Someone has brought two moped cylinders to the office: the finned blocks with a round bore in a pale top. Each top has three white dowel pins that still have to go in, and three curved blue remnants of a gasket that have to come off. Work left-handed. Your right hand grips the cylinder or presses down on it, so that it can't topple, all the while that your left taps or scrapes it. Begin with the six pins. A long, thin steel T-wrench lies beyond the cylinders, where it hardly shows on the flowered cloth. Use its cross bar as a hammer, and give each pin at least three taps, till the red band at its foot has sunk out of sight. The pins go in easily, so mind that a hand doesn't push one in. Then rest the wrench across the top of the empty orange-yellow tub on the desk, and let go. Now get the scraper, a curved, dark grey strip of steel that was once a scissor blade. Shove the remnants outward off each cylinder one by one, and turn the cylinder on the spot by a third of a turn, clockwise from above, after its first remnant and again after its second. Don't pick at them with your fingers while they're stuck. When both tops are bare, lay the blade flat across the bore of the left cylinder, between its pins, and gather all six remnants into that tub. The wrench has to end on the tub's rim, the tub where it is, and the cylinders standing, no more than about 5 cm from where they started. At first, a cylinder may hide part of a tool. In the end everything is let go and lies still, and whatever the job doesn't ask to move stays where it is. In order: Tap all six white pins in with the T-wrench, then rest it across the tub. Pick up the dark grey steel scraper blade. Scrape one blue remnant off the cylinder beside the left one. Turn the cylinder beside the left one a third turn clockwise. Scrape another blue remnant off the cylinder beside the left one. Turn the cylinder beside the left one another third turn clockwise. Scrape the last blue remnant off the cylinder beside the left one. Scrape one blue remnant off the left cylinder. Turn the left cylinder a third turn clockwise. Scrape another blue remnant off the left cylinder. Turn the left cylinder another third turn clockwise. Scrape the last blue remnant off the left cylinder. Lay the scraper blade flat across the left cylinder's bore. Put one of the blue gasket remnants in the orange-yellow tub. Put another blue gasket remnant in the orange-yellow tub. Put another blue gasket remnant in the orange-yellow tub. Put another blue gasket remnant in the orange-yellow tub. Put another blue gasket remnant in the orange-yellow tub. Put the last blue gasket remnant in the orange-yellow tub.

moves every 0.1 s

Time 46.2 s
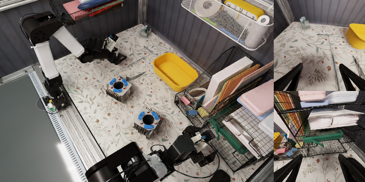C555 R571673315586526544543507410087 L477688452572546552562493422088

L503506501498499504494
L506512501496498508494
L522514504494497512482
L537511508493497515485
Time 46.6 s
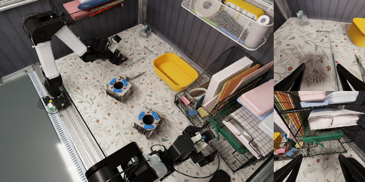C555 R571673315586526544543507410087 L479691451569552551562494422075

L549506511494498515476
L551506512493497516483
L550507512494497515478
L550507512495498513486
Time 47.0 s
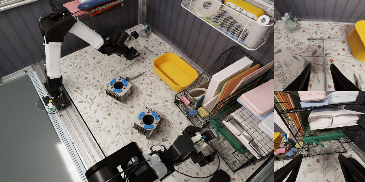C555 R571673315586526544543507410087 L502690456562562548562499421042

L535510509497498509491
L521512507498499505500
L506512503498498503500
L502507503
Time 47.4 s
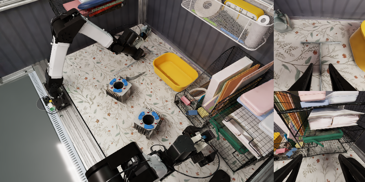C555 R571673315586526544543507410087 L508694457559567546562500421037

L504499503
L505494504
L505494504
L505494504
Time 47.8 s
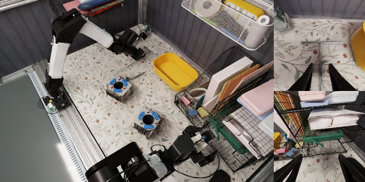C555 R571673315586526544543507410087 L509693458558566547562500422037

L504496503
L502499501
L500502500
L500502499
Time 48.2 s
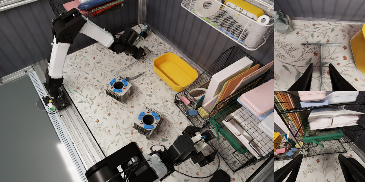C555 R571673315586526544543507410087 L509693458558566547563500422037

hold
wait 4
L503502502501501499500
L506505504501501498500
L509515505
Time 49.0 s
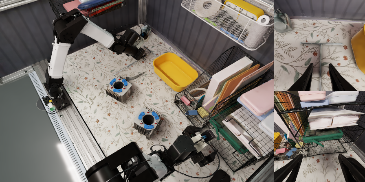C555 R571673315586526544543507410087 L510695458558566547563500422037

L510522507501502498500
L508522506
L505517505501501499500
L504504504
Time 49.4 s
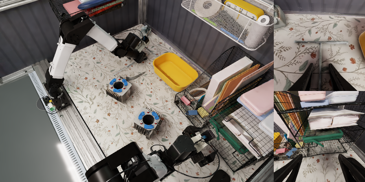C555 R571673315586526544543507410087 L512701460558566547563500422036

L501503502
L499503502
L500503501
L500503501
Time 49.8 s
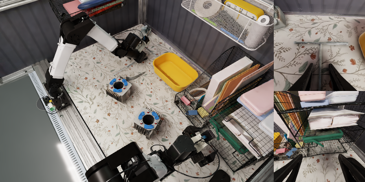C555 R571673315586526544543507410087 L512701460559566548563500422036

L499503501
L499503500
L499503499
L499503499
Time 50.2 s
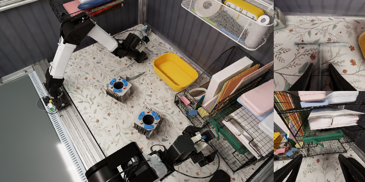C555 R571673315586526544543507410087 L513701460559565548563501422036

L498503499
L498503499
L498503499
L498503499
L498503499499501501464
L498503499499501501464
L497503500499500501485
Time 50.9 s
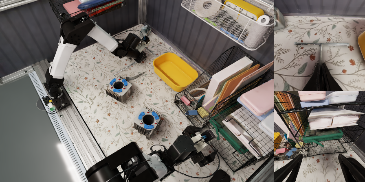C555 R571673315586526544543507410087 L513701460560565547562500421007

L497503500499500501494
L498503500499500501494
L498503500499500501494
L498503500
L498503500
L498503500
L498503499
L498503499
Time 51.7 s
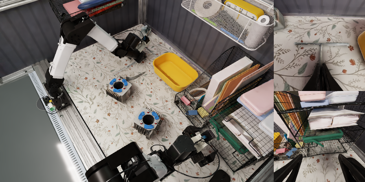C555 R571673315586526544543507410087 L513701460560565547562500421007

L498503499
L498503499
L498503499
L498503499
L498502499
L498503499
L498503499
L498502499
R496507498497500506500 L495499497499500503494
R492513496495500512500 L493496495497501506494
R473510496495499524489 L492478495497504507494
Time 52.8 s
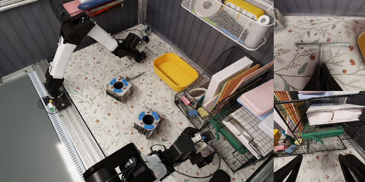C555 R569676314584534542543507410085 L513701460559566546561500421007

R457501497497497533489 L491461496496507509494
R443494501500496539480 L494436499497513507494
R433502504501494544485 L501414505500518503494
R426516504500493549478 L509403487505528497494
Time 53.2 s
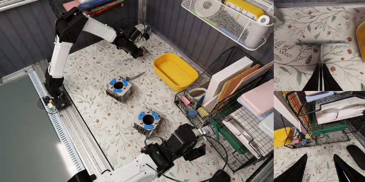C555 R557667316570552548544521413060 L507695459552579533553500415007

R423520502499493551485 L515396467509536491494
R423514503499493550478 L514408440509541490494
R424505504501493548485 L515422425509543491494
R425500505502492547478 L513438415507544492494
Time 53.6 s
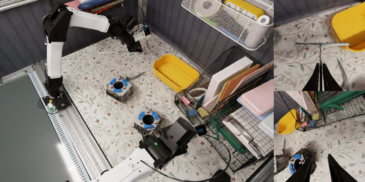C555 R540669318542574552538538416035 L506680448558580517527500404007

R425498505502492547485 L508449410506544494494
R428497506502492545480 L503454412505543495494
R431497507501492544487 L502453414505542494494
R447498505500494534487 L502451415504542493494
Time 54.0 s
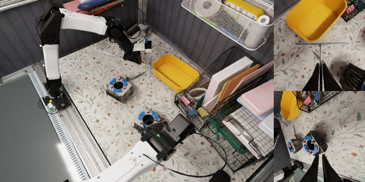C555 R520668321502583556525554420003 L504676417552584487481497402007

R463497505500496524494 L503448415503542492494
R477496502500498514500 L504444417502542490494
R485495502501498509500 L505443417502542489494
R490494501501499506500 L503446417501542490494
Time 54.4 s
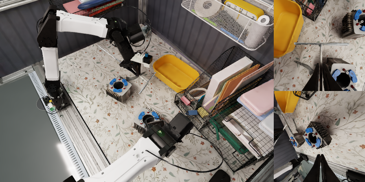C555 R515668322490582556519557420000 L502669392539586467444494417007

R492494501501499504500 L502451416500541492494
R494494501500499504500 L504459421499538493494
R494494501500499503500 L504467426498534495494
R495496501 L507471444498525493494
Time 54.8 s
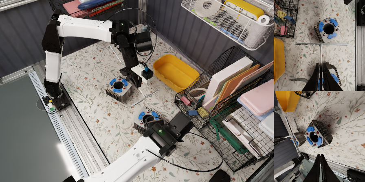C555 R514667322488582556519558420000 L502663369522587456419492442007

R495499500 L511470459497518490494
R497500499 L511471476497511489494
L512472485497507488494
L511474489497505488494
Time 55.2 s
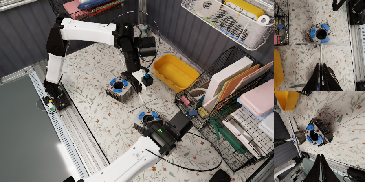C555 R513667322486582556518558420000 L502661363517587454414491450007

L511475490497504488494
L512475490497503488494
L512475490496503488494
L512476491497503488494
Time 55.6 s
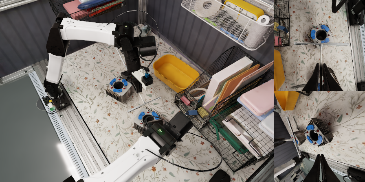C555 R513667322486582556518558420000 L503660363519586453413492451007

L510479492497502490494
L505483494498502493494
L502487497499501495494
L500490500500500497494
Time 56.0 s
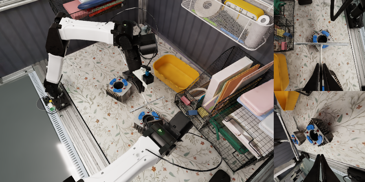C555 R513667322486582556518558420000 L505657361523584450412497453007

L499494501
L499498501
hold
L500503501
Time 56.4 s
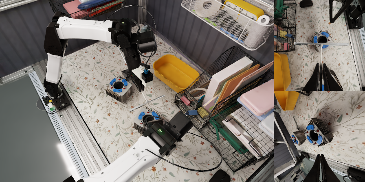C555 R513667322486582556518558420000 L505655361525583450412498453007

L500503501
L500503501
L500503501
L500503501
L500502501
L500502501
L500502501
R505503505502501498500 L502506501500500500494
R509507509503501497500 L503509501500500499494
R511519512503501497500 L503514500
R511533512 L502519501
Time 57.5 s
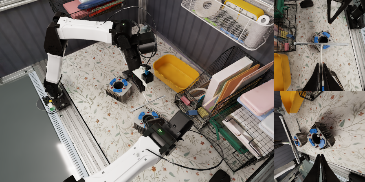C555 R515668325490580559520560423000 L506657361525583450412499453007

R506540507498500502500 L500520501
R503537504498501503500 L500519501
R501528501 L500518501
R499523499499501501500 L500517501
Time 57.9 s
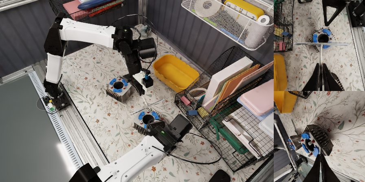C555 R516676326488580558519559422000 L506662361524583450412498453007

R499521499 L498515501
R498521498 L497514501500500500494
R497522496497500503500 L496508501
R495522495496500504500 L498502501
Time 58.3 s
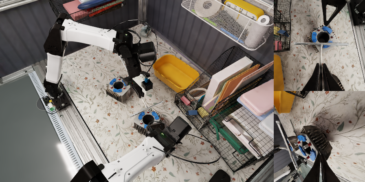C555 R517681326489580559519560422000 L505667361524583450412497453007

R495518495497500503500 L498501502
R495514495497500503500 L497502502
R495514494497500503500 L497502501
R494514493496501503500 L496502501
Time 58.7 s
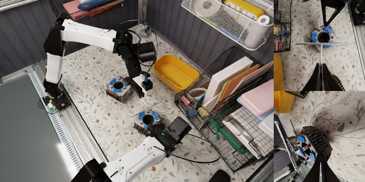C555 R517681327489580559520560423000 L506667361524583450412498453007

R494514493496500503500 L497501501
R494514493496501503500 L498499501
R494514492496501503500 L500498501
R494514492495501503500
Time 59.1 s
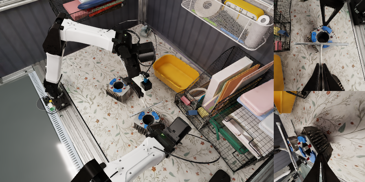C555 R517681327489579560520561424000 L505667361524583450412498453007

R494514492495501504500
R494514491495501504500
R494514492495501504500
R494514491494501504500
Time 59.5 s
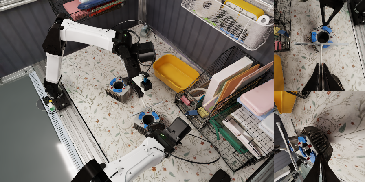C555 R517681327489579561520562424000 L505667361524583450411498454007

R494514491494501504500
R494514491494501504500 L502503499500500499494
R494514491494501504500 L504505498
R494513491494501504500 L502511498
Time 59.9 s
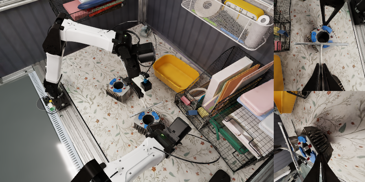C555 R517681327489579561520562424000 L505667361524583450411498454007

R494513491494501504500 L500516499500499500494
R494513491494501504500 L499514500
R494513491494501504500 L501506500
R494513491494501504500 L502494500
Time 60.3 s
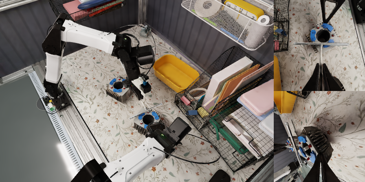C555 R517681327489579561520562424000 L505671361525583450411499454007

R494514491494501504500 L502486500
R494514491494501504500 L501496500
R494513491494501504500 L502507500
R494513491494501504500 L501511500
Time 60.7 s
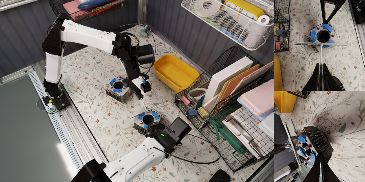C555 R517681327489579561520562424000 L505670361525583450411499454007

R494513491494501504500 L501510500
R494513491494501504500 L502494500
R494514491494501504500 L502484500
R494514491494501504500 L501496500
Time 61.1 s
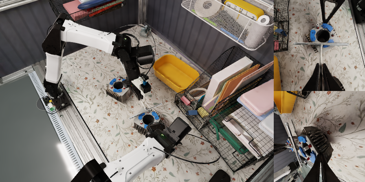C555 R517681327489579561520562424000 L504671361524583450411498454007

R494513491494501504500 L502510500
R494513491494501504500 L500516500
R494513491494501504500 L500513500
R494513491494501504500 L502493500
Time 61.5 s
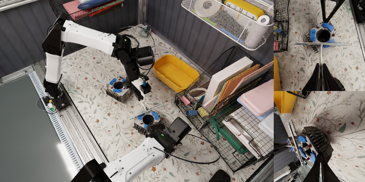C555 R517681327489579561520562424000 L505672361525583450411499454007

R494513491494501504500 L501481501
R494514491494501504500 L501495501
R494514491494501504500 L502512501
R494514491494501504500 L500518500
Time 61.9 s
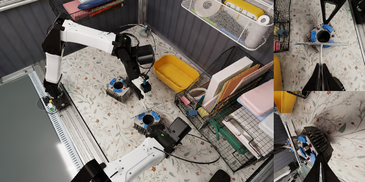C555 R517681327489579561520562424000 L505671361525583450411499454007

R494513491494501504500 L500515501
R494514491494501504500 L502494501
R494513491494501504500 L502480501
R494513491494501504500 L501495501
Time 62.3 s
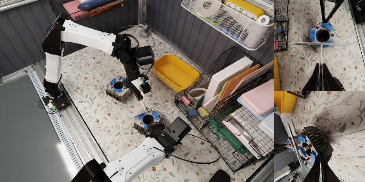C555 R517681327489579561520562424000 L505670360525583450411499454007

R494513491494501504500 L502514501
R494514491494501504500 L499523501
R494513491494501504500 L500519501
R494514491494501504500 L500495501502499503494
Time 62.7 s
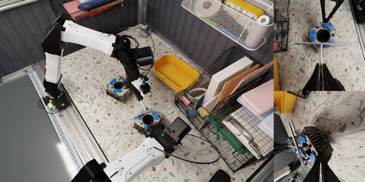C555 R517681327489579561520562424000 L504672360526582449411499454007

R494513491494501504500 L497481502502498505494
R494514491494501504500 L497477494502497503494
R494513491494501504500 L499479486501496500494
R494514491494501504500 L488491472501497500494
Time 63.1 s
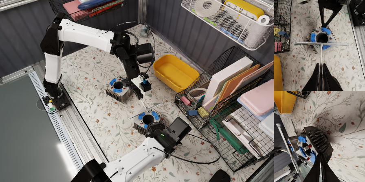C555 R517681327489579561520562424000 L504667358526582450412499453007

R494513491494501504500 L481496462
R494514491494501504500 L481503468502499501494
R494514491494501504500 L487506478502499501494
R494513491494501504500 L498507494502498500494
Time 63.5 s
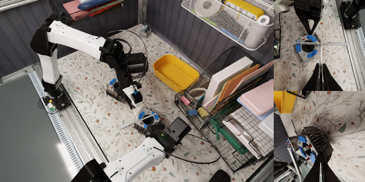C555 R517681327489579561520562424000 L496667346522583449410497457007

R494513491494501504500 L502506502502496500494
R494513491494501504500 L505502504502497499494
R494513491494501504500 L505500503501497499494
R494513491494501504500 L505499503501497499494
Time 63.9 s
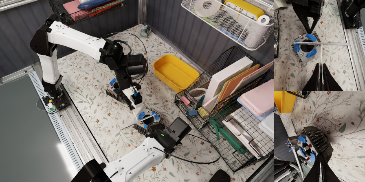C555 R517681327489579561520562424000 L496668346522583449410497456007

R494513491494501504500 L504500503501497499494
R494513491494501504500 L503500503
R494513491494501504500 L502500502
R494513491494501504500 L501500502
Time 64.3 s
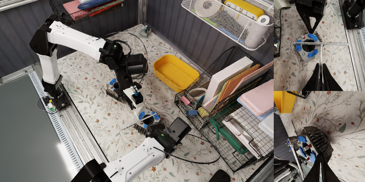C555 R517681327489579561520562424000 L497668347524583450411498454007

R494514491494501504500
R494514491494501504500
R494513491494501504500
R494513491494501504500
R494513491494501504500 L501500501
R494514491494501504500 L503499501500500499494
R494513491494501504500 L502506501
R494513491494501504500 L501513502500500500494
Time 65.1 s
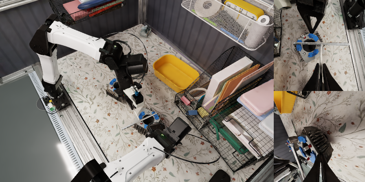C555 R517681327489579561520562424000 L497669347525583451412499453007

R494513491494501504500 L500512501
R494514491494501504500 L501507501
R494514491494501504500 L503494500
R494513491494501504500 L502486500
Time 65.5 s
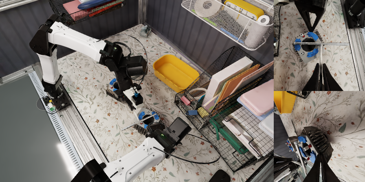C555 R517681327489579561520562424000 L497670347524583451412498453007

R494513491494501504500 L501496501
R494514491494501504500 L502507500
R494513491494501504500 L501511501
R494513491494501504500 L501510500
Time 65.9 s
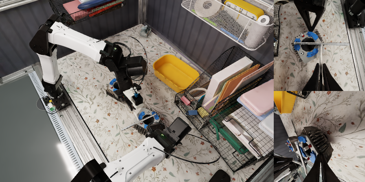C555 R517681327489579561520562424000 L497671347525583451412498453007

R494513491494501504500 L502494500
R494513491494501504500 L502484501
R494514491494501504500 L501496501
R494513491494501504500 L502510500
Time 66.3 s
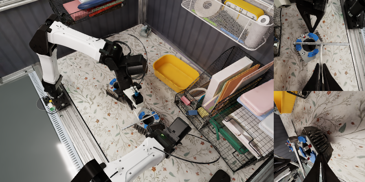C555 R517681327489579561520562424000 L497669347525583450412499453007

R494513491494501504500 L500515500
R494514491494501504500 L500513501
R494514491494501504500 L502494500
R494513491494501504500 L501482500
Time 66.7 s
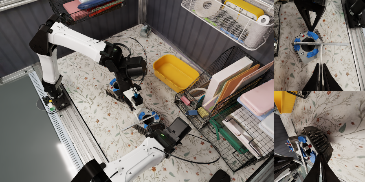C555 R517681327489579561520562424000 L497671347525583450412499453007

R494513491494501504500 L501495500
R494514491494501504500 L502512500
R494513491494501504500 L500518501
R494514491494501504500 L500515500
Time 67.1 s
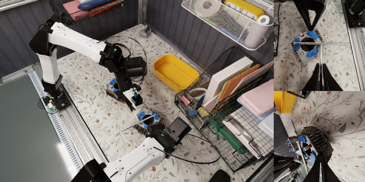C555 R517681327489579561520562424000 L497672347525583450412499453007

R494514491494501504500 L502493500
R494514491494501504500 L502479500
R494513491494501504500 L501495500
R494513491494501504500 L502514500
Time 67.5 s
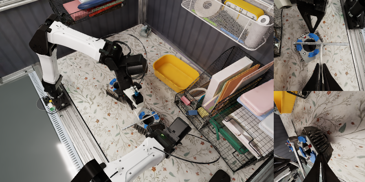C555 R517681327489579561520562424000 L497669347526583450412500453007

R494513491494501504500 L499522501
R494514491494501504500 L499519501
R494514491494501504500 L499494501501501503494
R494514491494501504500 L494480501502501505494
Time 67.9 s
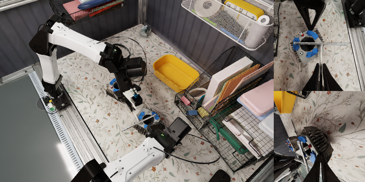C555 R517681328489579561520562424000 L496672347525583451412498453007

R494513491494501504500 L505477501501501504494
R494513491494501504500 L518480500
R494513491494501504500 L533494499500501502494
R494513491494501504500 L543510499501501504494
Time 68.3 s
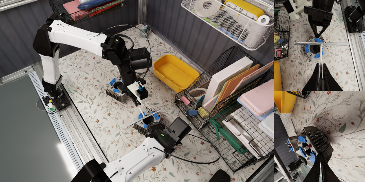C555 R517681328489579561520562424000 L504662347528582451412501452007

R494513491494501504500 L537520500501501505494
R494514491494501504500 L526522499501502504494
R494514491494501504500 L510516500500502504494
R494514491494501504500 L504509499500502503494
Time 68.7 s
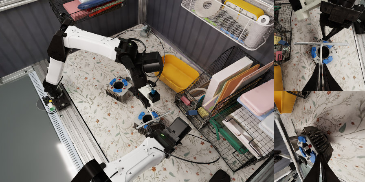C555 R517681328489579561520562424000 L512666348526583451412500452007

R494513491494501504500 L503506498
R494513491494501504500 L503507498
R494513491494501504500 L503508498
R494514491494501504500 L503509498
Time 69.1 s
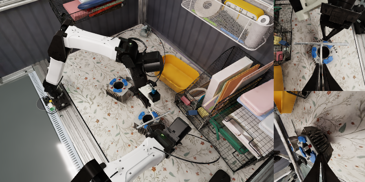C555 R517681328489579561520562424000 L512666348526583451412500452007

R494514491494501504500 L502508498
R494513491494501504500 L500506499
R494514491494501504500 L499502499
R494513491494501504500 L500498499
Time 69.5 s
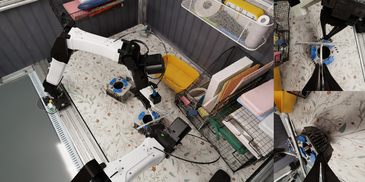C555 R517681328489579561520562424000 L512668348524584452412498453007

R494513491494501504500 L501497499
R494514491494501504500 L500498499
R494513491494501504500
R494514491494500504500
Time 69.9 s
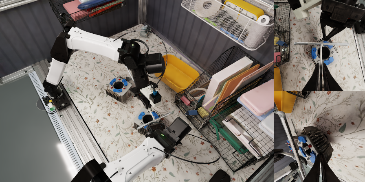C555 R517681328489579561520562424000 L513667347524584451411498454007

R494513491494501504500
R494513491494501504500
R494513491494501504500
R494514491494501504500
R494513491494501504500 L501503500500500499494
R494514491494501504500 L503505500
R494514491494501504500 L501512500
R494513491494501504500 L499518501
R494514491494501504500 L498517501
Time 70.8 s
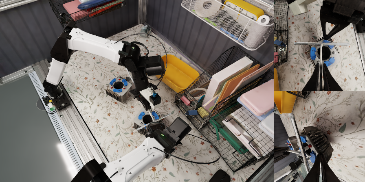C555 R517681328489579561520562424000 L512670347524584451411498454007

R494514491494501504500 L500507501
R494513491494501504500 L501493501
R494514491494501504500 L500484501
R494513491494501504500 L500494501
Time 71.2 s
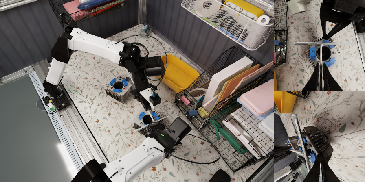C555 R517681328489579561520562424000 L512671347524583450411497454007

R494513491494501504500 L500505501
R494513491494501504500 L499510501
R494514491494501504500 L499508501
R494513491494501504500 L500491501
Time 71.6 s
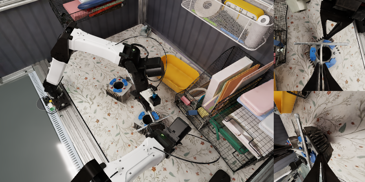C555 R517681328489579561520562424000 L513672347524583449411497454007

R494513491494501504500 L500481501
R494514491494501504500 L500493501
R494513491494501504500 L501507501
R494514491494501504500 L499514501
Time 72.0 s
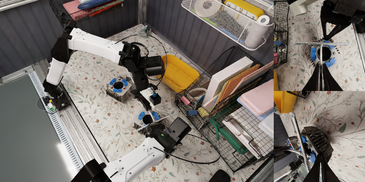C555 R517681328489579561520562424000 L513672347524583449411497454007

R494513491494501504500 L499511501
R494513491494501504500 L500492501
R494514491494501504500 L499480501
R494513491494501504500 L499493502
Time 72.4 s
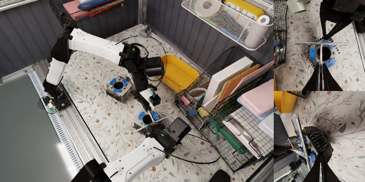C555 R517681328489578561520562424000 L513671347524583449411497454007

R494514491494501504500 L500510502
R494514491494501504500 L498517502
R494513491494501504500 L498513502
R494513491494501504500 L500492502503499500494
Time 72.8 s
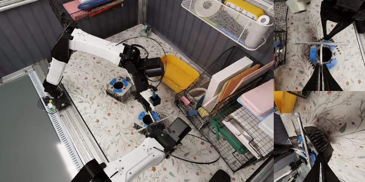C555 R517681328489578561520562424000 L513673347524582448411497454007

R494513491494501503500 L499478502504499500494
R494514491494501503500 L498494502504499501494
R494514491494501504500 L499515501503499500494
R494513491494501504500 L496525502503499502494
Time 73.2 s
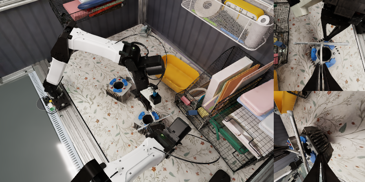C555 R517681328489578561520562424000 L513672347524582448411497454007

R494514491494501504500 L497519501503499501494
R494513491494501504500 L497494502504499501494
R494513491494501503500 L492480503504499504494
R494514491494501504500 L495476503504499502494
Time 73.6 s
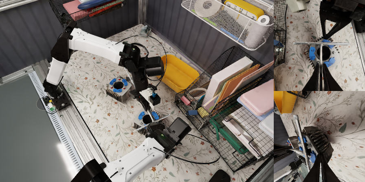C555 R517681328489578561520562424000 L512670347523582448411496454007

R494514491494501504500 L502476501503499498494
R494513491494501503500 L501490501503500499494
R494514491494501504500 L499497501503499500494
R494513491494501504500 L499498501503499500494
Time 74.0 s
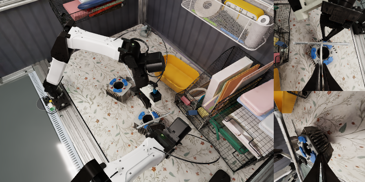C555 R517681328489578561520562424000 L512667347523582448411496454007

R494513491494501503500 L500498500503499499494
R494513491494501503500 L501498500503500499494
R494513491494501504500 L501498501503499499494
R494514491494501504500 L501498501
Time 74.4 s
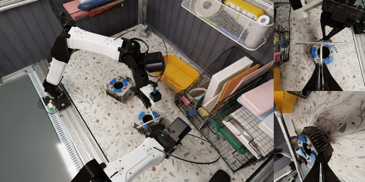C555 R517681328489578561520562424000 L512667348524583450412497453007

R494513491494501503500 L501497500
R494513491494501504500 L501497499
R494514491494501504500 L500496498
R494514491494501504500 L500497498
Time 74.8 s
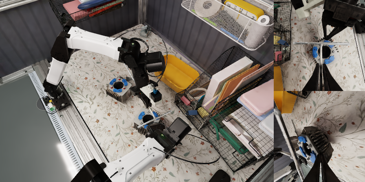C555 R517681328489578561520562424000 L513667348524584451412498453007

R494513491494501503500 L499498498
R494513491494501503500 L500498499
R494514491494501504500
R494514491494501504500
R489503484492500506500 L498492500500501500494
R484493476489499508500 L496486500500502501494
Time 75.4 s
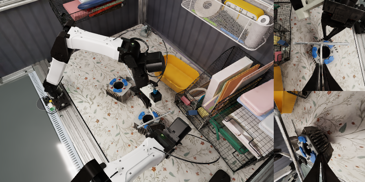C555 R517681328489578561520562424000 L513666348524584451412498453007

R489476473491500507500 L487483513500504500494
R495460473493500504500 L477484527499506499494
R502458490499502499500 L461493545499507500494
R503464504502503495500 L452493561498506499494
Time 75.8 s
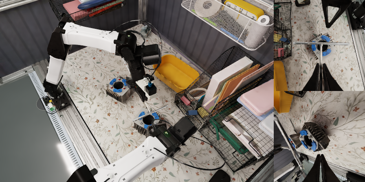C555 R516673322486582555516557419000 L507662356523584451410499456007

R489473520502503495500 L447493565498506499494
R480473534502504495500 L446495561497508499494
R470470550505503493500 L445498556496509499494
R469470560507504491500 L443502554495510501494
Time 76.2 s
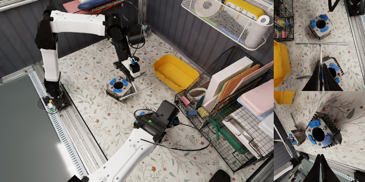C555 R504670331485584553522555419000 L493660380524584451410501456007

R464476564508503491500 L442502553495509501494
R464480566508503491500 L443501552495509501494
R463486566507503492500 L446500546495508501494
R462487567508502493500 L451500541494506501494
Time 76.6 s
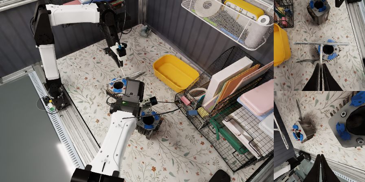C555 R487669349487585552532553422000 L480660402524584452410502457007

R465487563508502494500 L463500526494504501494
R466487559508501495500 L473500515493502502494
R476486545507501496500 L483500501493502502494
R484485534507500497500 L488500494493502502494
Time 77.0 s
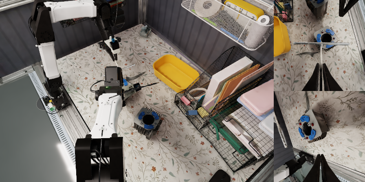C555 R473671363488585552539552424000 L474660409525584452409502458007

R495484521506502498500 L491500492493502502494
R501484515506502499500 L492500492493501502494
R503485512506503499500 L492500492493500503494
R503485511506502499500 L492500493493500503494
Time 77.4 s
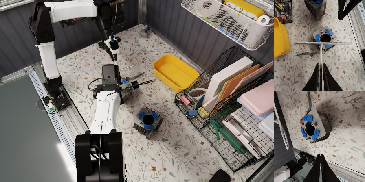C555 R472671365489584552539552424000 L473660409524583450409502459007

R503485511506502499500 L493501494494500503494
R502486510505502500500 L495502495495500502494
R501487509505501500500 L497503496497500502494
R501490507504501500500 L498504497
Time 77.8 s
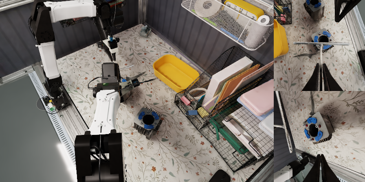C555 R473668367489583555538555426000 L472659408523582447409500459007

R501494504 L498504499
R501497501 L499503500
R500497500 L500503500
hold
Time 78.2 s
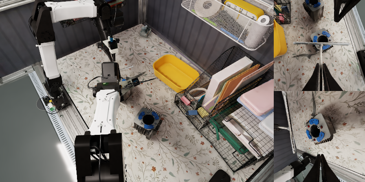C555 R473667368490582557538556426000 L471660407522581446409498459007

hold
hold
hold
R501503506502499500500 L501504502501500499494
R502508513503499500500 L502509503501500498494
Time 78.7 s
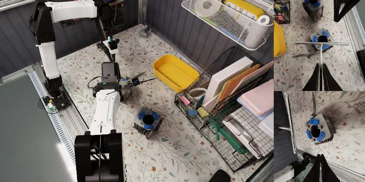C555 R473667369490581558538557427000 L471661407522581446409497459007

R505520517503499500500 L502513504
R507534519 L503514504502500497494
R506540511 L503513505502500497494
R505539503497499500500 L503513505502500497494
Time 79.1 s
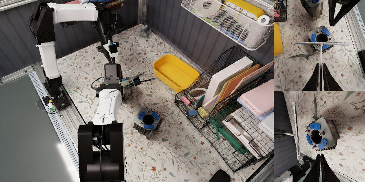C555 R474672374491580560537559428000 L470665407521581446409496459007

R502530499497498500500 L502512504502500497494
R501525499 L500512503501500498494
R501526497497498500500 L501507503
R501530493495498500500 L502502504
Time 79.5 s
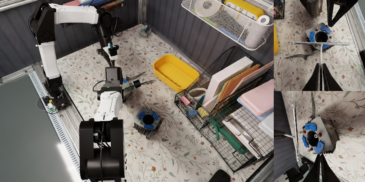C555 R474677374491580560537559428000 L470669407521581445409496459007

R501526493495498500500 L503499504502500497494
R501521494496498500500 L503499503
R501517495497498500500 L502499502
R501516495497498500500 L502499502
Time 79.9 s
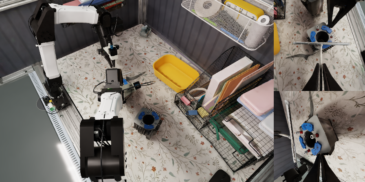C555 R474679374491580559537558428000 L470669407522581446409497459007

R501516494496498500500 L501499502
R501516494496498500500 L501498501
R501515495496498500500 L500498501
R502511496497499500500 L500498500
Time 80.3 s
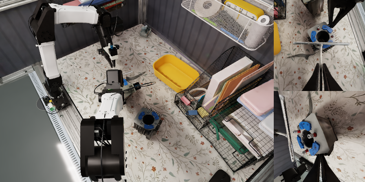C555 R474681373489580559538558428000 L470670408522581446409498459007

R502510496
R502510496497500499500 L500498500
R502510496497501499500 L500498500
R502510496497501499500 L500498500
R502510496497501499500
R502510496497501499500 L500498500
R502510496497501499500
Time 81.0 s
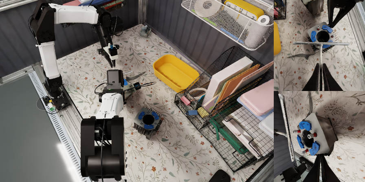C555 R474681373488580559538558428000 L470669408523581446409498459007

R502510496497501499500
R502510496497501499500
R502510496497501499500
R502510496497501499500
R502510496497501499500 L501500500
R502510496497501499500 L503501500
R502510496497501499500 L502507500
R502510496497501499500 L501514499
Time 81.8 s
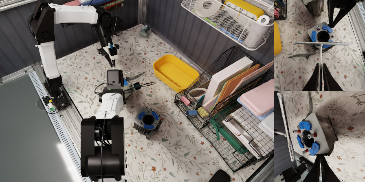C555 R474681373488580559538558428000 L471670408523581447409499459007

R502510496497501499500 L500513498
R502510496497501499500 L500510499
R502510496497501499500 L502496500
R502510496497501499500 L502488501
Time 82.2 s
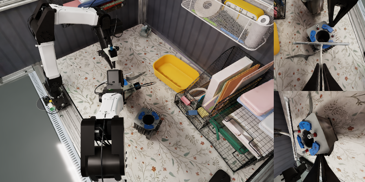C555 R474681373488580559538558428000 L470671407523581446409499459007

R502510496497501499500 L501498501
R502510496497501499500 L501509501
R502510496497501499500 L500512500
R502510496497501499500 L500511500
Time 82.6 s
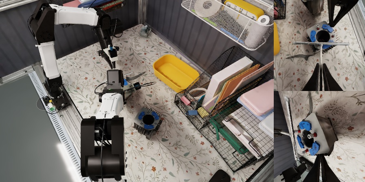C555 R474681373488580559538558428000 L470672407524581446409499459007

R502510496497501499500 L501496501
R502510496497501499500 L501486501
R502510496497501499500 L501498501
R502510496497501499500 L500512501
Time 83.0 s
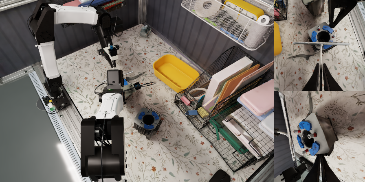C555 R474681373488580559538558428000 L471670408524581446409500459007

R502510496497501499500 L499517500
R502510496497501499500 L499514500
R502510496497501499500 L501496502
R502510496497501499500 L501484502
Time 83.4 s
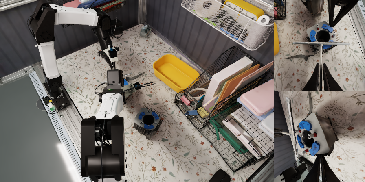C555 R474681373488580559538558428000 L470672407524580446409499459007

R502510496497501499500 L501498502
R502510496497501499500 L500515501
R502510496497501499500 L498520500
R502510496497501499500 L499517500
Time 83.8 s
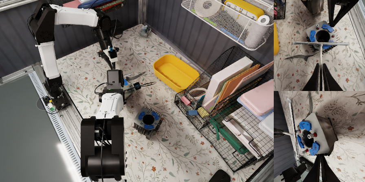C555 R474681373488580559538558428000 L470673407524580445409499459007

R502510496497501499500 L501495503
R502510496497501499500 L502482503
R502510496497501499500 L501497503
R502510496497501499500 L500517502
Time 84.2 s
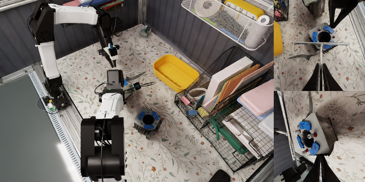C555 R474681373488580559538558428000 L471670407525580446409501459007

R502510496497501499500 L497524499500500504494
R502510496497501499500 L498519500501500503494
R502510496497501499500 L499495502501500503494
R502510496497501499500 L497479500500500504494
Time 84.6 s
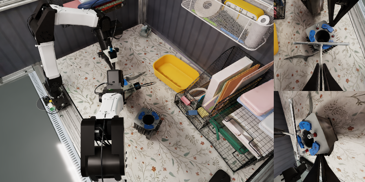C555 R474681373488580559538558428000 L470672407524580445409499459007

R502510496497501499500 L495477495501499503494
R502510496497501499500 L493480489502499501494
R502510496497501499500 L483491474
R502510496497501499500 L475499463501499503494
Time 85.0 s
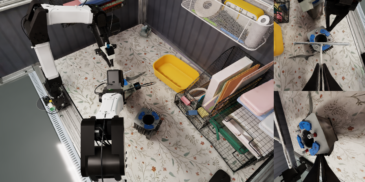C555 R474681373488580559538558428000 L467666403526581447409501458007

R502510496497501499500 L477507465500501504494
R502510496497501499500 L484510476501501503494
R502510496497501499500 L495510492
R502510496497501499500 L500510498
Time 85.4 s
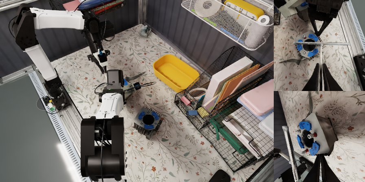C555 R474681373488580559538558428000 L461667395524581446409499459007

R502510496497501499500 L503506500
R502510496497501499500 L502505500
R502510496497501499500 L501505499
R502510496497501499500 L501505499
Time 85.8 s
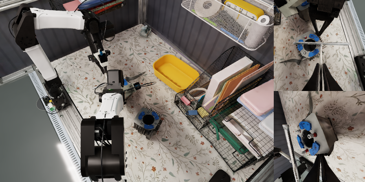C555 R474681373488580559538558428000 L462667395525581446409500459007

R502510496497501499500 L500505500
R502510496497501499500 L500505501
R502510496497501499500 L499504501
R502510496497501499500 L500503501
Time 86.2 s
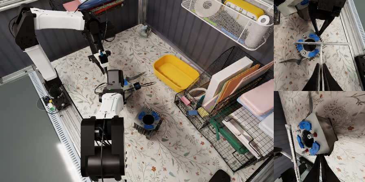C555 R474681373488580559538558428000 L462668395524582447409500459007

R502510496497501499500 L500503500
R502510496497501499500 L500502500
R502510496497501499500
R502510496497501499500
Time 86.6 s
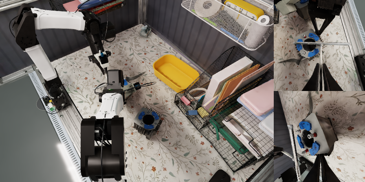C555 R474681373488580559538558428000 L462668395523582447409499459007

R502510496497501499500
R502510496497501499500
R502510496497501499500
R502510496497501499500 L501503500
R502510496497501499500 L503505500500500499494
R502510496497501499500 L501511499
R502510496497501499500 L499515498499500500494
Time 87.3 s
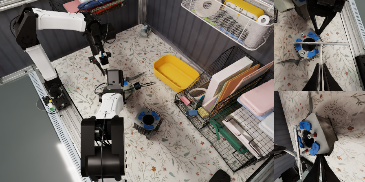C555 R474681373488580559538558428000 L462671395523582447409499459007

R502510496497501499500 L500512499
R502510496497501499500 L501506500
R502510496497501499500 L501495500
R502510496497501499500 L501486500
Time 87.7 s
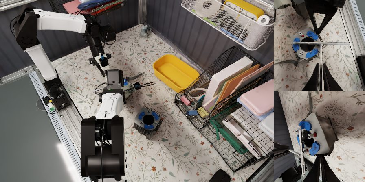C555 R474681373488580559538558428000 L462672395523582447409498459007

R502510496497501499500 L501496500
R502510496497501499500 L501507500
R502510496497501499500 L501509500
R502510496497501499500 L501508500
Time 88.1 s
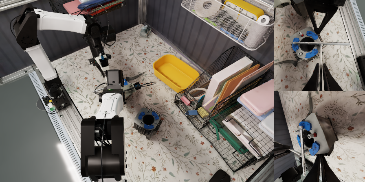C555 R474681373488580559538558428000 L462673395523581447409498459007

R502510496497501499500 L501493501
R502510496497501499500 L502483501
R502510496497501499500 L501495501
R502510496497501499500 L501509501
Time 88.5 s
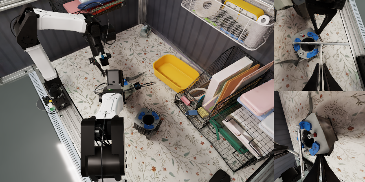C555 R474681373488580559538558428000 L462672395523581447409498459007

R502510496497501499500 L500512500
R502510496497501499500 L500510500
R502510496497501499500 L501493502
R502510496497501499500 L501482502
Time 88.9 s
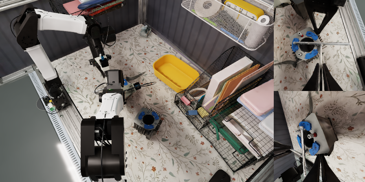C555 R474681373488580559538558428000 L462673394523581446409498459007

R502510496497501499500 L501495502
R502510496497501499500 L501511502
R502510496497501499500 L500515501
R502510496497501499500 L500512501
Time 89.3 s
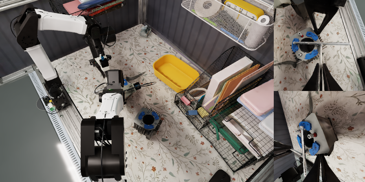C555 R474681373488580559538558428000 L462674394523580445409498458007

R502510496497501499500 L500494503
R502510496497501499500 L500480503
R502510496497501499500 L500496503
R502510496497501499500 L500513502
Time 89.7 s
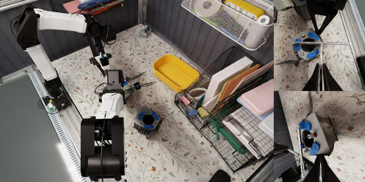C555 R474681373488580559538558428000 L462672395523581446409499459007

R502510496497501499500 L498519501
R502510496497501499500 L499514501
R502510496497501499500 L497494502502500502494
R502510496497501499500 L494478501502500505494
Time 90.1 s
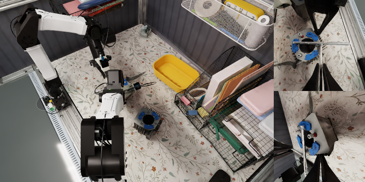C555 R474681373488580559538558428000 L462674394524580445409498458007

R502510496497501499500 L506475502502499503494
R502510496497501499500 L521476503502498500494
R502510496497501499500 L536487501
R502510496497501499500 L545496499501498500494
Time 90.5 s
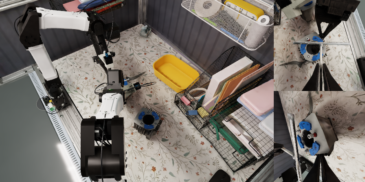C555 R474681373488580559538558428000 L467669394523581446409498458007

R502510496497501499500 L539500499501499500494
R502510496497501499500 L529501501501500498494
R502510496497501499500 L516498503501499497494
R502510496497501499500 L510495504502499497494
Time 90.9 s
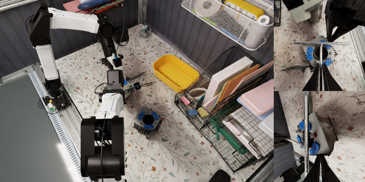C555 R474681373488580559538558428000 L475671393520581445409495459007

R502510496497501499500 L508493503502499497494
R502510496497501499500 L508493504502499497494
R502510496497501499500 L508493504502500496494
R502510496497501499500 L507493504502500496494
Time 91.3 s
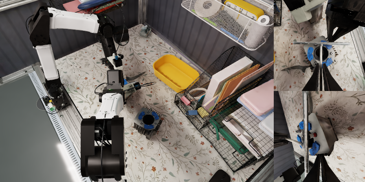C555 R474681373488580559538558428000 L476671393521582446409496459007

R502510496497501499500 L506494503501500497494
R502510496497501499500 L504496502
R502510496497501499500 L502497501
R502510496497501499500
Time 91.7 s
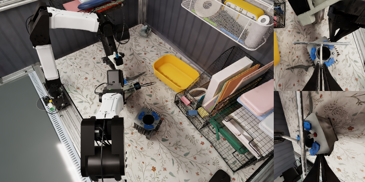C555 R474681373488580559538558428000 L477669394523582447409499459007

R502510496497501499500
R502510496497501499500
R502510496497501499500
R502510496497501499500 L501503501500500499494
R502510496497501499500 L502505501
R502510496497501499500 L501512501
R502510496497501499500 L498518499500500501494
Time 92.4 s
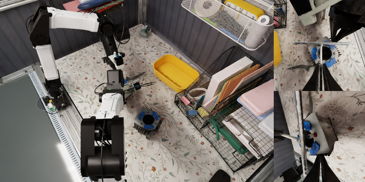C555 R474681373488580559538558428000 L478670394524582447409500459007

R502510496497501499500 L496518499
R502510496497501499500 L495514498
R502510496497501499500 L497501499
R502510496497501499500 L498492500
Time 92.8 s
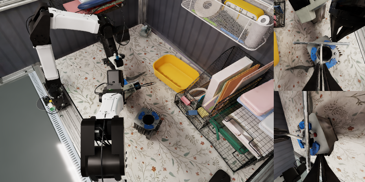C555 R474681373488580559538558428000 L478672394524582447409499459007

R502510496497501499500 L497502500
R502510496497501499500 L497514499
R502510496497501499500 L496517499
R502510496497501499500 L496515499
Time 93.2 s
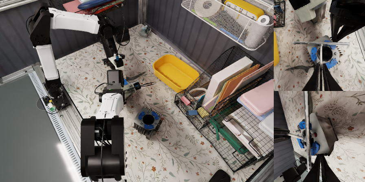C555 R474681373488580559538558428000 L478672394524582447409500459007

R502510496497501499500 L497500499
R502510496497501499500 L497490499
R502510496497501499500 L497502499
R502510496497501499500 L497516499
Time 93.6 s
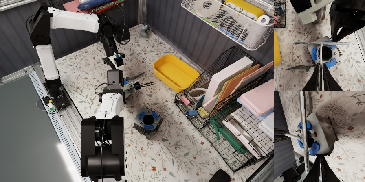C555 R474681373488580559538558428000 L478671394524582447409500459007

R502510496497501499500 L495520499
R502510496497501499500 L495517499
R502510496497501499500 L497499499
R502510496497501499500 L497487499
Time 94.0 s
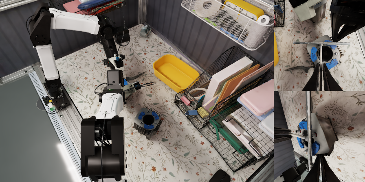C555 R474681373488580559538558428000 L478673394524582447409500459007

R502510496497501499500 L497501499
R502510496497501499500 L497517499
R502510496497501499500 L495522498
R502510496497501499500 L495519498
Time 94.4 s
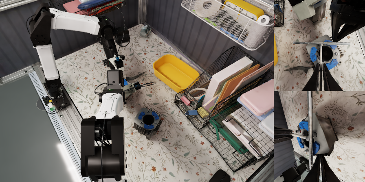C555 R474681373488580559538558428000 L478674394524581447409500459007

R502510496497501499500 L497498499
R502510496497501499500 L497484500
R502510496497501499500 L497500500
R502510496497501499500 L497519500
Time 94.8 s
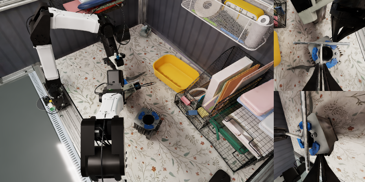C555 R474681373488580559538558428000 L479672394524582447409500459007

R502510496497501499500 L494525498
R502510496497501499500 L495521498
R502510496497501499500 L493499499500500504494
R502510496497501499500 L490483498499500505494
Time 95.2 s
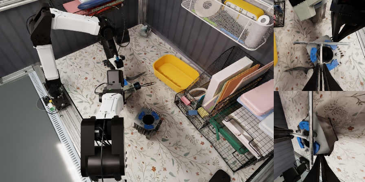C555 R474681373488580559538558428000 L478673394524581446409499458007

R502510496497501499500 L493481499500500504494
R502510496497501499500 L498481500501500501494
R502510496497501499500 L497491500
R502510496497501499500 L495496499
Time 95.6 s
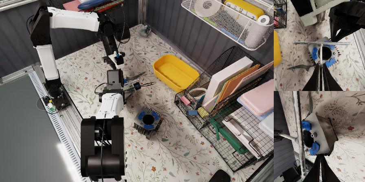C555 R474681373488580559538558428000 L478669394523581447409499458007

R502510496497501499500 L496497498
R502510496497501499500 L497497499
R502510496497501499500 L497497499
R502510496497501499500 L497497499
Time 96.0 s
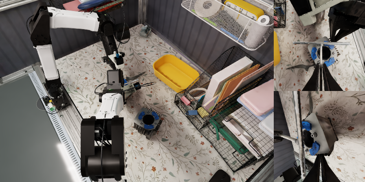C555 R474681373488580559538558428000 L478669394523582447409498458007

R502510496497501499500 L498497499
R502510496497501499500 L498497499
R502510496497501499500 L499497499
R502510496497501499500 L500497499
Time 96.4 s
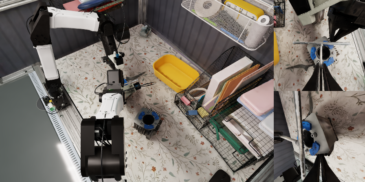C555 R474681373488580559538558428000 L477669394522582447409497458007

R502510496497501499500 L500497499
R502510496497501499500
R502510496497501499500
R502510496497501499500
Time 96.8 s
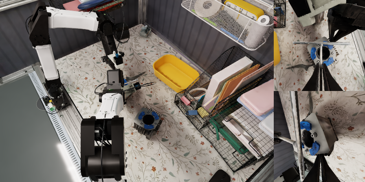C555 R474681373488580559538558428000 L477668394523582447409498458007

R502510496497501499500
R502510496497501499500
R502510496497501499500 L492501500500501499494
R502510496497501499500 L483501501500502499494
R502510496497501499500 L466502502
R502510496497501499500 L451505503
R502510496497501499500 L456511504
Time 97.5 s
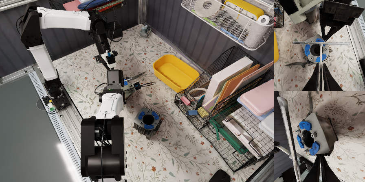C555 R474681373488580559538558428000 L468667394524582448409501459007

R502510496497501499500 L467515503498500502494
R502510496497501499500 L483515501
R502510496497501499500 L491513500498500503494
R502510496497501499500 L496509501
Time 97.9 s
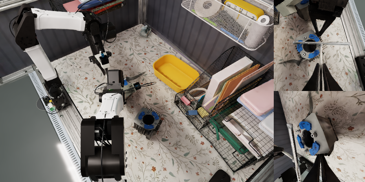C555 R474681373488580559538558428000 L463668394524582447409500459007

R502510496497501499500 L497508501
R502510496497501499500 L497508501
R502510496497501499500 L497508501
R502510496497501499500 L497507501
R502510496497501499500 L498505501
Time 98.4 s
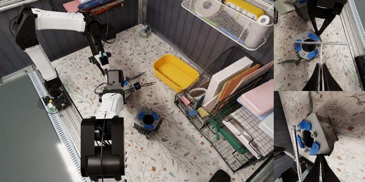C555 R474681373488580559538558428000 L462670394523582447409499458007

R502510496497501499500 L499504501
R502510496497501499500 L500503500
R502510496497501499500 L500502500
R502510496497501499500
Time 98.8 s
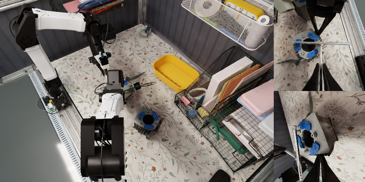C555 R474681373488580559538558428000 L462670395523582447409499459007

R502510496497501499500
R502510496497501499500
R502510496497501499500
R502510496497501499500
R502510496497501499500 L502501501501500499494
R502510496497501499500 L504501503501500497494
R502510496497501499500 L502513502501500499494
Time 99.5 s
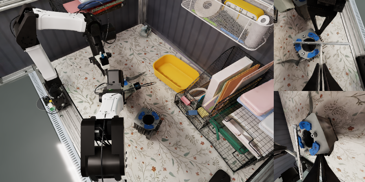C555 R474681373488580559538558428000 L462670395523582447409499459007

R502510496497501499500 L499525500500500500494
R502510496497501499500 L498522498
R502510496497501499500 L501513500
R502510496497501499500 L501496502
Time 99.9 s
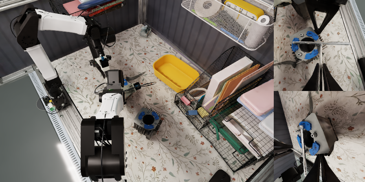C555 R474681373488580559538558428000 L462674394525580445409498458007

R502510496497501499500 L500481503503501501494
R502510496497501499500 L500497503503501501494
R502510496497501499500 L500516502
R502510496497501499500 L498521499
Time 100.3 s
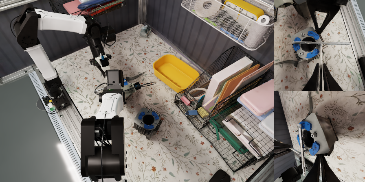C555 R474681373488580559538558428000 L462674395525580445410499457007

R502510496497501499500 L499516499
R502510496497501499500 L496495500502502504494
R502510496497501499500 L493479499502502506494
R502510496497501499500 L496477501503501504494
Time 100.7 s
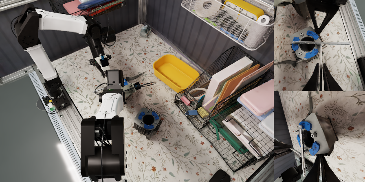C555 R474681373488580559538558428000 L462673395524580445410498457007

R502510496497501499500 L501477501503501500494
R502510496497501499500 L499487499
R502510496497501499500 L498491498
R502510496497501499500 L499491498
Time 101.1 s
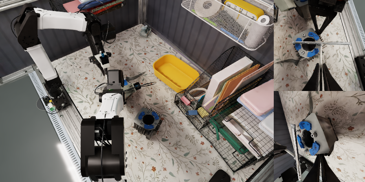C555 R474681373488580559538558428000 L462670395523580445410497458007

R502510496497501499500 L500491499
R502510496497501499500 L500491499
R502510496497501499500 L501492499
R502510496497501499500 L500494498
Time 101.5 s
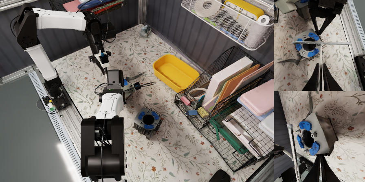C555 R474681373488580559538558428000 L462669395523581446409498458007

R502509496497501499500 L500497499
R502510496497501499500
R502510496497501499500
R502510496497501499500
R502510496497501499500
R502510496497501499500
R502510496497501499500 L504506501501500499494
R502510496497501499500 L507511502502500497494
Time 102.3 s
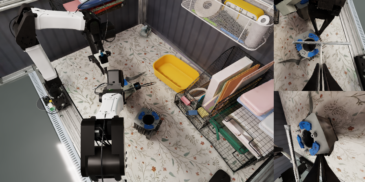C555 R474681373488580559538558428000 L462668395524581447409499459007

R502510496497501499500 L504523501501500499494
R502510496497501499500 L498534498499500502494
R502510496497501499500 L495530497498500503494
R502510496497501499500 L498521499
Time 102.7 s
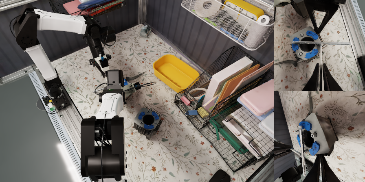C555 R474681373488580559538558428000 L462674395523581447409499459007

R502510496497501499500 L501499501
R502510496497501499500 L501483501
R502510496497501499500 L500499500
R502510496497501499500 L499521499
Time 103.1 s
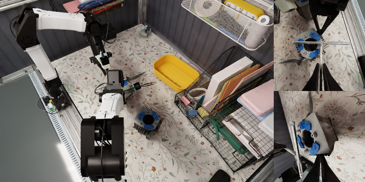C555 R474681373488580559538558428000 L463671396525582448409501459007

R502510496497501499500 L495529497498500503494
R502510496497501499500 L496523498
R502510496497501499500 L497498499499500503494
R502510496497501499500 L493482497498500505494
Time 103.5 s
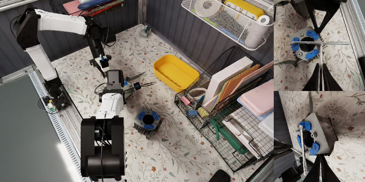C555 R474681373488580559538558428000 L462674395523581447409499459007

R502510496497501499500 L497479499499500503494
R502510496497501499500 L501482500500500500494
R502510496497501499500 L498493499
R502510496497501499500 L497499498
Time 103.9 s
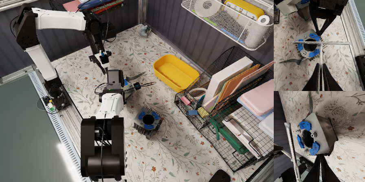C555 R474681373488580559538558428000 L463669395524582447409499459007

R502510496497501499500 L497500498
R502510496497501499500 L498499499
R502510496497501499500
R502510496497501499500
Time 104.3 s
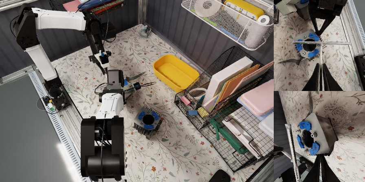C555 R474681373488580559538558428000 L462668395523581447409498459007

R502510496497501499500
R502510496497501499500
R502510496497501499500
R502510496497501499500
R502510496497501499500
R502510496497501499500
R502510496497501499500
R502510496497501499500 L503507501501500499494
R502510496497501499500 L506512503502500497494
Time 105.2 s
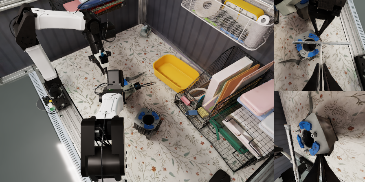C555 R474681373488580559538558428000 L462668395523582447409499459007

R502510496497501499500 L503524501501500499494
R502510496497501499500 L498535498499500501494
R502510496497501499500 L497529498
R502510496497501499500 L500519500
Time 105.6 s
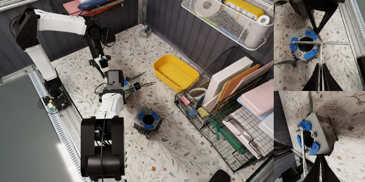C555 R474681373488580559538558428000 L461674394523581446409498458007

R502510496497501499500 L503497502
R502510496497501499500 L503483502
R502510496497501499500 L503500502
R502510496497501499500 L501520501
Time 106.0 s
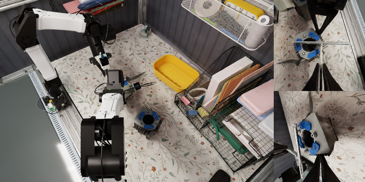C555 R474681373488580559538558428000 L462672395524581447409500458007

R502510496497501499500 L498527499
R502510496497501499500 L499522499
R502510496497501499500 L498498500500500503494
R502510496497501499500 L495482498499500505494
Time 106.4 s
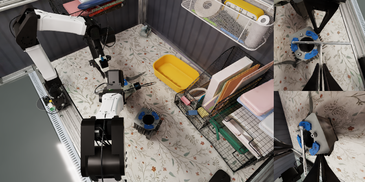C555 R474681373488580559538558428000 L461674394524581446409499458007

R502510496497501499500 L498479500500500503494
R502510496497501499500 L503481502501500500494
R502510496497501499500 L501492500
R502510496497501499500 L499498499
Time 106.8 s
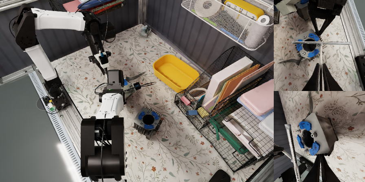C555 R474681373488580559538558428000 L462669395524581447409499458007

R502510496497501499500
R502510496497501499500
R502510496497501499500
R502510496497501499500
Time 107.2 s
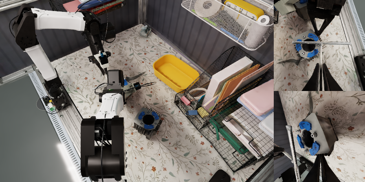C555 R474681373488580559538558428000 L462669395523581447409499458007

R502510496497501499500
R502510496497501499500
R502510496497501499500
R502510496497501499500
R502510496497501499500
R502510496497501499500
R502510496497501499500
R502510496497501499500 L503506502500500499494
R502510496497501499500 L506511503501500497494
R502510496497501499500 L503523502500500499494
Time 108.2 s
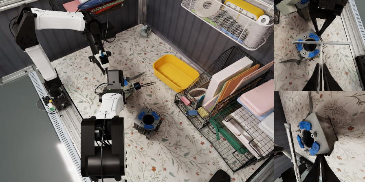C555 R474681373488580559538558428000 L463669395524582448409500458007

R502510496497501499500 L498535499499500501494
R502510496497501499500 L495531498498500503494
R502510496497501499500 L498522499
R502510496497501499500 L502498502
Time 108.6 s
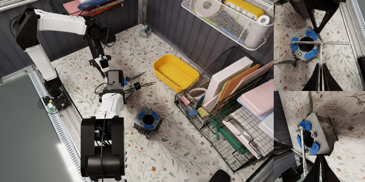C555 R474681373488580559538558428000 L461674394523581447409499458007

R502510496497501499500 L502484502
R502510496497501499500 L502500502
R502510496497501499500 L499522500
R502510496497501499500 L495529498
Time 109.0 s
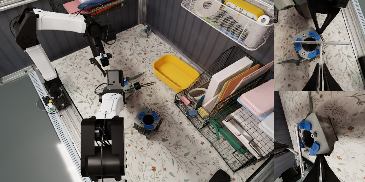C555 R474681373488580559538558428000 L462673395524581447409500458007

R502510496497501499500 L496524498
R502510496497501499500 L497498499499500502494
R502510496497501499500 L494482498498501504494
R502510496497501499500 L497480500499501503494
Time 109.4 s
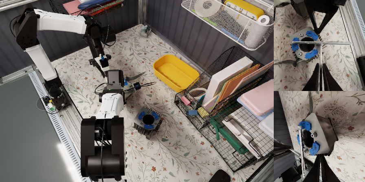C555 R474681373488580559538558428000 L462672395523581447409498458007

R502510496497501499500 L501482501500500500494
R502510496497501499500 L498494500
R502510496497501499500 L496500498
R502510496497501499500 L497500499
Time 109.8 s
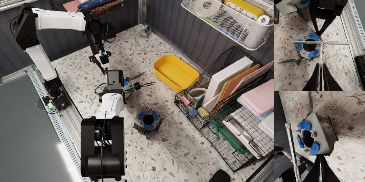C555 R474681373488580559538558428000 L462669395523581447409499458007

R502510496497501499500 L498501499
R502510496497501499500
R502510496497501499500
R502510496497501499500
R502510496497501499500
R502510496497501499500
R502510496497501499500
R502510496497501499500
R502510496497501499500 L499501500
R502510496497501499500 L499501500
R502510496497501499500 L501507501501500499494
R502510496497501499500 L504513503502500497494
R502510496497501499500 L501524502501500499494
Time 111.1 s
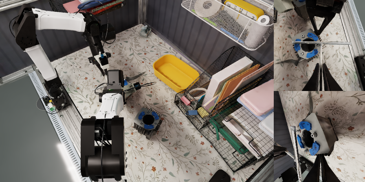C555 R474681373488580559538558428000 L462670394523581447409498458007

R502510496497501499500 L501530501500500500494
R502510496497501499500 L502523502
R502510496497501499500 L504514503
R502510496497501499500 L504498505
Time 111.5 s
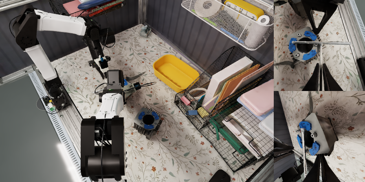C555 R474681373488580559538559428000 L461675393523580445409498458007

R502510496497501499500 L504483506503501500494
R502510496497501499500 L503499506
R502510496497501499500 L504517505
R502510496497501499500 L501523502
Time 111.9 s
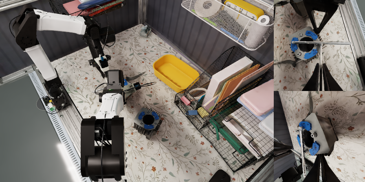C555 R474681373488580559538559428000 L461674394524581446409498458007

R502510496497501499500 L502518502
R502510496497501499500 L499498503501501503494
R502510496497501499500 L495481502501501505494
R502510496497501499500 L498479504502501503494
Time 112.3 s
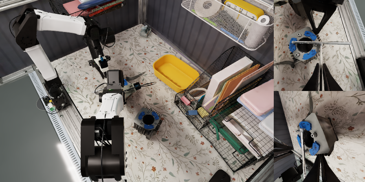C555 R474681373488580559538559428000 L461673394523581445409497458007

R502510496497501499500 L504480505502500500494
R502510496497501499500 L503489503
R502510496497501498500 L502493502
R502510496497501499500 L503494503
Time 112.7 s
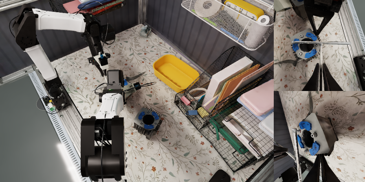C555 R474681373488580559538559428000 L461671394522581446409496458007

R502510496497501499500 L504494503
R502510496497501499500 L504494503
R502510496497501499500 L504496503
R502510496497501499500 L502498501
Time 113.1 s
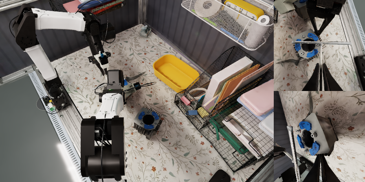C555 R474681373488580559538559428000 L462669395523581446409498458007

R502510496497501498500
R502510496497501499500
R502510496497501499500
R502510496497501499500
R502510496497501498500
R502510496497501499500
R502510496497501499500 L504506502501501498494
R502510496497501499500 L507511504502500497494
R502510496497501499500 L504523502501500498494
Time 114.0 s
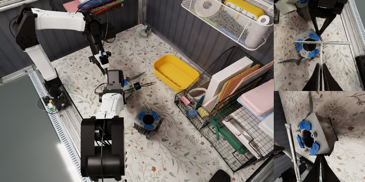C555 R474681373488580559538559428000 L463670395525581447409500458007

R502510496497501499500 L499534499500500501494
R502510496497501499500 L496531497499501503494
R502510496497501499500 L498521499
R502510496497501498500 L502498500
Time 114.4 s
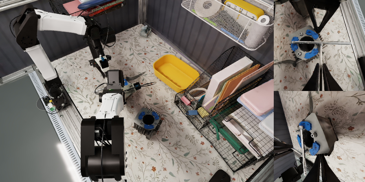C555 R474681373488580559538559428000 L462675395523581447409499458007

R502510496497501499500 L502484501
R502510496497501499500 L501500501
R502510496497501499500 L499522499
R502510496497501499500 L495529497498500502494
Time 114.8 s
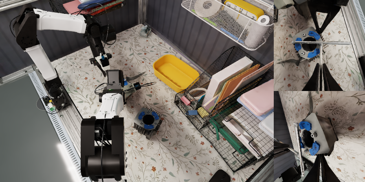C555 R474681373488580559538559428000 L463673395524582448409501458007

R502510496497501499500 L497524497
R502510496497501498500 L497499499499500503494
R502510496497501498500 L493483498498500505494
R502510496497501498500 L496480499499500503494
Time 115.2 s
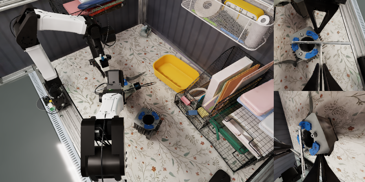C555 R474681373488580559538559428000 L462672395523581447409499458007

R502510496497501499500 L501483501500500500494
R502510496497501499500 L499494499
R502510496497501498500 L497498498
R502510496497501498500 L498499499
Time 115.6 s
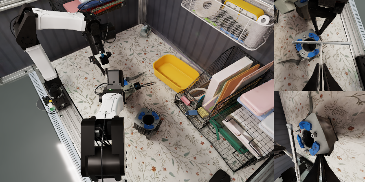C555 R474681373488580559538559428000 L462670395523581447409499458007

R502510496497501499500
R502510496497501499500
R502510496497501498500
R502510496497501498500
R502510496497501499500
R502510496497501499500
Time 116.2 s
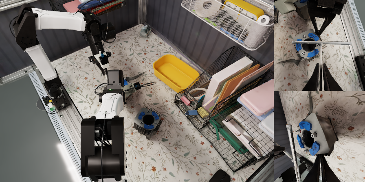C555 R474681373488580559538559428000 L462669395523581447409499458007

R502510496497501499500
R502510496497501498500
R502510496497501498500
R502510496497501499500
R502510496497501499500 L503506501501500499494
R502510496497501499500 L505511503502500497494
R502510496497501498500 L502523501501500499494
R502510496497501498500 L498534498499500501494
R502510496497501499500 L497529498
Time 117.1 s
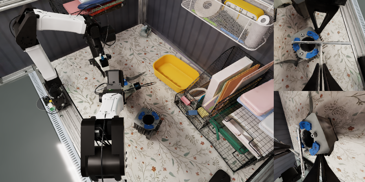C555 R474681373488580559538559428000 L462674394524581447409499458007

R502510496497501499500 L500520500
R502510496497501498500 L503498502
R502510496497501498500 L502484502
R502510496497501499500 L501500501
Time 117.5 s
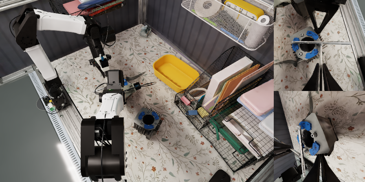C555 R474681373488580559538559428000 L462674395524581447409499458007

R502510496497501499500 L500521500
R502510496497501499500 L497528498
R502510496497501498500 L498523499
R502510496497501498500 L498499500500501503494
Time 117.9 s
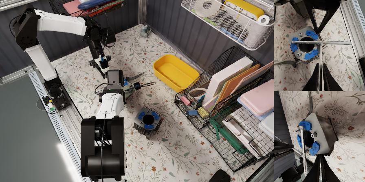C555 R474681373488580559538559428000 L462675394525581446409500458007

R502510496497501499500 L494483499499501505494
R502510496497501499500 L497480500500500504494
R502510496497501498500 L502483501500500501494
R502510496497501498500 L499494500
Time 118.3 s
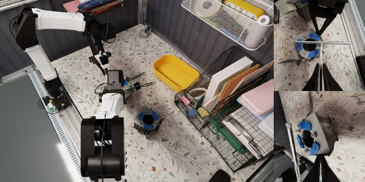C555 R474681373488580559538559428000 L462669395524581447409500458007

R502510496497501499500 L498500499
R502510496497501499500
R502510496497501498500
R502510496497501498500
R502510496497501499500
R502510496497501499500
R502510496497501499500
R502510496497501499500
R502510496497501498500
R502510496497501498500
R502510496497501499500
R502510496497501499500
R502510496497501498500 L503506501501500499494
R502510496497501498500 L506512503502500497494
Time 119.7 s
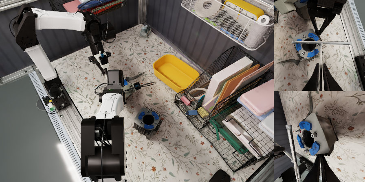C555 R474681373488580559538559428000 L462669395524582447409499458007

R502510496497501499500 L503524501501500499494
R502510496497501499500 L498535498499500501494
R502510496497501499500 L496531497498500503494
R502510496497501498500 L498520499
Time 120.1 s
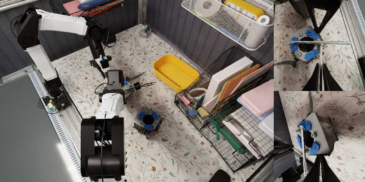C555 R474681373488580559538559428000 L462675394523581446409498458007

R502510496497501498500 L500498501
R502510496497501498500 L500484501
R502510496497501498500 L500500501
R502510496497501498500 L499520500
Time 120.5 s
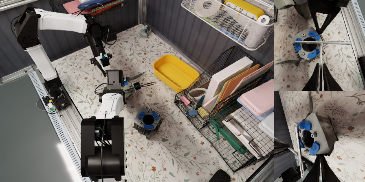C555 R474681373488580559538559428000 L463673395524581447409500458007

R502510496497501499500 L496526498
R502510496497501499500 L497522498
R502510496497501498500 L495499499500500503494
R502510496497501498500 L491482498500500504494
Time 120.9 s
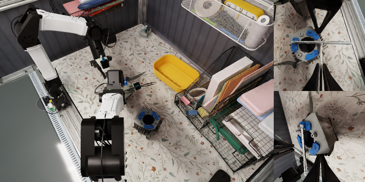C555 R474681373488580559538559428000 L462675394523581446409498458007

R502510496497501498500 L495480500501500503494
R502510496497501499500 L500481501501500500494
R502510496497501499500 L499490500
R502510496497501498500 L497495498
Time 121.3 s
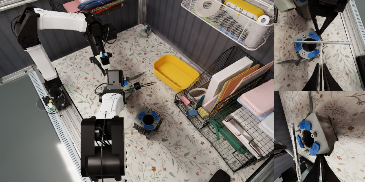C555 R474681373488580559538559428000 L463671395523581446409498458007

R502510496497501498500 L497497498
R502510496497501498500 L498497499
R502510496497501499500 L499497499
R502510496497501499500 L499497499
R502510496497501498500 L499497499
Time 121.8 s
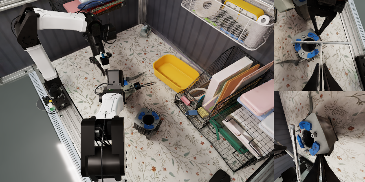C555 R474681373488580559538559428000 L462670395522581446409498458007

R502510496497501498500 L499498500
R502510496497501498500
R502510496497501499500
R502510496497501499500
R502510496497501498500
R502510496497501498500
R502510496497501498500 L502500505500501500494
R502510496497501499500 L505500511500502500494
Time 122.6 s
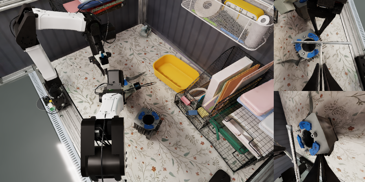C555 R474681373488580559538559428000 L462669395523581447409498459007

R502510496497501499500 L516499526
R502510496497501498500 L526501540
R502510496497501498500 L524507538500500501494
R502510496497501499500 L515513527
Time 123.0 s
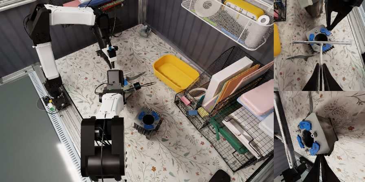C555 R474681373488580559538559428000 L470669405524582447409499458007

R502510496497501498500 L504511511
R502510496497501498500 L501507505
R502510496497501498500 L501504504
R502510496497501498500 L501503504
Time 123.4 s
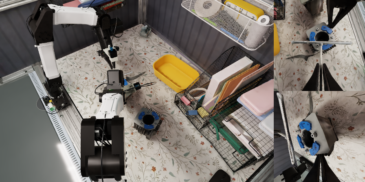C555 R474681373488580559538559428000 L470670406523582447409499459007

R502510496497501499500 L501503504
R502510496497501499500 L501504504
R502510496497501498500 L500504503
R502510496497501498500 L499504502
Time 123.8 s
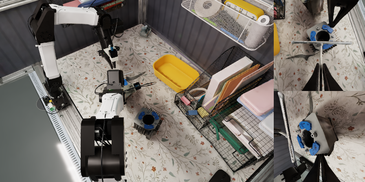C555 R474681373488580559538559428000 L471671407522582447409498459007

R502510496497501499500
R502510496497501499500
R502510496497501499500
R502510496497501498500
R502510496497501498500
R502510496497501499500 L502501502500499499494
R502510496497501499500 L503503505501499498494
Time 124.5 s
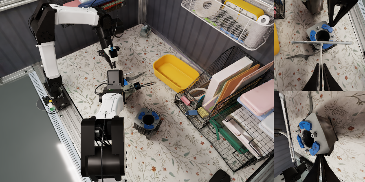C555 R474681373488580559538559428000 L471671407522582447409498459007

R502510496497501498500 L502515503
R502510496497501498500 L500527501500500500494
R502510496497501499500 L499526498
R502510496497501499500 L499519499
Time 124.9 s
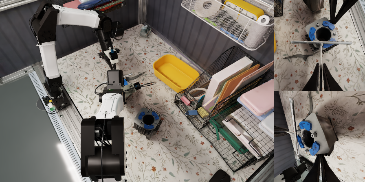C555 R474681373488580559538559428000 L470675407522581446409498459007

R502510496497501498500 L501497500
R502510496497501498500 L501482501
R502510496497501498500 L501499500
R502510496497501499500 L500519499
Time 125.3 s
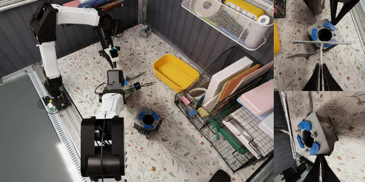C555 R474681373488580559538559428000 L471673408523581447409499459007

R502510496497501499500 L497526496
R502510496497501498500 L498520497
R502510496497501498500 L497497498500500502494
R502510496497501499500 L493479496500500504494
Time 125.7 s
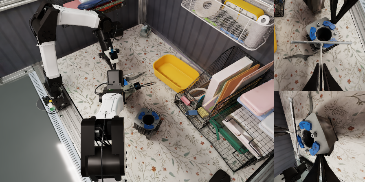C555 R474681373488580559538559428000 L470675408523580445409498458007

R502510496497501499500 L497477498501501502494
R502510496497501498500 L502478499502501499494
R502510496497501498500 L500488498
R502510496497501499500 L498494496
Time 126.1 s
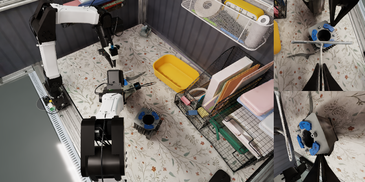C555 R474681373488580559538559428000 L471671409523581446409498458007

R502510496497501499500 L498495496
R502510496497501498500 L499495496
R502510496497501498500 L499495497
R502510496497501499500 L500495497
R502510496497501499500 L499495497
R502510496497501499500 L500495497
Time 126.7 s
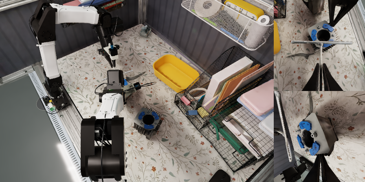C555 R474681373488580559538559428000 L470670409523581446409498459007

R502510496497501498500 L500496498
R502510496497501498500 L500499498
R502510496497501499500
R502510496497501499500
R502510496497501498500
R502510496497501498500
R502510496497501499500
R503501488494501498500 L500494501499497503494
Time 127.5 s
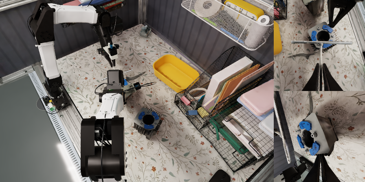C555 R474681373488580559538559428000 L470669408523581447409499459007

R503492480491501498500 L501486503498495504494
R504475477492501498500 L517477514499483504494
R505458474495501499500 L534472525500472503494
R507456478 L547478533501462503494
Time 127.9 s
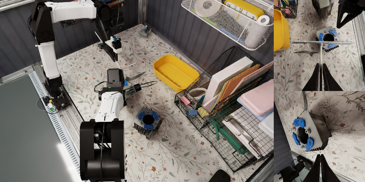C555 R475678368488584552538552424000 L476661412530582452417498444007

R508457485504500501500 L554487537500456503494
R514468475503500502500 L558495538500453503494
R519475463501499504500 L560496539501452502494
R526478447500499505500 L562494540503451499494
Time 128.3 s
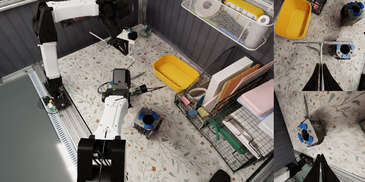C555 R482671360489584554536554424000 L489658419542585468447494415007

R529477440500499506500 L564492541504451496494
R530480438500498507500 L565493541504450493494
R528485437500497507500 L567493541505450491494
R527492438500496507500 L567495539505449488494
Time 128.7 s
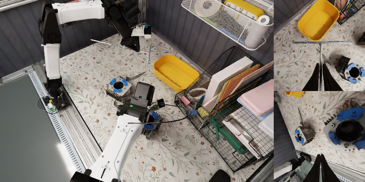C555 R498667342488583555528556422000 L504658425550586491488496401007

R526496438501496507500 L568494538506449486494
R523498445502497506500 L567495536507450484494
R520498452502498505500 L566494535508450483494
R511496467502498504500 L564496533510450482494
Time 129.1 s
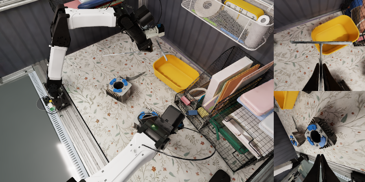C555 R512669325488583555519556419000 L520661429552584517531500405007

R506494478502499503500 L560497531511449482494
R497493489502498502500 L556503526512450481494
R493493495502497502500 L550509521514451481494
R491492499502497502500 L541517514514456483494
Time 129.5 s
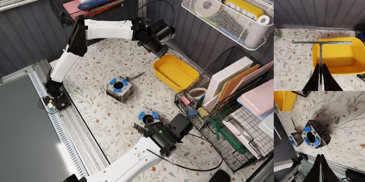C555 R514670321488583555519556419000 L535666429548578541563503422007

R491492499503498502500 L534521509514461485494
R492492499502498502500 L527518506512471488494
R492492499502499502500 L524513505511479489494
R493493500 L514503510509485492494
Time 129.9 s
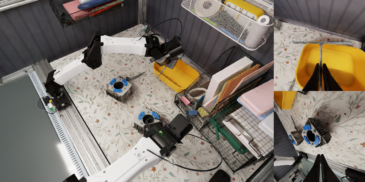C555 R513669321486583555519557420000 L546676425540570559581502442007

R496493500 L508496514508489493494
R498494501 L503492515507492494494
R500497501 L503492515507493495494
R501498501 L504493514506494495494
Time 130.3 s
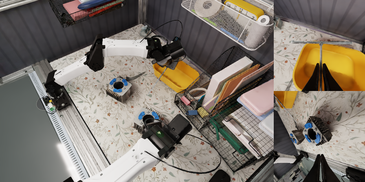C555 R511668321485582556519558421000 L546676425539569561583502445007

R502498501 L504493514506495495494
R502498501 L504494512506496496494
R501498502 L504497508505497497494
R501498501 L503500505503498498494
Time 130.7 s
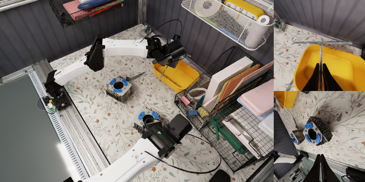C555 R512668321485582556519558421000 L547674427539565565585501448007

L502503503
L501503501
L500502500
L500503500
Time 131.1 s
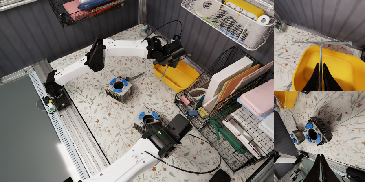C555 R512668321486582556519558421000 L548674428540563567586501449007

L499503500
L499503500
L499502499
L499502500
L499502500
L499502500
L499502500
L499502499
L501505500500500500509
L503508500500500499500
L502513500
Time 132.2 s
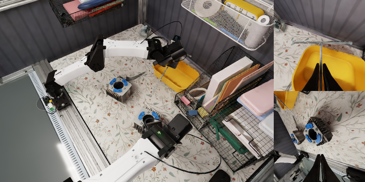C555 R512668321486582556519558421000 L548676428539564567586501449007

L502516500
L502514500
L504504500500500496500
L504498500500500495500
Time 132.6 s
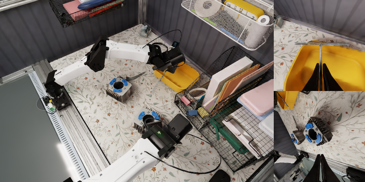C555 R512668321486582556519558421000 L547684428537565567586504449007

L504496500500501496500
L503498500500501496500
L501500499
L499503498499501499500
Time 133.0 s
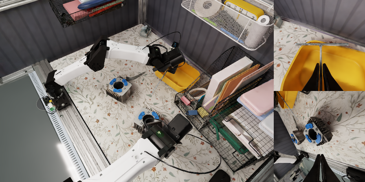C555 R512668321486582556519558421000 L548684428539562568586501449007

L497506498498501501500
L496506497498501502500
L496506497498501503500
L496506497498502503500
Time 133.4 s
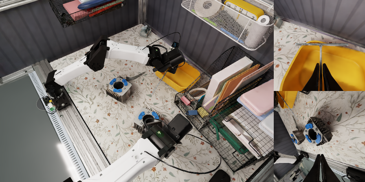C555 R512668321486582556519558421000 L548684429540561568586500449007

L496506497498502503500
L496506497498502503500
L495506497497502503500
L495506497497501503500
L495506497497501503500
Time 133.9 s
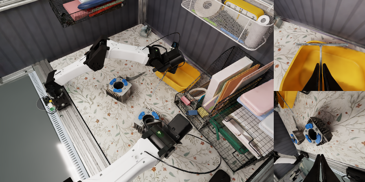C555 R512668321486582556519558421000 L548684429540561568586500449007

L496506497498501503500
L496505498498501503500
L496505498498501503500
L496504498498501503500
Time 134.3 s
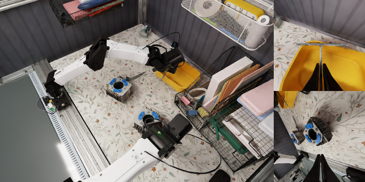C555 R512668321486582556519558421000 L548684429540562568586500449007

L497504498499501503500
L497504498
L498504499
L498504499
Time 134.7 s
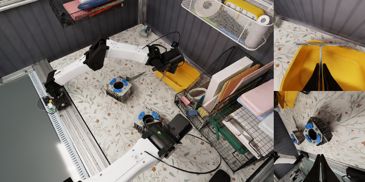C555 R512668321486582556519558421000 L548685428540563567586500449007

L498504499
L498504499
L498503499
L499503499
L499503499
L499503499
L499503499
L499503499
L499503500
L499503500
L499503500
L499503500500500501514
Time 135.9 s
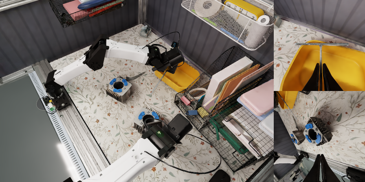C555 R512668321486582556519558421000 L548685428540563567586500449007

L499503500500500501505
L503497502
L513485504502499491495
L513484504503498491500
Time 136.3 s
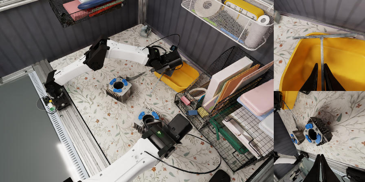C555 R512668321486582556519558421000 L544690427535568564585507447012

L513484504502499491500
L512484504502498491500
L511485504502498492512
L508487503502499494512
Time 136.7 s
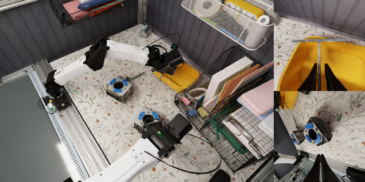C555 R512668321486582556519558421000 L547687427538565565585502448020

L504493502502499497507
hold
hold
hold
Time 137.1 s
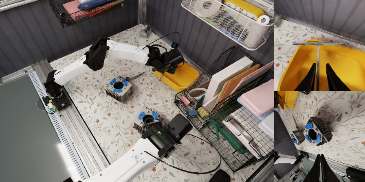C555 R512668321486582556519558421000 L547686428539563567586501448023

L498499500
L496497500499500502500
L495490499
L494483498
L493473497499501500500
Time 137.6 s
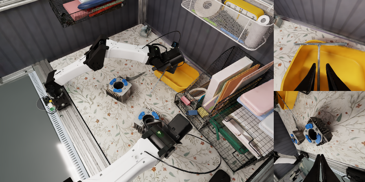C555 R512668321486582556519558421000 L547684428539564567586502448023

L492465495499502498500
L490464492498510498500
L490461488497517497500
L479460482495530499495
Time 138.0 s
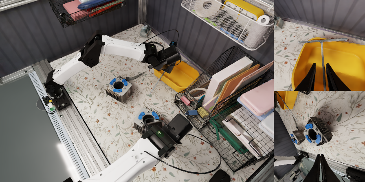C555 R512668321486582556519558421000 L542682426541567562581505441023

L472459479494539499495
L461466479493544501495
L460469480493546501495
L462481479493547502495
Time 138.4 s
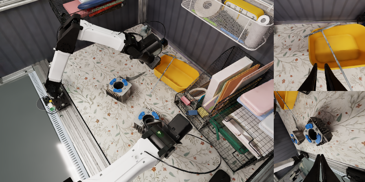C555 R512668321486582556519558421000 L526676423554574539555505416015

L461495476494548504495
L462509477495546504495
L462517479496544504495
L474524484496534501495
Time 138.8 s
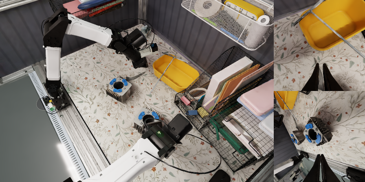C555 R512668321486582556519558421000 L512683421556582515520504402006

L486529488497524498495
L496524488497515497495
L499523489496508498500
L501515491496505498500
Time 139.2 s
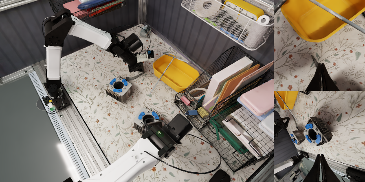C555 R512668321486582556519558421000 L509692420556583507508503400000

L500508492496504498500
L499502493496504498509
L500499493496503498500
L499500493496503498500
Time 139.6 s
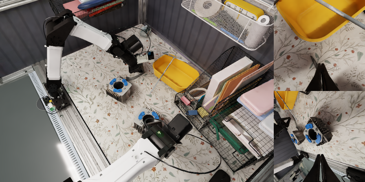C555 R512668321486582556519558421000 L509693420556583506507503400000

L499500493496503498500
L498501494497503499500
L498500496
L499498498
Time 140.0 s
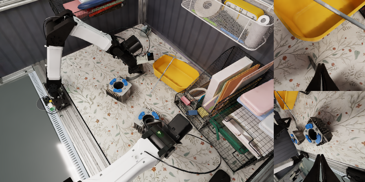C555 R512668321486582556519558421000 L509694418557582503505500400000

L499498499
L499498500
L500497501
L500496501
L500497501
L500497501
L500497501
L500497501
L500497501
L502501501501499498490
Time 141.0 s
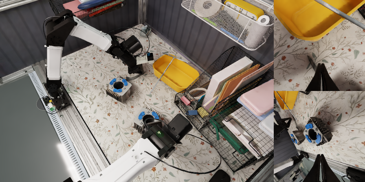C555 R512668321486582556519558421000 L509694418557582502505499400000

L504505502501499497500
L504513502
L504518502
L503521502
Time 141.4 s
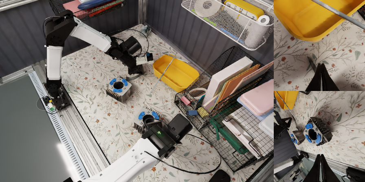C555 R512668321486582556519558421000 L509694418559581503505500400000

L501524501500500502500
L499527500499500503500
L497527499499500504500
L492524504498501506500
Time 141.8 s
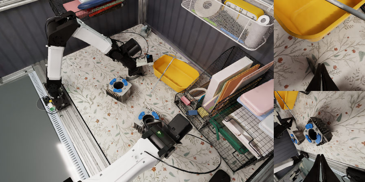C555 R512668321486582556519558421000 L509698418559580503505500400000

L487522510498501507500
L482520518498500509500
L479519522498500511500
L477517522497501511500
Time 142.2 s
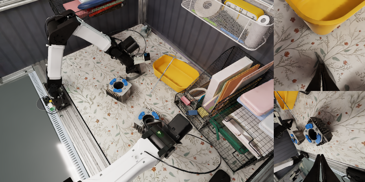C555 R512668321486582556519558421000 L505700424556583504506501400000

L479513522497501510500
L479511520498501507500
L479509518498502506500
L476508514498502504500
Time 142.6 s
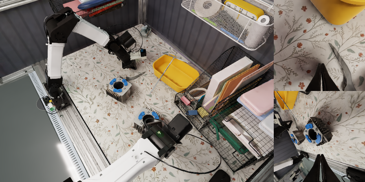C555 R512668321486582556519558421000 L497701434550586505508501400000

L473507512498502503500
L469506508498501502500
L468503505
L467503502498501501500
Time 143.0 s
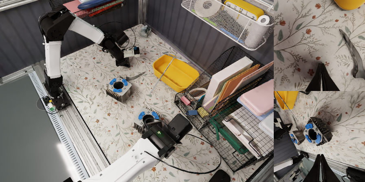C555 R512668321486582556519558421000 L487702439549587505510501400000

L467503501
L467502498499501500500
L467502495499501500500
L468503491499500500500
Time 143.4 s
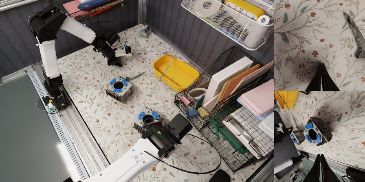C555 R512668321486582556519558421000 L476702439548587506511501401000

L470503490
L474503489498500500500
L476504489497500501500
L484498487496502502500
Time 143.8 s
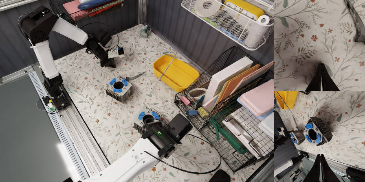C555 R512668321486582556519558421000 L467702437548587507513501401000

L490492486495503502500
L501478481494511500514
L508467476494519498507
L520467473496530493508
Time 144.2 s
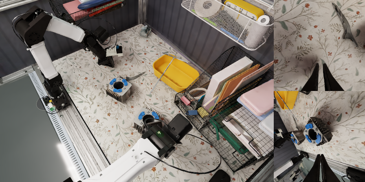C555 R512668321486582556519558421000 L467695434550587501504499400008

L526473468496538490500
L525486462495542491510
L524494458493544493507
L524498458493543494511
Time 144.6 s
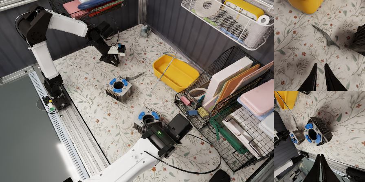C555 R512668321486582556519558421000 L474688429555582485472501404016

L523498460493541494508
L520498468493532495508
L517499476494523497500
L509502482494514499500
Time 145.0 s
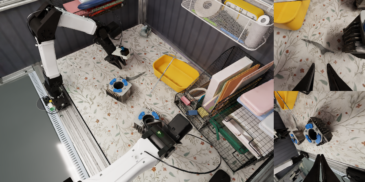C555 R512668321486582556519558421000 L481687423552578466442504419027

L504503485494508501500
L501504487494505502500
L501504488494504502500
L502504489494503502500
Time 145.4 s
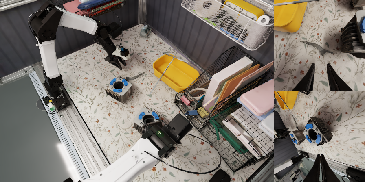C555 R512668321486582556519558421000 L482686422551578464439504421027

L503504489494503502500
L502503491494502502500
L501502494496501501500
L500500497
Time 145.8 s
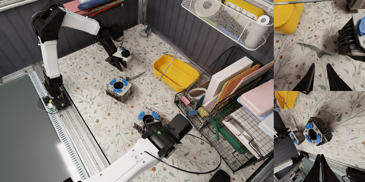C555 R512668321486582556519558421000 L482687420549577459437499422027

hold
hold
hold
hold
L511501506501490502500
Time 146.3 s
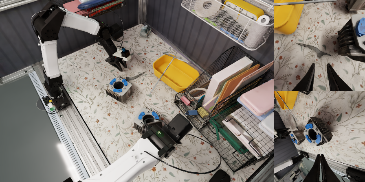C555 R512668321486582556519558421000 L482687419549576459437498422027

L521502512502480503500
L538504514503467505486
L549506516504457506486
L556507511505455506485
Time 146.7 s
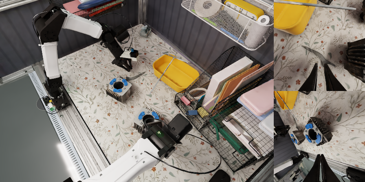C555 R512668321486582556519558421000 L493688418553579471457496410012

L558508510505455505492
L549516512505465503491
L540519515506475500500
L524522517506484498500
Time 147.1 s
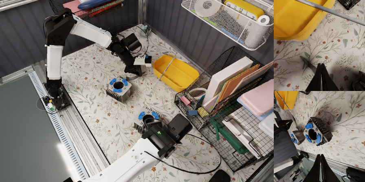C555 R512668321486582556519558421000 L506695414553584485481495402000

L514523517505490498500
L509517516505493497500
L505515514505495498500
L501515512505495499500
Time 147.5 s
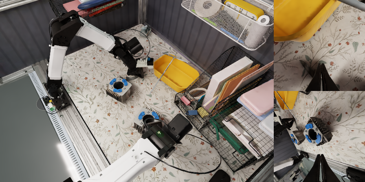C555 R512668321486582556519558421000 L509700416554583488484496401000

L498517510504496500500
L497514510504496500500
L498510510504496500500
L498507510504496500500
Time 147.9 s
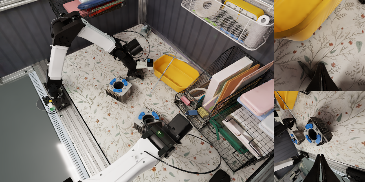C555 R512668321486582556519558421000 L508702416554583488485496401000

L498507510504496500500
L498507510504496500500
L498507510504496500500
L497507508503496501500
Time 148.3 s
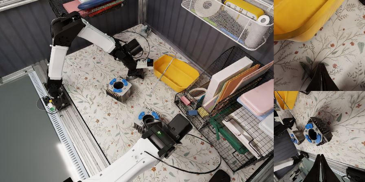C555 R512668321486582556519558421000 L509702417556582490486498401000

L496507505502497502500
L495507503501498503500
L494507501500499503500
L494507500500499503500
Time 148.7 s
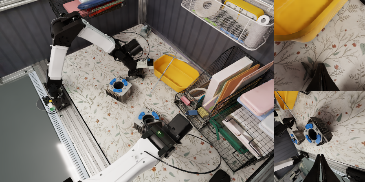C555 R512668321486582556519558421000 L510702417557582492487499401000

L494507500500500503500
L494507499500500503500
L494507499500500504500
L494506499500500503500
L494506499500500503500
L495506499500500503500
L495506499
L495506499
L495506500
L495506500
L495505499
L495505499
L495506500
L495506500
L495505499
L491507504500500504500
L488508509500499505500
L483509515500498506500
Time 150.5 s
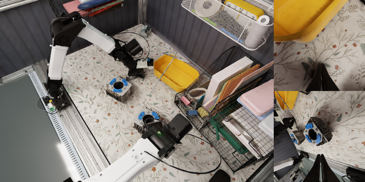C555 R512668321486582556519558421000 L510702418557582492487500401000

L479510521500497508500
L474510528500495509500
L471510530500495511500
L467509531500494512500
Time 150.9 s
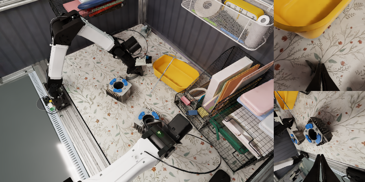C555 R512668321486582556519558421000 L507702423556582492488499401000

L463509534501493512500
L460508534501492511500
L458508532501492510500
L455508527501492509500
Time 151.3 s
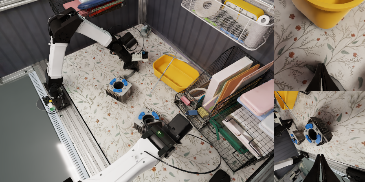C555 R512668321486582556519558421000 L501702431554584496494499400000

L452508523501492508500
L451508518500493508500
L451508515500493507500
L450508512499493507500
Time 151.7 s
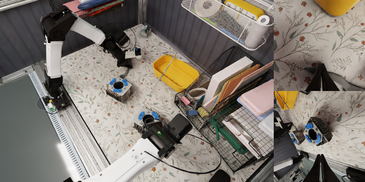C555 R512668321486582556519558421000 L491702437555584500500500400000

L449508508499493507500
L449508504499493508500
L450508500498493508500
L450508495497493508500
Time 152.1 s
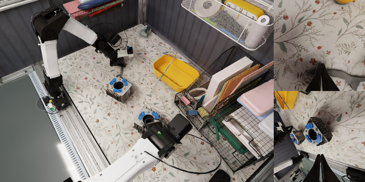C555 R512668321486582556519558421000 L480702439554584505506501400000

L450508491497494508500
L453508487496496508500
L457509484495497508500
L466504482493500509500
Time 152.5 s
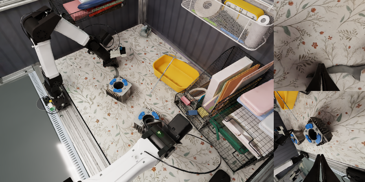C555 R512668321486582556519558421000 L471702438553584508512502401000

L471498480492501510500
L483481476492509507514
L493465472493516503506
L509460470495528495507
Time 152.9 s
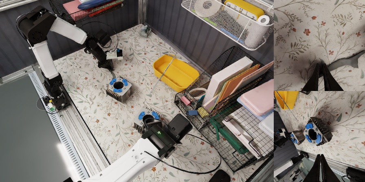C555 R512668321486582556519558421000 L463701432542591499506496400007

L528456472497538485500
L539457473498543479512
L543461472498546477508
L543465470497545477511
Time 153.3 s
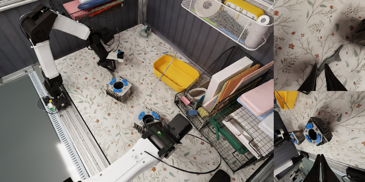C555 R512668321486582556519558421000 L468697425544587478470492405018

L542466471496543477508
L539466480497533479508
L536468487498524481500
L529469492499515483500
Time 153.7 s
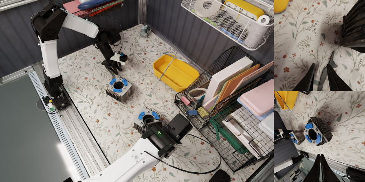C555 R512668321486582556519558421000 L475696421541583463443492418027

L524471495499509485500
L521471497499506486500
L521472499499504486500
L522472500499504486500
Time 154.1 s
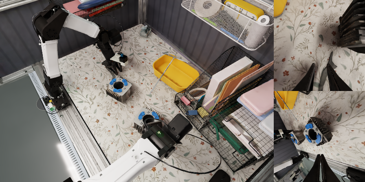C555 R512668321486582556519558421000 L475695420541582461440492421027

L522472500499503486500
L519475500499503488500
L513481498499502491500
L508486498499501493500
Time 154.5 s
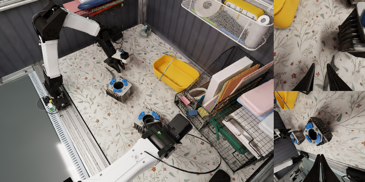C555 R512668321486582556519558421000 L480691420546578459438496422027

L505490498500500495500
L503493500501500497500
L501496501
hold
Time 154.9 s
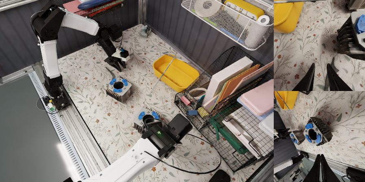C555 R512668321486582556519558421000 L481688420550576459437499422027

L499502501
L499502500
L499502500
L499502500
L499502500
L499502500
L499502501
L499502501
L499502501
L498504497500499498500
L496505494501499496500
L487511483500499494500
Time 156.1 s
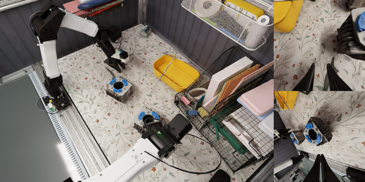C555 R512668321486582556519558421000 L480689419550576459437500422027

L481513475499499493500
L484519477498499494500
L491522485498500495500
L500521494499500496500
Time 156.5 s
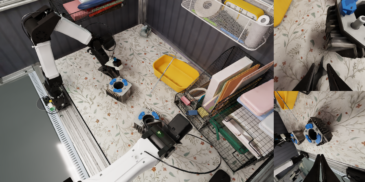C555 R512668321486582556519558421000 L473696411552575459438501421027

L502521497498500497500
L500521496497500499500
L497521494495500501500
L497515494496500501500
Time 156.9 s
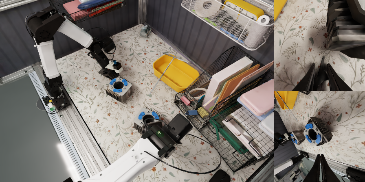C555 R512668321486582556519558421000 L473701411553575460438501421027

L498510495496500501500
L498507495496500500500
L498507495496500501500
L497507495496500501500
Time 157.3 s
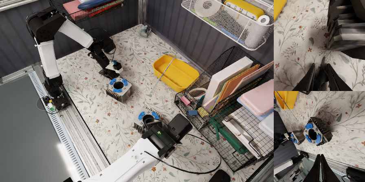C555 R512668321486582556519558421000 L473701411554574460438502421027

L497507495496500501500
L496507495497500502500
L496506497
L496505498
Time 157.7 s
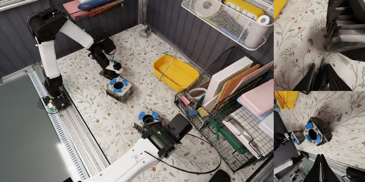C555 R512668321486582556519558421000 L473702410554572457438500421027

L496505499
L496505499
L496505499
L496505499
L496505499
L496505499
L496505499
L496505499
L496505499
L496504499500500502472
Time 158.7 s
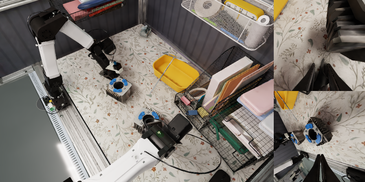C555 R512668321486582556519558421000 L474702410555572457438500422019

L496504499500500502472
L496505501501500503490
L495505501501499504492
L495505501501499504493
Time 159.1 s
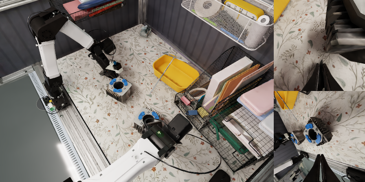C555 R512668321486582556519558421000 L474701410555571456438500422008

L495505501501499504493
L495505501501499504493
L495505501501500503493
L495505501501500503493
L495505501501500503493
L495505501501500503493
L495505501501500503493
L495505501501500503493
L495505501501500503493
L495505501501500503493
L495505501501500503493
L495505501501500503493
L495505501501500503493
L495505501501500503493
L490499499499500506493
L485493497497500508493
L483474500496500510493
L483456501494500510493
L493431510495495508493
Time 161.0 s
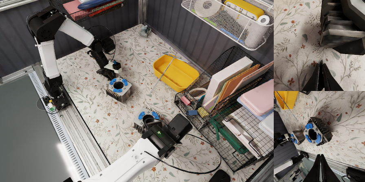C555 R512668321486582556519558421000 L468699409544577454440487421008

L510408519497491502493
L530400513499479502493
L539404500498469506493
L542420478495462511493
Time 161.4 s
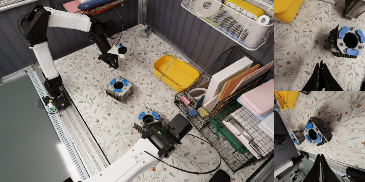C555 R512668321486582556519558421000 L473679415543582462453484413008

L546429466494459512493
L545440458493456512493
L545444455493455510493
L542458445492455510493
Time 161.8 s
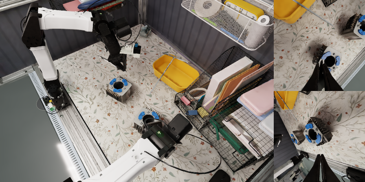C555 R512668321486582556519558421000 L487665397534591476493477403008

L540471438491456511493
L534481430491457512493
L532484427491458512493
L532483427491461509493
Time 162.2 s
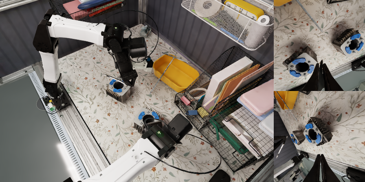C555 R512668321486582556519558421000 L496666373520597485532479407008

L532483428490464508493
L530485437490470504493
L528487444490477502493
L522489455491483500493
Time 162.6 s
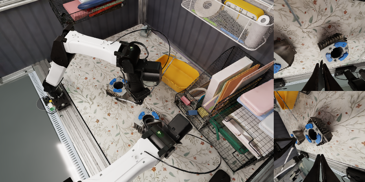C555 R512668321486582556519558421000 L503669355514598488554482418008

L521488461491487498493
L519487467491491496493
L519484469491494495493
L516480477492497493493
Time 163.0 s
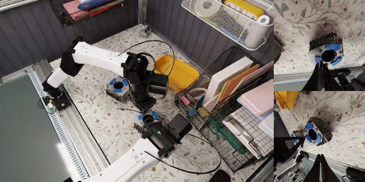C555 R512668321486582556519558421000 L508673345511599488563484424008

L513477483492498493493
L508476489492499493493
L509475490492500492493
L510476490492500492493
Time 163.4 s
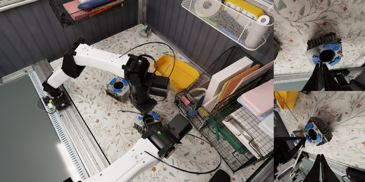C555 R512668321486582556519558421000 L508674344510599488565484425008

L510476490492501492493
L510476490493501492493
L508478492494501493493
L506482494495500495493
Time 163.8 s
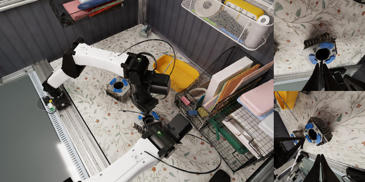C555 R512668321486582556519558421000 L510671342514598485564479426008

L502487497497500497493
L501490499498500497493
L499493500
L499496501
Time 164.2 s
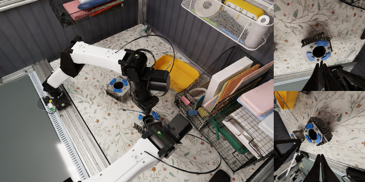C555 R512668321486582556519558421000 L511667341518597482563474426008

L498503501
L498509501501500503493
L498510501501500503493
L499508501
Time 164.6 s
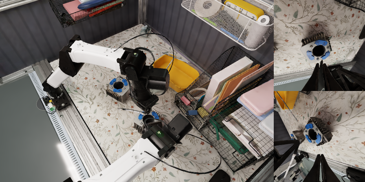C555 R512668321486582556519558421000 L511666341519597482562474426008

L499508501
L499507500
L499507500
L499507500
R506505507502500498500 L503512498500500500493
R512511513503500497500 L508517496500500498493
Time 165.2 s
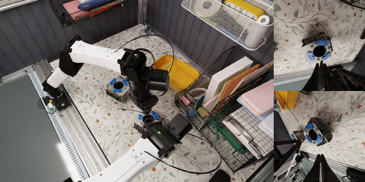C555 R513668321487581557520558421000 L510668342517597482563475426008

R515523517503500497500 L508523495
R515534519 L509522495499500497493
R509533513501500500500 L508518497499500497493
R505527508500500500500 L509511499499501497493
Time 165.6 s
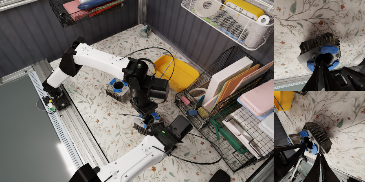C555 R515677325486581557520558421000 L510678341514598483564478426008

R503519505 L512503502499500497493
R502516503 L514500504
R500517501500501501500 L512499503
R499518499499501502500 L510498503
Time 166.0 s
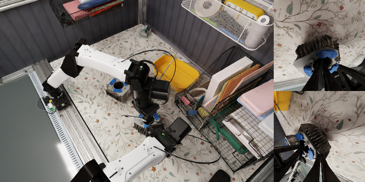C555 R516681326487581558521559422000 L512680341515597483564477426008

R499514499 L507496503
R498514497497501502500 L507494502
R497514496496501502500 L507494502
R497514495496501503500 L507494502
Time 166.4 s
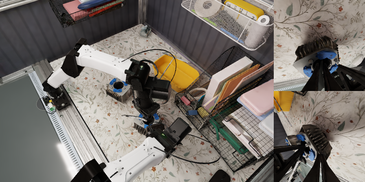C555 R516681326487580559521560423000 L513679341516597482563476426008

R497514495496501503500 L505496502
R497514495496501503500 L502499502
R497514495496501503500
R497514495495501503500
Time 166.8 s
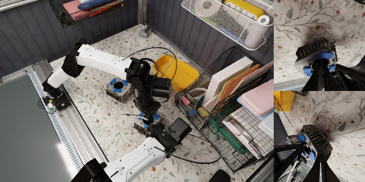C555 R516681327487579560521561424000 L514678342517597482563475426008

R496514494495501503500
R496514494495501502500
R496514494495501502500
R496514494495501502500
R496514493495501502500
R496514493495501502500 L500497501
R496514493495501502500 L501493502
R496514493494501502500 L502493503
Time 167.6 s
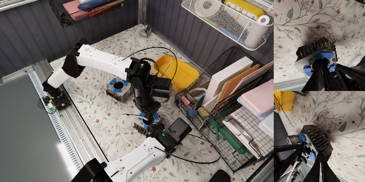C555 R516681327487579560521562424000 L514678342517597482563476426008

R496514493494501502500 L503494503
R496514493494501502500 L503498504
R496514493494501502500 L504500504
R496514493494501502500 L506500505
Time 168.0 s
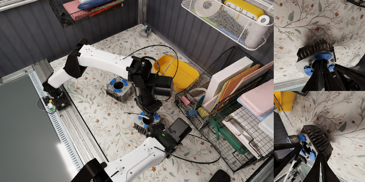C555 R516681327487579560521562424000 L515677343517597482563476426008

R496514493494501502500 L508499506
R496514493494501502500 L512499508502499497493
R496514493494501502500 L516499510503498494493
R496514493494501502500 L528502518507494487493
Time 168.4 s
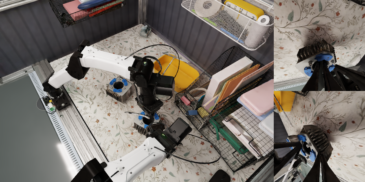C555 R516681327487579560521562424000 L516677343515597481563476426008

R496514493494501502500 L541505526511490480493
R496514493494501502500 L545504528512490479493
R496514493494501502500 L548503530513490479493
R496514492494501503500 L546497530513490482493
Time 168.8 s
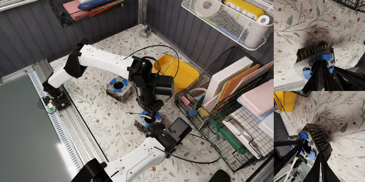C555 R517680328487578562521563425000 L518678344521596482562473426008

R495515491493501503500 L540490529512490484493
R494516489492501503500 L533483526510491486493
R494517488491501503500 L527475524509491487493
R493518487491501504500 L524476523509492488493
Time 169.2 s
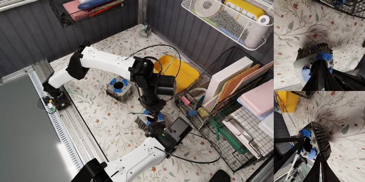C555 R517680328487577562521563426000 L521676345524596486562473426008

R493517488491501504500 L524478522508492488493
R496514490493501502500 L517489518506493492493
R502511493494502499500 L509498511504495496493
R500512491493502500500 L506499505503497497493
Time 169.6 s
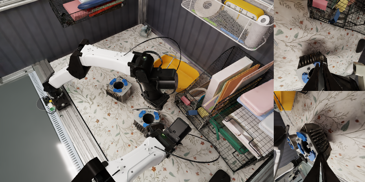C555 R515681328485577561521563425000 L525672350531595492564473428008

R500512491493502500500 L506499503502498497493
R500512491493502500500 L505499502501498498493
R500512491493502500500 L503499500
R500512491493502500500
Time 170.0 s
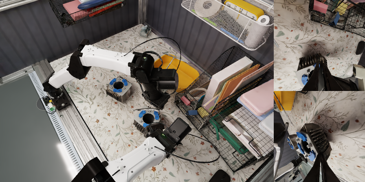C555 R515681328485577561521563425000 L526672350533594494565473429008

R500512491493502500500 L501498499
R500512491493502500500 L501497499
R500512491493502500500 L501497499
R500512491493502500500 L500498499
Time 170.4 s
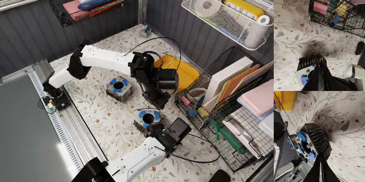C555 R515681328485577561521563425000 L527672350534594494565472429008

R500512491493502500500
R500512491493502500500
R500512491493502500500
R500512491493502500500 L488499495498503506493
R500512491493502500500 L477498490496505512493
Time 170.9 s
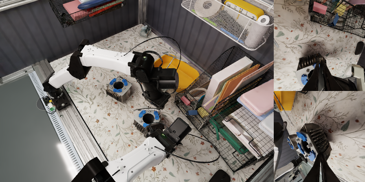C555 R515681328485577561521563425000 L527672350534594494565472429008

R500512491493502500500 L474494483493506512493
R500512491493502500500 L473494479492506511493
R500512491493502500500 L469498476493506510493
R500512491493502500500 L469498473493506507493
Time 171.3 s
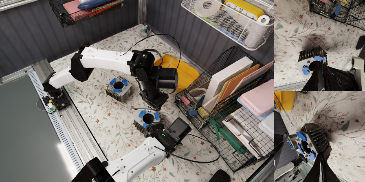C555 R515681328485577561521563425000 L521671346524596488565474428008

R500512491493502500500 L468501474494505506493
R500512491493502500500 L470495477494504503493
R500512491493502500500 L483492485494503499493
R500512491493502500500 L492497492495502497493
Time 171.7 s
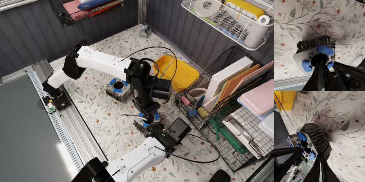C555 R515681328485577561521563425000 L513677341516598485563478426008

R501512491493502500500 L499499499497501498493
R500512491493502500500 L501500503498501500493
R500512491493502500500 L506493504
R500512491493502500500 L509493505497501499493
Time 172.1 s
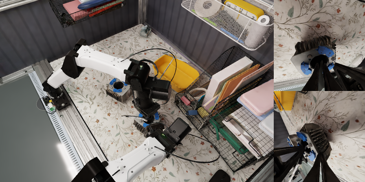C555 R515681328485577561521563425000 L514677341518597484563476426008

R500512491493502500500 L507495505
R500512491493502500500 L501501505
R500512491493502500500 L497503502499501503493
R500512491493502500500 L496502500499501503493
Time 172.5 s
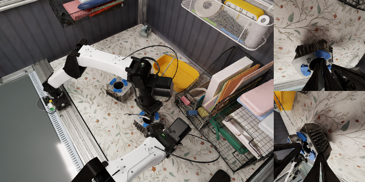C555 R515681328485577561521563425000 L516676342519597484563475427008

R500512491493502500500 L496501500499501503493
R500512491493502500500 L496500500
R500512491493502500500 L497501500
R500512491493502500500 L497502500
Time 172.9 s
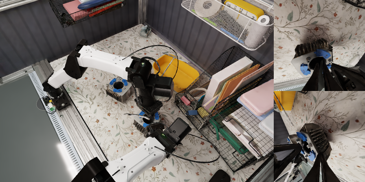C555 R515681328485577561521563425000 L515676342518597483563475426008

R500512491493502500500 L498501501
R501512491493502500500
R500512491493502500500
R500512491493502500500
R500512491493502500500
R500512491493502500500
R500512491493502500500 L503500502
R501512491493502500500 L505500505
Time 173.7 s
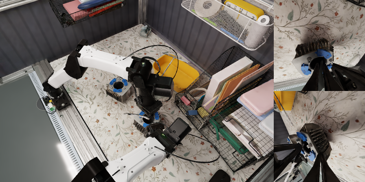C555 R515681328485577561521563425000 L515676342517597482563476426008

R500512491493502500500 L509500506
R500512491493502500500 L511501507
R500512491493502500500 L512502507501499498493
R501512491493502500500 L513503507503498495493
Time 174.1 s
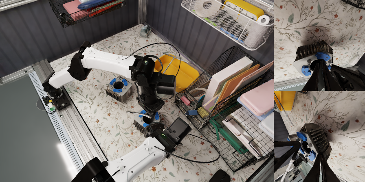C555 R515681328485577561521563425000 L517676343515597481563476426008

R500512491493502500500 L520505510505496491493
R500512491493502500500 L526506513507495488493
R500512491493502500500 L533507516509493485493
R500512490493502500500 L540508519511491482493
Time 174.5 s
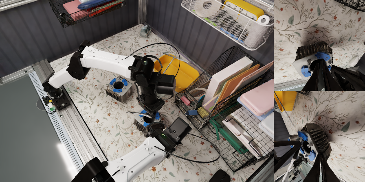C555 R516681328486577562521564426000 L518676344518597482563475426008

R499513489493502501500 L542508520511491482493
R498513489492501501500 L546507522512491482493
R498513489492501501500 L545507523511491483493
R497513489492501501500 L542506523510491484493
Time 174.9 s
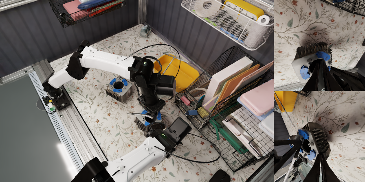C555 R516681328486577562521564426000 L519677344521596484562474426008

R497513489492501502500 L540500523510491485493
R496514488492501502500 L538494523510491486493
R496514488492501502500 L533487521509492487493
R498511491494501501500 L517481514506494492493
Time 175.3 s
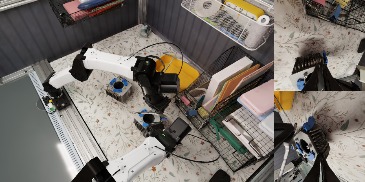C555 R515681328485578561520563425000 L527675348531595491563472428008

R501511492494501499500 L504482505503496496493
R501511492494501499500 L500488501502497498493
R501511492494501499500 L499498501503498500493
R501511492494501499500 L499500501503498500493
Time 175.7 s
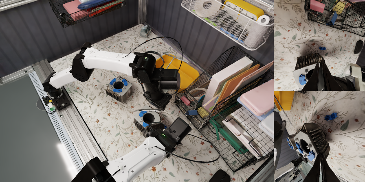C555 R515681328485578561520563425000 L528672349533594492564472428008

R501511492494501499500
R501511492494501499500
R501511492494501499500
R501511492494501499500
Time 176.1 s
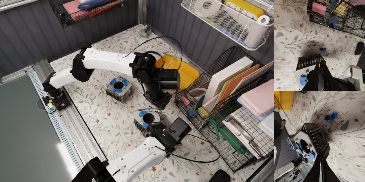C555 R515681328485578561520563425000 L528672350533594494565473429008

R501511492494501499500 L501500498
R501511492494501499500 L501500497
R501511492494501499500 L501500498
R501511492494501499500
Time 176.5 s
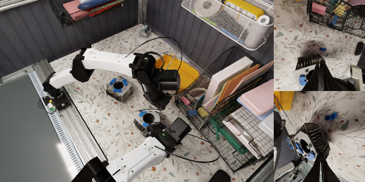C555 R515681328485578561520563425000 L528672349533594495565473429008

R501511492494501499500
R501511492494501499500
R501511492494501499500
R496500484492500502500 L499499505498503500493
R491490477490499504500 L497498510497505501493
R495474474491499502500 L486497530495508504493
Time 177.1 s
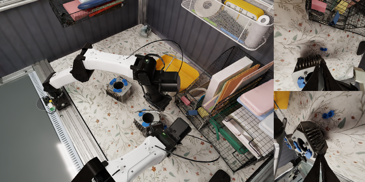C555 R514682324482582555518557420000 L527675350531595494564475427008

R500458475496499500500 L478488550494509506493
R509455493503493491514 L471476571492508506493
R512464505506486486506 L471466579491508505493
R507478511503475482506 L468469575492508506493
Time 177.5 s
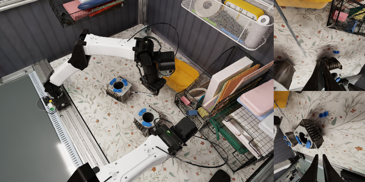C555 R516674320484585550525553419007 L522674374522597489565477427008

R505484515501467480500 L466477566492508507493
R505484519501463478509 L473483545494506506493
R506482521501462477507 L481482529495504502493
R507482521501461478510 L489482511496504500493
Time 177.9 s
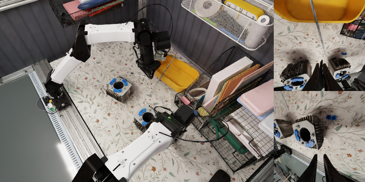C555 R516674324483590539560541432015 L516671392517598486566478428008

R506483521501461478506 L492487499496504500493
R506484520501460480509 L493488495496503499493
R505485520501460481507 L493492496496502500493
R506485521501459482510 L493493496496502500493
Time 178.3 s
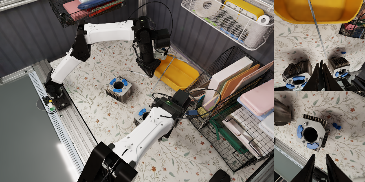C555 R517673329486595529588526459026 L516670392518597484564477427008

R505487521501459483506 L492493496497502501493
R504488521500458485509 L493494496497502501493
R504488521500458486507 L494494497
R504489521500458488510 L496494499
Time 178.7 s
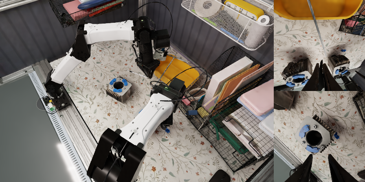C555 R518673334489598518599512497038 L515670391516597481563476426008

R503490520499458489506 L498494500
R502491519498457490509 L499494501
R502492519498457491507 L500495502
R502493519497457492510 L500498502
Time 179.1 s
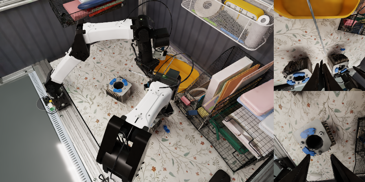C555 R518673339493599510595504532048 L515668391516597481562475426008

R502494518496458493506
R502494520496459494509 L501500502
R501494520496460495506 L501500502
R500493518498469496506
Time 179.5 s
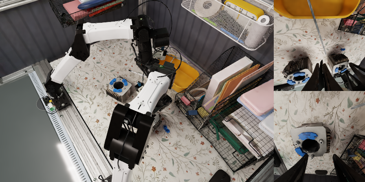C555 R520675345499600499572502570060 L514668391516597481562475426008

R498493515500478498500
R497491510502487500500
R498490507503493501500
R498490506503497501500
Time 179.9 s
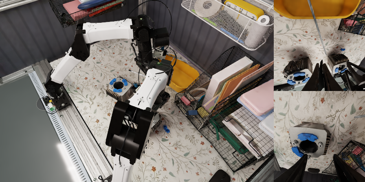C555 R520676347501600497562502579062 L514668391516597481563475426008

R498490506503498502500
R498490506504498502500
R498491507504499502500
R497492505503499502500
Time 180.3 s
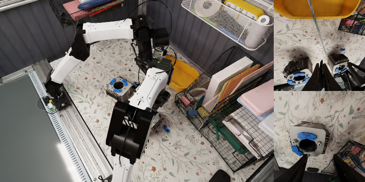C555 R520675347502600497561501579062 L514668391516597481563475426008

R497494504503500502500
R497496502
R497498501
R498498500
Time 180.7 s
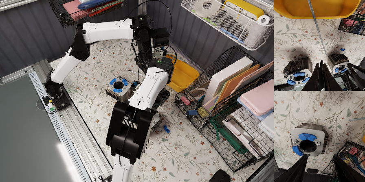C555 R519674348500600499561501580062 L514668391516597481563475426008

hold
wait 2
R501503501501503499500
R502508503501507499500
R502513503501509499500
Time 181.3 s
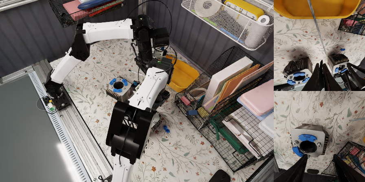C555 R519674348499600499561501579062 L514668391516597481563475426008

R503517505501511499500
R503518505501509499500
R503518505501507499500
R503519504501505499500
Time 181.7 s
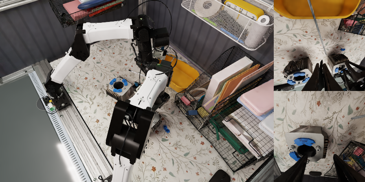C555 R519678349500600500567500574062 L514668391516597481563475426008

R503519504501504499500
R503519503
R502517503500502500500
R502514503
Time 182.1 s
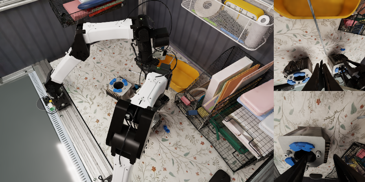C555 R519681348500600500568500574062 L514668391516597481563475426008

R503510503
R502510502
R502510501
R502510501
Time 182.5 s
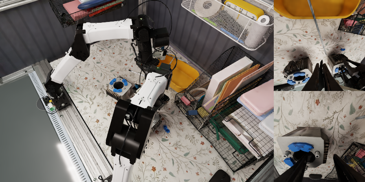C555 R519681349500600501568500574062 L514668391516597481563475426008

R502510501
R502509501
R501507500
R501504500
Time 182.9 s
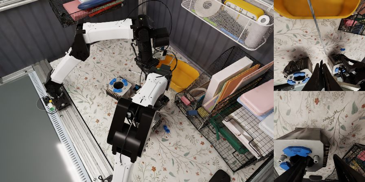C555 R519684349499600500568501573062 L514668391516597481563475426008

hold
hold
hold
R500500499500500500460
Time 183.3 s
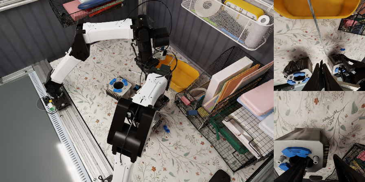C555 R519684349500600500568500573053 L514668391516597481563475426008

R500500500500500500460
R500500500500500500460
R499499500500500500465
R500499500500500500465
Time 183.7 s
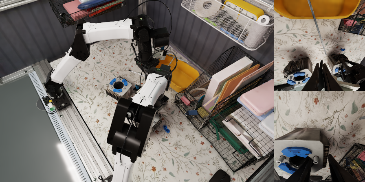C555 R519684349500600500569500573036 L515668391516597481562475426008

R500499500500500500465
R500499499
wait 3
R499492497499501500490
R498484495498501501490
R499480496498505500490
R500475497499508500490
R502475495500516500490
R503475494502522499490
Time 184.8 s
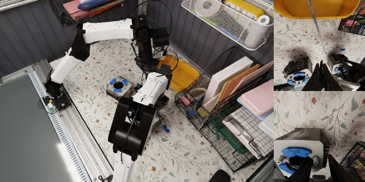C555 R519684349499600498575502566036 L515668391516597481562475426008

R505475491502531499490
R506475489503537498490
R505475484503544498490
R505475481503549498490
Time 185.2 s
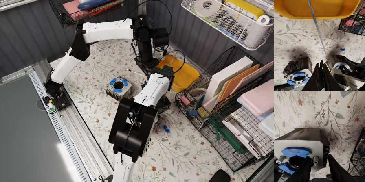C555 R520684347498600498593503537036 L515668391516597481562475426008

R504475478503554497490
R503475476502558497490
R501475474502560497490
R499475474502561496490
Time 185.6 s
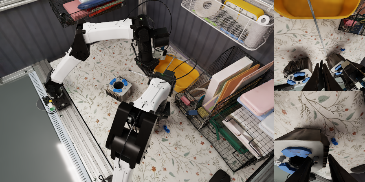C555 R520684341497600497599502484036 L515668391516597481562475426008

R497475475502560496490
R494475476503559496490
R493475480503556496490
R492476482504554496490
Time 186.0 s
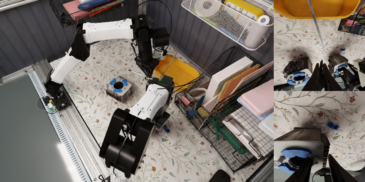C555 R517684335497600495579499439036 L515668391516597481562475426008

R493476488504548495490
R493476491505543495490
R494478495506534495490
R495480498506528494490
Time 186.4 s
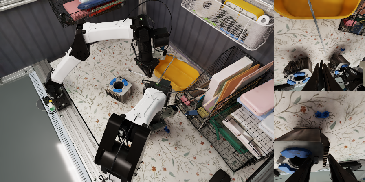C555 R514684330496600494544497410036 L515668391516597481562475426008

R497482501507519494490
R500485503507512494490
R502488502506506495490
R503491502505503496490
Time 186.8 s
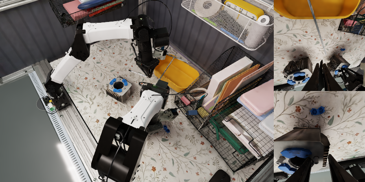C555 R512684329496600496532497405036 L515668391516597481562475426008

R504490502504501496490
R504490503504501496490
R504490503504500496490
R504490503504500496490
R504490503504501496490
R504490503504501496490
R504490503504500496490
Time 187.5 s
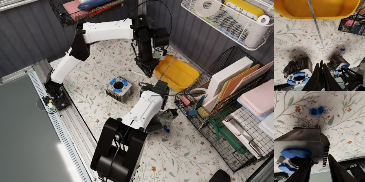C555 R512684329496600496532498405036 L515668391516597481562475426008

R504490503504500496490
R504490503503500496490
R504490504503500497490
R502491505504499498490
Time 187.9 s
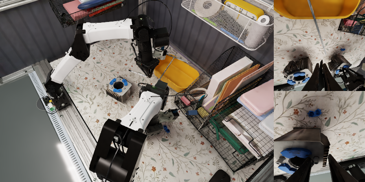C555 R513683328500600495531495405036 L515668391516597481562475426008

R500492507504499500490
R500493507504499500490
R499496507503499500490
R499497506503499501490
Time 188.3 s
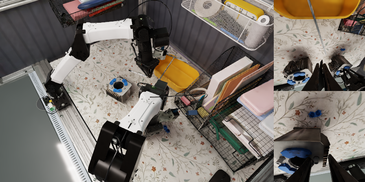C555 R513682328501600496531496405036 L515668391516597481562475426008

R500497506
R500497506
R501497505
R501499503
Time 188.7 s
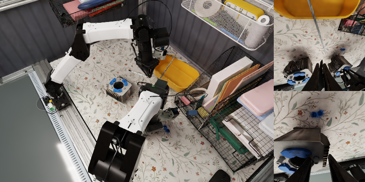C555 R513681329500600498531498405036 L515668391516597481562475426008

hold
hold
hold
R501505501
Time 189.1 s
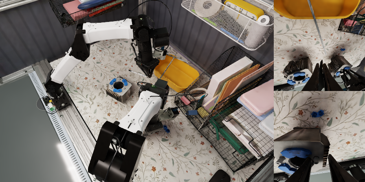C555 R513681329500600498532499405036 L515668391516597481562475426008

R501510502501500499490
R500511501
R499511498499500500490
R497509494497501501518
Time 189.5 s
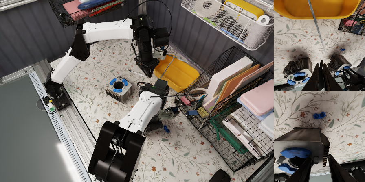C555 R513682331501600501532500405036 L515668391516597481562475426008

R496507490496501502518
R495497489495501502516
R495495482490501502500
R495496479486501503500
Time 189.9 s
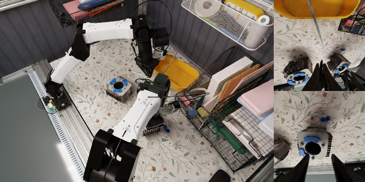C555 R514673334502599511532510406052 L515668391516597481562475426008

R494496476484501504500
R494500480485500504500
R495505484487500504500
R493514487494498506495
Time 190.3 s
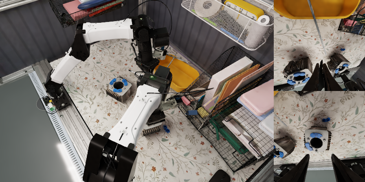C555 R514665335502599513532512406052 L515668391516597481562475426008

R492520490501497508495
R490520489512496512483 L501500493500500499493
R490520488521495514485 L501500486
R489520486526495516478 L498500465500502499493
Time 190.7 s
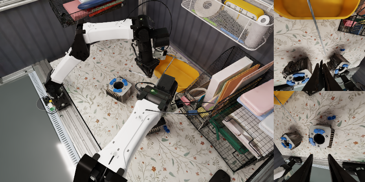C555 R512662332494594535533535412031 L515669390517597481563475426008

R487518489528494517485 L495499445500504500493
R488520490528494517481 L491496425500507500493
R488522489527494517488 L490492417500508499493
R490528488517497515486 L487493418500507499493
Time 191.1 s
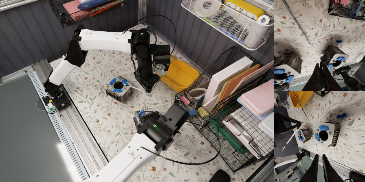C555 R511660327485575564528565430004 L513669366513597480555476420008

R492531487509499513493 L487494421500507500493
R493530493502499511500 L491496428500506499493
R493530494497499510500 L496497432500506497493
R494529496495499509500 L498512455500504500493
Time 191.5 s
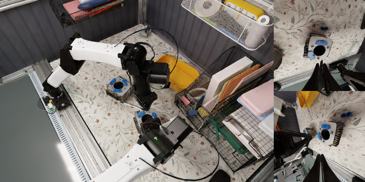C555 R510660326483567572527573438000 L510664341516596477545472415008

R494530495493499509500 L496529476502502504493
R495531494492500509500 L498530493502500505493
R495532494492500509500 L501524501502498504493
R496529494492500508500 L502516501501499502493
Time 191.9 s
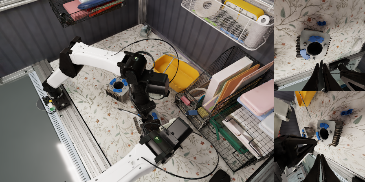C555 R509662325480568571526573437000 L508668337514596477543473414008

R497521496494500506500 L502514501
R499510498497500503500 L501514501501499503493
R499504499 L500513501501499503493
L500513501502499503493
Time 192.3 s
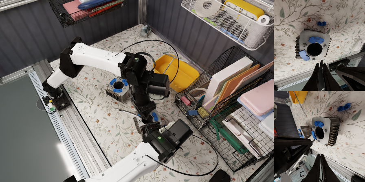C555 R509667325477570568522572434000 L509669337514596477544473414008

L500511501
L500507501
L499502501
hold
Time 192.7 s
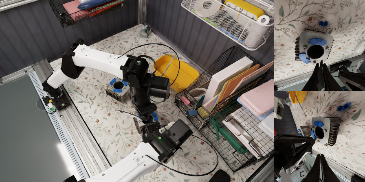C555 R508667324477570568522572434000 L509672337512597479545475414008

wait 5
R506502506501501498500 L502503501499500499493
R511505512502502497500 L505507502499501498493
R515513519502502497500 L507510505
R516519524502501498500 L509507508499501497493
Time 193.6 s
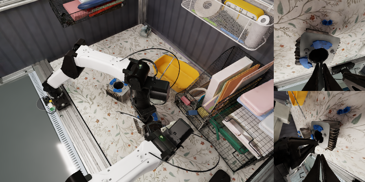C555 R511671327478570568522572434000 L509677339509597480546478414008

R512521520 L511501509498501497493
R508519513501500499500 L511497508499501498493
R504513507 L513495506498501497493
R503510505 L515495503498502497493
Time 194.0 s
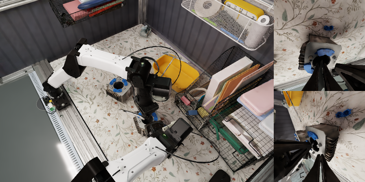C555 R513677330477570568521572434000 L511677342511597480547477415008

R501510503 L511497501
R501510503 L507498500
R500510502499500500500 L503499499
R498514499 L501498498
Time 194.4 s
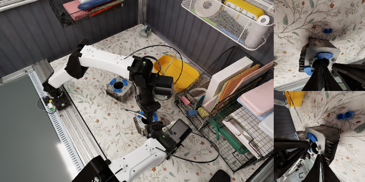C555 R513679331478568570523573436000 L514677343512597480546476415008

R498514497496501501500 L502498498
R497514496495501502500 L502498498
R497514494494501502500 L502498498
R497514494494501502500 L502499498
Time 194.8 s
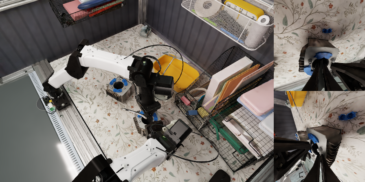C555 R513679332477566571523575438000 L514677342513597479545476414008

R497514494494501502500 L501499498
R497514494494501502500
R497513493493502502500
R497513493493502501500
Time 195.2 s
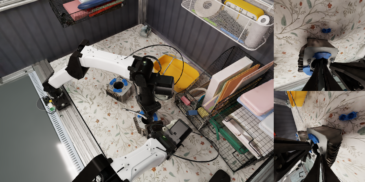C555 R513679333477566572523575438000 L514677342513597478545475414008

R497513493493502501500
R497513493493501501500
R497513492493501501500
R497513492493501501500
R497513492493501501500
R497513493493501501500 L503499502
R497513493493501501500 L506499505
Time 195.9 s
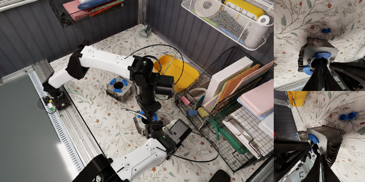C555 R513679333477566572523575438000 L514676342513597478545475414008

R498513493494501501500 L509500506
R497513493493501501500 L509502508
R497513493493501501500 L509504508502499499493
R497513492493501501500 L511504509503498496493
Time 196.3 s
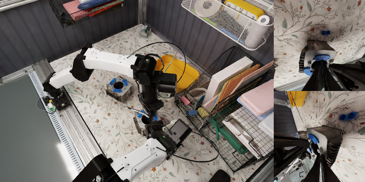C555 R513679333477566572523575438000 L516676343512597477545474415008

R497513493493501501500 L517504512504496491493
R497513493493501501500 L523504515505494488493
R497513493493501501500 L530506519507493485493
R497513493493501501500 L537508523508491482493
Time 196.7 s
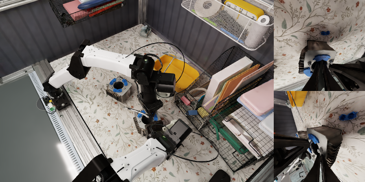C555 R513679333477566572523575438000 L516676343514596476545473415008

R497513493493501501500 L541508525509490481493
R497513493493501501500 L545508528510490481493
R497513492493501501500 L544507528510490483493
R495513491493501502500 L542506529510491485493
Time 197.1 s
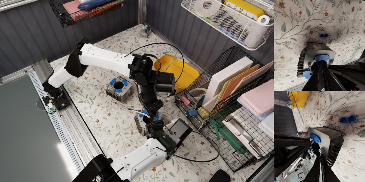C555 R514679333478565572524576439000 L520676344522595478544470415008

R494514491492501503500 L539500527509491486493
R497513491493502502500 L525495519507493491493
R498513491493502502500 L510484505504497495493
R498512491493502502500 L501475498502498497493
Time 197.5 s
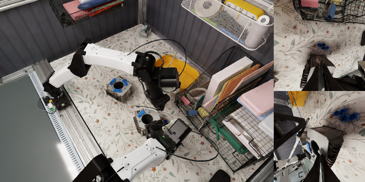C555 R513679333477565572524576439000 L527675351531594484547471417008

R498512491493502502500 L498481497
R498512491493502502500 L495493497
R497512491493502502500 L495504497503499502493
R498512491493502502500 L496506497503500502493
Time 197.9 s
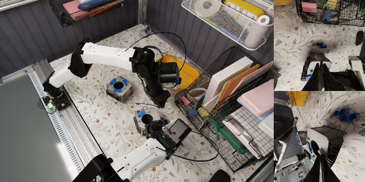C555 R513679333477565572524576439000 L527670351532594484547470417008

R498512491493502502500 L498505496
R497512491493502502500 L499503496
R498512491493502502500 L500501496
R498512491493502502500 L501499498
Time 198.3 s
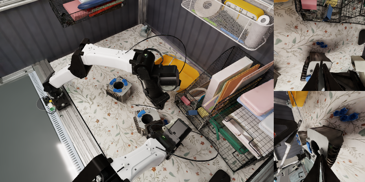C555 R513679333477565572524576439000 L526672350530594486547472416008

R498512491493502502500
R498512491493502502500 L502499502
R498512491493502502500
R498512491493502502500
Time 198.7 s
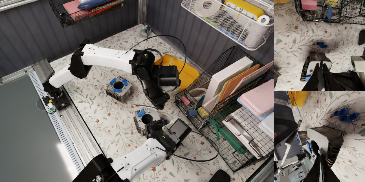C555 R513679333477565572524576439000 L526672350531594486547472416008

R498512491493502502500
R493502484491501505500 L495497504499501500493
R488492477489500507500 L490496508498503502493
R492477473490500505500 L475490521497506504493
R497461473494499502500 L464475534496508505493
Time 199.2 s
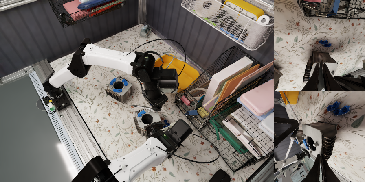C555 R512679329475571566521570432000 L524676351526596487547476415008

R505462485497494494514 L452466549494508505493
R510466501501487486507 L448463556493508503493
R508476509499477480508 L444475554494508505493
R506483513496470477500 L446487548494508506493
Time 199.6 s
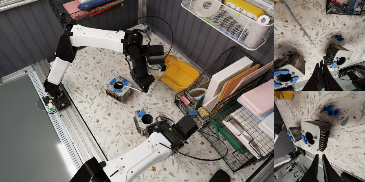C555 R514674324476581553534558426009 L508669373518597483547476415008

R507483516495465475511 L460495532495506505493
R509481518496464475508 L469497520496504505493
R510482518496463476512 L481494506496504502493
R510483519496462478508 L486491499496503500493
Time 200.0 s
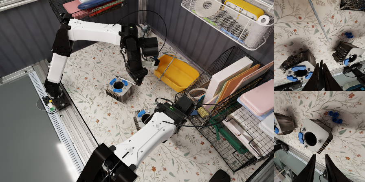C555 R516673328480592533570538439023 L502670381512597481547478415008

R509485519496461479512 L488489495496503499493
R508485520496460481509 L488489495497502499493
R507487520496460483513 L489488496497502499493
R507488521496459485509 L490488496497502499493
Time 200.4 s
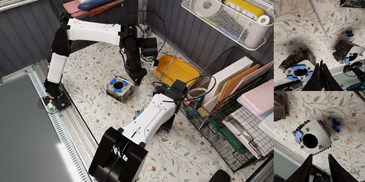C555 R518674332487598517591519464037 L501671381512597480547477415008

R507489521496459487512 L492489497498502499493
R507490521496459488508 L494494498
R506491523497460490513 L496500499
R505492523497460492509 L498503500
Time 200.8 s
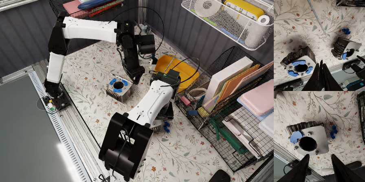C555 R521675337497600500600503507055 L499667380513597478545475414008

R502492523499469496508 L499503500
R500491523502478498500 L500503501
R498489517504488500500 L501503501
R497488514506493502500 L501502501
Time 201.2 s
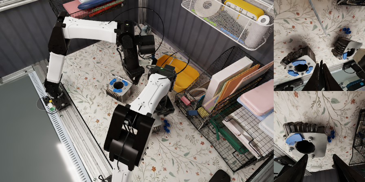C555 R522676340502600494596500528060 L499667380513597478545475414008

R496488512507496503500 L501502501
R496488513507498503500 L501502501
R496488513508499503500 L501502501
R496488513508499503500 L501502501
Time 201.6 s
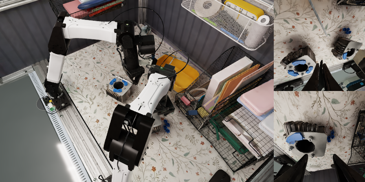C555 R522675340503600494595499530060 L499667380513597478545475414008

R496490512507499503500 L501502501
R496492509506500503500 L501501501
R497494506504500502500
R498496503503500502500
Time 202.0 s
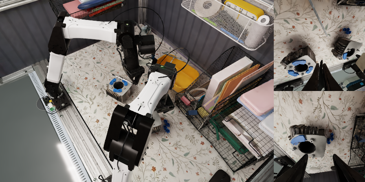C555 R521674342500600498595500531060 L499667380513597478545475414008

R499497502
R500497501
R501497501
R502497500
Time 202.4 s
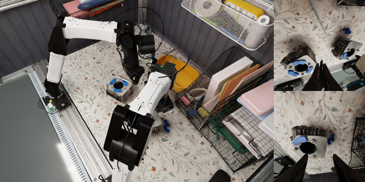C555 R520674343499600499595501531060 L499667380513597478545475414008

R502497500
R502497500
R501498501
hold
hold
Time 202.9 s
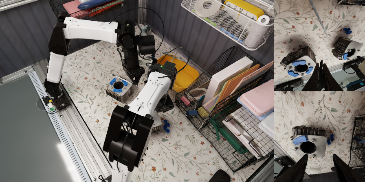C555 R520673343499600500595501531060 L499668380512597478545475414008

hold
R502505500500501499500
R502509501500502499500
R502514499500503499500
R501520496499504500500
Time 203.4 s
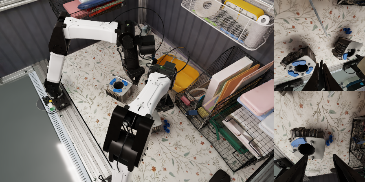C555 R521674344500600502595499531060 L499668380512597478545475414008

R500521494498504500500
R501519496499504500500
R502517497499503500500
R501516497499503500500
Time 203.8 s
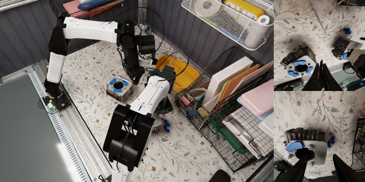C555 R521679344500600502595499530060 L499667380512597478545475414008

R501516496498503500500
R500517494498503500500
R500514494497503500500
R500511494497502500500
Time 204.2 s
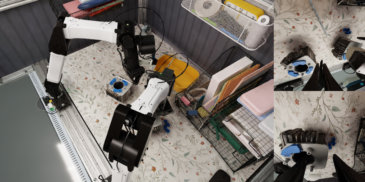C555 R521682343500600502595499530060 L499667380513597478545475414008

R501507496498502500500
R500508495497502500500
R500508495497502500500
R500508494497502501500
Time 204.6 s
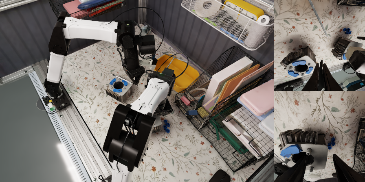C555 R521682344500600502596499530060 L499667380513597478545475414008

R500507494497502501500
R500506495497502500500
R500504497
R500504498
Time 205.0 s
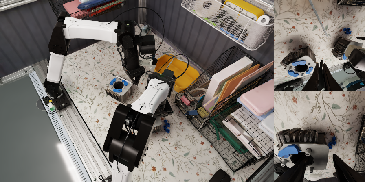C555 R521683343501600501596499528060 L499667380512597478545475414008

R499503499
R499503499
R499503499
R499503499
R499503499
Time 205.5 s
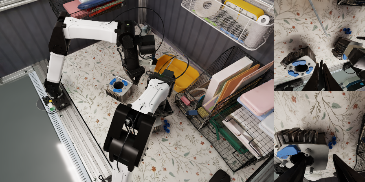C555 R521683342501600500596499527060 L499667380512597478545475414008

hold
hold
hold
hold
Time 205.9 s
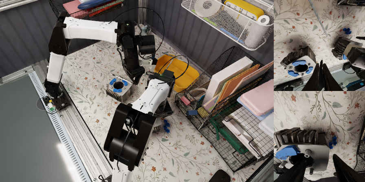C555 R521684342500600500596500527060 L499667380512597478545475414008

R500499500501500500460
R500500500500500501460
R500499501501500500460
R500499500500499500467
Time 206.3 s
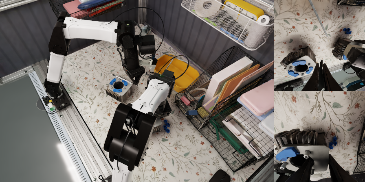C555 R521684342500600500596500527034 L499667380512597478545475414008

R500499500500499500467
R501499500500499500467
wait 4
R499492498499500500490
R498484496498500501490
R499479496499504501490
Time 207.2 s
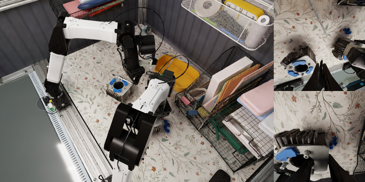C555 R521684342500600499596501527034 L499667380512597478545475414008

R500475497500508500490
R500475495501516499490
R500475495503524499490
R499476495504533500490
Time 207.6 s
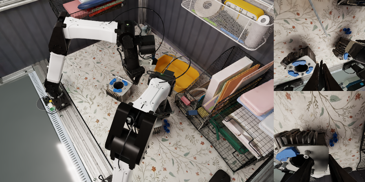C555 R521683341501600495599500516034 L499667380512597478545475414008

R498476493505539500490
R496476490506546499490
R493476486506551499490
R491476485506556498490
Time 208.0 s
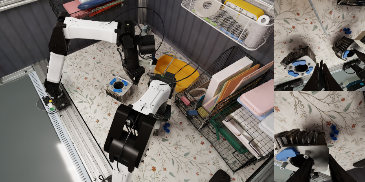C555 R520683337499600494597499477034 L499667380512597478545475414008

R491476485506559498490
R490476486506562497490
R489477487506563497490
R487477489506562496490
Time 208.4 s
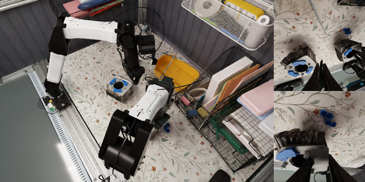C555 R517683332497600493571497430034 L499667380512597478545475414008

R486477492507561496490
R486477495507558495490
R486478498507555495490
R487478502507549495490
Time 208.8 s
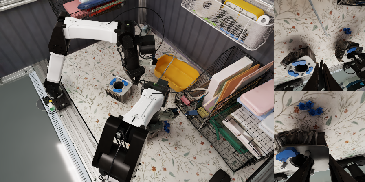C555 R512683329497600492527493404034 L499667380512597478545475414008

R488478504508544495490
R491480506508537495490
R493482507508531495490
R497485508509522495490
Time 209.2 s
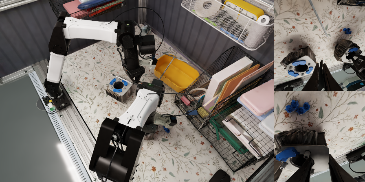C555 R508683328496600492497492400034 L499667380512597478545475414008

R499488508509516495490
R501491507508510495490
R502493506507507495490
R503493506507505496490
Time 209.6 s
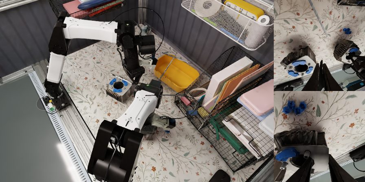C555 R507683328496600494490493401034 L499667380512597478545475414008

R503493506506504496490
R504492507506504496490
R504492507506504496490
R504492507506504496490
R504492507506504496490
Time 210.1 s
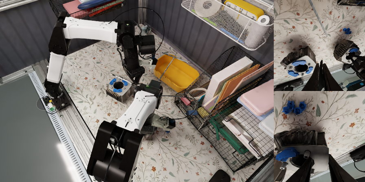C555 R507683328496600494489494401034 L499667380512597478545475414008

R504492507506504496490
R504492507505503496490
R505492507505502496490
R505492506504501497490
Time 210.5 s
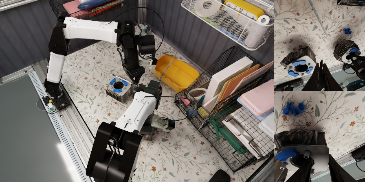C555 R507683328498600495485495401034 L499667380512597478545475414008

R504492505504500497490
R502493505504499499490
R499494504503499500490
R498495503
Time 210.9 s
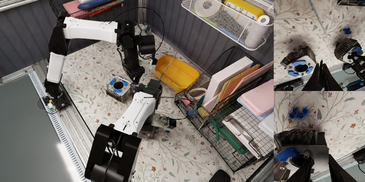C555 R509682329501600498485498401034 L499667380512597478545475414008

R498497502
R498498502
R498498502
R498498502
R499498502
R499498503
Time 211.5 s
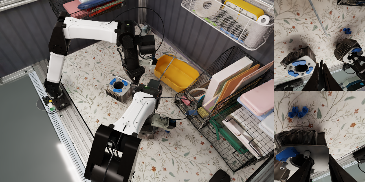C555 R508681329500600498485498401034 L499667380512597478545475414008

R500498503
R500499502
hold
hold
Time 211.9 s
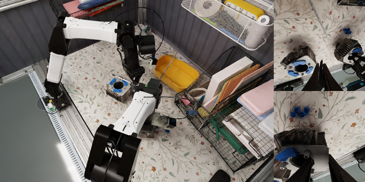C555 R508681330500600499485499401034 L499667380512597478545475414008

hold
R500506501
R501511502501499500490
R500512500
R499512498499500501490
R498510494497500501518
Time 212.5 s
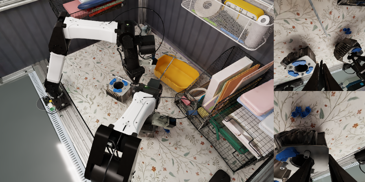C555 R508681330500600500486500401035 L499667380512597478545475414008

R497508491496500502518
R497498489495500502516
R495494484491500503500
R495491482489501503500
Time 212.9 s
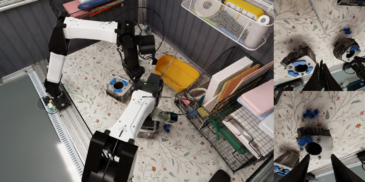C555 R509674334503600509486509401051 L499667380512597478545475414008

R493491478487501504500
R493497479487500504500
R494503482488499504500
R494512486494495505500
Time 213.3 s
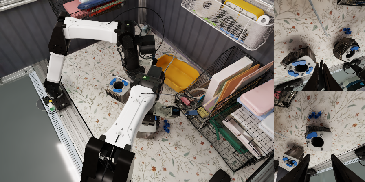C555 R510665335503599512487512402051 L499667380512597478545475414008

R494518490499492505500
R495519489509486505486
R496520488516482505486
R496521486520480506481 L502500492500498500493
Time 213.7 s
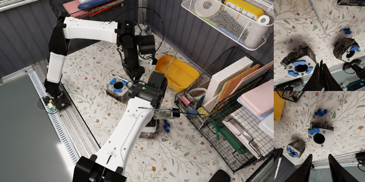C555 R509662333500596529499529404035 L499667380512597478545475414008

R495519490523478506488 L504500485500497501493
R494520492524477506483 L508500465500497501493
R492521492525476506488 L512501445500497502493
R492522491524478506486 L512503427500499503493
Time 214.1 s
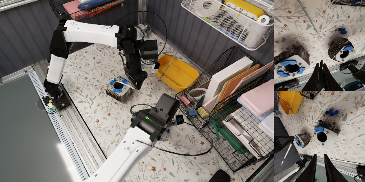C555 R509661328493583556515556419013 L502667369513597478546475415008

R492522491524479506492 L512504421500499504493
R495525491516486507490 L514504425500499502493
R496528491509491508495 L517505431500499501493
R494527494502494509500 L511511455501499501493
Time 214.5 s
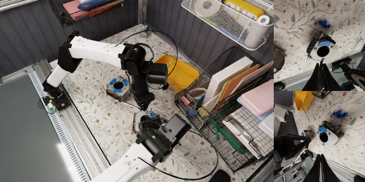C555 R511661326486570570523571433000 L509667343514596476542472413008

R492526495499496509500 L504519476502500502493
R492526496497497509500 L496517494502499503493
R493528495496499509500 L498512502502498502493
R493528495495499509500 L499508501
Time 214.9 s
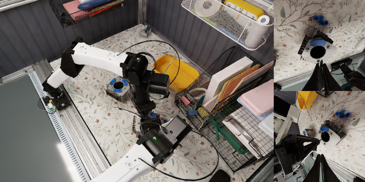C555 R510661326484568572525573436000 L508670339511597477542474413008

R493529494494500509500 L500504501
R494525495494500508500 L500504501
R496517496496500506500 L500502501
R498508498498500503500
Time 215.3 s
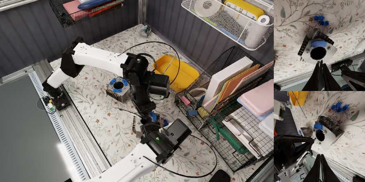C555 R509667325479570568520571433000 L508672339511597478543475413008

R499503499
hold
L499498500
L499498499
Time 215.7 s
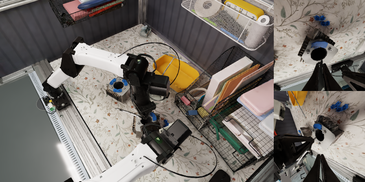C555 R509667324479570568520571433000 L508672339511597478543476413008

L499497499
L500496499
L500496499
R505502506501500499500 L503500499499501498493
R510505511503501497500 L505503498
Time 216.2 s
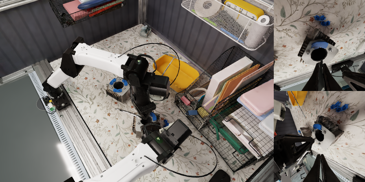C555 R509668325479570568520571433000 L509673339511597478543475413008

R514513518503501497500 L505509499
R516519522502501497500 L504513499
R511520518501501499500 L504512503500501500493
R508519512 L507505506500501500493
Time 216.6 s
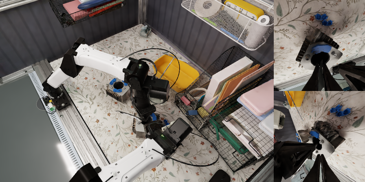C555 R512675329478570568520572433000 L509677339510597478543476413008

R505514506 L511499507
R504511504500501498500 L514499508
R504510503 L510505506
R504511502 L504513504501501503493
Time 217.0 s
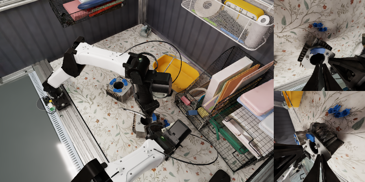C555 R513679330479569569521572434000 L513672341516596477542472414008

R502512500499501500500 L499518502501501505493
R500514498 L499517502501501505493
R500514496496502501500 L499517502501501505493
R500514495495502501500 L499517502501501504493
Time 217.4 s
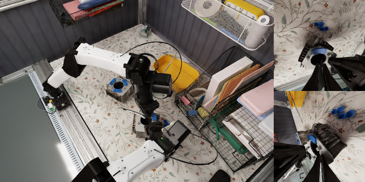C555 R513679332478566572522575438000 L512674341514596478543474413008

R500514494494503501500 L500514502501501503493
R500514493493503501500 L501507502
R500514493493503501500 L501503501
R500514492493503501500
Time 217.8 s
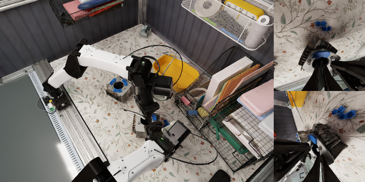C555 R513679332478565572522576438000 L512676342512597478543475413008

R500513493493503501500
R500513493493503501500
R500513493493503501500
R500513493493503501500
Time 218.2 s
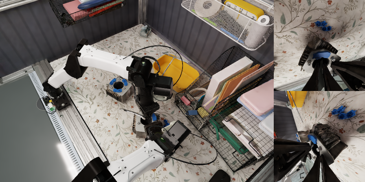C555 R513679332478565572521576438000 L512677342512597478543476413008

R500513493493502501500
R500513493493502501500
R500513493493502501500
R500513493493502501500 L503499502
R500513493493502501500 L506498505
R500513493493502501500 L509499507
R500513493493502501500 L509500509
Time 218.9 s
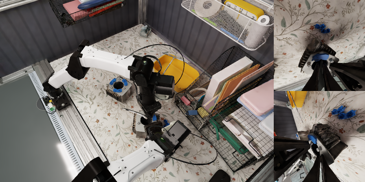C555 R513679332478565572521576438000 L515676342512597478542475413008

R500513493493502501500 L509501511501499499493
R500513493493502501500 L512502512502498495493
R500513493493502501500 L517504516503496491493
R500513493493502501500 L522506520504494488493
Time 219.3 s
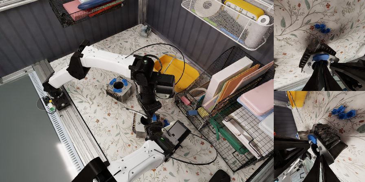C555 R513679332478565572521576438000 L515676342513596477542473413008

R500513492493502501500 L529507525505492485493
R500513493493502501500 L535507529507490483493
R500513492493502501500 L539507532508490483493
R499513492493502501500 L542506535509489483493
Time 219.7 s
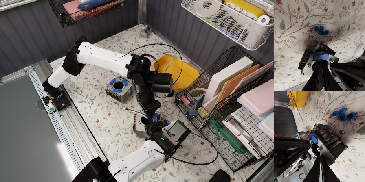C555 R513679332479565573522576439000 L515676343518595475541470414008

R498514491492502502500 L540506535509490485493
R496514490492502503500 L537505534509490486493
R494515489491502504500 L534499533509490487493
R493515489491502504500 L532493532510490488493
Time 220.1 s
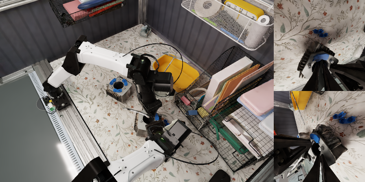C555 R515678333481564574524576440000 L517677344521595475541469414008

R493516488490502505500 L529485529509491489493
R493516488490502505500 L526478527509491490493
R493515489491502504500 L520481521506493492493
R496513490492502502500 L507489509503496496493
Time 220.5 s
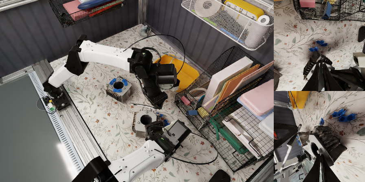C555 R514679333480565573523576439000 L525672350531594483543470415008

R496513490492502503500 L499499502502498500493
R496513490492502503500 L498501501
R496512490492502503500 L498500500
R496512490492502503500
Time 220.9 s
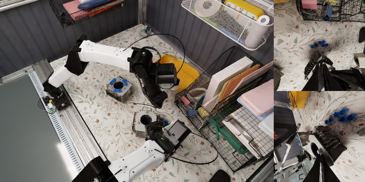C555 R514679333480565573523576439000 L524671351531594484544472415008

R496512490492502503500
R496512490492502503500
R496512490492502503500
R496512490492502503500
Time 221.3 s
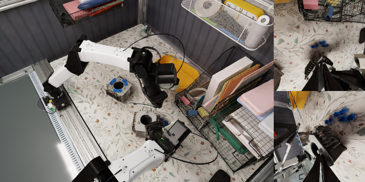C555 R514679333480565573523576439000 L524671351531594485545472415008

R496512490492502503500
R496512490492502503500 L500500498
R496512490492502503500
R496512490492502503500
R496512490492502503500
R496512490492502503500
R496512490492502502500
R491502483490501505500 L496499503
R487493476488500507500 L492498506
R492476473490501506500 L477497518500500502493
R499460477495501504500 L464486528500499501493
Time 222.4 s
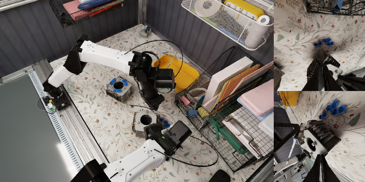C555 R512678326477573565516568429000 L519678353524596487547477415008

R505457495501505499500 L452474538500499501493
R509457516508507495500 L446469547500498501493
R497459536511511493500 L443474550500498503493
R489457551513516494500 L439483549500499505493
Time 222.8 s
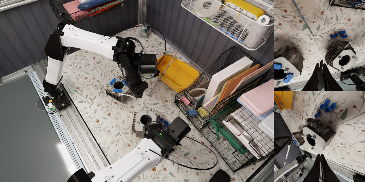C555 R509674326482578560511562422000 L501672367519598490551481416008

R477456564516518493500 L437488547500499507493
R470459570518520495500 L435490546500499508493
R464464573518520497500 L441491541500499506493
R461465574519520498500 L447493537499499505493
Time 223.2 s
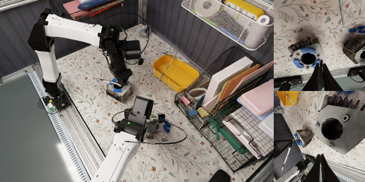C555 R493672341492579561509561421000 L483670382513599492556486418008

R459469575518519500500 L463501523499500503493
R456467577518518501500 L477509512498500503493
R456463576520515502500 L487508502
R455463572520512504500 L493504500
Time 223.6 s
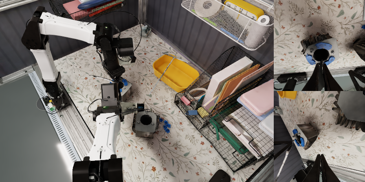C555 R477676356503580560505559420000 L476672387509599493557489419008

R464464558518508505500 L497499500
R470465547516504506500 L497498500
R481464535516502507500 L496498500
R487465529515500507500 L495498500
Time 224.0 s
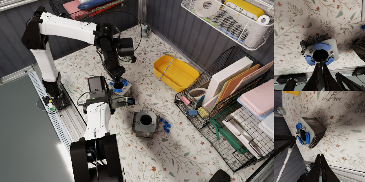C555 R471676363508579561501561421000 L476672387510599492557488418008

R489466525515499507500 L496498500
R489466525514498507500 L497497500
R489466525514498507500 L498496500
R488467525514498507500 L498498500
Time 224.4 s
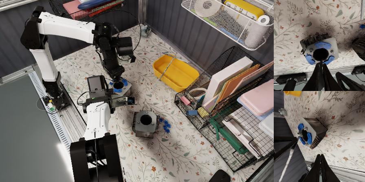C555 R470674365508577563500563423000 L476672387510599491556486419008

R489470522513498507500
R491478516510498505500
R493486509506498504500
R496490505504499502500
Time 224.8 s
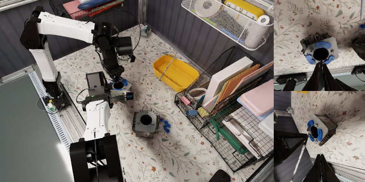C555 R468669369504572569498569428000 L476672387510599491556486419008

R498494502503499502500
R499496500
R500497499
R502499498
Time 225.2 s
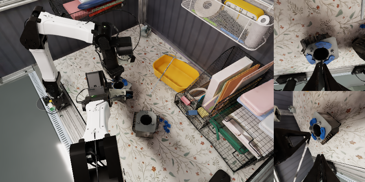C555 R467667370502570571498571430000 L475672387510599490557486419008

R502501498
R502503498
R501503498
R501503498
R501503498
R501503498
R501503498
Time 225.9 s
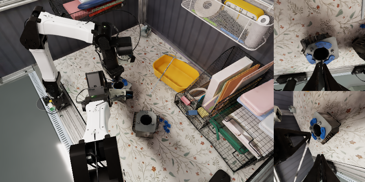C555 R467667370502570571498571430000 L475672387510599490557486419008

R501502499
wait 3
R502504506501499500500 L503504500500500499493
R504507512503499500500 L505508499500500498493
R509518516503499500500 L505512499
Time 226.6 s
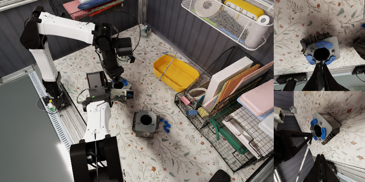C555 R468667371501569573497573431000 L475673387509599490557487419008

R512530518 L507514499
R509536513499499499500 L510510501500500498493
R505533508498499499500 L512506503500500499493
R500523505 L514504505
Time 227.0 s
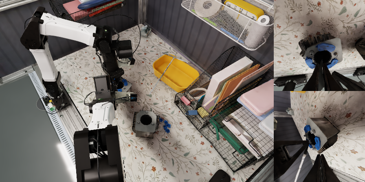C555 R472676373502570572497572430000 L475676387509599490557487419008

R500518505 L516503506
R500520503499498499500 L516499504
R501523501497499499500 L513497502501501497493
R501519501497499499500 L511497500500501497493
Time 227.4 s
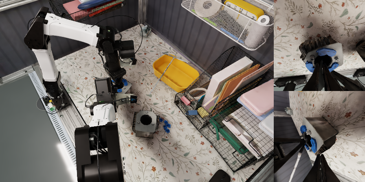C555 R472680373502570572497572430000 L477677388508599491557488419008

R501515501 L510497500
R501511502 L510497500
R500510502 L510497500
R501511501 L508498500
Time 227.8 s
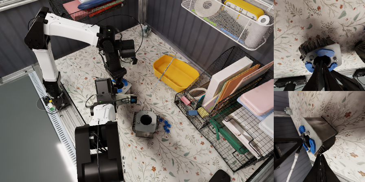C555 R472680373502570572497572430000 L478676388510599491557487419008

R501511501 L505500500
R501509500 L503500500
R500509499 L502500500
R500509497497499499500
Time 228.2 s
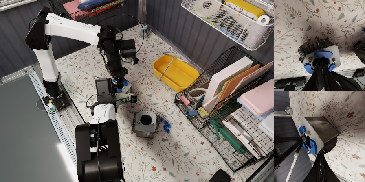C555 R472681374502569573497573431000 L479676389510599491556486419008

R500509496497499499500
R501509495496500499500
R500509495496500499500
R501509495496500500500
R501509495496500500500 L503499502
R500509495496500500500 L507499504
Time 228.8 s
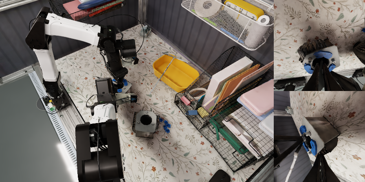C555 R472681375502568573498573432000 L479676388511599490556486419008

R500509495496500500500 L509499506
R500509495496500500500 L508501506
R501509495496500500500 L508502507
R501509495496500500500 L511503509
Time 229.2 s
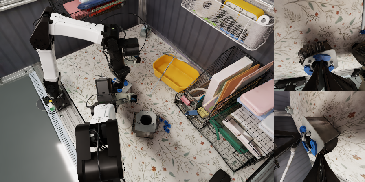C555 R472681375502568573498573432000 L482676390509599489557485419008

R501508495496500500500 L517505512
R500509495496500500500 L523506515
R500509495496500500500 L530507520503499496493
R501509495496500500500 L537507524505499494493
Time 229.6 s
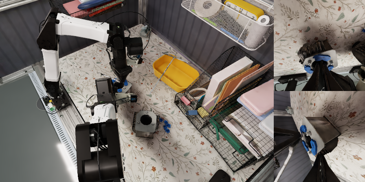C555 R472680375502568574498574432000 L482676390502599484557486419008

R501508495496500500500 L541507526506499492493
R500509494496500499500 L544507527507498490493
R499510492495500499500 L542506526508498488493
R499511492495500499500 L541506526509497486493
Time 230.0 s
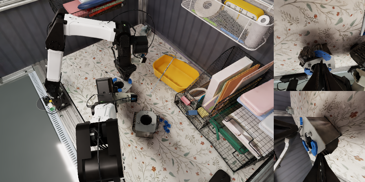C555 R472681376501568574498574432000 L489676393503599484557485419007

R502508493496501499500 L531500521508498489493
R502507493496501499500 L512494510505499496493
R502507493496501499500 L501483503504500498493
R502507493496501499500 L494479499503500500493
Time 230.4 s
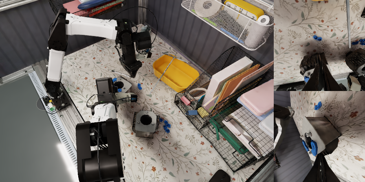C555 R472681376501568574498574432000 L495674397512599488557484419007

R502507494496501499500 L490484498
R502507494496501499500 L491487498
R502507494497501499500 L492490500
R502507494497501499500 L493491500
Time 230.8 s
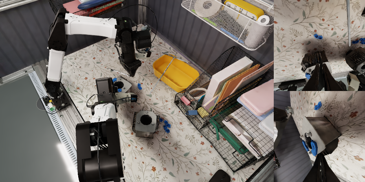C555 R472681376501568574498574432000 L494673397510599488557485419007

R502507494497501499500 L495491500
R502507494497501499500 L495491500
R502507494497501499500 L496491500
R502507494497501499500 L497492499
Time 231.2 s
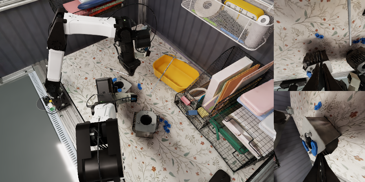C555 R472681375501568574498574432000 L493672397510599490557486419007

R502507494497501499500 L499495498
R502507494497501499500 L500499498
R502507494497501499500
R502507494497501499500
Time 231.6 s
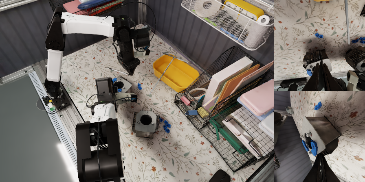C555 R472681375502568574498574432000 L493670397510599490557486419007

R502507494497500499500 L500502500
R502507494497500499500
R502507494497500499500
R502507494497500499500
R502507494497500499500
R502507494497500499500
R502507494497500499500
R503499486494501499500 L499501505500502500493
R503492479491501499500 L497501510500503501493
R502475475492499498500 L493500526500504501493
R501457477496498498500 L489498540499504501493
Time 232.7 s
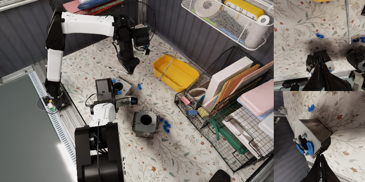C555 R473683367503578563499563422000 L492670400510599490555486418007

R498454492501491496514 L487496558499503501493
R494446515509484495506 L486495565499503501493
R493446531511473492506 L488497560499503501493
R494450536509465489500 L489502553498503502493
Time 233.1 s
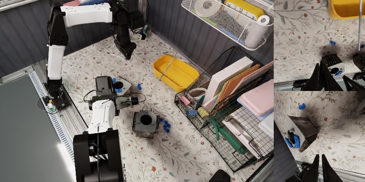C555 R473681360502587550516549414006 L488666422513599493558487419007

R498454539506461487507 L493506536497503503493
R498459538504459486505 L497506524497502502493
R498460538504459486508 L499506510497502502493
R499460538505458486506 L499507503496502502493
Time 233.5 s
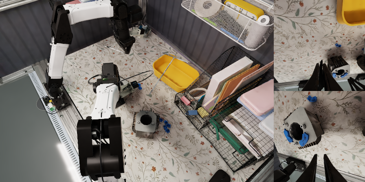C555 R475678364498593536552532421015 L487666430512599494557488419007

R499460540506458487509 L499507500496502502493
R500461541507457488506 L499508500496501501493
R500463543510456489509 L499507501497501501493
R500464544512456490506 L500507501497500501493
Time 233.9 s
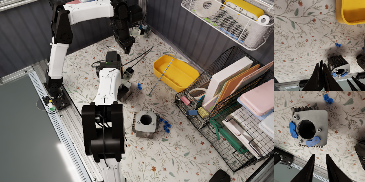C555 R477676369496597524582517446026 L487666430512599492557487419007

R500466545515455491509 L500507501497500501493
R500467548517454492507 L500506500
R499469549520453494510 L500502500
R499469551523453496507
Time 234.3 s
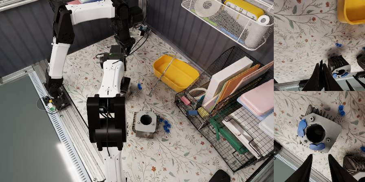C555 R478675373494598520597510479037 L487668430511599490557486419007

R498470550525453499509
R498470551527453501506
R497471551528453503509
R496473549529453505506
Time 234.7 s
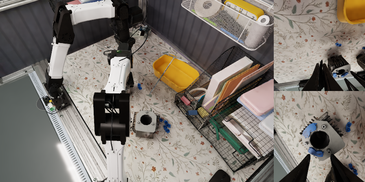C555 R480677379483597519596511527049 L487668430511599490557485419007

R496474547529452507509
R496474544528452508506
R497473544528454508509
R498476543527457507506
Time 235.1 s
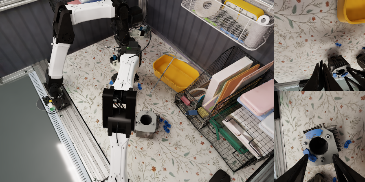C555 R482678384468593517575514564060 L487668430511599490557485419007

R499477543526467506506
R501478543525477504500
R499477536522486504500
R497474532520492503500
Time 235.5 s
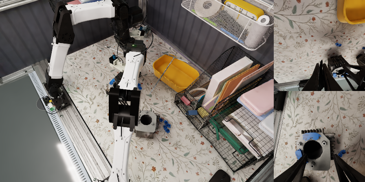C555 R483679388462591515560512579064 L487668430511599490557485419007

R497472529519495503500
R498472529519497503500
R498473529519498503500
R498473530519498503500
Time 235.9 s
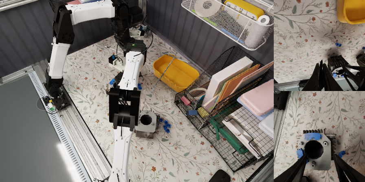C555 R482679389460591515557512581064 L487668430511599490557485419007

R499474530518499502500
R501476527517499501500
R501483522513500501500
R502489515509500500500
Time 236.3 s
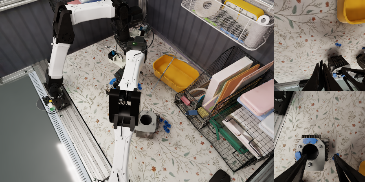C555 R482675393458588522557506582064 L487668430511599490557485419007

R502491511507500499500
R501492508505500499500
R501493505504500499500
R500494502
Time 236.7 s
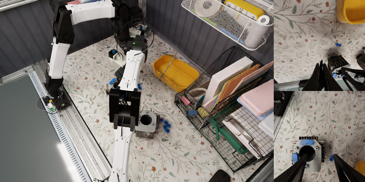C555 R482674396458587527557502582064 L487668430511599490557485419007

R500495500
R500496498
R500498497
R500501497
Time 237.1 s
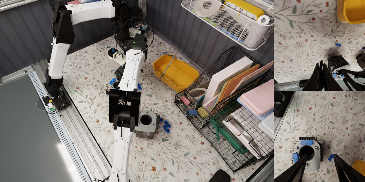C555 R482672396458586529557500582064 L487668430511599490557485419007

R500503497
R500504498
R500503498
R500502499
R500502499
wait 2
R500506501
R500510503501500499500
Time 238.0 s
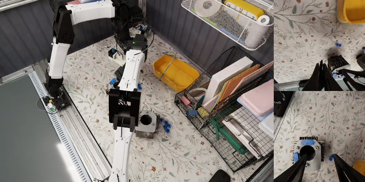C555 R482673395458587527557501582064 L487668430511599490557485419007

R500516502
R500515503
R501511505503500499500
R502507506504500499500
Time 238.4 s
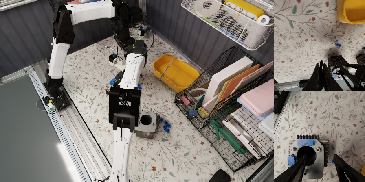C555 R482680394458587525556504582064 L487668430511599490557485419007

R502506506504500499500
R501507504503500499500
R500506504503500499500
R500506504
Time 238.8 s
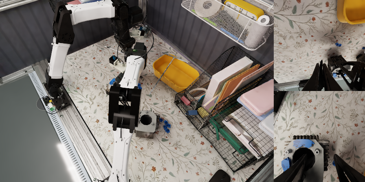C555 R482682394458587526556503583064 L487668430511599490557485419007

R501505503
R501505502
R501505501
R501505500
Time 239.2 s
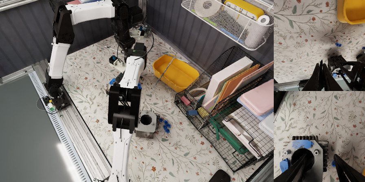C555 R482683395458586528556501583064 L487668430511599490557486419007

R502505500
R502505500
R502504500
R501504500
R501505500
R502504500
R502504500
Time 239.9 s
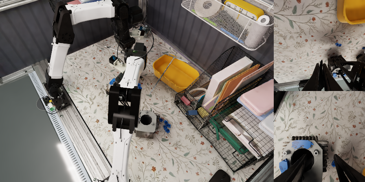C555 R482683395458586528556500583064 L487668430511599490557486419007

R502504499
R501504499
R501504499499500499460
R501503499499500500460
R501503499499500500460
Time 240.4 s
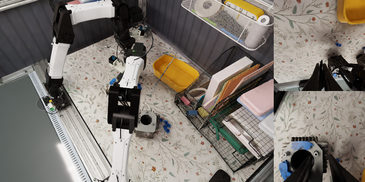C555 R481683395458586528556500583039 L487668430511599490557486419007

R502503499499500500462
R502503499499500500462
R502503499499500500462
R502503500
R502503500
R502503500
R502502500
R502502500
R502502500
R501502500
R502502500
R501502500
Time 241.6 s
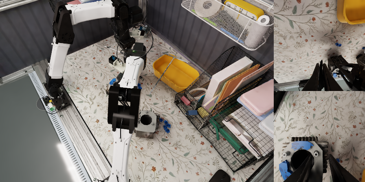C555 R481683395458586528556500583039 L487668430511599490557486419007

R501502500
R501502500
R501502500
R501502500
R501495499499500500490
R501488497498501500490
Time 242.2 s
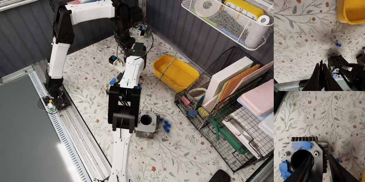C555 R481683395457586527556501583039 L487668430511599490557486419007

R503482501499505500490
R505476505502510499490
R509475507503519499490
R513474509505527499490
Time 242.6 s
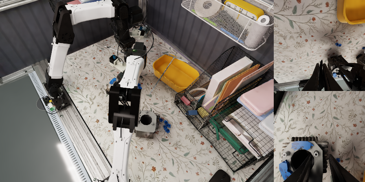C555 R482683396458587528560503580039 L487668430511599490557486419007

R516474505505537499490
R519473504506544498490
R521474499505552498490
R522473495504558498490
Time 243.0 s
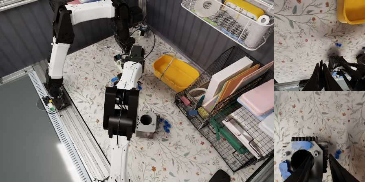C555 R485683394471587541584502554039 L487668430511599490557486419007

R521475488503563498490
R520476481502566499490
R516477475503568500490
R512477473504569499490
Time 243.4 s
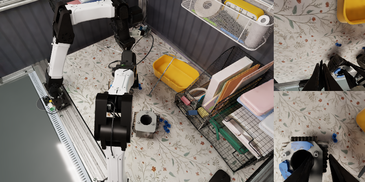C555 R488683389495589546600501509039 L487668430511599490557486419007

R507478472504568498490
R505479471504567497490
R503479472505563496490
R502479474505560495490
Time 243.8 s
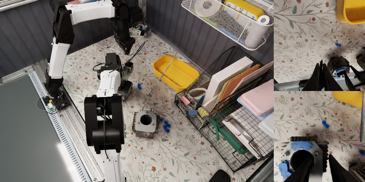C555 R485683381524590536586498448039 L487668430511599490557486419007

R501479480505553495490
R501479484506548494490
R501481489506540494490
R501483494507534494490
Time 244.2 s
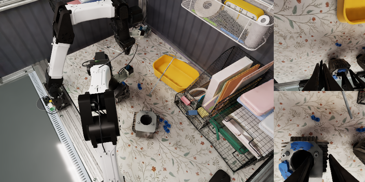C555 R482682378536591523560496420039 L487668430511599490557486419007

R503485499508526494490
R504488502509519494490
R506491503508513494490
R508494504507509493490
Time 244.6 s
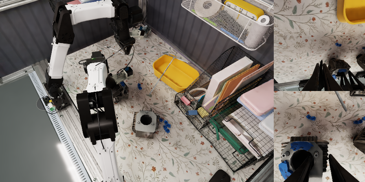C555 R480682377538591518550497413039 L487668430511599490557486419007

R508493504507507493490
R508493504507507493490
R508493505507507494490
R509493504506507494490
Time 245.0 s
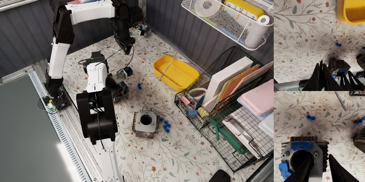C555 R480682377539590518549497413039 L487668430511599490557486419007

R509493504506507494490
R509493505507507494490
R509493505506506494490
R509493504505505494490
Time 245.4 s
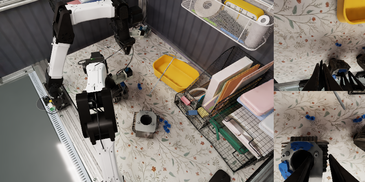C555 R480682377539590518547497412039 L487668430511599490557486419007

R510493504505504494490
R510493505504503494490
R510493505504502494490
R510493505504501494490
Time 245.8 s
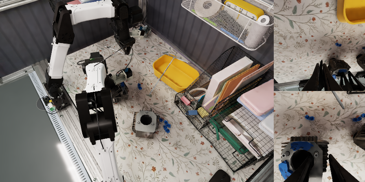C555 R480683376540590518545498411039 L487668430511599490557486419007

R510493505504501494490
R509494505503501495490
R509494505503501496490
R509494504503501496490
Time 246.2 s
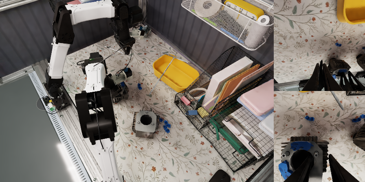C555 R480682377541589518545497411039 L487668430511599490557486419007

R509494504503501496490
R505499503504501496490
R501504502504502497490
R501504502503501497490
R502505501502501497490
R503504500501501498518
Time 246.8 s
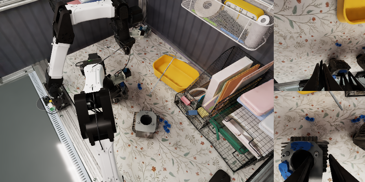C555 R479682376544588520545498411039 L487668430511599490557486419007

R504503498500501498518
R504494497498501498516
R491487491494498505500
R486477490493497508500
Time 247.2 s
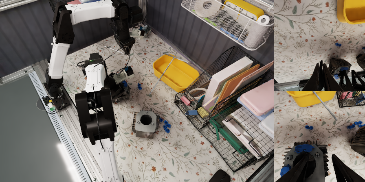C555 R485679379554581522540498408055 L487668430511599490557486419007

R485470490494496509500
R478477490494495512500
R470486491493493515500
R461495494498491522500
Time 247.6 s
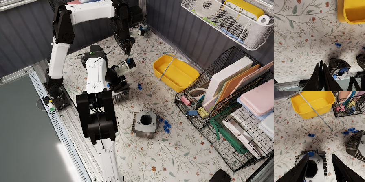C555 R489669381558578524537501407055 L487668430511599490557486419007

R457500498503491527500
R452502496511490536485 L500500494
R447494496519489543485 L500500489499500498493
R445484495524489548479 L496500472498501498493
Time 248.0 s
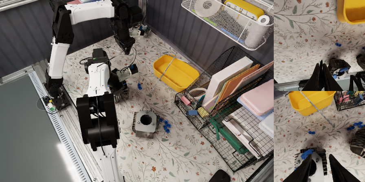C555 R488672378547582531534516407038 L486668429511599490557485419007

R442477500528487549487 L491500457496501497493
R440478502529486549481 L489499438494503496493
R439482501529484547488 L488499427493504495493
R439483500527483545485 L487500424493503495493
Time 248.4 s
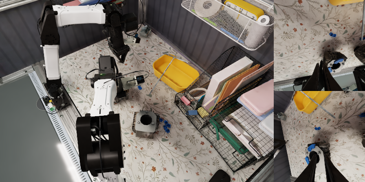C555 R486670375526581553521549415014 L480667411512598486553482417007

R440481498527482543491 L486501425492503496493
R445483496521481536488 L488505433493503497493
R450487492514481529494 L490508441493503497493
R451485497509480522500 L492515461495502499493
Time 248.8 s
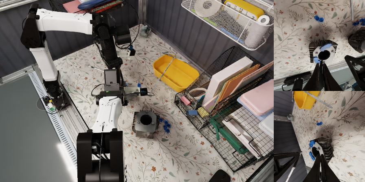C555 R485671372513574566507566425000 L475667391514597481547477415007

R451485499506479518500 L494520477496501501493
R452485500505478516500 L498516489497500501493
R453486498504478515500 L501512494
R453488496503478514500 L502507495
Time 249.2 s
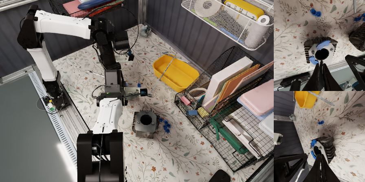C555 R484671372511572569506568427000 L473670388513597480546476415007

R454488496502479514500 L501506495
R458489496502480513500 L500507494
R460494497501481512500 L499507494
R465499497499483511500 L499506495
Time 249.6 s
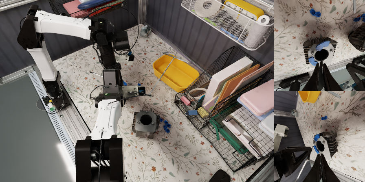C555 R480667372503570571508571430000 L474670388514597479546475415007

R471502497498486510500 L499504496
R477502497498489509500 L500502497
R481502497498491507500 L500502498
R485502498499493506500 L500502499
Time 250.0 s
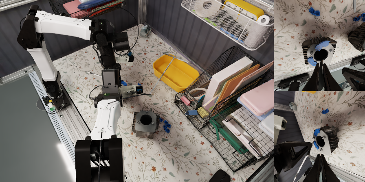C555 R476667372495570571510571430000 L474671387514597478546474415007

R488501498499495505500 L500502499
R492501499499496504500 L500502500
R496501499499498502500 L500502500
L500502500
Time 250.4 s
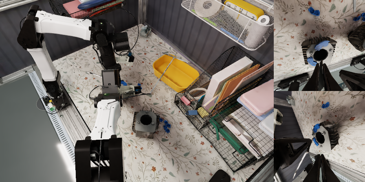C555 R473667371490571570510571430000 L474671387514597478546474415007

L500502500
hold
R501500501
R501500501
R501500501
R501500501
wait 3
R503503507502500500500 L501504499
R505506513504500500500 L502508498500499498493
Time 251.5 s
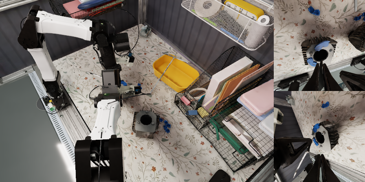C555 R473668371490571570510571430000 L474672386513597478546474415007

R507516516503500500500 L501513496
R508526517 L499515495500500499493
R507528510 L504508499
R505526504 L508503503501500498493
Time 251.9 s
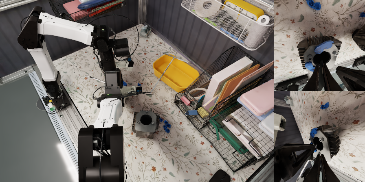C555 R475675375491571570511571430000 L473677385512597478546475415007

R502519502 L511500506
R502515503502499501500 L512499507
R502516502500500501500 L511496507
R502518499 L511492506501500497493
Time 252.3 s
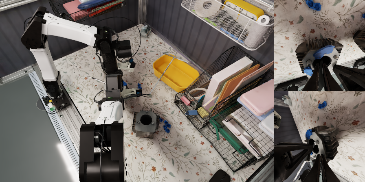C555 R475678375490570571511571431000 L474679385510597477547475415007

R502515499 L508492505501500496493
R502513498 L507492505501500497493
R502513497 L506493505
R502513496497500501500 L506493505
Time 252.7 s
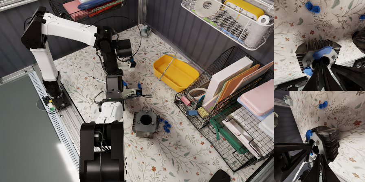C555 R475679376490569572511573432000 L475678385512597478546475415007

R502513496497500501500 L505494505
R502513496497500501500 L502497504
R502513496496500501500 L500499502
R502513495496500501500
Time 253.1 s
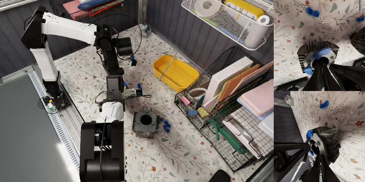C555 R475679376490568573510574433000 L476677386513597478546474415007

R501512494495500500500
R501512493495500500500
R501512492495500500500
R501512493495500499500
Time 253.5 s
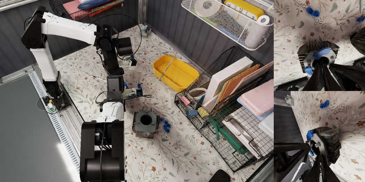C555 R475679377489567573510574434000 L476677386513597478546475415007

R501511493495500499500
R501510493495500499500
R501510494495500499500
R501510494495500499500
R501510494495500499500
R501510493495500499500
R501510493495500499500
R501510493495500499500
R501510494495500499500
R501511493495500499500
R501510494495500499500 L504500502
R501510493495500499500 L507499504
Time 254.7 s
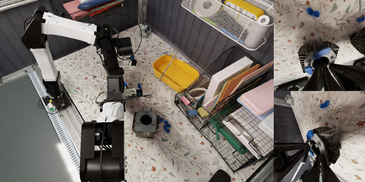C555 R475679377489567573510574434000 L477676387513597478546475415007

R501510494495500499500 L510500507
R501510494495500499500 L509502508
R501510494495500499500 L509503509
R501510493495500499500 L510503509
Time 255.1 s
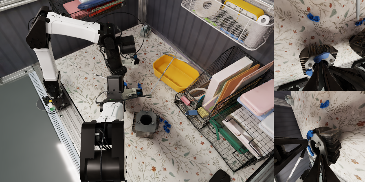C555 R475679377489567573510574434000 L480676388512597478546474415007

R501510493495500499500 L514506513
R501510493495500499500 L519508516
R501510493495500499500 L522508518
R501510493495500499500 L522507518
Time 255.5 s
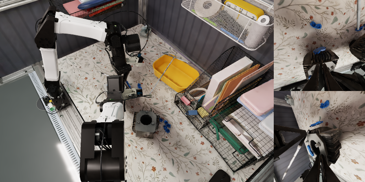C555 R475679377489567574510574434000 L485678393512597478547475416007

R501510493495500499500 L520503515
R501510494495500499500 L516500513
R501510493495500499500 L508500507
R501510493495500499500 L502501503
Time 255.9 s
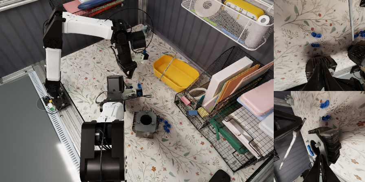C555 R475679377489567573510574434000 L491677397515597479546474415007

R501510493495500499500 L498496500
R501510493495500499500 L497491500
R501510493495500499500 L495484498
R501510493495500499500 L492481496
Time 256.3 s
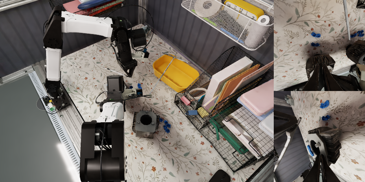C555 R475679377489567573510574434000 L491674397515597479546474415007

R501510493495500499500 L491487495
R501511493495500499500 L492491496
R501510493495500499500 L495493497
R501510493495500499500 L496493497
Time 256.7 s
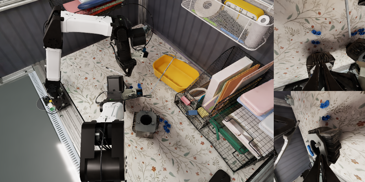C555 R475679377489567574510574434000 L490673397512597478547475415007

R501510493495500499500 L497493497
R501510493495500499500 L498493497
R501510493495500499500 L498493498
R501510493495500499500 L499494499
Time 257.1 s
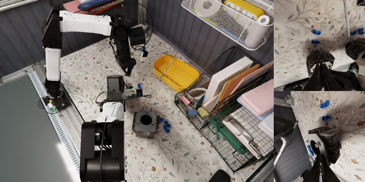C555 R475679377489567574510574434000 L489672397513597478546475415007

R501511493495500499500 L499497499
R501510493495500499500
R501510493495500499500
R501510493495500499500
R501510493495500499500
R501510493495500499500
R501510493495500499500
R501510493495500499500
R501510493495500499500
R501510493495500499500
R501510493495500499500
R502503486492500499500 L494501504500502500493
R502495478489500499500 L489501508500503500493
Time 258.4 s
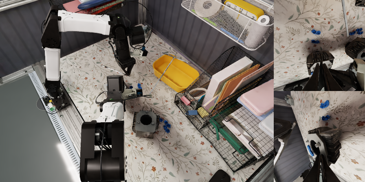C555 R475679376489568573510574433000 L489671396513597478546475415007

R502479473490499499500 L475499521500504500493
R502463470492498498500 L464494533500505499494
R501464479495492494514 L453491547499504499494
R500462496500485491506 L447490551499504499494
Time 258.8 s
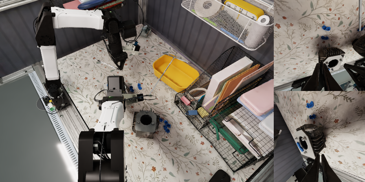C555 R476680366490580559513560421003 L480671405512597479545475414007

R500461511501475486507 L448493546498503500494
R500463516498467483500 L451495540498503500493
R500467520496463481510 L465497527498502500494
R501471518495461481507 L477497518498501499493
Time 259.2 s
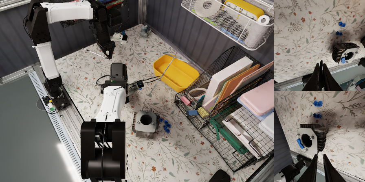C555 R478675368488588546545546423013 L464668423513597479548476415007

R501472517496459482510 L488498507
R501472518498458482507 L494499501
R501473520500457484511 L496499498
R500474521502456485508 L496499498
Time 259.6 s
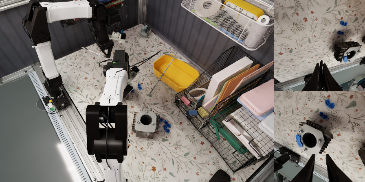C555 R479674373488595530578528444027 L463668424513597479546476414007

R501476522504456487512 L496499498
R501477524506455488508 L496499498
R500479524508454491511 L497499498
R499480525510453493508 L499499498
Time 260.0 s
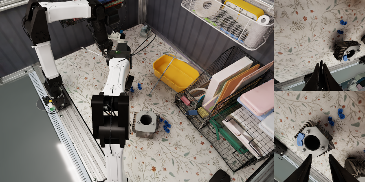C555 R480675378487597521597517480041 L462668424514597478546474415007

R498482524511453496512
R498482524512453498508
R498483524513454500511
R498484525513456501507
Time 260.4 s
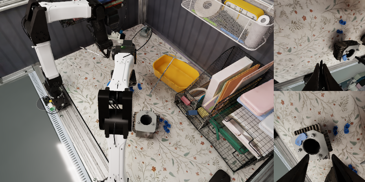C555 R482677382481597515596515523055 L462668423514596477546473415007

R498482526513466502507
R497481526513477502500
R495479520512486502500
R494477515511492502500
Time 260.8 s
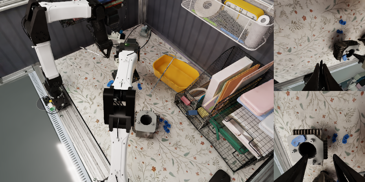C555 R483679386478597513589514544060 L462668423514596477546473415007

R494475513511495502500
R494475514511497503500
R494475515511498503500
R494475516511499503500
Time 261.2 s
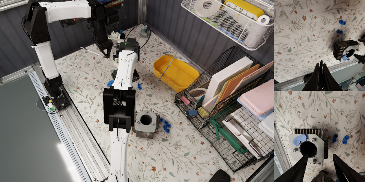C555 R483677386477596514587514546060 L462668423514596477546473415007

R495477514510499502500
R497483511508500501500
R498488507505500501500
R499489504504500500500
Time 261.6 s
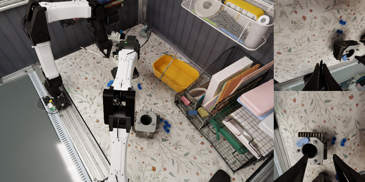C555 R482675389475595518587514547060 L462668423514596477546473415007

R499490503503500500500
R500493501
R501493500
R501494500
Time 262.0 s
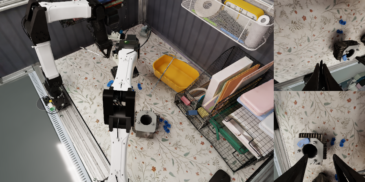C555 R482674389475595520587513548060 L462668423514596477546473415007

R500496500
R500498499
hold
R500502498
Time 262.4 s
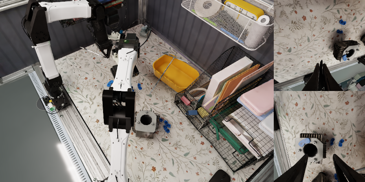C555 R482672390475594521587512548060 L462668423514596477546473415007

R500503499
R500503499
R500503499
R500503499
R500503499
R500503499
R501503499
R501507500500501500500
R501512501
R501515501
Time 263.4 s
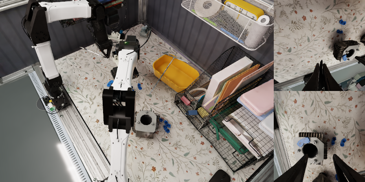C555 R482675388475595519587514548060 L462668423514596477546473415007

R502513503503501500500
R501511504504501499500
R502507505505501499500
R502505507505501499500
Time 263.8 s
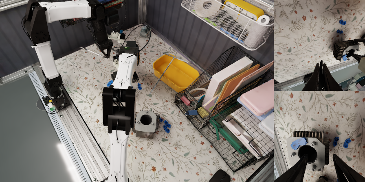C555 R482681387475595518587514547060 L462668423514596477546473415007

R502506507504501499500
R502506505503501499500
R502507503
R502504503
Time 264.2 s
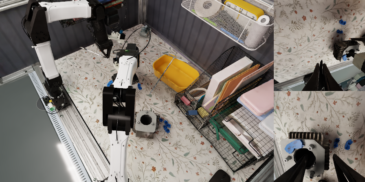C555 R482684387475595518587514548060 L462668423514596477546473415007

R502499503
R502496505
R502496503
R501496502
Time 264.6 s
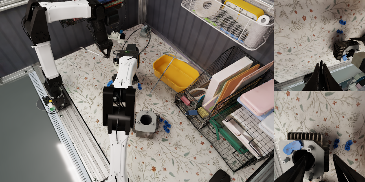C555 R482685388475595519587513548060 L462668423514596477546473415007

R502496502
R502497502
R501498502
hold
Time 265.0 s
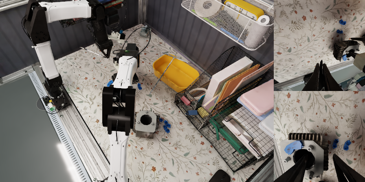C555 R482684388475595521587512547060 L462668423514596477546473415007

hold
hold
R501500500500500500460
R500500500500500500460
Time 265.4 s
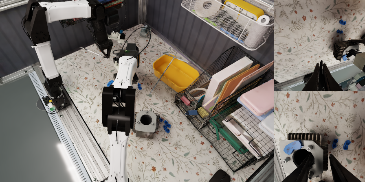C555 R482684388476595521587512547043 L462668423514596477546473415007

R500500500500500500460
R500500499499499501465
R500500498499499501465
R500500499499499501465
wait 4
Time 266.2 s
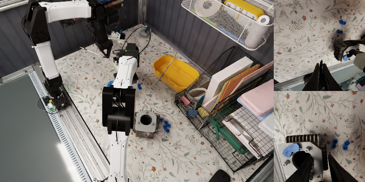C555 R482684389476595521587512547036 L462668423514596477546473415007

R500493498499500501490
R500486496498501501490
R501480499499505501490
R501475503502509501490
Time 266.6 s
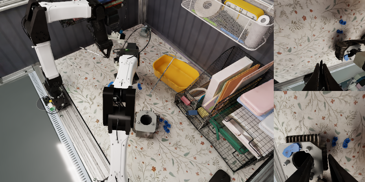C555 R484684387478596517588512546036 L462668423514596477546473415007

R501475507505518502490
R500475511509525503490
R501475507510534502490
R503474505510541501490
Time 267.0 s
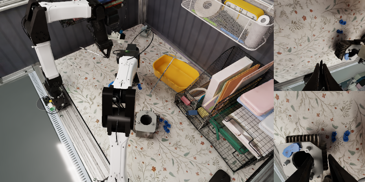C555 R485684385481596519596514525036 L462668423514596477546473415007

R504474501510549500490
R506475499510554499490
R505475494510560498490
R504476492509563497490
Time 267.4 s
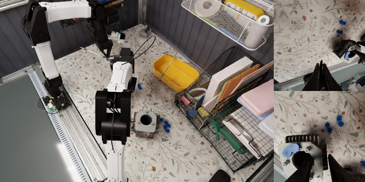C555 R484683380494597524597511478036 L462668423514596477546474415007

R502476490509566496490
R501477488509567496490
R499478488509566495490
R499478487509565494490
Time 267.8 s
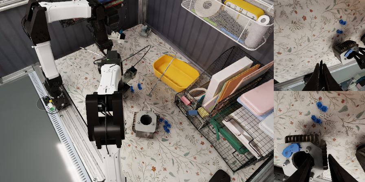C555 R480683375510597520570507429036 L462668423514596477546474415007

R499478489508561493490
R499478492508558492490
R498478501509552492490
R496480511512547491490
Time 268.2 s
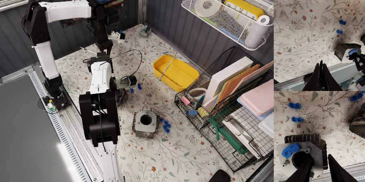C555 R476682368521598505527499404036 L462668423514596477546474415007

R496482517514538491490
R498484519514532491490
R502487520514522491490
R504490522514515491490
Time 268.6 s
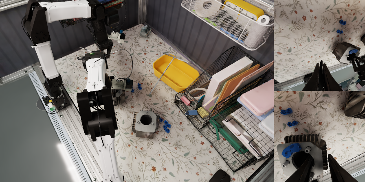C555 R473682369523597500501499400036 L462668423514596477546474415007

R507493522514509491490
R508497523514506491490
R509501521512504491490
R510504519511503490490
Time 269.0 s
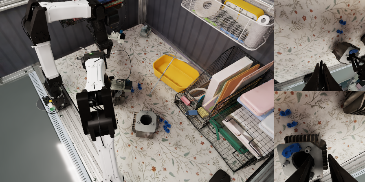C555 R472682369523597499497500400036 L462668423514596477546474415007

R510504519511503490490
R510504519511503491490
R509504519511502491490
R509504519511502492490
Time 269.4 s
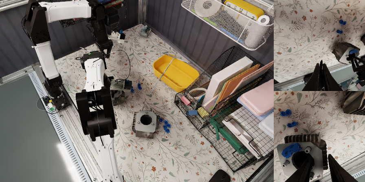C555 R472683369524597500497501400036 L462668423514596477546474415007

R509504519511502492490
R509504519510502492490
R509503519510502492490
R509503519509502493490
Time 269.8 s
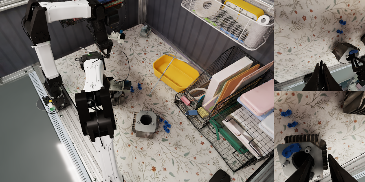C555 R472683369526597501497502400036 L462668423514596477546474415007

R509503520509502493490
R510503520509502494490
R510503520509502494490
R509503519509502494490
R509503519509502494490
R500500500500500500490
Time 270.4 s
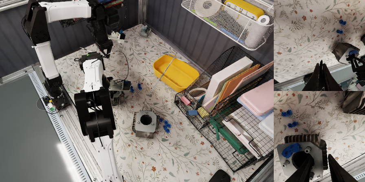C555 R472683369527596501497502400036 L462668423514596477546474415007

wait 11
R504495506503501498490
R508491512506501495490
R511486518509502494490
R513482525511502492490
R515481529514503492490
R516480532516503491490
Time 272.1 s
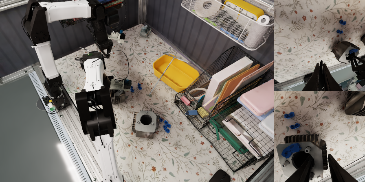C555 R473683372528596503496504400036 L462668423514596477546474415007

R513481529516502492490
R510481527515502492490
R506482523513501493490
R505485520512501494490
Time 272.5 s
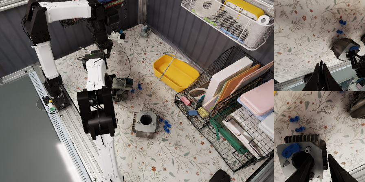C555 R475684374531595506495508400036 L462668423514596477546474415007

R504486519511501494490
R504488518511501494490
R503490516510501495490
R502492514509500495490
R500494511508500496490
R499496507506500497490
R498498505505500498490
R497499502504499498490
R497499503504499498490
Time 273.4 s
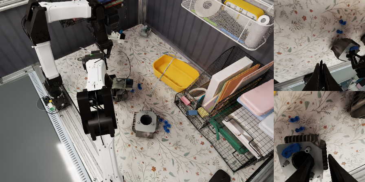C555 R475684374530595507495509400036 L462668423514596477546474415007

R497499503503499498490
R497498503503499498490
R497498503503500498490
R497499503503500498490
R497498503503499498490
R498499503503500498490
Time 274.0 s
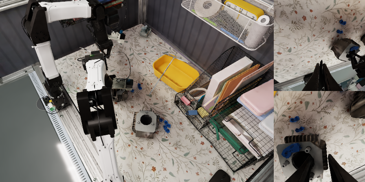C555 R475684374531595507495509401036 L462668423514596477546474415007

R499499504503500498490
R499499504
R500499504
R500499504
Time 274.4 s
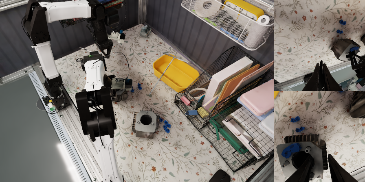C555 R475684374532594508496510401036 L462668423514596477546474415007

R500499504
R499499504
R500499504
R500499504
R500499502501500500515
R499499501501500500515
R499497498500500500517
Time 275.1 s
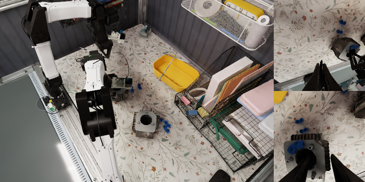C555 R476683377534593512495515401050 L462668423514596477546474415007

R496496487495500502500
R493488483493500502500
R489480480492499502500
R485471480492499502500
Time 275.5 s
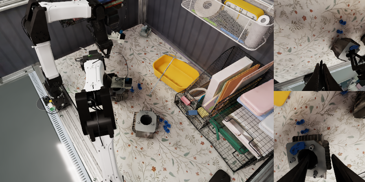C555 R475681377536593513493517402053 L462668423514596477546474415007

R481465479491498503500
R479469483493497504500
R480478482491496504500
R484494481493491506494
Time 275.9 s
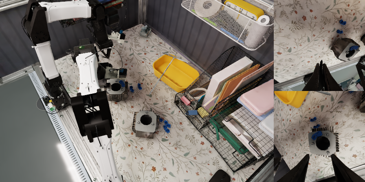C555 R470668384533591527493530405052 L462668423514596477546474415007

R486501486499487508494
R490501483507481512483
R490487485517475517486
R490477485524471520478 L503500494500497500494
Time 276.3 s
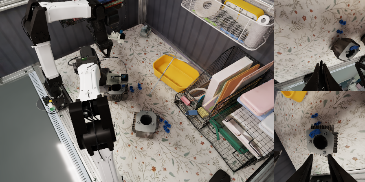C555 R470670379524588542502542409031 L462668423514596477546474415007

R491474489527470520485 L506500488500494500494
R489483487526469519481 L512500468500492500494
R487494484523469517488 L517497451501491500494
R489506480513474513486 L521495435501491499494
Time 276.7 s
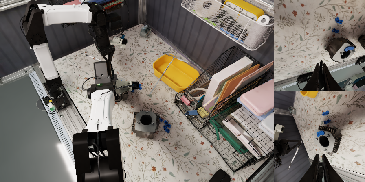C555 R475665374503572569507568428004 L465669412513597477549474417007

R491511478505480510493 L523494429501490498494
R486508484500483507500 L522497432500491498494
R483508486496485505500 L522500437500493498494
R482508487494486504500 L514508460501495499494
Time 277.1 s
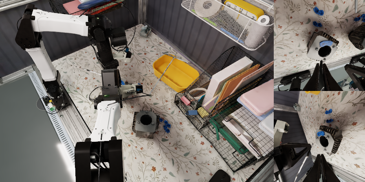C555 R476665373496566575509575434000 L471668388513596477548474416007

R483509486493487504500 L505515479501497500494
R484511484492488503500 L501513496501497500494
R485512484491489503500 L502507502
R487512484491490503500 L504500502
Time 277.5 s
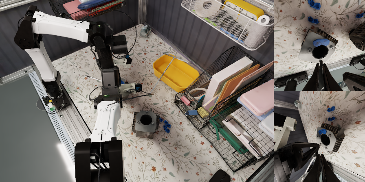C555 R474664373492566575511575435000 L471672384512597478549475417007

R489513485491492503500 L504499502
R492511487492494503500 L502500502
R494509490494497502500 L502500501
R497506493496499501500
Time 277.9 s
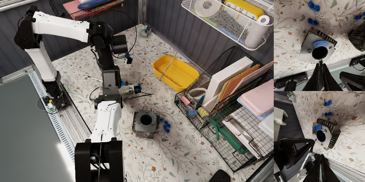C555 R472667370487570570514572432000 L472672384514597478550474417007

R499502496
hold
hold
hold
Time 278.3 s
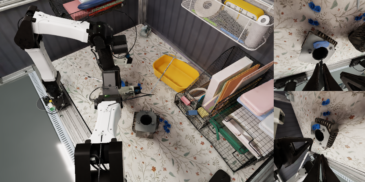C555 R472667369486571569514571430000 L472672384514597479550475417007

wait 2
R503503508502500500500 L502503500
R506506515504499500500 L505507500500500498494
R509516520504499500500 L505512501
R512528523 L506516501500500499494
R509533516500499500500 L508512503500501500494
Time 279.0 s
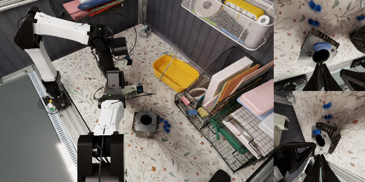C555 R475670373487569571513572432000 L472675384515597479550474417007

R504529510 L510508505
R500520506501499500500 L511506506
R499517506 L512505508500500502494
R500518504500499500500 L512502507
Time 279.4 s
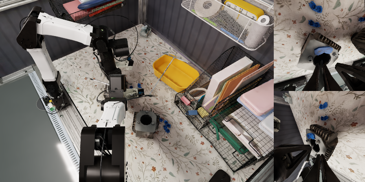C555 R476677374487570571513572432000 L474677385514597479551475418007

R500522502 L511500505
R500518502 L507500503
R500513503 L506500503
R500513502 L506500503
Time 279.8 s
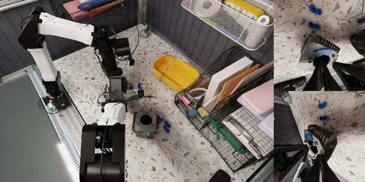C555 R476679374487569571513572432000 L475676386514597479551475418007

R500513501 L506501503
R500513499497499499500 L505501502
R500513496496499499500 L502501502
R500513494495500499500
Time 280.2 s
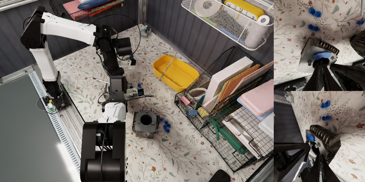C555 R476679376486567573513575435000 L476677386514597479550475417007

R501513493494500500500
R501512493494500500500
R500512493494500500500
R501511493495501499500
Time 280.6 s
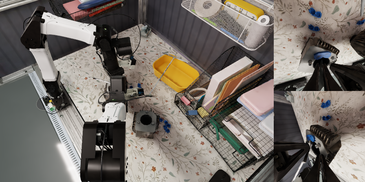C555 R476679376485566573513575435000 L476677387514597479550475417006

R501511493495501499500
R501511493495501499500
R501511493495501499500 L503500502
R501511493495501499500 L505500504
R501511493495501499500 L508500506
R501511493495501499500 L509501506
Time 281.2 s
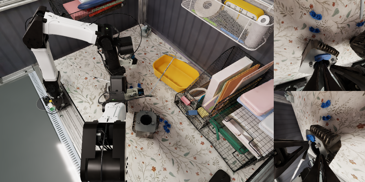C555 R476679376485566573513575435000 L478677388513597479551475417006

R501511493495501499500 L511501507
R501511493495501499500 L514502509
R501511493495501499500 L520503513
R502510493495501499500 L526504516501500496494
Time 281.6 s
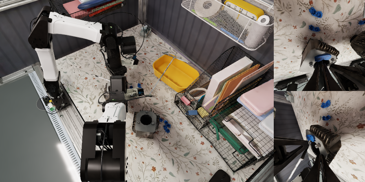C555 R476679376486566573513575435000 L478676388507597475551475418006

R502510493495501499500 L533505520503499494494
R502511493495501500500 L539506525504499492494
R501510493495501500500 L543506527506499490494
R500511493494500500500 L546506529507498488494
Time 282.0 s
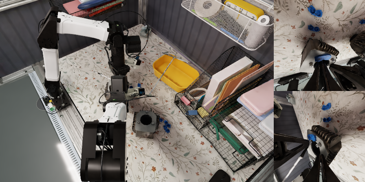C555 R477678377487565574513576436000 L480676389501596470552474418006

R498513491494500500500 L543505528508498487494
R496513490493499500500 L540505527509498485494
R495514489493498501500 L537499525510497485494
R494515489493498501500 L536493524510497485494
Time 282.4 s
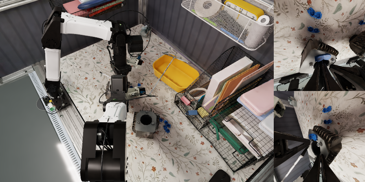C555 R478678378489565575513576436000 L482676390501595470551474418006

R494515489493498501500 L533485523510497485494
R495514489493498501500 L526480518509497487494
R499511491494500500500 L509486507504498494494
R499510491495500500500 L500493500502499498494
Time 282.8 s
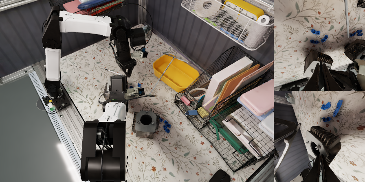C555 R477679377487566574513575435000 L490673395513597478550474417004

R499510491495500500500 L498495499
R500510491495500500500 L498495499
R499510491495500500500 L498495499
R499510492495500500500 L498495498
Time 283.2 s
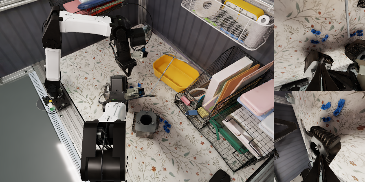C555 R477679377487566574513575435000 L490672396513597478550475417000

R499510492495500500500 L500500500500500500500
R500510492495500500500
R499510492495500500500
R499510492495500500500
R500510492495500500500
R500510492495500500500
R499510492495500500500
R499510492495500500500
R500510491495500500500
R499510492495500500500
R499510491495500500500
R499510492495500500500
R499510492495500500500 L506500504507500495514
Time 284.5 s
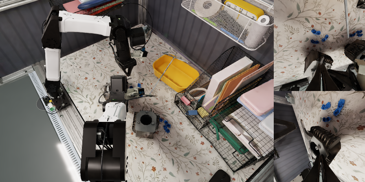C555 R477679377487566574513575435000 L490672396513597478550475417001

R499510492495500500500 L513500508513500490507
R500510492495500500500 L515497509523501483509
R500510492495500500500 L516490506530503477500
R499510492495500500500 L513485501532504474513
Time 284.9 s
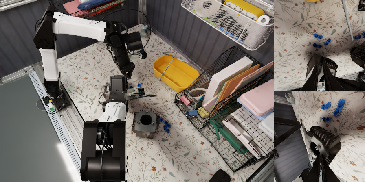C555 R477679377487566574513575435000 L490674396523597495544486411013

R499510492495500500500 L514482500531503473509
R499510492495500500500 L512490501524502478508
R500510492495500500500 L509498501517501484500
R500510492495500500500 L508503503510500490500
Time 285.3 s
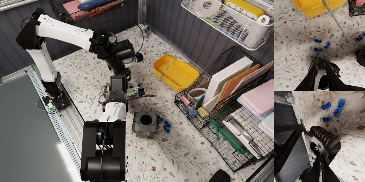C555 R477679377487566574513575435000 L490675393538592513537498407023

R499510492495500500500 L506505503506499493500
R499510492495500500500 L505504503503499495500
R499510492495500500500 L503506502503500496500
R499510492495500500500 L503503501502500496500
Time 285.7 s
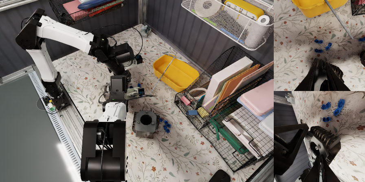C555 R477679377487566574513575435000 L490678393539591515537500407023

R500510491495500500500 L503501501502500496500
R500510492495500500500 L504497501502500496500
R499510492495500500500 L504497501502500496500
R499510492495500500500 L503497501502500497500
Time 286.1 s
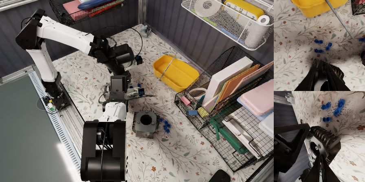C555 R477679377487566574513575435000 L490678394539591515537500407023

R499510492495500500500 L503497501502499497500
R499510492495500500500 L502497501502499497500
R499510492495500500500 L501497500
R499510492495500500500 L501497500
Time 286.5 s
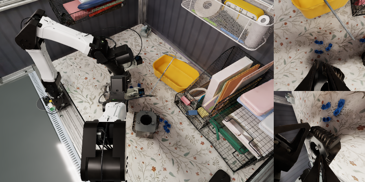C555 R477679377487566574513575435000 L490678394541590517537501407023

R499510492495500500500 L501496500
R499510492495500500500 L501498500
R500510492495500500500
R499510492495500500500
R499510492495500500500
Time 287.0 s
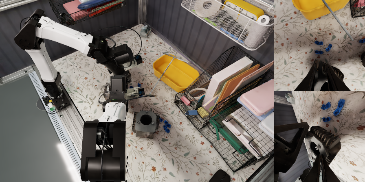C555 R477679377487566574513575435000 L490678394542589518538501407023

R499510492495500500500 L502498501
R499510492495500500500 L503497501
R499510492495500500500 L503496501500500500477
R500510492495500500500 L503496501500500500477
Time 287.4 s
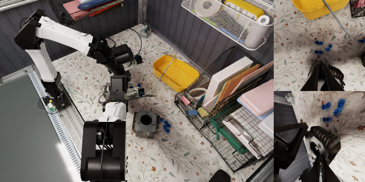C555 R477679377487566574513575435000 L490678394542589518538501407010

R500510492495500500500 L503497501500500500490
R499510492495500500500 L503496501500500500490
R499510492495500500500 L503496501500500500490
R499510492495500500500 L503497501
R499510492495500500500 L502499501
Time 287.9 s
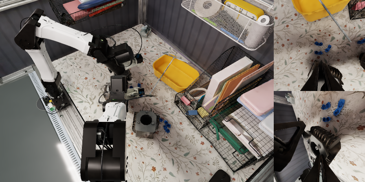C555 R477679377487566574513575435000 L491676394543589518538500407010

R499510492495500500500 L500502501
R500510492495500500500 L499503501
R499510492495500500500 L500503500
R499510492495500500500 L500503500
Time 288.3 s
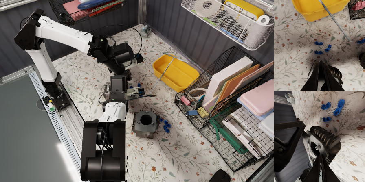C555 R477679377487566574513575435000 L491676394542589518538500407010

R500510492495500500500 L501503500
R499510492495500500500 L500502500
R499510492495500500500
R500510492495500500500
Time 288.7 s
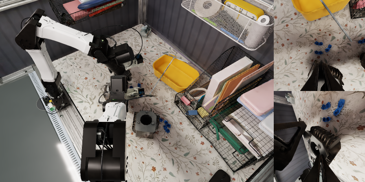C555 R477679377487566574513575435000 L491677394542589518538501407010

R500510492495500500500
R499510492495500500500
R499510492495500500500
R500502484492500500500
R500495476489500500500
R501478472490499500500 L499496498499503501491
R502462472494499500500 L497491497499505503491
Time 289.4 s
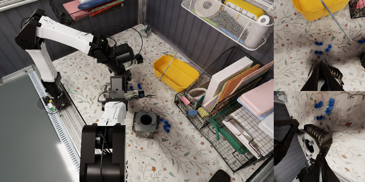C555 R477680372487573567514568428000 L491677394542589518537501407010

R507458481500497497514 L498486487498516503491
R511443500512495495506 L499484479497526503491
R523439500516492491505 L498490472496535504491
R534440492515490487500 L496493467495541504491
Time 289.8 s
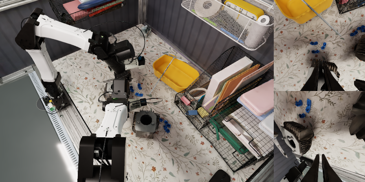C555 R480682356488587549520550416005 L492673389542591506515500401010

R545439482514487483508 L493496466495543504491
R550440474513485481508 L490498466495544504491
R553444471511484479511 L487500467494544505491
R553447469511483478507 L485501468494545505491
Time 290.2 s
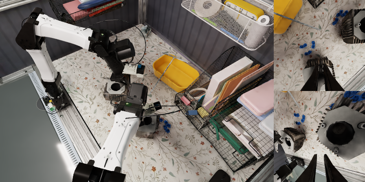C555 R495675342495590544533543416015 L490672381538592489479497402010

R553449470511482476510 L483502469494545505491
R556447472512481475506 L480502470494545505491
R558446474512481473510 L480502473493542505491
R561445476512481471507 L480502474493541504491
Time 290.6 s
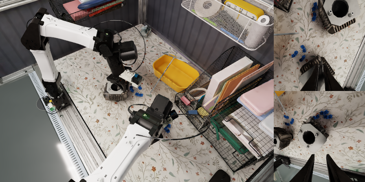C555 R512670322503593535549529418029 L487672373524593471438492422010

R564445476512480469510 L484506479494531504491
R567445475512480466507 L488510483495522503491
R570446474511481464510 L492512488495512502491
R572445473509481462507 L495513491495506502491
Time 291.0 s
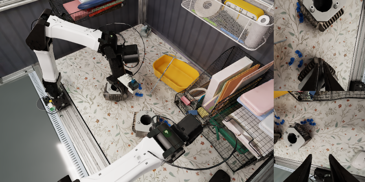C555 R529665306512593533561519423041 L486675371517593466424491436010

R571446475508484463508 L494514493495503503491
R570447477507487464505 L491517493496502504491
R559453486507491469505 L490515493496502505491
R550457493508495472500 L491510493496501504491
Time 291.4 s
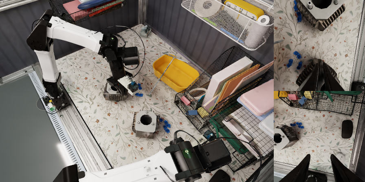C555 R541662294522592533567510427048 L485677371516593466423490437010

R539458503509496475500 L493507494496501503491
R535457509509497476500 L492506494496501503491
R533457512509498476500 L492506494496501503491
R532458512509499477500 L491506494496501504491
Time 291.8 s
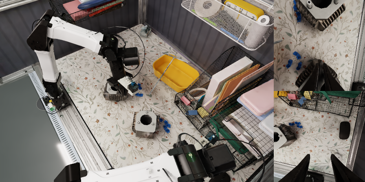C555 R543661292523592533570509429049 L485678371516593465423490437010

R531459512509499477500 L493504494496501503491
R531459512509499477500 L494503495497501503491
R530462511509499478500 L494503496497501502491
R525469509507500482500 L497502499
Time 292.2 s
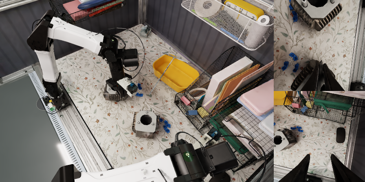C555 R546655294531587538571505430049 L484679369513592462422486439010

R520480506505500487500
R516489504503500491500
R513494503502500494500
R509497502501500496500
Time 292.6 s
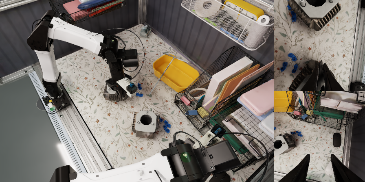C555 R550651295538583541572501430049 L483679369513591461422485439010

R505499501
R502500500
hold
R500502499
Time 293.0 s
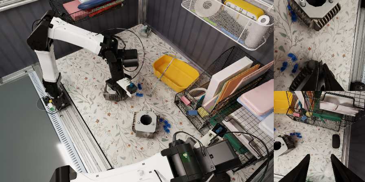C555 R551651295540582541572500430049 L483679369513591461422485439010

R499502499
R499502500
R499502500
R499502500
R499502500
R499502500
hold
L500498500501500500514
L500498500501500500511
L500497501501499501510
L499496502
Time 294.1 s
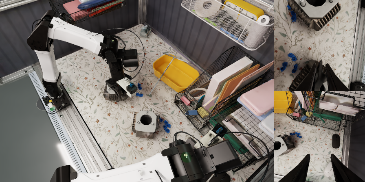C555 R551651295540582541572500430049 L483679369513591461422485439021

L498491502501499502500
L497486501
L499476501
L499469501501501500500
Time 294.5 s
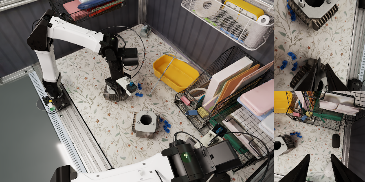C555 R551651295539582541572501430049 L483676369511592462422484439021

L502472506500505498500
L502478510500509497500
L504484524499515497500
L508485537498519497500
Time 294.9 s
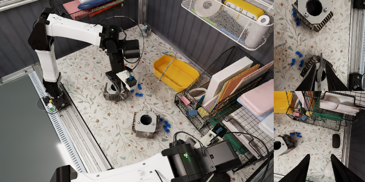C555 R551651295539582541572501430049 L485669373512592462417488446021

L518487551497522496506
L522490557496526495506
L527502559496526493506
L530513559497526491500
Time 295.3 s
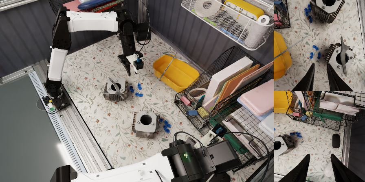C555 R551651295539582541572501430049 L497667395512591460407496462028

L525536546497522492500
L521554534498518492500
L511561517497513496500
L509560509496509497500
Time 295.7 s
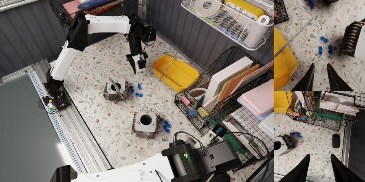C555 R551651295539582541572501430049 L503683407510590458403500478029

L504546500496505499500
L500534495495502501500
L499518494496500501500
L500509495496500501500
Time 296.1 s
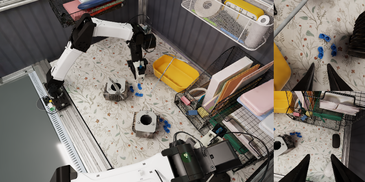C555 R551651295539582541572501430049 L503692407509590457402500481029

L499507495496500501500
L498506495496500502500
L498507494496500502500
L497507494496500502500
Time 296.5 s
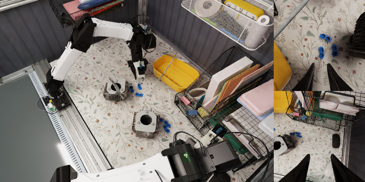C555 R551651295539582541572500430049 L503692407509589456402501481029

L497506495496500502500
L497504497497499502500
L498502498
hold
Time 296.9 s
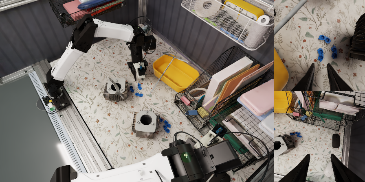C555 R551651295539582541572500430049 L503693406508588454402499481029

hold
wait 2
L502504500501499500500
L505509498501498499500
L506515496
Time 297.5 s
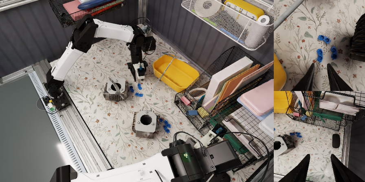C555 R551651295539582541572500430049 L502695406508588453402498480029

L508519494501498498500
L508517493
L508516492
L507513491501500499500
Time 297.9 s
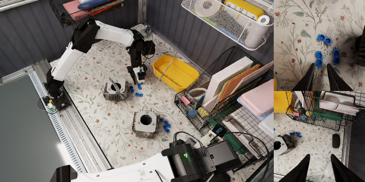C555 R551651295539582541572500430049 L502700404508588453402498478029

L506510492
L505507494
L504504496
L505502498
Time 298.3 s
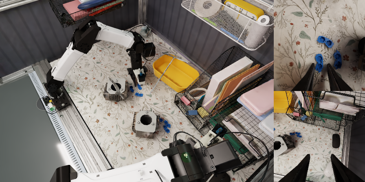C555 R551651295539582541572500430049 L502702403508588453402497478029

L504502498
L504502498
L504502498
L503502498
L502502499
L501502500
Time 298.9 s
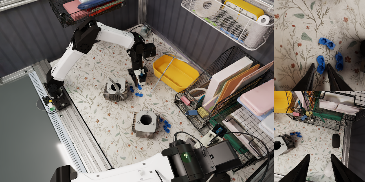C555 R551651295539582541572500430049 L504702402510588453402499478029

L500502501
L499502502
L499502502
L499502502
L499502502
L499502501
L499502501
L499502501
L499502501501501501471
L499502501501501501471
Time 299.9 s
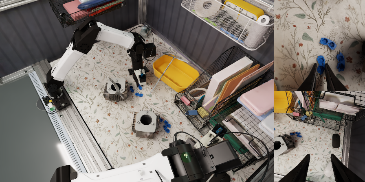C555 R551651295539582541572500430049 L504702402510588454402500478018

L497502501500500502483
L497501500500500502483
L497501500500500502483
L497501500
L497501500
L497501500
L497501500
L497501500
L497501500
L497501500
L498501500
L498501500
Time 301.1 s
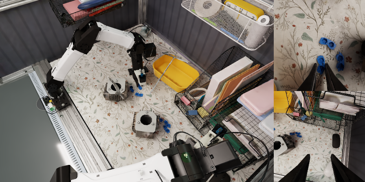C555 R551651295539582541572500430049 L504702402510588454402499478018

hold
L498501500
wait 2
L494494500499501502490
L489487500498501504490
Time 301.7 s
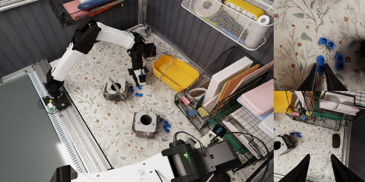C555 R551651295539582541572500430049 L503702402508588454402497479018

L488470505498500505490
L491453509499500503490
L506436518503495497490
L516427527508490492490
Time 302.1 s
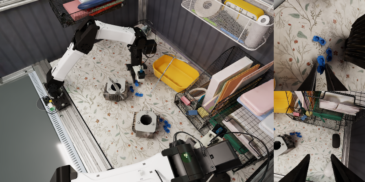C555 R551651295539582541572500430049 L500694404500590456403489478018

L528428534516480488490
L536429538523472485490
L542434539527468482490
L549435540530467478490
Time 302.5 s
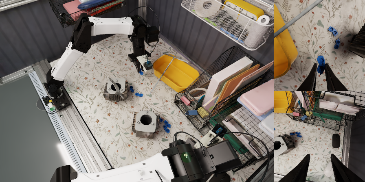C555 R551651295539582541572500430049 L506683415509597477411498455018

L556445539531468477490
L559454539531469476490
L560465540529470477490
L559480540527471479490
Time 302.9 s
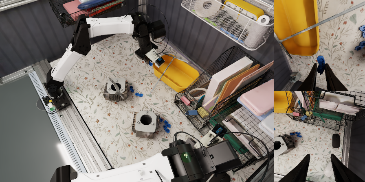C555 R551651295539582541572500430049 L518677424521597512426523437018

L551490530519479482490
L542491519513487485490
L531480510507493485490
L528469507505496484490
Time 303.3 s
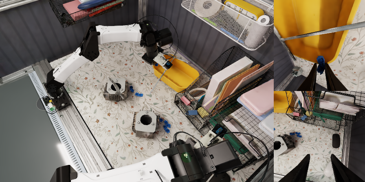C555 R551651295539582541572500430050 L525684429519595526434532432018

L523465504503498484490
L523466503502499484490
L522469502501499485490
L522469502501500485490
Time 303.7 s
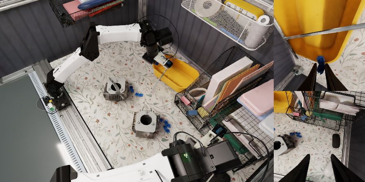C555 R551651295539582541572500430050 L525683430520594528435534432018

L521470501501500486490
L516474501501500488490
L511478500501500491490
L506482499500501494490
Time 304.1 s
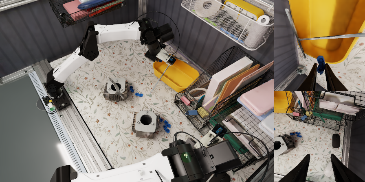C555 R551651295539582541572500430050 L530678431529591530440541432018

L503488498499501497490
L500496498
L499501499
L497505499
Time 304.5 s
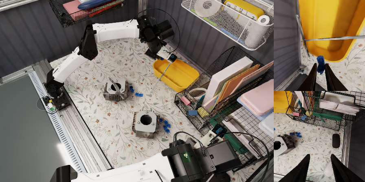C555 R551651295539582541572500430050 L531674430532590529441543432018

L497505499
L497504500
L498504500
L498504500
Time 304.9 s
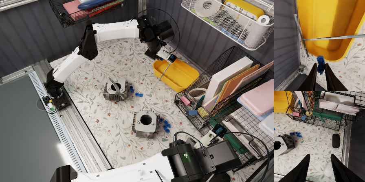C555 R551651295539582541572500430050 L530675430531591529440542432018

L499503500
L500503500
L500503501
L500503501
L505507501500500499490
L510512502499499497490
L515519504498498496490
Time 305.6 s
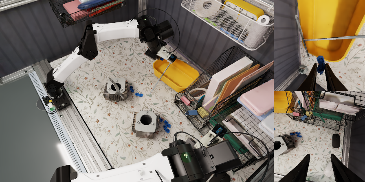C555 R551651295539582541572500430050 L531674430532590529441543432018

L517527505497498497490
L517536507496497498490
L517540507496497499490
L516536506497497499490
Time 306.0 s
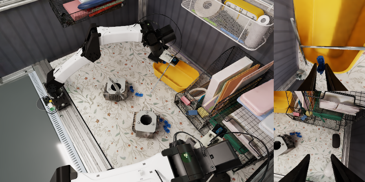C555 R551651295539582541572500430050 L535682430534590526441542431018

L514529508498497498490
L513525508499497498490
L512526507
L511527507
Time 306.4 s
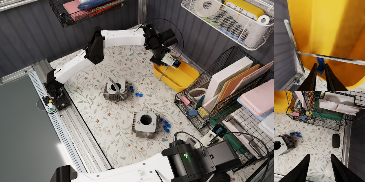C555 R551651295539582541572500430050 L539687430535590526442542430018

L509529506
L506523506
L505517506
L504513505499498500514
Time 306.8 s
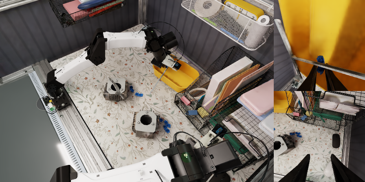C555 R551651295539582541572500430050 L540690431535590526442543430018

L503513505499498500510
L502513505499498501508
L499516504
L498514504
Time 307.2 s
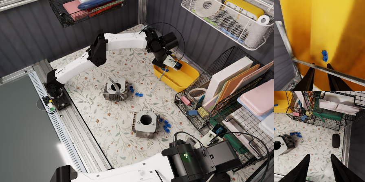C555 R551651295539582541572500430050 L541691431535590526443543430028

L497510503
L498503503
L498501502
hold
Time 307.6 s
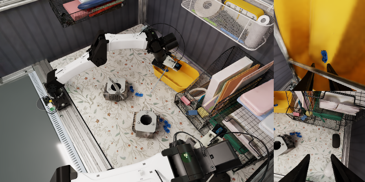C555 R551651295539582541572500430050 L540693432534590526444542429028

L496496499
L493490498
L489483497500501501500
L488469498500501500500
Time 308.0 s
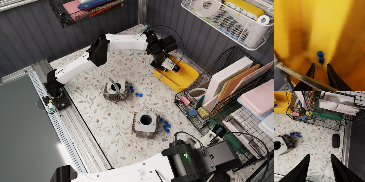C555 R551651295539582541572500430050 L538696431530592525442539428027

L486451496500502498500
L484441494499503497500
L478434487493510496500
L472434480488516496500
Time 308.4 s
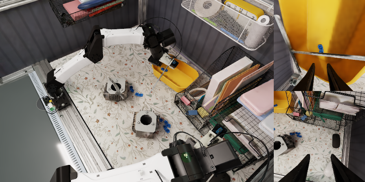C555 R551651295539582541572500430050 L534685429531593520440536429027

L463448474480524497500
L458461469474530497500
L455475466470534498500
L455483464469535498500
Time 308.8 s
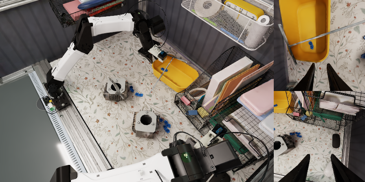C555 R551651295539582541572500430050 L521677425532594489425519437027

L454492461470536497500
L451497458470536495500
L446505457471535494500
L444511458472533493500
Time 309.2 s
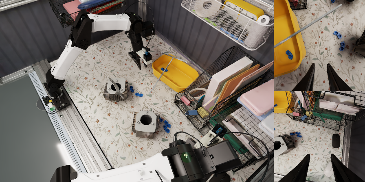C555 R551651295539582541572500430050 L506685417522586454409500458027

L448517462475528494500
L454521465477523495500
L471515471484515497500
L482514476489508500500
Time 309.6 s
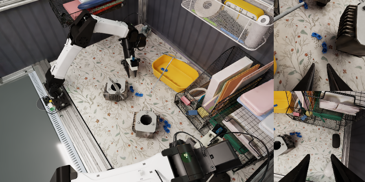C555 R551651295539582541572500430050 L493693410512575435403495477027

L490507483493504500500
L494503487494503500500
L496499489495502500500
L496498490496502500500
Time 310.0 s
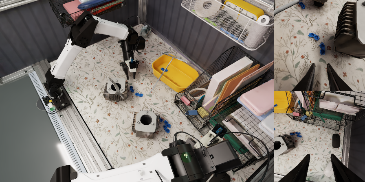C555 R551651295539582541572500430050 L492695409511574434403495478027

L496497490496502500500
L496497490496502501500
L496497491496502501500
L495498493497501501500
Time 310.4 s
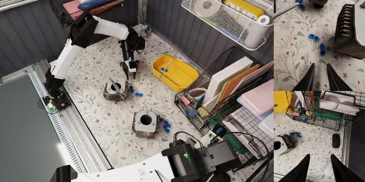C555 R551651295539582541572500430050 L492695408511573432402495478027

L496498494498501502500
L496499495
L499498497
hold
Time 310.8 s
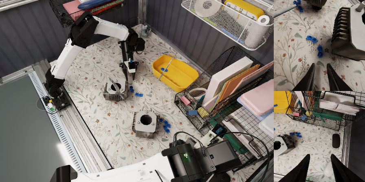C555 R551651295539582541572500430050 L491695406510572431402493479027

hold
hold
hold
L501499502
L501499502
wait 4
L504503498501499499500
L507507495501498498500
L508512490501498498500
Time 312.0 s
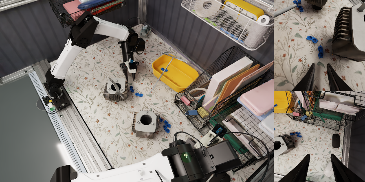C555 R551651295539582541572500430050 L492696406510572431403493479027

L507516484
L506515483
L506512486
L505508489500499497500
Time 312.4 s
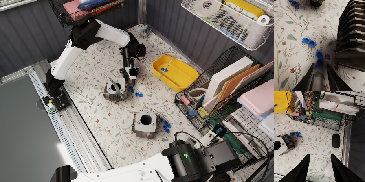C555 R551651295539582541572500430050 L492701400508572431403491479027

L504505492
L503502495
L502502496
L502502498
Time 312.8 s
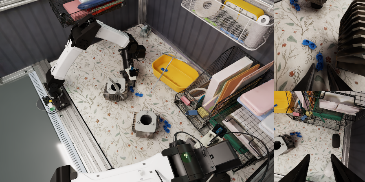C555 R551651295539582541572500430050 L492701399510570429403492478027

L502502498
L501502499
L501502499
L501502500
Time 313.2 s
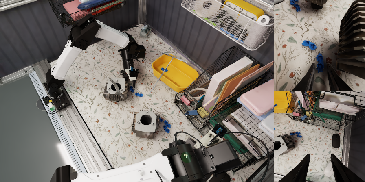C555 R551651295539582541572500430050 L492701399511570430403493478027

L501502501
L500502502
L499502502
L499502502
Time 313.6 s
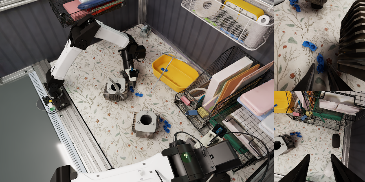C555 R551651295539582541572500430050 L493701398511571430403494478027

L499502502
L499502502
L499502502
L499502502501500501473
L499501502501500501473
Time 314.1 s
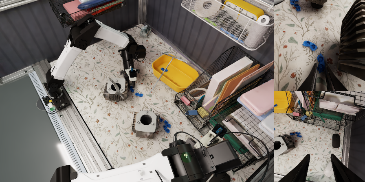C555 R551651295539582541572500430050 L493702398512571431403495478017

L498501501500500502483
L498501501500501502483
L498501501500501502483
hold
hold
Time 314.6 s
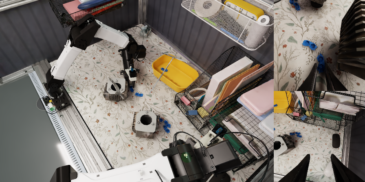C555 R551651295539582541572500430050 L492701399511572431403494478017

hold
hold
hold
L501501498
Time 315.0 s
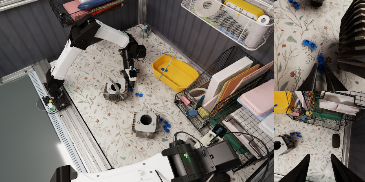C555 R551651295539582541572500430050 L492701399510573432402493479017

L501501498
L501501498
L501501498
L501501498
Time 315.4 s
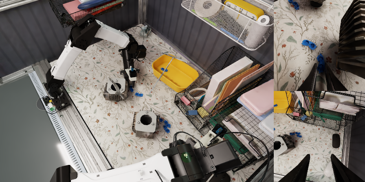C555 R551651295539582541572500430050 L492701399510572431402493479017

hold
hold
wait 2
L497495503499500501490
L494490506499501502490
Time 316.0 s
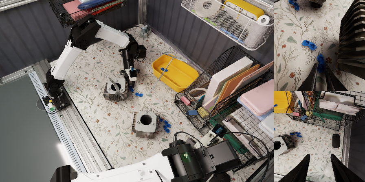C555 R551651295539582541572500430050 L492701399509571431402493479017

L494479512498501504490
L494468517498500505490
L502453523499498504490
L506443524499496504490
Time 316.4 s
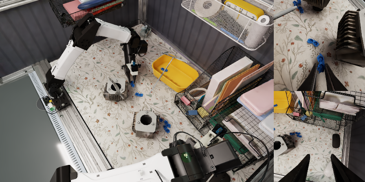C555 R551651295539582541572500430050 L495694404509572431403492479017

L516441526504487504490
L522444527509479504490
L523451527513469504490
L526452529518462502490
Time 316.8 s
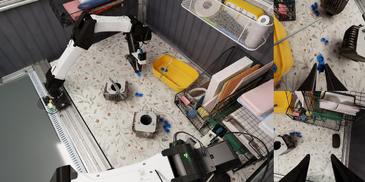C555 R551651295539582541572500430050 L502683413518578440408491461017

L527451529521459499490
L529450529523458497490
L532458528523459497490
L535467529522460498490
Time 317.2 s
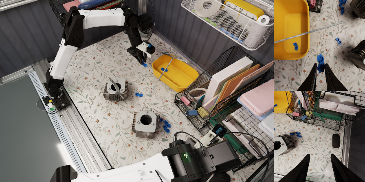C555 R551651295539582541572500430050 L509674419532589467428500430017

L538479533520462498490
L542483538520464497490
L547491539519468496490
L545501537517471497490
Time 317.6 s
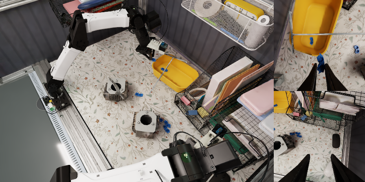C555 R551651295539582541572500430050 L519672426536593492449512415017

L538500528513478497490
L531493521510484495490
L522488514507490493490
L517488509505494493490
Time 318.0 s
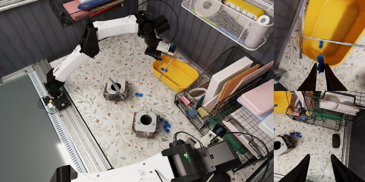C555 R551651295539582541572500430050 L530678432535593507463520409017

L516494505503496493490
L519500504503497493490
L521505503503498493490
L521506503503498493490
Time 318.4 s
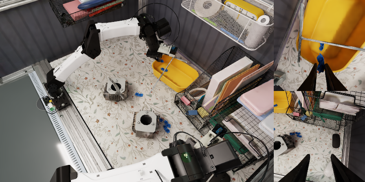C555 R551651295539582541572500430050 L532682432536593507464521409017

L520506503503498494490
L519507503503498494490
L518505503503498494490
L519501504503498493490
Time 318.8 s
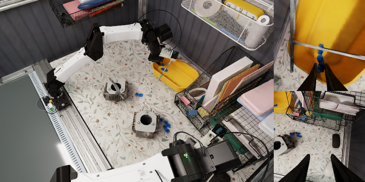C555 R551651295539582541572500430050 L534689432535593507464521409017

L518499504503498493490
L518500503503499494490
L518499503503499494490
L518496503503499493490
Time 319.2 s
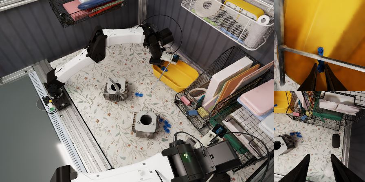C555 R551651295539582541572500430050 L536694432534594507464520409017

L516490503503499493490
L514485505503498493490
L513484505503498493490
L512483504503498493490
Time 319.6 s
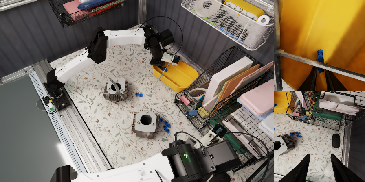C555 R551651295539582541572500430050 L537695432534594507464520409017

L511483504503498493490
L511483504503498493490
L510484503502499494490
L507485502502499495490
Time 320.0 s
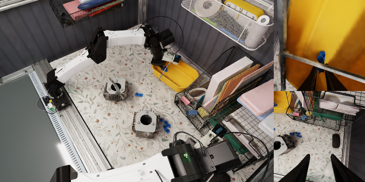C555 R551651295539582541572500430050 L539695433537593509466522409017

L505486501501499496490
L504487501501500497490
L502489501
L501489501
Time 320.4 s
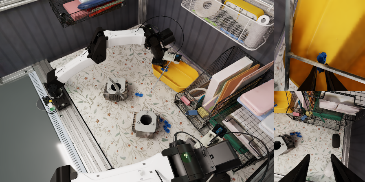C555 R551651295539582541572500430050 L540694433539592510467524409017

L500491500
L499493500
L499494500
L499494500
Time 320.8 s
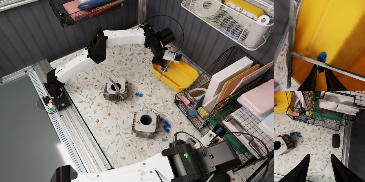C555 R551651295539582541572500430050 L540692433539591510467524409017

L499496500
hold
hold
L499502500
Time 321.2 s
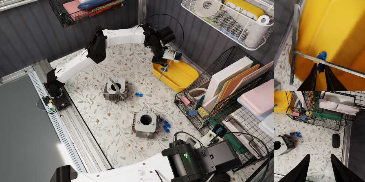C555 R551651295539582541572500430050 L540691433539591510467524409017

L499502500
L500502500
L500502500
L500502500
L500502500
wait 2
L500502500500500500514
L500502500500500500510
L500502500500500500508
hold
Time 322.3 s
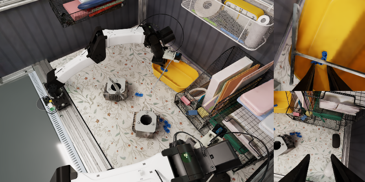C555 R551651295539582541572500430050 L540691433539591510466524409027

hold
hold
L499501500
hold
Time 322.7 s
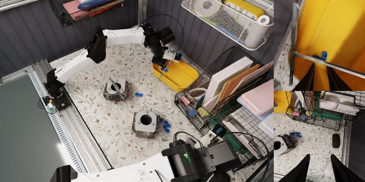C555 R551651295539582541572500430050 L540692433539591510466524409027

L495493500
L493485500
L489476500500500500500
L487471500499500501500
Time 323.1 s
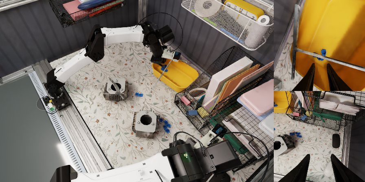C555 R551651295539582541572500430050 L538688432539591510466525409027

L480466496498504502500
L474463492497508504500
L467466480494522505500
L462473470491533506500
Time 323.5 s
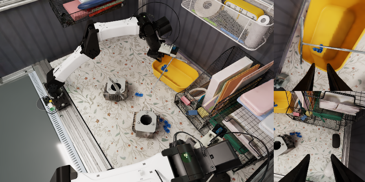C555 R551651295539582541572500430050 L532676429539592504455523413027

L460487462489541508508
L460499458488544510508
L461510457488545511509
L462512457488545511505
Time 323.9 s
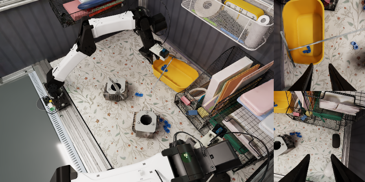C555 R551651295539582541572500430050 L522672419530594482423513437037

L465514457488545509508
L468521456488545508505
L467538454488545510508
L466549451488545512506
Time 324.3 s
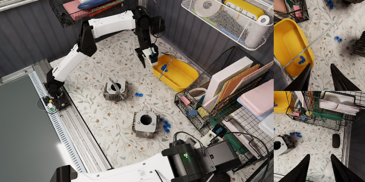C555 R551651295539582541572500430050 L515673410518593468404510473047

L467557448488540513507
L469560450488535513500
L473553460490522513500
L480543471492511511500
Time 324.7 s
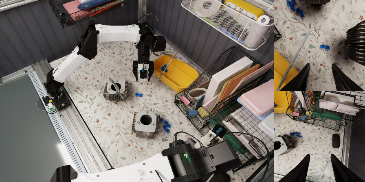C555 R551651295539582541572500430050 L508685397499591460400500504052

L487530483494504509500
L491519490495501507500
L494512492495500505500
L492512492495500506500
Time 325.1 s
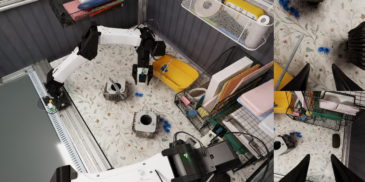C555 R551651295539582541572500430050 L507689395496591459400499507052

L491512492495500507500
L491510492495500507500
L491509493496500507500
L491509494497500506500
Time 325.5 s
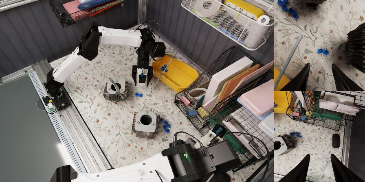C555 R551651295539582541572500430050 L506691394494590456400497507052

L494507496498500505500
L496503497499500503500
L498502498
hold
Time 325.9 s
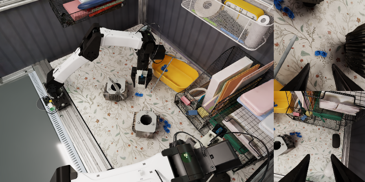C555 R551651295539582541572500430050 L504692393490589455401493507052

hold
hold
L501499501
L501499501
L501499501
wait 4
L503504499500500498500
L506510497501500496500
L503517493501500497500
L500521490
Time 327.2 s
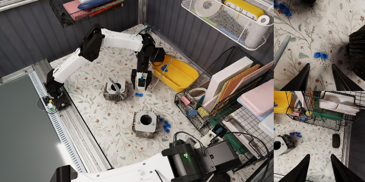C555 R551651295539582541572500430050 L504697391489589455401492507052

L501516490
L502510492501499496500
L503503494501499496500
L501504494501500497500
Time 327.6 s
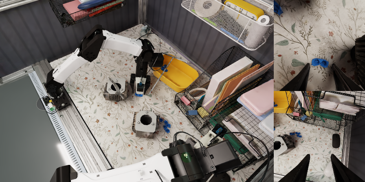C555 R551651295539582541572500430050 L503701389490588454401492507052

L501504495
L500503496
L500503498
L499503498
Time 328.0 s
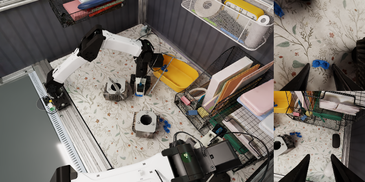C555 R551651295539582541572500430050 L503701388490588454401493507052

L499503498
L499503499
L499503499
L499503500
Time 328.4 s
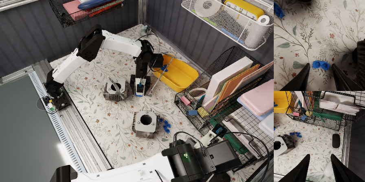C555 R551651295539582541572500430050 L503702387491588454400494508052

L499503501
L499503501
L498503501
L499503501
L499503501
L499502501
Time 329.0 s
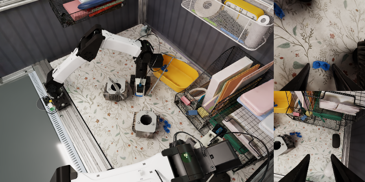C555 R551651295539582541572500430050 L503702387492588454400494507052

L499502501
L499502501501500501479
L499502501501500501479
L497502501500500502488
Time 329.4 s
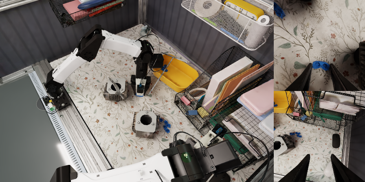C555 R551651295539582541572500430050 L504702387492589455400495508042

L496502502500500502489
L496502502500500502489
L496502501500500502489
L497502501
L497501501
L497501501
L497501501
L497501501
L497501501
L498502501
L499502501
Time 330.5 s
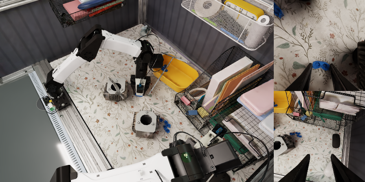C555 R551651295539582541572500430050 L503702387491589455400494508042

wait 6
L497496503499500502490
L494490507499501503490
L495481513499499503490
L498472519500497501490
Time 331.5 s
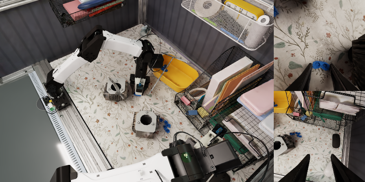C555 R551651295539582541572500430050 L501701389485588455401488508042

L506457528502487497490
L514443532504478491490
L521433535506469487490
L528422537508463483490
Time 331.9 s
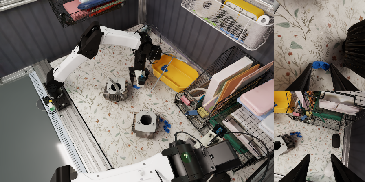C555 R551651295539582541572500430050 L500695399490590457402484488042

L535420537510460480490
L540427536511458478490
L544438534511457479490
L546445534510456479490
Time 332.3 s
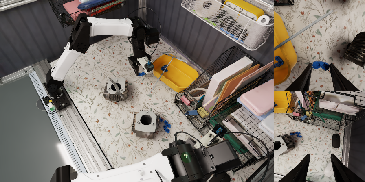C555 R551651295539582541572500430050 L506683408510594467411494456042

L548451537510457479490
L550452541510457478490
L553455544511461478490
L556457547511464478490
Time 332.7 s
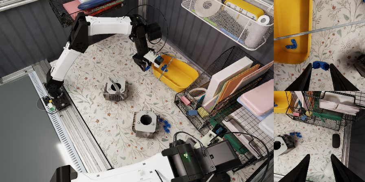C555 R551651295539582541572500430050 L515680417524596487436505423042

R497504499499511503500 L559463548510469479490
R493508499498522506500 L556476546508471481490
R477515510497534510500 L547480537506478483490
R464519519497543513500 L539475529505484484490
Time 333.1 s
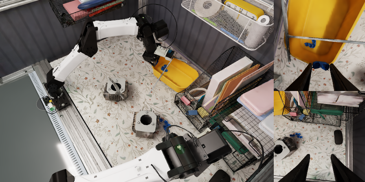C555 R546654299539586533560503420050 L527682428531595502457515411042

R451523529497548515506 L535470520504491483490
R447526530496552516506 L532469515504496482490
R444530532494552518506 L527477511503498484490
R445532533492551519500 L529485511502498485490
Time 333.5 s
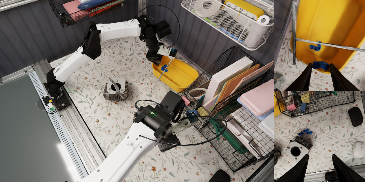C555 R526663316529594517530507405057 L531683430534594505462518409042

R449525535492546516500 L529492511502498486490
R453520534492542513500 L529495511502499486490
R468513524493530508500 L530489511502499485490
R479509515494519504500 L530483510503499484490
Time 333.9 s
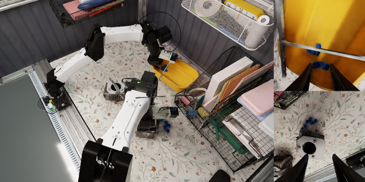C555 R512670330518598503499503400058 L533692431532595504462517409042

R490503502496511502500 L530483510502499485490
R495499496496506500500 L529484510502499486490
R497499494496504500500 L528486510502499486490
R498499494496502500500 L525486509502499487490
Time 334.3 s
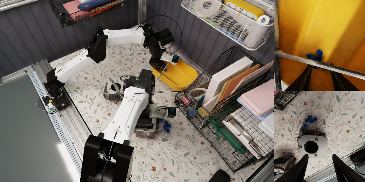C555 R510670332517599502493503400058 L536695432534594505462519409042

R499500494496501500500 L522481508502499488490
R499500494496501500500 L520479507501499488490
R499500494496500500500 L518477507501499489490
R499500496 L518475506501499489490
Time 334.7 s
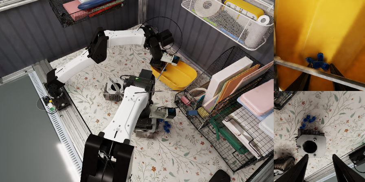C555 R510670331516599499492500400058 L537697432535594505462519409042

R500500497 L518474506501499489490
L517474506501499489490
L516474505501499489490
L514475505501500490490
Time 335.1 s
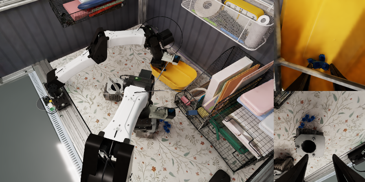C555 R509670330516599498492499400058 L538696433536593506464520409042

L512477503501500491490
L509479501501501493490
L506480500501501494490
L505482499501501496490
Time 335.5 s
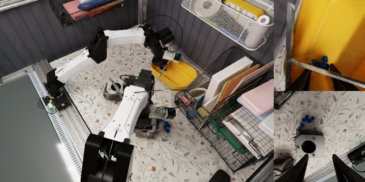C555 R510670330517599498492499400058 L541693434542591506465522409042

L502487499501501497490
L500495499
L499502498
L498506498
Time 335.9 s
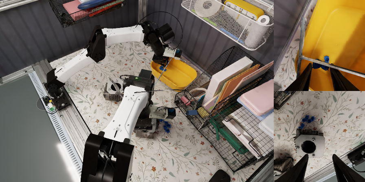C555 R510670330517599498492499400058 L542689434545589507466524409042

L497508498
L497507498
L498506498
L499502499
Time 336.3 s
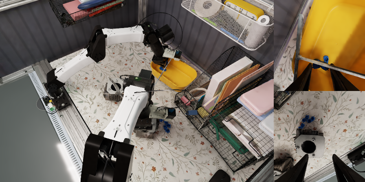C555 R510670330517599498492499400058 L541690434544590506465524409042

hold
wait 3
L498501502500500501514
L496501503500500500510
L495500503500500501507
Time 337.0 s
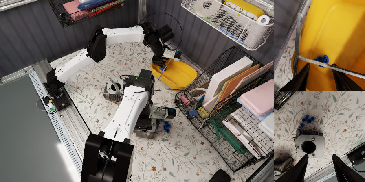C555 R510670330517599498492499400058 L541691434543590506465523409053

L496499502
L496488503
L493482503
L489475502
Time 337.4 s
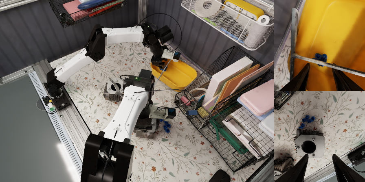C555 R510670330517599498492499400058 L539691433542590506464523410052

L486469502500499499500
L484462504
L483459505501499498500
L480464497505500498489
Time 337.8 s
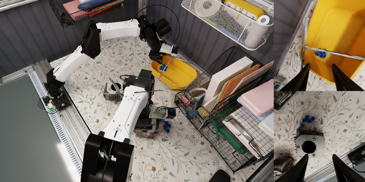C555 R510670330517599498492499400058 L535680433544590507465524410050

L478467488509502497489
R500504501501502500500 L475477476512504497481
R500509503502503499500 L480483469515506496486
R500515503502503499500 L483490462516508496479
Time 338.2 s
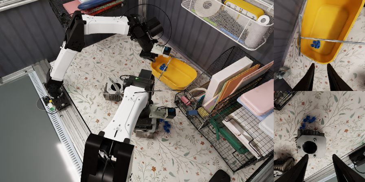C555 R510671331517599499491501400058 L524675425543590512460531414025

R499519501501504500500 L485493463516507496486
R499519500500503500500 L486499468515506495485
R499519501 L487503472514505495491
R498518500 L496514483511504495490
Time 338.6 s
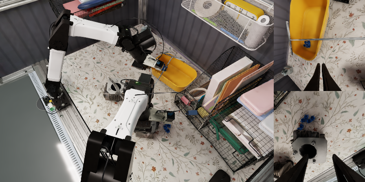C555 R510676331517599499489501401058 L516677411544588518451540423002

R498517500 L504522493508502495500
R498515500 L510529503505500496500
R498515500 L510533507504499497500
R498515498 L509534508502499499500
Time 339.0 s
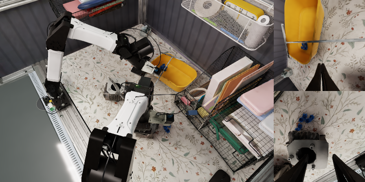C555 R510680331517599499488501401058 L516683409548585520451545426000

R498514497498501500500 L505539507502499502500
R498510497 L502532507501499503500
R498507498 L501523507
R498505497 L502515507
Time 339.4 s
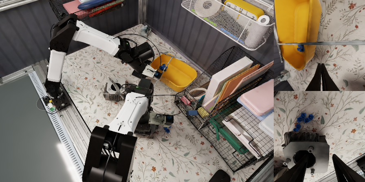C555 R510682331517599498488501401058 L517688409547586520450545426000

R498504497 L501513507
R498504497 L500514506
R498504497 L499514506501498502500
R498504497 L499514505501498502500
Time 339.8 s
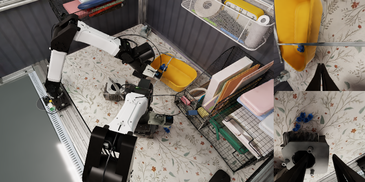C555 R509683330517599498488500401058 L518690410547586521450545426000

R499502498 L498510503
L499505502
hold
hold
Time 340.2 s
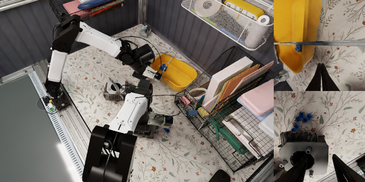C555 R509683330517598497487499401058 L517692411546586522450545426000

hold
hold
hold
R500500500500500500460 L503500503
R500500500500500500460 L506500506
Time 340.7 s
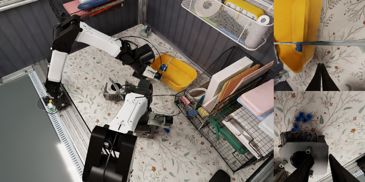C555 R509683330517598497487500401037 L517692411546586522450545426000

R500500500500500500460 L510499510
R499500499500499501467 L515496512
R499500499500499501467 L516492511
R499500499500499501467 L514492509
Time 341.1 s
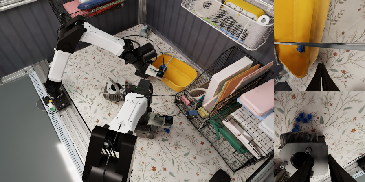C555 R510683330518598497486500401034 L520693416546586523452546425000

L511494506
L509495504
L507496504
L507495504
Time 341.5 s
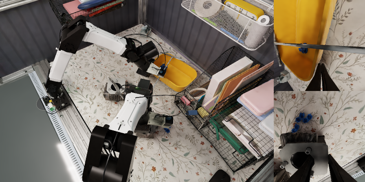C555 R510683330518598497486500401034 L522693418545586524452546425000

L508495504499503500500
L508494504499503500500
L508494504
L509494505
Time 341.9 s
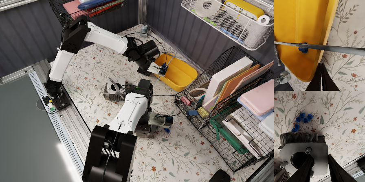C555 R510683330518598498487500401034 L523694420544586524452545425000

L508493503
R498500499 L507493501
R498500499 L506493499
L506493498
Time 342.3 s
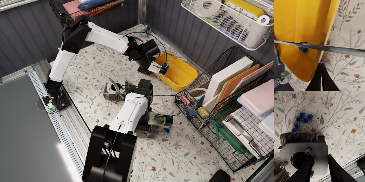C555 R510683330518598498488500401034 L523694421544586524451545425000

L506493498
L505494498
L504496499
L502498499
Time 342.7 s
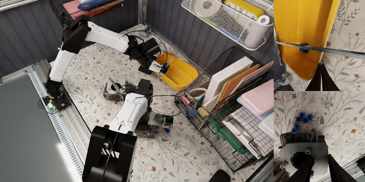C555 R510683330518598498488500401034 L525692421546586522450545426000

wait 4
R499495497 L496498497
R498491496498501500490 L491497494
R498485496 L485492489500499501500
R497480495 L479487484
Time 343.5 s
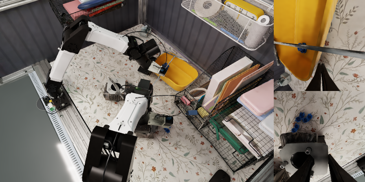C555 R509683330517599497488499401034 L523694420544587522450544426000

R494479493499501500490 L479471484500499501500
R492479494 L482457484
R493482495503501498490 L485451483500500499514
R492484495505500498490 L486451484499500500505
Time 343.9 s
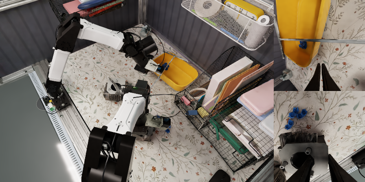C555 R506683326515599493488495401034 L519685417543588520449543425005

R496488499506501497490 L487452479496503501506
R500491503506501497490 L487454474493506502500
R504494507506501497490 L486459466488510502519
R505497508505500497490 L486462459485513503516
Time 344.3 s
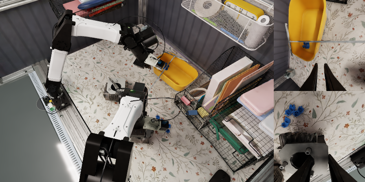C555 R504683325514599494488495401034 L519675413544589515446539425014

R504498507505500497490 L488468463486513502518
R504500507504501497490 L491471467488512501510
R504500507504501497490 L491480475492509501505
R505500508503500497490 L491486482495506501500
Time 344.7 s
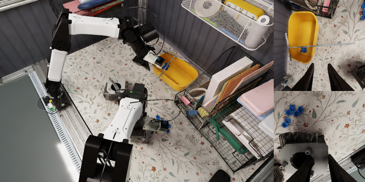C555 R504683324515599495488497401034 L518668406543590500439529427031

R505500508503500497490 L492490486497504500500
R505499508503500497490 L493491488498503500500
R505499508503501497490 L494491490
R505500508503501497490 L494491491
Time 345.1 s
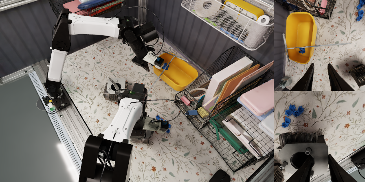C555 R504683324515599495488497401034 L517668405542591497437527427031

R505499508503500497490 L495490492
R505499508503500498490 L496491494
R505499507503500498490 L497495497
R504499506502500498490 L498500499
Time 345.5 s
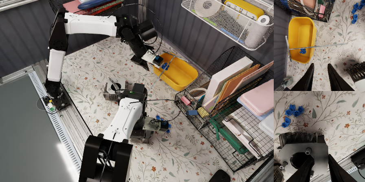C555 R504683324515599495488497401034 L517665403544590496437528428031

R504499506 L498505500
R504500506 L499506500
R504499506 L499505500
R504499506 L500503501
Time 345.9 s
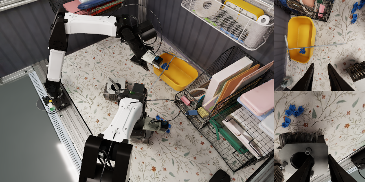C555 R504683324515599495488497401034 L516665403544590496437528428031

R504499506 L500503501
R504500506 L500503501
R504499506 L500503501
R504499506 L501502501
R504499506
R504499506
R504500505
R504499506502501498490
R504500506
R504500506
R504500505
R504500505
R503500504
R502502503502501498490
R502501502502500498520
R502501501502500498520
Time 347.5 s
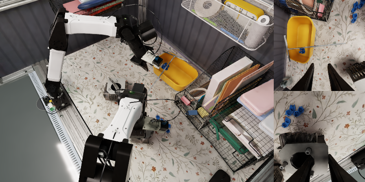C555 R504683324515599495488497401035 L516666403543590496436527428031

R501499500501501499518
R496498491497501502500
R495489488496501502500
R494479486495500502500
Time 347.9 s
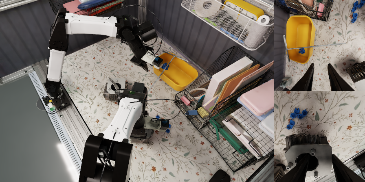C555 R506683326518598498488500401053 L516666403543590496436527428031

R494468487495500503500
R493460487496500503500
R493461489497499503500 L501499489496503501500
R491467482495498504500 L501500478492505502500
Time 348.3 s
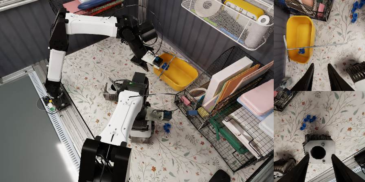C555 R508672332522598503488506401053 L516666402543590495436527428031

R494478474493492503500 L505501459486511504500
R499484471493487501500 L506502441481515505500
R513484463493477497500 L510502431478518506500
R525483457494469494500 L509502428476519506500
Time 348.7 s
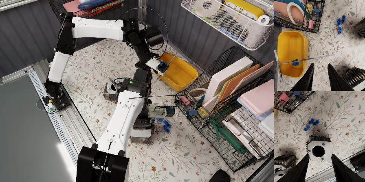C555 R512666330526596508500508400053 L522667388539589477426515434031

R536482451495462491500 L511504431477518505500
R538480451496456489500 L511507435478517504500
R538481454498453488500 L510515441482515503500
R535482459499450488500 L510522447484513502500
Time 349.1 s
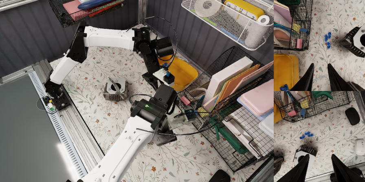C555 R530658315539590518529506405053 L528671370532584456417502445031

R532485463500450488500 L507530457488510501500
R530485469501450488500 L508534465490508499500
R525488473502455490500 L504538472493505499500
R521489478504460492500 L500544475494504501500
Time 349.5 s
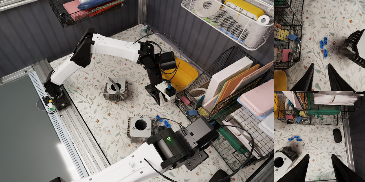C555 R547653300546585527553498415053 L530680361529581448413499450031

R510492487505470497500 L495542479495503503500
R504494494506480500500 L493536482496503504500
R493495505506485502500 L493521487496502504500
R486496509506488503500 L495510491496501503500
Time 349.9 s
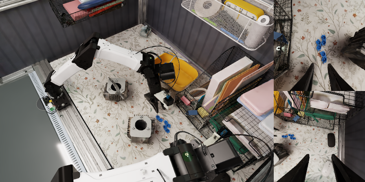C555 R555652292546583533565494425053 L529692357525581447412496453031

R483497511506490504500 L495504493496501502500
R483497510506492505500 L494504493497501502500
R483497509506494505500 L493504493497501503500
R483498509506494505500 L492505494497500503500
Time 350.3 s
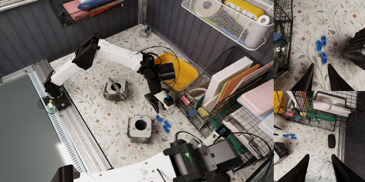C555 R555652293545582536569494428053 L529692357525580446412496453031

R484499508506495506500 L493503494497500503500
R486499506505496505500 L495502495498500502500
R489498504504497503500 L499497497
R493498503502498502500 L500496499
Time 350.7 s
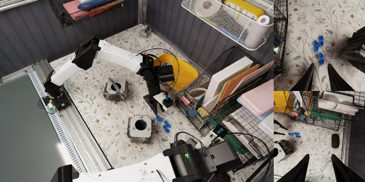C555 R551652295540582540571500430053 L527693355523579444412493453031

R496498502 L500497500
L501497501
L501497501
L500497501
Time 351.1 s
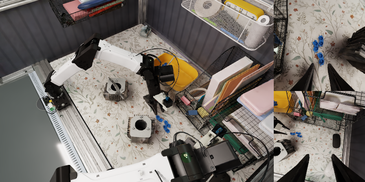C555 R550651295539582541572501430053 L527693355523579444412493453031

L500497501
L500497501
L501497501
R502501499 L501497501
R502501499 L501497501
L501497501
L501497501
L504501499500498499500
L507504498500497497500
L507511496500496498500
L504516494501496499500
L503515493501497499500
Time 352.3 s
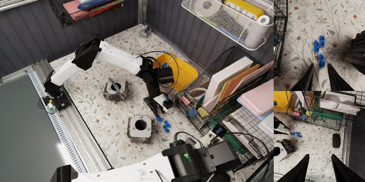C555 R551651295539583541572501430053 L528696354525579443413492451031

L502516494
L502515496
L502514499502499500500
L502511500
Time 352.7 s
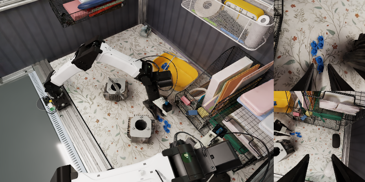C555 R551651295539582541572501430053 L528699352526578443413492450031

L502510500
L501510501
L501510501
L501510501
L500510501
L500510500
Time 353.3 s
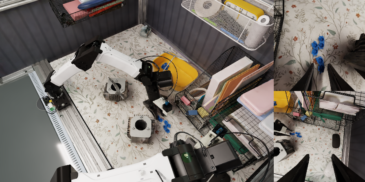C555 R551651295539582541572501430053 L528699352527578444414494450031

L500510500
L499509501
L499509501
L499507501
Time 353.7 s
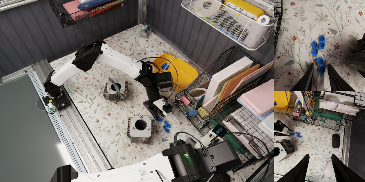C555 R551651295539582541572501430053 L528701352526579445414494450031

L499504500
hold
hold
hold
L500499500500500500468
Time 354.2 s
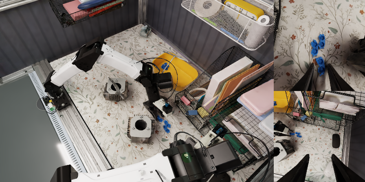C555 R551651295539582541572501430053 L528702352526579445414493450024

L500499500500500500468
L500500500500500500484
L500499500500500500484
L500500500500500500484
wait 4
L498494501500500502490
L495489502500500504490
L496477505501500505490
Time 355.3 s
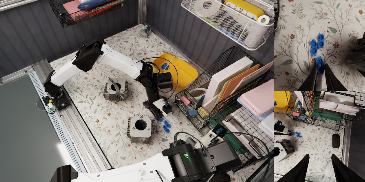C555 R551651295539582541572501430053 L527701353524580445414491450017

L499466506501499504490
L500454511502497502490
L497451514503496503490
L494445518504494503490
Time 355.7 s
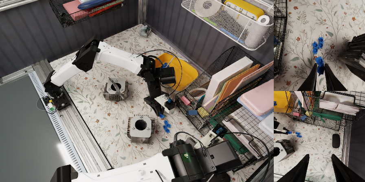C555 R551651295539582541572501430053 L528692353522582447415490449017

L497435523505492501490
L500432536507487499490
L502431548509484498490
L503441563511479497490
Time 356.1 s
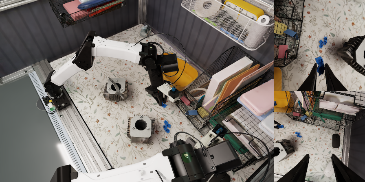C555 R551651295539582541572501430053 L530678362527585455421493439017

L504452574513476496490
L501466580514475498490
L503472581514475497490
L503475579514476497490
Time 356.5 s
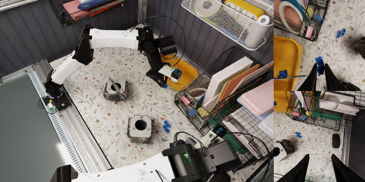C555 R551651295539582541572501430053 L532673382534590471435500424017

L502477577513478496490
L501480575512480496490
L501485574512481497490
L501489573511482497490
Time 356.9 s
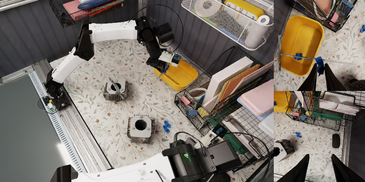C555 R551651295539582541572501430053 L532670407540591492454512412016

L500496572510483498490
L498506569509485500490
L498511567508485501490
L500506552506489500490
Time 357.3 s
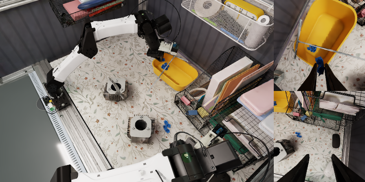C555 R551651295539582541572501430053 L532673424540592504467518407016

L500501538505492499490
L499496521503495499490
L499493511502497499490
L500493508
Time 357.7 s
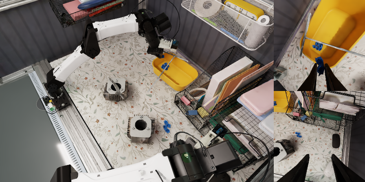C555 R551651295539582541572501430053 L532674432540591509472521406016

L500494507
L499496507
L499497507
L498497506
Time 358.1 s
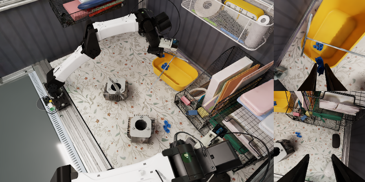C555 R551651295539582541572501430053 L533673433540591509473521406016

L499497505
L499498504
L500498502
hold
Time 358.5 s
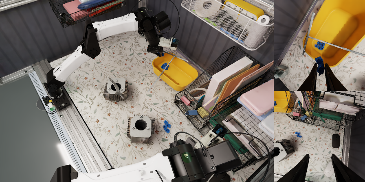C555 R551651295539582541572501430053 L532673434540591510474522406016

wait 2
L504504500501500499490
L508508501501500498490
L511515501
L512522501
L512527500
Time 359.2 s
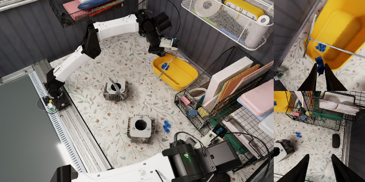C555 R551651295539582541572501430053 L534675435542590511475523406016

L511531499
L511529498
L511525498
L510523497
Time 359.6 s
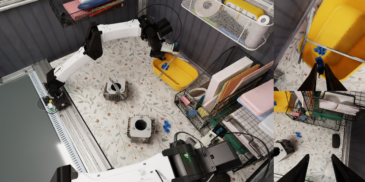C555 R551651295539582541572501430053 L537683436541590511475523406016

L509523497
L508523497500501501490
L508523497
L506517496
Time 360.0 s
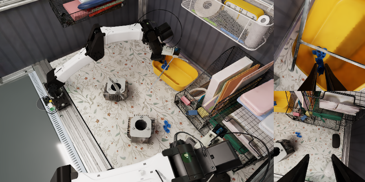C555 R551651295539582541572501430053 L537690436539591511475522406016

L506507496
L506498496500501498514
L506497496500501498510
L505497496500501498508
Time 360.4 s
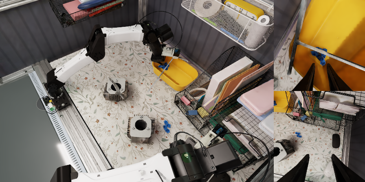C555 R551651295539582541572501430053 L538690436539591511475522406027

L505498496
L504500496
L503500495
L503500496
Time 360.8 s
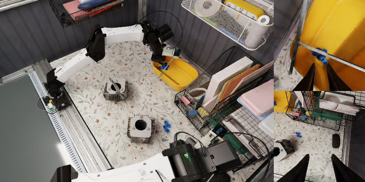C555 R551651295539582541572501430053 L538690436540591511475523406026

L502501497
L497496498499501501500
L493491498
L489483498
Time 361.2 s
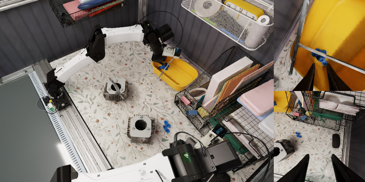C555 R551651295539582541572501430053 L539689435540591511474523406026

L485476497
L479463495
L473450494
L474437484498504499500
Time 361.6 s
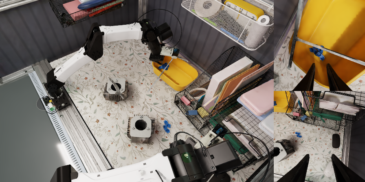C555 R551651295539582541572501430053 L534685434537592510474521406026

L476433475497507497500
L484446453493514497500
L491462433490521497500
L494475419488525499500
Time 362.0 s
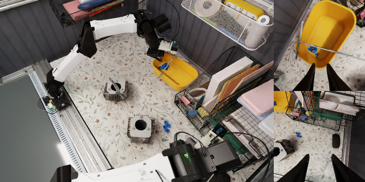C555 R551651295539582541572501430053 L533672425542591503467518407026

L494483416487526500500
L493484419487526500500
L492482422487526499500
L491482424487526498500
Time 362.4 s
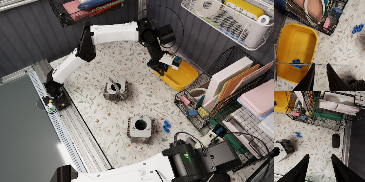C555 R551651295539582541572501430053 L534671396539590479441506419026

L493482424486527497500
L496487425486527495500
L499493427486527495500
L500512434488524497500
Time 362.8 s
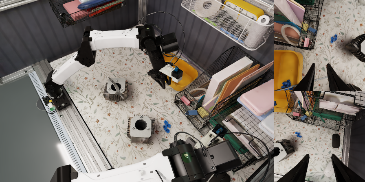C555 R551651295539582541572501430053 L534668373536584459423501436026

L504523441490521497500
L503533453492516497500
L503539462494512497500
L501544472495509499500
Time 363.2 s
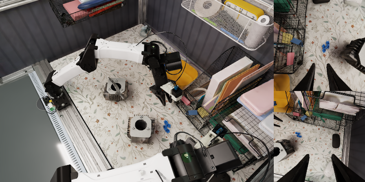C555 R551651295539582541572501430053 L535679358528581449414498449026

L502541477496507498500
L499534483496506500500
L494531486497505502500
L494520491498504502500
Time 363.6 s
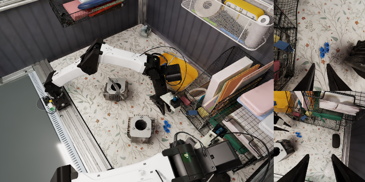C555 R551651295539582541572501430053 L535690353526580446412496452026

L494510494498503502500
L495504496498503501500
L495503497498502501500
L495503498498502501500
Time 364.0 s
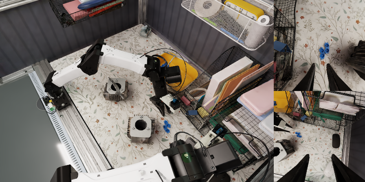C555 R551651295539582541572501430053 L535691352526580446412497453026

L494503498498502502500
L494503498498502502500
L495502499
L495502500
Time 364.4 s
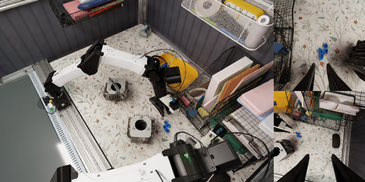C555 R551651295539582541572501430053 L534692352525579444411495454026

L497502501
L499499501
L499499501
hold
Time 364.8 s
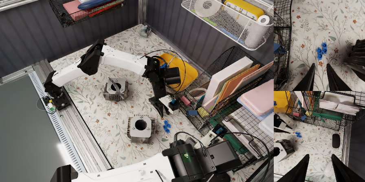C555 R551651295539582541572501430053 L533692351523579444411494455026

L500498501
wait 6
L503503498
L506507496500499498500
L508515494
L509522491
L508525489
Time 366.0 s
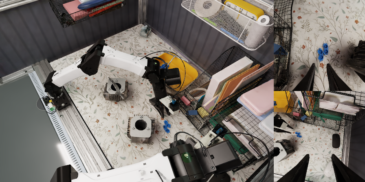C555 R551651295539582541572501430053 L535694351525579444411496454026

L506527488
L504526490501500501500
L503523492
L503517495
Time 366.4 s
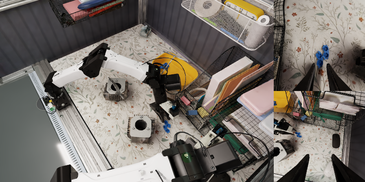C555 R551651295539582541572501430053 L535699348524579443411495455026

L504512497
L503510498
L503510499
L502510499
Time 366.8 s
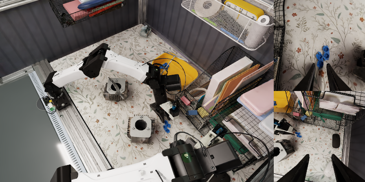C555 R551651295539582541572501430053 L535699348524579443411495455026

L502510499
L502510499
L501508499
L501504500
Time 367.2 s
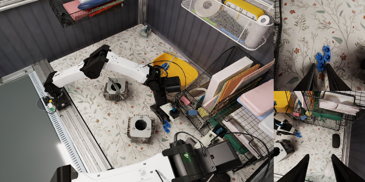C555 R551651295539582541572501430053 L536702347524579444411495455026

hold
hold
hold
L500500501501500501474
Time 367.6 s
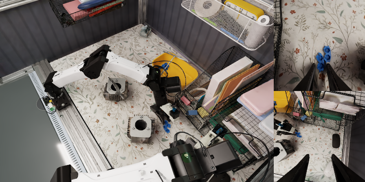C555 R551651295539582541572501430053 L536702347525579444411495454021

L500500501501500501474
L499500500500500501484
L499500501500500501484
L499500501500500501484
hold
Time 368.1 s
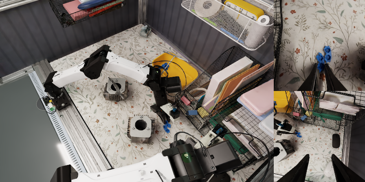C555 R551651295539582541572501430053 L536702347524579444411495454017

hold
hold
hold
L496495503500500502490
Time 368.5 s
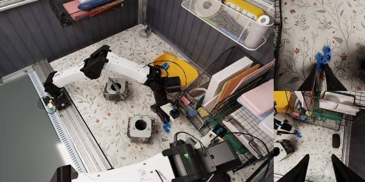C555 R551651295539582541572501430053 L536702347524580444411494454017

L493490505501501503490
L491475512501499504490
L491460517502498503490
L491443526503495501490
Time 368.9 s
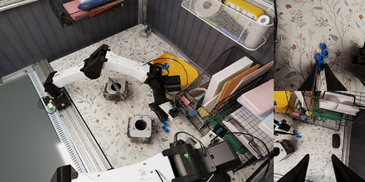C555 R551651295539582541572501430053 L532699349518582446412489454017

L493428535504492499490
L495416546506488496490
L498408551507486493490
L500417559508484492490
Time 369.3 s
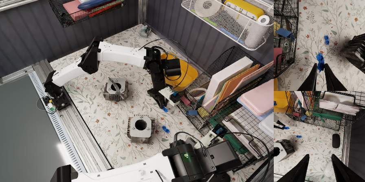C555 R551651295539582541572501430053 L531686359521586453417490446017

L500432566509482493490
L500454573510480495490
L499467577511479496490
L500472578511478496490
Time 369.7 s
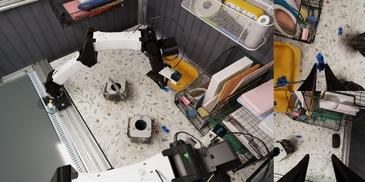C555 R551651295539582541572501430053 L532675383531590468430499429017

L500472578512477495490
L500472578513475494490
L502471579514474493490
L502474579515473493490
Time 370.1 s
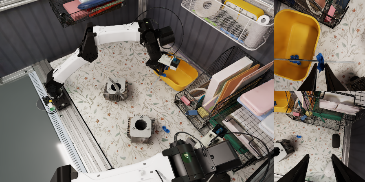C555 R551651295539582541572501430053 L531676403533593484446505416017

L502477579516472493490
L504481575516474493490
L504486570515475493490
L506490553511481494490
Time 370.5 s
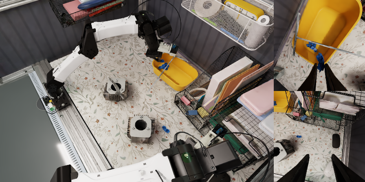C555 R551651295539582541572501430053 L530674425535594507468518407017

L507497538507487495490
L507497523504493496490
L506494513503496496490
L506489510502497495490
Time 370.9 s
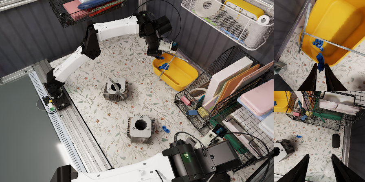C555 R551651295539582541572501430053 L530676432534593514477523406017

L504488508502497495490
L504489508502498495490
L504490508501498496490
L503491507501498496490
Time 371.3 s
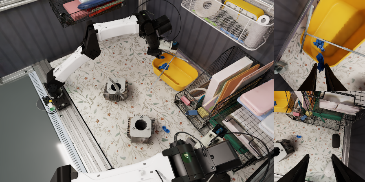C555 R551651295539582541572501430053 L531675433535593515478524405017

L502491506501499497490
L502493503
L501494500
L501494499
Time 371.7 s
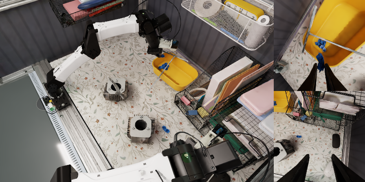C555 R551651295539582541572501430053 L531675435536592516479525405017

L501495499
L501495499
L501495499
L500495499
L500495499
L500496499
L500496499
L500496499
L500496499
L500496499
L500496499
L500497500
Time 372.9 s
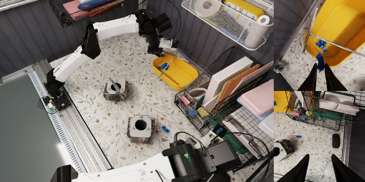C555 R551651295539582541572501430053 L532674435537592516480525405017

L499498500
hold
hold
L499503499
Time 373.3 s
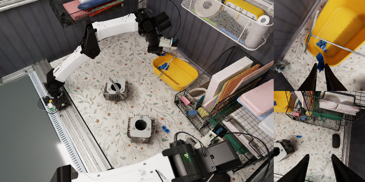C555 R551651295539582541572501430053 L532672435538591517480526406017

L499505499
L499505499
L499505500
L503509500500499500490
L507513501
L510520501
L513524503
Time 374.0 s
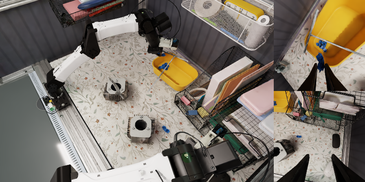C555 R551651295539582541572501430053 L532673435538591517480526406017

L514531503
L514539502
L512545501
L512547500499499503490
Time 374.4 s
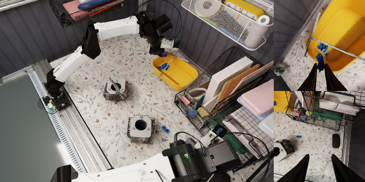C555 R551651295539582541572501430053 L535676436540590518481527406017

L511546499498499503490
L512544499499499503490
L511542498499500503490
L509541498499500504490
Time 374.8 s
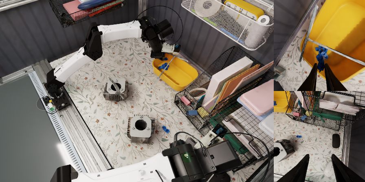C555 R551651295539582541572501430053 L536683436539590517480526406017

L508533498
L507525498
L506519498499499501514
L506516498500499500510
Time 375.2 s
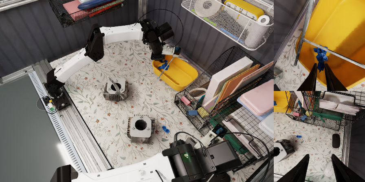C555 R551651295539582541572501430053 L537686436538591517480526406022

L506516498500499500508
L506517498
L503518497
L501518498499500503500
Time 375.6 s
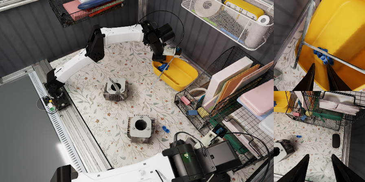C555 R551651295539582541572501430053 L539687436539590517480527406026

L499513499
L499506500
L495491500
L493479500500500500500
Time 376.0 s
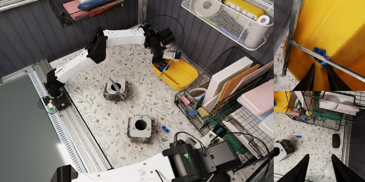C555 R551651295539582541572501430053 L538693435536592516479525405026

L489471499
L485461499
L482447498500500498500
L477435496500501497500
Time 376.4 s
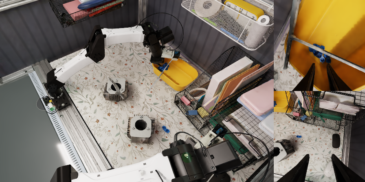C555 R551651295539582541572501430053 L535689434534593515479523405026

L478432482496506495500
L480437467492511494500
L489452445486520493500
L497465426482527493500
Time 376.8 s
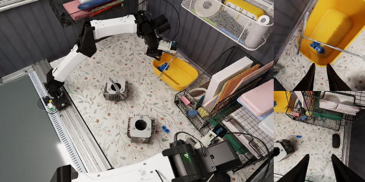C555 R551651295539582541572501430053 L531673426540592507472519406026

L502475413479531493500
L502479408478533493500
L499478410478533492505
L496474414478533491505
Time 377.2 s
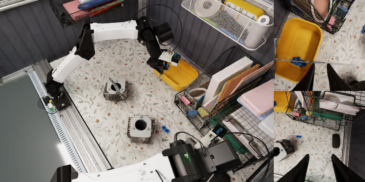C555 R551651295539582541572501430053 L533673404541589480449504414028

L495473416477532490505
L494472415477533489500
L493478416477532490500
L493485417477532490500
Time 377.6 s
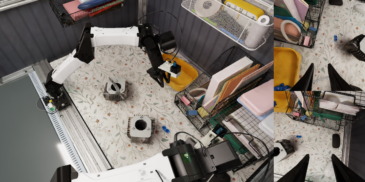C555 R551651295539582541572501430053 L533669379537580452426494433032

L497500425479529491500
L501515433481526492500
L504529447485520493500
L505534457488515494500
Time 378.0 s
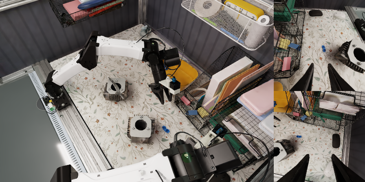C555 R551651295539582541572501430053 L533676357526568432411489455032

L503537466490511495500
L502539472492509496500
L499534478493508498500
L497528483494506500500
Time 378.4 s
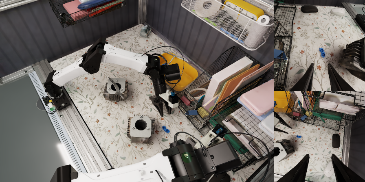C555 R551651295539582541572501430053 L534689349521565427408487462032

L496514489494505500500
L496504492495504500500
L496499494495504499500
L496498495495504499500
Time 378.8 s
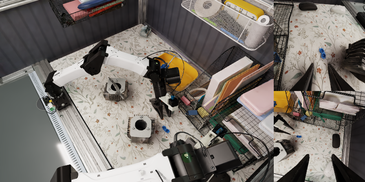C555 R551651295539582541572501430053 L534692348521565427408487463032

L496498494495503500500
L495498495496503500500
L496499496496503500500
L496501497498502500500
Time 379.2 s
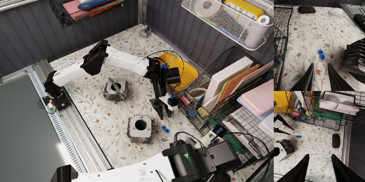C555 R551651295539582541572501430053 L534691347520562424407487465032

L497502498
L498502500
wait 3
L501504496
L502509492500501500500
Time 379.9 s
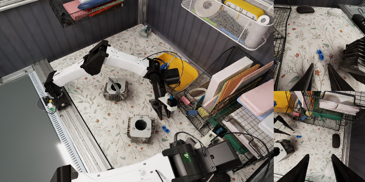C555 R551651295539582541572501430053 L533692347519562424407487466032

L503516486500502500500
L504521482500503500500
L505519483500502499505
L508512486500501498505
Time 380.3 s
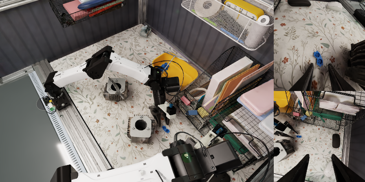C555 R551651295539582541572501430053 L532700342514562423406484470035

L508504490
L507503493
L505503496
L503504498
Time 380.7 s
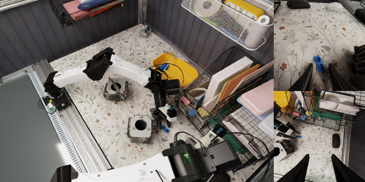C555 R551651295539582541572501430053 L533701339516561422405487470037

L502504499
L502503500
L501504500
L501503500
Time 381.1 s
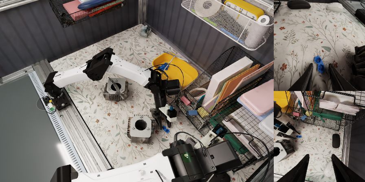C555 R551651295539582541572501430053 L534701339516561422405487470037

L501503500
L501503500
L500503501
L500503501
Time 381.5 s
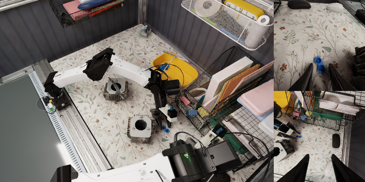C555 R551651295539582541572501430053 L534701339516561422406487470037

L500503501
L500503501
L500503501
L500504501501500501492
L500506501501500501492
L499506501501500501466
L498505501501500502470
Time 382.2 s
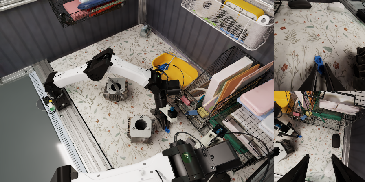C555 R551651295539582541572501430053 L534701339517561423406488469016

L498504501501500502485
L498504501501500502485
L498504501501500502485
L498504501
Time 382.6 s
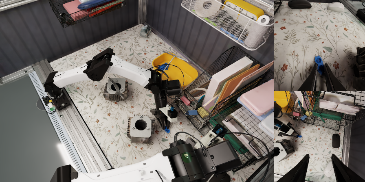C555 R551651295539582541572501430053 L534701339517561423406487469016

L498504501
L498504501
L498504501
L499504501
L499504501
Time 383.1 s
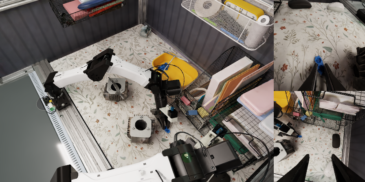C555 R551651295539582541572501430053 L534701339517561423406487469016

L499504501
L499503501
L499504501
L499503501
L499503501
L499503501
L499503500
L499503500
L495497504500501502490
L492492508500501504490
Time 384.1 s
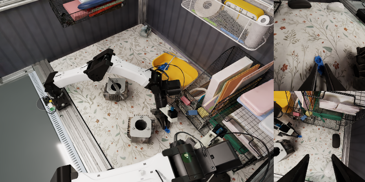C555 R551651295539582541572501430053 L534701339516561423406487470016

L490477517501499505490
L490463526503497506490
L491443535505493505490
L493423544508488503490
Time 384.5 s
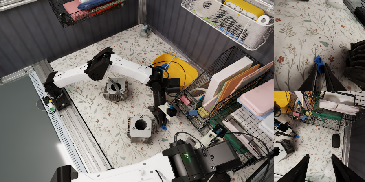C555 R551651295539582541572501430053 L530700344511567426408478467016

L498407552510485499490
L503392555510483493490
L508395562511481489490
L508407569512479489490
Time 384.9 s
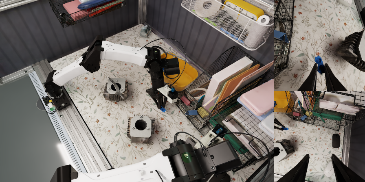C555 R551651295539582541572501430053 L529685361518578440415481450016

L507427577513477490490
L508442581514476491490
L506451583515475492490
L506452582516474492490
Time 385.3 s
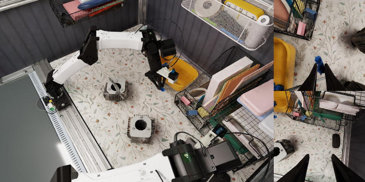C555 R551651295539582541572501430053 L529681386526588460430489430016

L507450582518472490490
L509448583520471488490
L509450584522470488490
L510452585523469488490
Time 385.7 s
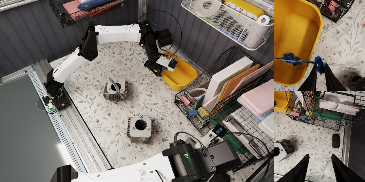C555 R551651295539582541572501430053 L528682409529595486450503413016

L510457584523469489490
L510463581522470489490
L510472561515477490490
L511479542509485491490
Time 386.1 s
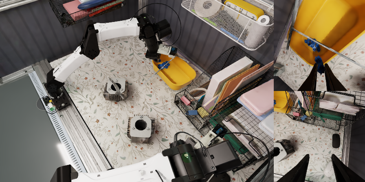C555 R551651295539582541572501430053 L528680430529595514472522407016

L512476523504491490490
L512469513502495488490
L510465508501497488490
L510464507501497487490
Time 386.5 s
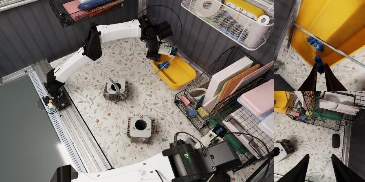C555 R551651295539582541572501430053 L529682433527595517475524406016

L510464506500498487490
L511464506500498487490
L510462506501498488490
L509463504501499489490
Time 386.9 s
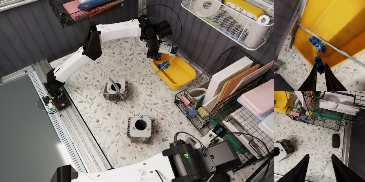C555 R551651295539582541572501430053 L530681435530594518478525406016

L507467501501500490490
L506476499500500493490
L503489498500500497490
L500505498
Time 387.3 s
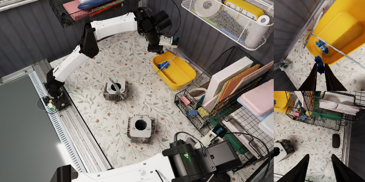C555 R551651295539582541572501430053 L532670435539590520481529406016

L498514498499501504490
L498515498499501504490
L498514498499501504490
L498514498499501504490
L498514499499501504490
L499512499
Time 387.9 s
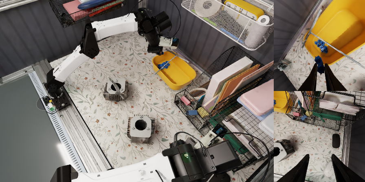C555 R551651295539582541572501430053 L531672435537591519481527406016

L500507499
hold
L501496500
L502495500
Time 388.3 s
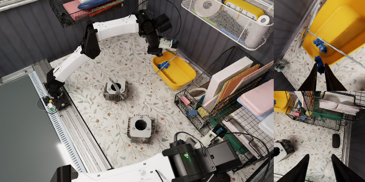C555 R551651295539582541572501430053 L531674435536592518480527406016

L501496500
L501497500
L501498500
L501498500
L501498500
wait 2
L506501501499503497490
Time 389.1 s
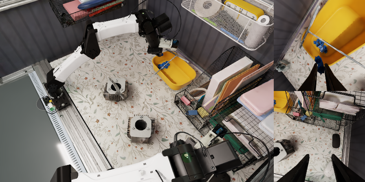C555 R551651295539582541572501430053 L531673435536591518479527406016

L511504502499506494490
L512510505498508494490
L510515508497509495490
L509510512498507495490
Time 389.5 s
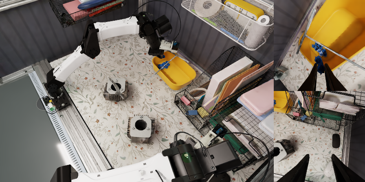C555 R551651295539582541572501430053 L534677435541590513474525407016

L508514512498505496490
L506521508498503499490
L506528504
L505532502
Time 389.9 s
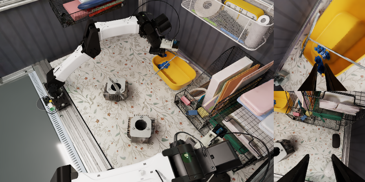C555 R551651295539582541572501430053 L536678438545589511472526408016

L505531503
L505528503
L506527503
L506524503
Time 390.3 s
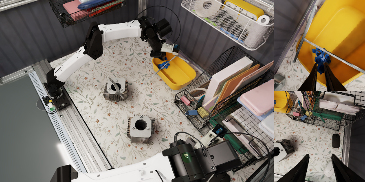C555 R551651295539582541572501430053 L538684438544589510471525408016

L506522503
L506514502
L505507502
L504503502500500499514
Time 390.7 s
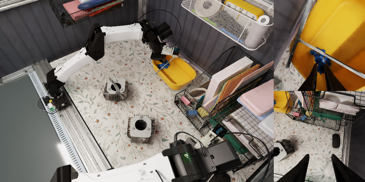C555 R551651295539582541572501430053 L539689438542590510471524407016

L503502501500500499510
L503503501500500500508
L501506501
L500506501
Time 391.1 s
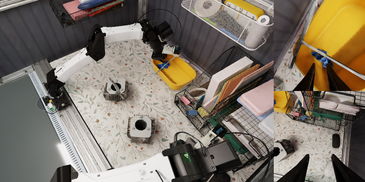C555 R551651295539582541572501430053 L540688439544589510471525408026

L498506499
L497504499
L497503499
L495498499
L491494498
L488486497499500502500
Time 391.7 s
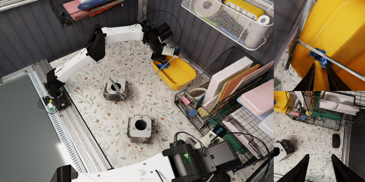C555 R551651295539582541572501430053 L538691438541591509470523407026

L486475498
L488454500
L487443500501500496500
L489434502501499492500
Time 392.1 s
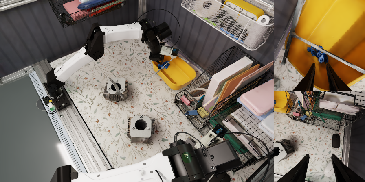C555 R551651295539582541572501430053 L535688437538592508469521407026

L492432504500498490500
L493437515496494483488
L491446525492490479488
L485461535490487478486
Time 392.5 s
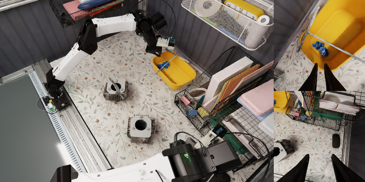C555 R551651295539582541572501430053 L532678439545589505474518405014

L486469541490486477492
L490482535493489481491
L494492527496493485500
L498495515499497490500
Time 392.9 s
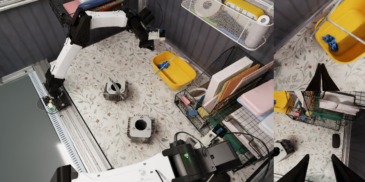C555 R551651295539582541572501430053 L523681452553584503490510401000

L499496508501498493500
L502486504502499494500
L504481502502500494500
L504477502502500494500
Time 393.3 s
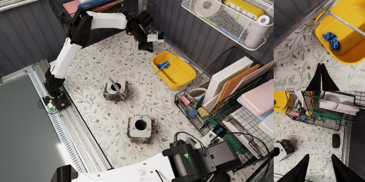C555 R551651295539582541572501430053 L522685453554584502491508401000

L504477502503500494500
L504477502503500494500
L504478502503499494500
L503479502502500495500
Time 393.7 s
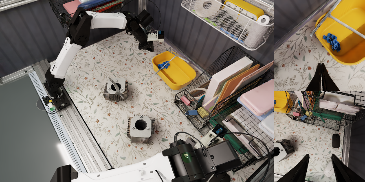C555 R551651295539582541572501430053 L523683453556583503491510401000

L502482501502500496500
L501490501
L500497501
L499503500
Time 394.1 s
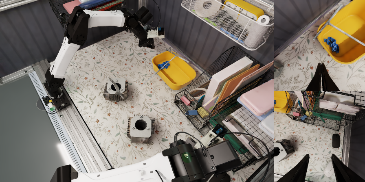C555 R551651295539582541572501430053 L524678453559581504491512401000

L499504500
L499504500
L499504500
L499504500
L499504500
L499504500
L499504500
L499504500
L499509500
L500514500
L501520500
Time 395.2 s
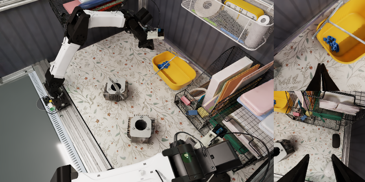C555 R551651295539582541572501430053 L523680453558582504491511401000

L504523501
L506526501
L507529501
L508528498
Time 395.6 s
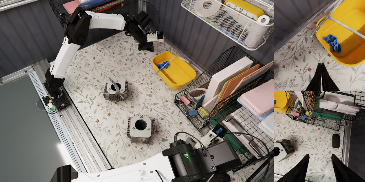C555 R551651295539582541572501430053 L523685453559581504491512401000

L509528494
L509522490
L509517488
L510514487
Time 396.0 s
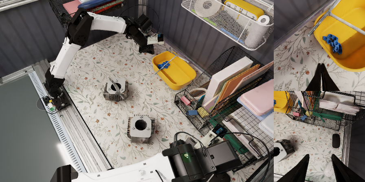C555 R551651295539582541572501430053 L525688452559580504492511401000

L509513487
L507512490
L505512492
L505512492
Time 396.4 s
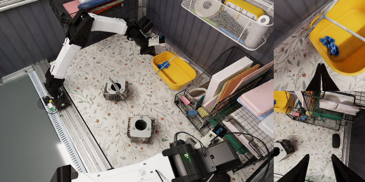C555 R551651295539582541572501430053 L526688449559580503491511401000

L505511491
L506510491
L505511491
L504510494
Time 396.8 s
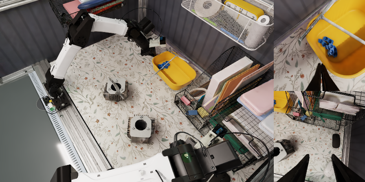C555 R551651295539582541572501430053 L527689447559581504492511401000

L504510495
L504509495
L504509495
L504508495
L504509495
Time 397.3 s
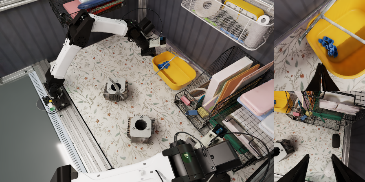C555 R551651295539582541572501430053 L527689447559581504492511401000

L503508495
L503508496
L501508498
L500505500
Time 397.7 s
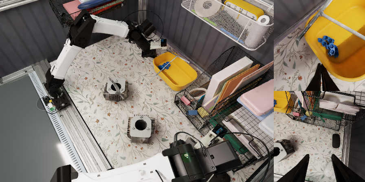C555 R551651295539582541572501430053 L528691446558581505491512401000

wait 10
L495496504
L490494508499501500500
L481489513498500500514
L473484519498499500506
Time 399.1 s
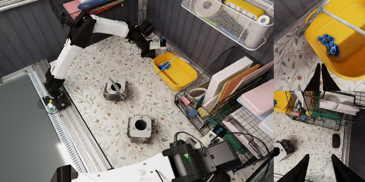C555 R551651295539582541572501430053 L526692447557582503491510401005

L461471517496494499515
L454456511495490498510
L452442501494488497526
L454436496494486496518
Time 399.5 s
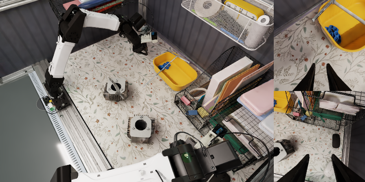C555 R551651295539582541572501430053 L513683451556582505501505400030

L453440494494486496527
L451449493493486497518
L459462496494489498517
L469471498496492498508
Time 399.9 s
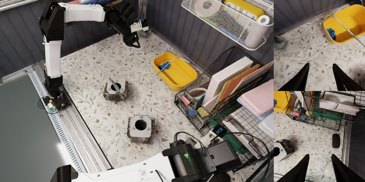C555 R551651295539582541572501430053 L501667451559580509514501401057

L481483498497495499500
L487493496498497500500
L490496496
L491495497
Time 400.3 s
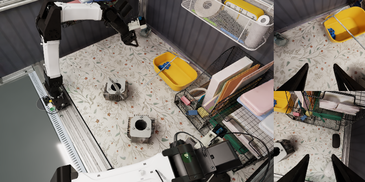C555 R551651295539582541572501430053 L499666450559581509516500401059

L492493498
L493492499
L494492499
L496494501
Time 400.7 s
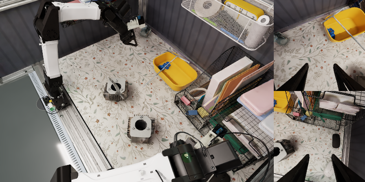C555 R551651295539582541572501430053 L498664450559580510517500401059

L497498501
L499502500
L499503499
L500501499
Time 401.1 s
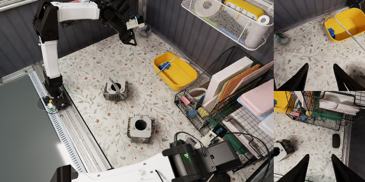C555 R551651295539582541572501430053 L497664450559580510518500402059

hold
hold
hold
hold
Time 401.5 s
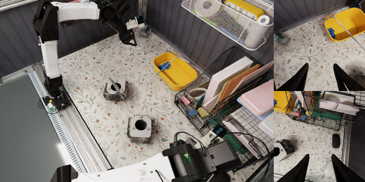C555 R551651295539582541572501430053 L497664450559580510517499402059

hold
hold
hold
hold
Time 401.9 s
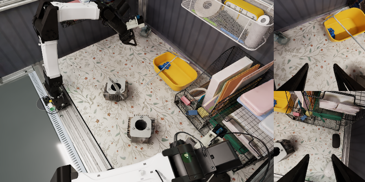C555 R551651295539582541572501430053 L497664450559580510517499402059

hold
hold
hold
hold
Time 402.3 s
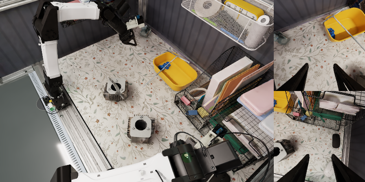C555 R551651295539582541572501430053 L497664450559580510517499402059

done
